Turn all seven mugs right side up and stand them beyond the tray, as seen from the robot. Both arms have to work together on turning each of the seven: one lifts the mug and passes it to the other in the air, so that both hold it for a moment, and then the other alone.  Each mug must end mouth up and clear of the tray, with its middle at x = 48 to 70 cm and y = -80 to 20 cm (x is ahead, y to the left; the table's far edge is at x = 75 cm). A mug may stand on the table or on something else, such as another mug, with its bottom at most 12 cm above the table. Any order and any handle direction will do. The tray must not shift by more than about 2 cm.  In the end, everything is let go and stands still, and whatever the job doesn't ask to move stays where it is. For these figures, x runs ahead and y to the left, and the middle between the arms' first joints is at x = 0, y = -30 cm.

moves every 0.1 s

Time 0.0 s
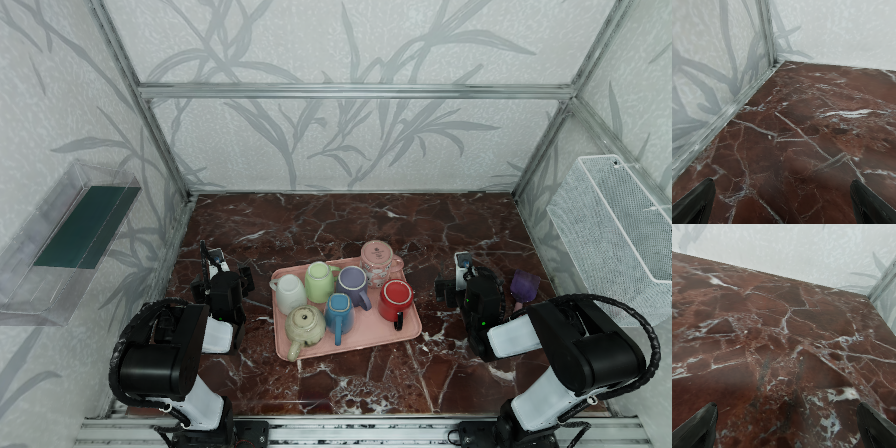C551 R578707372509538592597477499095 L418702370459534585591508541097

L501478500499502500500
L502455500498503501500
L515444500495509501500
L526447501491514502500
L538479496482519504500
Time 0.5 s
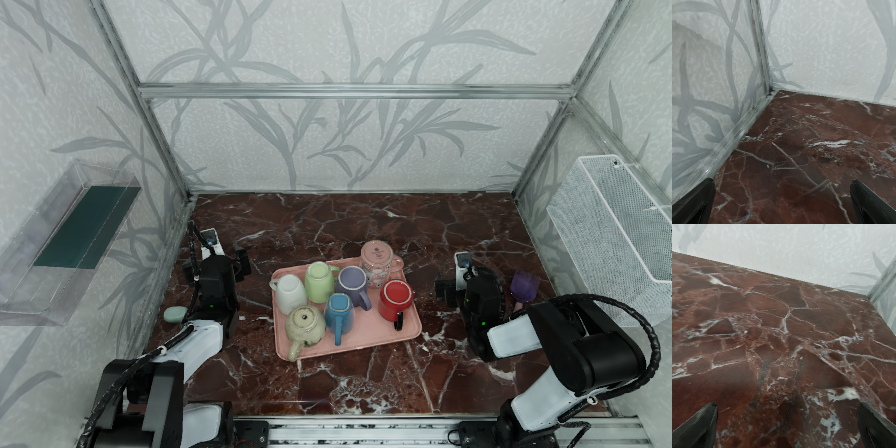C551 R578707372509538592597477499095 L422681371465529589593507535097

L546506492475522505500
L549518490474523506500
L548514490477523506500
L548507491481523505500
L547503492484523504500
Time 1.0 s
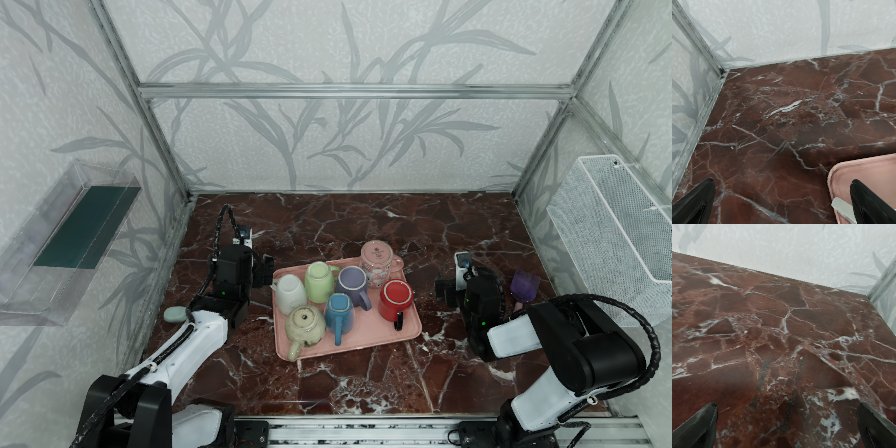C551 R578707372509538592597477499095 L440685369488551585598518503097

L545502493485523504500
L544504494485523504500
L541507494484524504500
L539508493483524504500
L536508492484524504500
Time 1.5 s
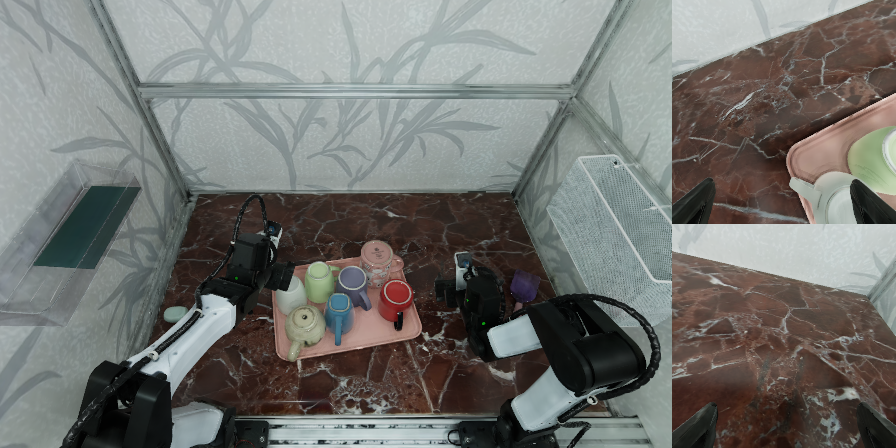C551 R578707372509538592597477499095 L455686368508565576594520474097

L535506492484524504500
L533506492484525504500
L532506492484525504500
L529505491484525504500
L528506489484526503500
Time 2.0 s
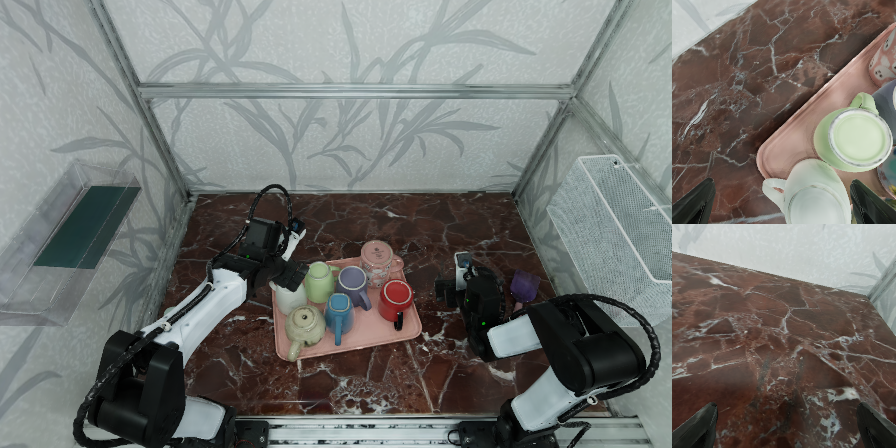C551 R578707372509538592597477499095 L466688367523577559582517446097

L526505488484526503500
L524504487484525503500
L518503487488519502500
L515502487488518502500
L513502486489517501500
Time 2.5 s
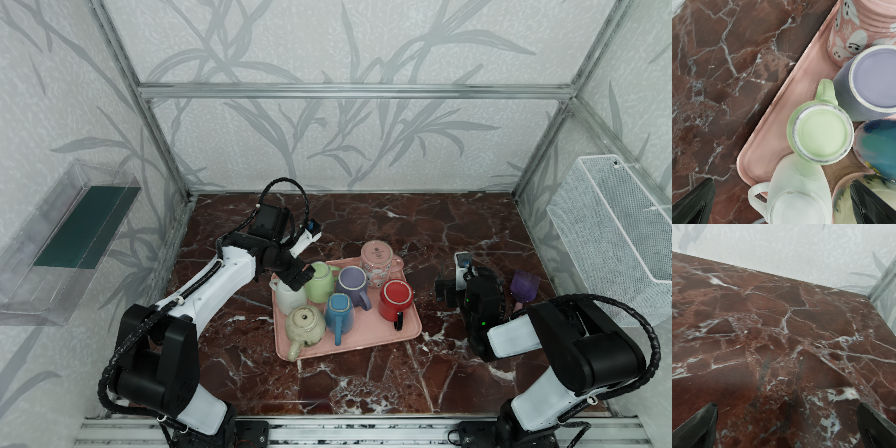C551 R578707372509538592597477499095 L472690366531586541567511426097

L515501490488517501500
L511501490491513501500
L511501489490514501500
L511500488489516501500
L513499490488517501500
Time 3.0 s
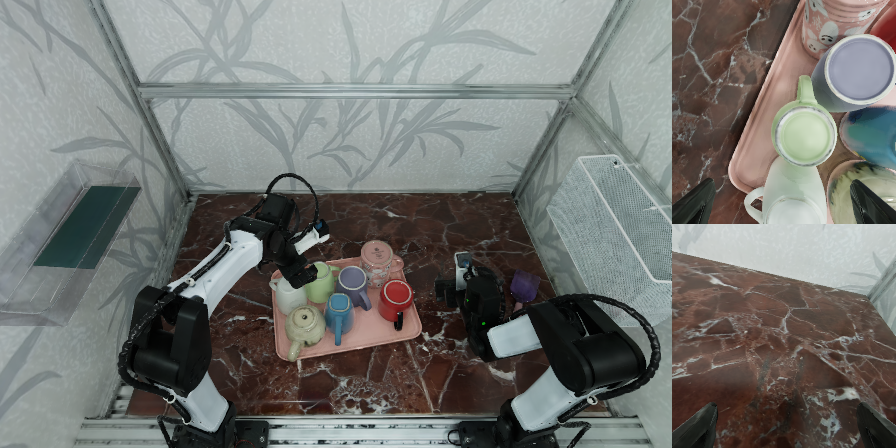C551 R578707372509538592597477499095 L475690366535590528554505416097

L510499489491513500500
L506500486492509500500
L504500486494505499500
L504498489495504499500
L505497492496503498500
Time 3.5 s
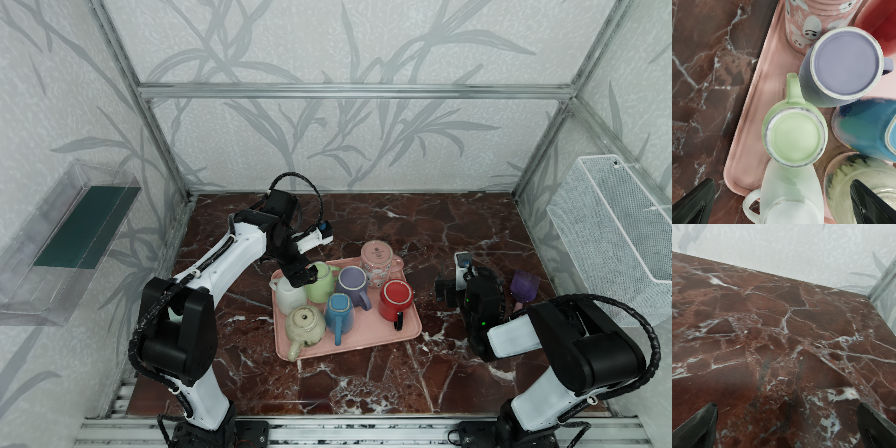C551 R578707372509538592597477499095 L476691365535591521548502412097

L505497493496503498500
L504498495497502499500
L503499496
L502501497
hold
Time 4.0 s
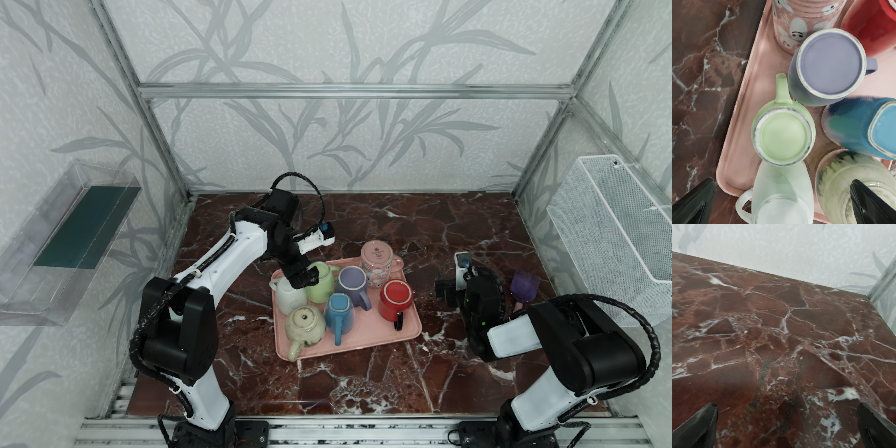C551 R578707372509538592597477499095 L477690363537591518546499411097

hold
hold
hold
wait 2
R495492504498498507460 L502505503
R490485508495496513460 L504512504
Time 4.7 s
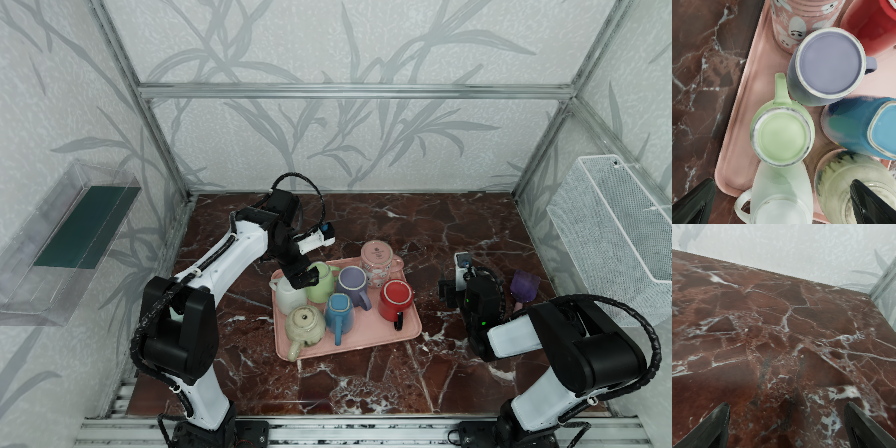C551 R577707371508540591598479500067 L477690363537591517546498411097

R485477512494495519461 L506517505
R483471516494495522482 L507521506
R481477512491494524490 L506524505
R481485509488493524500 L506525504
R481485507487493524500 L506525504
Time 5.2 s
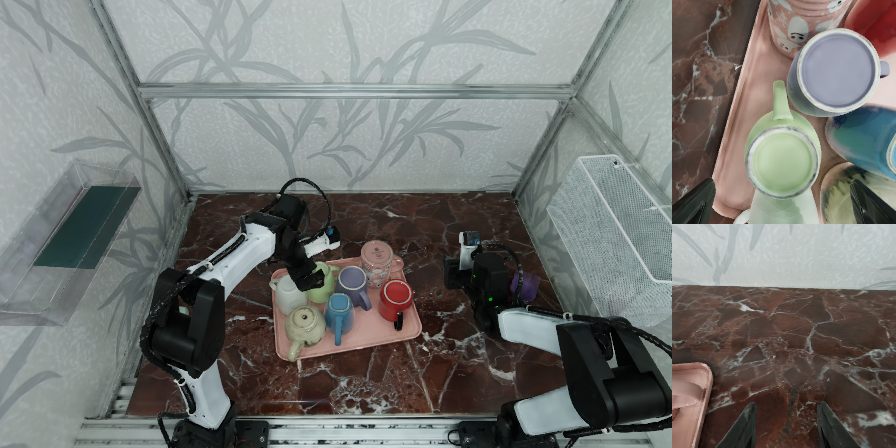C551 R572696378492544589600504507040 L480697365538591517544498410097

R480481508488493525500 L506524505
R485485504491495519500 L503519504
R486484504492496517500 L502518504
R487485503493496516500 L501517503
R488480506494496516500 L501518502
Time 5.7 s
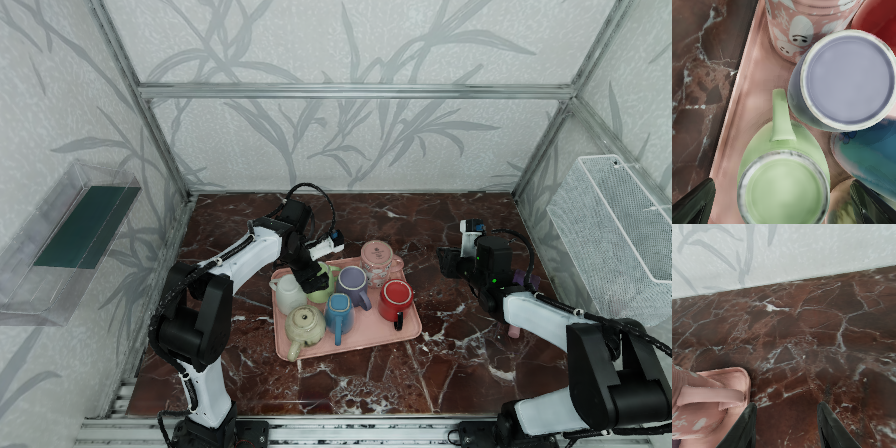C551 R567692380477550583596526511040 L483701366538591517544498410097

R492481506497497512500 L500516501
R493484504497498511500 L499515501
R493488503497498510500 L498513501
R493486504497498510500 L498513501
R494484507498498509500 L498514499
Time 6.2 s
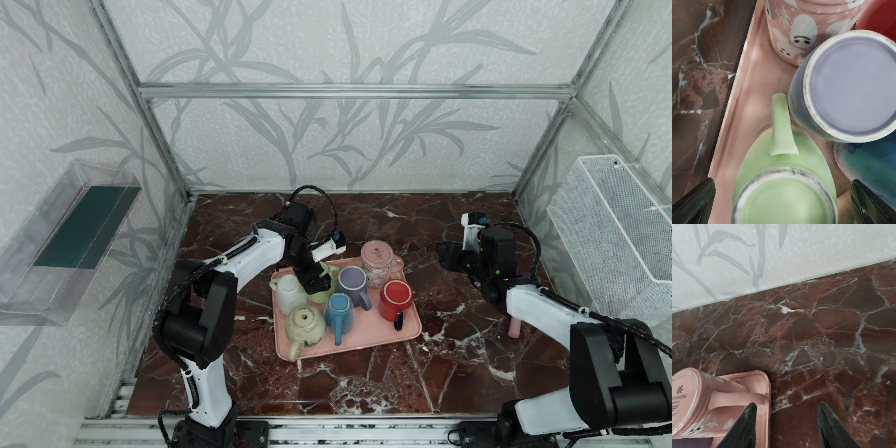C551 R564688381469550581592537513040 L484704367539591517544498410097

R494484507498498509500 L498515499
R495486507497498509500 L498515499
R496491505497499507500 L498514499499498502500
R497494504498499505500 L497512499500498502500
R498497503498500503500 L496510499500498502500
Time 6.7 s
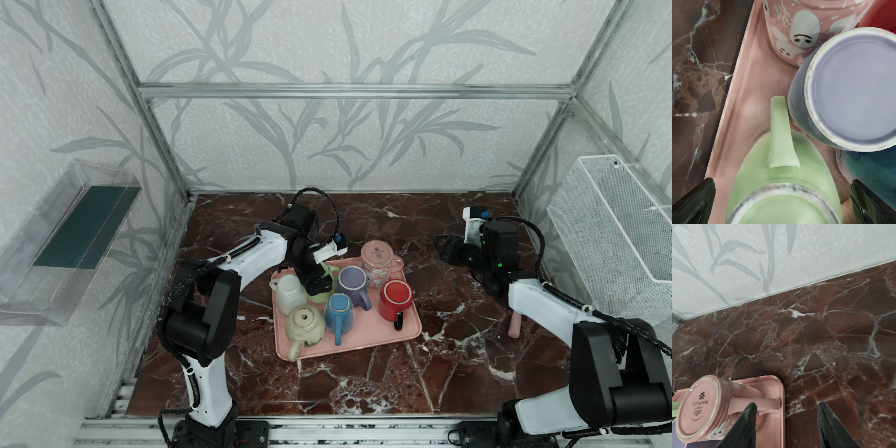C551 R562685383464548580589544514040 L485706368539591517544498410097

R499497503 L496509498500497502500
R500496503 L496508499499497502500
R500495504 L496508498499497502500
R500496504 L496506499
R500497502 L497505499
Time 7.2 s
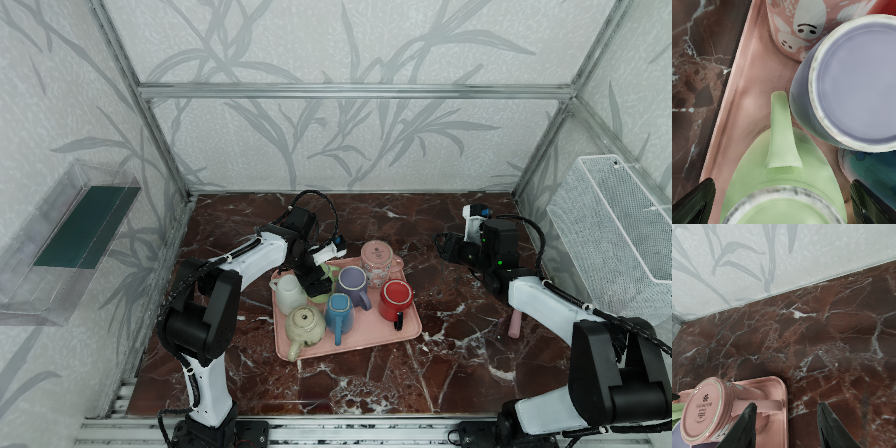C551 R562684383463549579588545513040 L484708367537591518546498411097

L498502500
hold
hold
hold
hold
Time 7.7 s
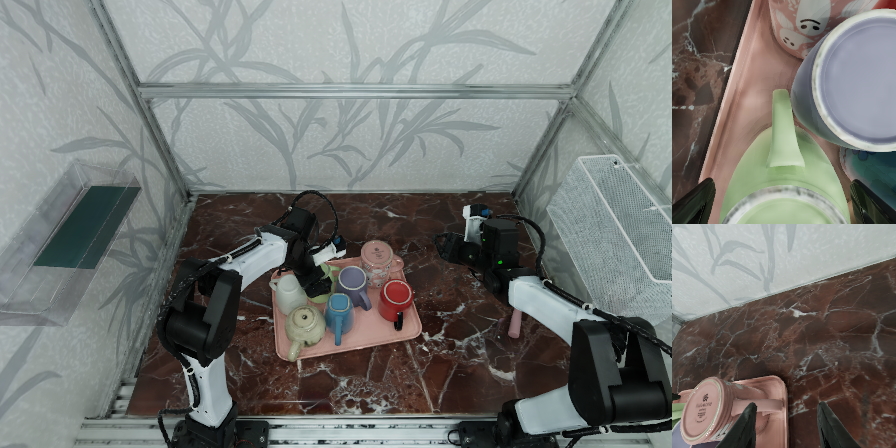C551 R562684383463549579588546513040 L484708367537591518546499411097

L500500500500501500460
L500500500500501500460
L500500500500500500474
L500500500500500500477
L500500500500500500477
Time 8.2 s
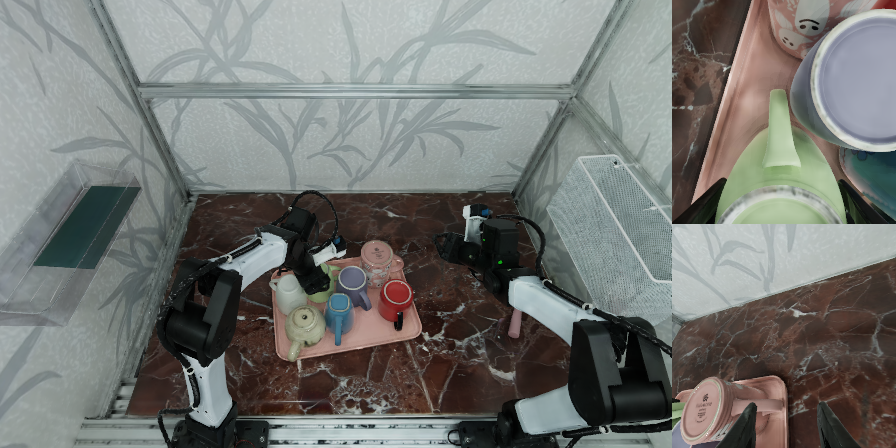C551 R562684383463549579588546513040 L484708367537591518546498411077

L500500500500500500477
R497494503499498505500 L499486500
R494489506498497509500 L498472501
R492487507497497511500 L498458502500500499490
R490491505496496511500 L499444504501500497490
R489496501494496510500 L500437505502499495490
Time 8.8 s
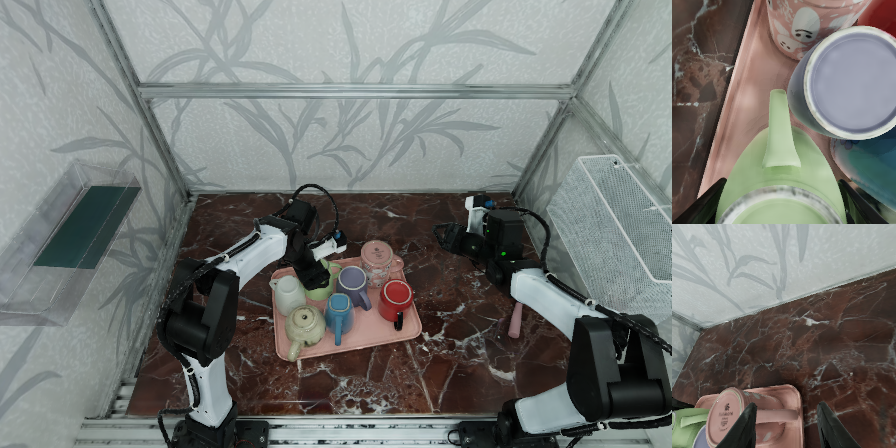C551 R561678386457545578583554515040 L484701367535593515546496412077

R492501500494497508500 L499445503502499494490
R493500500494497508500 L502443503500498490490
R493499501494497508500 L505439504499496487490
R492497502494497509500 L510430507499495483490
R493498502495498507500 L511442507500496484490
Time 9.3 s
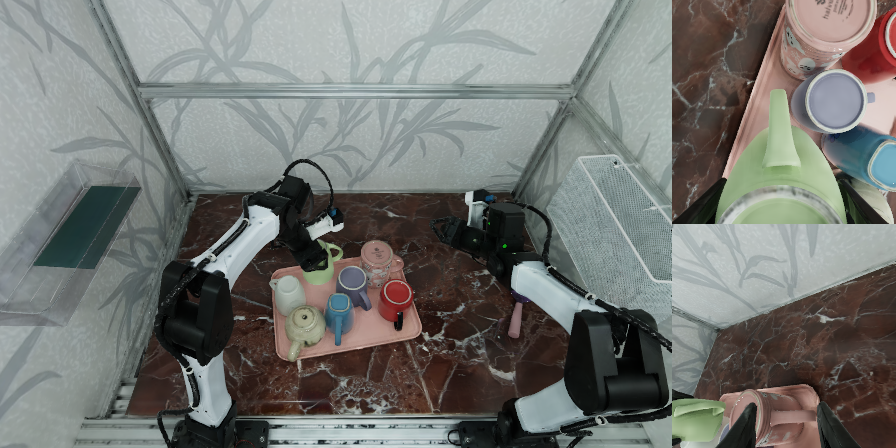C551 R558675388450544575577563515040 L484685371541590516550492414077

R492498502495497508500 L516449507497496483490
R492498502495497509500 L521456509493495482490
R492497503495497509500 L524455512493495481490
R490493503494496511500 L527455516493493477490
R489490505494496513500 L528456516492491474490
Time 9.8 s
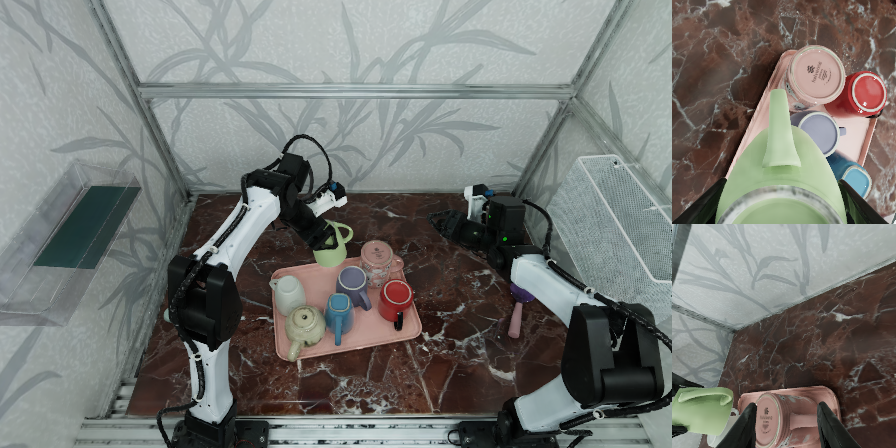C551 R556672389443541572569571514040 L490675377553584513554478419077

R488489506493495515500 L531459518491490471490
R487490505493495515500 L533462520491490470490
R487490505492495515500 L534464522492490468490
R486488505493495515500 L535462524494490467490
R486486506493495516500 L533461525495490466490
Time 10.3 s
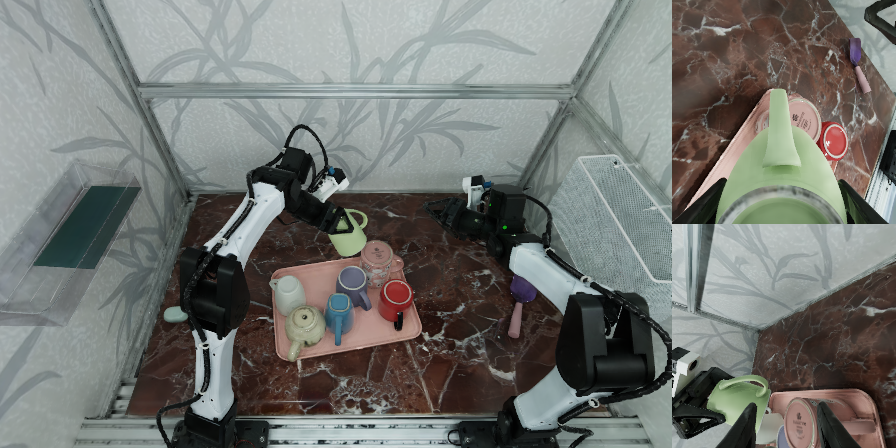C551 R552666393434534566554583511040 L500672384571569512558452434077

R487487506493495516500 L531463524496490466490
R487486507494494516500 L529467522495490466490
R487485507495494516500 L527466522496490466490
R486483508496495516500 L526460521498491466490
R486482508496495516500 L525452521502491465490
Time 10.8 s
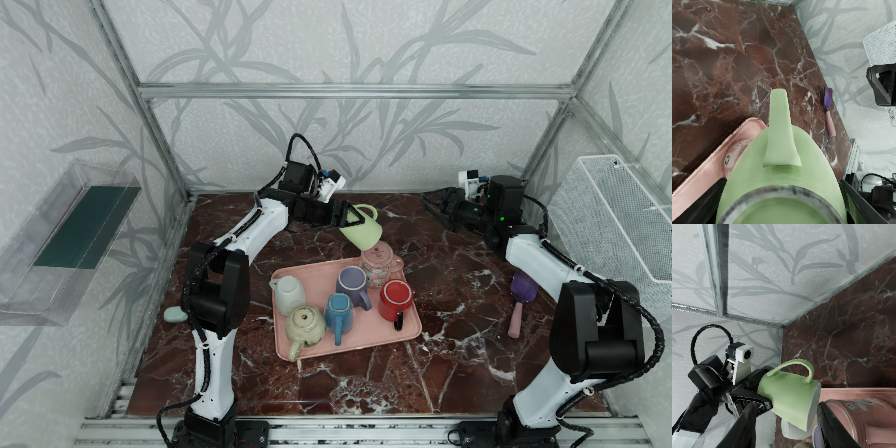C551 R548661396425526560537593506040 L507677391585550517552426458077

R487484507496495516500 L525447519504492465490
R488486506496494516500 L524444517505492465490
R490490503496494516500 L522442514505493465490
R492493502497494515500 L522442511506494466490
R494494500498496511500 L518443507509497473490
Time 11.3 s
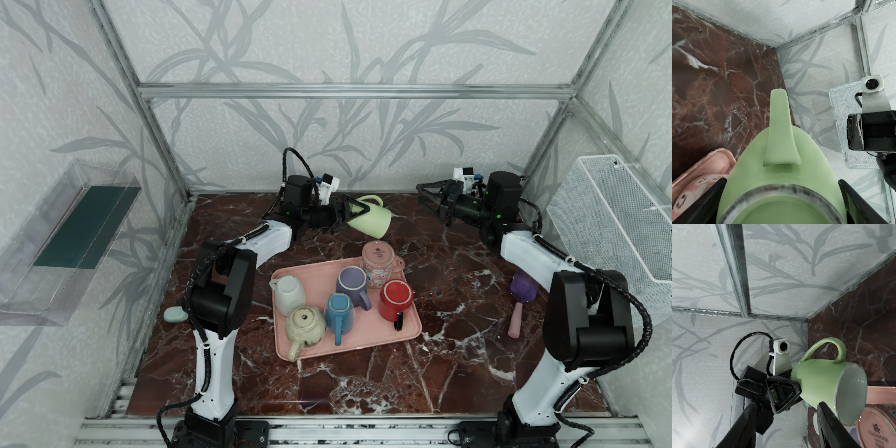C551 R544656398418515555519598502040 L513676397592526530534409475077

R496496500499496510500 L515448506509497475490
R497499499498497510500 L512453506509496477490
R497504500497497510500 L510457506509495477490
R496507501496497510500 L510460507507493477490
R494509501496497510500 L509459507507491476490
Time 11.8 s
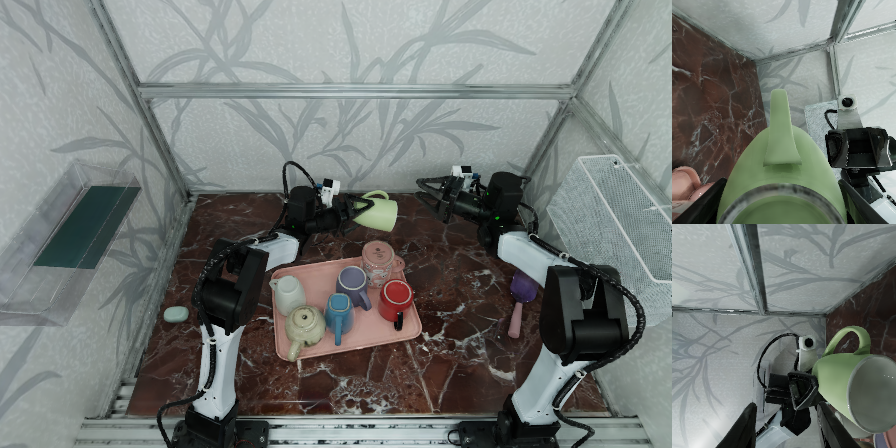C551 R543653399415505553506600500040 L517676399593510537516403485077

R494509501496497508500 L507457506508492478490
R495509499497498506500 L504454504511494482490
R496508498498498503500 L501452502513496486490
R497508497 L499452501515497489490
R497510498 L498455500515498491490
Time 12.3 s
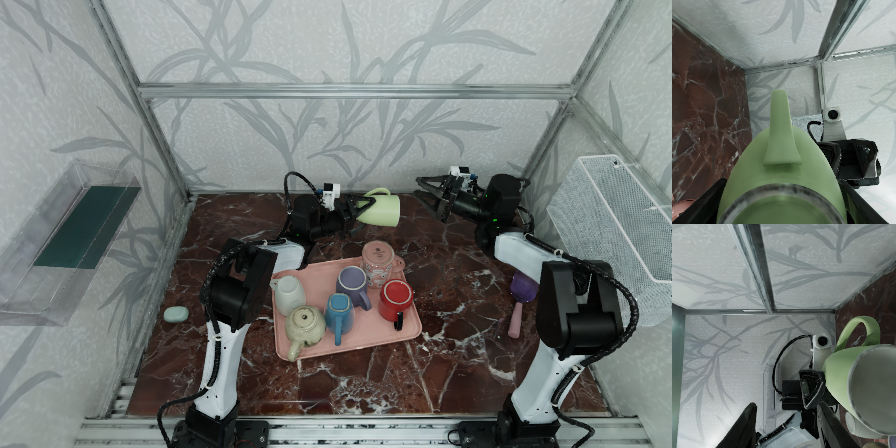C551 R543653399414501551500600499040 L519674400591501542506401489077

R497511498 L499458499515499493490
R498511499 L499461498514499493490
R499510499 L499463498513500494490
R499505500 L499466498512500495490
L500470498510500496490
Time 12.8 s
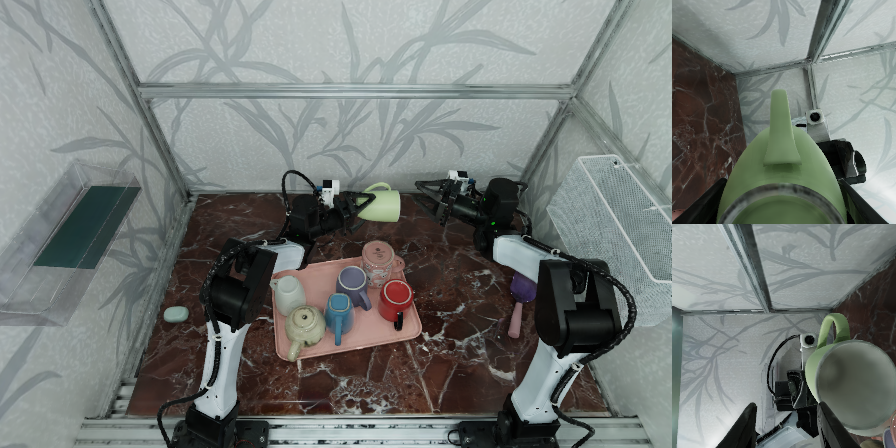C551 R543656399414502551500600497040 L518671401590496543503401484077

L500474498509500497490
L500478498507500497490
L500482499505500498490
L500484499504500499490
L500488500
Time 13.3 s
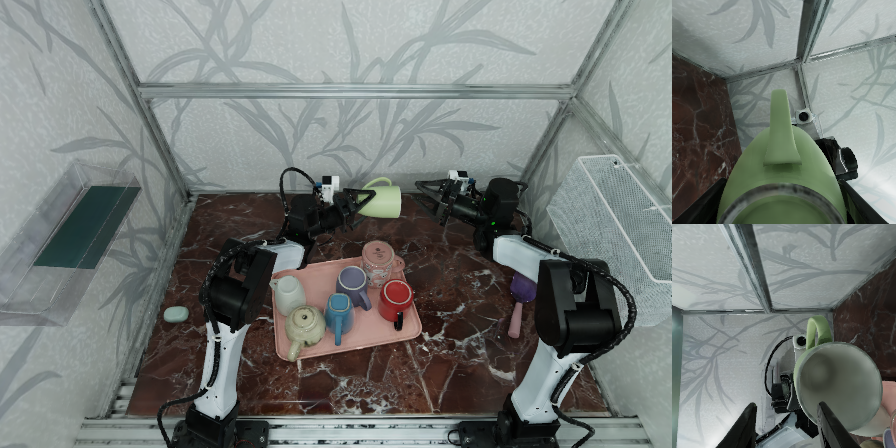C551 R543656399414502551500600497040 L518666400590491542501402478077

L500492500
hold
L500504500
L500506501
L500506500
L500506500
L500506500
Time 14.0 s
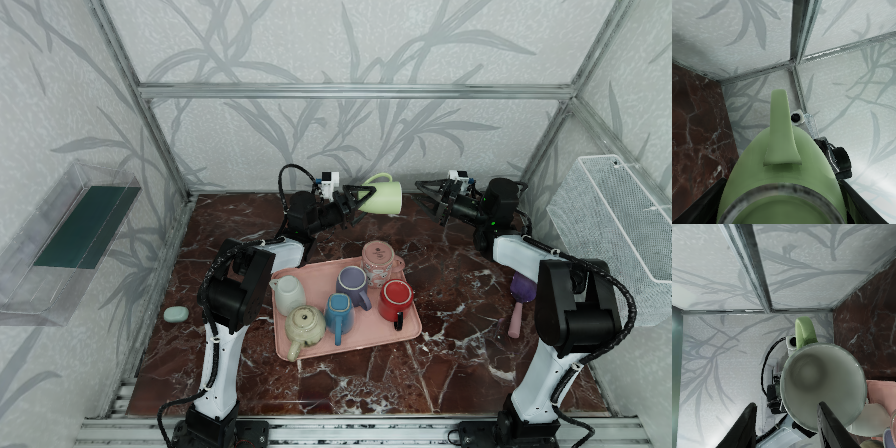C551 R543656399414502551500600497040 L518663400590489542500403476077

L500506500
L500505501
L500505501
L500505500
R491499502 L500505500
R482497505502500500500 L500505500
R476497508 L500504500
R477497510 L500504500
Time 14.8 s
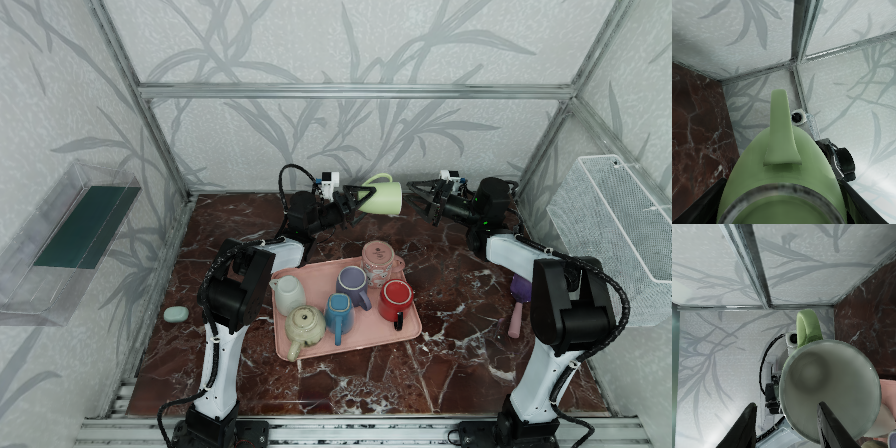C551 R537656399412502548500600497040 L518664400590490542500403476077

R484496511502502499500 L500504500
R493495510502503499500 L500503500
R495495510501503500500 L500503500
R494498509 L500503500
R492500509 L500503500
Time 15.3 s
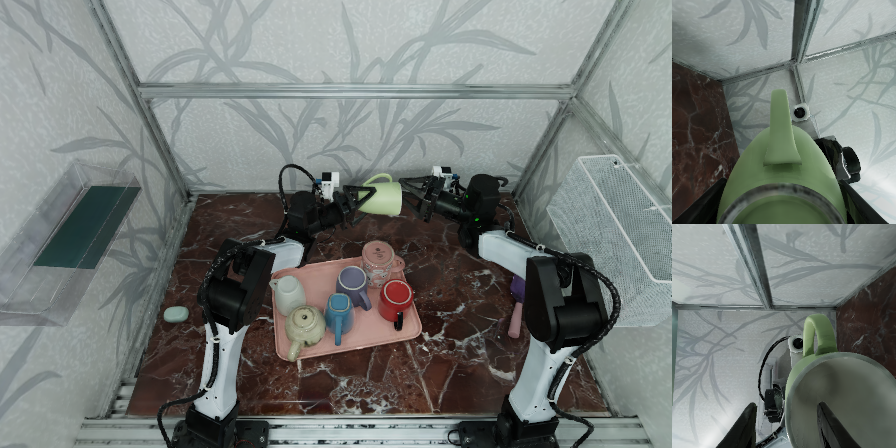C551 R533655401413501549501600500040 L518664400590490542500403476077

R491500508 L500503500
R492499508 L500503500
R492498508 L500503500
R495498507 L500503500
R497499506 L500503500
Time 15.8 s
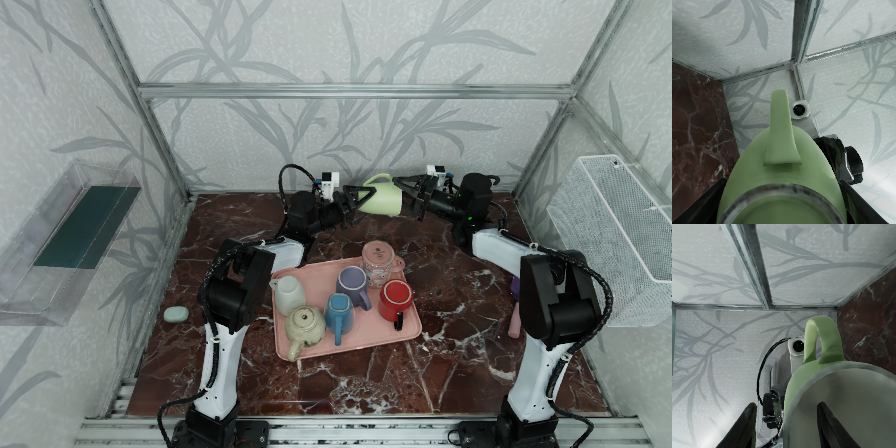C551 R529655402413501549501600500040 L518664400590490542500403476077

R500499505 L500502500
R501499505 L500502500
R500499505
R500499505
R500499504
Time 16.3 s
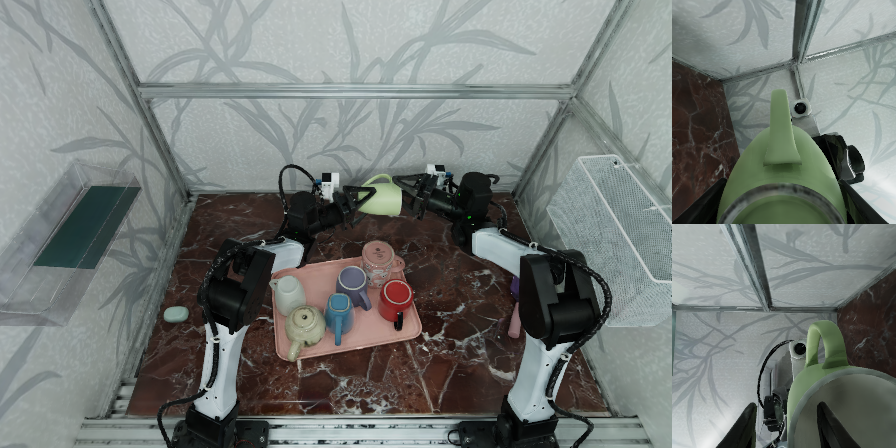C551 R529655403413501550501600500040 L518664400590490542501403476077

hold
hold
hold
hold
hold
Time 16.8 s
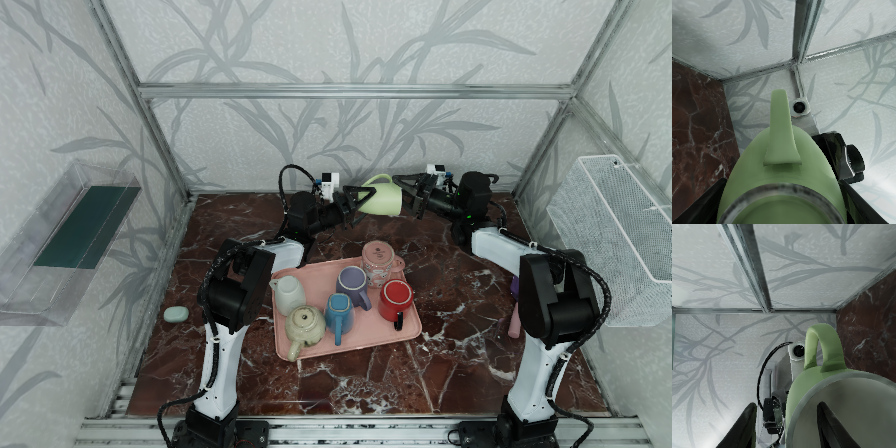C551 R529655404414502550501600499040 L518664400590490542501403476077

R500499499500500500461
R500499499500500500461
R500499499500500500482
R499497498501499500493 L501502500
R499497498501499500492 L501502500
R499497498501499500492 L501502500
R499497498 L501502500
R499497499 L501502500
R499497499
R500498499
R500498499 L501502500
R500498499
R500498499
R500498499
R500498499
R500498499
R500498499
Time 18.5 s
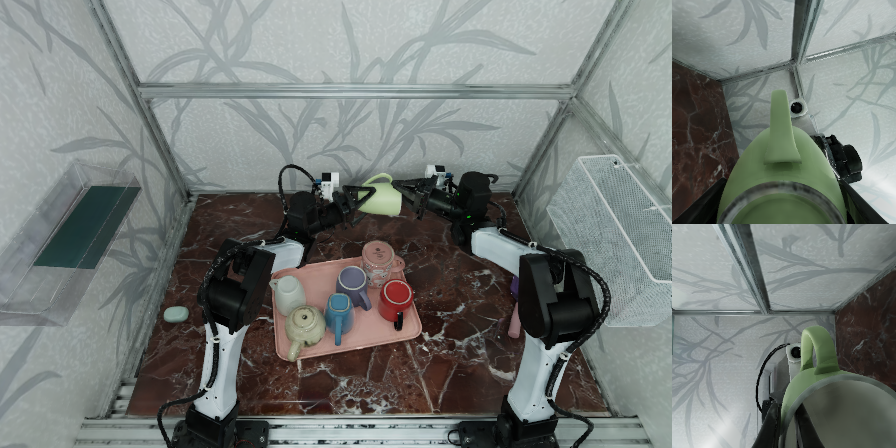C551 R530656404414502551501600498009 L518664400590490542500403476077

R500498499 L500502500500500500521
R500498499 L500501500500500500521
R500498499 L500502500499500500517
R500495500 L499502501497500499500
R501494500 L497502503496500499500
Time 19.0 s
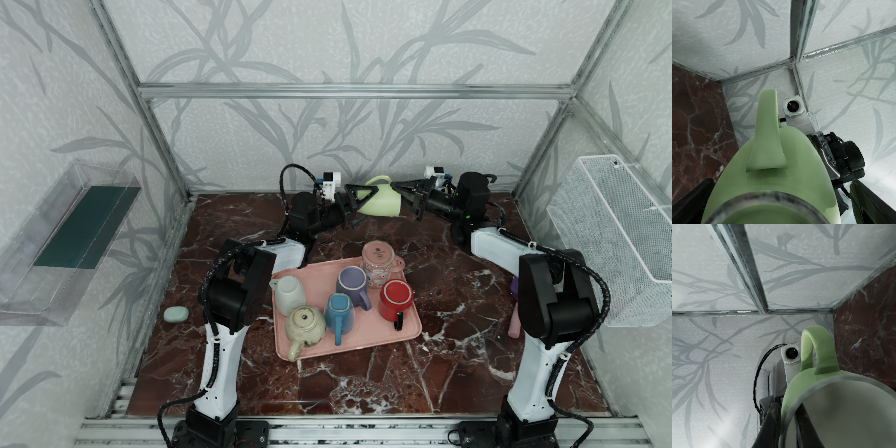C551 R529657404414504551502600496009 L519664399590490541501404473096

R501494500 L497502503496500499500
R515495501503500498492 L484503496496500500500
R528496502502501496492 L472505489496500501500
R538496502502500493492 L460506482497499502500
R535495503501501494492 L465496486
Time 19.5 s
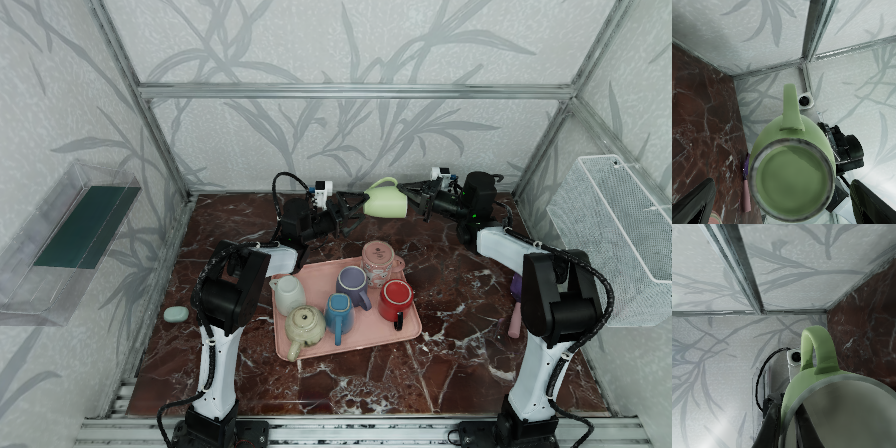C551 R536660405414507551506600495009 L512670397590495544504402480096

R536493504502501489492 L467485483501499506500
R534491503503499485492 L469483477501499512500
R528489501504498485492 L473490476499499514500
R532494500502498482492 L470499474497498518500
R538503501500498480492 L468514473494497521500
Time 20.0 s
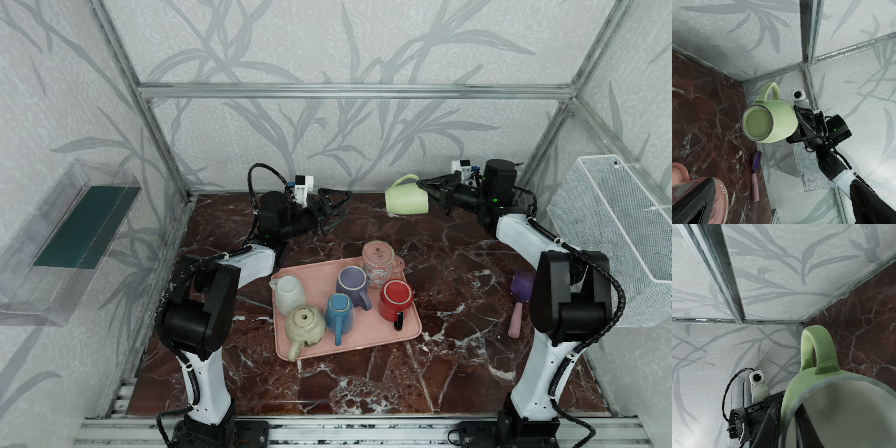C551 R548660409418521554523597497009 L501661390588504547516404477096

R533504499499498482492 L473525475491497519500
R535512500498498481492 L472529472490496521500
R536527502494498480492 L471531470490495522500
R530533502492499483492 L474529472490496520500
R535537503491500481492 L473529470491495521500
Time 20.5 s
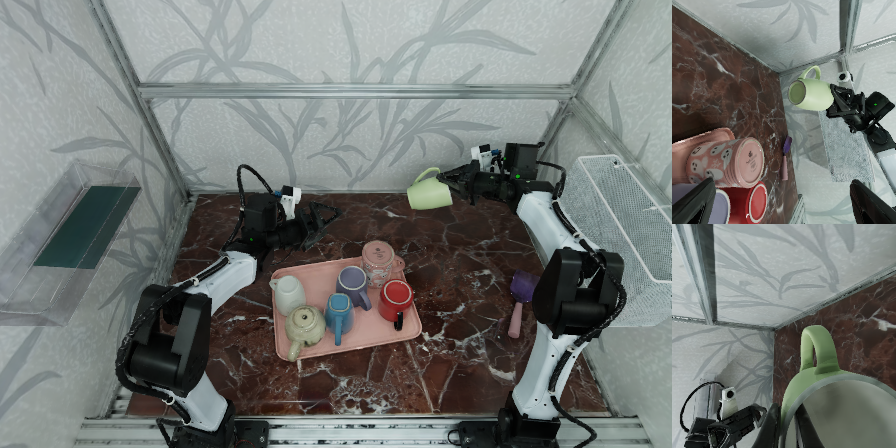C551 R562660412426537555545589500009 L492666381583526550538409485096

R538539502491500480492 L472532468491494522500
R532530501492500483492 L475532470491495520500
R534529501493500482492 L475532469491495521500
R536532500493500481492 L475532469491495522500
R531528500493499483492 L478531471491495520500
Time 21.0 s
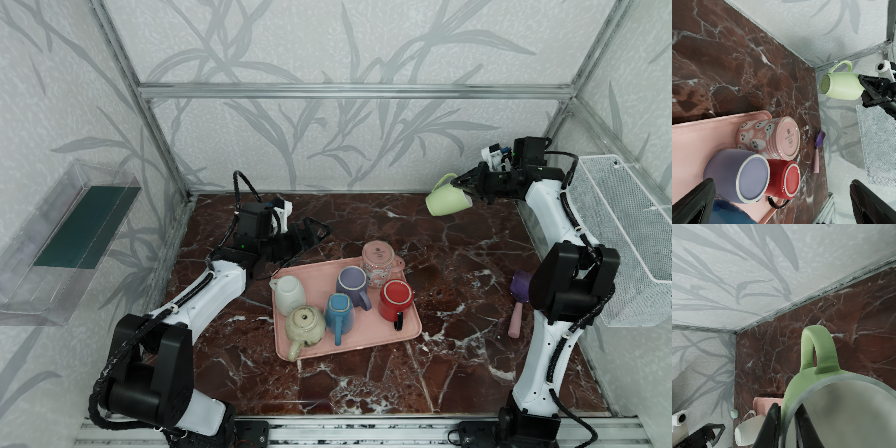C551 R574667416438555556565576497009 L485672372571547553559419494096

R534532501493500482492 L478530471491495521500
R537535501492500481492 L480530471491495522500
R532532500492500484492 L483528473491496520500
R535534500492500482492 L481528472491495522500
R536536500492501480492 L479528472491494524500
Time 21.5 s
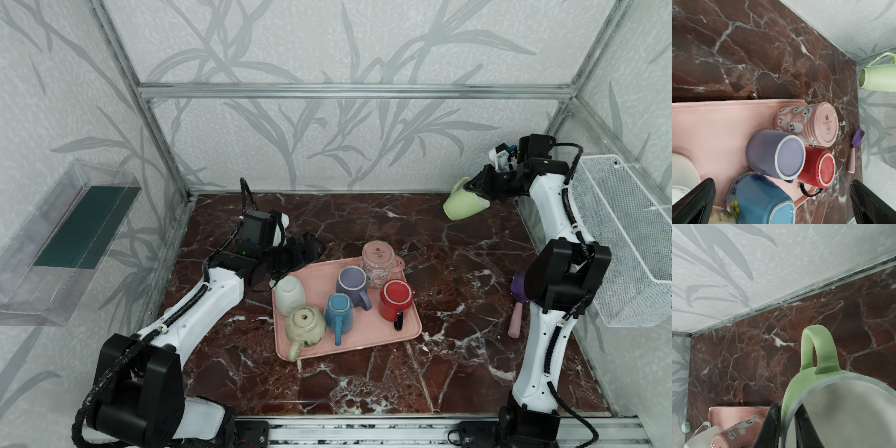C551 R586676420454569555581559494009 L480679365555565553575434502096

R530531498493501483492 L481524476492495520500
R530533499493501481492 L480523476491494522500
R531535499492501479492 L477522476491493524500
R532537502493502476492 L477521475490493528500
R531539502493502473492 L477516477491492529500
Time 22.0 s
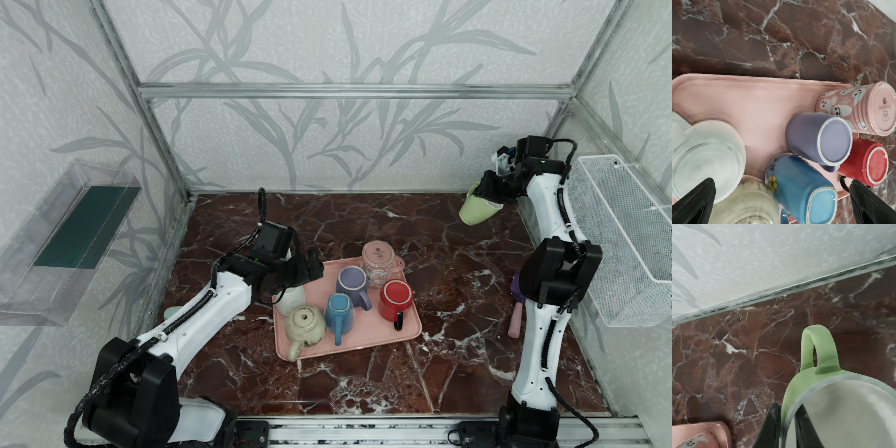C551 R597685423475580554593536491009 L476686357533581549589457511096

R527541500493502472492 L476513481492491530500
R523540501494502473492 L474516482491491529500
R514535500494501479492 L475517485491491524500
R509532498495501485492 L476515486492492520500
R508526499496501489492 L480510489494493516500
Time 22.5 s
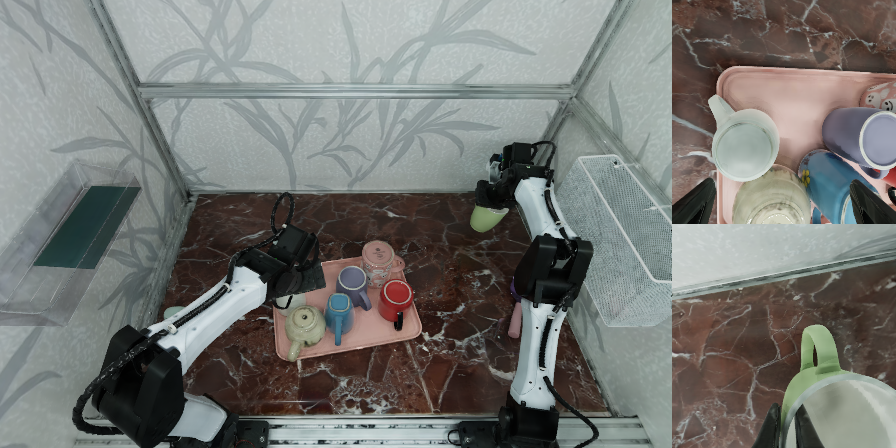C551 R602695424496586551599512489009 L473690354508589546597482517096

R508526498496501491492 L484507490495494514500
R508521497497501492492 L486506491495495512500
R506519498498501493492 L487506491495495511500
R505519496497500494492 L487505492495495510500
R504515496497500494492 L488505491495495510500
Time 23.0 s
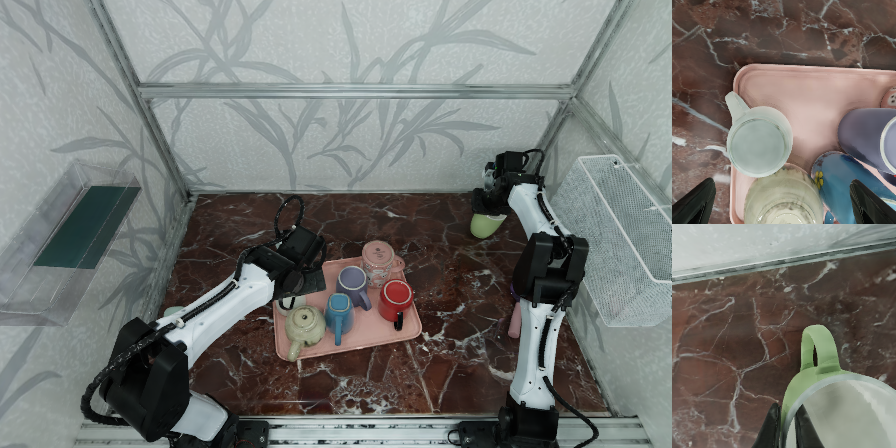C551 R603701424501587550599506488009 L471691353499590544597491521096

R504512498498500494492 L488505491495496510500
R504511497498501494492 L488505491496496509500
R504510496497501495492 L489505492496497507500
R504508494497500496492 L490504493496497506500
R504506495497500497492 L490504493496497505500
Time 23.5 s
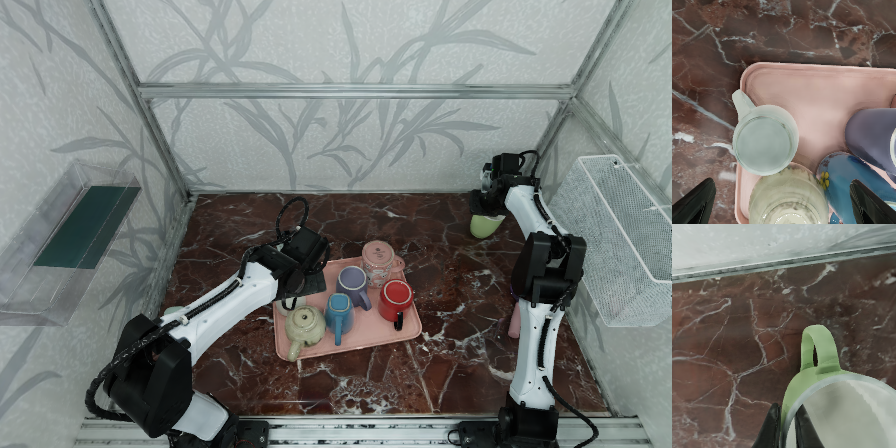C551 R603703425504586551599503488009 L470691352495590543597495522096

R504506494497500497492 L491503493496497505500
R504506494497501497492 L491503494497498505500
R504506494497501498492 L492503495497498504500
R502504495 L495502496498499503500
R502503495 L497501497
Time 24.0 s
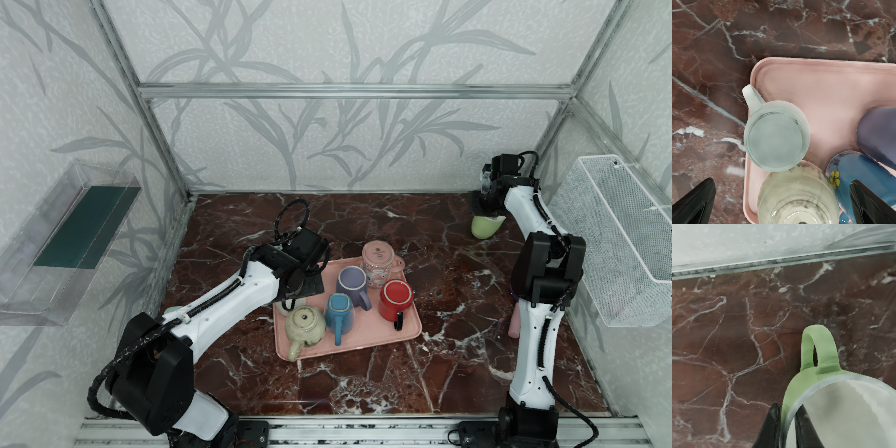C551 R603703425505586550599501488009 L468692351490591540597500524096

R501503495
R501503495
R501503496
R501503496
R501503496
R500503496
R500503496
R500503496
R500503496
R499503496
R499502496
R499502497
R499502497
R499502497
R500502497
R500502497
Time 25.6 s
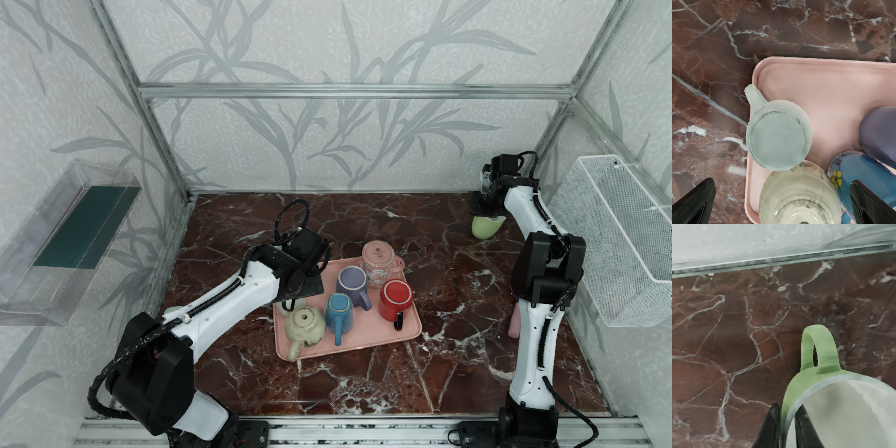C551 R603704424506587550599500488009 L468692351490591540597500524096

R499502498
R499502498
hold
R500501499499500500530 L497506503500500500495
R499501499499500500530 L494511506500500500495
R499486497500500500523 L494516508
R500467500504500500500 L494522508
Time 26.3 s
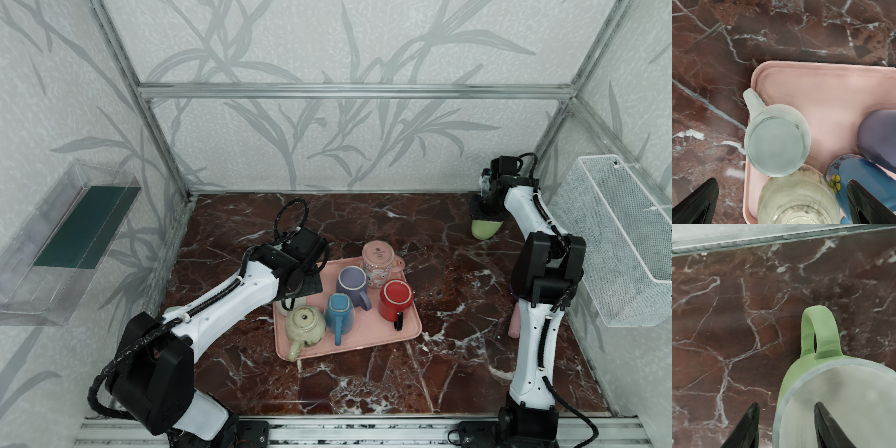C551 R603705420506590544599500488036 L468692352490590541597499524092

R500457501505500500500 L495524507
R489449497507500505500 L496525507
R479448493509500510500 L496525508
R477456493509501511500 L496522507
R468465492508500514500 L496523506
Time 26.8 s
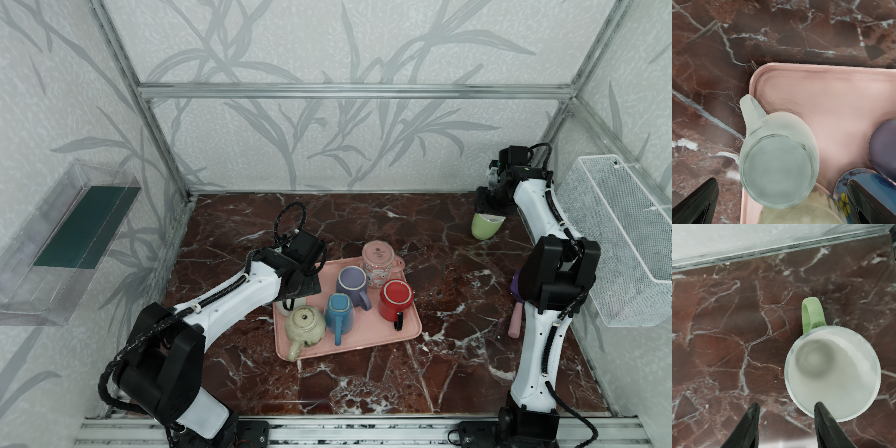C551 R600692415502589546599505485036 L467698355489590541597500525092

R463475494508500516500 L497523506
R461482495507499516500 L497523505
R470484502508499513500 L497520503
R475479508510499511500 L497518503
R479478510511500510500 L497516503
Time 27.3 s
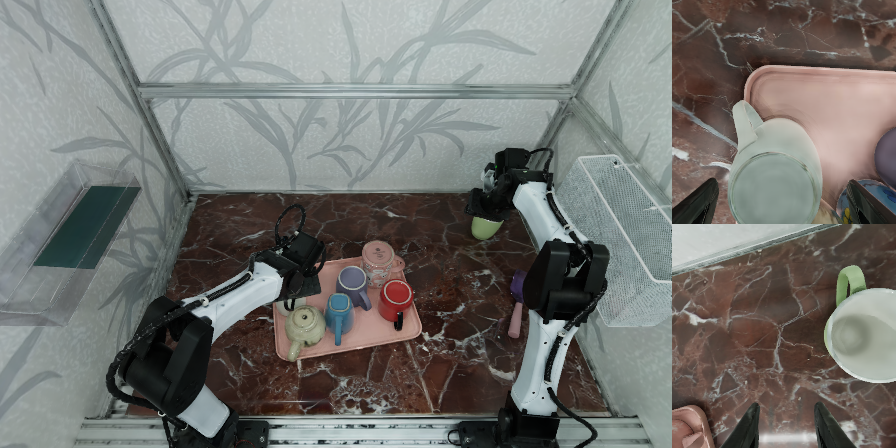C551 R591689409491589545597519483036 L467702357490590542597500524092

R479479508510499509500 L496517502
R479479509510499509500 L496517500
R480480510510499508500 L496517499
R482482510510499507500 L496516499
R483482510510498507500 L496516500
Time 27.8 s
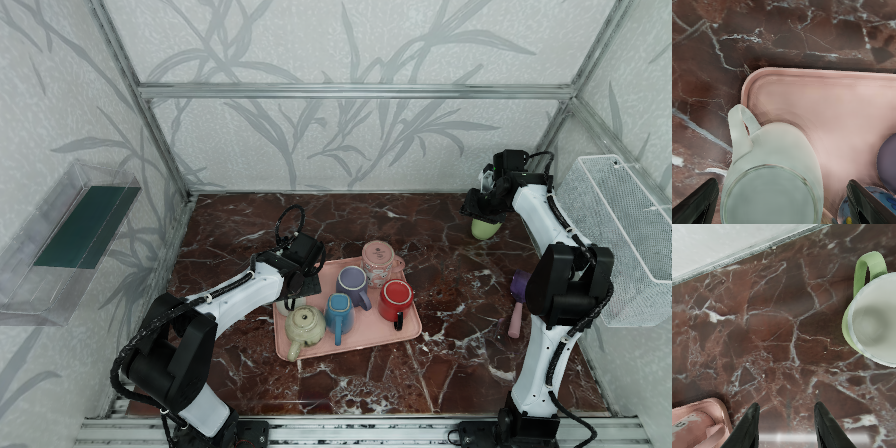C551 R586687407485587546595525482036 L467704358490590542597500524092

R484482511510498506500 L496516499
R484481511510498506500 L496515499
R487482512510498505500 L496514498
R489483513509498504500 L496513498
R491484514509498503500 L496513498
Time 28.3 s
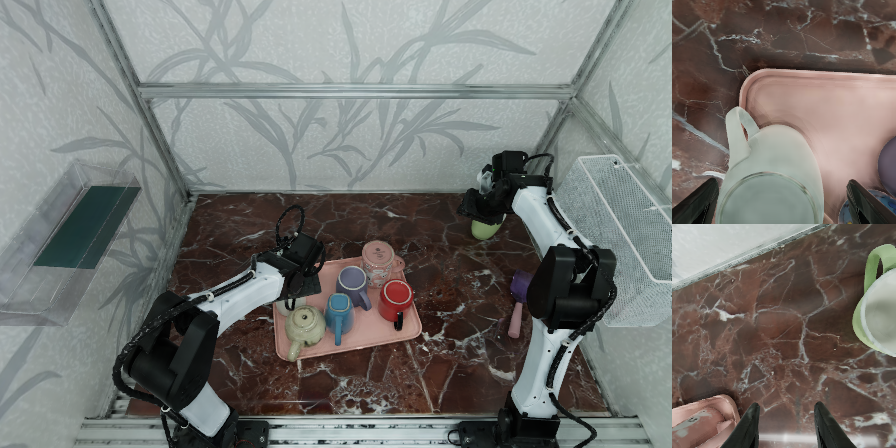C551 R584686406482586548594529482036 L467705358490590542597500524092

R492484514509498503500 L495513497
R492484514509498503500 L496511497
R492484514509497503500 L498506498
R493486512508498502500
R495488509506498501500
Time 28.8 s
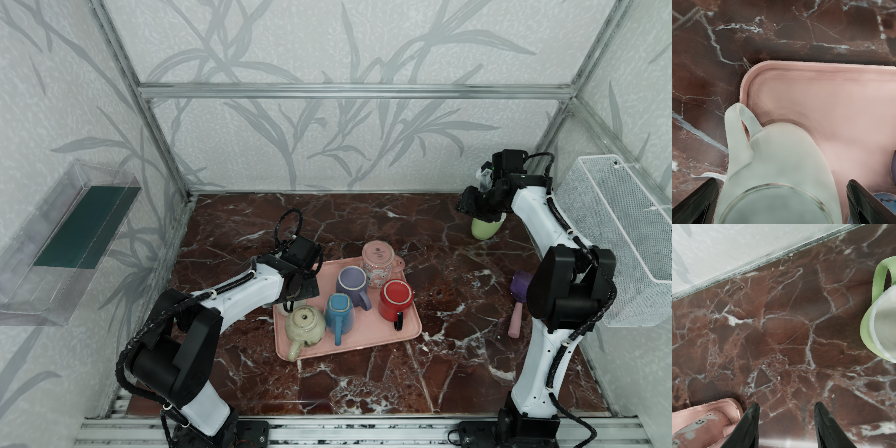C551 R582685408480584551593532484036 L465708358490591540597500524092

R497491506505499500500
R499494504
R501497502
hold
R501502499
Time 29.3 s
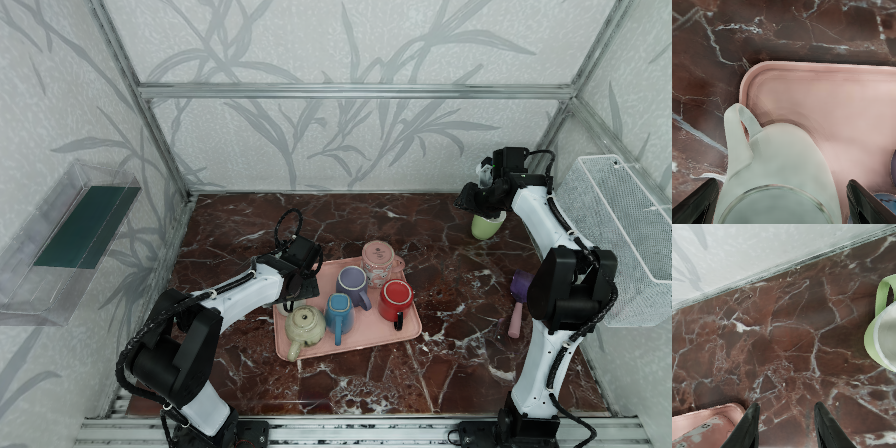C551 R582682410479581555593533486036 L465708358490591540597500524092

R501502499
R501502499
R501502499
R501502499
R501502499
R501502499
R501502499
R501502499
R501502499 L500500500500500500460
R501502499 L500500500500500500460
R501502499 L500500500500500500478
R501502499 L500500500500500500478
R501502499 L500500500500500500478
R488498493500500505500 L500488500
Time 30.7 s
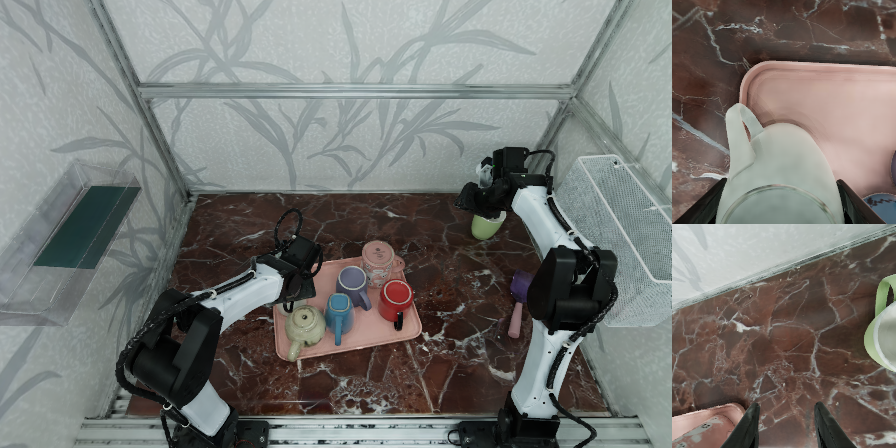C551 R582682409479581554593533486036 L465708358490591540597500524075

R475493486501501511500 L499477501
R467490483502501514500 L502463505501500496490
R462482487504500516500 L505450510502500492490
R465479494506500515500 L508441516505500489490
R463481493506501517500 L517439522508502483490
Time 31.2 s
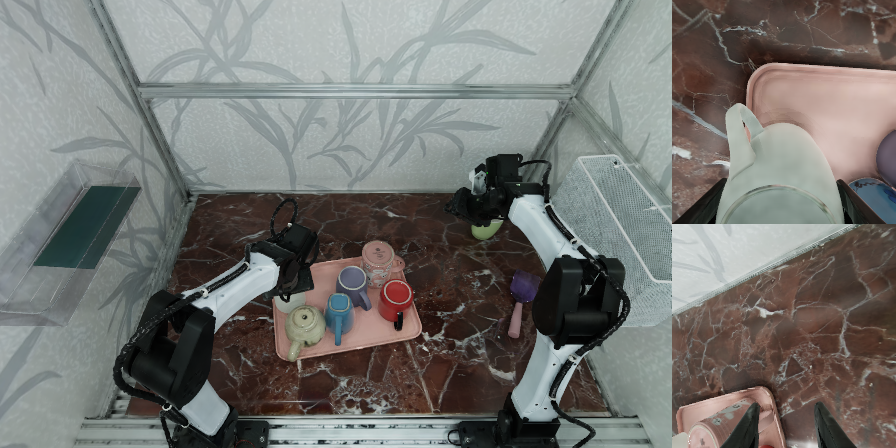C551 R572680403470579554589544485036 L465702358492593535597499525075

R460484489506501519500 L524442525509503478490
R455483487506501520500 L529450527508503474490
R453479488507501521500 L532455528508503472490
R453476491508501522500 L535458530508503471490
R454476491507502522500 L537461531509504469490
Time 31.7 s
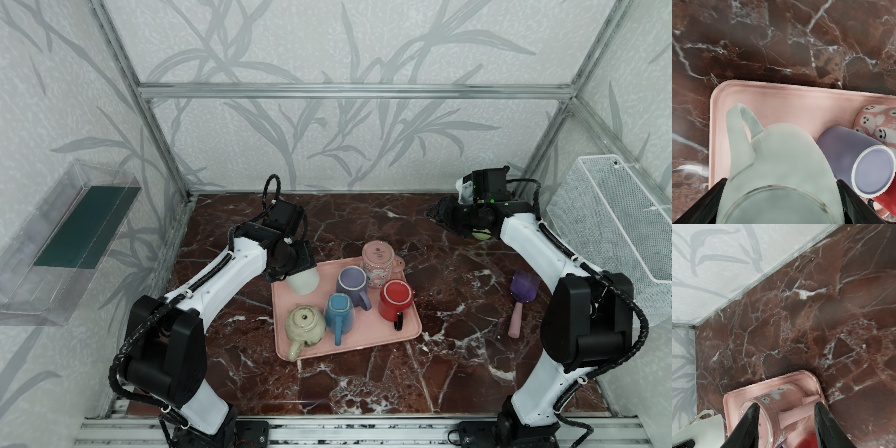C551 R555677395455568557576563485036 L472689365518591537593472525074

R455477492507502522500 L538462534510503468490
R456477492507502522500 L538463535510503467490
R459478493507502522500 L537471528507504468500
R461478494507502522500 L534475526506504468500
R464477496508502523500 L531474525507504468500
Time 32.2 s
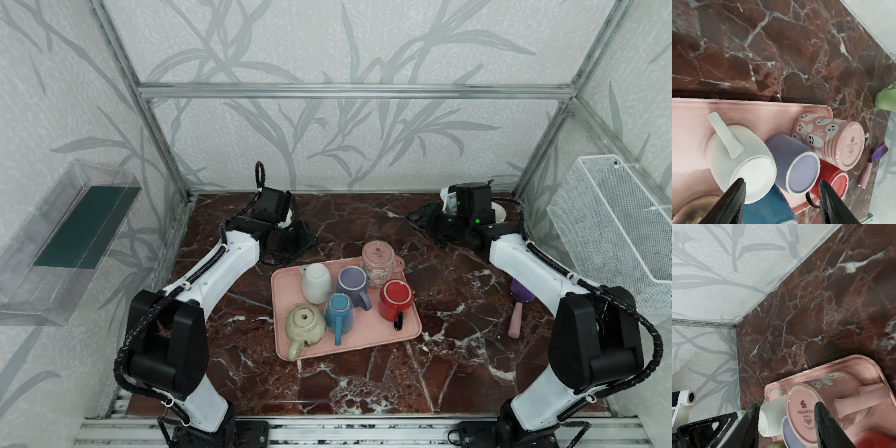C551 R541674389444556561561577485036 L480682374545579542579444522052

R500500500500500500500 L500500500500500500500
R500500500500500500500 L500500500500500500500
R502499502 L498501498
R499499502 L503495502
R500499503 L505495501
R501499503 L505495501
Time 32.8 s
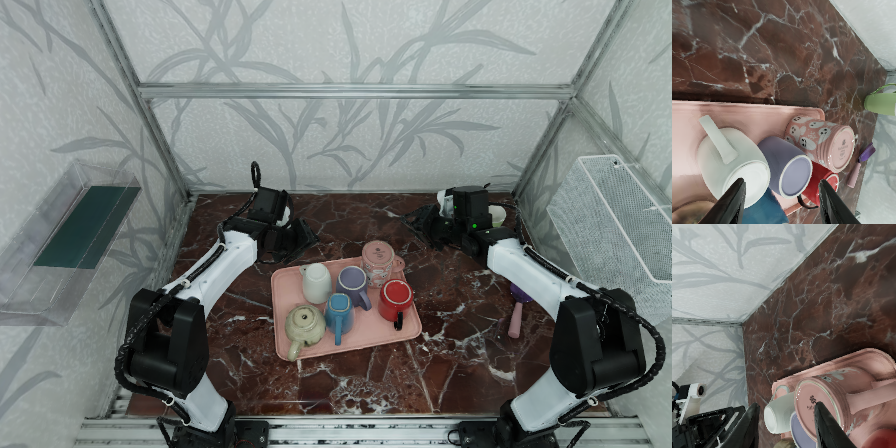C551 R538674387441554561558580485036 L480682375549576543575439524052

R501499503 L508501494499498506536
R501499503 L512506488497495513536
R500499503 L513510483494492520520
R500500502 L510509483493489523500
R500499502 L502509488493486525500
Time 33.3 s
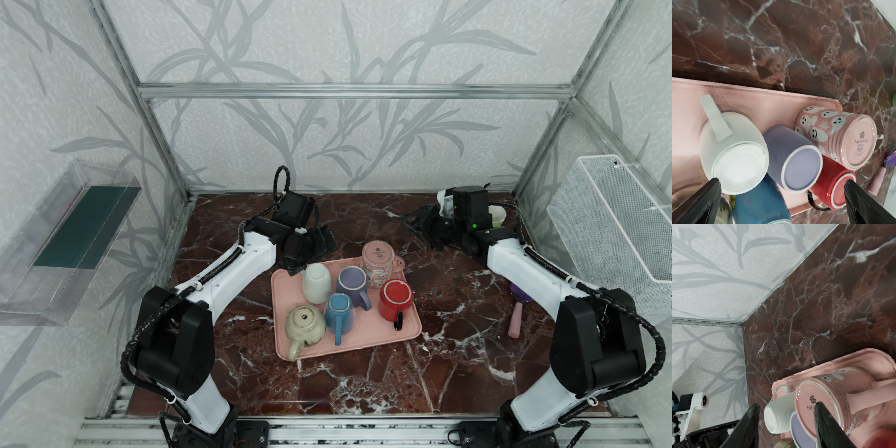C551 R538674387441554561558580485036 L486684370537584540583451527088

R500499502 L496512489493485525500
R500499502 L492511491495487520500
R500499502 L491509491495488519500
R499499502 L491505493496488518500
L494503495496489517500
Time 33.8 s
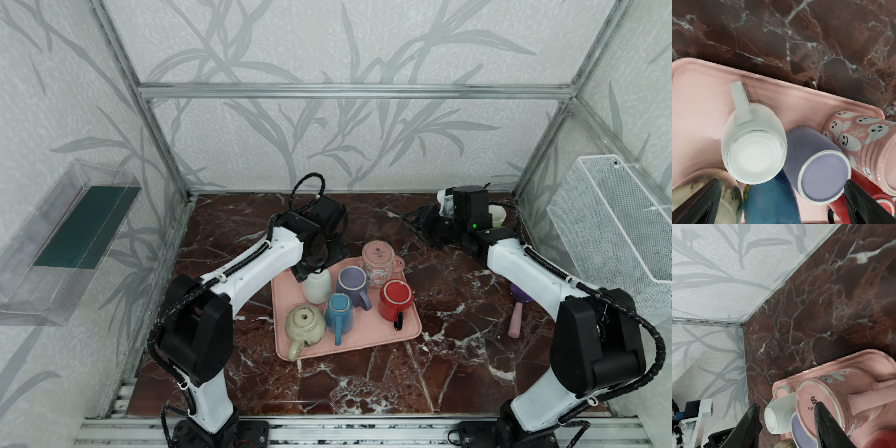C551 R538673388441553561558580485036 L487689367509593536589476540088

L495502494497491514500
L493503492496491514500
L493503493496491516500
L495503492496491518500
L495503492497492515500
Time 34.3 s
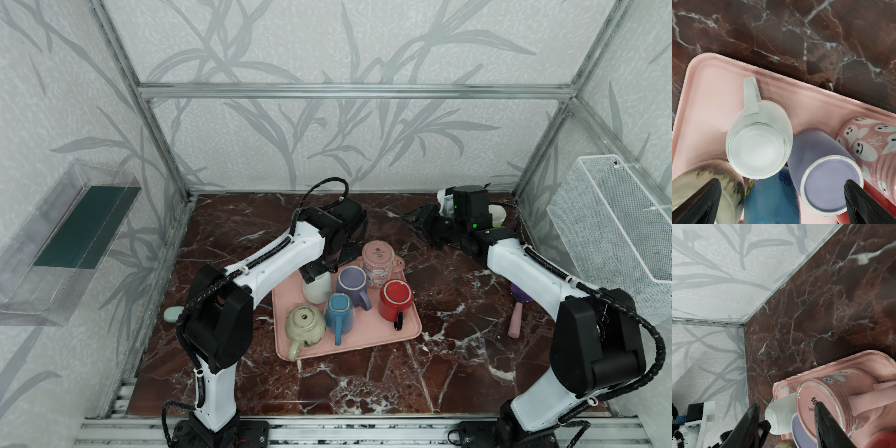C551 R538673388441553561557581486036 L489691365493595532588491547088

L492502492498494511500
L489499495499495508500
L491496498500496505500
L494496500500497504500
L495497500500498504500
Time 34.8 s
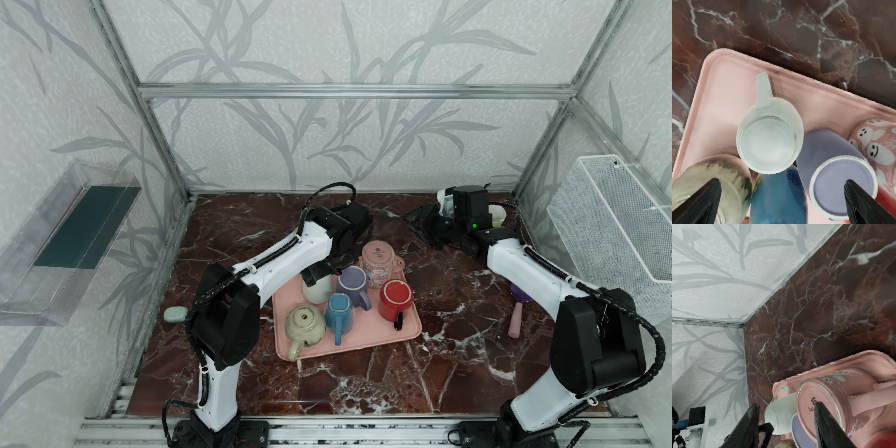C551 R538673388441553561558581485036 L488691364486594530586497550088

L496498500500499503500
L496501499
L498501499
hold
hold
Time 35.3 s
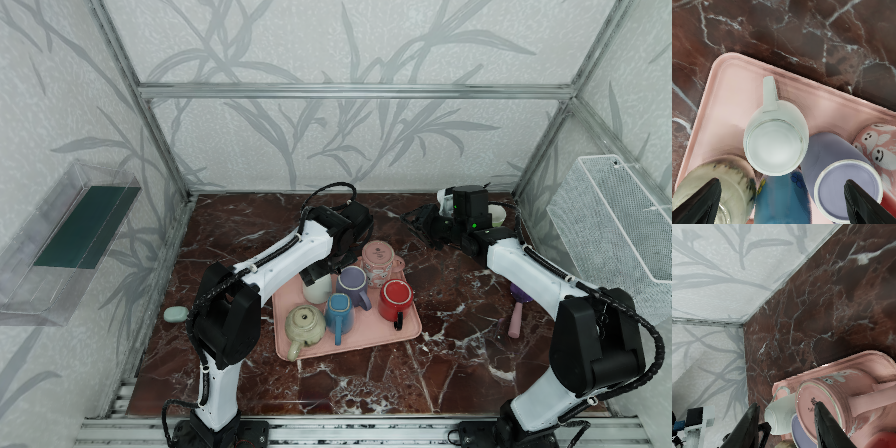C551 R538673388441553561558580486036 L487691364483594529586499551088

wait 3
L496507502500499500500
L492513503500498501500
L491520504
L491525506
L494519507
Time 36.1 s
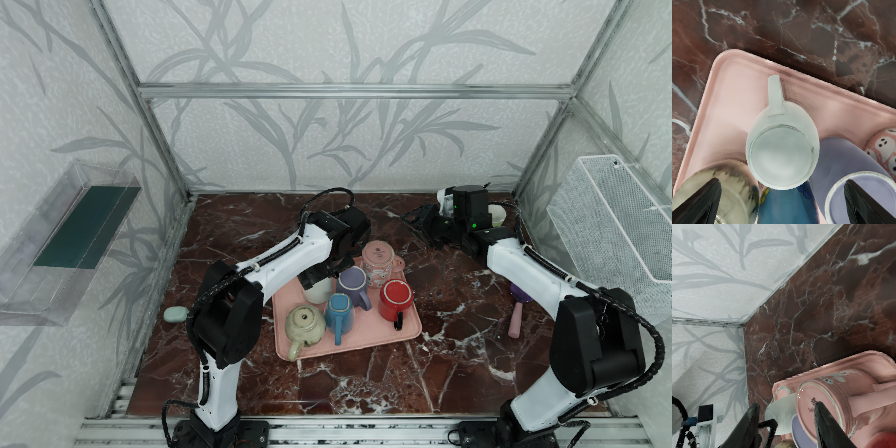C551 R538673388441553561558580486036 L485695364482594528585501552088

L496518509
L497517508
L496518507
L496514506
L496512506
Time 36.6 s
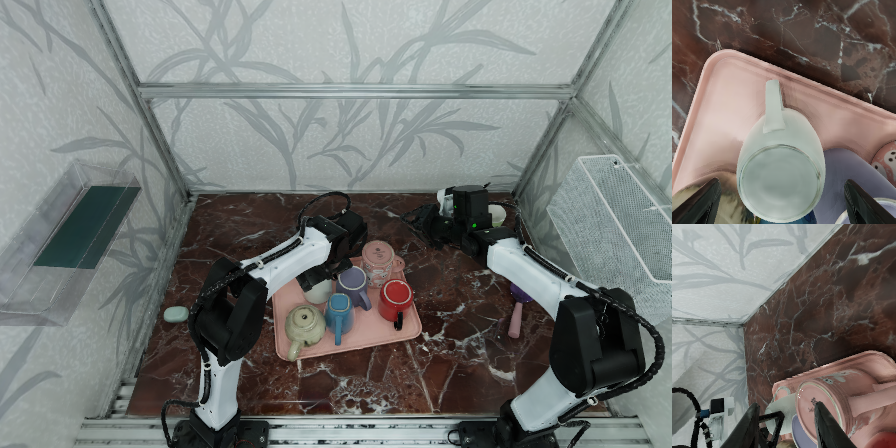C551 R538673388441553561558580486036 L484700366482594529585500553088

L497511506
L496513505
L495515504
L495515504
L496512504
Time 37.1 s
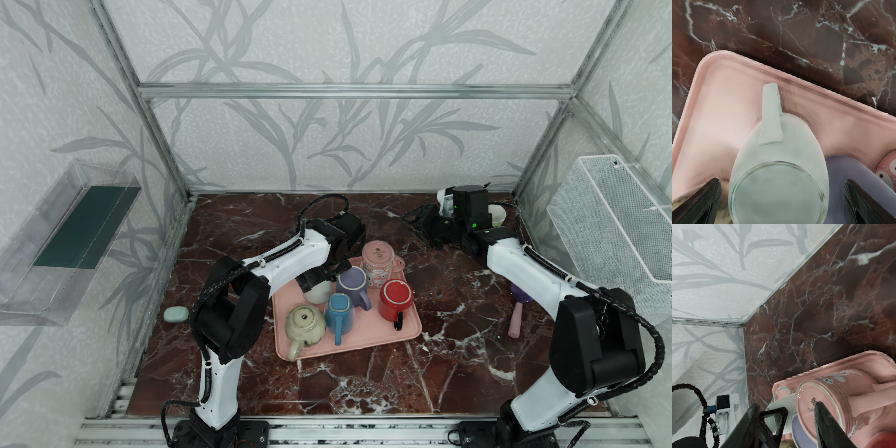C551 R538673388441553561558580486036 L484703367482594529585500553088

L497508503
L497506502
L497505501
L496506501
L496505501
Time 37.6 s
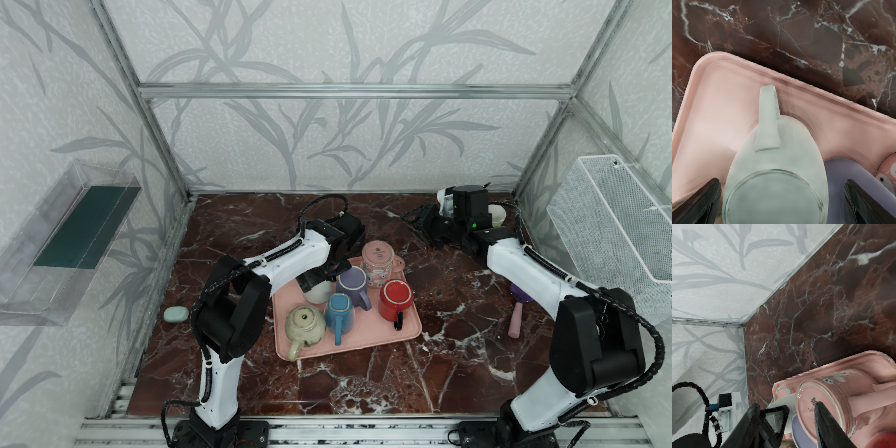C551 R538673388441553561558580486036 L484704367482594529585500553088

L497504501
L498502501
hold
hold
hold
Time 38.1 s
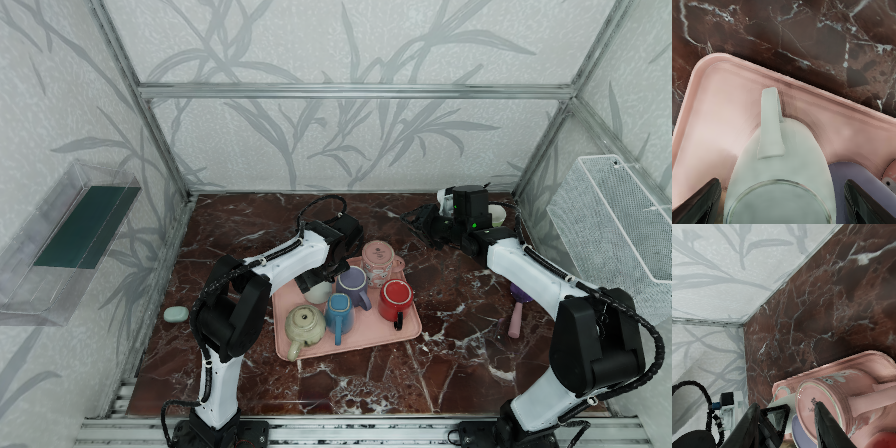C551 R538673388441553561558580486036 L483705367482594529585500552088

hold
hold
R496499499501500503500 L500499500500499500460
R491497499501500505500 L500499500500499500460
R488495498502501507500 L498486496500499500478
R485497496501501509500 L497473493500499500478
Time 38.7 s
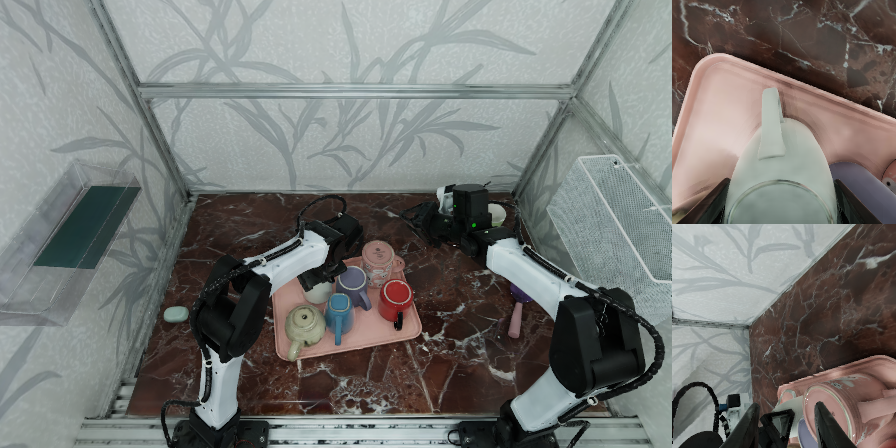C551 R537671389440549563555583488036 L483705367482594529585501552071

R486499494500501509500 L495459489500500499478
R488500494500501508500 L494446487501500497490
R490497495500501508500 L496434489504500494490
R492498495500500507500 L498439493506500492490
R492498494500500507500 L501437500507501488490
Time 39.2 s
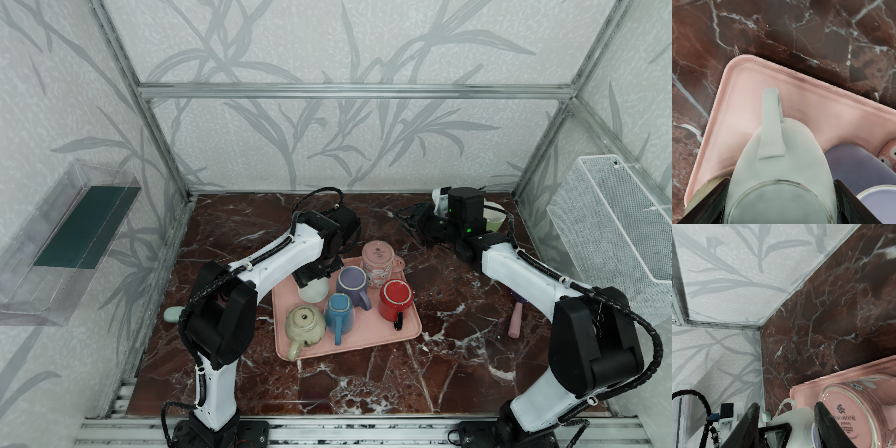C551 R533670389437544564549587488036 L480694363482595527585501552071

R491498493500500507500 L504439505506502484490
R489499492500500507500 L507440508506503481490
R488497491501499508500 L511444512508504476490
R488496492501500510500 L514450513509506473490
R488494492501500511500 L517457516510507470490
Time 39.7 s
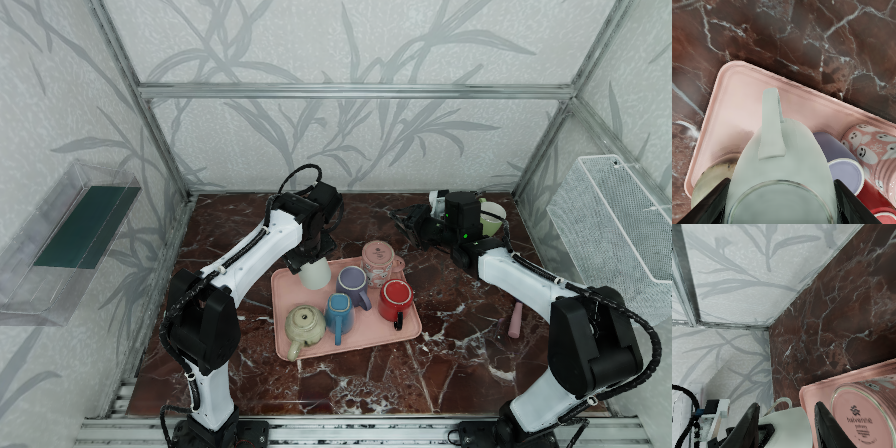C551 R530670388435539565542590489036 L479683367500596527584485552071

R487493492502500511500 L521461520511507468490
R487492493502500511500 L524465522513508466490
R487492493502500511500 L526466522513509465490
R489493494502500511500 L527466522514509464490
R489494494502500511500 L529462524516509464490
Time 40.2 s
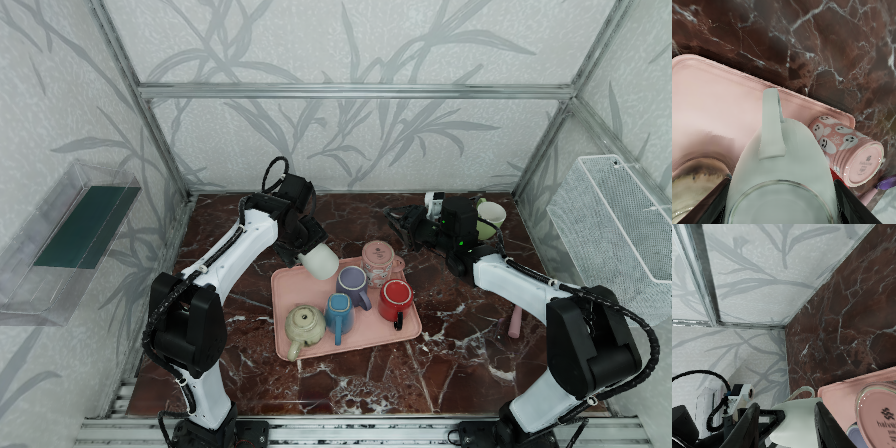C551 R526667388432530566533594491036 L480682372527592529577462551071

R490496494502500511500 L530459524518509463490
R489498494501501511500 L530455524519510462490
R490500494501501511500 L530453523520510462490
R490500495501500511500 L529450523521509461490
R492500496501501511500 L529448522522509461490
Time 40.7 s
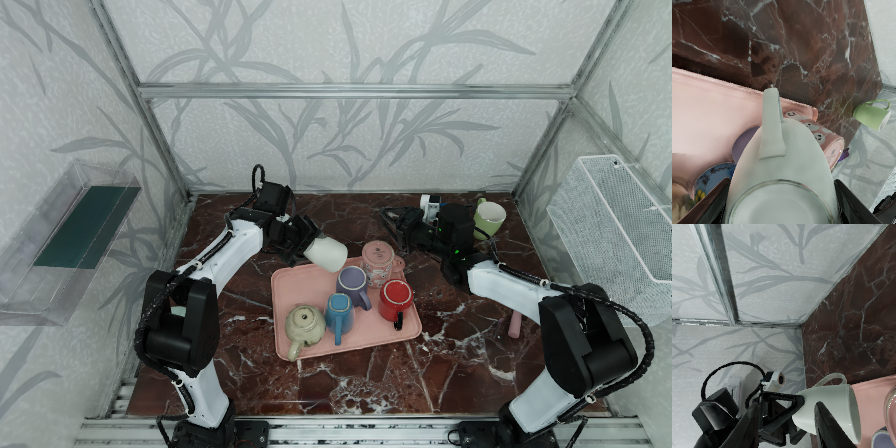C551 R522665387428519567521598495036 L483686378557576532559435548071

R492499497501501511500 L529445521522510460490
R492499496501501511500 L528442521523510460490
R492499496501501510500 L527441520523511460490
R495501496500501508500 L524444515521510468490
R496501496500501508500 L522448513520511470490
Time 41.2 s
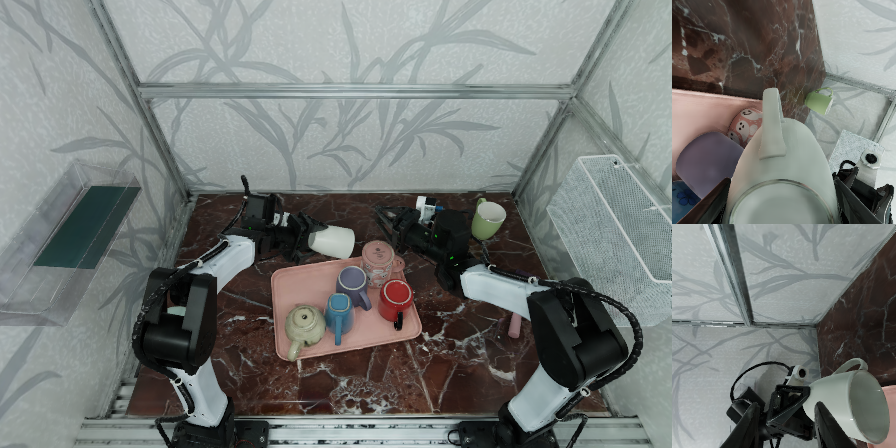C551 R519663387428509568511599498036 L486683383578549539533415541071

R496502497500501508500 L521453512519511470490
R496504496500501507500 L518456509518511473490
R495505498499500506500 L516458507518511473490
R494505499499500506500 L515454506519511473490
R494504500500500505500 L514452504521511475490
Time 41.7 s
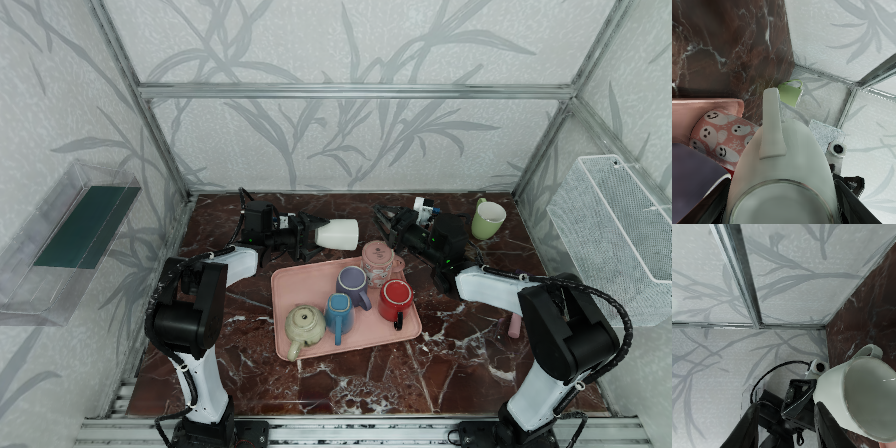C551 R518663387428504569505600499036 L489683387587529540513409539071

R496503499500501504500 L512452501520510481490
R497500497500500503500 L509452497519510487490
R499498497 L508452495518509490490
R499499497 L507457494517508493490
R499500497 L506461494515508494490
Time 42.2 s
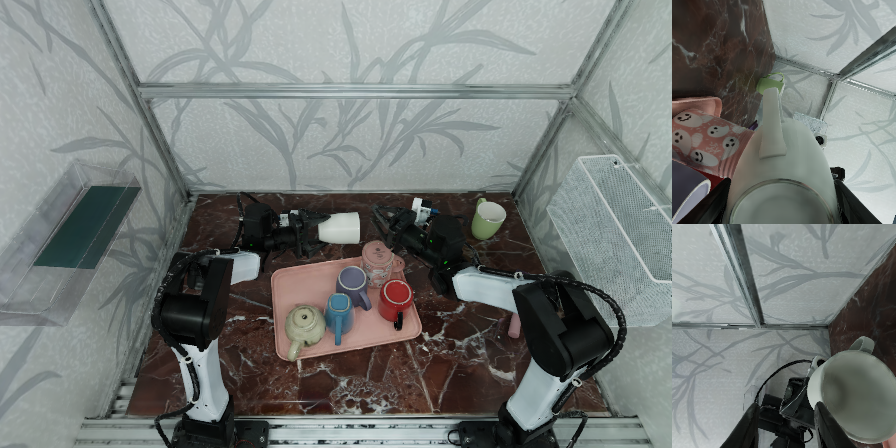C551 R517664388428502569502600499036 L490680389591516539502406534071

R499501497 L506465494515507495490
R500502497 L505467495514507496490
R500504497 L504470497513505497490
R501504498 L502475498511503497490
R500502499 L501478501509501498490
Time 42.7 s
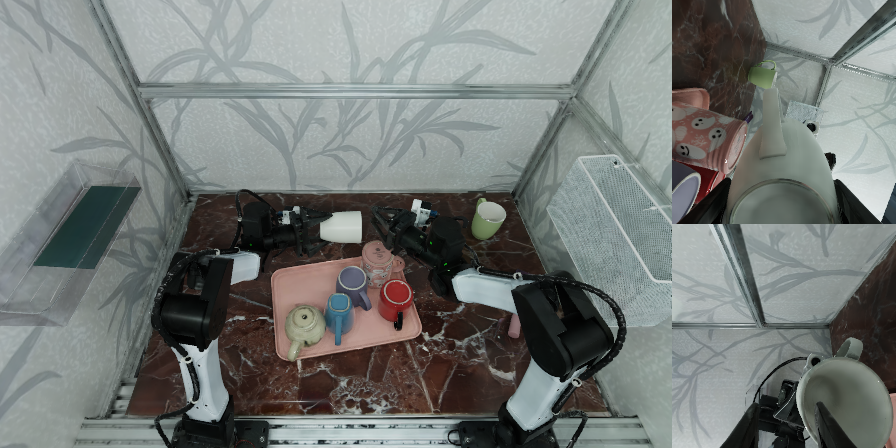C551 R517664387427502569501600498036 L492676387594510534500404527071

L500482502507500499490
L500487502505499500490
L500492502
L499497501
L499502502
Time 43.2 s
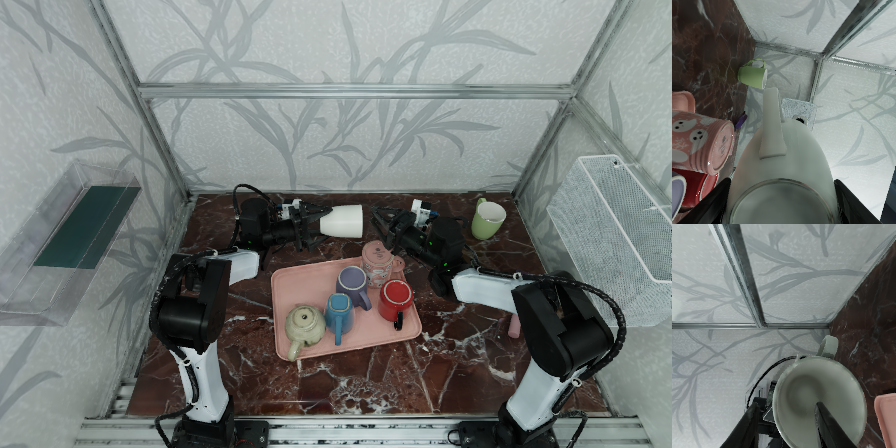C551 R517664387427502569501600498036 L492671387594506534499402521071

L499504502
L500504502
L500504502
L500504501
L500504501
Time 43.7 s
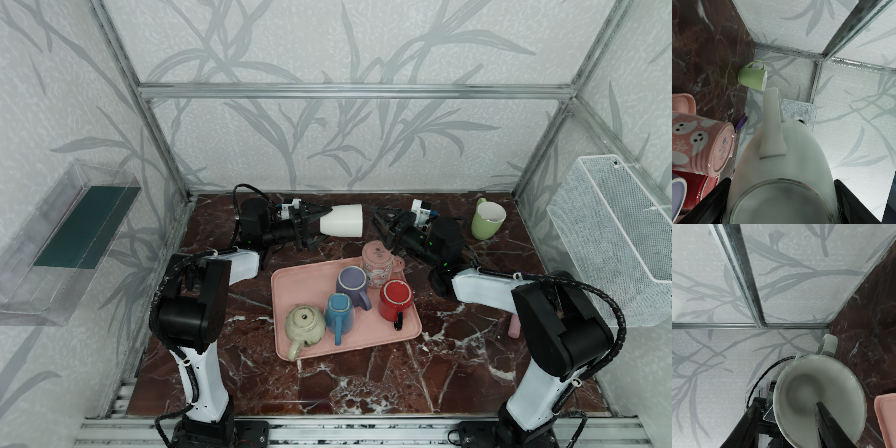C551 R517664387427502569501600498036 L492671387594507535499402520071

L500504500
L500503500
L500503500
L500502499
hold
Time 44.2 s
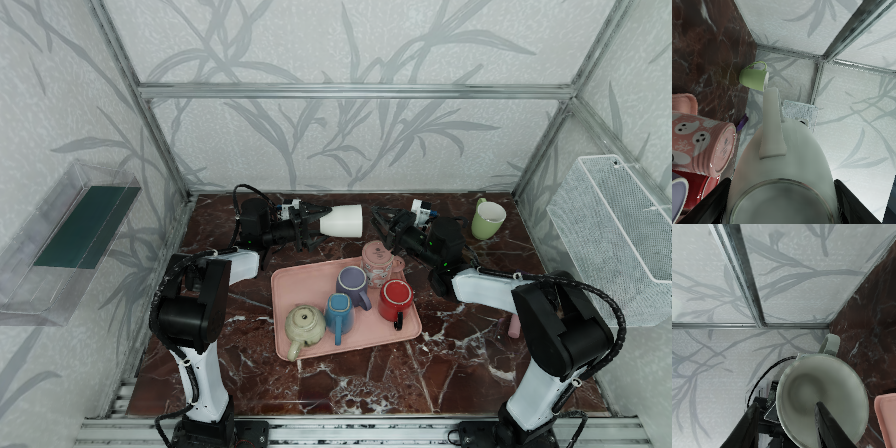C551 R517664387427502569501600498036 L492671388593507535500402521071

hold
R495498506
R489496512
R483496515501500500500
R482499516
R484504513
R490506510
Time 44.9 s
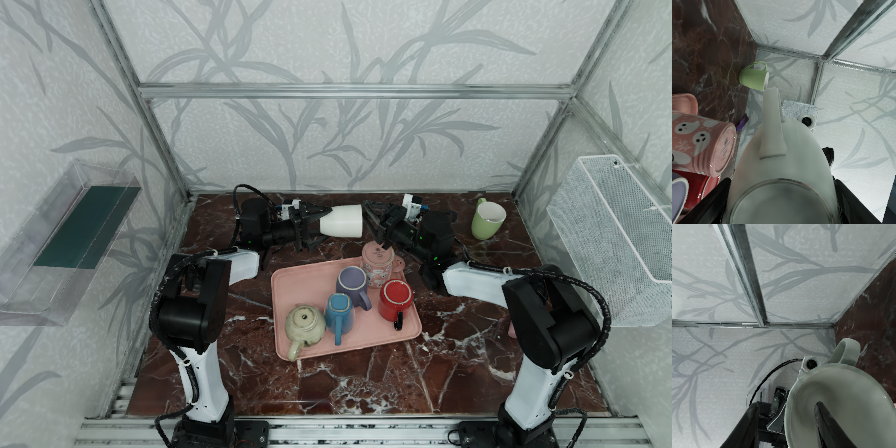C551 R511663390427500568501600500036 L492672388593507535500402521071

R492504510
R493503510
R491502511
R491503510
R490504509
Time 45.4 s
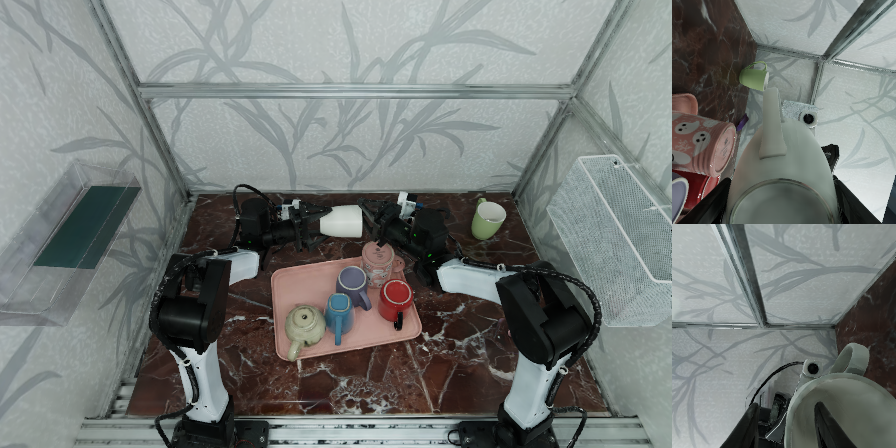C551 R508662392427500569500600500036 L492672388593507535500402521071

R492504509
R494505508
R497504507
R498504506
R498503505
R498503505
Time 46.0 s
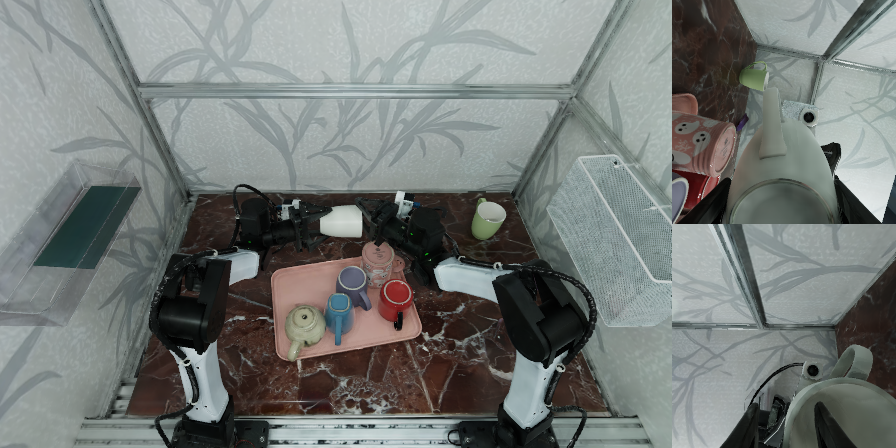C551 R507663393427501569501600500036 L492672388593507535500402521071

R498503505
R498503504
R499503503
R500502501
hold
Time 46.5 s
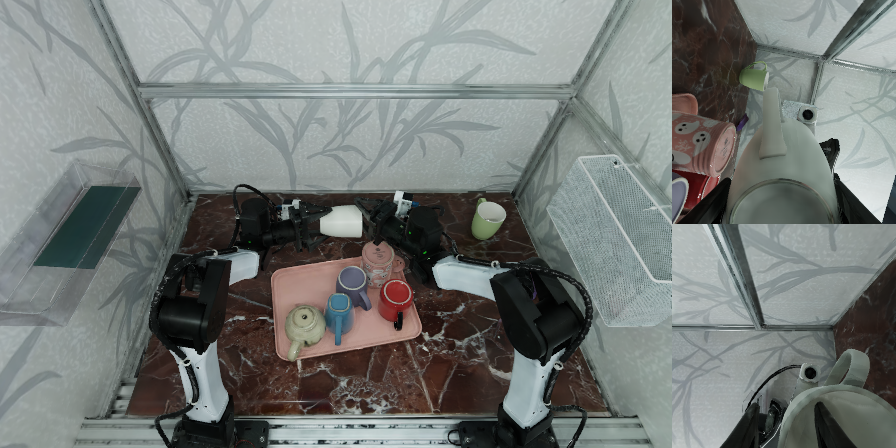C551 R507664394427502569501600499036 L492672388593507535500402521071

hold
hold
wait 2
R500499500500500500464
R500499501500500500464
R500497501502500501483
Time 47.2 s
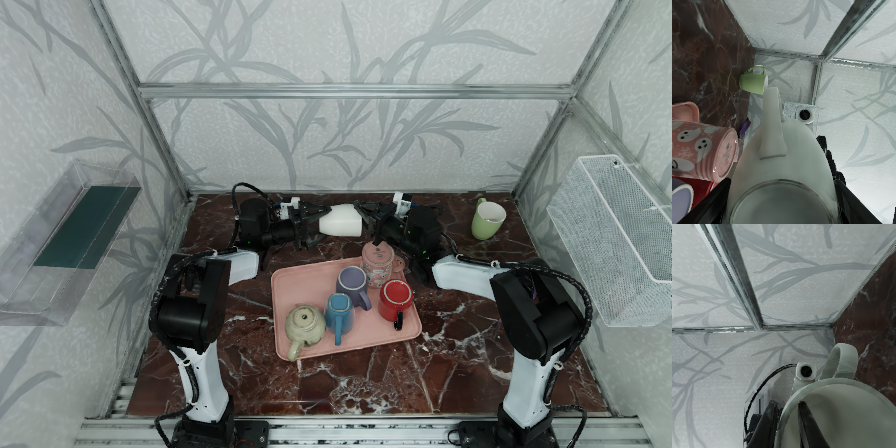C551 R506664394427503569500600495013 L491671388593507536501401515071

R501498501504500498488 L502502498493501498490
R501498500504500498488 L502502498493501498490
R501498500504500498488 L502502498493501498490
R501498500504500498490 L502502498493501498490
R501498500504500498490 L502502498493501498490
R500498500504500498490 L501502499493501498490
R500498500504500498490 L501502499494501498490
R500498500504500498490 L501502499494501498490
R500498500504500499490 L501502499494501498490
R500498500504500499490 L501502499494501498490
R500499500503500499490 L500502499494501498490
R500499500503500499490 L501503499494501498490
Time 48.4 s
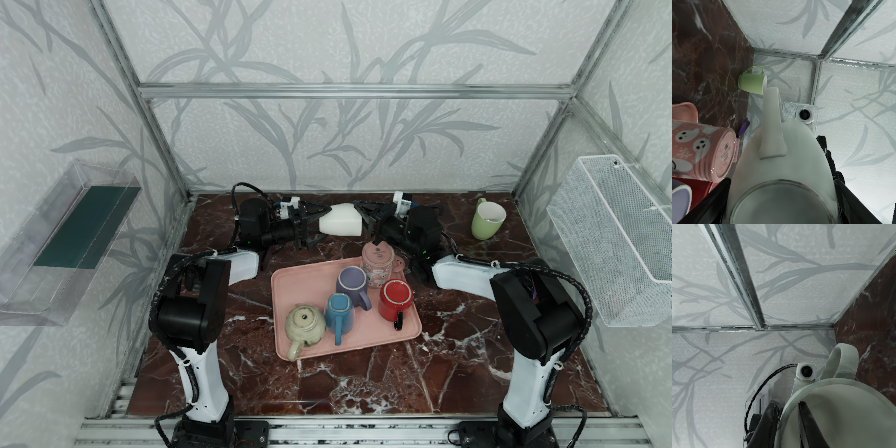C551 R506664394427502569500600497013 L491671388593506536501401514071

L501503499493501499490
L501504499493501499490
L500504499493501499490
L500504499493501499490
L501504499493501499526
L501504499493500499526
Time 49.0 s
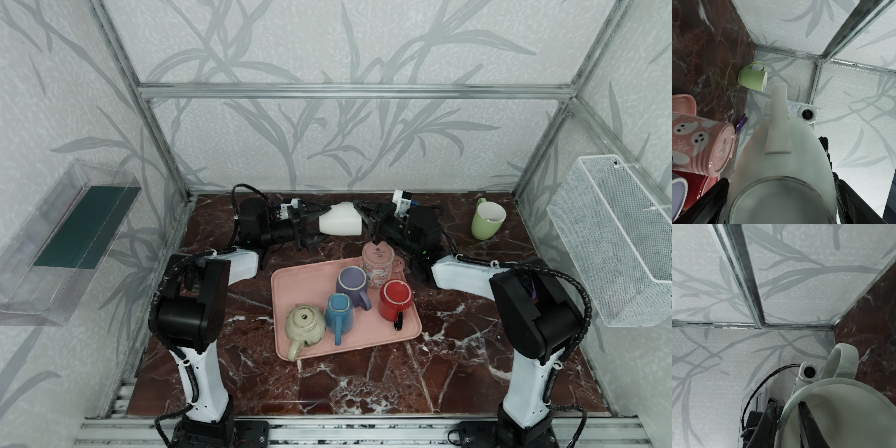C551 R506664394427502568505600503013 L491671387594507533498404526085

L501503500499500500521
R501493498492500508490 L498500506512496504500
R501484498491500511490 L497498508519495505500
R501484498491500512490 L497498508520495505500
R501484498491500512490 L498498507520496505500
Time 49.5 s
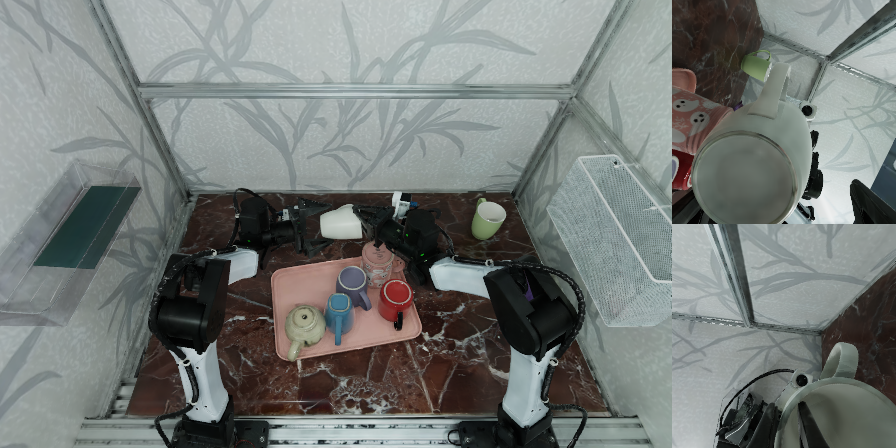C551 R506668395428504569511599506013 L492672386595508531495407537096

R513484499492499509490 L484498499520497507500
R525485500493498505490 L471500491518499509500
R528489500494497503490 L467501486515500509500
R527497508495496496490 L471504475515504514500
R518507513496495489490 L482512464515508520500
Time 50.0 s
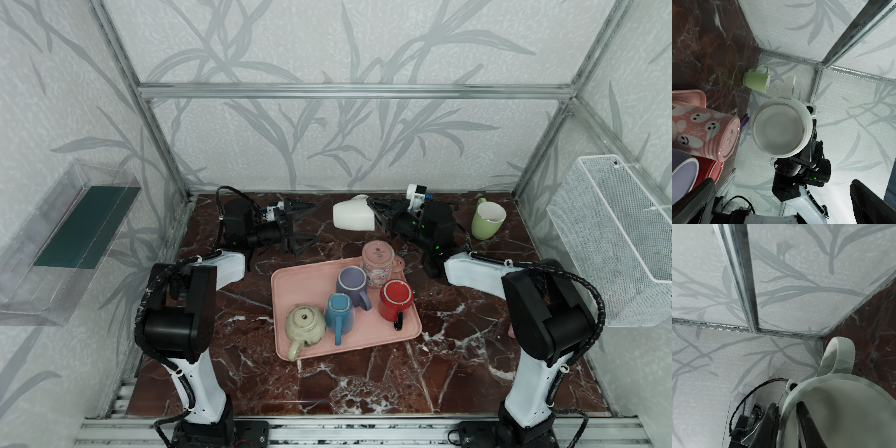C551 R516664397429505570514599507010 L482670384592511537502403524096

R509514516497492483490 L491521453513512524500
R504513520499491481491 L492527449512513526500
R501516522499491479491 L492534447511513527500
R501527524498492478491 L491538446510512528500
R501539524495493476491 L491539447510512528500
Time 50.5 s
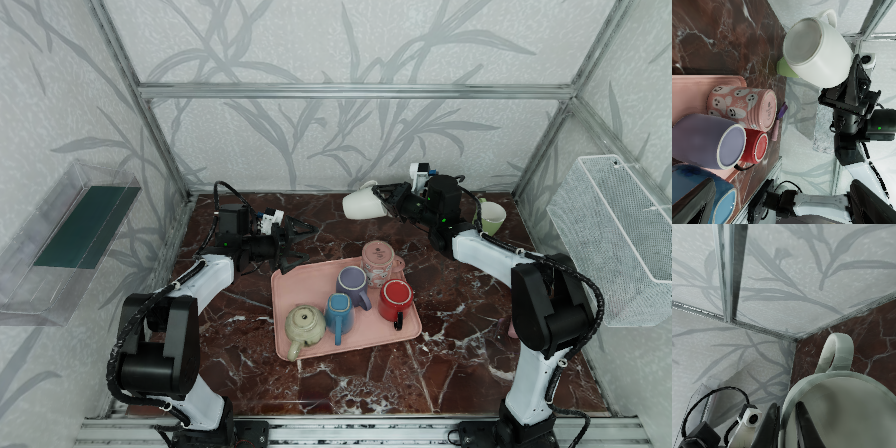C551 R519662406428518567539590518010 L480674369589532532531405509096

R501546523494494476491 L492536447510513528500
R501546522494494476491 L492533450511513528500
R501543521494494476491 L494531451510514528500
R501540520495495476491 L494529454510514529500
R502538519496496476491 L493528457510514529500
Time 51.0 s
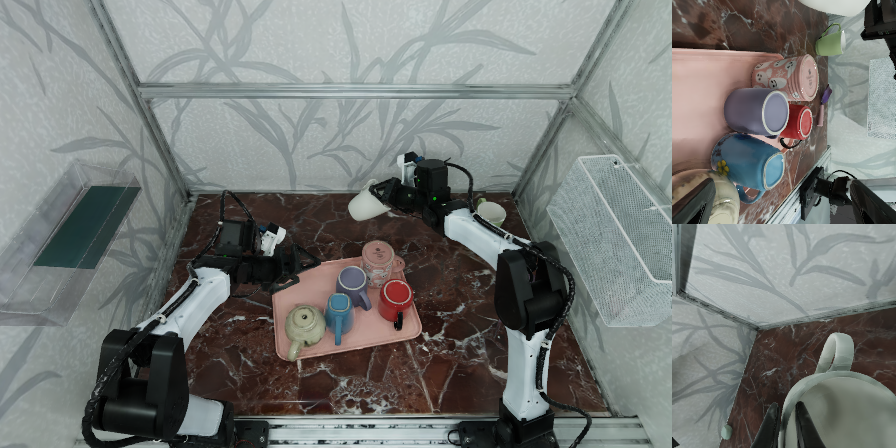C551 R519671416432538562564572526010 L479681355579555529558419495096

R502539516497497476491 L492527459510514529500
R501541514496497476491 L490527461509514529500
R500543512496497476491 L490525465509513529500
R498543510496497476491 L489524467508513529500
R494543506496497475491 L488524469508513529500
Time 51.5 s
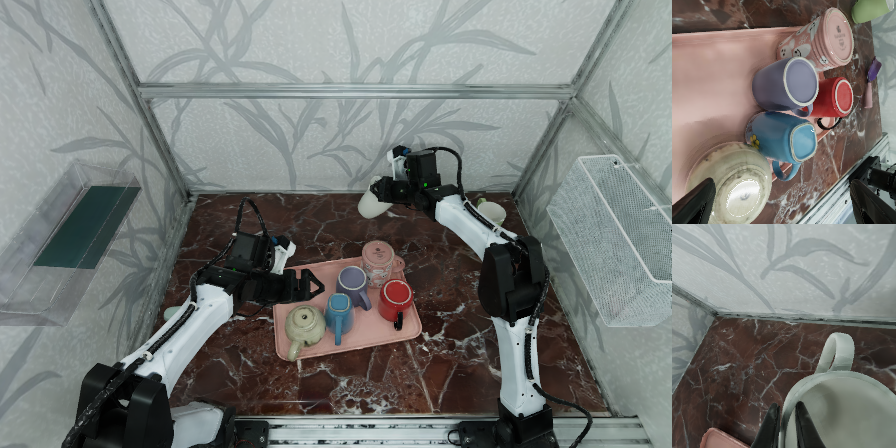C551 R521679423444554563582546534010 L478685344562572530578441480096

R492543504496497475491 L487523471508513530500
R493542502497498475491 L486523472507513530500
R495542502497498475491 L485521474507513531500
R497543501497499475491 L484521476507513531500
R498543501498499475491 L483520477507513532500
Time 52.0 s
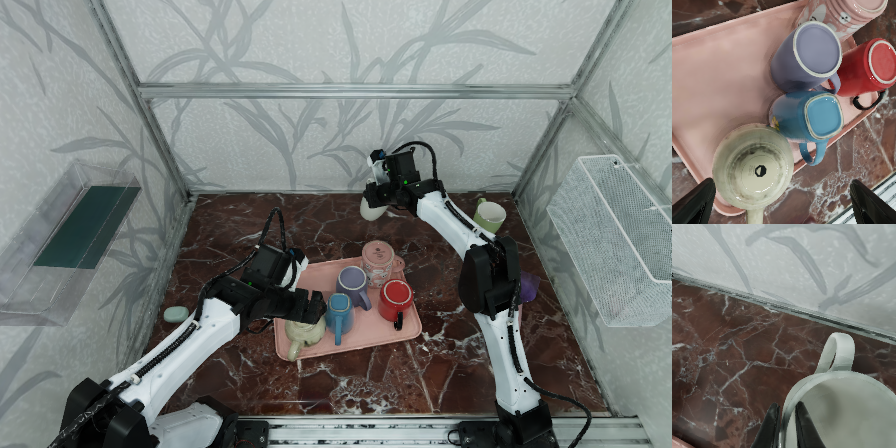C551 R517686425456565563589520542010 L478688337544583534589466468096

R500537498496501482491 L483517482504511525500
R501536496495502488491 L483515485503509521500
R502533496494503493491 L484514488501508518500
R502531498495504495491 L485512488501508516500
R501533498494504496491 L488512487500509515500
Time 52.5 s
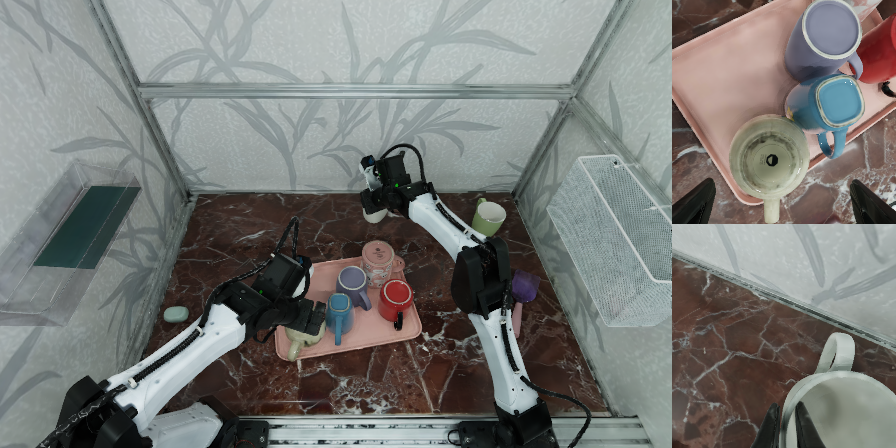C551 R517691425466569563589502546010 L477691334529588538592485464096

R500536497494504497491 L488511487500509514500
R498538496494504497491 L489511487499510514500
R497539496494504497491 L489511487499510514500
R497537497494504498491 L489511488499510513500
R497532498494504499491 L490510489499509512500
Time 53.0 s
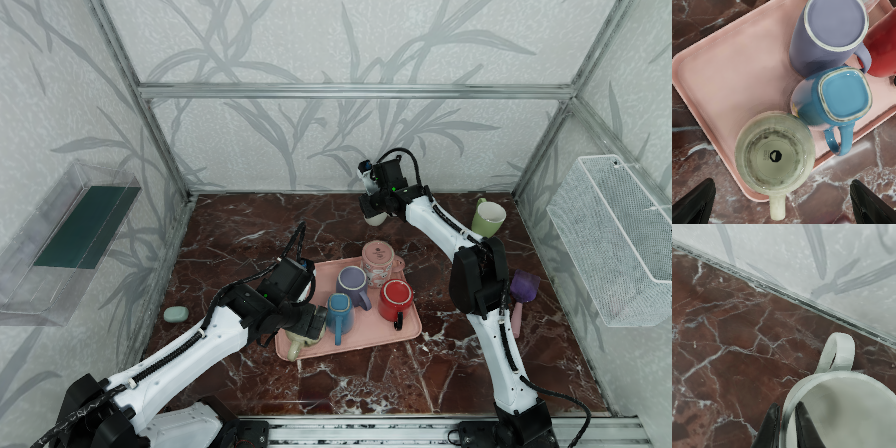C551 R517695425468571563588498547010 L476691334524588540592492462096

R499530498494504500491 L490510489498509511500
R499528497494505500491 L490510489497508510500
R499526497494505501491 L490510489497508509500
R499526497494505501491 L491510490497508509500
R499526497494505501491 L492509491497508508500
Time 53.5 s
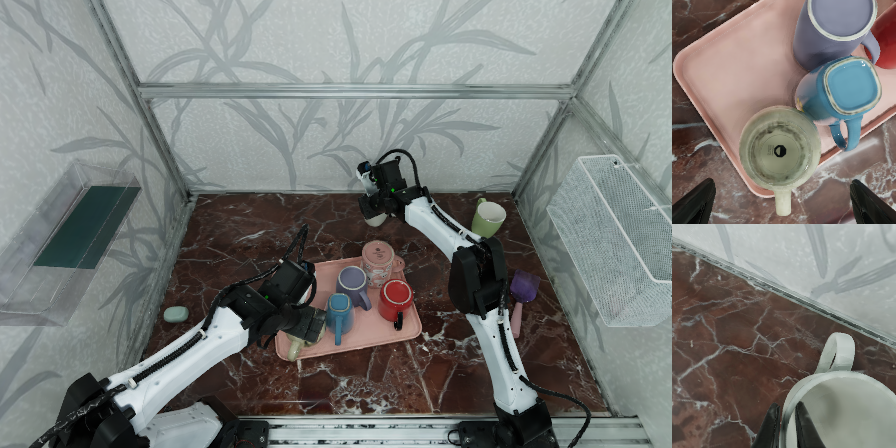C551 R516697425469571563589497546010 L475692332521590539591496460096

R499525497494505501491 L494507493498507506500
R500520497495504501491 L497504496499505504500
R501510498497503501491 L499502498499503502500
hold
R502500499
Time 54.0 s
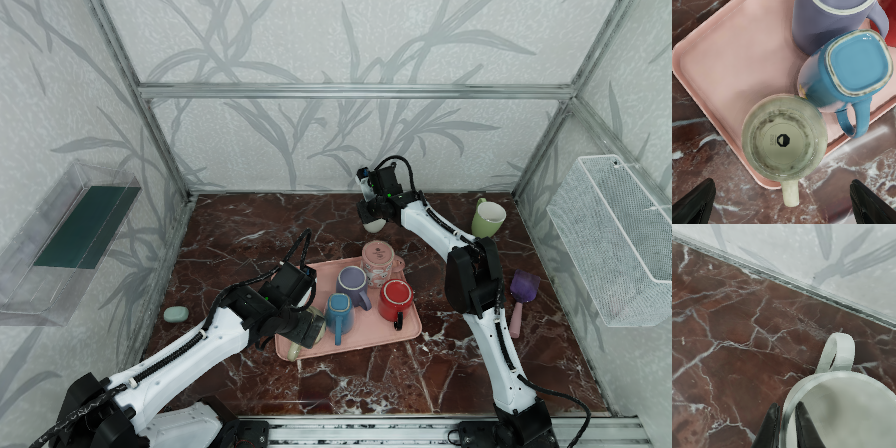C551 R516702425471573562590499543010 L473694330518591536589500455096

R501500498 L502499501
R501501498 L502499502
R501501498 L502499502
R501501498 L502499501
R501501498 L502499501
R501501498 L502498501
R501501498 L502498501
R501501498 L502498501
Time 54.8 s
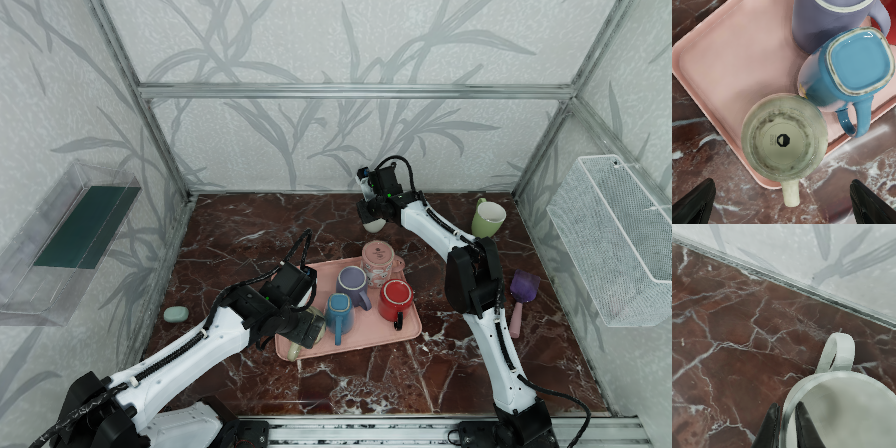C551 R516702425471573562590500543010 L473694330518592536589500455096

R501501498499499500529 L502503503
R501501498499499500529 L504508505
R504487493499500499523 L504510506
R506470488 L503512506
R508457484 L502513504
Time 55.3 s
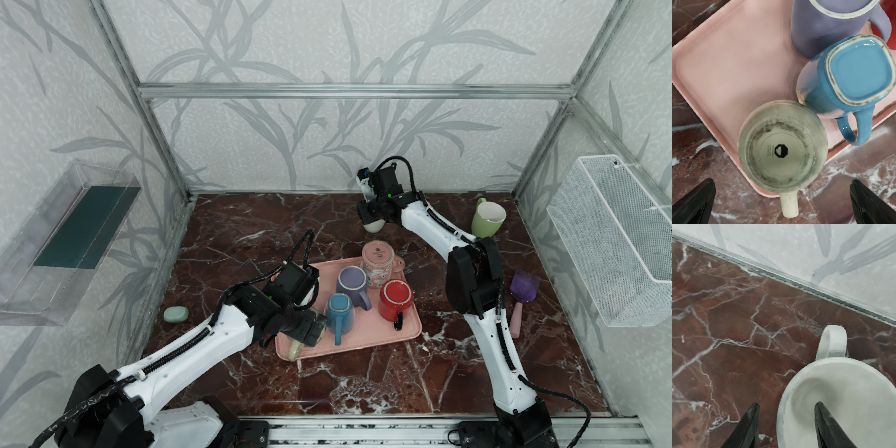C551 R517701424471574561590500543036 L475696332519591536589500455096

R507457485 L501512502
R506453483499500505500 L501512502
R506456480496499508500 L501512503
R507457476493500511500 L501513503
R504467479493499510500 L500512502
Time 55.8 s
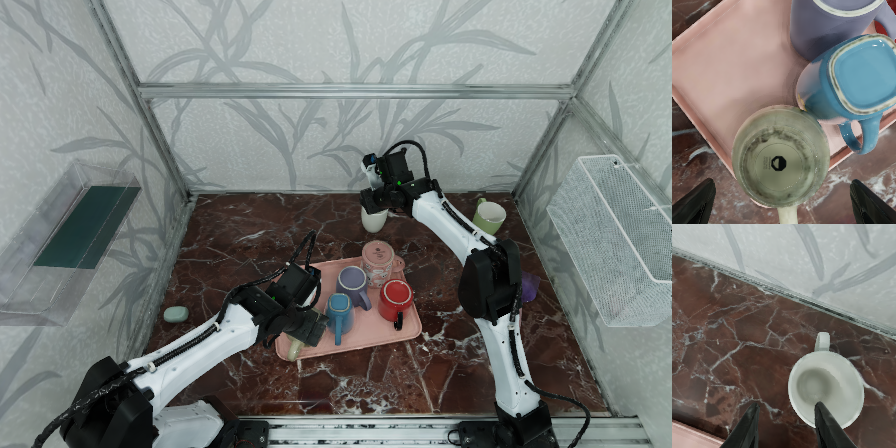C551 R517684418466571561590505543036 L476699333519591536589500454096

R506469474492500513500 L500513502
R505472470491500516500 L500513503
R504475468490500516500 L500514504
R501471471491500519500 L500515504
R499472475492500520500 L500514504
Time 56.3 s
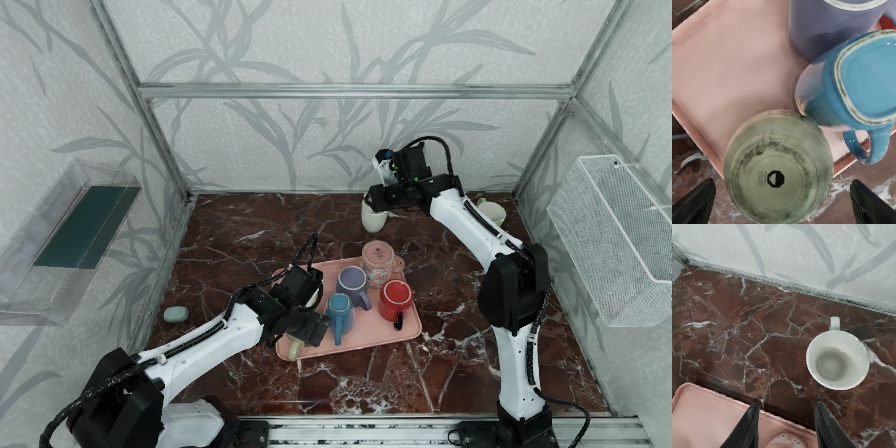C551 R519675409455570555588524541036 L477702334519591536589500454096

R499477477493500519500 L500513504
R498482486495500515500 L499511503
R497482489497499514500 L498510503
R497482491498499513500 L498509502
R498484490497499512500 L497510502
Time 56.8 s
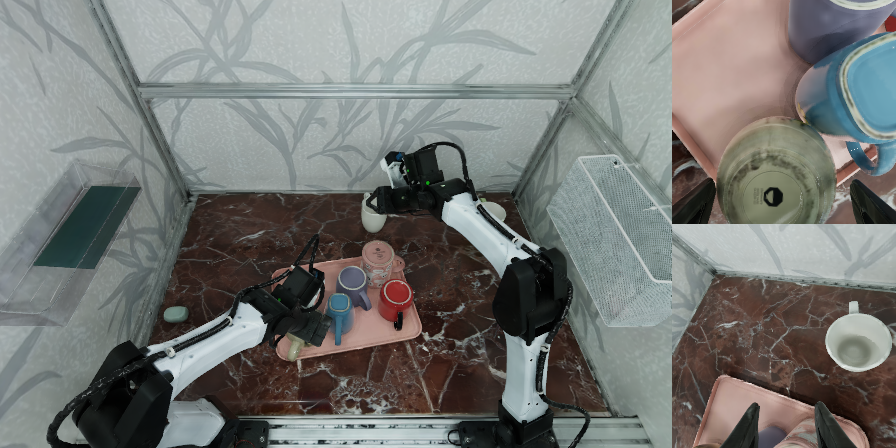C551 R519672403445566551583540538036 L478705336519591537589499455096

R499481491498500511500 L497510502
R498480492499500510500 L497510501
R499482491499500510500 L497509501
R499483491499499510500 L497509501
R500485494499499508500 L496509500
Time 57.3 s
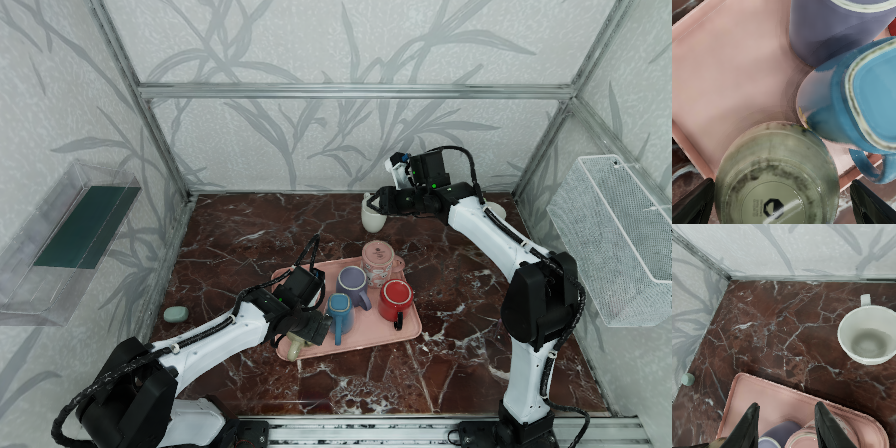C551 R519669400439562549579549536036 L478706337519591537589499455096

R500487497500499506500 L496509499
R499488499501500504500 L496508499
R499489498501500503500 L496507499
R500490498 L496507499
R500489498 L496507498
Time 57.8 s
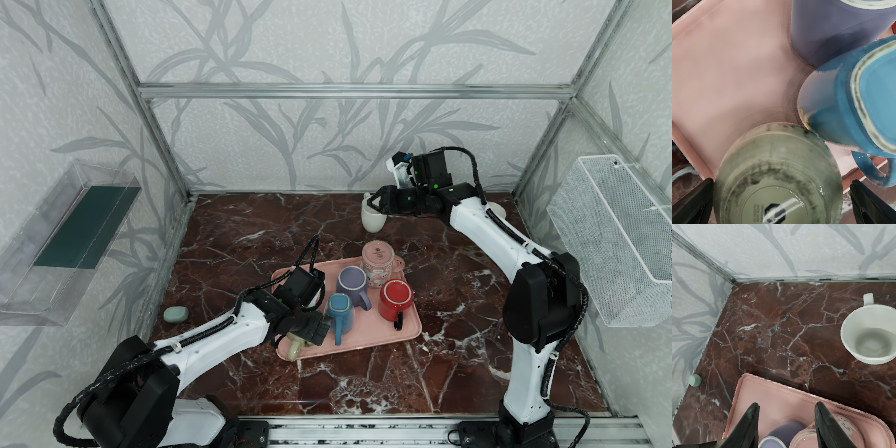C551 R519668399438561549578552536036 L477707337519591537589500455096

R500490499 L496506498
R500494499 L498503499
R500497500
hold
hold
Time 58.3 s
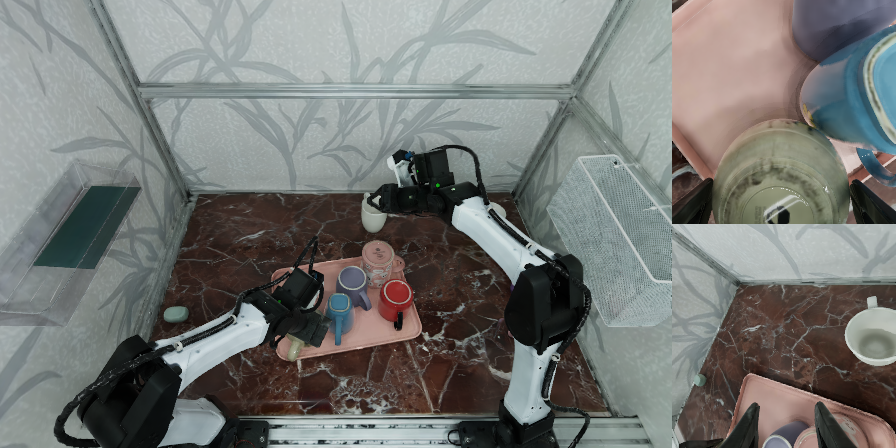C551 R519666399436559549577552536036 L477708336519591536589500455096

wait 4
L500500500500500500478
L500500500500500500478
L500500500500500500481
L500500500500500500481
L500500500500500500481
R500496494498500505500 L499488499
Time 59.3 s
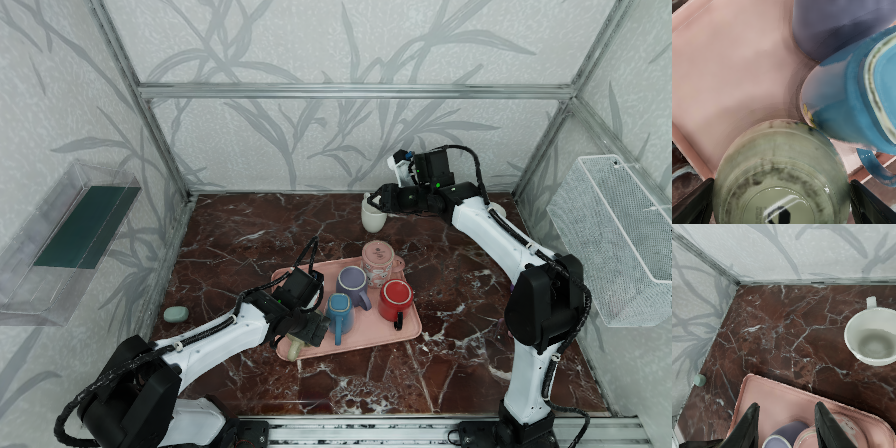C551 R519666399436559549577553536036 L477708336519591537589500455094

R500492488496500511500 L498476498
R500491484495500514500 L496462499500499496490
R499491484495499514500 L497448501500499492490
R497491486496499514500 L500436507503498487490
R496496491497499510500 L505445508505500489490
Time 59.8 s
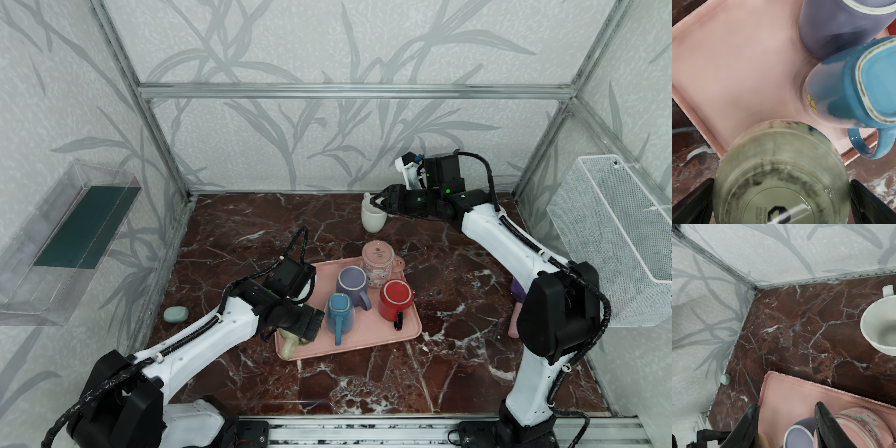C551 R520662394429552548569564533036 L474700335520593532590496457094

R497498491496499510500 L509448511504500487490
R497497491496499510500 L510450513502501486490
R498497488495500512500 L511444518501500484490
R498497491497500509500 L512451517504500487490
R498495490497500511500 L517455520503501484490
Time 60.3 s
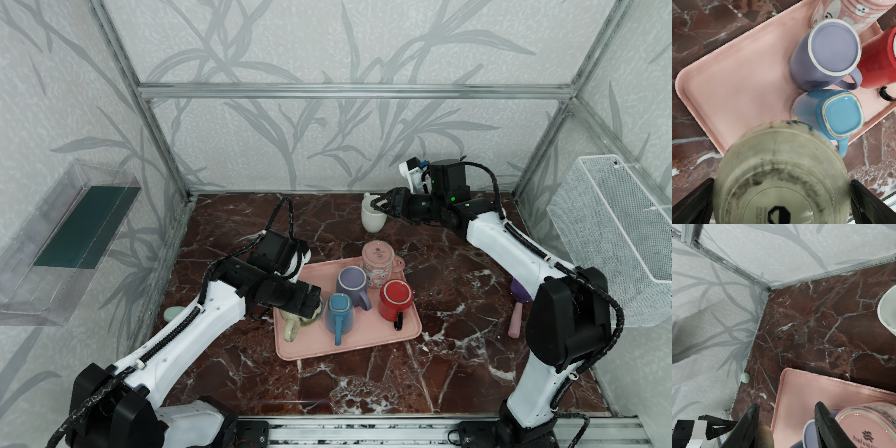C551 R519661391424546545561573529037 L474685340531589533590484461094

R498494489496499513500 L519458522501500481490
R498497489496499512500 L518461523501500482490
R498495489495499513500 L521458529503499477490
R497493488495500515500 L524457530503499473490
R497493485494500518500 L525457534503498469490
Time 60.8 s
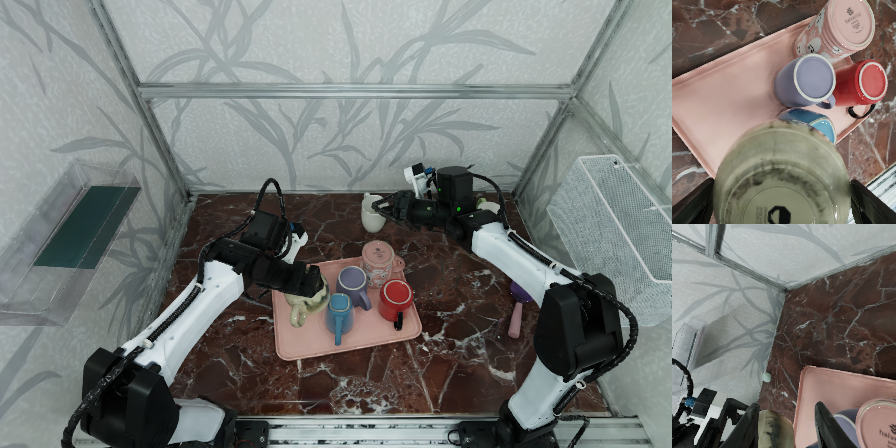C551 R519659386417535543549584524037 L477679348546584529587464467094

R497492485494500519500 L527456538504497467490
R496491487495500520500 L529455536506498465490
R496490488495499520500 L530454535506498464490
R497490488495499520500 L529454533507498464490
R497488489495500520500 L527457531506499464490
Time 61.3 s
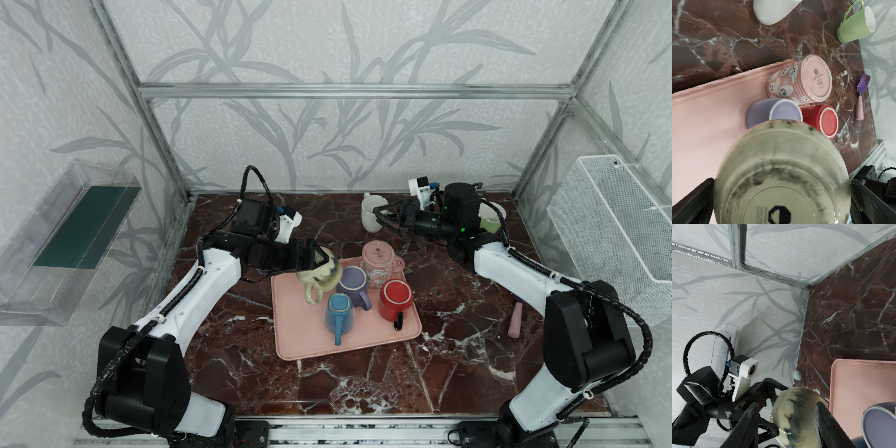C551 R518658381411520542528595515037 L482674359567567532574437477094

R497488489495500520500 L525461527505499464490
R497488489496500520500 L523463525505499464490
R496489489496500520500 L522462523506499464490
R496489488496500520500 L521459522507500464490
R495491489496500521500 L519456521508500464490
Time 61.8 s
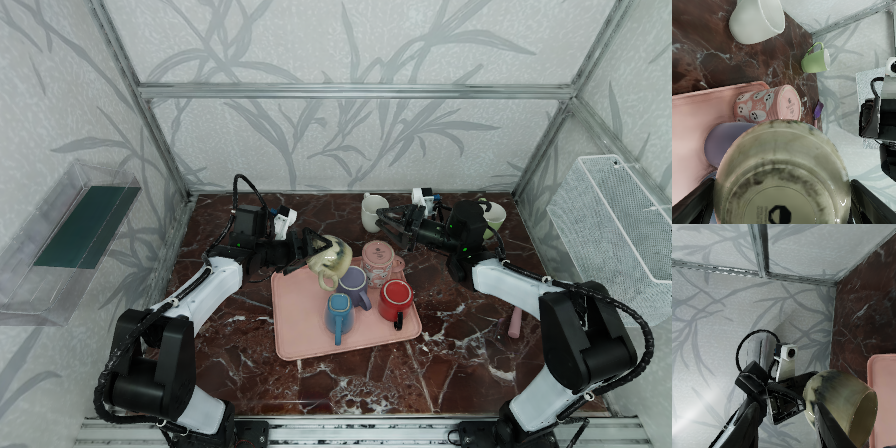C551 R518655377409502542506600508037 L486676367582544536551415489094

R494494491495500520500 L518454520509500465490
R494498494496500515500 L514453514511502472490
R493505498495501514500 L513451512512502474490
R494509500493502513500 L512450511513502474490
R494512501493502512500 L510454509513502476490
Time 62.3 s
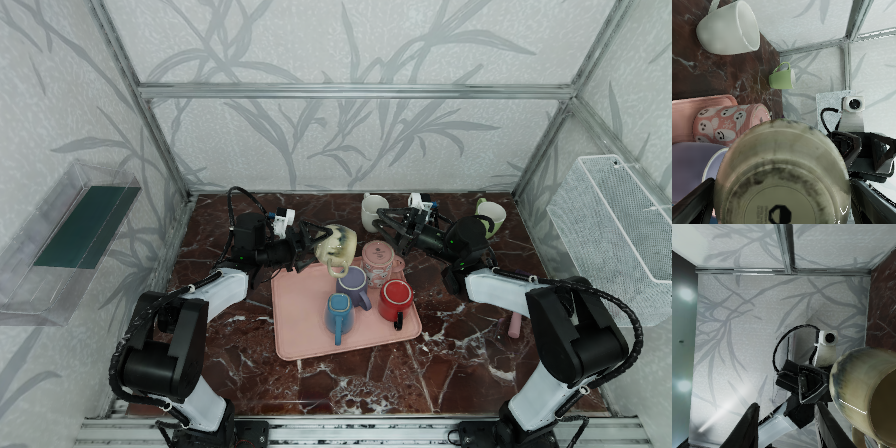C551 R516652373410486540487599505037 L489674373588522541526403495094

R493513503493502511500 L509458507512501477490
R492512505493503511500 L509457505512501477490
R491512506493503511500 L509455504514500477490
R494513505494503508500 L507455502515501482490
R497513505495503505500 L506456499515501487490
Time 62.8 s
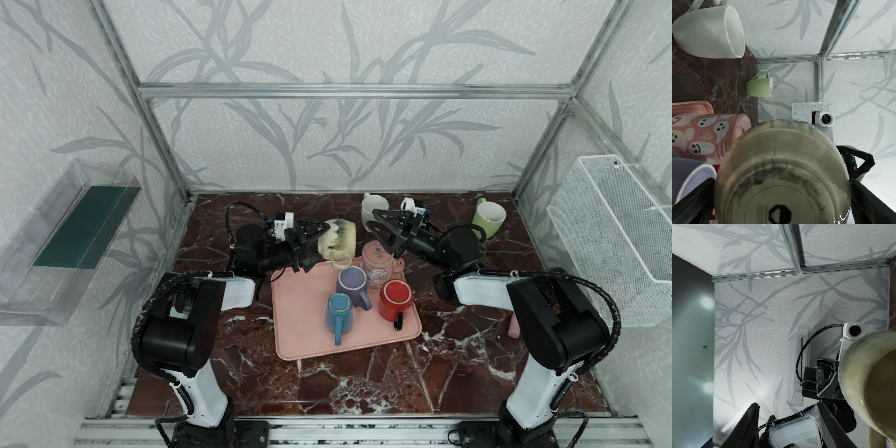C551 R514652374412477541476597501037 L489674376589506545507400500094

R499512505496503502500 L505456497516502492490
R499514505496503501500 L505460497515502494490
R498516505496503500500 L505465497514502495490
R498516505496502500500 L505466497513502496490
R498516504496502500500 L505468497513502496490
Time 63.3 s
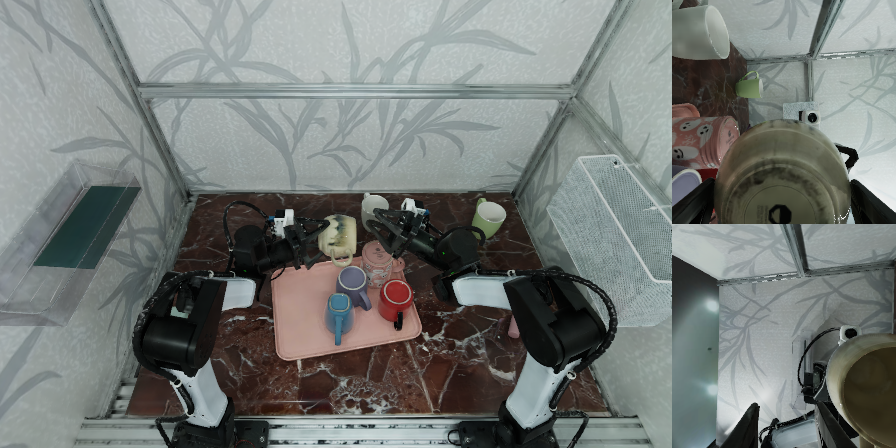C551 R514652374413475542473596501037 L490671376589501545503400496094

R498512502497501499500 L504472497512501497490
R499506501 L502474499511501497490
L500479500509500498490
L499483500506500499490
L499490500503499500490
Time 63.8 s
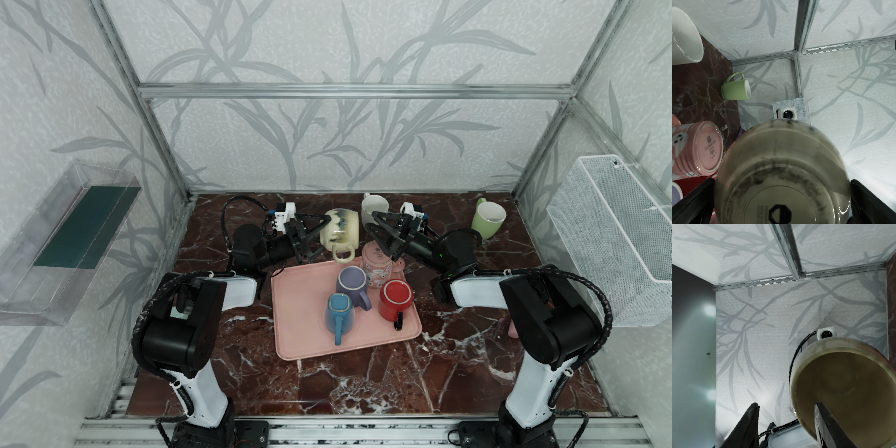C551 R514655375413477544473596498037 L491664375590493543499401486094

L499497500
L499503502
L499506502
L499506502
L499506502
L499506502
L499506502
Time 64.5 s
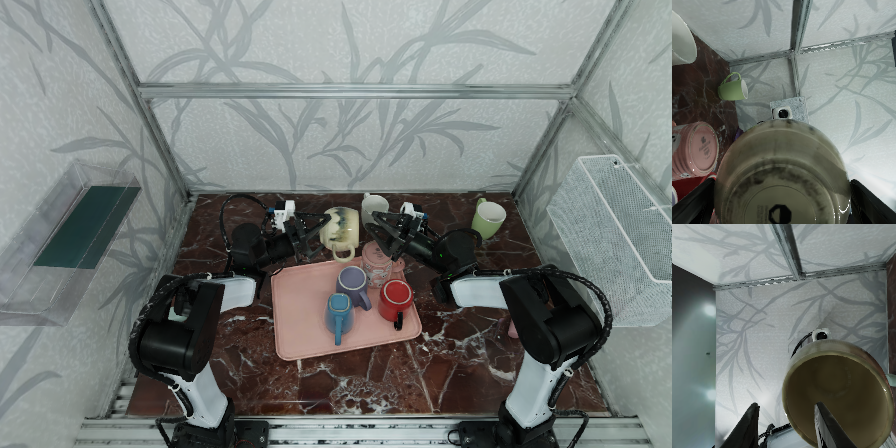C551 R514655375413477544474596498037 L491662374590493542499401485094

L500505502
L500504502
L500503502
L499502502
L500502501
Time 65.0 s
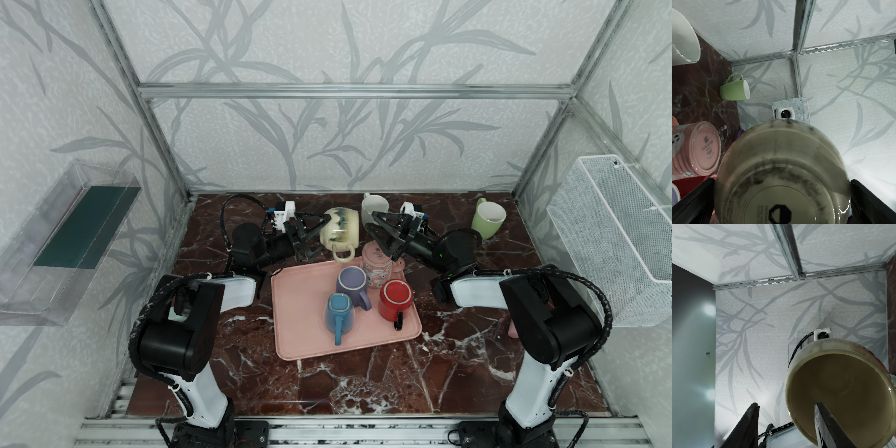C551 R514655375413477544474596499037 L491663375590494543500401486094

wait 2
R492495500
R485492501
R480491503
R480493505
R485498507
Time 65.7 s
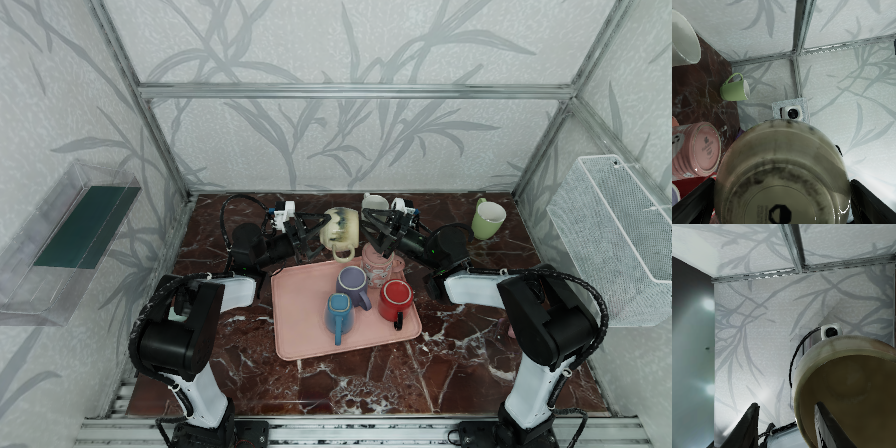C551 R508652375412476541474596499037 L491663375590494543500401486094

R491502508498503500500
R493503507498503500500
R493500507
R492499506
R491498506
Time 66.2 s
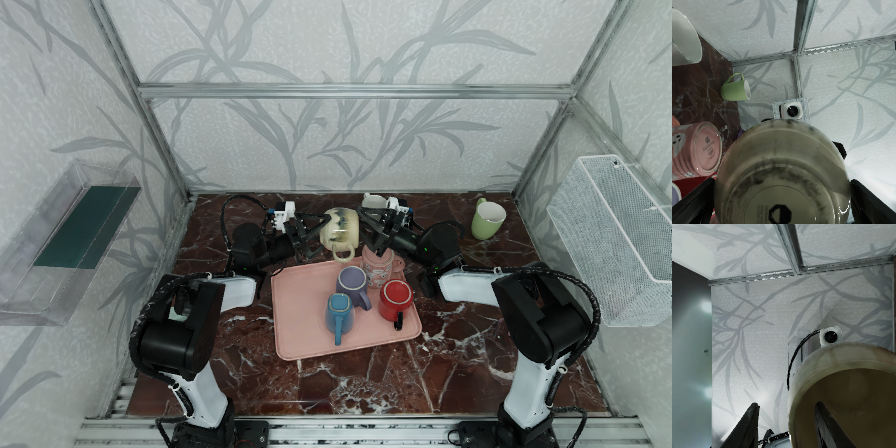C551 R505652376412477542474597498037 L491663375590494543500401486094

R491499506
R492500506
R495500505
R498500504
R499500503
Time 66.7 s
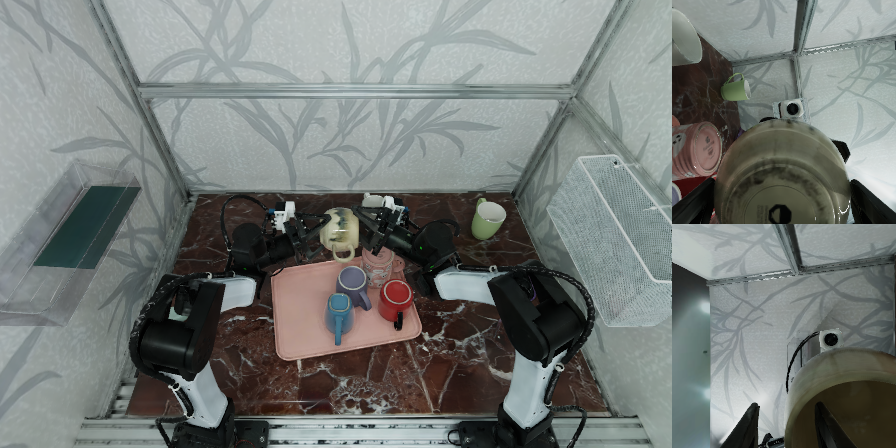C551 R502652377412478542474597498037 L491663375590494543500401486094

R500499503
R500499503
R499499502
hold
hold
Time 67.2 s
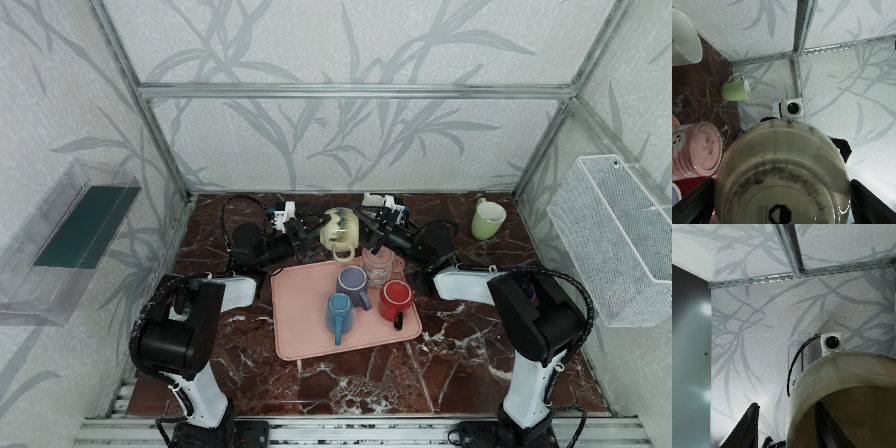C551 R502652377413477544474597499037 L491663375590494543500401486094

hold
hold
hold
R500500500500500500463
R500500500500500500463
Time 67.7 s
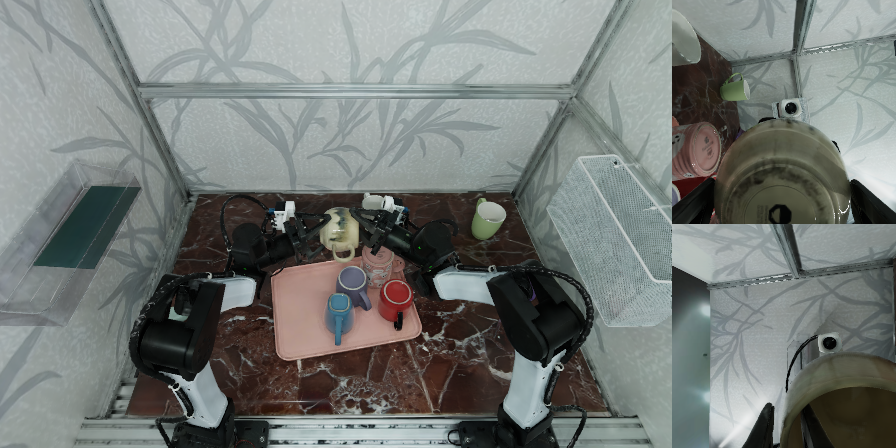C551 R502653378413478544474597499013 L491663375590494543499401487094

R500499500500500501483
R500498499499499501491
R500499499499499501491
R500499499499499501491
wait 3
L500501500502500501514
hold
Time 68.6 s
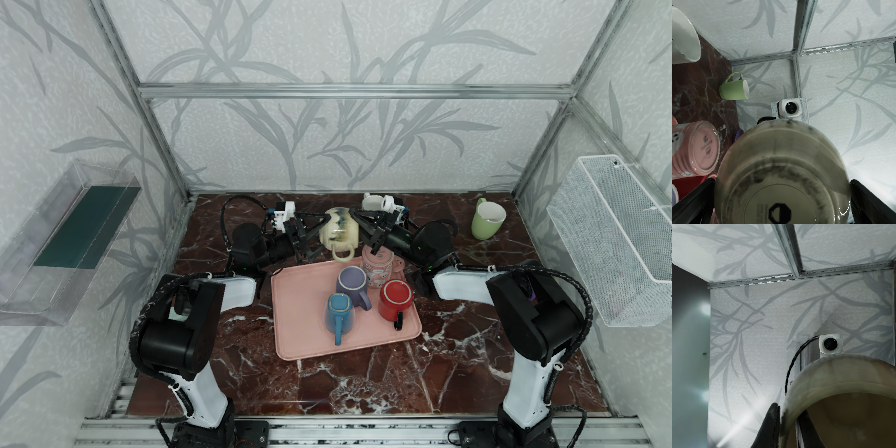C551 R502653378413477544474597499009 L491663375590494543500401486095

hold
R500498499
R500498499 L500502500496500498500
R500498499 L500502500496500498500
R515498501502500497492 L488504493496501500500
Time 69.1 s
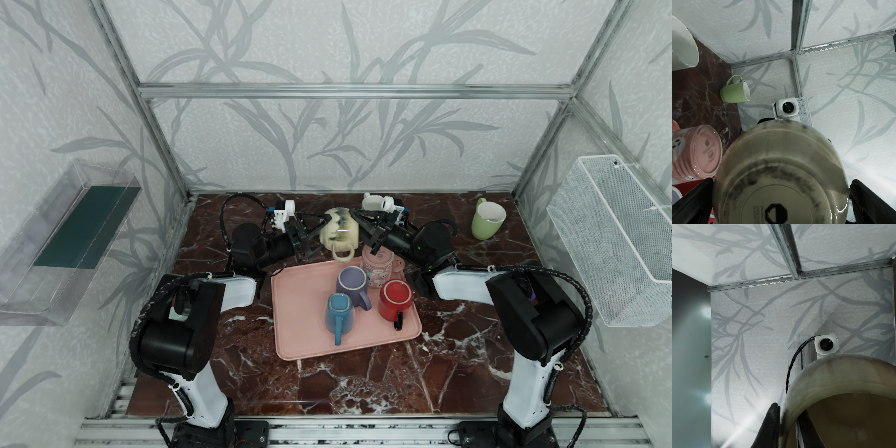C551 R502653378413478544474596497009 L491663375590493543501402482096

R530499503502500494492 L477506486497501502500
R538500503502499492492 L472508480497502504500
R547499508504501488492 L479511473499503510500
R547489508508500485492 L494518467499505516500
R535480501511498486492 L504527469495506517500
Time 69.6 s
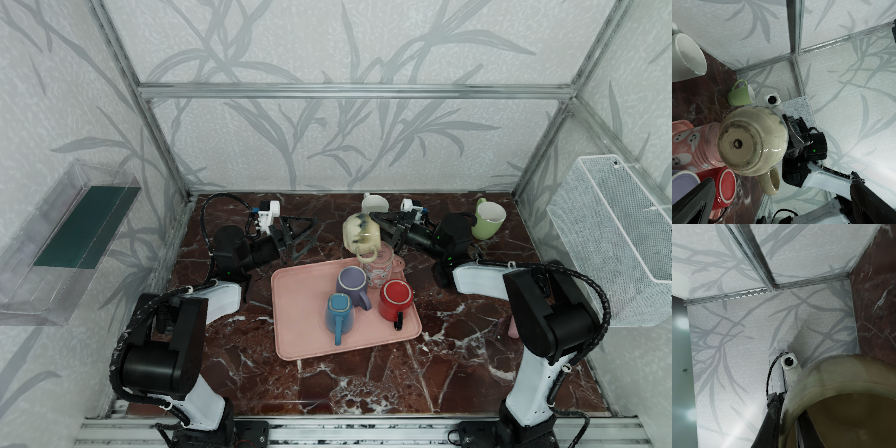C551 R517662384411495546488599488009 L483660370590497544509404474096

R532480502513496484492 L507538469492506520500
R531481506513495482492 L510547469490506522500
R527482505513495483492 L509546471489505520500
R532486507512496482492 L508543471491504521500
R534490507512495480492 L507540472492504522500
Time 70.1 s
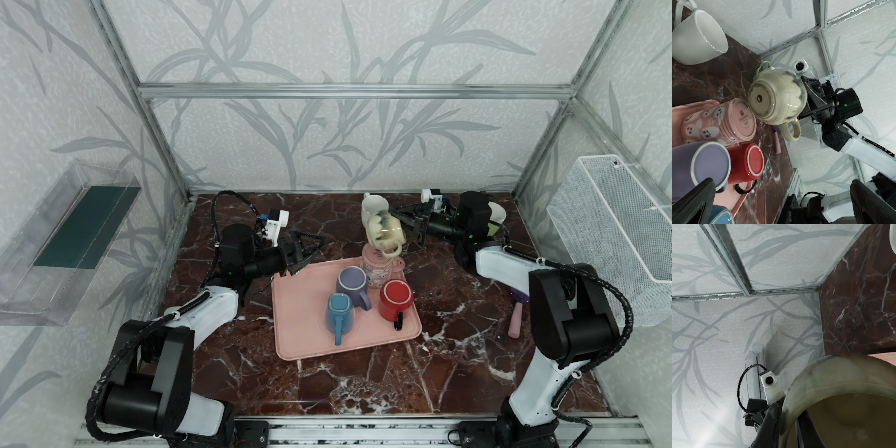C551 R529665389411513543509599490009 L487668362590516541529409472096

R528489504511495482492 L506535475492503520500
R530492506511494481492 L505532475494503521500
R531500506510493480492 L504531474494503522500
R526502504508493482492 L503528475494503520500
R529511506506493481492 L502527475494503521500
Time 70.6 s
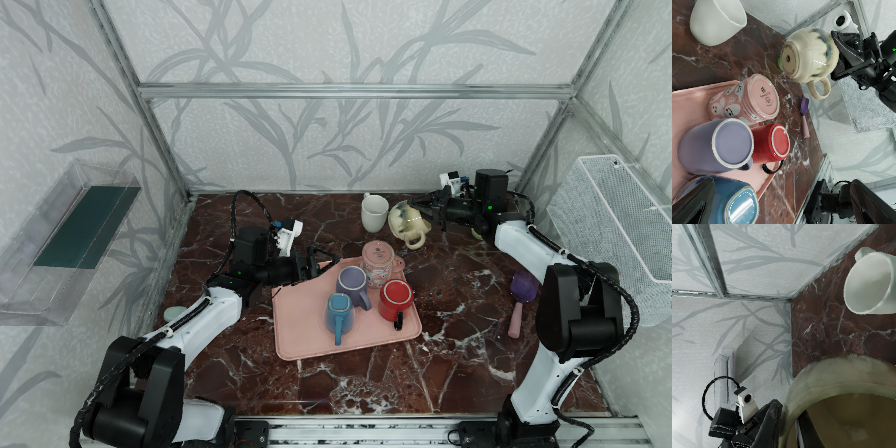C551 R541665396415530543532595497009 L490674356585536539548418469096

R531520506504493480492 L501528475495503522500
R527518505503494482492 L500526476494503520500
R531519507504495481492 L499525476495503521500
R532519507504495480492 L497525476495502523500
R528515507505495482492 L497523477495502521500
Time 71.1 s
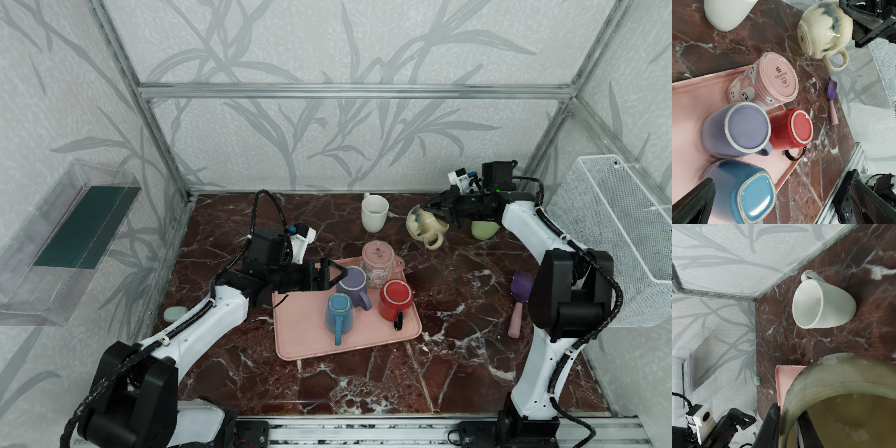C551 R552675402423549541553585498009 L493679352576553537564432464096

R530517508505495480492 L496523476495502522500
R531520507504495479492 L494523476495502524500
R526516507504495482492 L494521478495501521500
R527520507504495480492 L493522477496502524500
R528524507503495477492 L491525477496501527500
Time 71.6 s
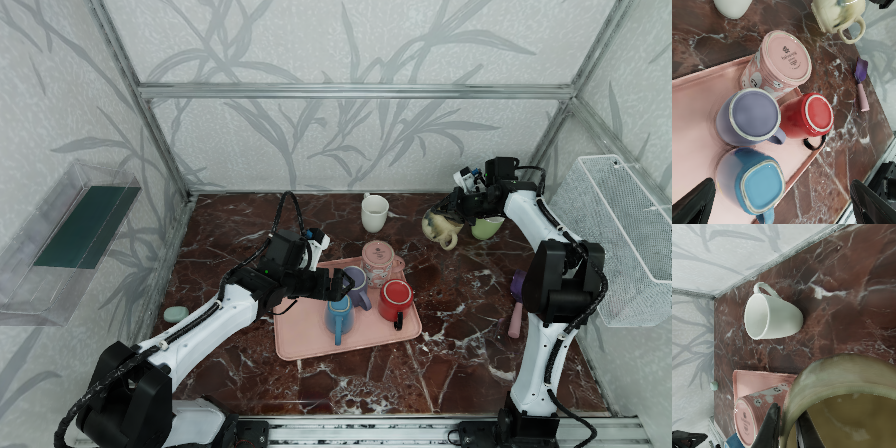C551 R562685406436565540572570501009 L496682348564567538576450460096

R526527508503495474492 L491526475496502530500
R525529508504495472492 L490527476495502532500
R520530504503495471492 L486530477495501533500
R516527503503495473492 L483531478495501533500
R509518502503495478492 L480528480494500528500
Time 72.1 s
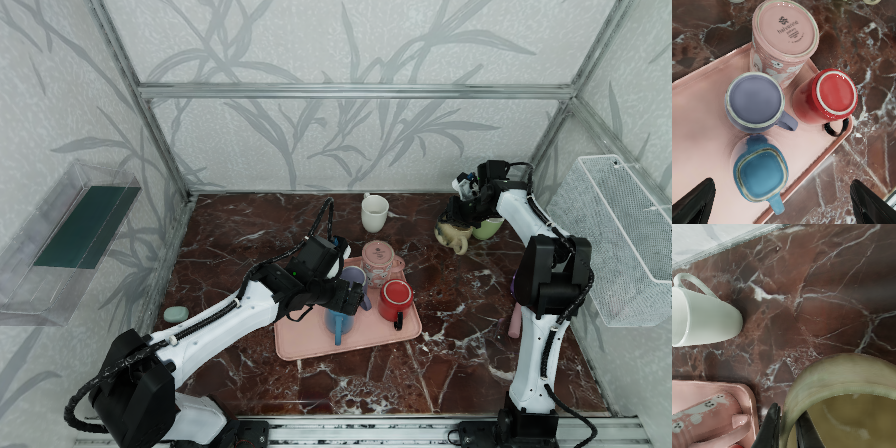C551 R571697409456581539589546502009 L499684344547579539585473454096

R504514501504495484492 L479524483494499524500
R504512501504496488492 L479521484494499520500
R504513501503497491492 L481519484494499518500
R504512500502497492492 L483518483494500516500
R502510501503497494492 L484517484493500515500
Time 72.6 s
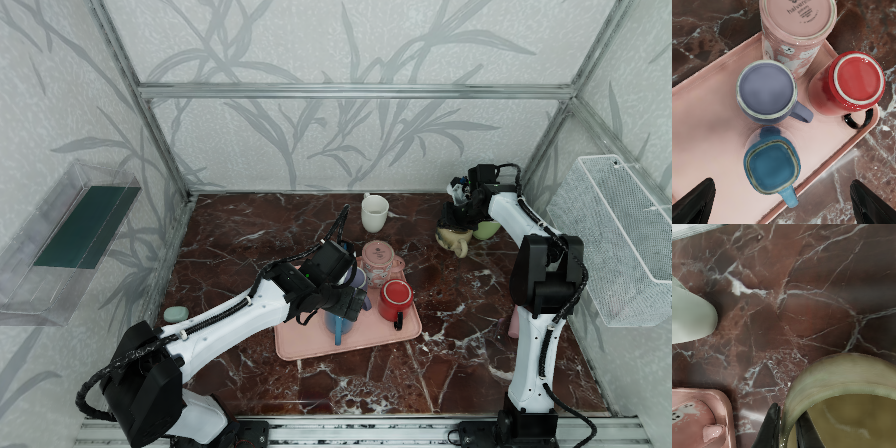C551 R571703410467586538594534505009 L498687343533585541588489453096

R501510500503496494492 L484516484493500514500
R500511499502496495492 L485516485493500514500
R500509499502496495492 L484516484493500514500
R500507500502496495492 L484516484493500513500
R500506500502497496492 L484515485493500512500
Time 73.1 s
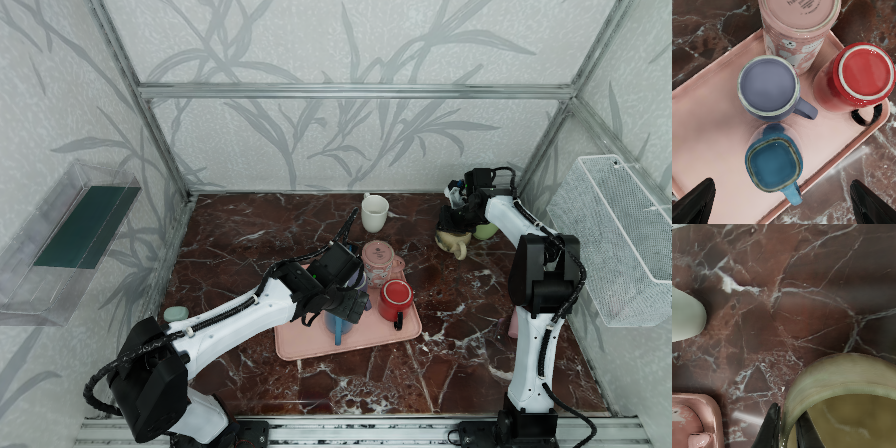C551 R571707410470587539595530505009 L498688342527587542588495453096

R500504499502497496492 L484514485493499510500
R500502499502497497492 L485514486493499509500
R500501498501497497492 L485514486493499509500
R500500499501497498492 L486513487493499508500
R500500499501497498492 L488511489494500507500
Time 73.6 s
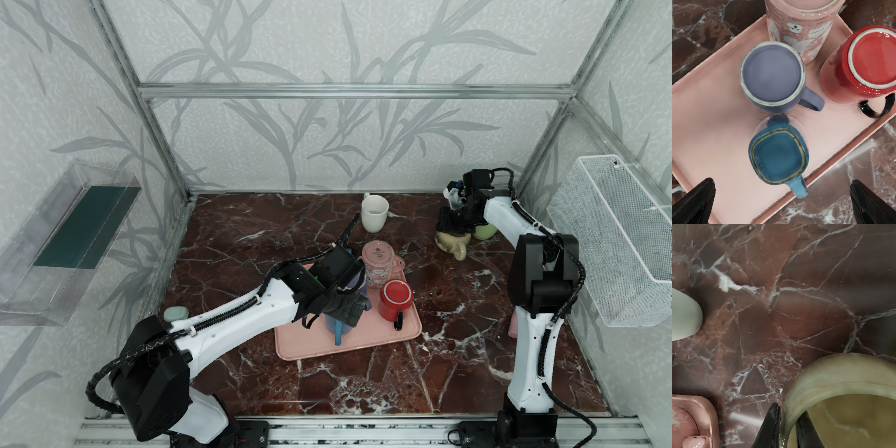C551 R571707410471587539596529506009 L496690340523589539588498453096

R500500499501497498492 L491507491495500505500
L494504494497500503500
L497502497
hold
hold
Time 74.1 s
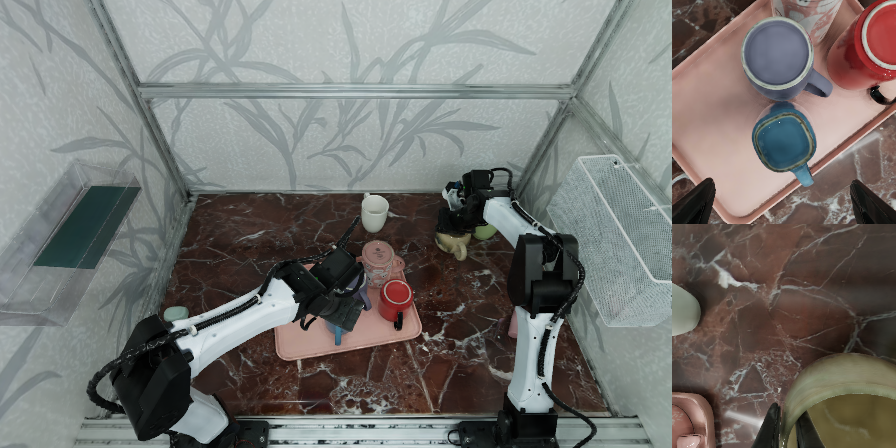C551 R571708409472588539596527509009 L494691338519591536588500453096

R500498500
R500498500
R500498500501500500530 L502505502500500499491
R500498500500500500530 L503511504500500499491
R502484496500500501523 L504514505500500499495
R505471490 L503517506
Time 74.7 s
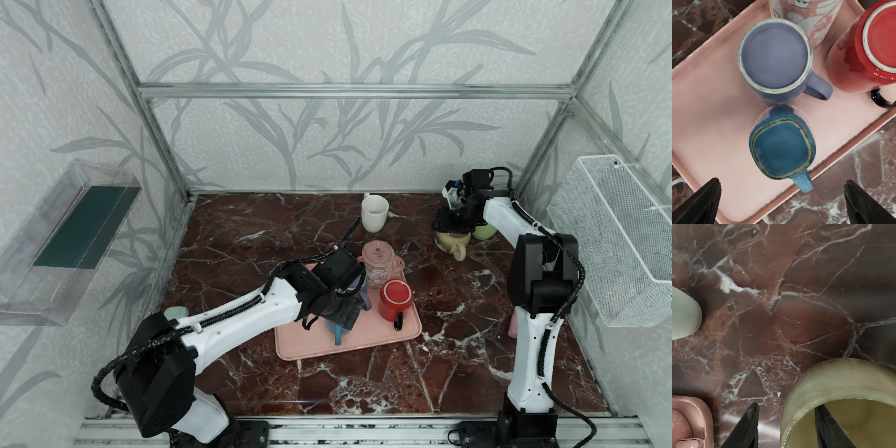C551 R571707410472587540596527510037 L495693339519591536588500453088

R506462487 L502517505
R503450484499501504500 L502517505
R498446479499501508500 L503517505
R496453477497502510500 L502516505
R491459473496502512500 L501516506
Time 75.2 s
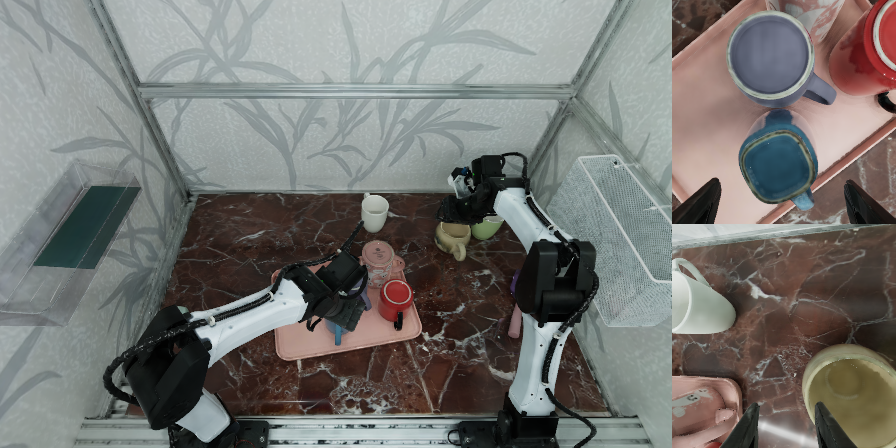C551 R570691407468585543595530512037 L497698341519591536588500453088

R487463470495503514500 L501517506
R486469469494503514500 L501516506
R482473467493503516500 L500517506
R481479468492503518500 L500517506
R481485469491503518500 L500516506
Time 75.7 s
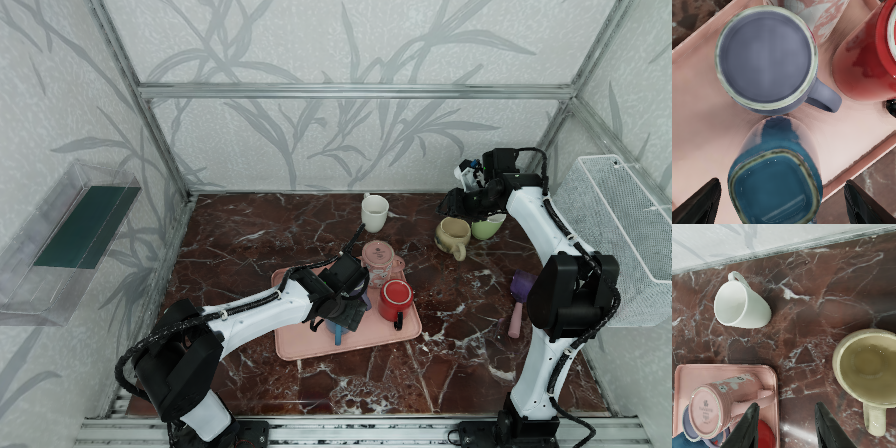C551 R566678400459579545591541511037 L498701342519591536588500453088

R487491477492503514500 L499513505
R488492481493502513500 L499511504
R488492483494502512500 L498510503
R488492483495502512500 L498511503
R488491485496502511500 L498512502
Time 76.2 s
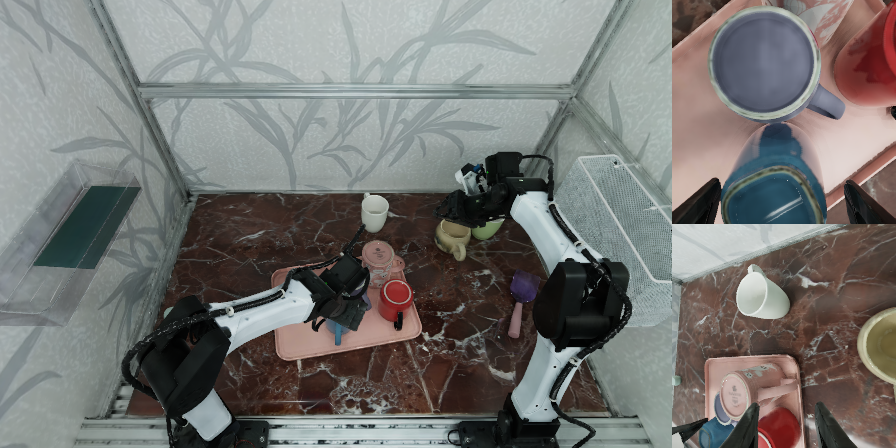C551 R562675394450575543585553506037 L499704344519591537588500453088

R489490487497501510500 L498511502
R489490488497501509500 L497511501
R489492488497501508500 L497510501
R489493488497501508500 L497510501
R491494489497500507500 L497510501
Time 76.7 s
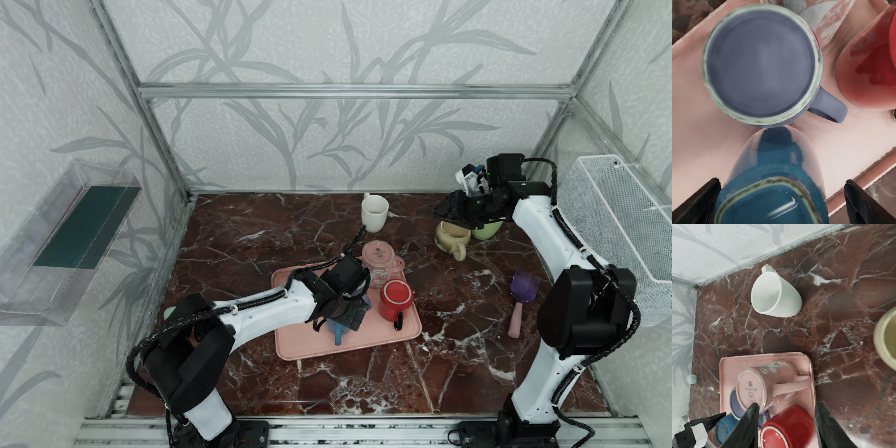C551 R559672392446572544581558505037 L499705344519591537588500453088

R493495491497500506500 L496509501
R495497493497500505500 L496508501
R496499493496500505500 L496507500
R496500493496500504500 L496508500
R497500493496500504500 L497507500
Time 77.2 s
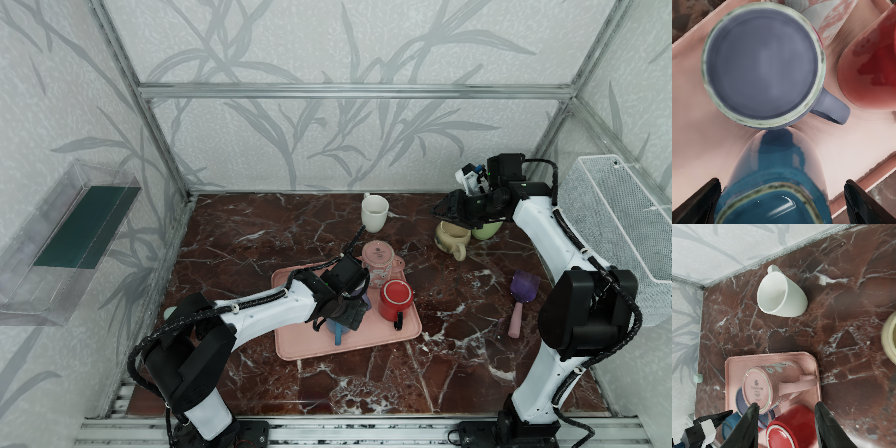C551 R558671392444570544580560506037 L499706345519591537588500453088

R498500493496500503500 L497506499
R499500494497500502500 L499504499
R500501495
R501501497
R501501498
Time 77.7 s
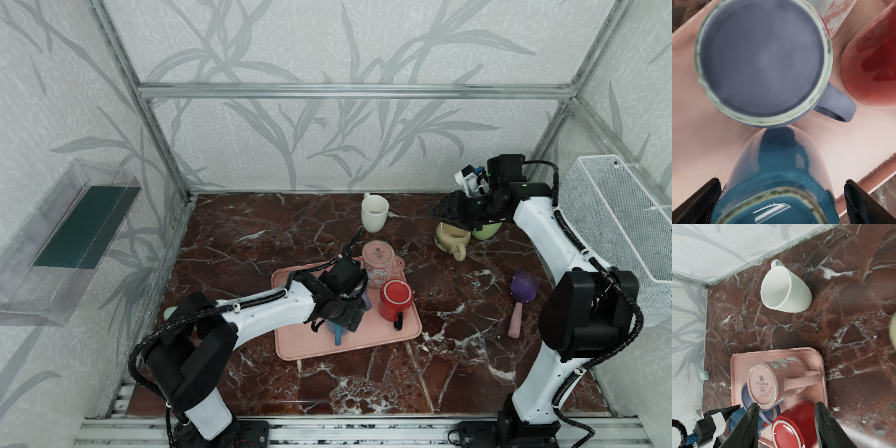C551 R557671390442570542578562504037 L498708344520591536588499453088

hold
hold
hold
hold
L499500500500499500460
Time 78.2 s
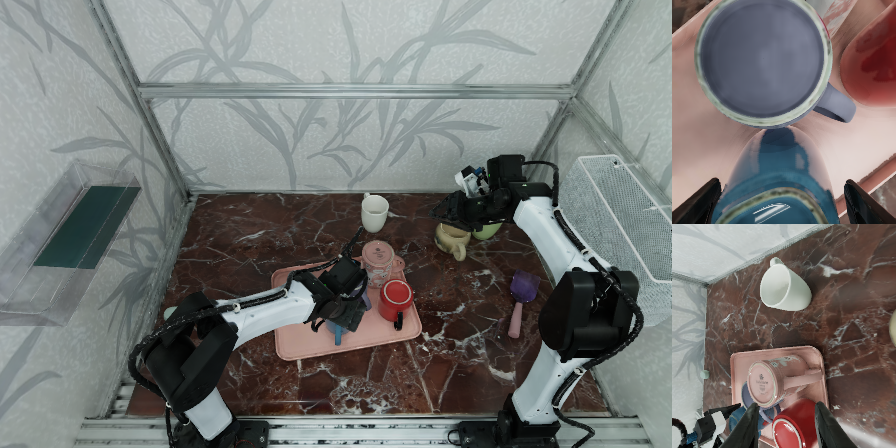C551 R557671390442570541578562504037 L498707344520591536588499453088

L499500500500499500460
L499500500500499500475
L500500500500500500475
L500499500500500500475
R495495496500501504500 L497486497
R489490490500501508500 L495473494
R486488488500501510500 L492459491500500499490
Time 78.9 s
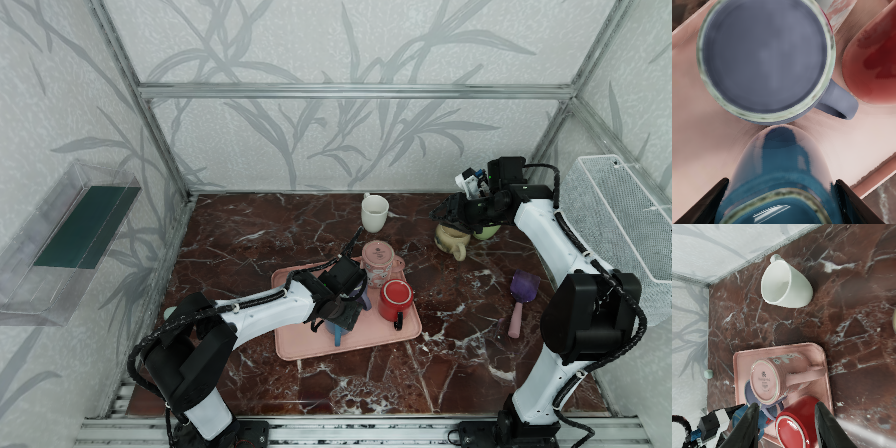C551 R557670388440569541576565501037 L497707343518592534588500453074

R484485490502501511500 L491445490501499497490
R483485494503501511500 L495434494503499493490
R486489497502500508500 L500441500504499492490
R487490498502500508500 L501442503503498489490
R487490498502500509500 L501444504501497486490
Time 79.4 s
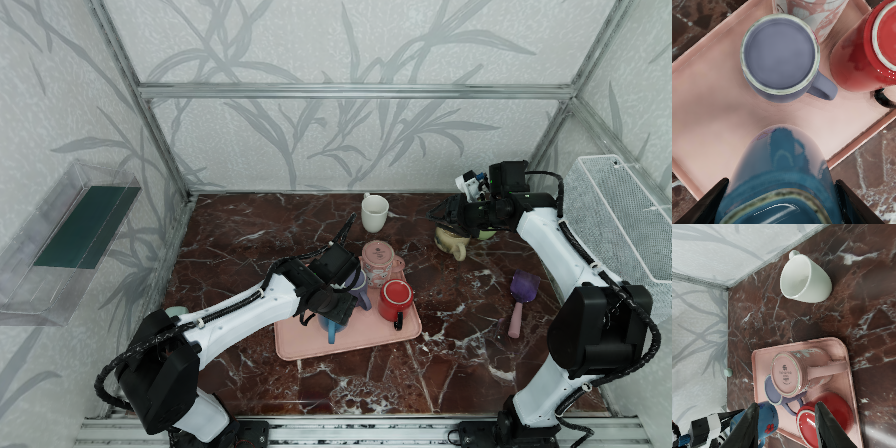C551 R553667384435563543569572500037 L494693340521592532588496453074

R486490495502500510500 L501438504501497483490
R488490496502500508500 L503443504503498484490
R487488497503500508500 L509441510503498482490
R487488497503500509500 L513442516502498481490
R486489496502500510500 L515441522502498479490
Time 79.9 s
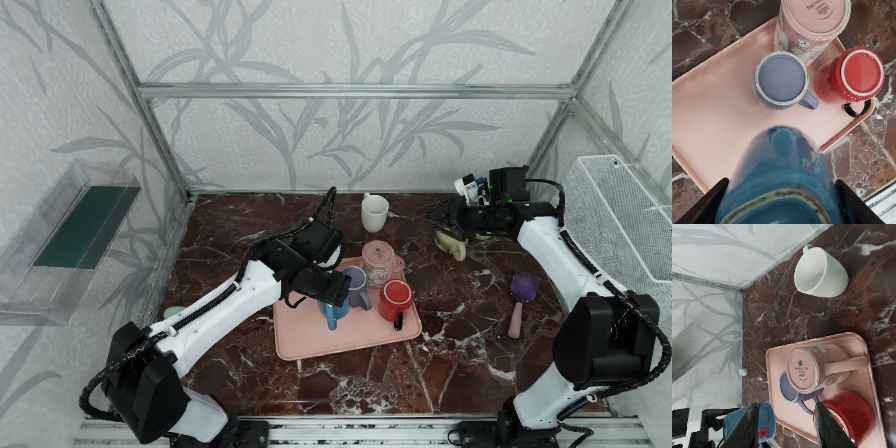C551 R550665382431557544563577499037 L492680343531590531589484458074

R484488495502500512500 L518448526501497475490
R483486494503501513500 L520458526500498472490
R482485493503501514500 L522467526499498470490
R482483495503501515500 L526466529500498467490
R482482497504501515500 L529465531502498465490
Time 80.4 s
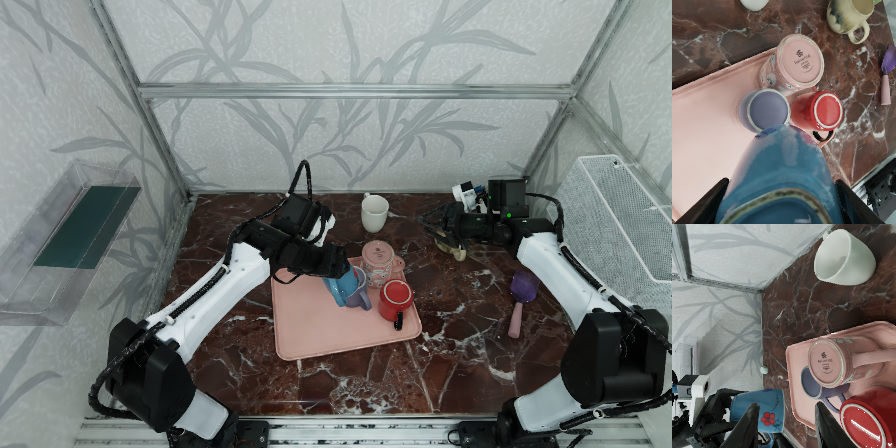C551 R545662377424546545550586497037 L495671354552580530584457468074

R483484498504501516500 L529466530503498464490
R483485497503501516500 L527470528503498464490
R484483498504501516500 L527470526503499463490
R484482499504501516500 L526468526505499463490
R485481499505501516500 L526464526506499462490
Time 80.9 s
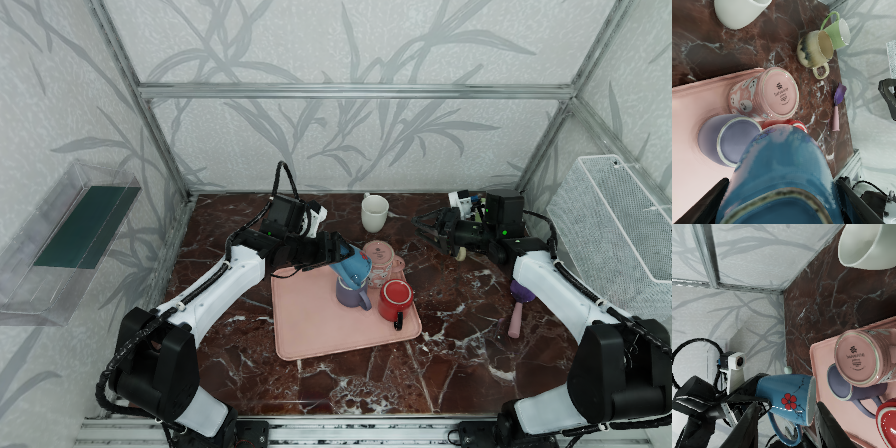C551 R540660374418533547535594494037 L499672362572561532568430480074

R485482499505501515500 L524461525507499462490
R486482500505501515500 L523459524508499462490
R486482500506502516500 L521458523509499462490
R487482500506502516500 L520456521509499463490
R491483501506502512500 L516454516511501470490
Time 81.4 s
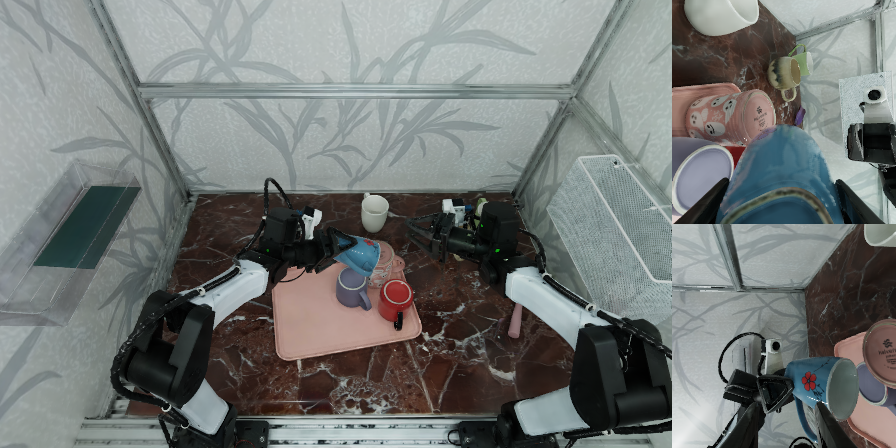C551 R535659372414519548518598493037 L503675369585537537542410492074

R492482503506502511500 L514451514512501472490
R493483505506503511500 L512450512513500472490
R493488504505503510500 L511453510513500474490
R493492506504503509500 L509458508512500475490
R492494509504503508500 L509458507512500475490
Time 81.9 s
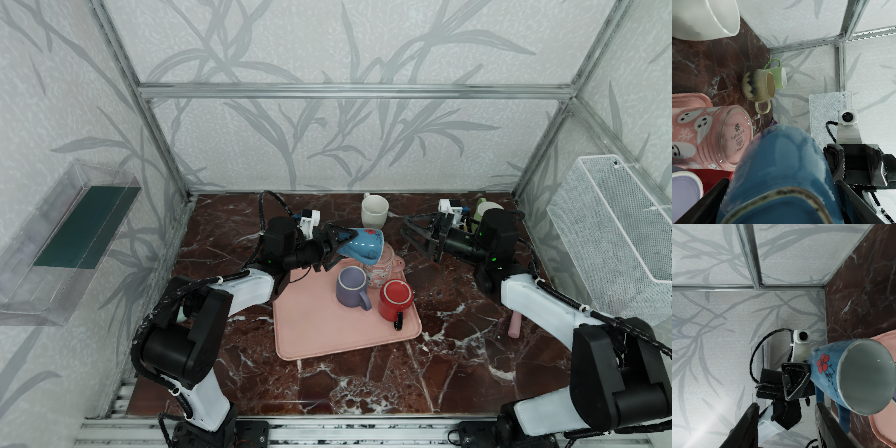C551 R532655371413508548507600496037 L505674373589517542520402496074

R492497511503503508500 L509457506513499475490
R493502510502503506500 L508456503513500479490
R497503509501504504500 L505455501514500484490
R499502508502504502500 L505454499515501488490
R500502508502503501500 L504457498515501491490
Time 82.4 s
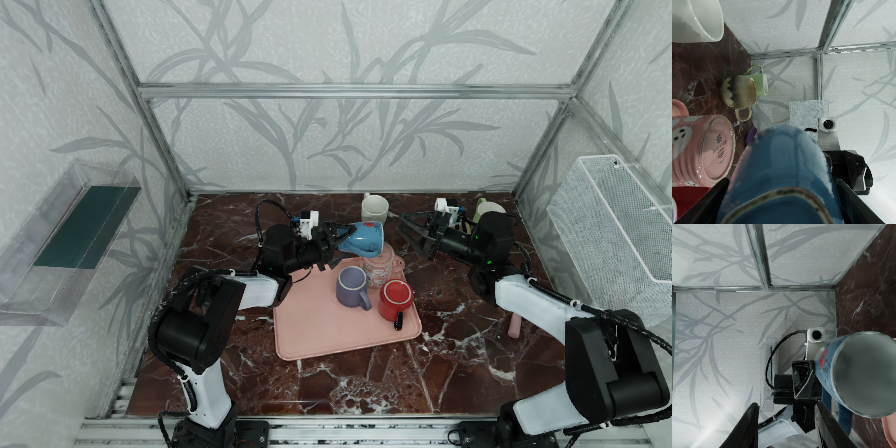C551 R530654372413503549501600497037 L505672376589504544506400497074

R499503507501503501500 L504463498514501493490
R499504507501503501500 L504466498513501493490
R499504506 L504468498512501494490
R500504504 L504472498511501495490
R501502502 L502477500509501496490
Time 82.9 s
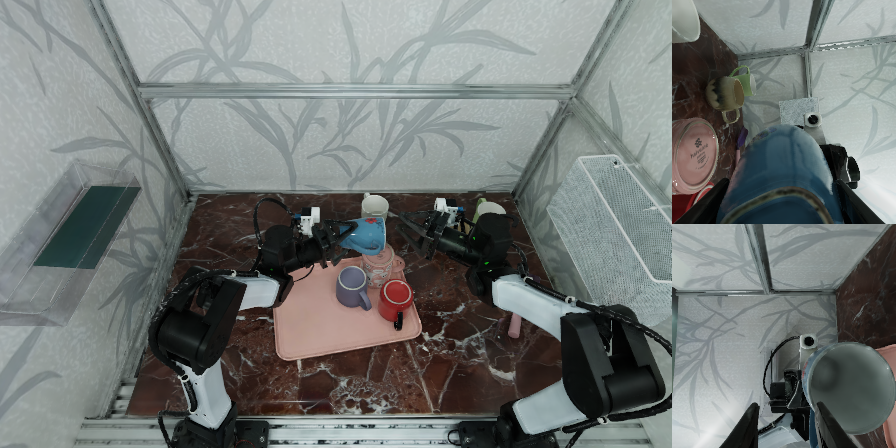C551 R530655374414502551501600498037 L506668375590498544502400492074

L501481501507500497490
L500486501505500498490
L500492501
L499497500
hold
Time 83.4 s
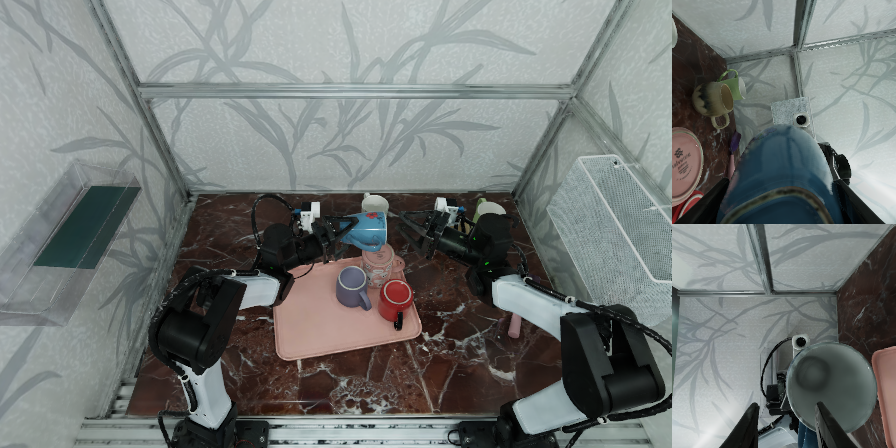C551 R530654374414501551500600499037 L507664375590493543500401485074

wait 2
R492502504
R484503508
R479502511500500499500
R479494512
R484486512504501500500
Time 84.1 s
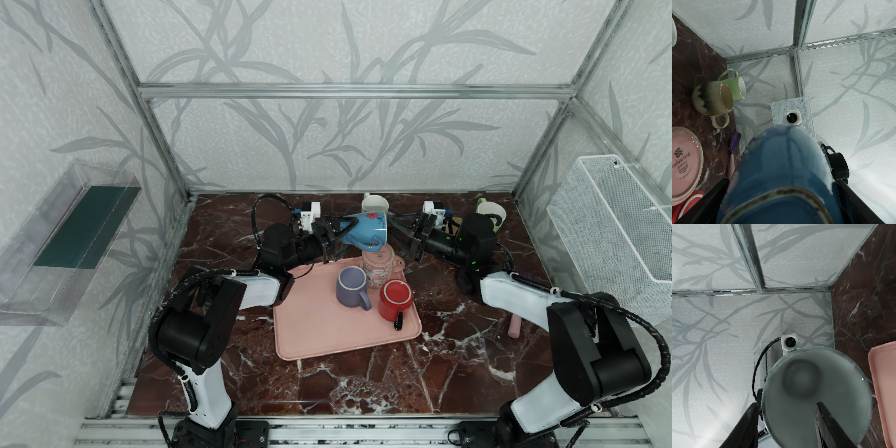C551 R524659375413504550501600495037 L507664375590493543500401485074

R491486510504501500500
R492490509503501500500
R492492508503501499500
R490491507503501499500
R490490507503501500500
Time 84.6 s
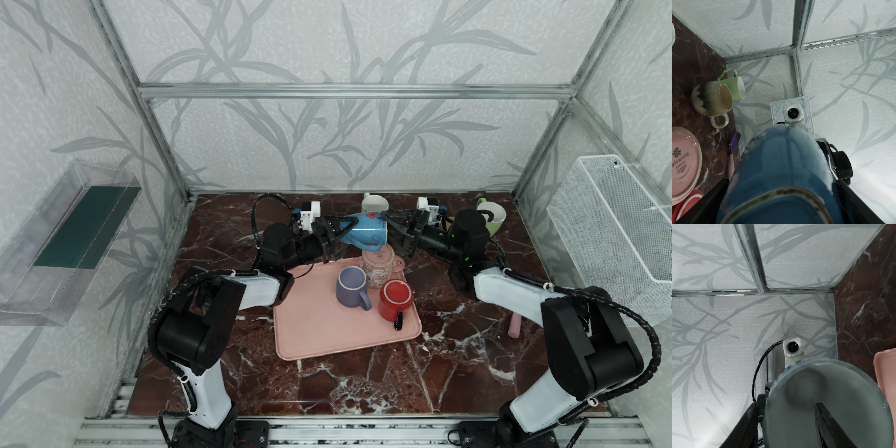C551 R520658377414503550501600496037 L507664375590493543500401485074

R491490508503501500500
R492492508
R494491507
R496490505503501500500
R498489504503501500500
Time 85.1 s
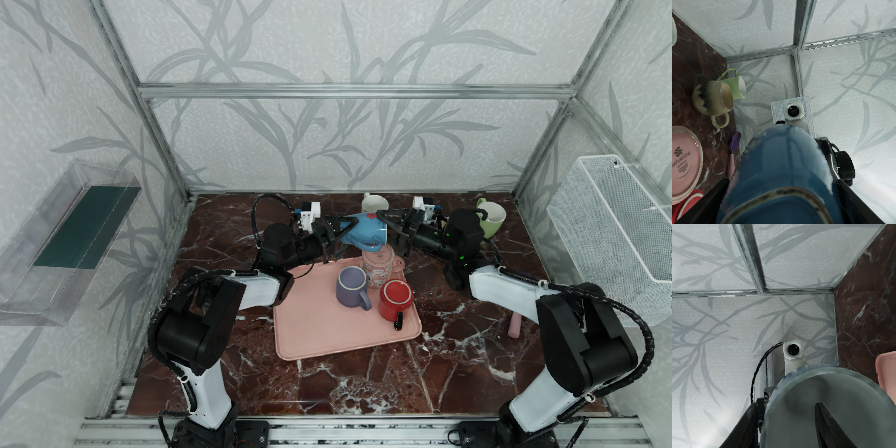C551 R518658378414503551501600496037 L507664375590493543500401485074

R498489504503500500500
R498489504503500500500
R498489504503500500500
R498492503
R499498501
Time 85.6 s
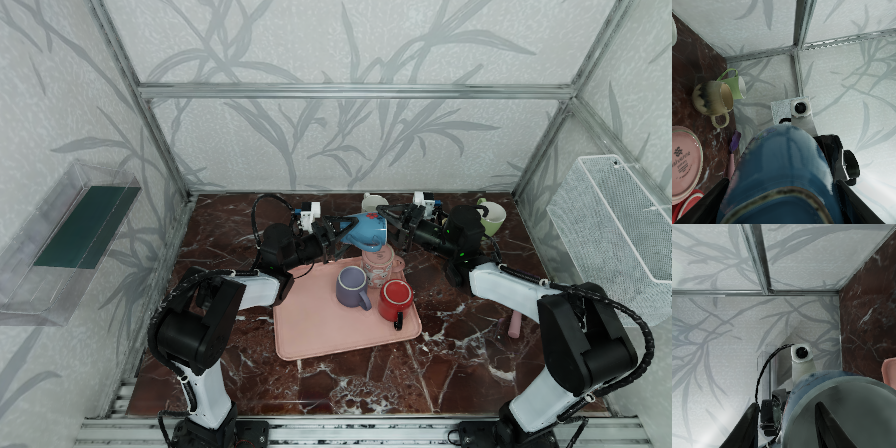C551 R518655379414501551501600499037 L507664375590493543500401485074

hold
R500502500
hold
hold
hold
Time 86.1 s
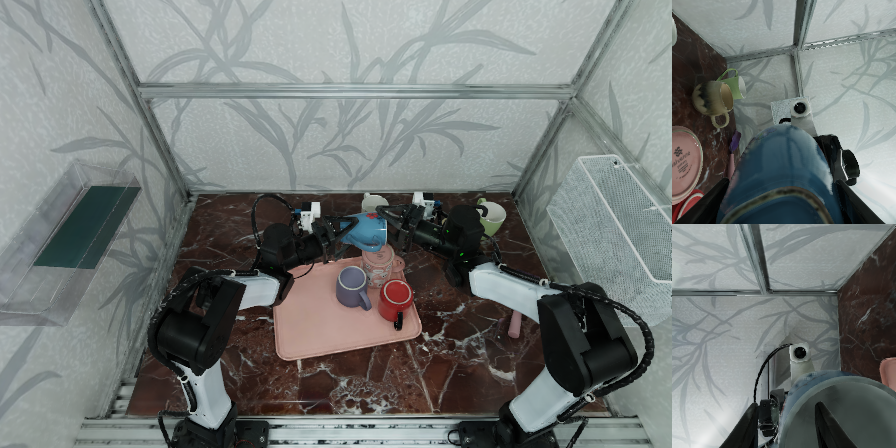C551 R518656379414502551502600498037 L507664375590493543500401485074

hold
R500500500500500500463
R500500500500500500463
R499500500500500500483
R499500500500500500491
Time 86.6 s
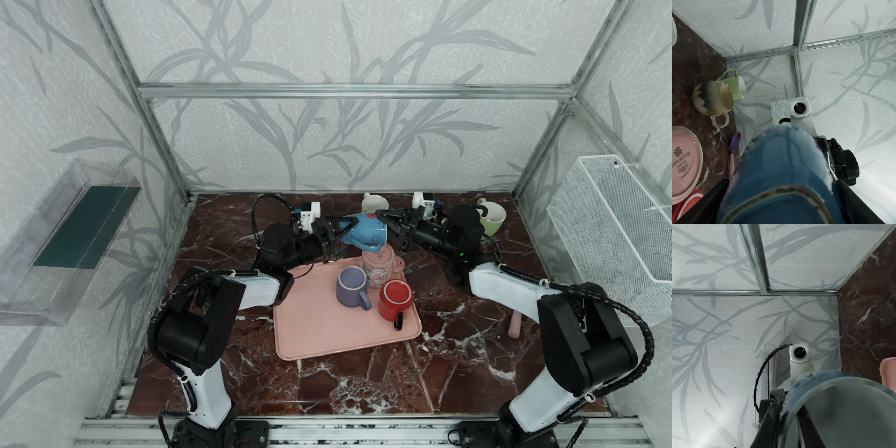C551 R518656379414502551502600498010 L507664375590493543500401486074

R500500500500500500491
R500500500500500500491
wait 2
L500500500500500501524
L500500500500500501524
L501500500500500500520
R500494500 L501504500
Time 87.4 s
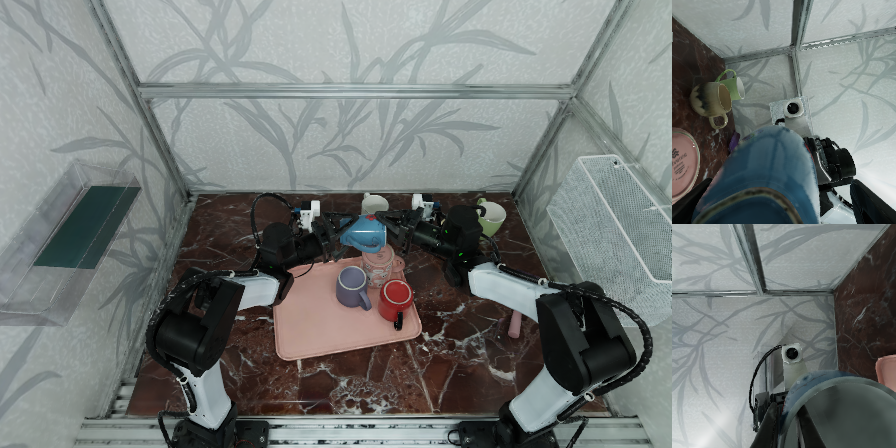C551 R518657379414504551503600497010 L506663375590493543500401484096

R500493500 L500504501
R500494500 L500504501
R514494502503499498491 L486505495
R527494504504498496491 L473506488
R532494503504498495491 L467507484
R534494512506497489491 L467504490
R529492516509493484491 L473503497497501500500
R521490518512489480491 L477510502494501501500
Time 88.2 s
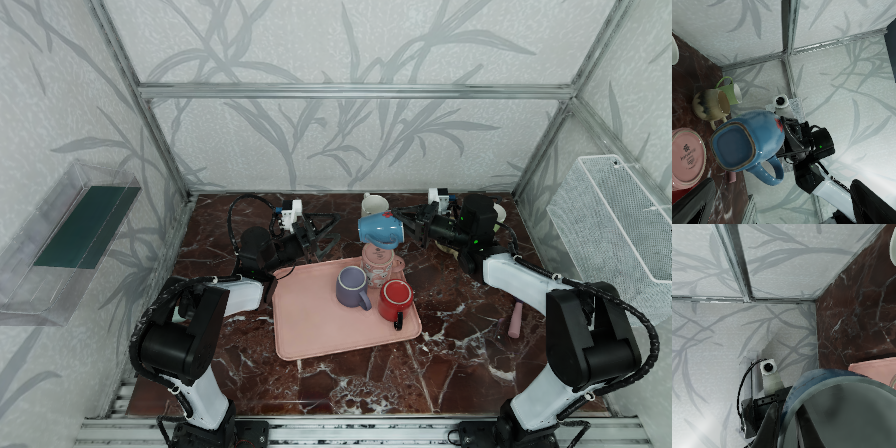C551 R529659386415514551515599499010 L495660373589489544499402479097

R518497519512487478491 L477517505491501501500
R517514518509487476491 L478517508490501501500
R517526517505487475492 L478516509490501501500
R516529515504486475492 L479515512490501501500
R516527514505486476492 L480515514489501501500
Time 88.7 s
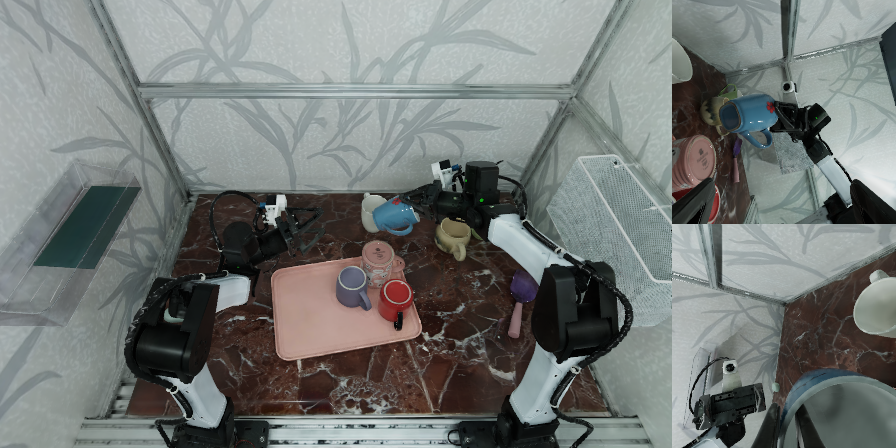C551 R536662399418534545544589514009 L486658376588489545499402478097

R515524513506486476492 L480518515488501500500
R516525512506487476492 L480523516486501500500
R516527513506488476492 L479527517485501500500
R517529512506489476492 L479527518485501500500
R516531510505490476492 L479525518485501500500
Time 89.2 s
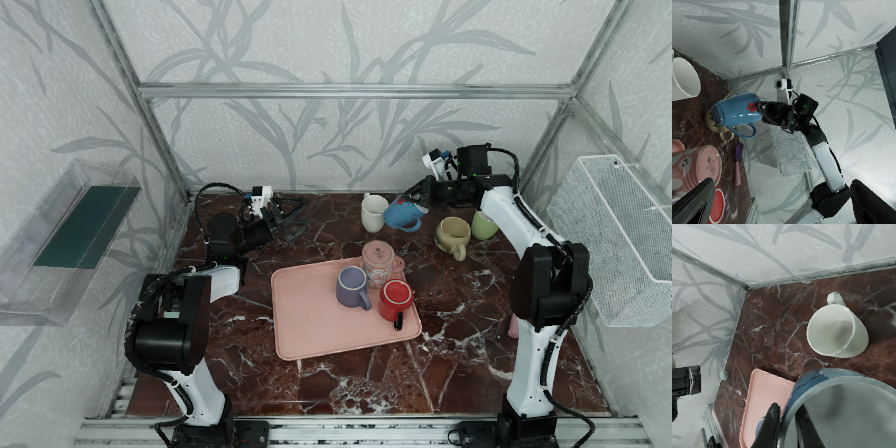C551 R540672408426555539567569529009 L478656382588489546499402479097

R514530509505490476492 L479525518484501500500
R511529507505490476492 L479525518484501500500
R509527506505490477492 L479526518483500499500
R506527503505490477492 L479528518483500499500
R502527500505489477492 L479528518483500499500
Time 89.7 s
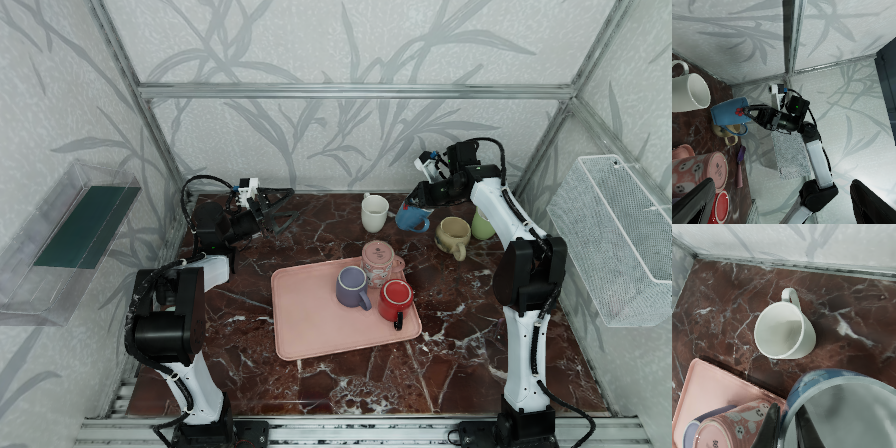C551 R545684414443572538581543540009 L469655388588491547500402481097

R499527498506489476492 L478528518483500499500
R499527498506489476492 L478527518483499498500
R499526498507490476492 L477527518482499498500
R500525499507491477492 L478528518481499498500
R502519499505494483492 L484528514482499498500
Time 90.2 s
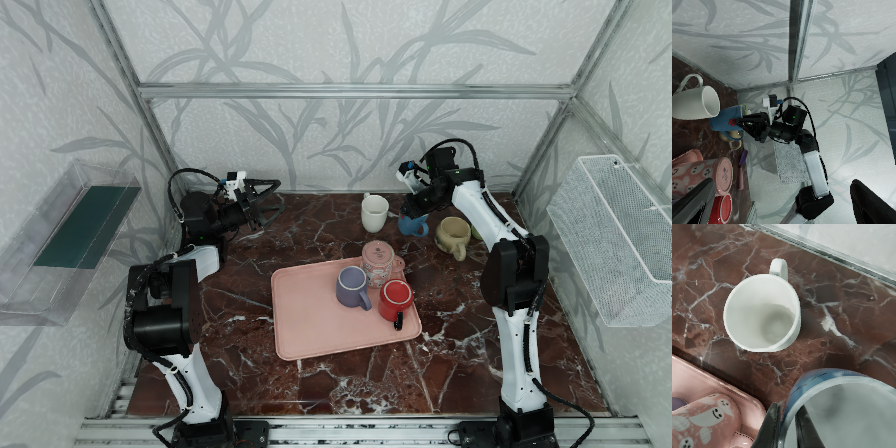C551 R543693413461584539584514553009 L461654394587494550501401486097

R503520499503496488492 L488529511483500497500
R504519499502497492492 L491530509484500497500
R504518500502498494492 L491529509484500497500
R502515499501498496492 L490527509485499498500
R499511500502498497492 L490526508485499498500
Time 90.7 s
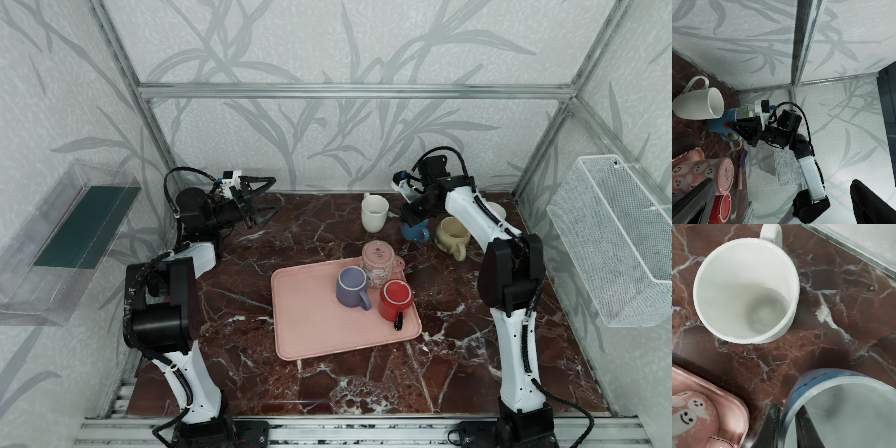C551 R544700413469587539583504556009 L459655395586495550501401490097

R498509500502498498492 L491527508486499498500
R498510499502498497492 L491527508486499498500
R499510498501498497492 L492527508487500498500
R499506499 L493527507488500498500
R499503499 L494528506488500498500
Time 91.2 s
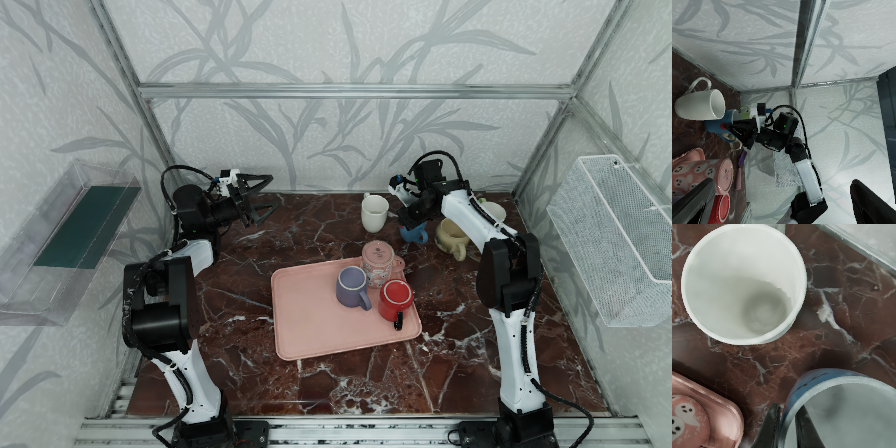C551 R543703413472587540582500557009 L457654397586496551501400492097

R500502499 L495528505488500498500
R500502498 L496527505488500498500
R500503497 L496527505488500498500
R500503497 L496524504489499498500
R500502497 L498516502492500498500
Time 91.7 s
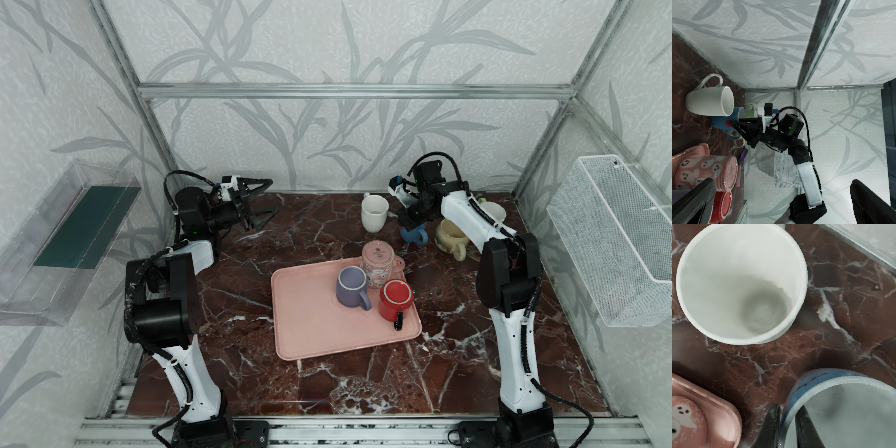C551 R543704413472587540582500557009 L456660398586499551499400500097

L499507500496500499500
R499497500 L500503499
R499496500
R499496500
R499496500
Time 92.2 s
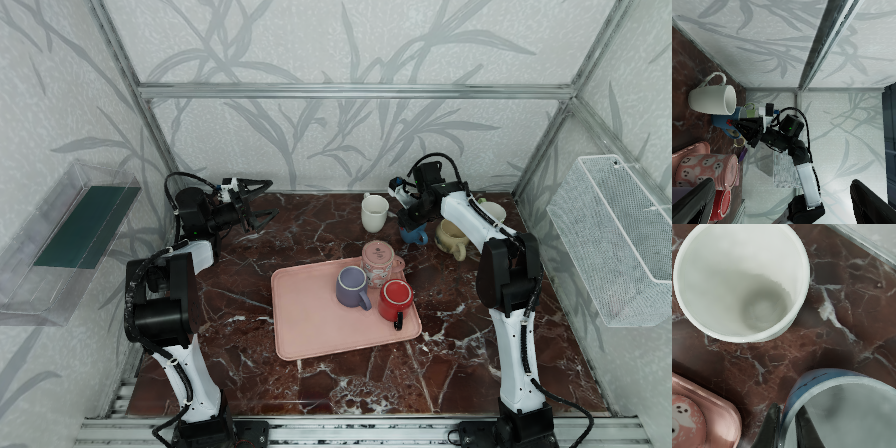C551 R543704413472588540582500558009 L456661398586500551499400502097

R499496500
R499496500
R500497500500500501530
R499497500500500501530
R499497500500500501523
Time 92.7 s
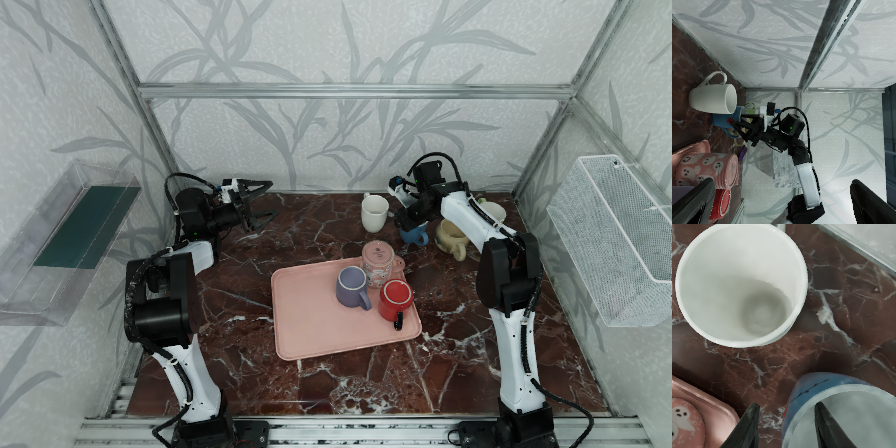C551 R543704413472587541582499558036 L456661398586500551499400503097

R500498497
R501499497
R501499497
R505477492
R508455487
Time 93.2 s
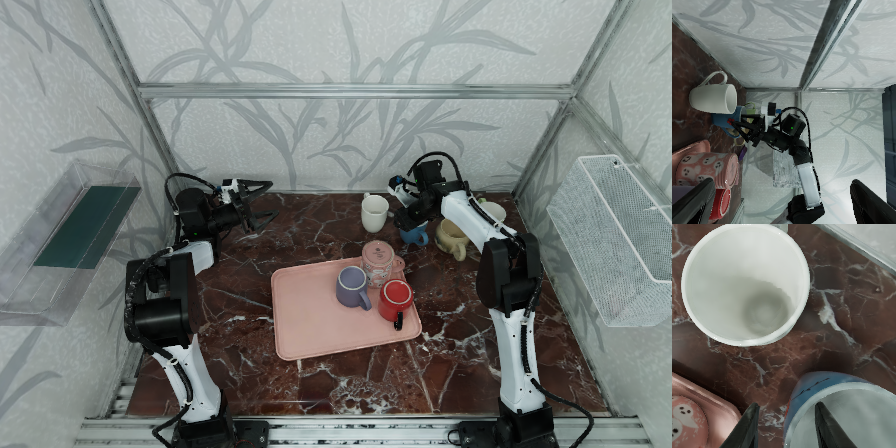C551 R543702413471587540582500558037 L456661398586500551498400503097

R501444474499505500500
R492442462499509500500
R484466454496512499500
R478495452493513498500
R479519455491514497500
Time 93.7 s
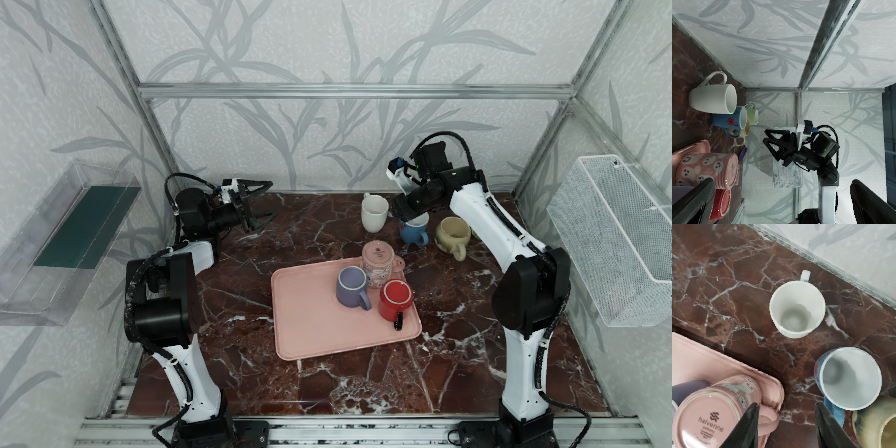C551 R535678399470584545584501554037 L456661398586500551499400503097

R492529472491513496500
R493524479494515496500
R489516480498516497500
R485514472499517497500
R488510479500513498500
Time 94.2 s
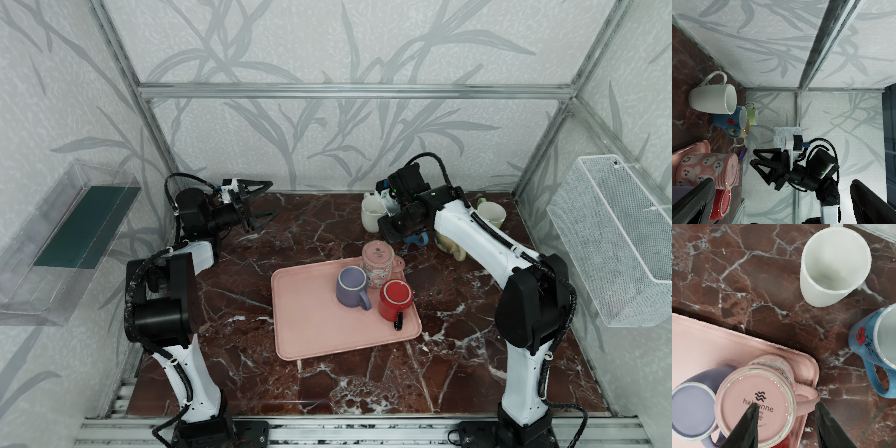C551 R527684386477588541590503544037 L456661398586500551499400502097

R487510481500514498500
R488513481500516498500
R486519475499518497500
R490517479499514496500
R488515479499515497500
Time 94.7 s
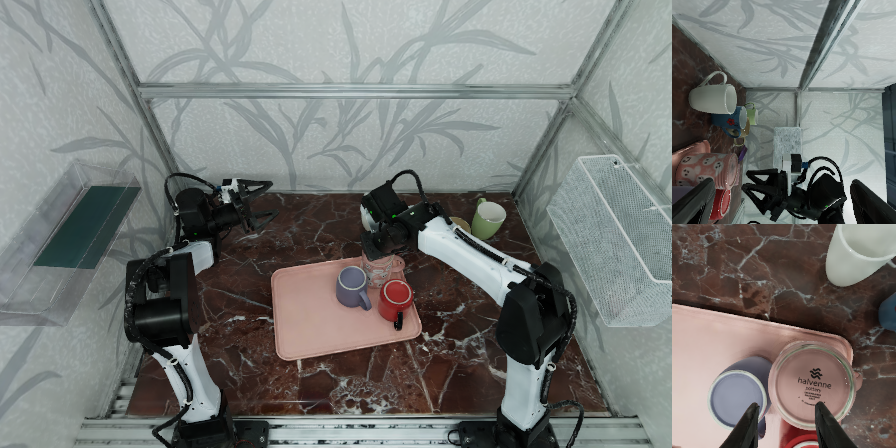C551 R518685376481589542593503535037 L456661398586500551499400502097

R490515479500519497500
R489517474499521496500
R494517479499517496500
R496516480498518495500
R501518483498520494500
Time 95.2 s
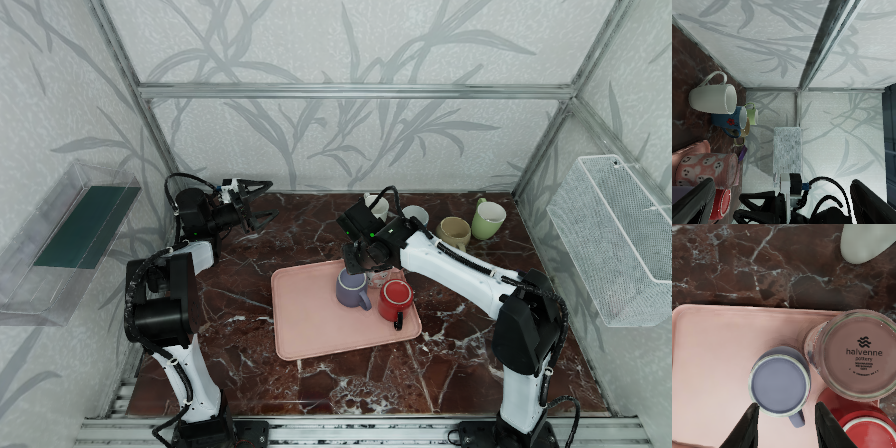C551 R509686366486589544598505521037 L456661398586500551499400502097

R502519483498521493500
R499518485498519493500
R502518492499514494500
R505520496498514493500
R507522497498514492500
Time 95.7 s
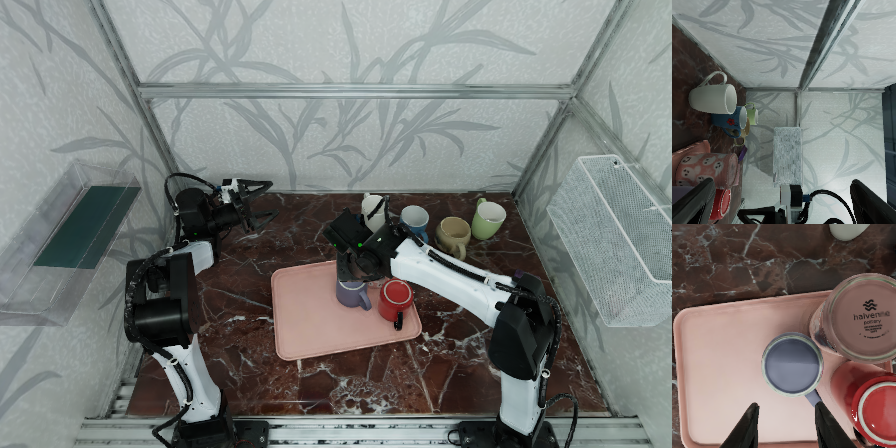C551 R506686360491589544600507506037 L456661398586500551499400502097

R506523496498514491500
R503522495498512491500
R504522494498512491500
R505521496498512491500
R506520496499511491500
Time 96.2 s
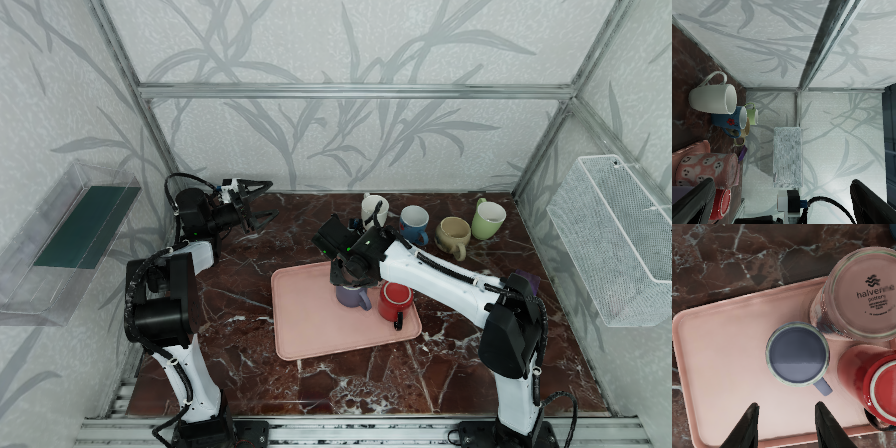C551 R503687357496590542600506495037 L456661398586500551499400502097

R508520498499509491500
R510520500499507491500
R510519502500505491500
R509519504500504491500
R509519504500504491500
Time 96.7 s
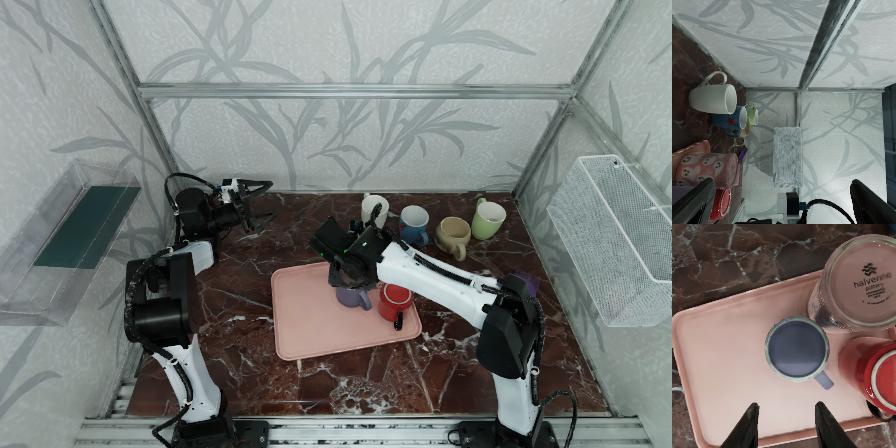C551 R503687356498591542599506491037 L456661398586500551499400502097

R509519504500504491500
R508517503500503492500
R506510501500502494500
R503503501
R501499500
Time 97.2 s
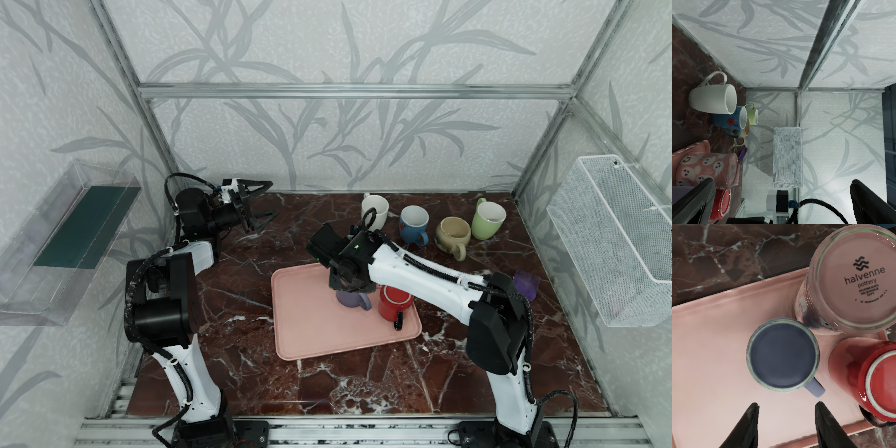C551 R505692357507591541599498488037 L456661398586500551499400502097

hold
hold
hold
hold
R499501500500500501540
R499501500500500501540
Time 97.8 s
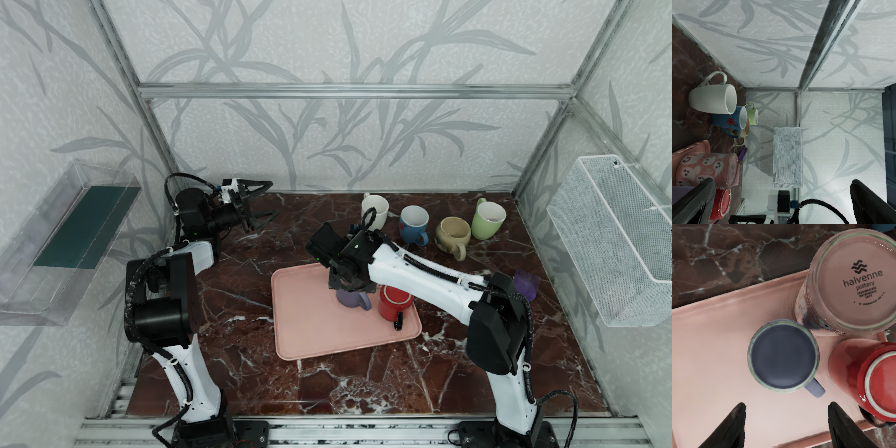C551 R505692357507590542599498488065 L456661398586500551499400502097

R500501499500500500540
R500501499500500500521
R500501499500500500512
hold
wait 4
R500509503
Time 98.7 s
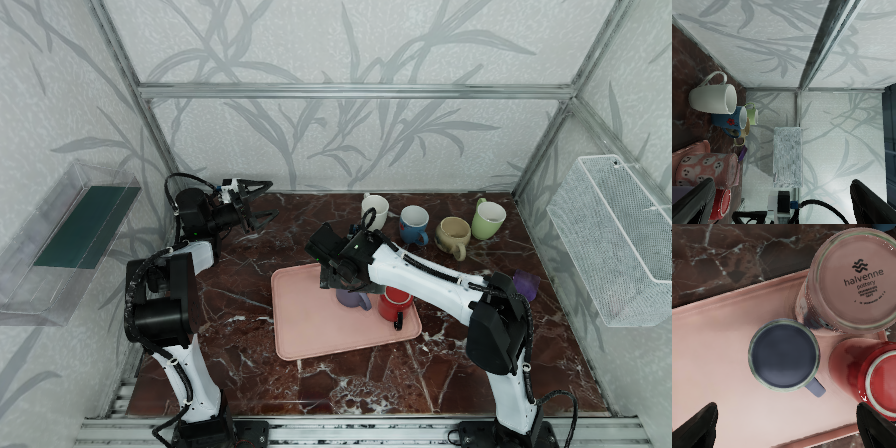C551 R505692357507590542599498488094 L456661398586500551499400502097

R500517506
R500524509
R500528512
R499529513
R500528516
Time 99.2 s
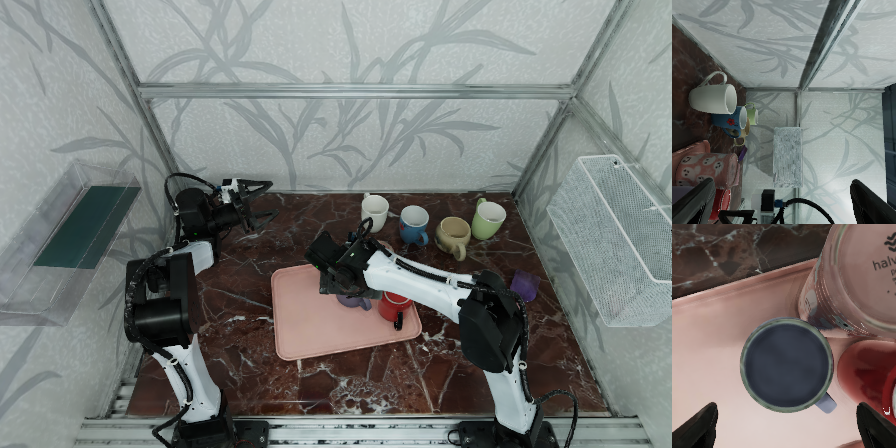C551 R505701358507591542599498488094 L456661398586500551499400502097

R501524517
R501521516
R500518513
R500512509
R500511508
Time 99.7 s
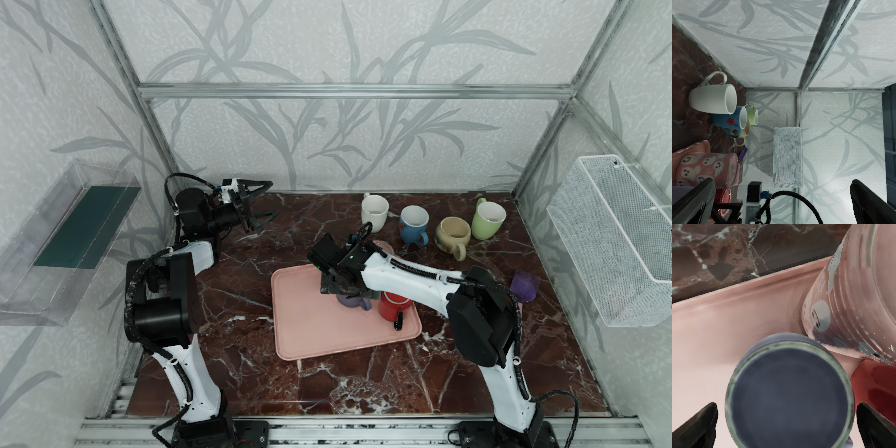C551 R505707362507590543599498487094 L456661398586500551499400502097

R501511507
R502513507
R503514507
R503514507
R503512507
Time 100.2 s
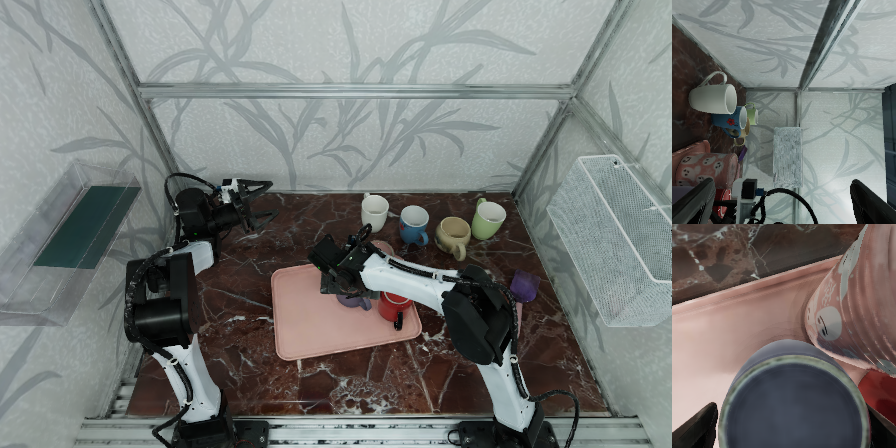C551 R505710364507590543599499487094 L456661398586500551499400502097

R503510505
R503508504
R502506503
R502505502
R503505502
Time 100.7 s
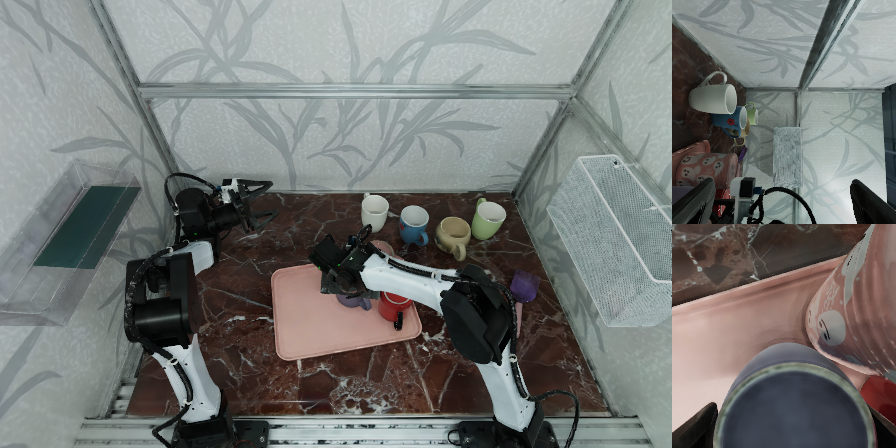C551 R505711364507590543599499487094 L456661398586500551499400502097

R503506502
R502505502
R501504500
R499502499
hold
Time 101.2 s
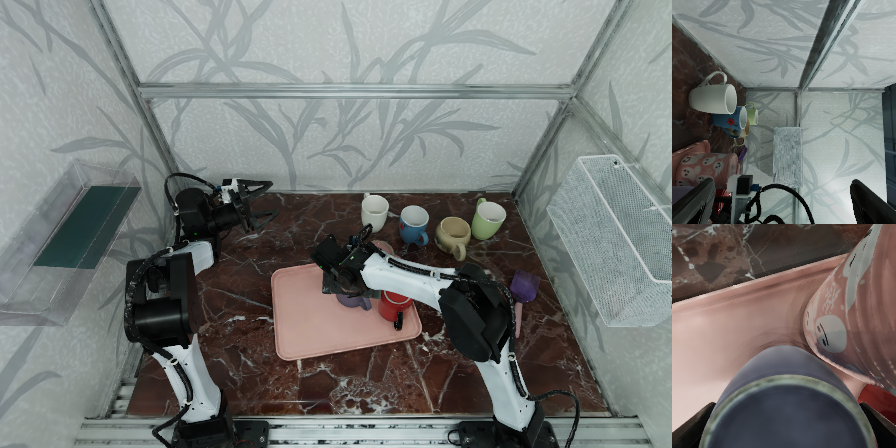C551 R506712365507590542599498488094 L456661398586500551499400502097

hold
hold
hold
R500499500500500501465 L500500500500500500460
R500499500500500501465 L499500500500500500460
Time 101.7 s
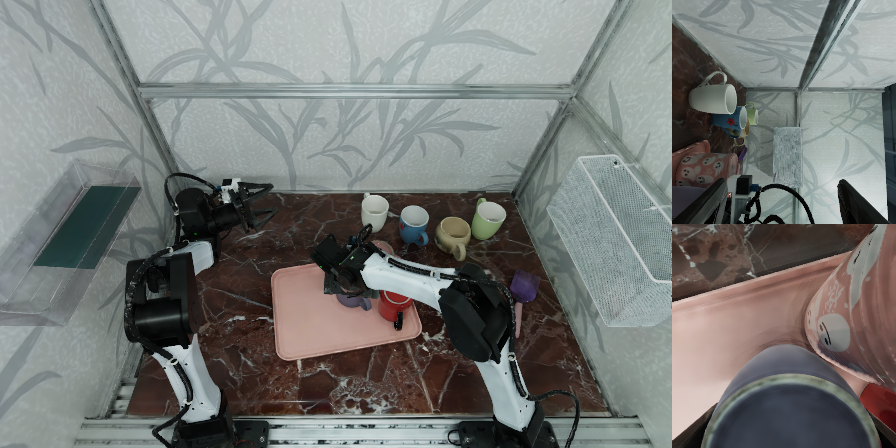C551 R505713365506591542599498489085 L456661398586500551499400502068

R500488499500500500476 L498500499500500500460
R499476498500500500475 L498500499500500500481
R496462501500500504475 L498500499500500500490
R492448506501500508490
R487440511504500512490 L500500498
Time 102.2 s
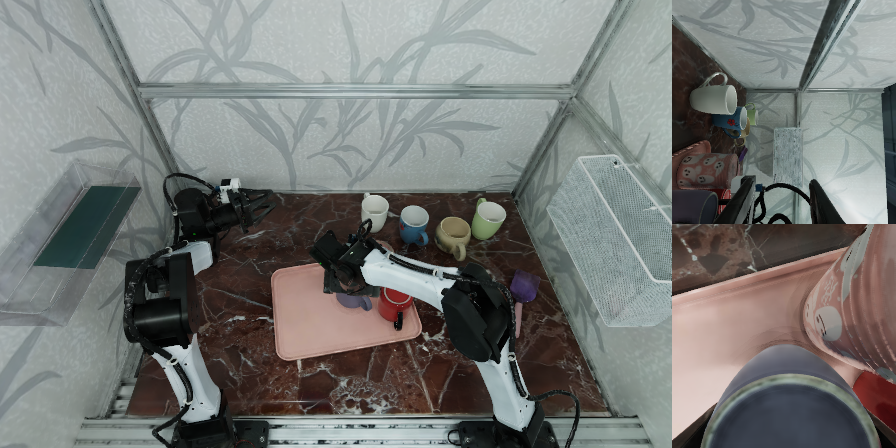C551 R505709364506592538599498489085 L455661398586500551499400502039

R483436520505500518490 L500500498
R480436526506500522490 L499500498
R482442523506500519490 L499498498
R479442525507500523490 L499498498
R474444527507499526490 L499498498
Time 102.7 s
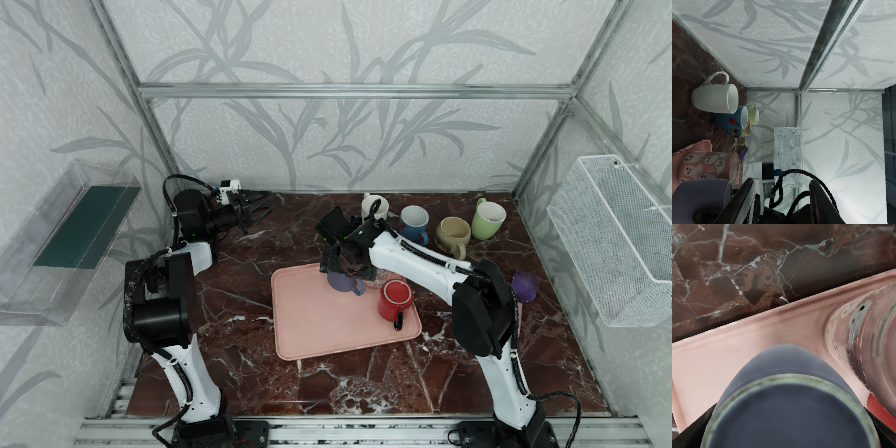C551 R501700370491593536598515487085 L455662397586500551498400503039

R469444530507498530490 L499497498
R465439537509499534490 L498497498
R463438539511499536490 L498497498
R461441538511499537490 L498496498
R462443535510499537490 L500496498
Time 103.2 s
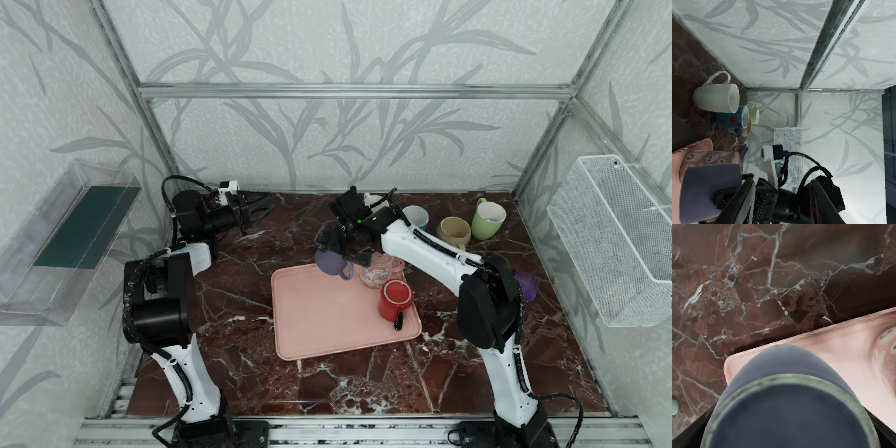C551 R494693380465586537590542486085 L454663397586500551498400504039

R462445534510499537490 L501496498
R464448532509499537490 L502496499
R466452530509499537490 L502495499
R469456527508499537490 L503495500
R470457525509498537490 L503495500
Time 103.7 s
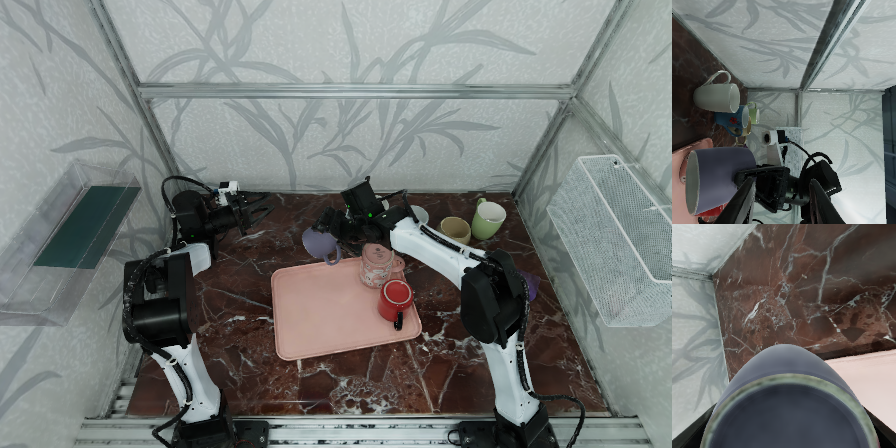C551 R488688388441570539571569484085 L454663397586501551498400504039

R470454525510498538490 L504495500
R470450524511498539490 L504495501
R471447523512498540490 L504495501
R474445521513497539490 L505495501
R478444517513497532490 L504495501
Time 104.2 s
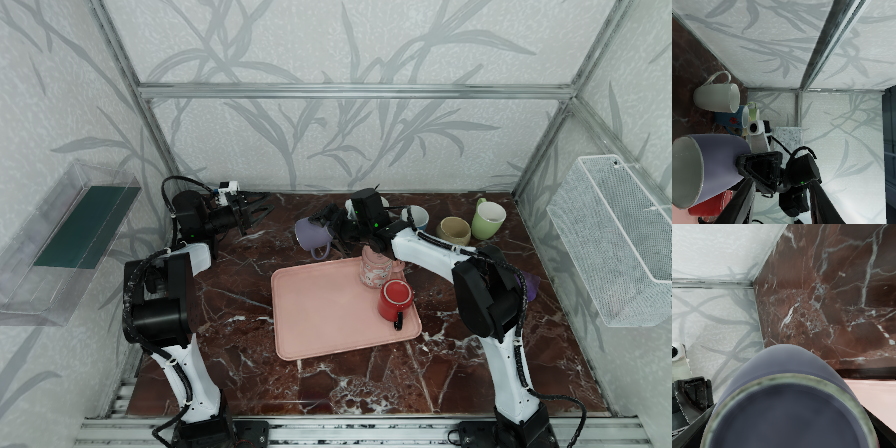C551 R482689394423549541546587481085 L454663397586501551498400504039

R480442515514497531490 L504495502
R482441513514497531490 L504495502
R484443512514497530490 L504495502
R486446511514497531490 L504495502
R487447510513498532490 L505495502
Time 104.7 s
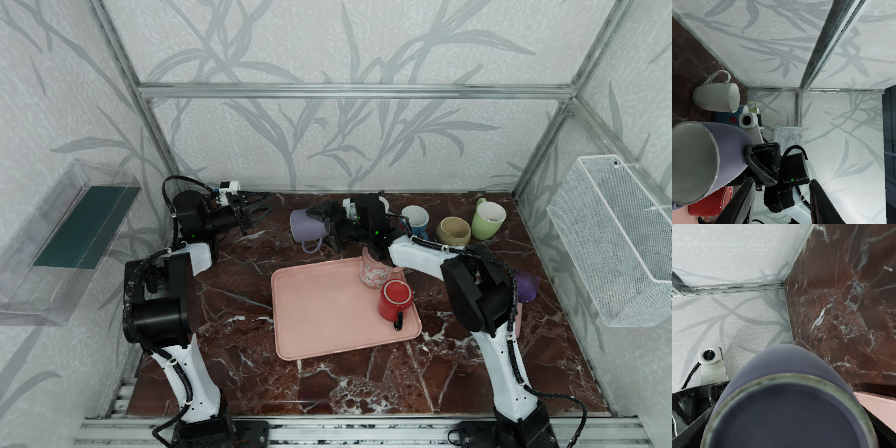C551 R478687398415530543524595482085 L455663397586501551498400504039

R489446508514498529490 L503495502
R492445505514498523490 L501495502
R495443502515497518490 L500496502
R496442501515497515490 L500495502
R497446500515498513490 L500495502
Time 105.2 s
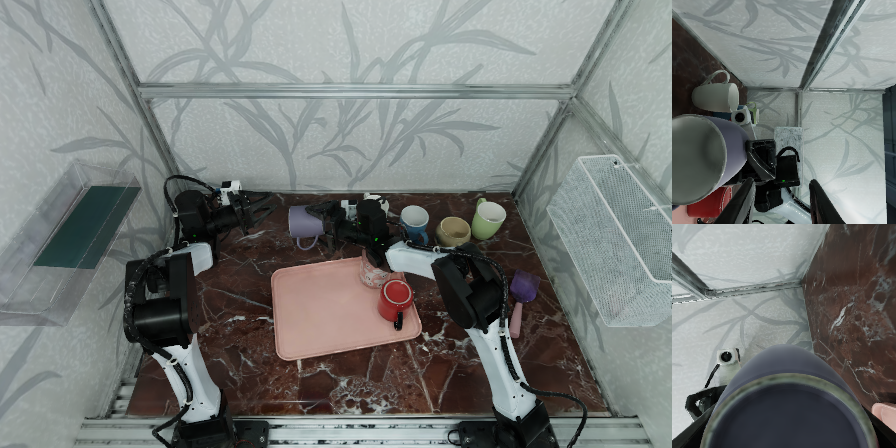C551 R476686400412518543511598482085 L455662397586500551498400503039

R498449501514498512490 L500496502
R498453501513498510490 L500498501
R499458501512499509490
R499462501511500507490
R499466501509500506490
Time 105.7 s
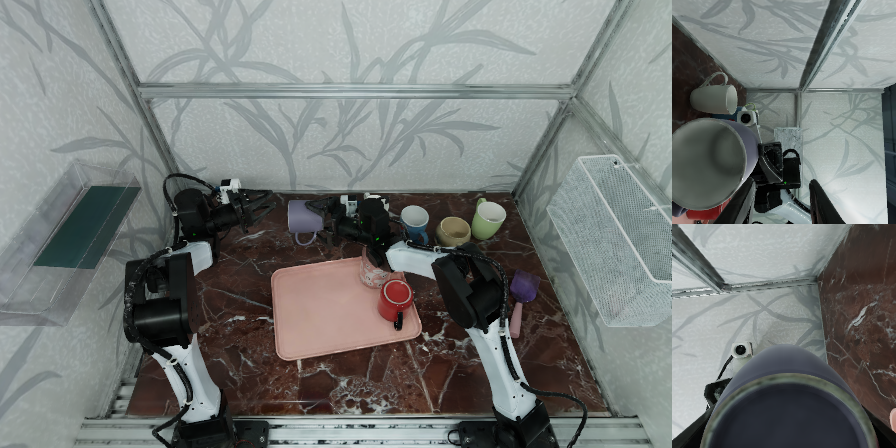C551 R476681400410510543506599488085 L455662398586500551499400502039

R499472501507500505490
R500477500505500503490
R500482500504500502490
R501488499
R500493500
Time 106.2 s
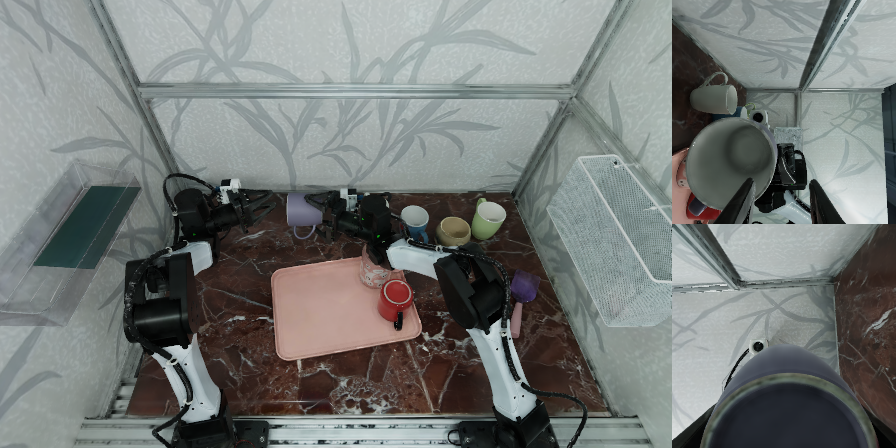C551 R476674400410505543502600493085 L455662398586500551499400502039

hold
R500502500
R500504500
R500505500
R500505500
R500505500
R500504500
R500504500
R500504500
R500504500
R500504500 L509503503
R500504500 L517505507501500501500
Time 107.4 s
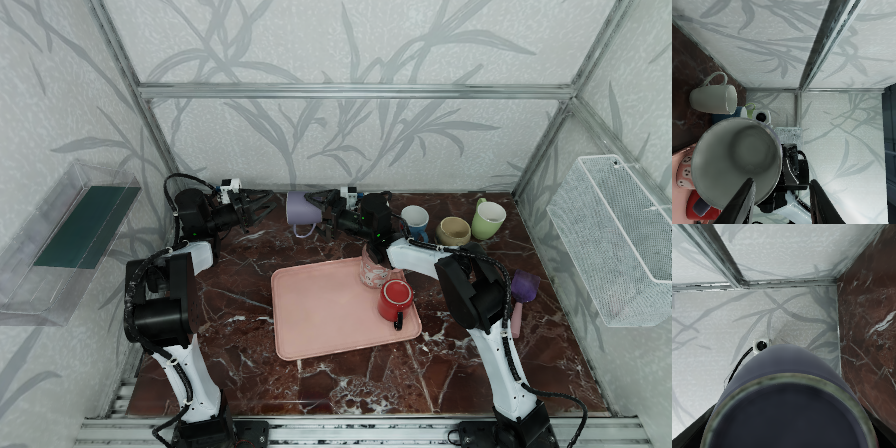C551 R476673400410504543502600494085 L456661398586500551499400502039

R500503500 L522505509
R500503500 L520506511502500501500
R500502500 L514509512
L506512511
L504512510498497500500
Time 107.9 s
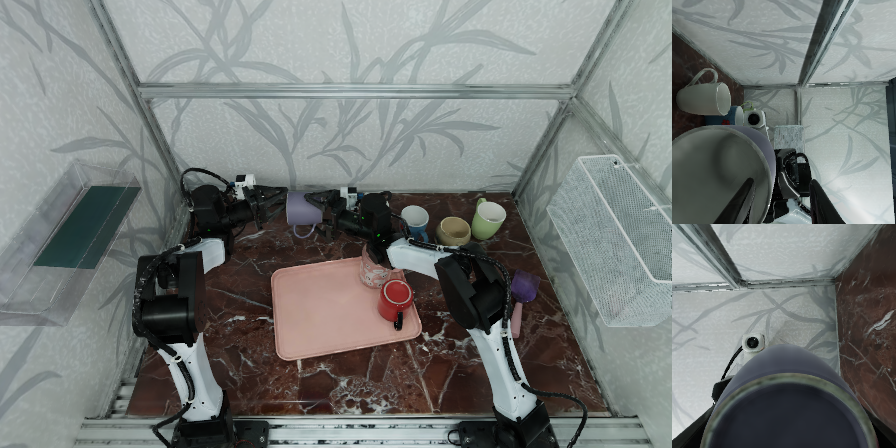C551 R476674400410505543502600494085 L464661399587499549499400499039

L504510509
L506509509
L507510509
L506511509
L506511509
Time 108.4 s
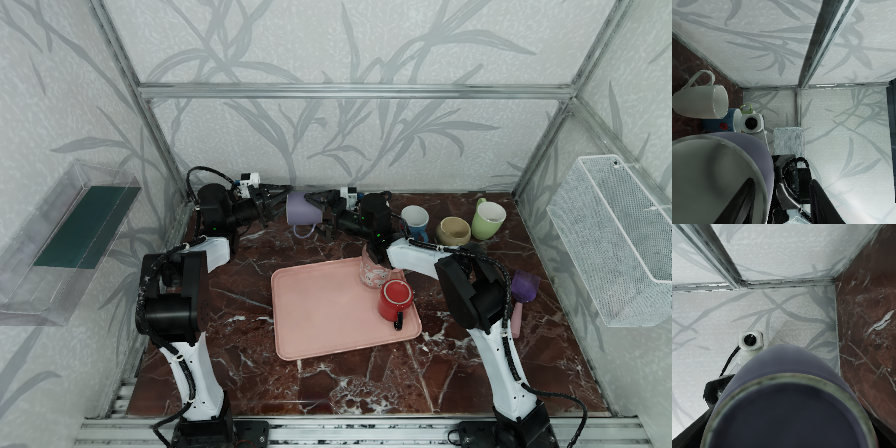C551 R476674400410505543502600494085 L468660401587499550499400498039

L503511508
L501511507
L499511506
L499512505
L499512505
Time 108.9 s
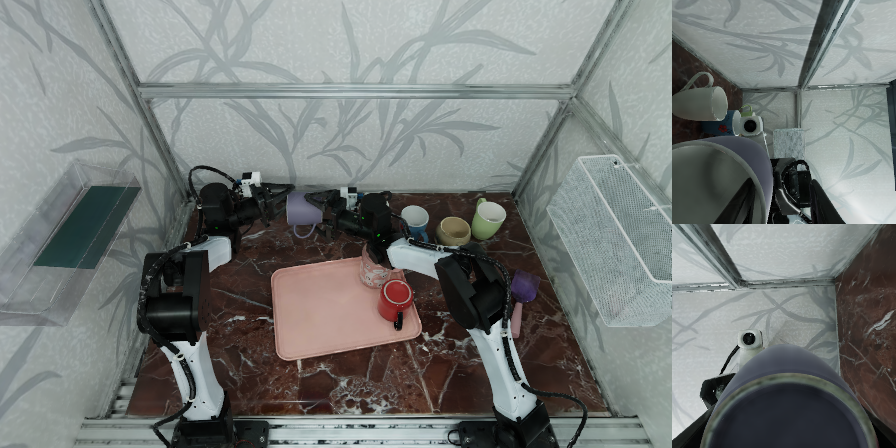C551 R476674400410505543502600494085 L468660402586499551499400498039

L499512505
L499511504
L500507502
L500503501
hold
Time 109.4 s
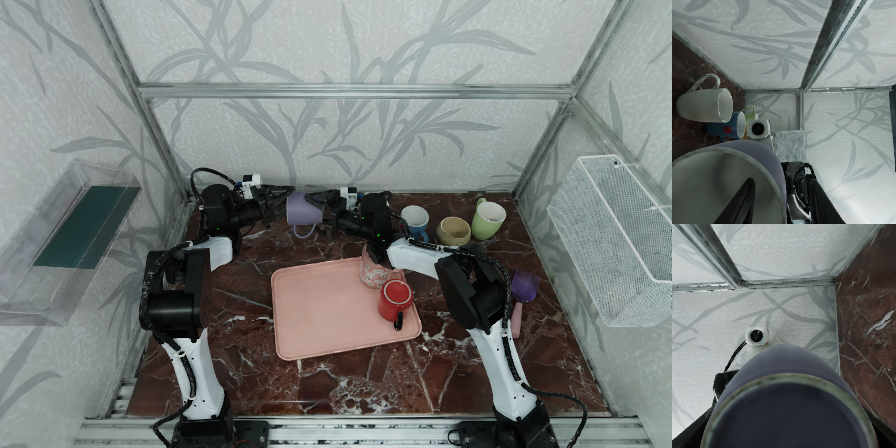C551 R476674400410505543502600494085 L468663403586500551500400500039

hold
L500500500499500500462
L500500500499500500462
L500500500500500500483
L500500500500500500494
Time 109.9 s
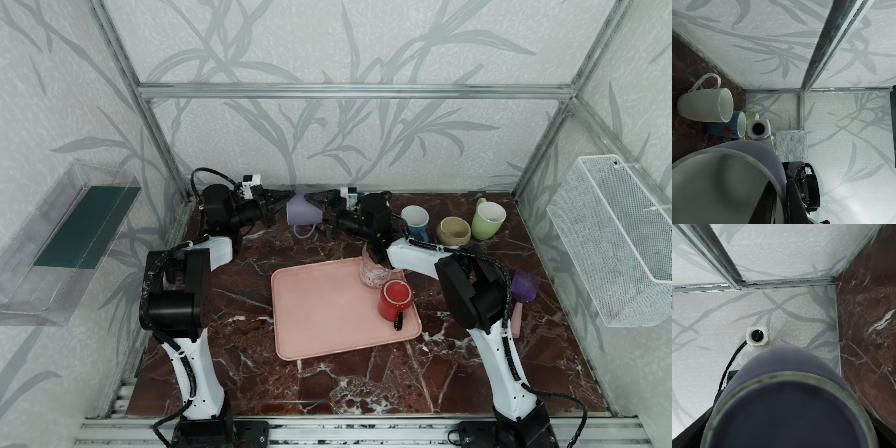C551 R476674400410505543502600493085 L468663403586500551500400500008

L500500500500500500494
L500500500500500500494
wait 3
R500501500500500500514
R500501500500500500512
R500501500500500500510
R500503500 L500497499
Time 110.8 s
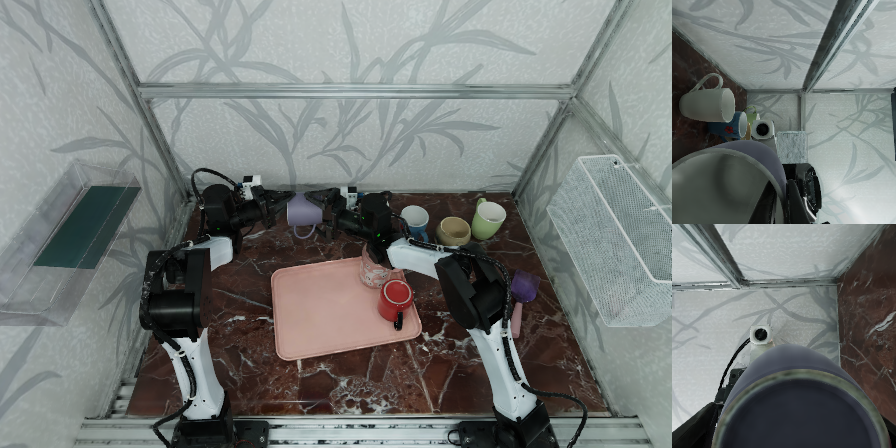C551 R476673400410504543502600495095 L468664403586501552500400501008

R500503500 L500497499
R500503500 L501497499
R514502494499500499500 L490497500501501501494
R527502487 L479498500501501503494
R538501483 L471497501501501505494
R540497485504496493500 L468498506503500511494
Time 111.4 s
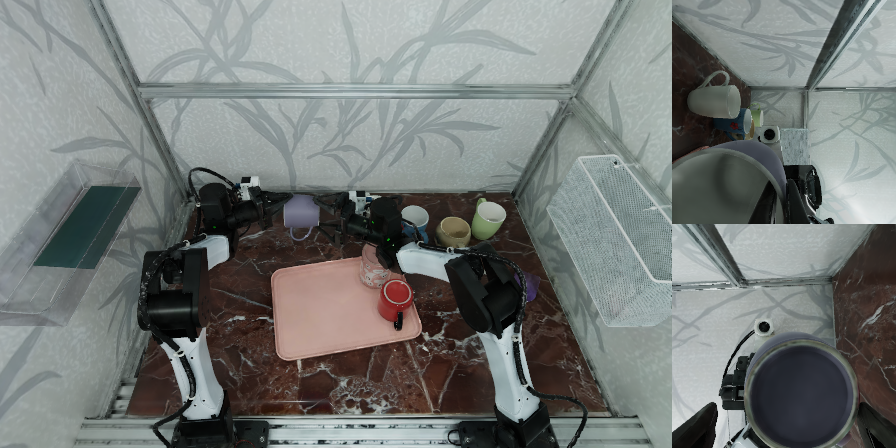C551 R483672396410505543503600495095 L464665403586504550503400504008

R538496486508492487500 L470500510504500517494
R534506484509488481500 L479503511504502521494
R532522479506486476500 L485509510503504523494
R531538476503485473500 L487518509501504523494
R531549475501485472500 L485526509499503524494
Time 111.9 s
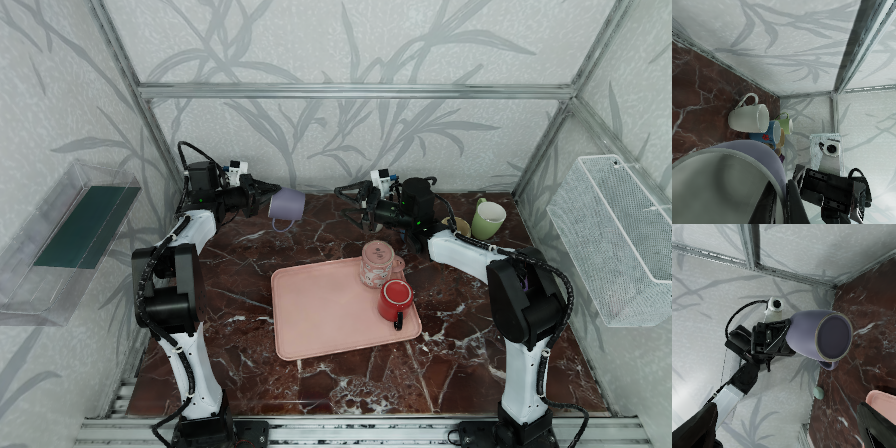C551 R497661393407511536519596519095 L458666410583524551528404498008

R531554474500485471500 L484529508498502524494
R531554474500485472500 L484526508499502524494
R529551474501485472500 L486522507500503524494
R528545475502485473500 L488518508501503524494
R526539476503485474500 L491517507502504523494
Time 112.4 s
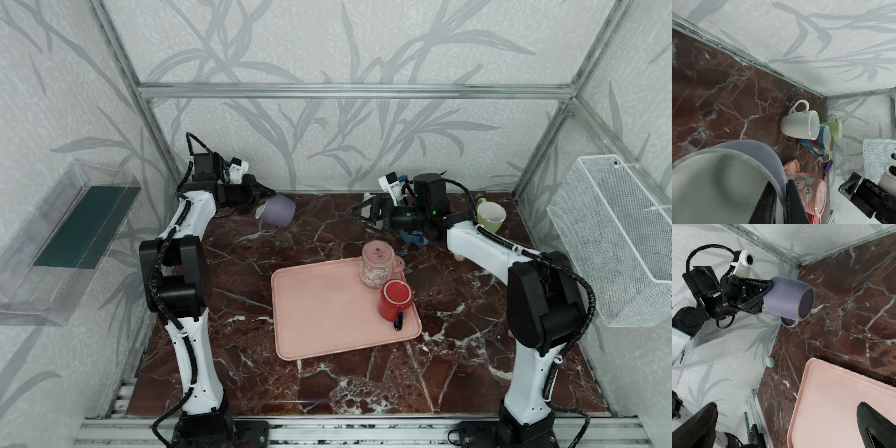C551 R507670388410533528541585533095 L452677416573547550554416500008

R526537475503485475500 L493516506502504523494
R525537476503485475500 L497516506501504523494
R525538476503486474500 L499515506501504523494
R525537478503487474500 L499514506502504523494
R525538479502487474500 L497514506502503523494
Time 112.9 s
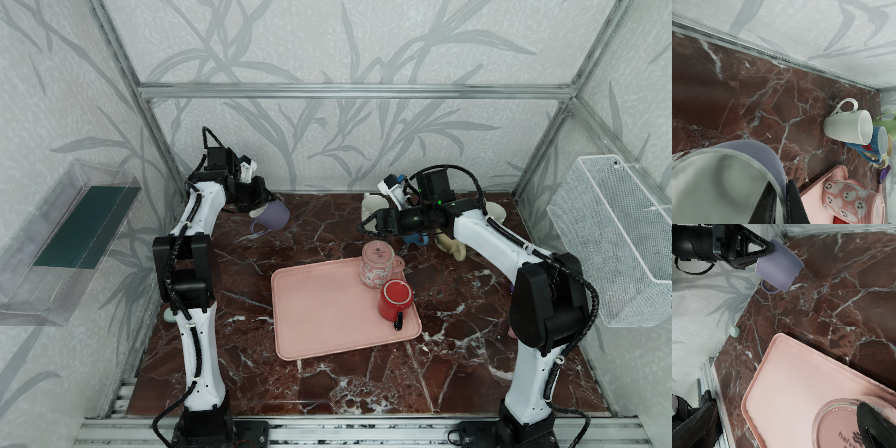C551 R515675383418554521555562556095 L451686420555568547578438498008

R525538480502488473500 L496514507502503523494
R524537480502488473500 L495513508503502524494
R523538480501488473500 L495513508503502524494
R522538480501488473500 L496513507503502524494
R522535481501488473500 L496512508503502524494
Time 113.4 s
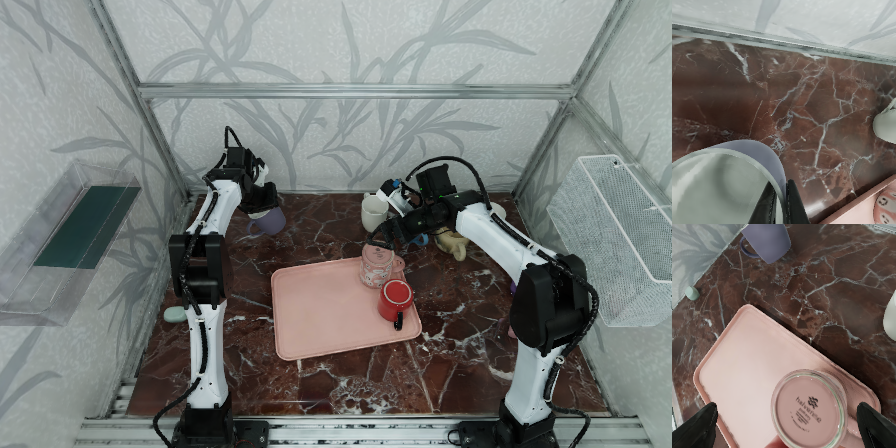C551 R522680382433571522560535572095 L451695422535582546593463495008

R520535480501488472500 L495512508503502525494
R517532479501488472500 L494511507504501525494
R517531479501488473500 L494511506504501525494
R516528480499490477500 L493510506504500520494
R515524482497493481500 L492511505503500514494
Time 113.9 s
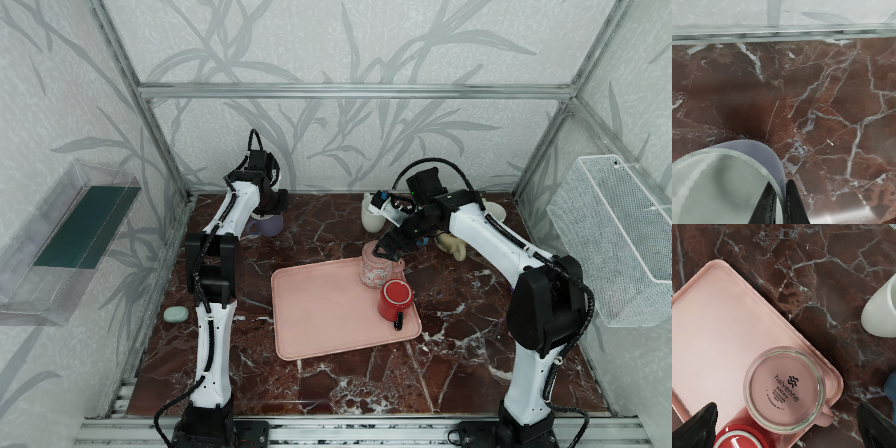C551 R526685380450583525556509582095 L453701423515588546599489490008

R513520483496495485500 L491513505503499510494
R511518482494496487500 L491512504502499507494
R510517481494497489500 L493510505503499506494
R509517481493497489500 L493507506504499506494
R509517481493497490500 L494506507504499505494
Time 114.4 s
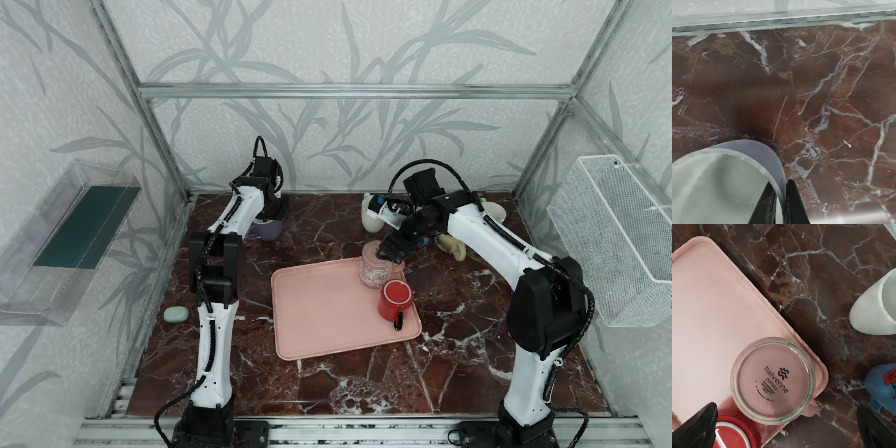C551 R528685380457586529553498585095 L452707422509589546599495490008

R509519480491498490500 L495504506504500505494
R508519480490499492500 L496502504503500504494
R507519480489499493500 L496502503502500503494
R506518480489500494500 L496501502
R506518480489500495500 L496501501
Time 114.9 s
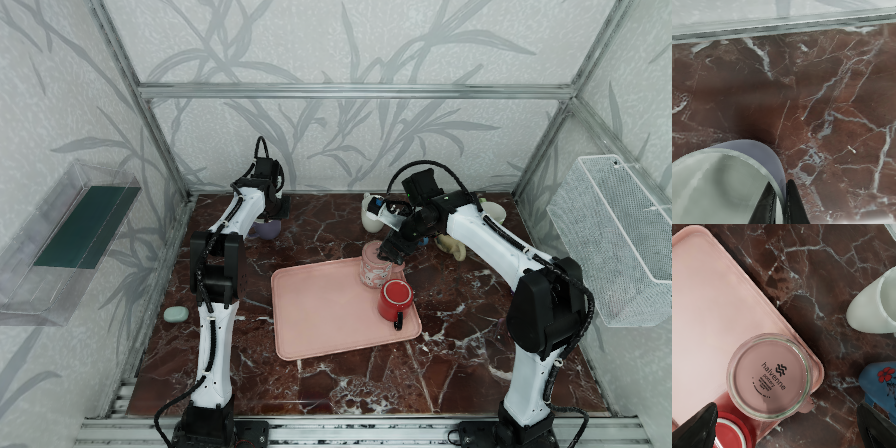C551 R528686380460587529551495586095 L452707423507588547599497490008

R506518481489500495500 L496501501
R505517482490500496500 L496501501
R505515485491500496500 L497501501
R504513488493500497500 L498501500
R504512492494501498500
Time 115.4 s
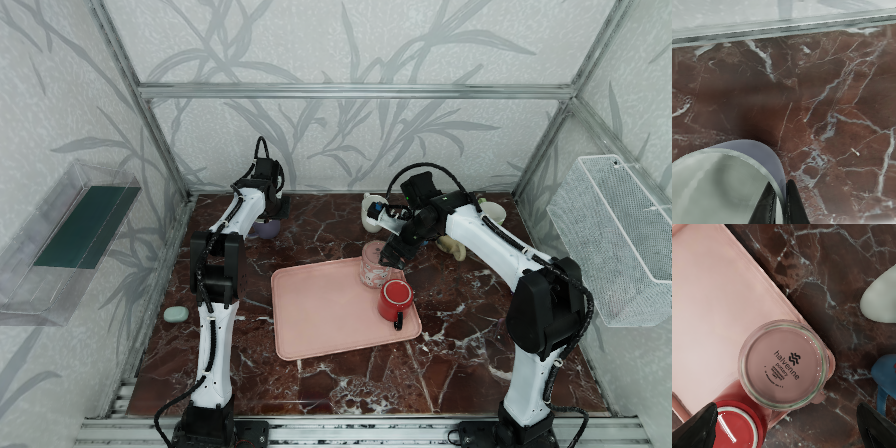C551 R529687376462590523551499586095 L451707424506587548599499490008

R502510495496501499500
R501508498
R500506500
R500504501
R500503502
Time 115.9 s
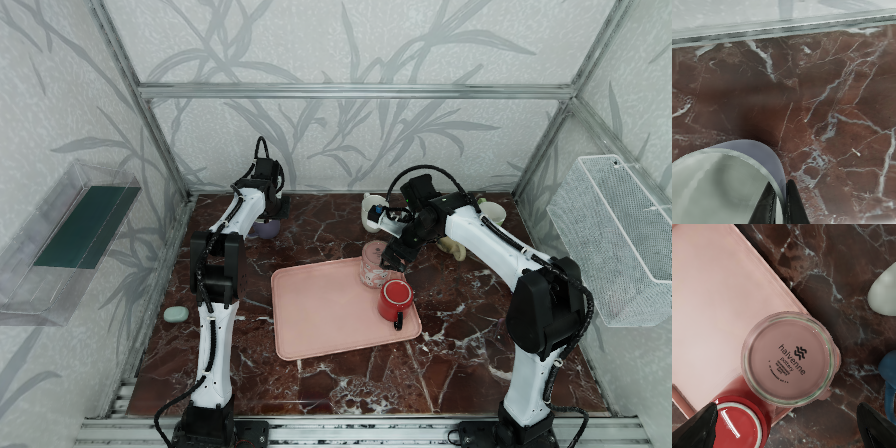C551 R530689375463591521551500586095 L451707424506587548599499490008

R500503502
R499502502
hold
R499499502
R500498502
R500498502
R499498501
R499498501
R499498501
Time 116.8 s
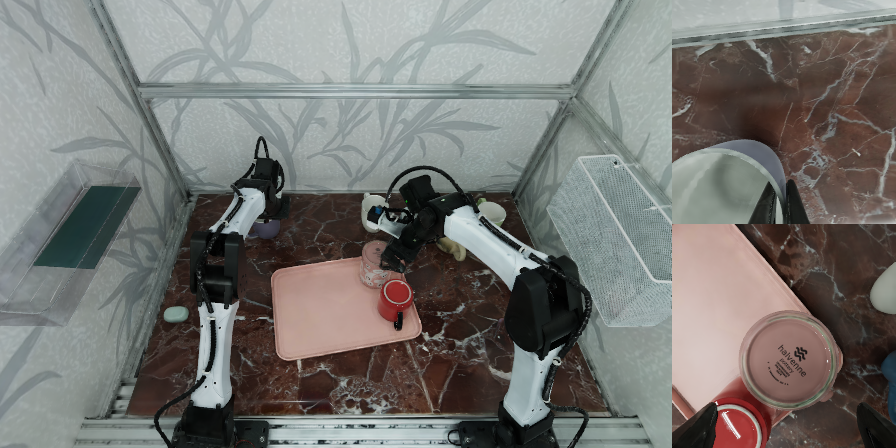C551 R530690375463591521551501586095 L451707424506587548599499490008

hold
hold
R496503503 L500500499500500500532
R493506506 L500500499500500500532
R492510507 L500486495499500499523
R492511506 L501471491
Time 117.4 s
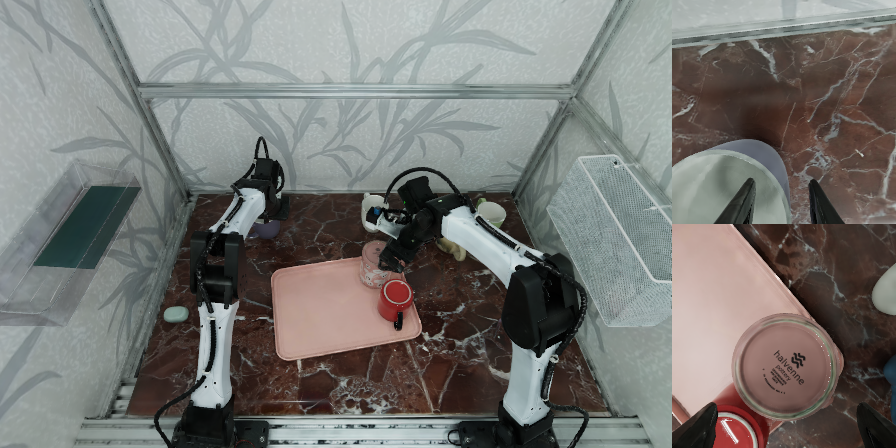C551 R529693376464591520551501586095 L451707424505588548600500491039

R491509505 L501458488
R491508504 L506446484501500493500
R491510503 L509438479501500489500
R493513502 L513437475501500486500
R493517502 L519443471500500481500
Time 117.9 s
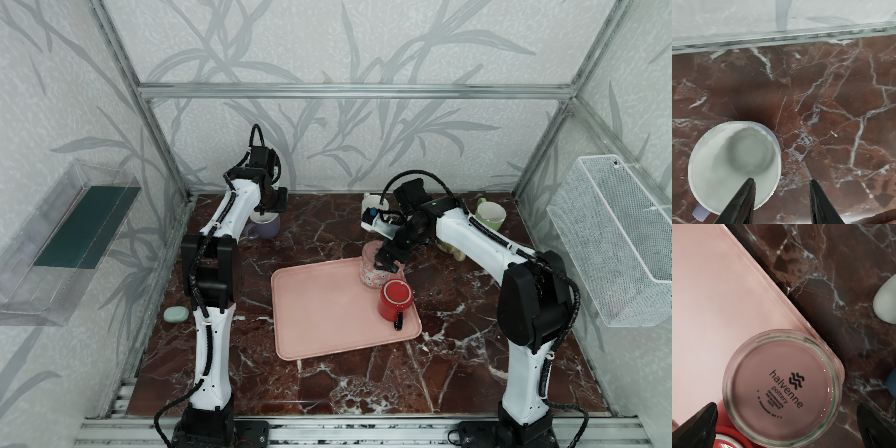C551 R527695378463590522551501586095 L452693419510587548599494490039

R493518502 L521453468498500477500
R494515501 L517469472497500480500
R494514500 L517476474496500480500
R494513501 L516479476496500480500
R494513501 L517478477497500480500
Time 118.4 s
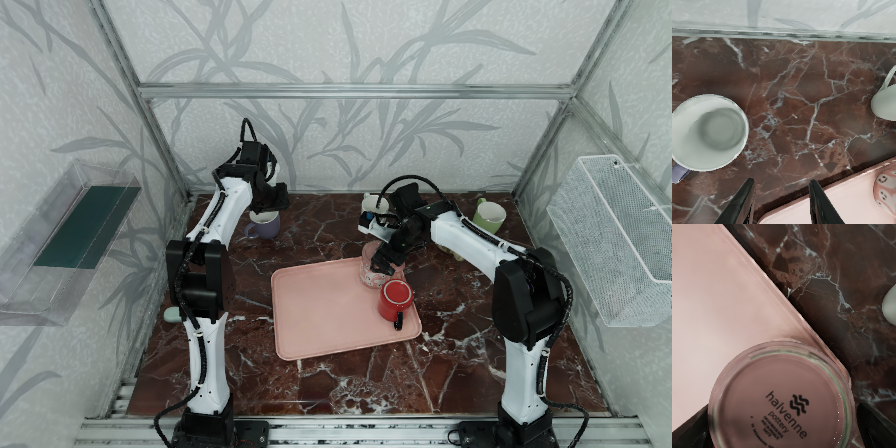C551 R525700379462590522551501586095 L458684410526585545596475491039

R496511500 L513477483499500484500
R497510499 L512474487501500485500
R497509500 L512475489502500486500
R497510500 L511478489501500487500
R497511499 L510479490501500488500
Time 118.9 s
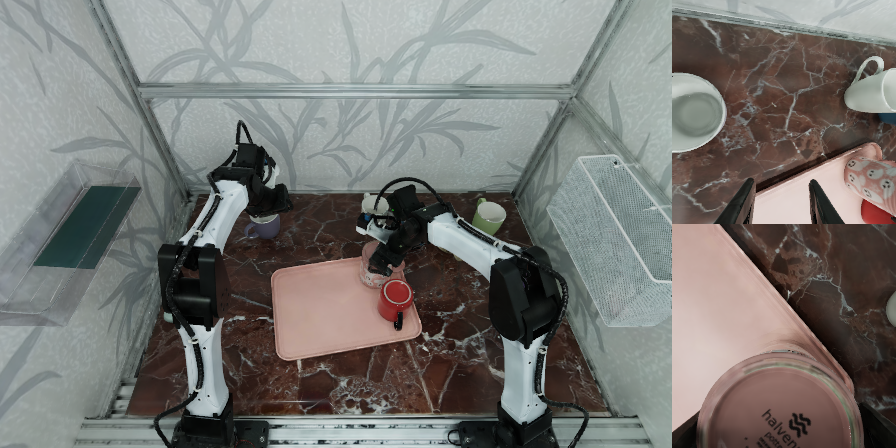C551 R524702380462590522551501586095 L461681406536582544593463493039

R498510498 L509478491502500488500
R498509498 L509479491501500488500
R498509499 L508478491502500489500
R498509499 L507478493502500490500
R498508498 L506480494502500492500
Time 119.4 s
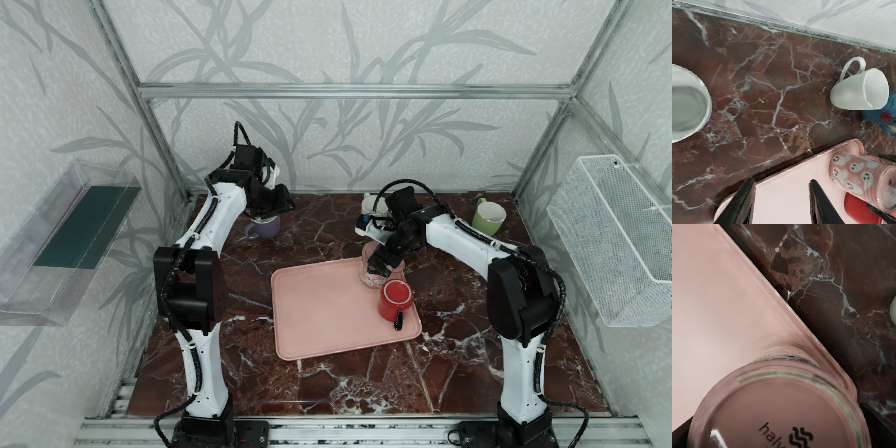C551 R523703380462590522551501586095 L463679404542580543590456494039

R499506498 L504482496502500493500
R499506498 L503484496502501494500
R500505498 L503485496502501495500
R500505497 L502484496502501495500
R500505498 L502485497502500496500
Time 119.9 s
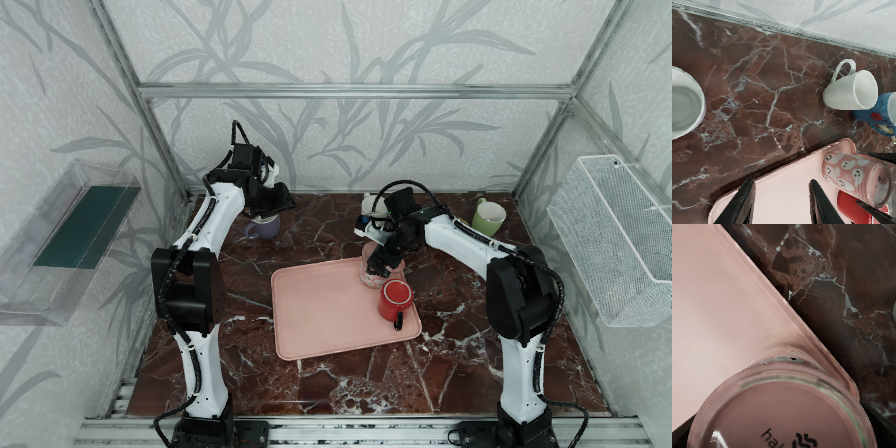C551 R523704380462590521551501586095 L464676403545578544588453493039

R500504498 L501490498501500497500
R501502500 L501496499
hold
L500503500
L500504500
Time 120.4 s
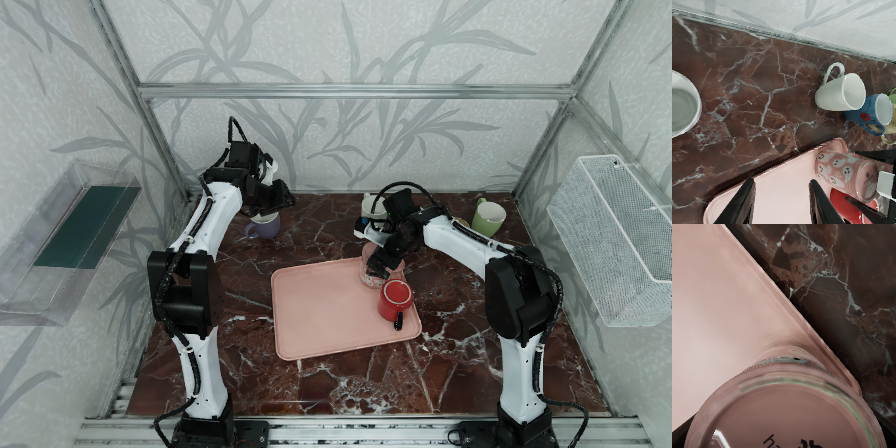C551 R523705380463591521551501586095 L464674403547576545587451493039

L500504500
L500503500
L499503501
L500503500
L499503500
L500503500
R500500500500500500465 L500503501
R500500500500500500465 L500503501
R500500500500500500476 L499503500
R500500500500500499476 L499503500
R501500500500500499476 L500503500
R501487501 L504499495499500496500
R500475501 L509495490499500491500
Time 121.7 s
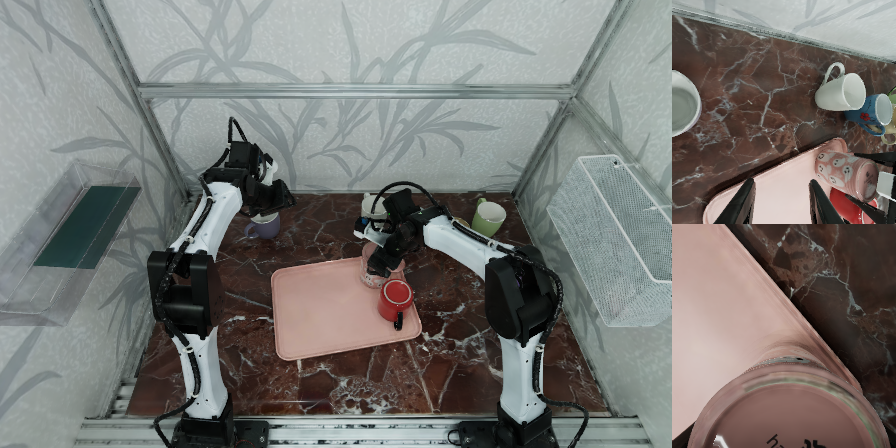C551 R523705379464591520551501586085 L465675402547576544587450493039

R501468502498502506490 L513492485499500486500
R500461504496505514490 L516483483501500483500
R496459506495507522490 L517470486504500482500
R494454508495509527490 L518464489506500481500
R490450510496510531490 L517466490506500481500
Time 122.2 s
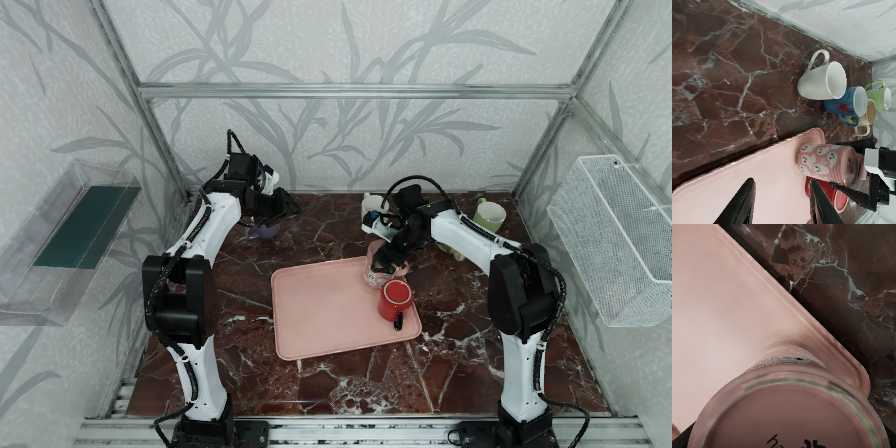C551 R526703379456589513558516580085 L469675396559570541577436498039

R487448507496509532490 L517471488505501481500
R484446506497509534490 L516474489504501481500
R482443505498508535490 L516474490504501480500
R480439507499508536490 L515473491505500480500
R480435509500508537490 L515472490505500480500
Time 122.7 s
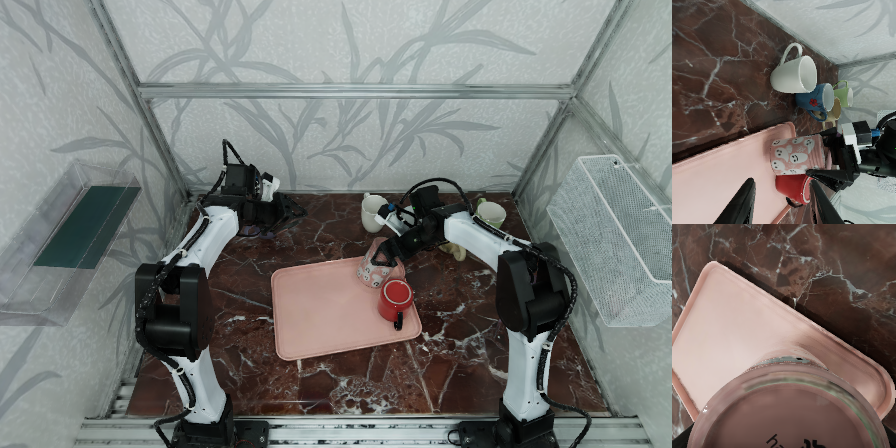C551 R525700380437577511563543564085 L474673391571557541562422502039

R479433510501508537490 L515471491505501480500
R479433510502508537490 L515470492506501480500
R479432510502508537490 L515471493506501481500
R479431510503507538490 L514472492506501481500
R480429511504507538490 L514471493506501481500
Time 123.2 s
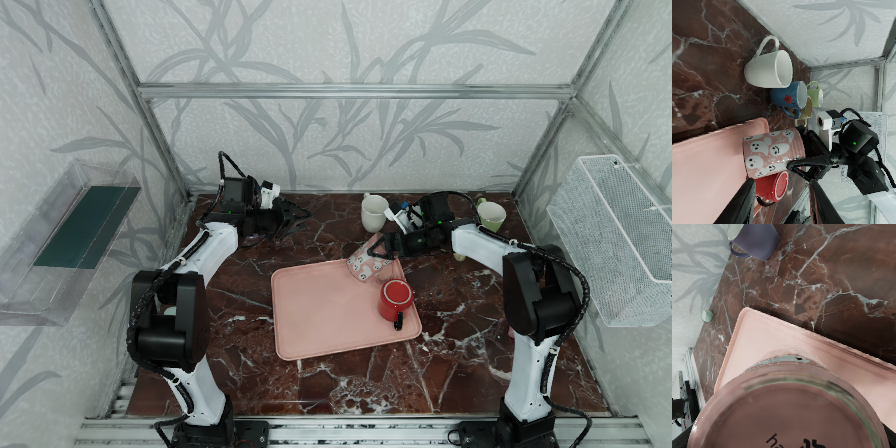C551 R522698381420557517558568544085 L478671388580543542545411505039

R481427512505507538490 L515471493506502480500
R484428511509503530490 L512472495507502485500
R487429509513499523490 L509473496508503490500
R487427509513499524490 L510472495508502489500
R486429508511502528490 L512474492507502487500
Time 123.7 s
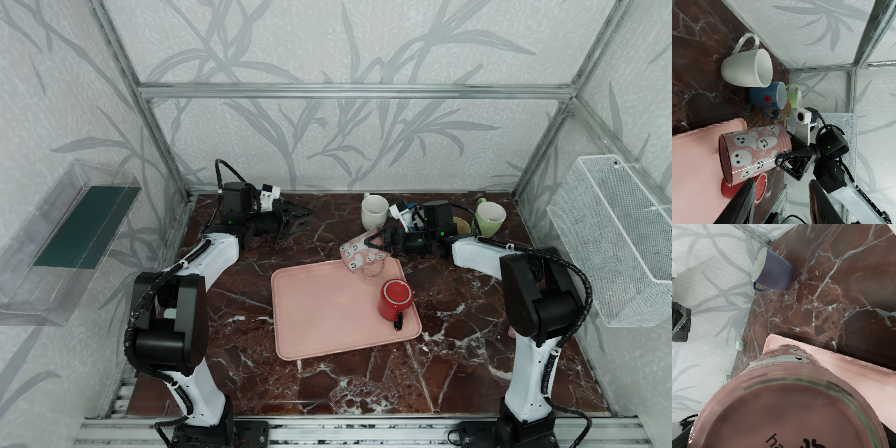C551 R519694385412540525547583531085 L479669388585530544531405506039

R486431505509504531490 L513477490506502484500
R485430505508505533490 L514477491506502483500
R485428507510505533490 L515474493507503483500
R485429507511504531490 L515474494507503484500
R486438505512503526490 L513476495507503486500
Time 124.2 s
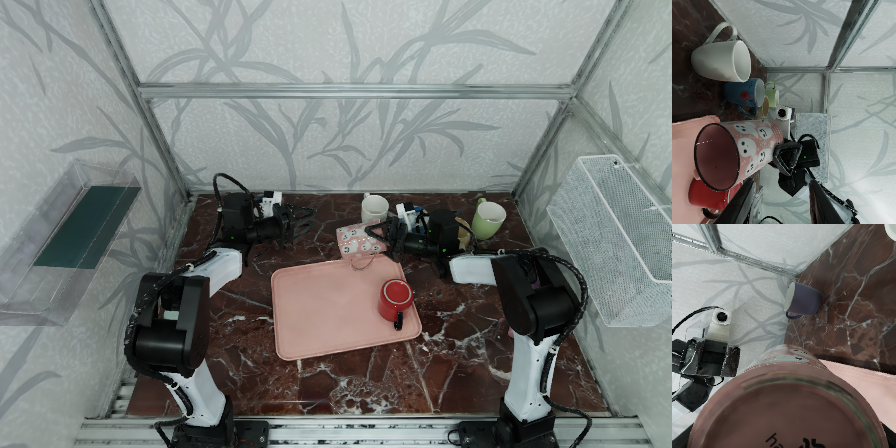C551 R516687387408519535526595519085 L482667386588516545515401507039

R489444503510504523490 L513483497506502488500
R492447503510505522490 L513490498504502489500
R493447503510507522490 L514493499503502489500
R495450503512505518490 L511494499503502492500
R497453501514503514490 L508493498504501495500
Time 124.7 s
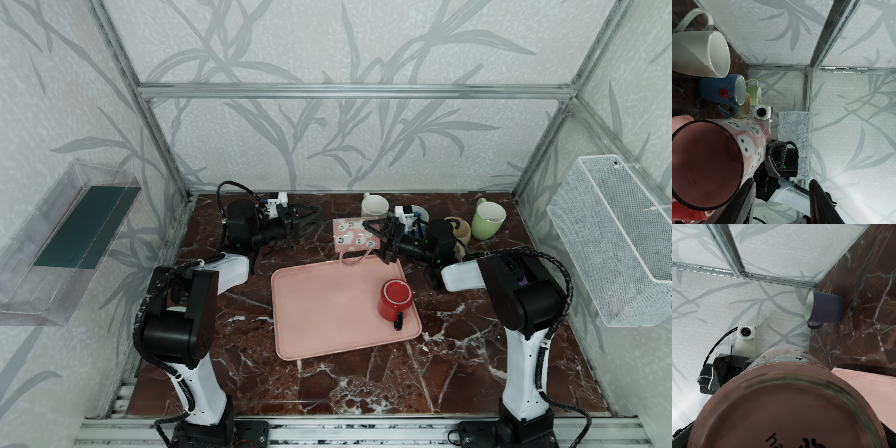C551 R513684388409504541510599511085 L485665387589504545502400506039

R499454501516502511490 L505492498505501497500
R500456500516501509490 L504494497504501498500
R500459499516501507490 L504496497503501499500
R500461499516501506490 L504498497
R499463498515501505490 L504499498
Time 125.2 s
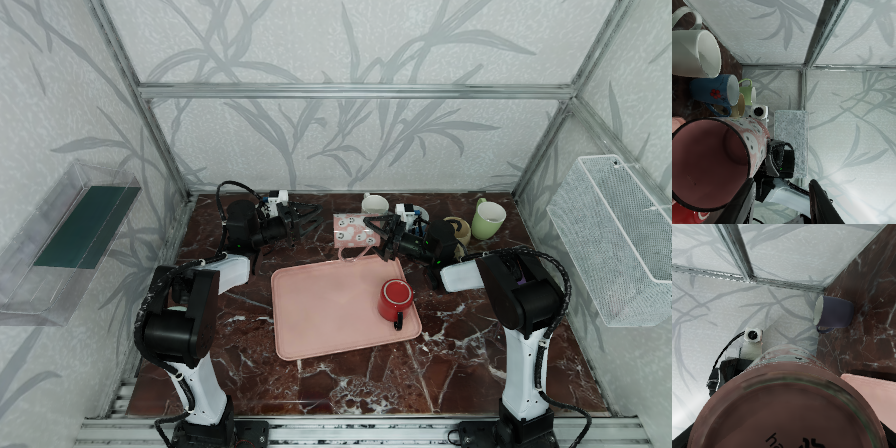C551 R513681388410499543505599512085 L486663386590501544499400504039

R499466498514500505490 L502500498
R499470498512500504490
R500473498510500504490
R501478499508500503490
R501482500506500502490
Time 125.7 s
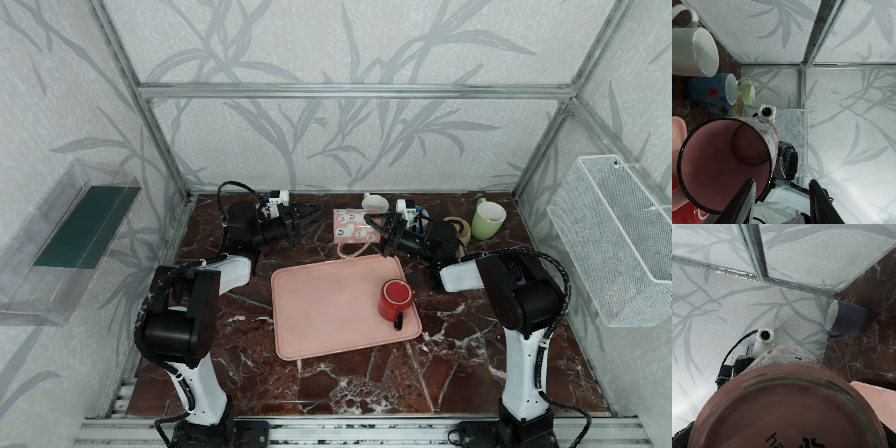C551 R513675388410493542502598521085 L486663386590500544499400502039

R500487500504500501490
R500492501
R500497501
hold
R500503501
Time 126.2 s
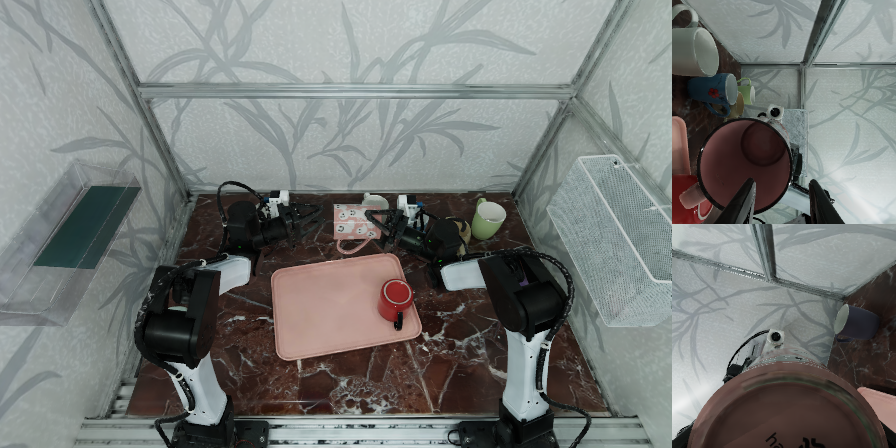C551 R513672388410490542501597525085 L486663386590500544499400502039

R500503501
R500503501
R500503501
R500503501
R500504500
R500504500
R500503500
R500503500
R500502500
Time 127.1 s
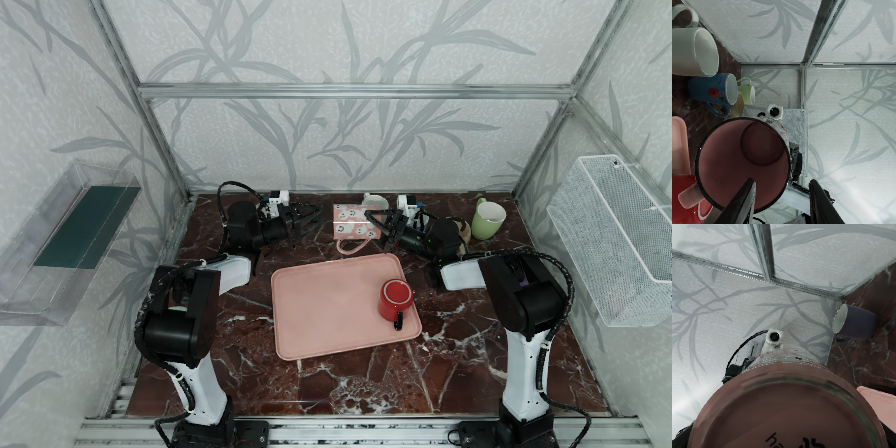C551 R513672388410490542501597524085 L486663386590500544499400502039

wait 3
L508499502501500500500
L516498504
L515497504
L516494506503500501500
L513490509504499500500
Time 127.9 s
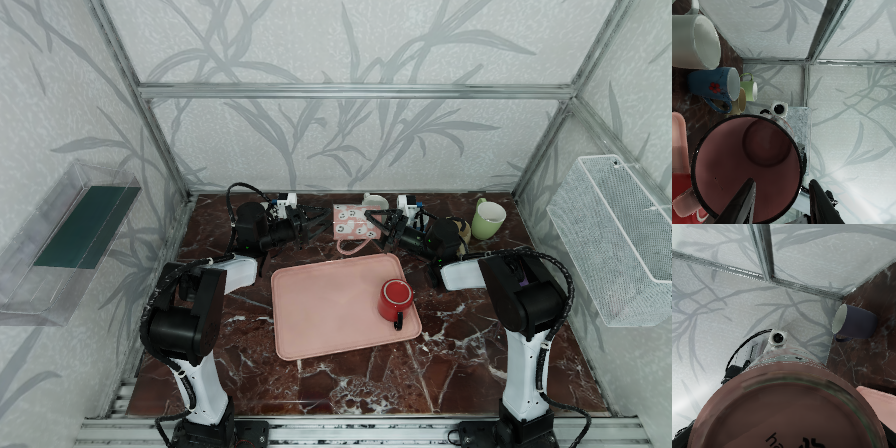C551 R513672388410491542501597524085 L491665386591502542500400504039

L513490510504499500500
L511492507503499500500
L509492506
L508491507503499500500
L509491508503499500500
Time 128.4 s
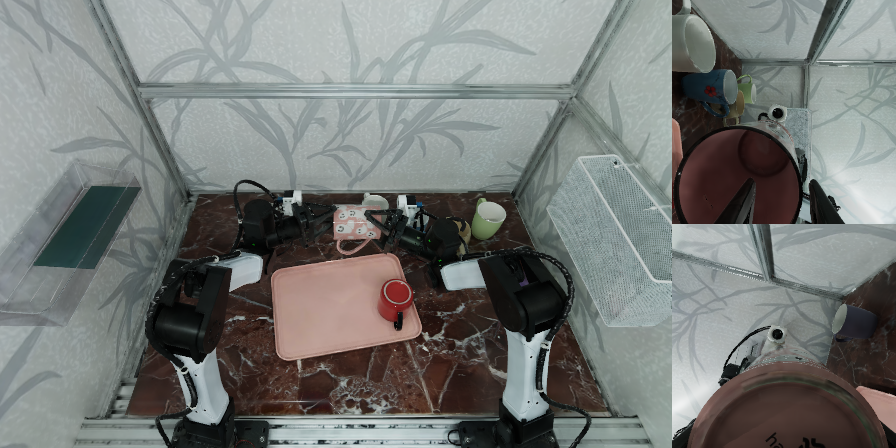C551 R513672388410491542501597524085 L495664387591501543500400503039

L511492507503499500500
L511492506
L508492506
L505491506
L503491505
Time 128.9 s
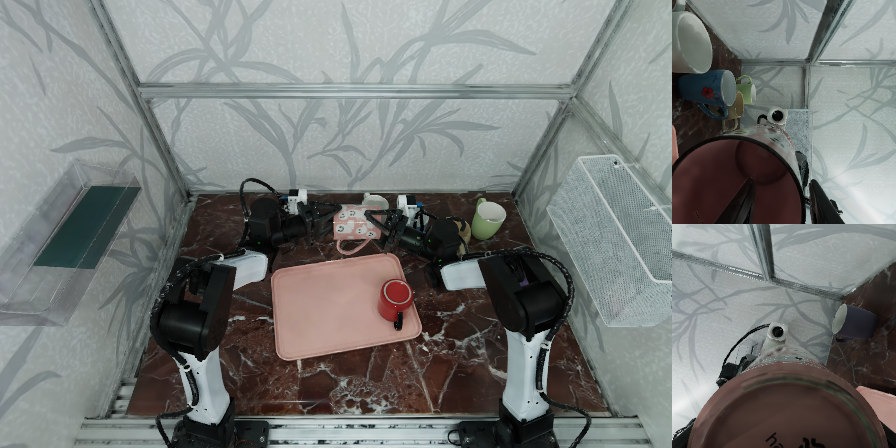C551 R513672388410491542501597524085 L497664388590502543500400503039

L502492504
L502491504
L502491503
L502492503
L502496501
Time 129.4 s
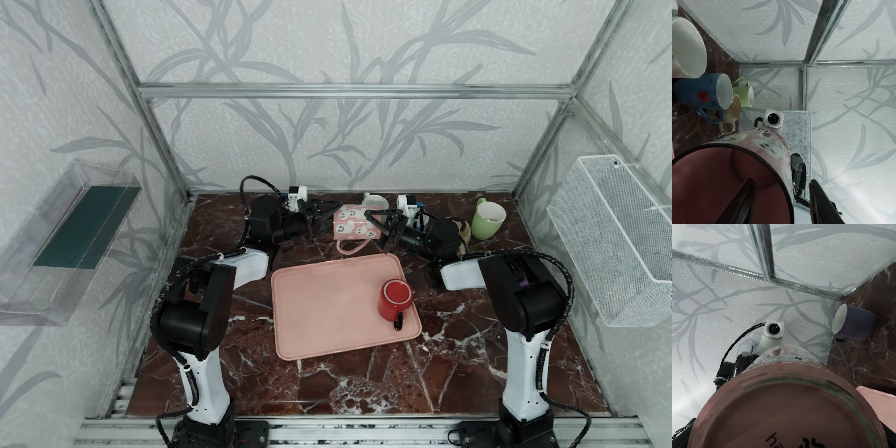C551 R513672388410491542501597524085 L498663389590501543500400501039

hold
hold
hold
hold
L500500500500500500462
L500500500500500500462
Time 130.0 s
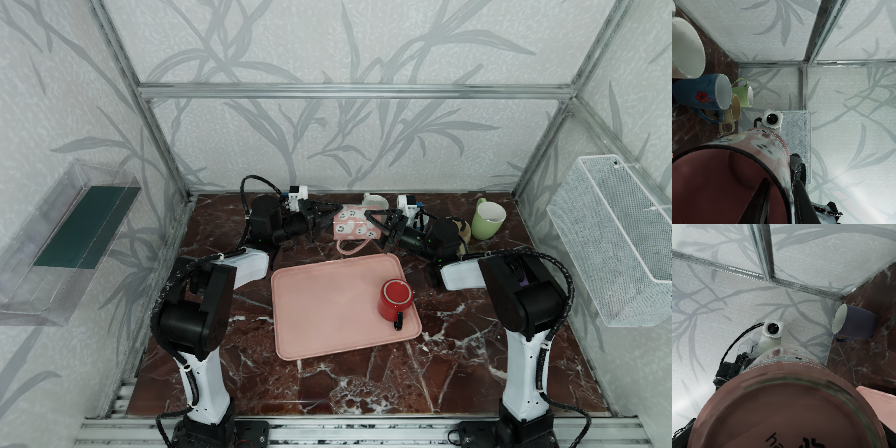C551 R513672388410491542501597524085 L498662389590500543500400501017

L500500500500500500484
L500501500499500500495
L500501500499500500495
L500501500499500500495
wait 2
R500500500501500500514
R500500500501500500512
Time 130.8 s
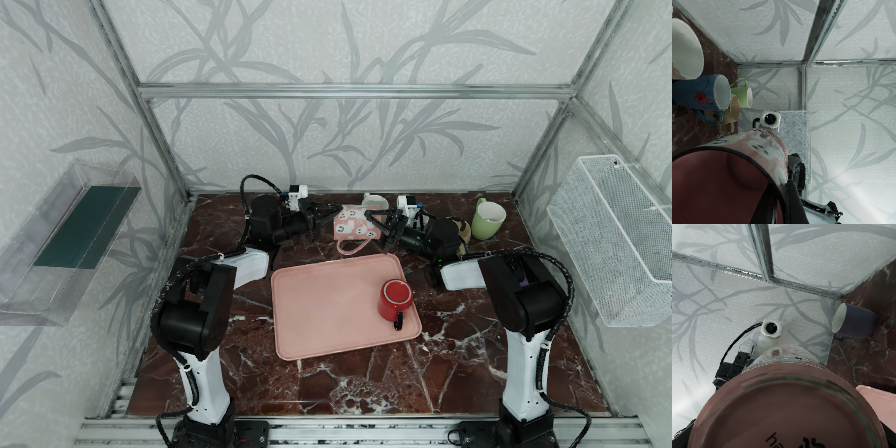C551 R512672388410491542501597524090 L498662389590501544500400501007

R500500500501500500511
hold
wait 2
R514503495 L489498500501501502495
R528505489 L479498501501501504495
R538506481 L471498501502502507495
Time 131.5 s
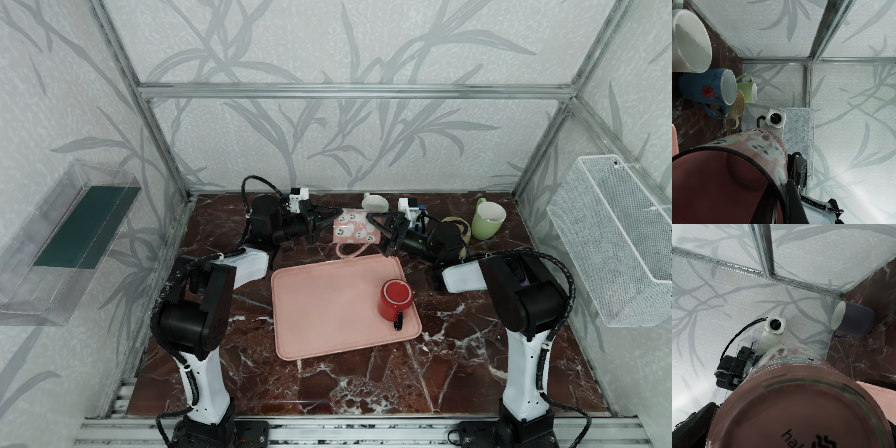C551 R514673386409491541501597525095 L498664389591503541502400503007

R536501485 L469493503504500506495
R537494484500499495500 L467489510507499511494
R536491480501498490500 L468486513510499516494
R528505479495497488500 L479477509512502515495
R527523478489497481500 L485475507515506517495
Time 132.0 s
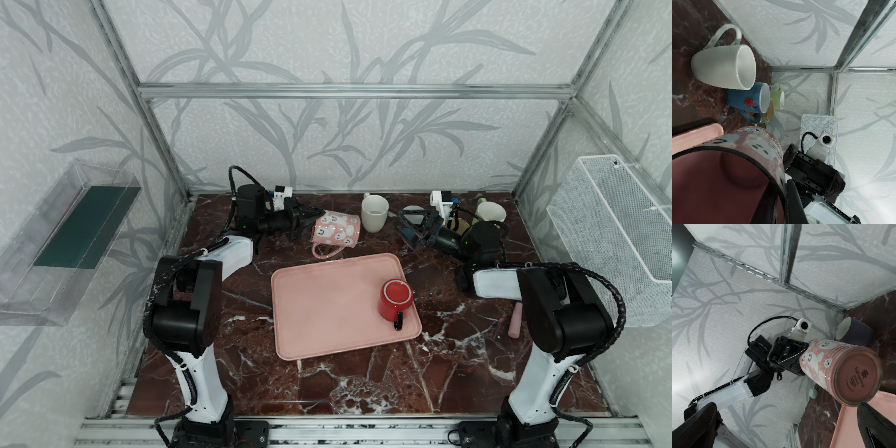C551 R531661380411488543507591540095 L487670394589521542519402508006

R527539477484497476500 L485481505514508520495
R528548468481497471500 L482488508513508524495
R528550461481498470500 L479496511512508526495
R515560455479497469500 L478509512509507527495
R506567451478498467500 L480517509506507527495
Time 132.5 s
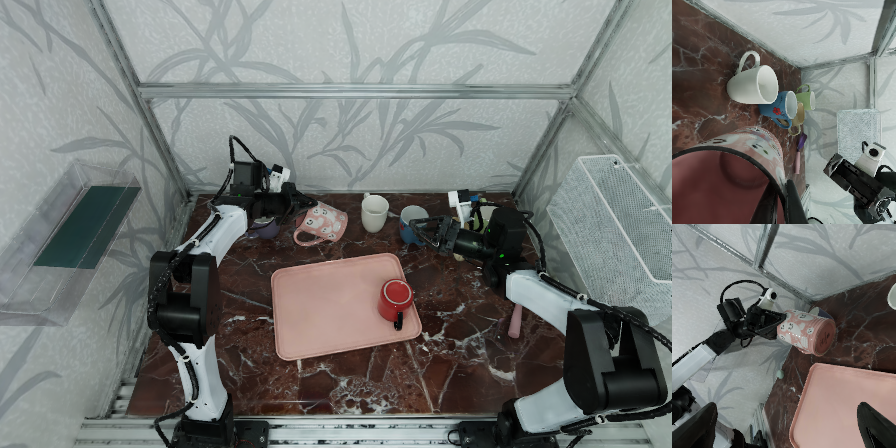C551 R539662372412514546535584541095 L481670400582543539548412496006

R503561460479498475500 L485513503504506519495
R499559464481499474500 L487508502505507519495
R495558466482500473500 L488504505507507520495
R493558466484500470500 L490501510510508522495
R495553467486501469500 L492502511510508524495
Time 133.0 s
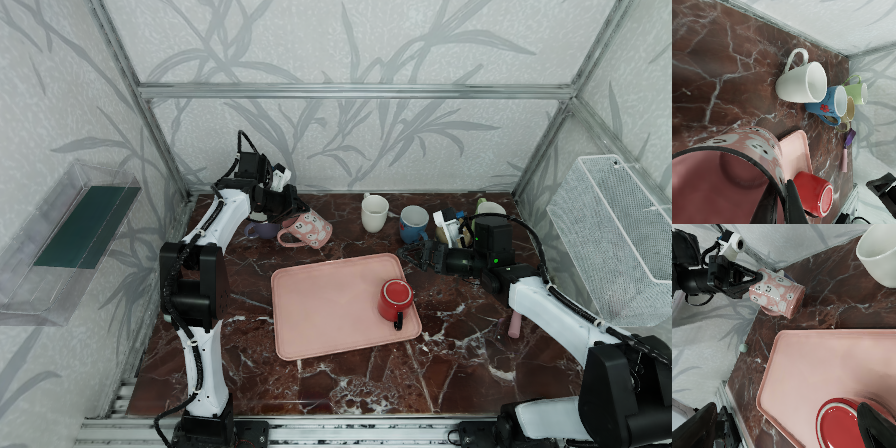C551 R536674362421542544559571538095 L476679403568565535571430492006

R500550470487502468500 L494506508509508525495
R504549472487503467500 L498509507508508526495
R507548473487504466500 L499510505508508526495
R510547473488504466500 L499510506508507526495
R513546474488504465500 L498509507508506527495
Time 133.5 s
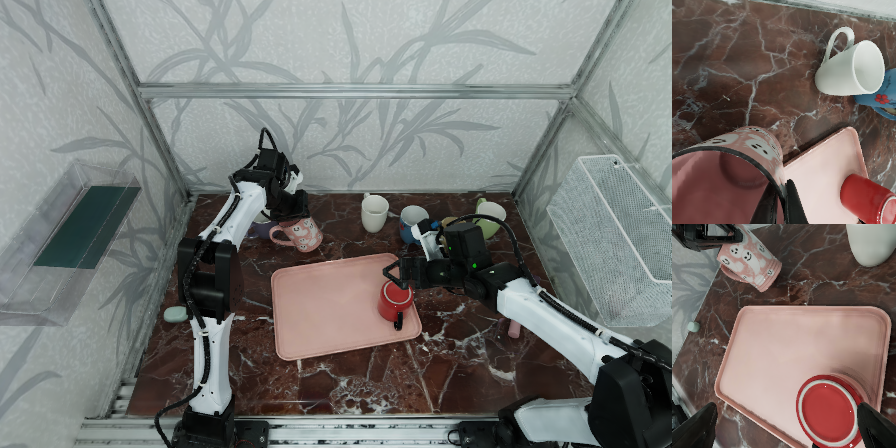C551 R531682356439565545579547539095 L476688404546583532589457482006

R516545475489504464500 L497508509509506527495
R518544476489504464500 L498508509509506528495
R520546476488504463500 L499509508509506527495
R522544478487505470500 L497502508508504520495
R524540479487505474500 L495501508508502514495
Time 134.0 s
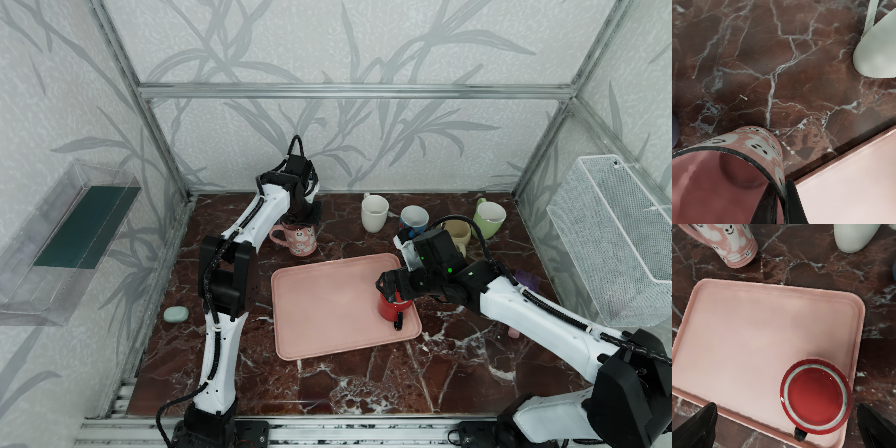C551 R530687353462579548590520538095 L479696404523592532595485473006

R524535481487505478500 L494498509507501510495
R520531481487503480500 L494498510508500508495
R518530481487502482500 L494500509507500507495
R518530480487502483500 L495503509506500506495
R518530479487502484500 L498502508506501505495
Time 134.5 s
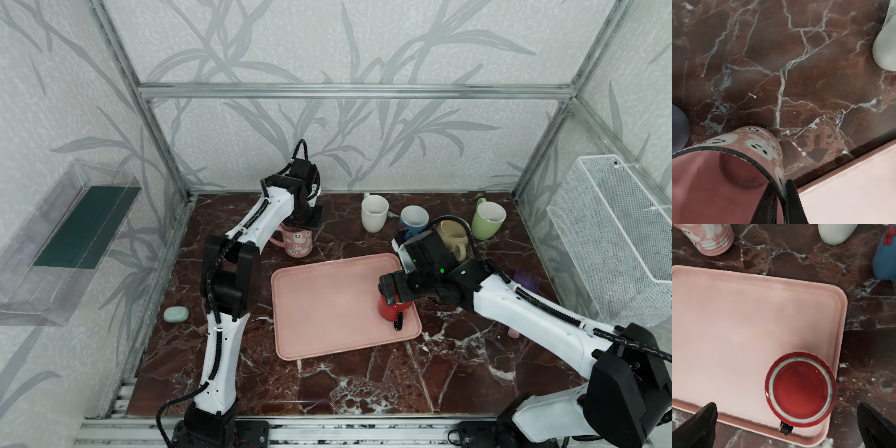C551 R532689353472583549593510536095 L477699404516593534596493472006

R516530479488502484500 L500501508506501505495
R516529480488502484500 L500503508506501505495
R516527481488502486500 L499500508506501504495
R517526482487502487500 L498499507505501503495
R517525482487502489500 L497499506504500502495
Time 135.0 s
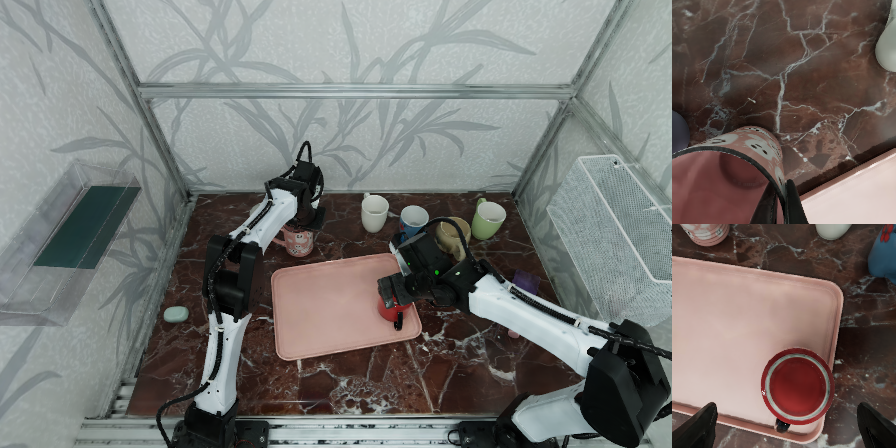C551 R532690352477584549593504536095 L478700405514592536596496471006

R516525481487502489500 L496498505504500502495
R516526481487502490500 L496499505503500502495
R515524482488502491500 L496499504503500502495
R513517484491501493500 L496498502502500502495
R510511487493501495500 L496498502
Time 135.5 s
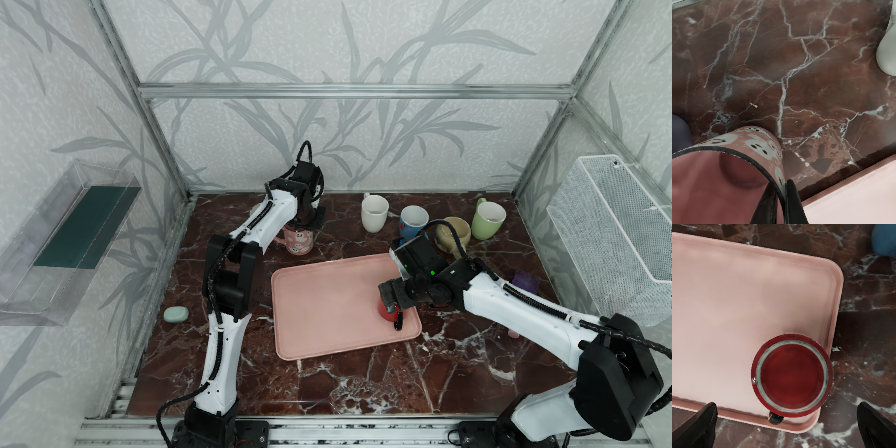C551 R535694350483589543594501535095 L478701406514592538596497471006

R508508489495501496500 L496498500
R506506492496501497500 L497498499
R503504495 L498498499
R502503498 L498498499
L498498499
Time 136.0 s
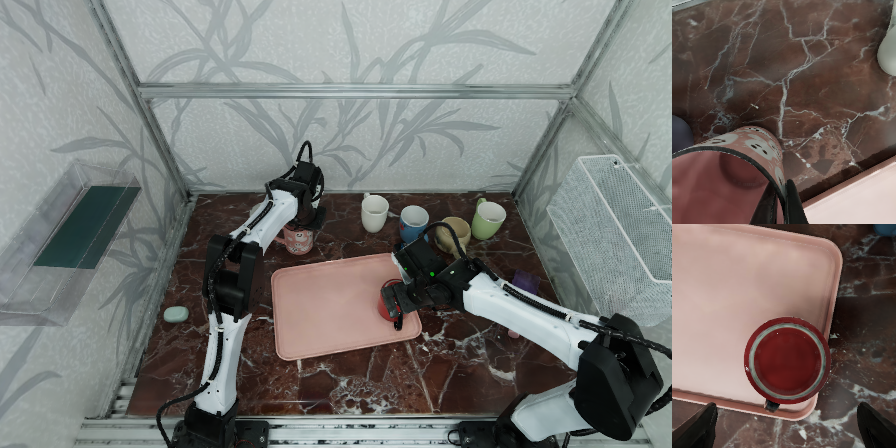C551 R536696348486591540594500534095 L478701407514591538595498470006

L498498499
L499498498
L499499498
L499499498
L499499498
L499499498
L500499499
R499504503 L500499499500500500533
R498509506 L499499499500500500533
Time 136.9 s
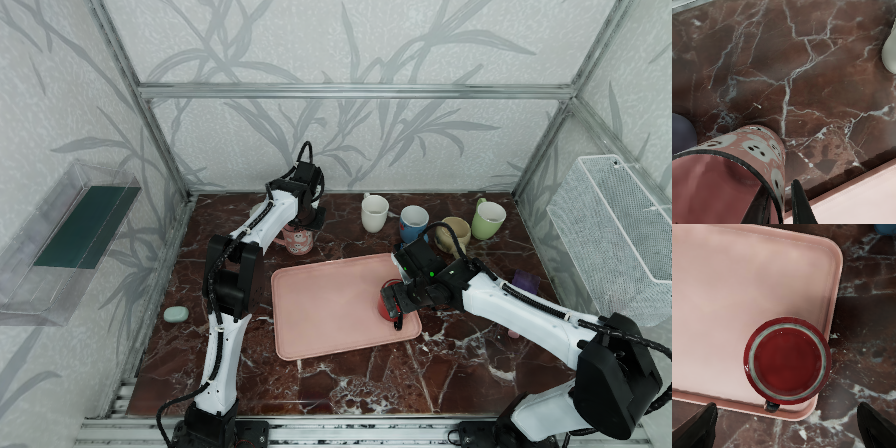C551 R536696348486591539594500534095 L477701407511591539596500471026

R498511507 L501484495500500498524
R498511508 L504469492500500496500
R497508507 L504459490500500495500
R497508508 L512454487500498488500
R497511509 L519457481500497481500
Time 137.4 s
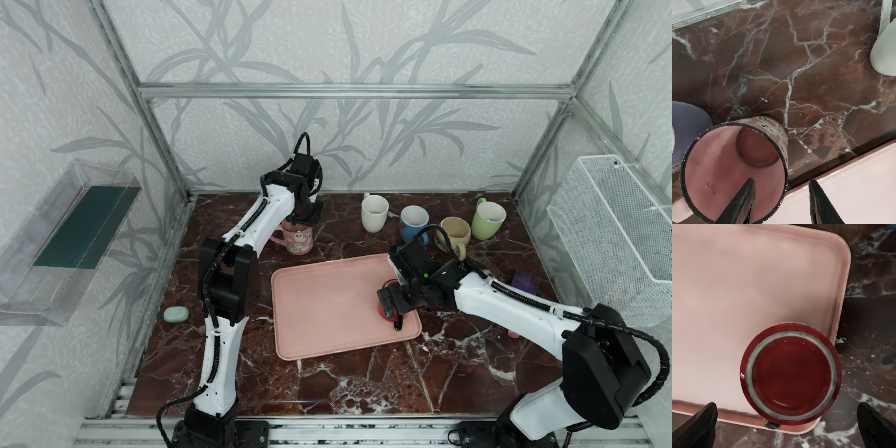C551 R535701349486591539594499534095 L477690404512591540596499472038

R498513509 L525466477498496475500
R498514509 L528475477496495472500
R498513510 L530481483497495470500
R498512510 L531485488497494470500
R498508509 L525489494498496476500
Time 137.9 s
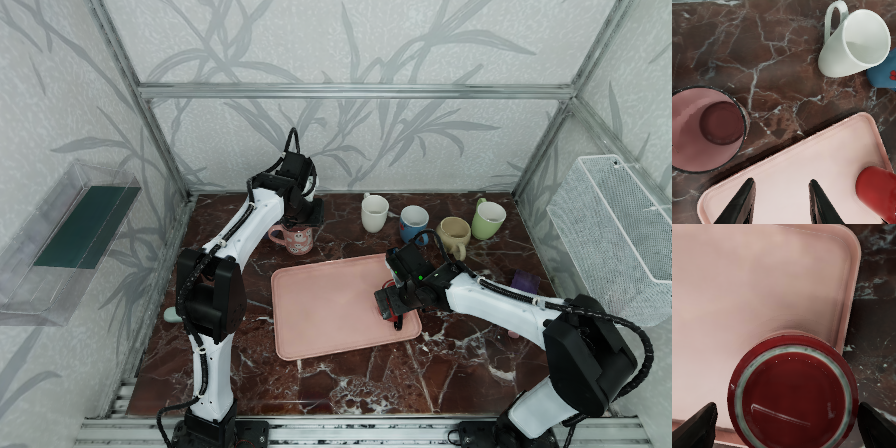C551 R534707351487591538594499534095 L483681394532587539594475479038

R499507508 L524485498499496477500
R498506507 L522484499500496478500
R499507507 L520486497500497478500
R500506505 L517487499500498481500
R500505505 L517486502501498483500
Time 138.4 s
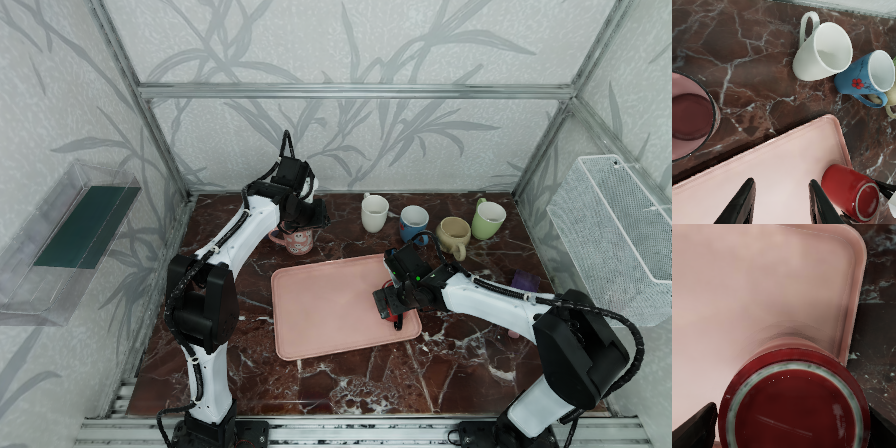C551 R534709353487591539594499534095 L487678391544580540590459484038

R500505505 L515487503501498484500
R500506505 L515488501500498483500
R500507505 L515488500500498483500
R500506505 L515486500501498483500
R500504504 L513487502501499486500
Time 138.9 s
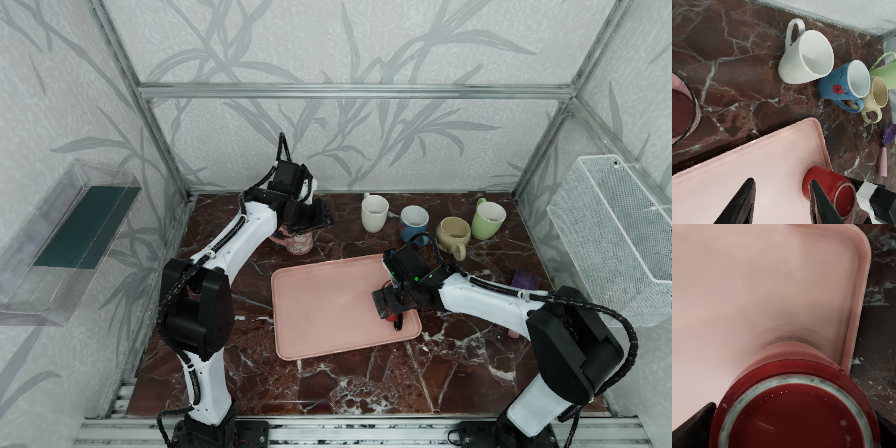C551 R533711354487591539594499534095 L489677389552575541585448488038

R500502503 L511489504501500489500
R501501502 L509490506501501491500
R501501502 L508493505501502492500
R501501502 L507494504501502493500
L507494504501502493500
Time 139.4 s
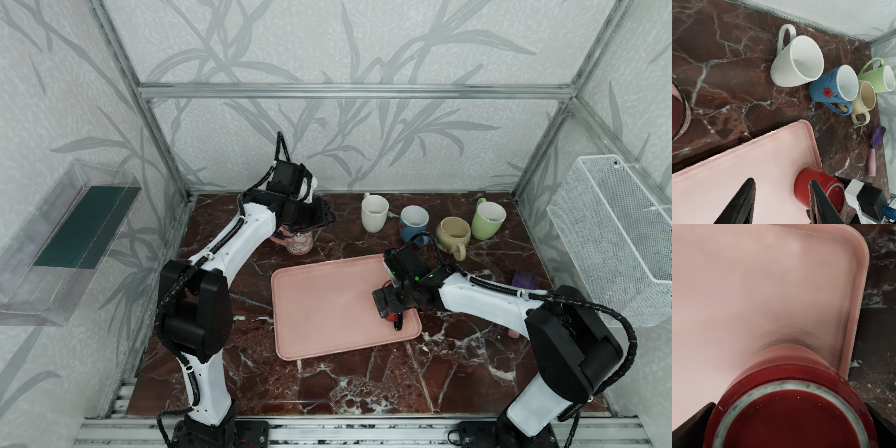C551 R534711355487591540594499534095 L491675390555572542582444487038

L506496503500501495500
L504498502500501497500
L503500501
L501501501
L500502501
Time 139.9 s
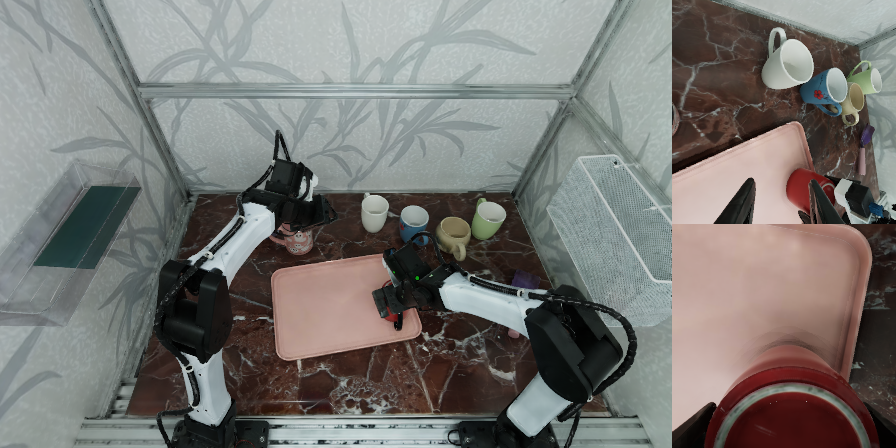C551 R533711355486591540594500535095 L492673390559569542580441486038

L500503501
L500502501
L499503501
L500502501
L500502501
L500502501
L500502501
R500500500500500500464 L499502501
R500500500500500500464 L500502501
R500500500500500500475 L500502501
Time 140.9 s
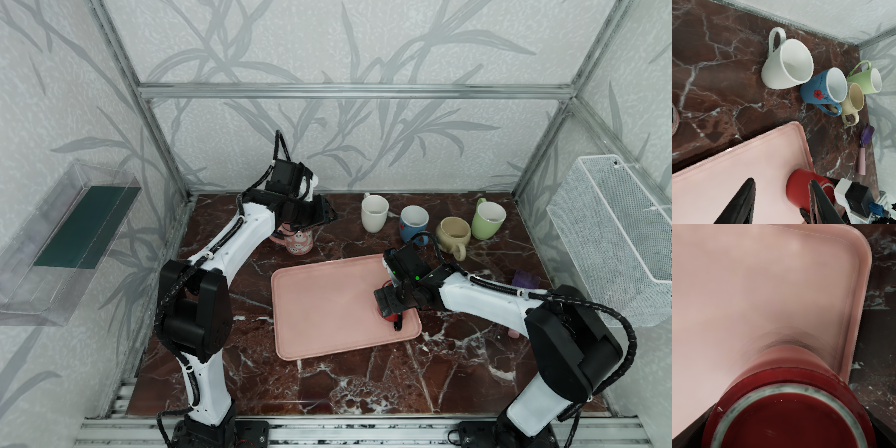C551 R533712355486591540594500535086 L492673390559569542580441486038

R500500499500500500475 L499502501
R500500499500500500475
R500489499 L502497498500499496500
R500478499 L505495496500498491500
R501463499499501504490 L507493495499497489500
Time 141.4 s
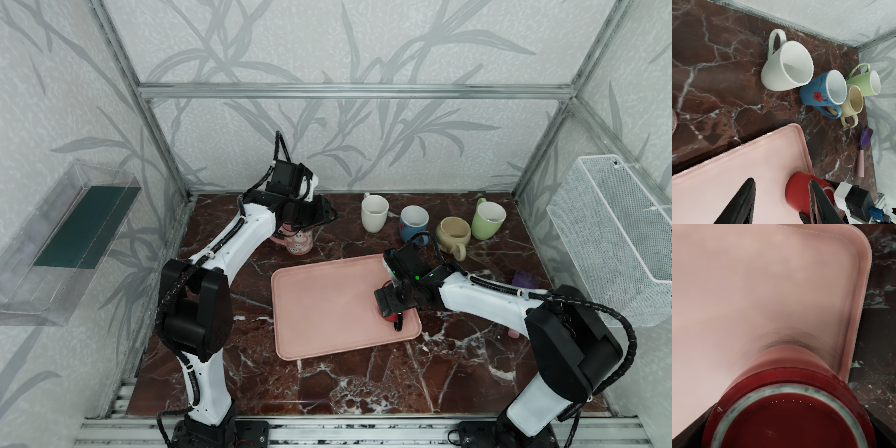C551 R534711354486592538594499535086 L493675391559569542579439488038

R501449501499501509490 L508492492499497488500
R499436505502502513490 L508484491501498487500
R494428514504502518490 L508480491502498486500
R490426519505502520490 L509477491503499486500
R488429520504501521490 L509476491503499486500
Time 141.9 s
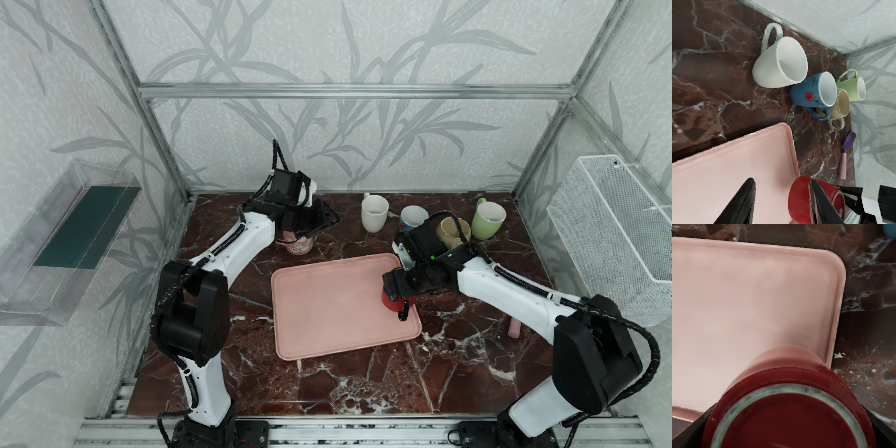C551 R536697357477591535594512531086 L494675389565563543572430493038

R486435523503501523490 L509478491503498485500
R484437527502501526490 L510479490502498484500
R485450521503500522490 L508480491502499487500
R484459521502501523490 L510478492503499486500
R483467519501500525490 L510477491503499485500
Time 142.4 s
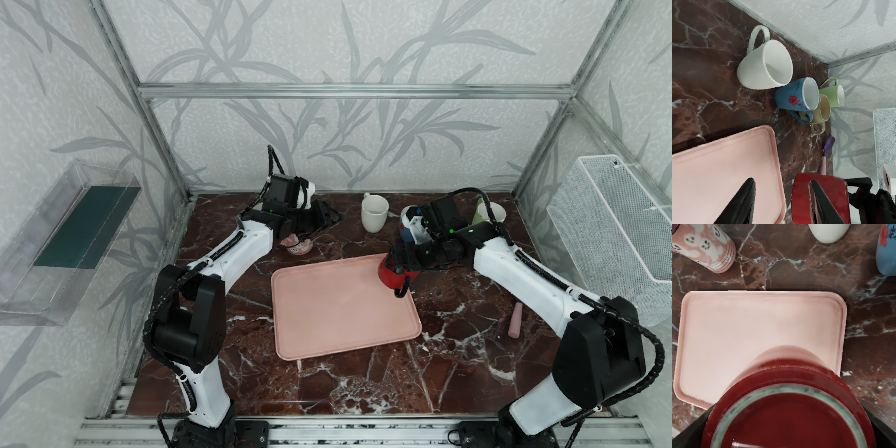C551 R535685364460585534591533526086 L496674388571554546562422497038

R481467524501501529490 L511478489503498483500
R481463531504502532490 L512477489503498482500
R478459533506502534490 L512475490503498481500
R477459532507501535490 L512474490503498481500
R477462528506500535490 L513473490504499481500
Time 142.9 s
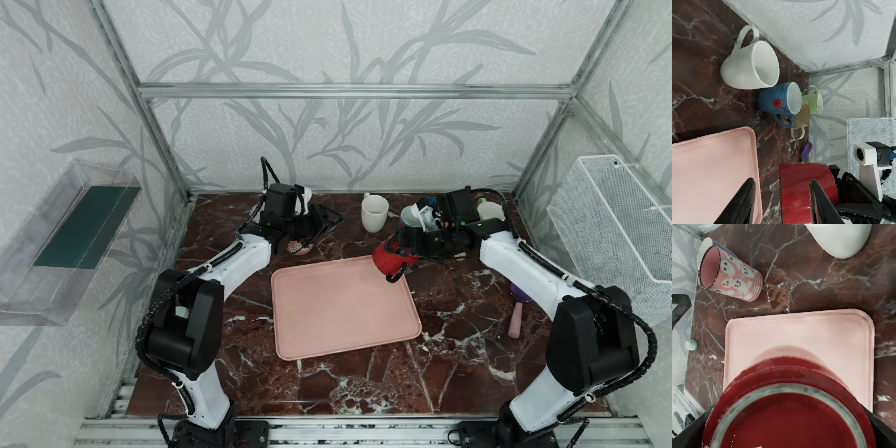C551 R534682372441573534581557517086 L497673387575544550549413502038

R479466525505500534490 L514473489504499481500
R480468522505499534490 L514473490504499481500
R481466522506499534490 L513473490504499481500
R482463521507499534490 L512473490504499481500
R483461521508500535490 L512474490505499481500
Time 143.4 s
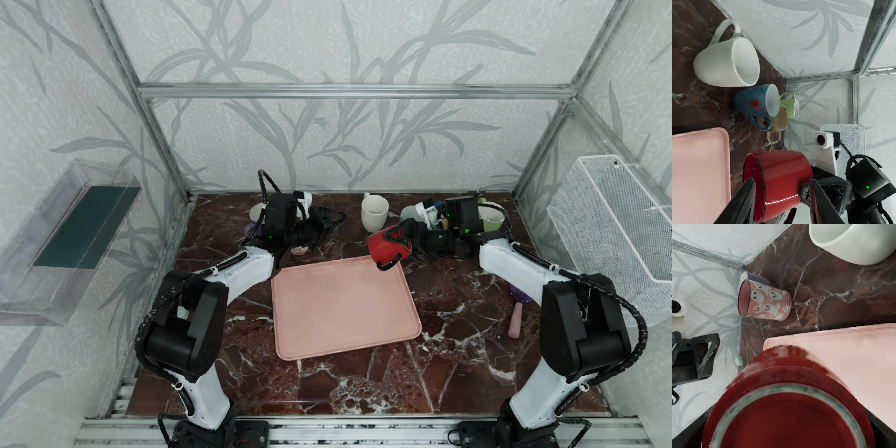C551 R531683379422550537557582507086 L501671387579528554531405505038

R484459520509500535490 L512474490505499481500
R486457518509499534490 L511476491504499482500
R488456514511498526490 L508479493504499486500
R489453512512498526490 L507484495503498487500
R490453511513498526490 L507489495502498487500
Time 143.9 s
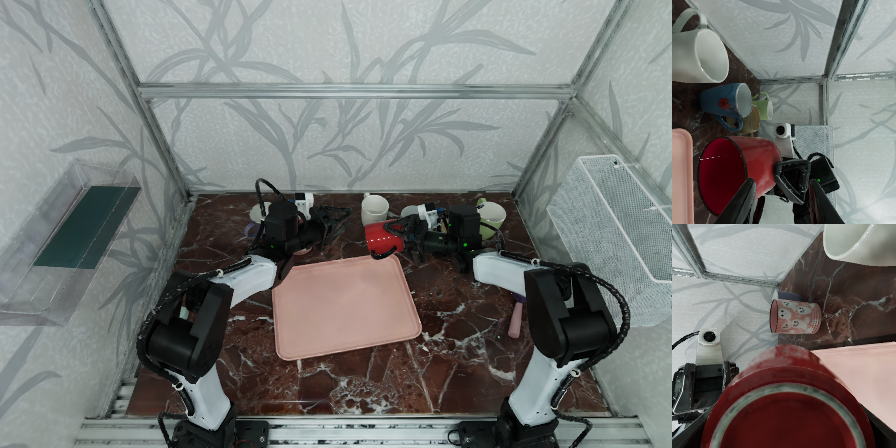C551 R528683384413527541530595501086 L503665386582512556514401502039

R491457509513498522490 L506494495501499489500
R493461507512498522490 L507498497500499490500
R495459506512499522490 L508498499500498490500
R495458505513500522490 L508498499500498491500
R496460503513499516490 L507499497500499493500
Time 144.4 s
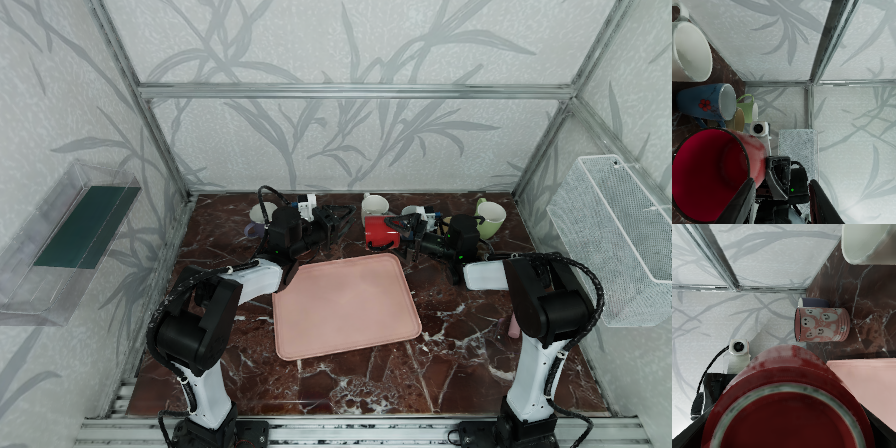C551 R526682388411509544509600498086 L506664387581504558503400503039

R497460500514499511490 L504500495500500496500
R498460499514499507490 L501500495
R498463499514499505490 L501501494
R498468499513499504490 L502502494
R498469499512499504490 L502502494
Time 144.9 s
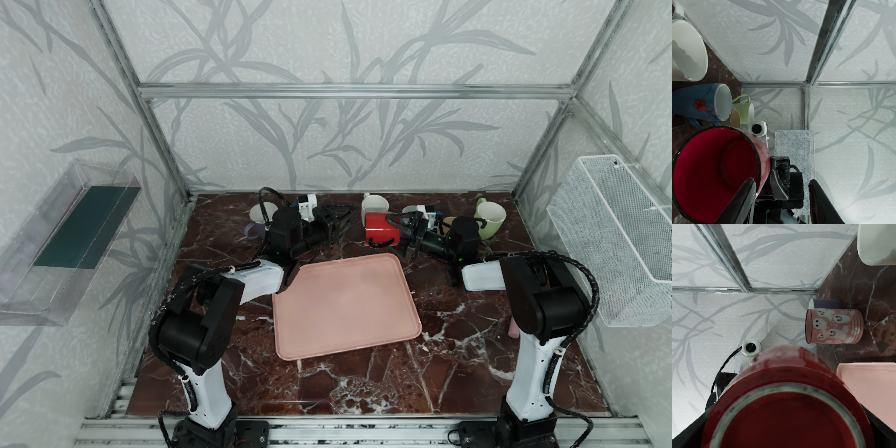C551 R526679388410503544503600500086 L506663387581502559501400503039

R498471499512499503490 L502502495
R498474499511499503490 L502500496
R499478499509499502490 L501498498
R499481500507500502490 L500498499
R500486501504500501490 L499498499
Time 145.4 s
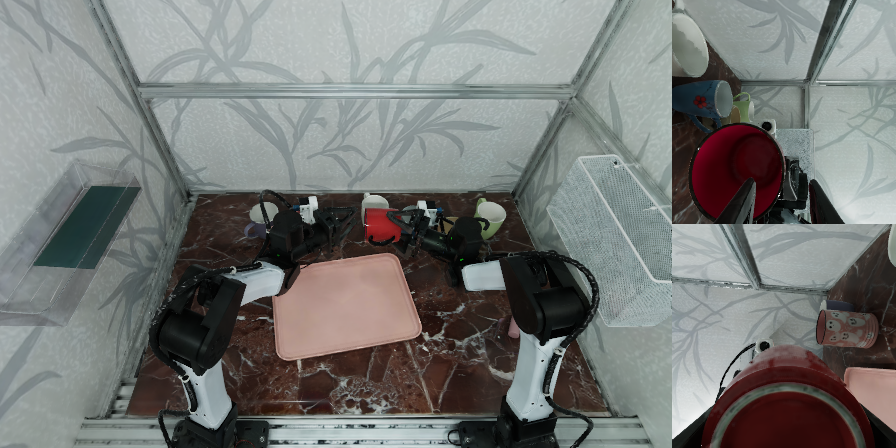C551 R526675388410498543501600508086 L506664386581502558500400503039

R500489501
R501492502
R500497501 L500498500
L500498500
R500504500 L500498500
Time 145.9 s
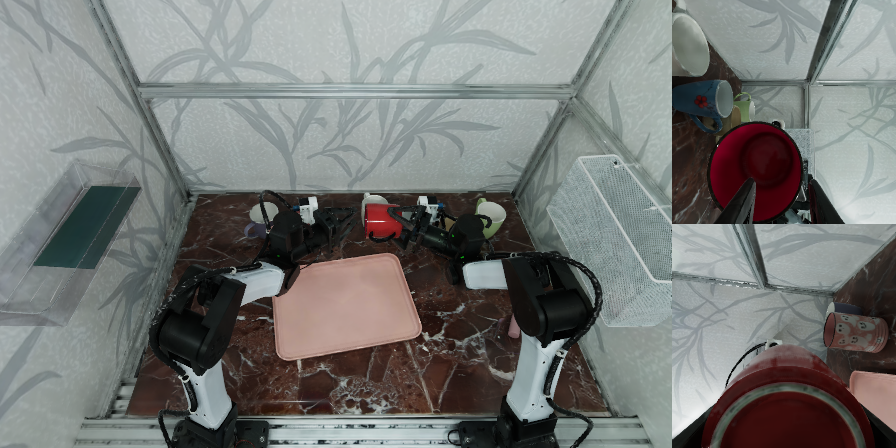C551 R526671388410496543500599511086 L506664386581502558500400503039

R500504500 L500498500
R500504500
R500504500 L500498500
R501504500
R500504500
R500504500 L500498500
R500503500
R500503500
R500502500
hold
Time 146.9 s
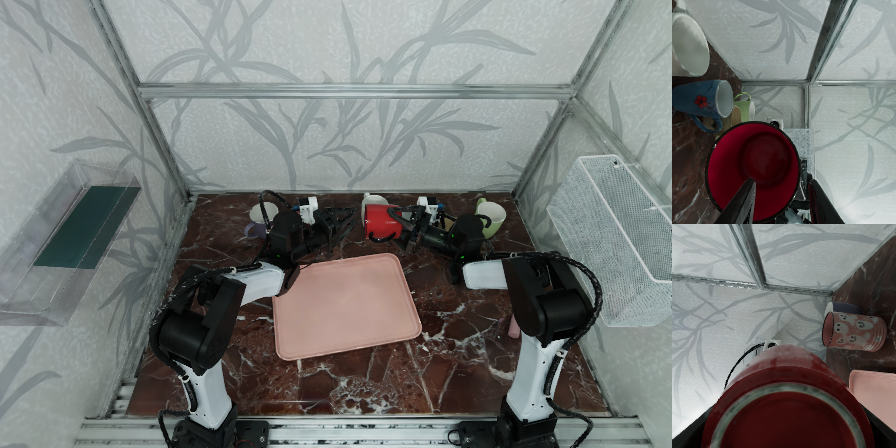C551 R526672388410496543500600510086 L506664386581502558500400503039

hold
L505493504
L510488508502501500500
L516488511
L518493512
L517506511
L512518510496499503500
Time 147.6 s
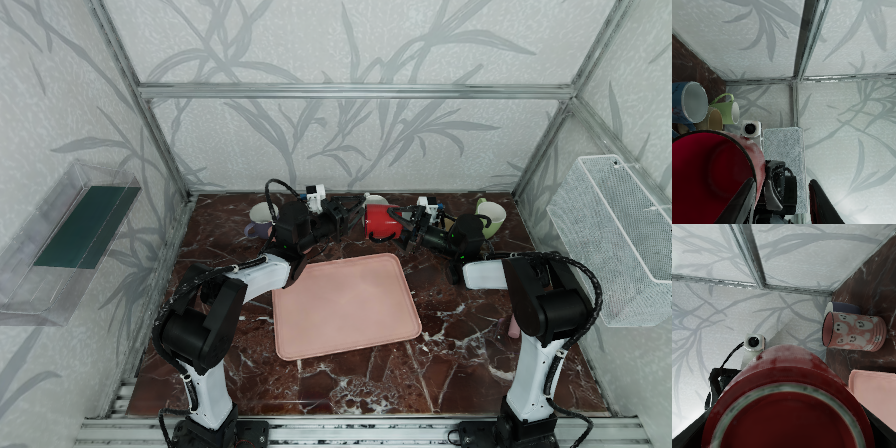C551 R526672388410496543501600510086 L512656387582496557498400497039

L509522510495499503500
L508519510496499503500
L510515511497499502500
L511514511497500502500
L512514510497500502500
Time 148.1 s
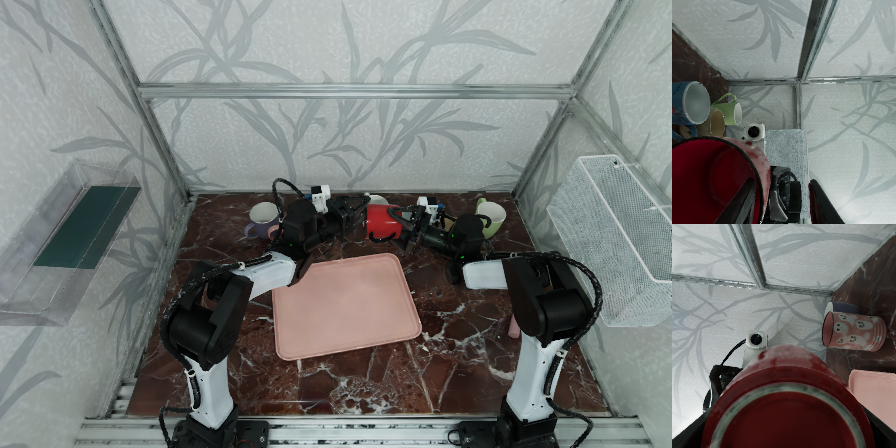C551 R526672388410496543501600510086 L515657389582498558498400499039

L510515510497500502500
L507516508497499502500
L505516507497499502500
L503515506497499502500
L503515506498500502500
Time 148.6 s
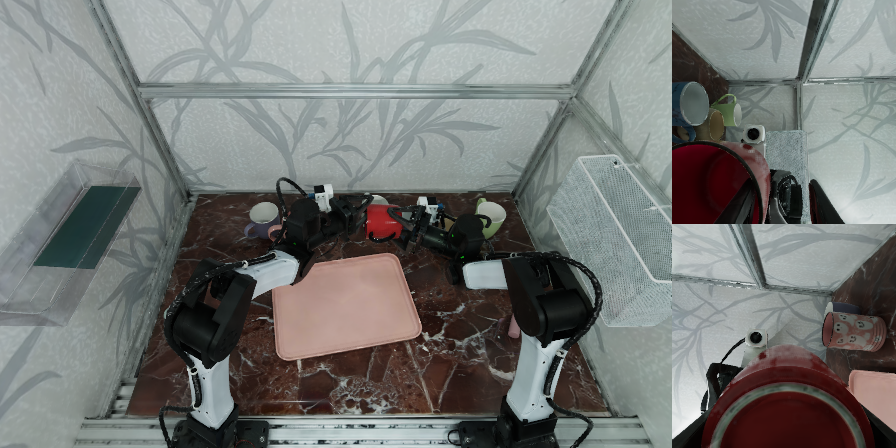C551 R526672388410496543501600510086 L516657390581498558498400499039

L503515506498500502500
L503515506497500502500
L502513505498500502500
L501508503
L501502501
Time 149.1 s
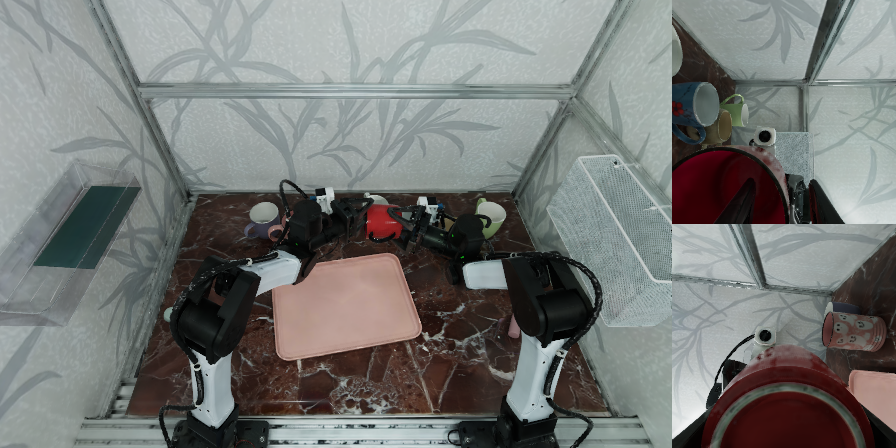C551 R526672388410496543501600510086 L517661391581501558500400502039

hold
hold
hold
hold
L500500500500500500462
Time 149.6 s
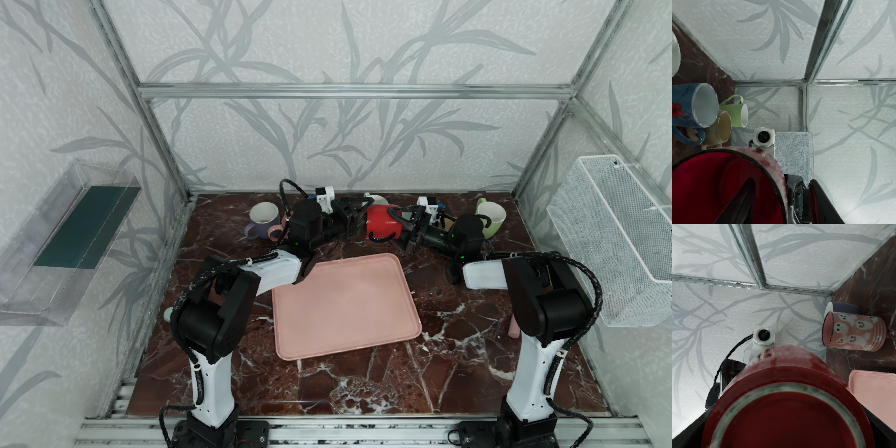C551 R526672388410496543501600510086 L517661391581501558500400501028

L500500500500500500462
L500500500500500500484
L500499500501500501493
L500499501501500501493
L500499501501500501493
hold
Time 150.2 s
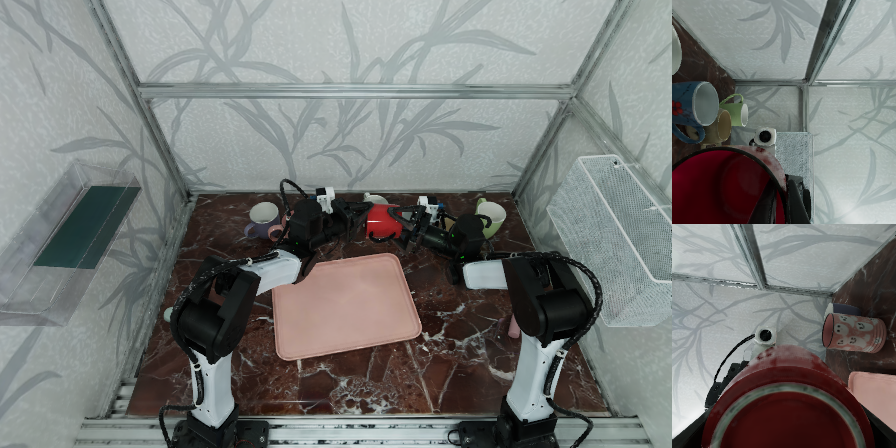C551 R526672388410496544501599511086 L517661391582501558500400503008

hold
hold
hold
R500501500500500500514
R500502500500500500511
R500502500500500500510
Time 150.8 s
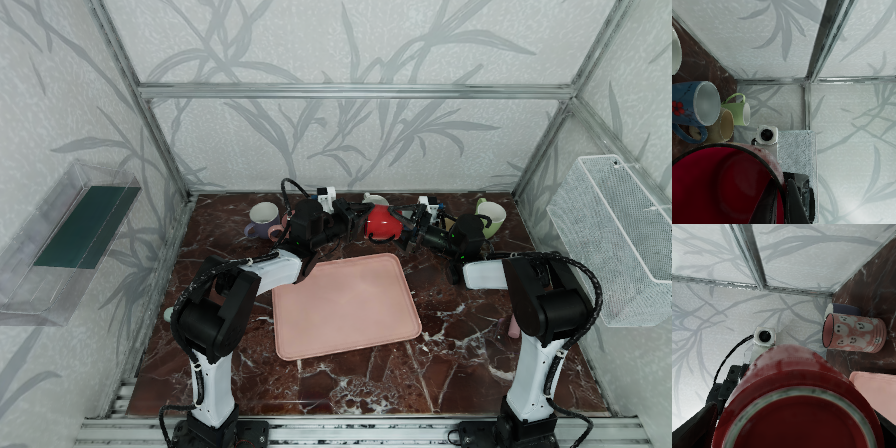C551 R526672388410496544500600510095 L518662391582502557502400501007

L498498501
L499498501
hold
R513502493 L487499501499500500494
R527502487 L475499502500501503494
R532502483 L469499503500501504494
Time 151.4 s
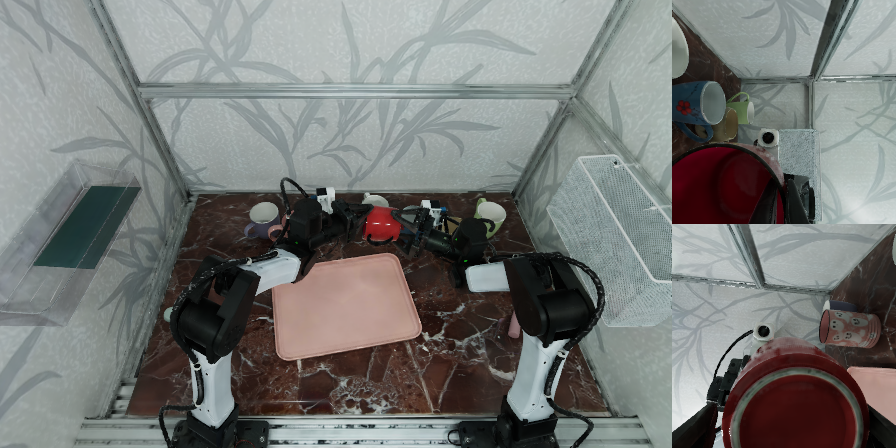C551 R528674386410496543500600509095 L517663391583504556504400501007

R526497489 L468500507503502510494
R513492493 L476498508506505515494
R503496495 L488494507509509518494
R501502495 L496488508512512520494
R502504496496499499500 L499491511513513520494
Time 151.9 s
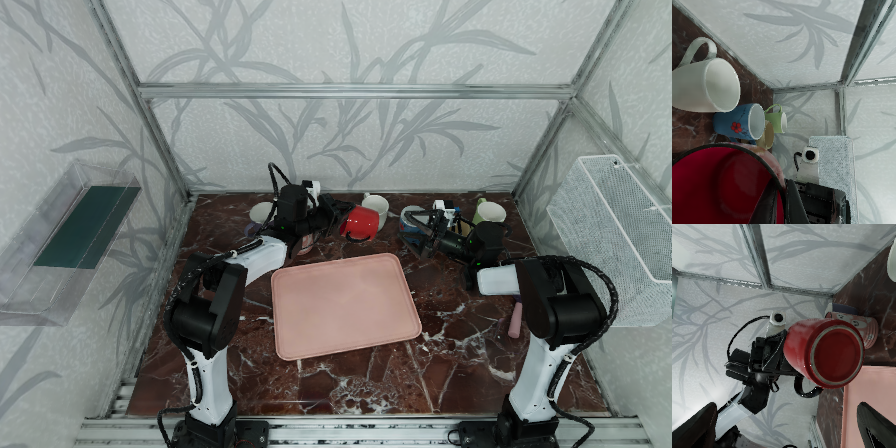C551 R536671384410494543500599513095 L506669399580522556528404499007

R502504497496500499500 L498504513510512522494
R502504497496500500500 L497516513507511523494
R503506498496500500500 L497520512506511524494
R503507498496500500500 L498519510506511524494
R504506498496500499500 L497514511508510524494
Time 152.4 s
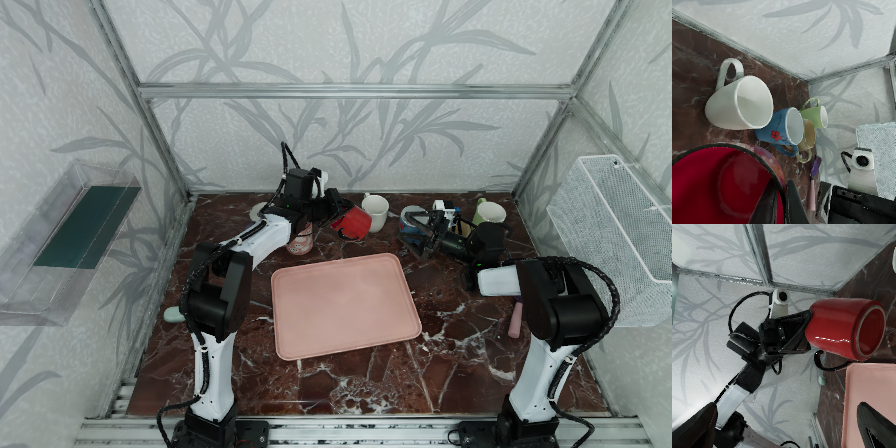C551 R536671383410494542500599514095 L506678406576543549555417488007

R505507499496501499500 L497512511508509524494
R506507499495501499500 L498511510508509523494
R506507499496501499500 L501513508508509523494
R505506499496501499500 L501514507507509524494
R505506499496501499500 L504515504507509524494
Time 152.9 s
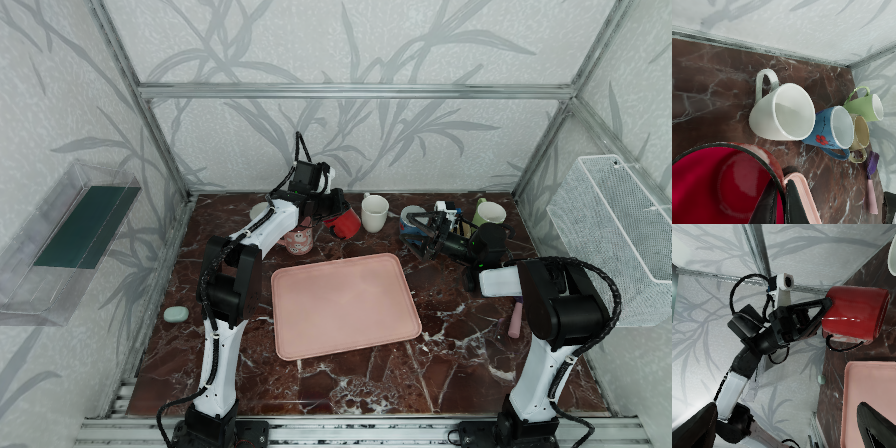C551 R537671383410494542500599513095 L504686412563562548576440477007

R505505499496501499500 L506514503507510524494
R505505499496501500500 L505514502507509524494
R505505499496501500500 L504513503507509524494
R505506498496501500500 L502513502507508524494
R505505499496501499500 L501513502507508524494
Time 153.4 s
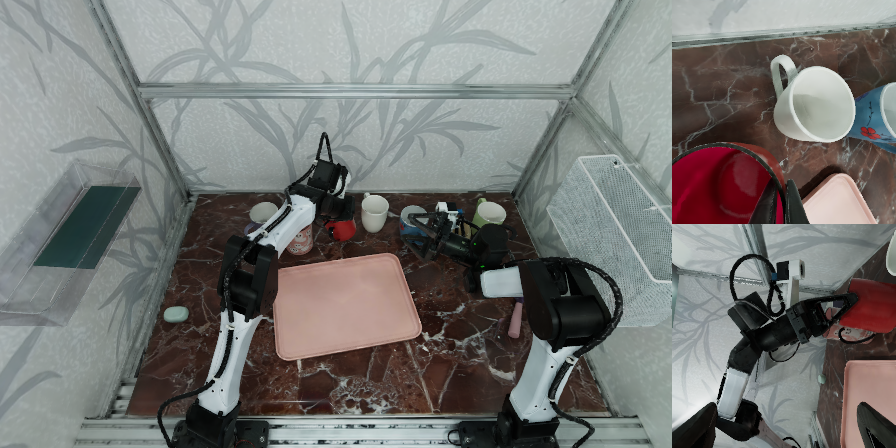C551 R537671382410494542500599513095 L506695414546576546588468465007

R506505499496501499500 L501514500507507525494
R506504499497501499500 L502513501507507525494
R505505499496501499500 L501506500505505518494
R504507499496501499500 L500505500504503512494
R503507500496501499500 L497503499503502507494
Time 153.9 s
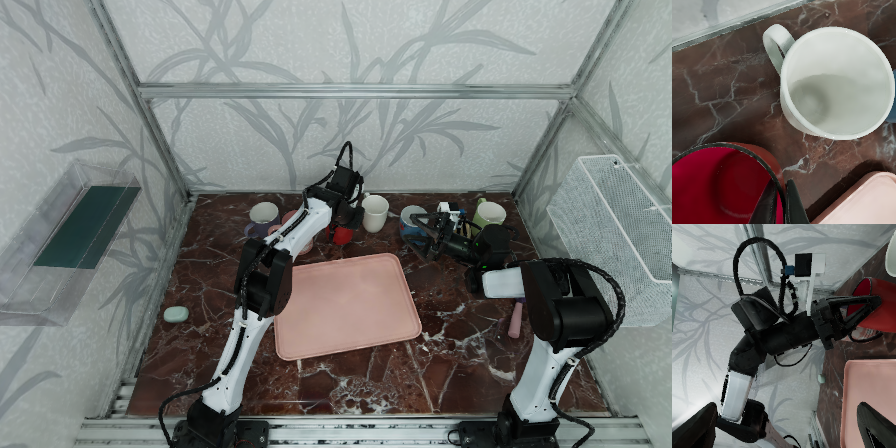C551 R538671382410494542500599514095 L508703413531583547590491456007

R503506500496501499500 L498502501504501505494
R503506500496501499500 L498505501503501504494
R503506500496501500500 L499505501503501503494
R502505500 L500504503503500502494
R501504500 L501504503504500502494
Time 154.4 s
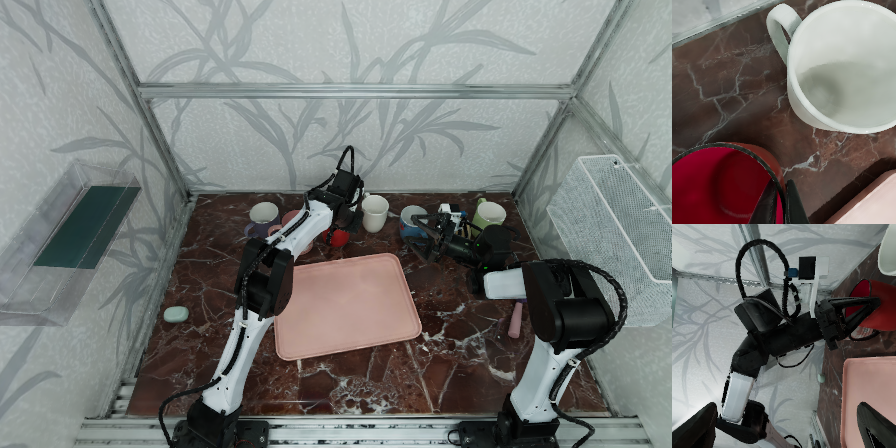C551 R539672381410495543500599511095 L506706413527584547590497456007

R501503501 L502504503504500502494
L503503502503501501494
L502502500
L502502499
L502502499
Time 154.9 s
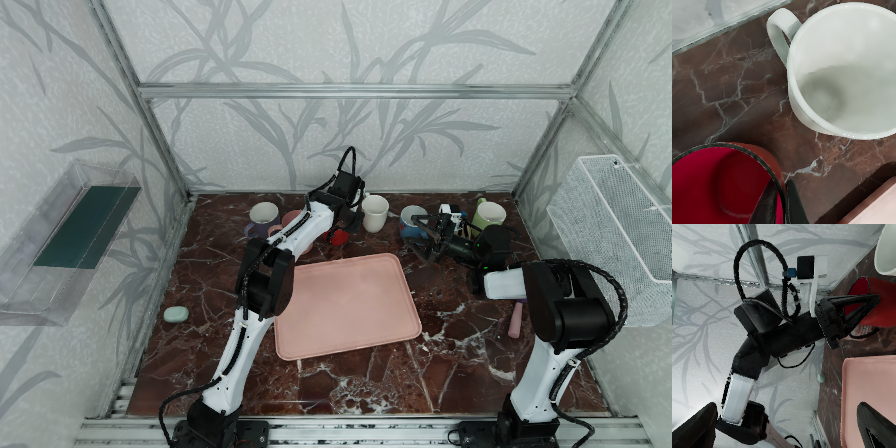C551 R539672382410496543500599510095 L507706413526583549589499455007

L502502499
L502502499
L501502499
L501502498
L500501497
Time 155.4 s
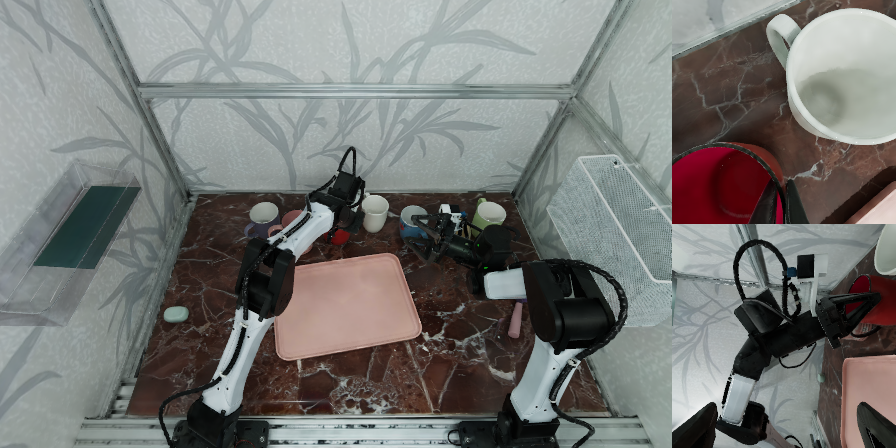C551 R539672382410496543500599510095 L507706414526582550589499455007

L500501497
L500501497
L500501497
L500501497
L500501497498500500532
L500501497498500500532
L500501497499500500523
L500501497
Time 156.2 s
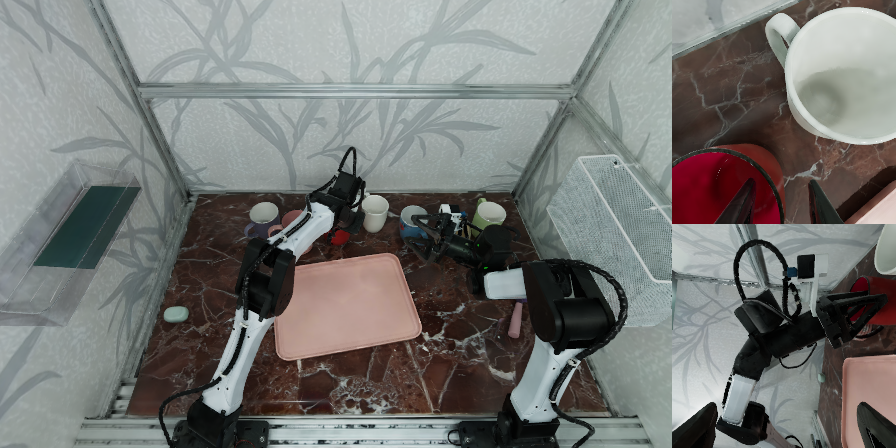C551 R539672381410495543500599510095 L507707414526583550589499455038

L499501498
L500498499
L497478495
L494460490
L492442486
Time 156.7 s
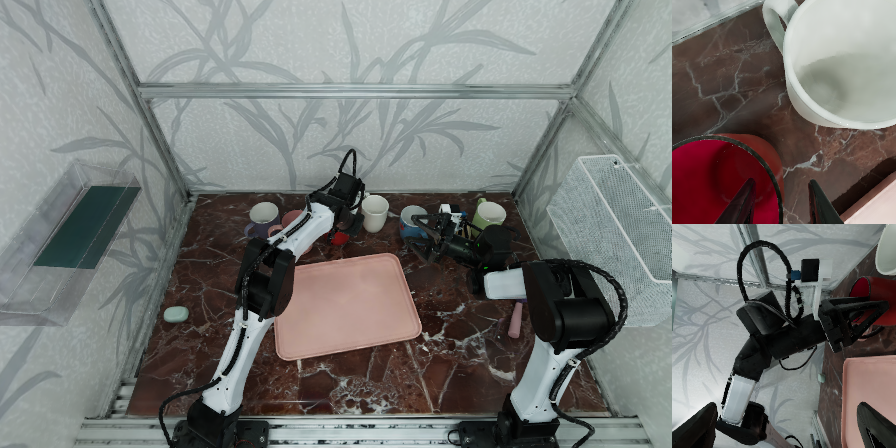C551 R539672381410495543500599510095 L506706411524585547589500455038

L492426485
L495436491504499498500
L496456494503499499500
L497481495
L498495496
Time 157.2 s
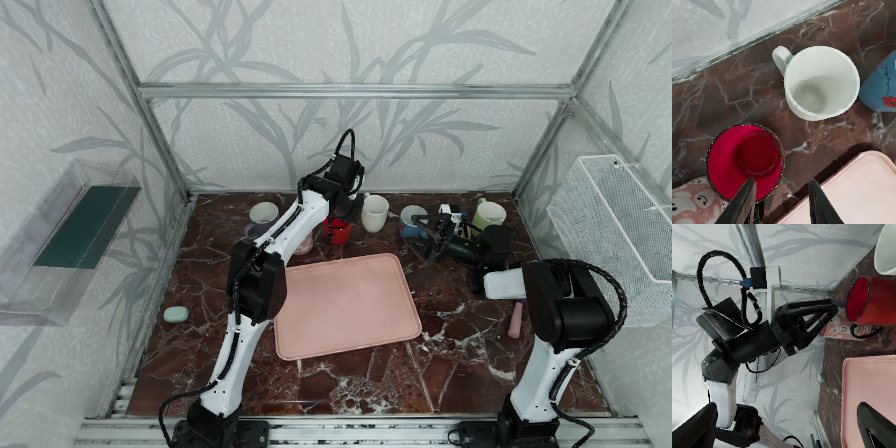C551 R539672382410495543500599510095 L505689409526583550589500454038

L499497498
L500495500
L500494502
L500495502
L500498502
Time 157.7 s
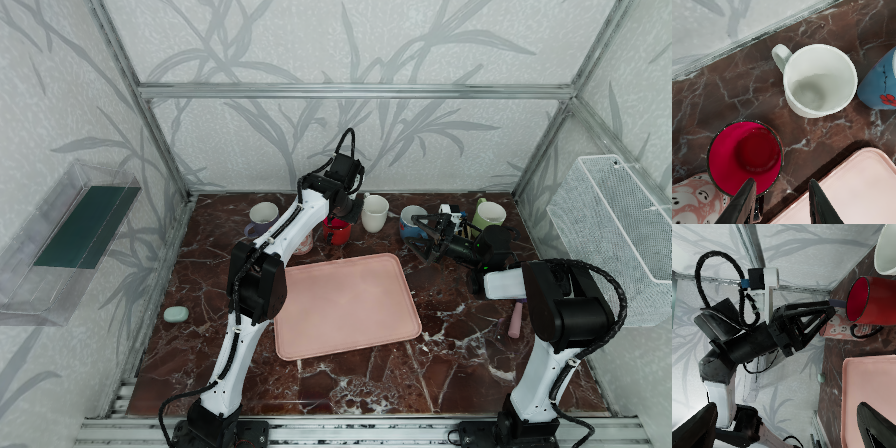C551 R539672382410495543500599510095 L505688408525583549589500455038

hold
hold
hold
hold
hold
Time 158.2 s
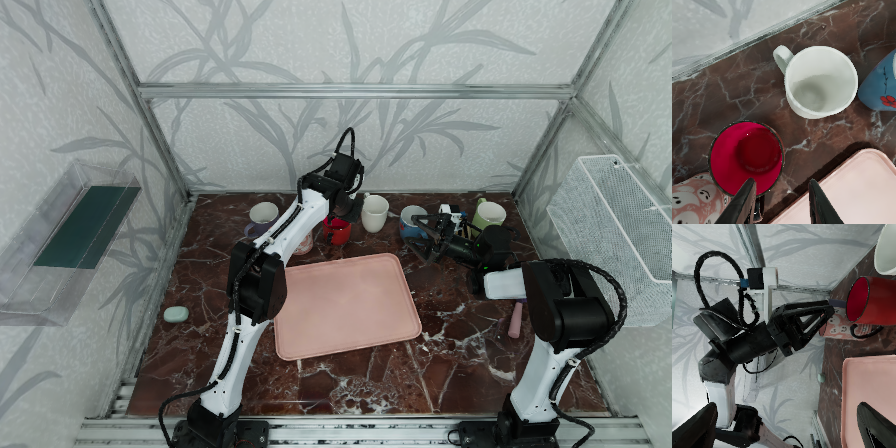C551 R539672382410495543500599510095 L505688408525583550589500455038

hold
hold
hold
hold
hold
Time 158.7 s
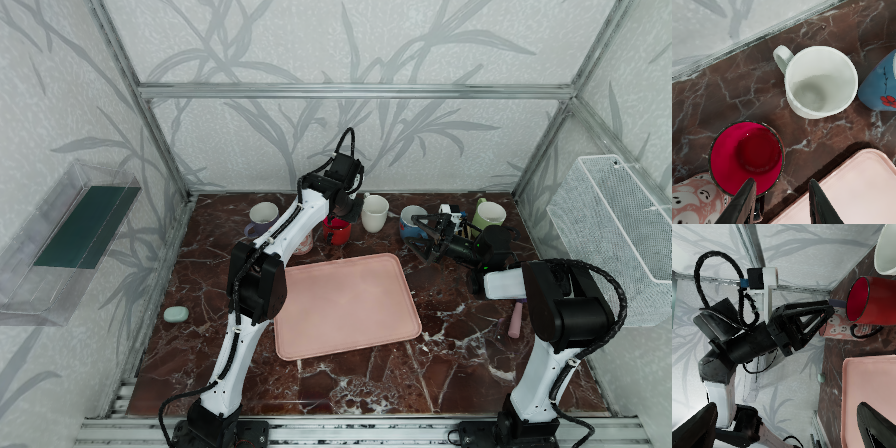C551 R539672382410495543500599510095 L505688408525583550589500455038

hold
hold
hold
hold
hold
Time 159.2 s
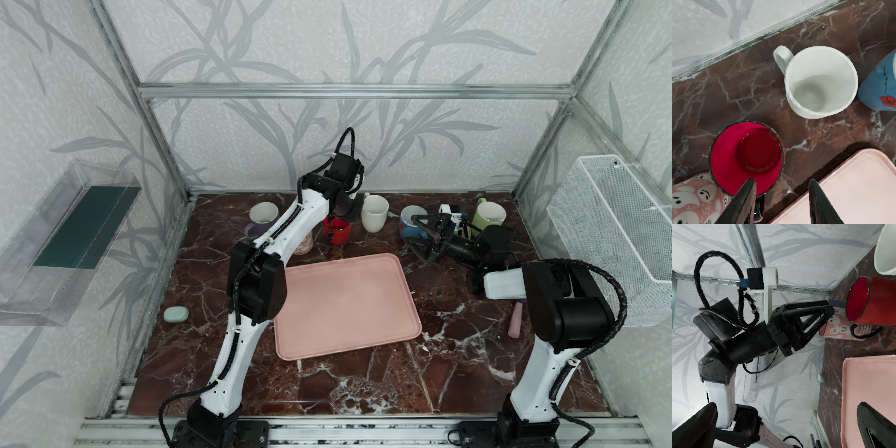C551 R539672382410495543500599510095 L505688408525583550589500455038

done
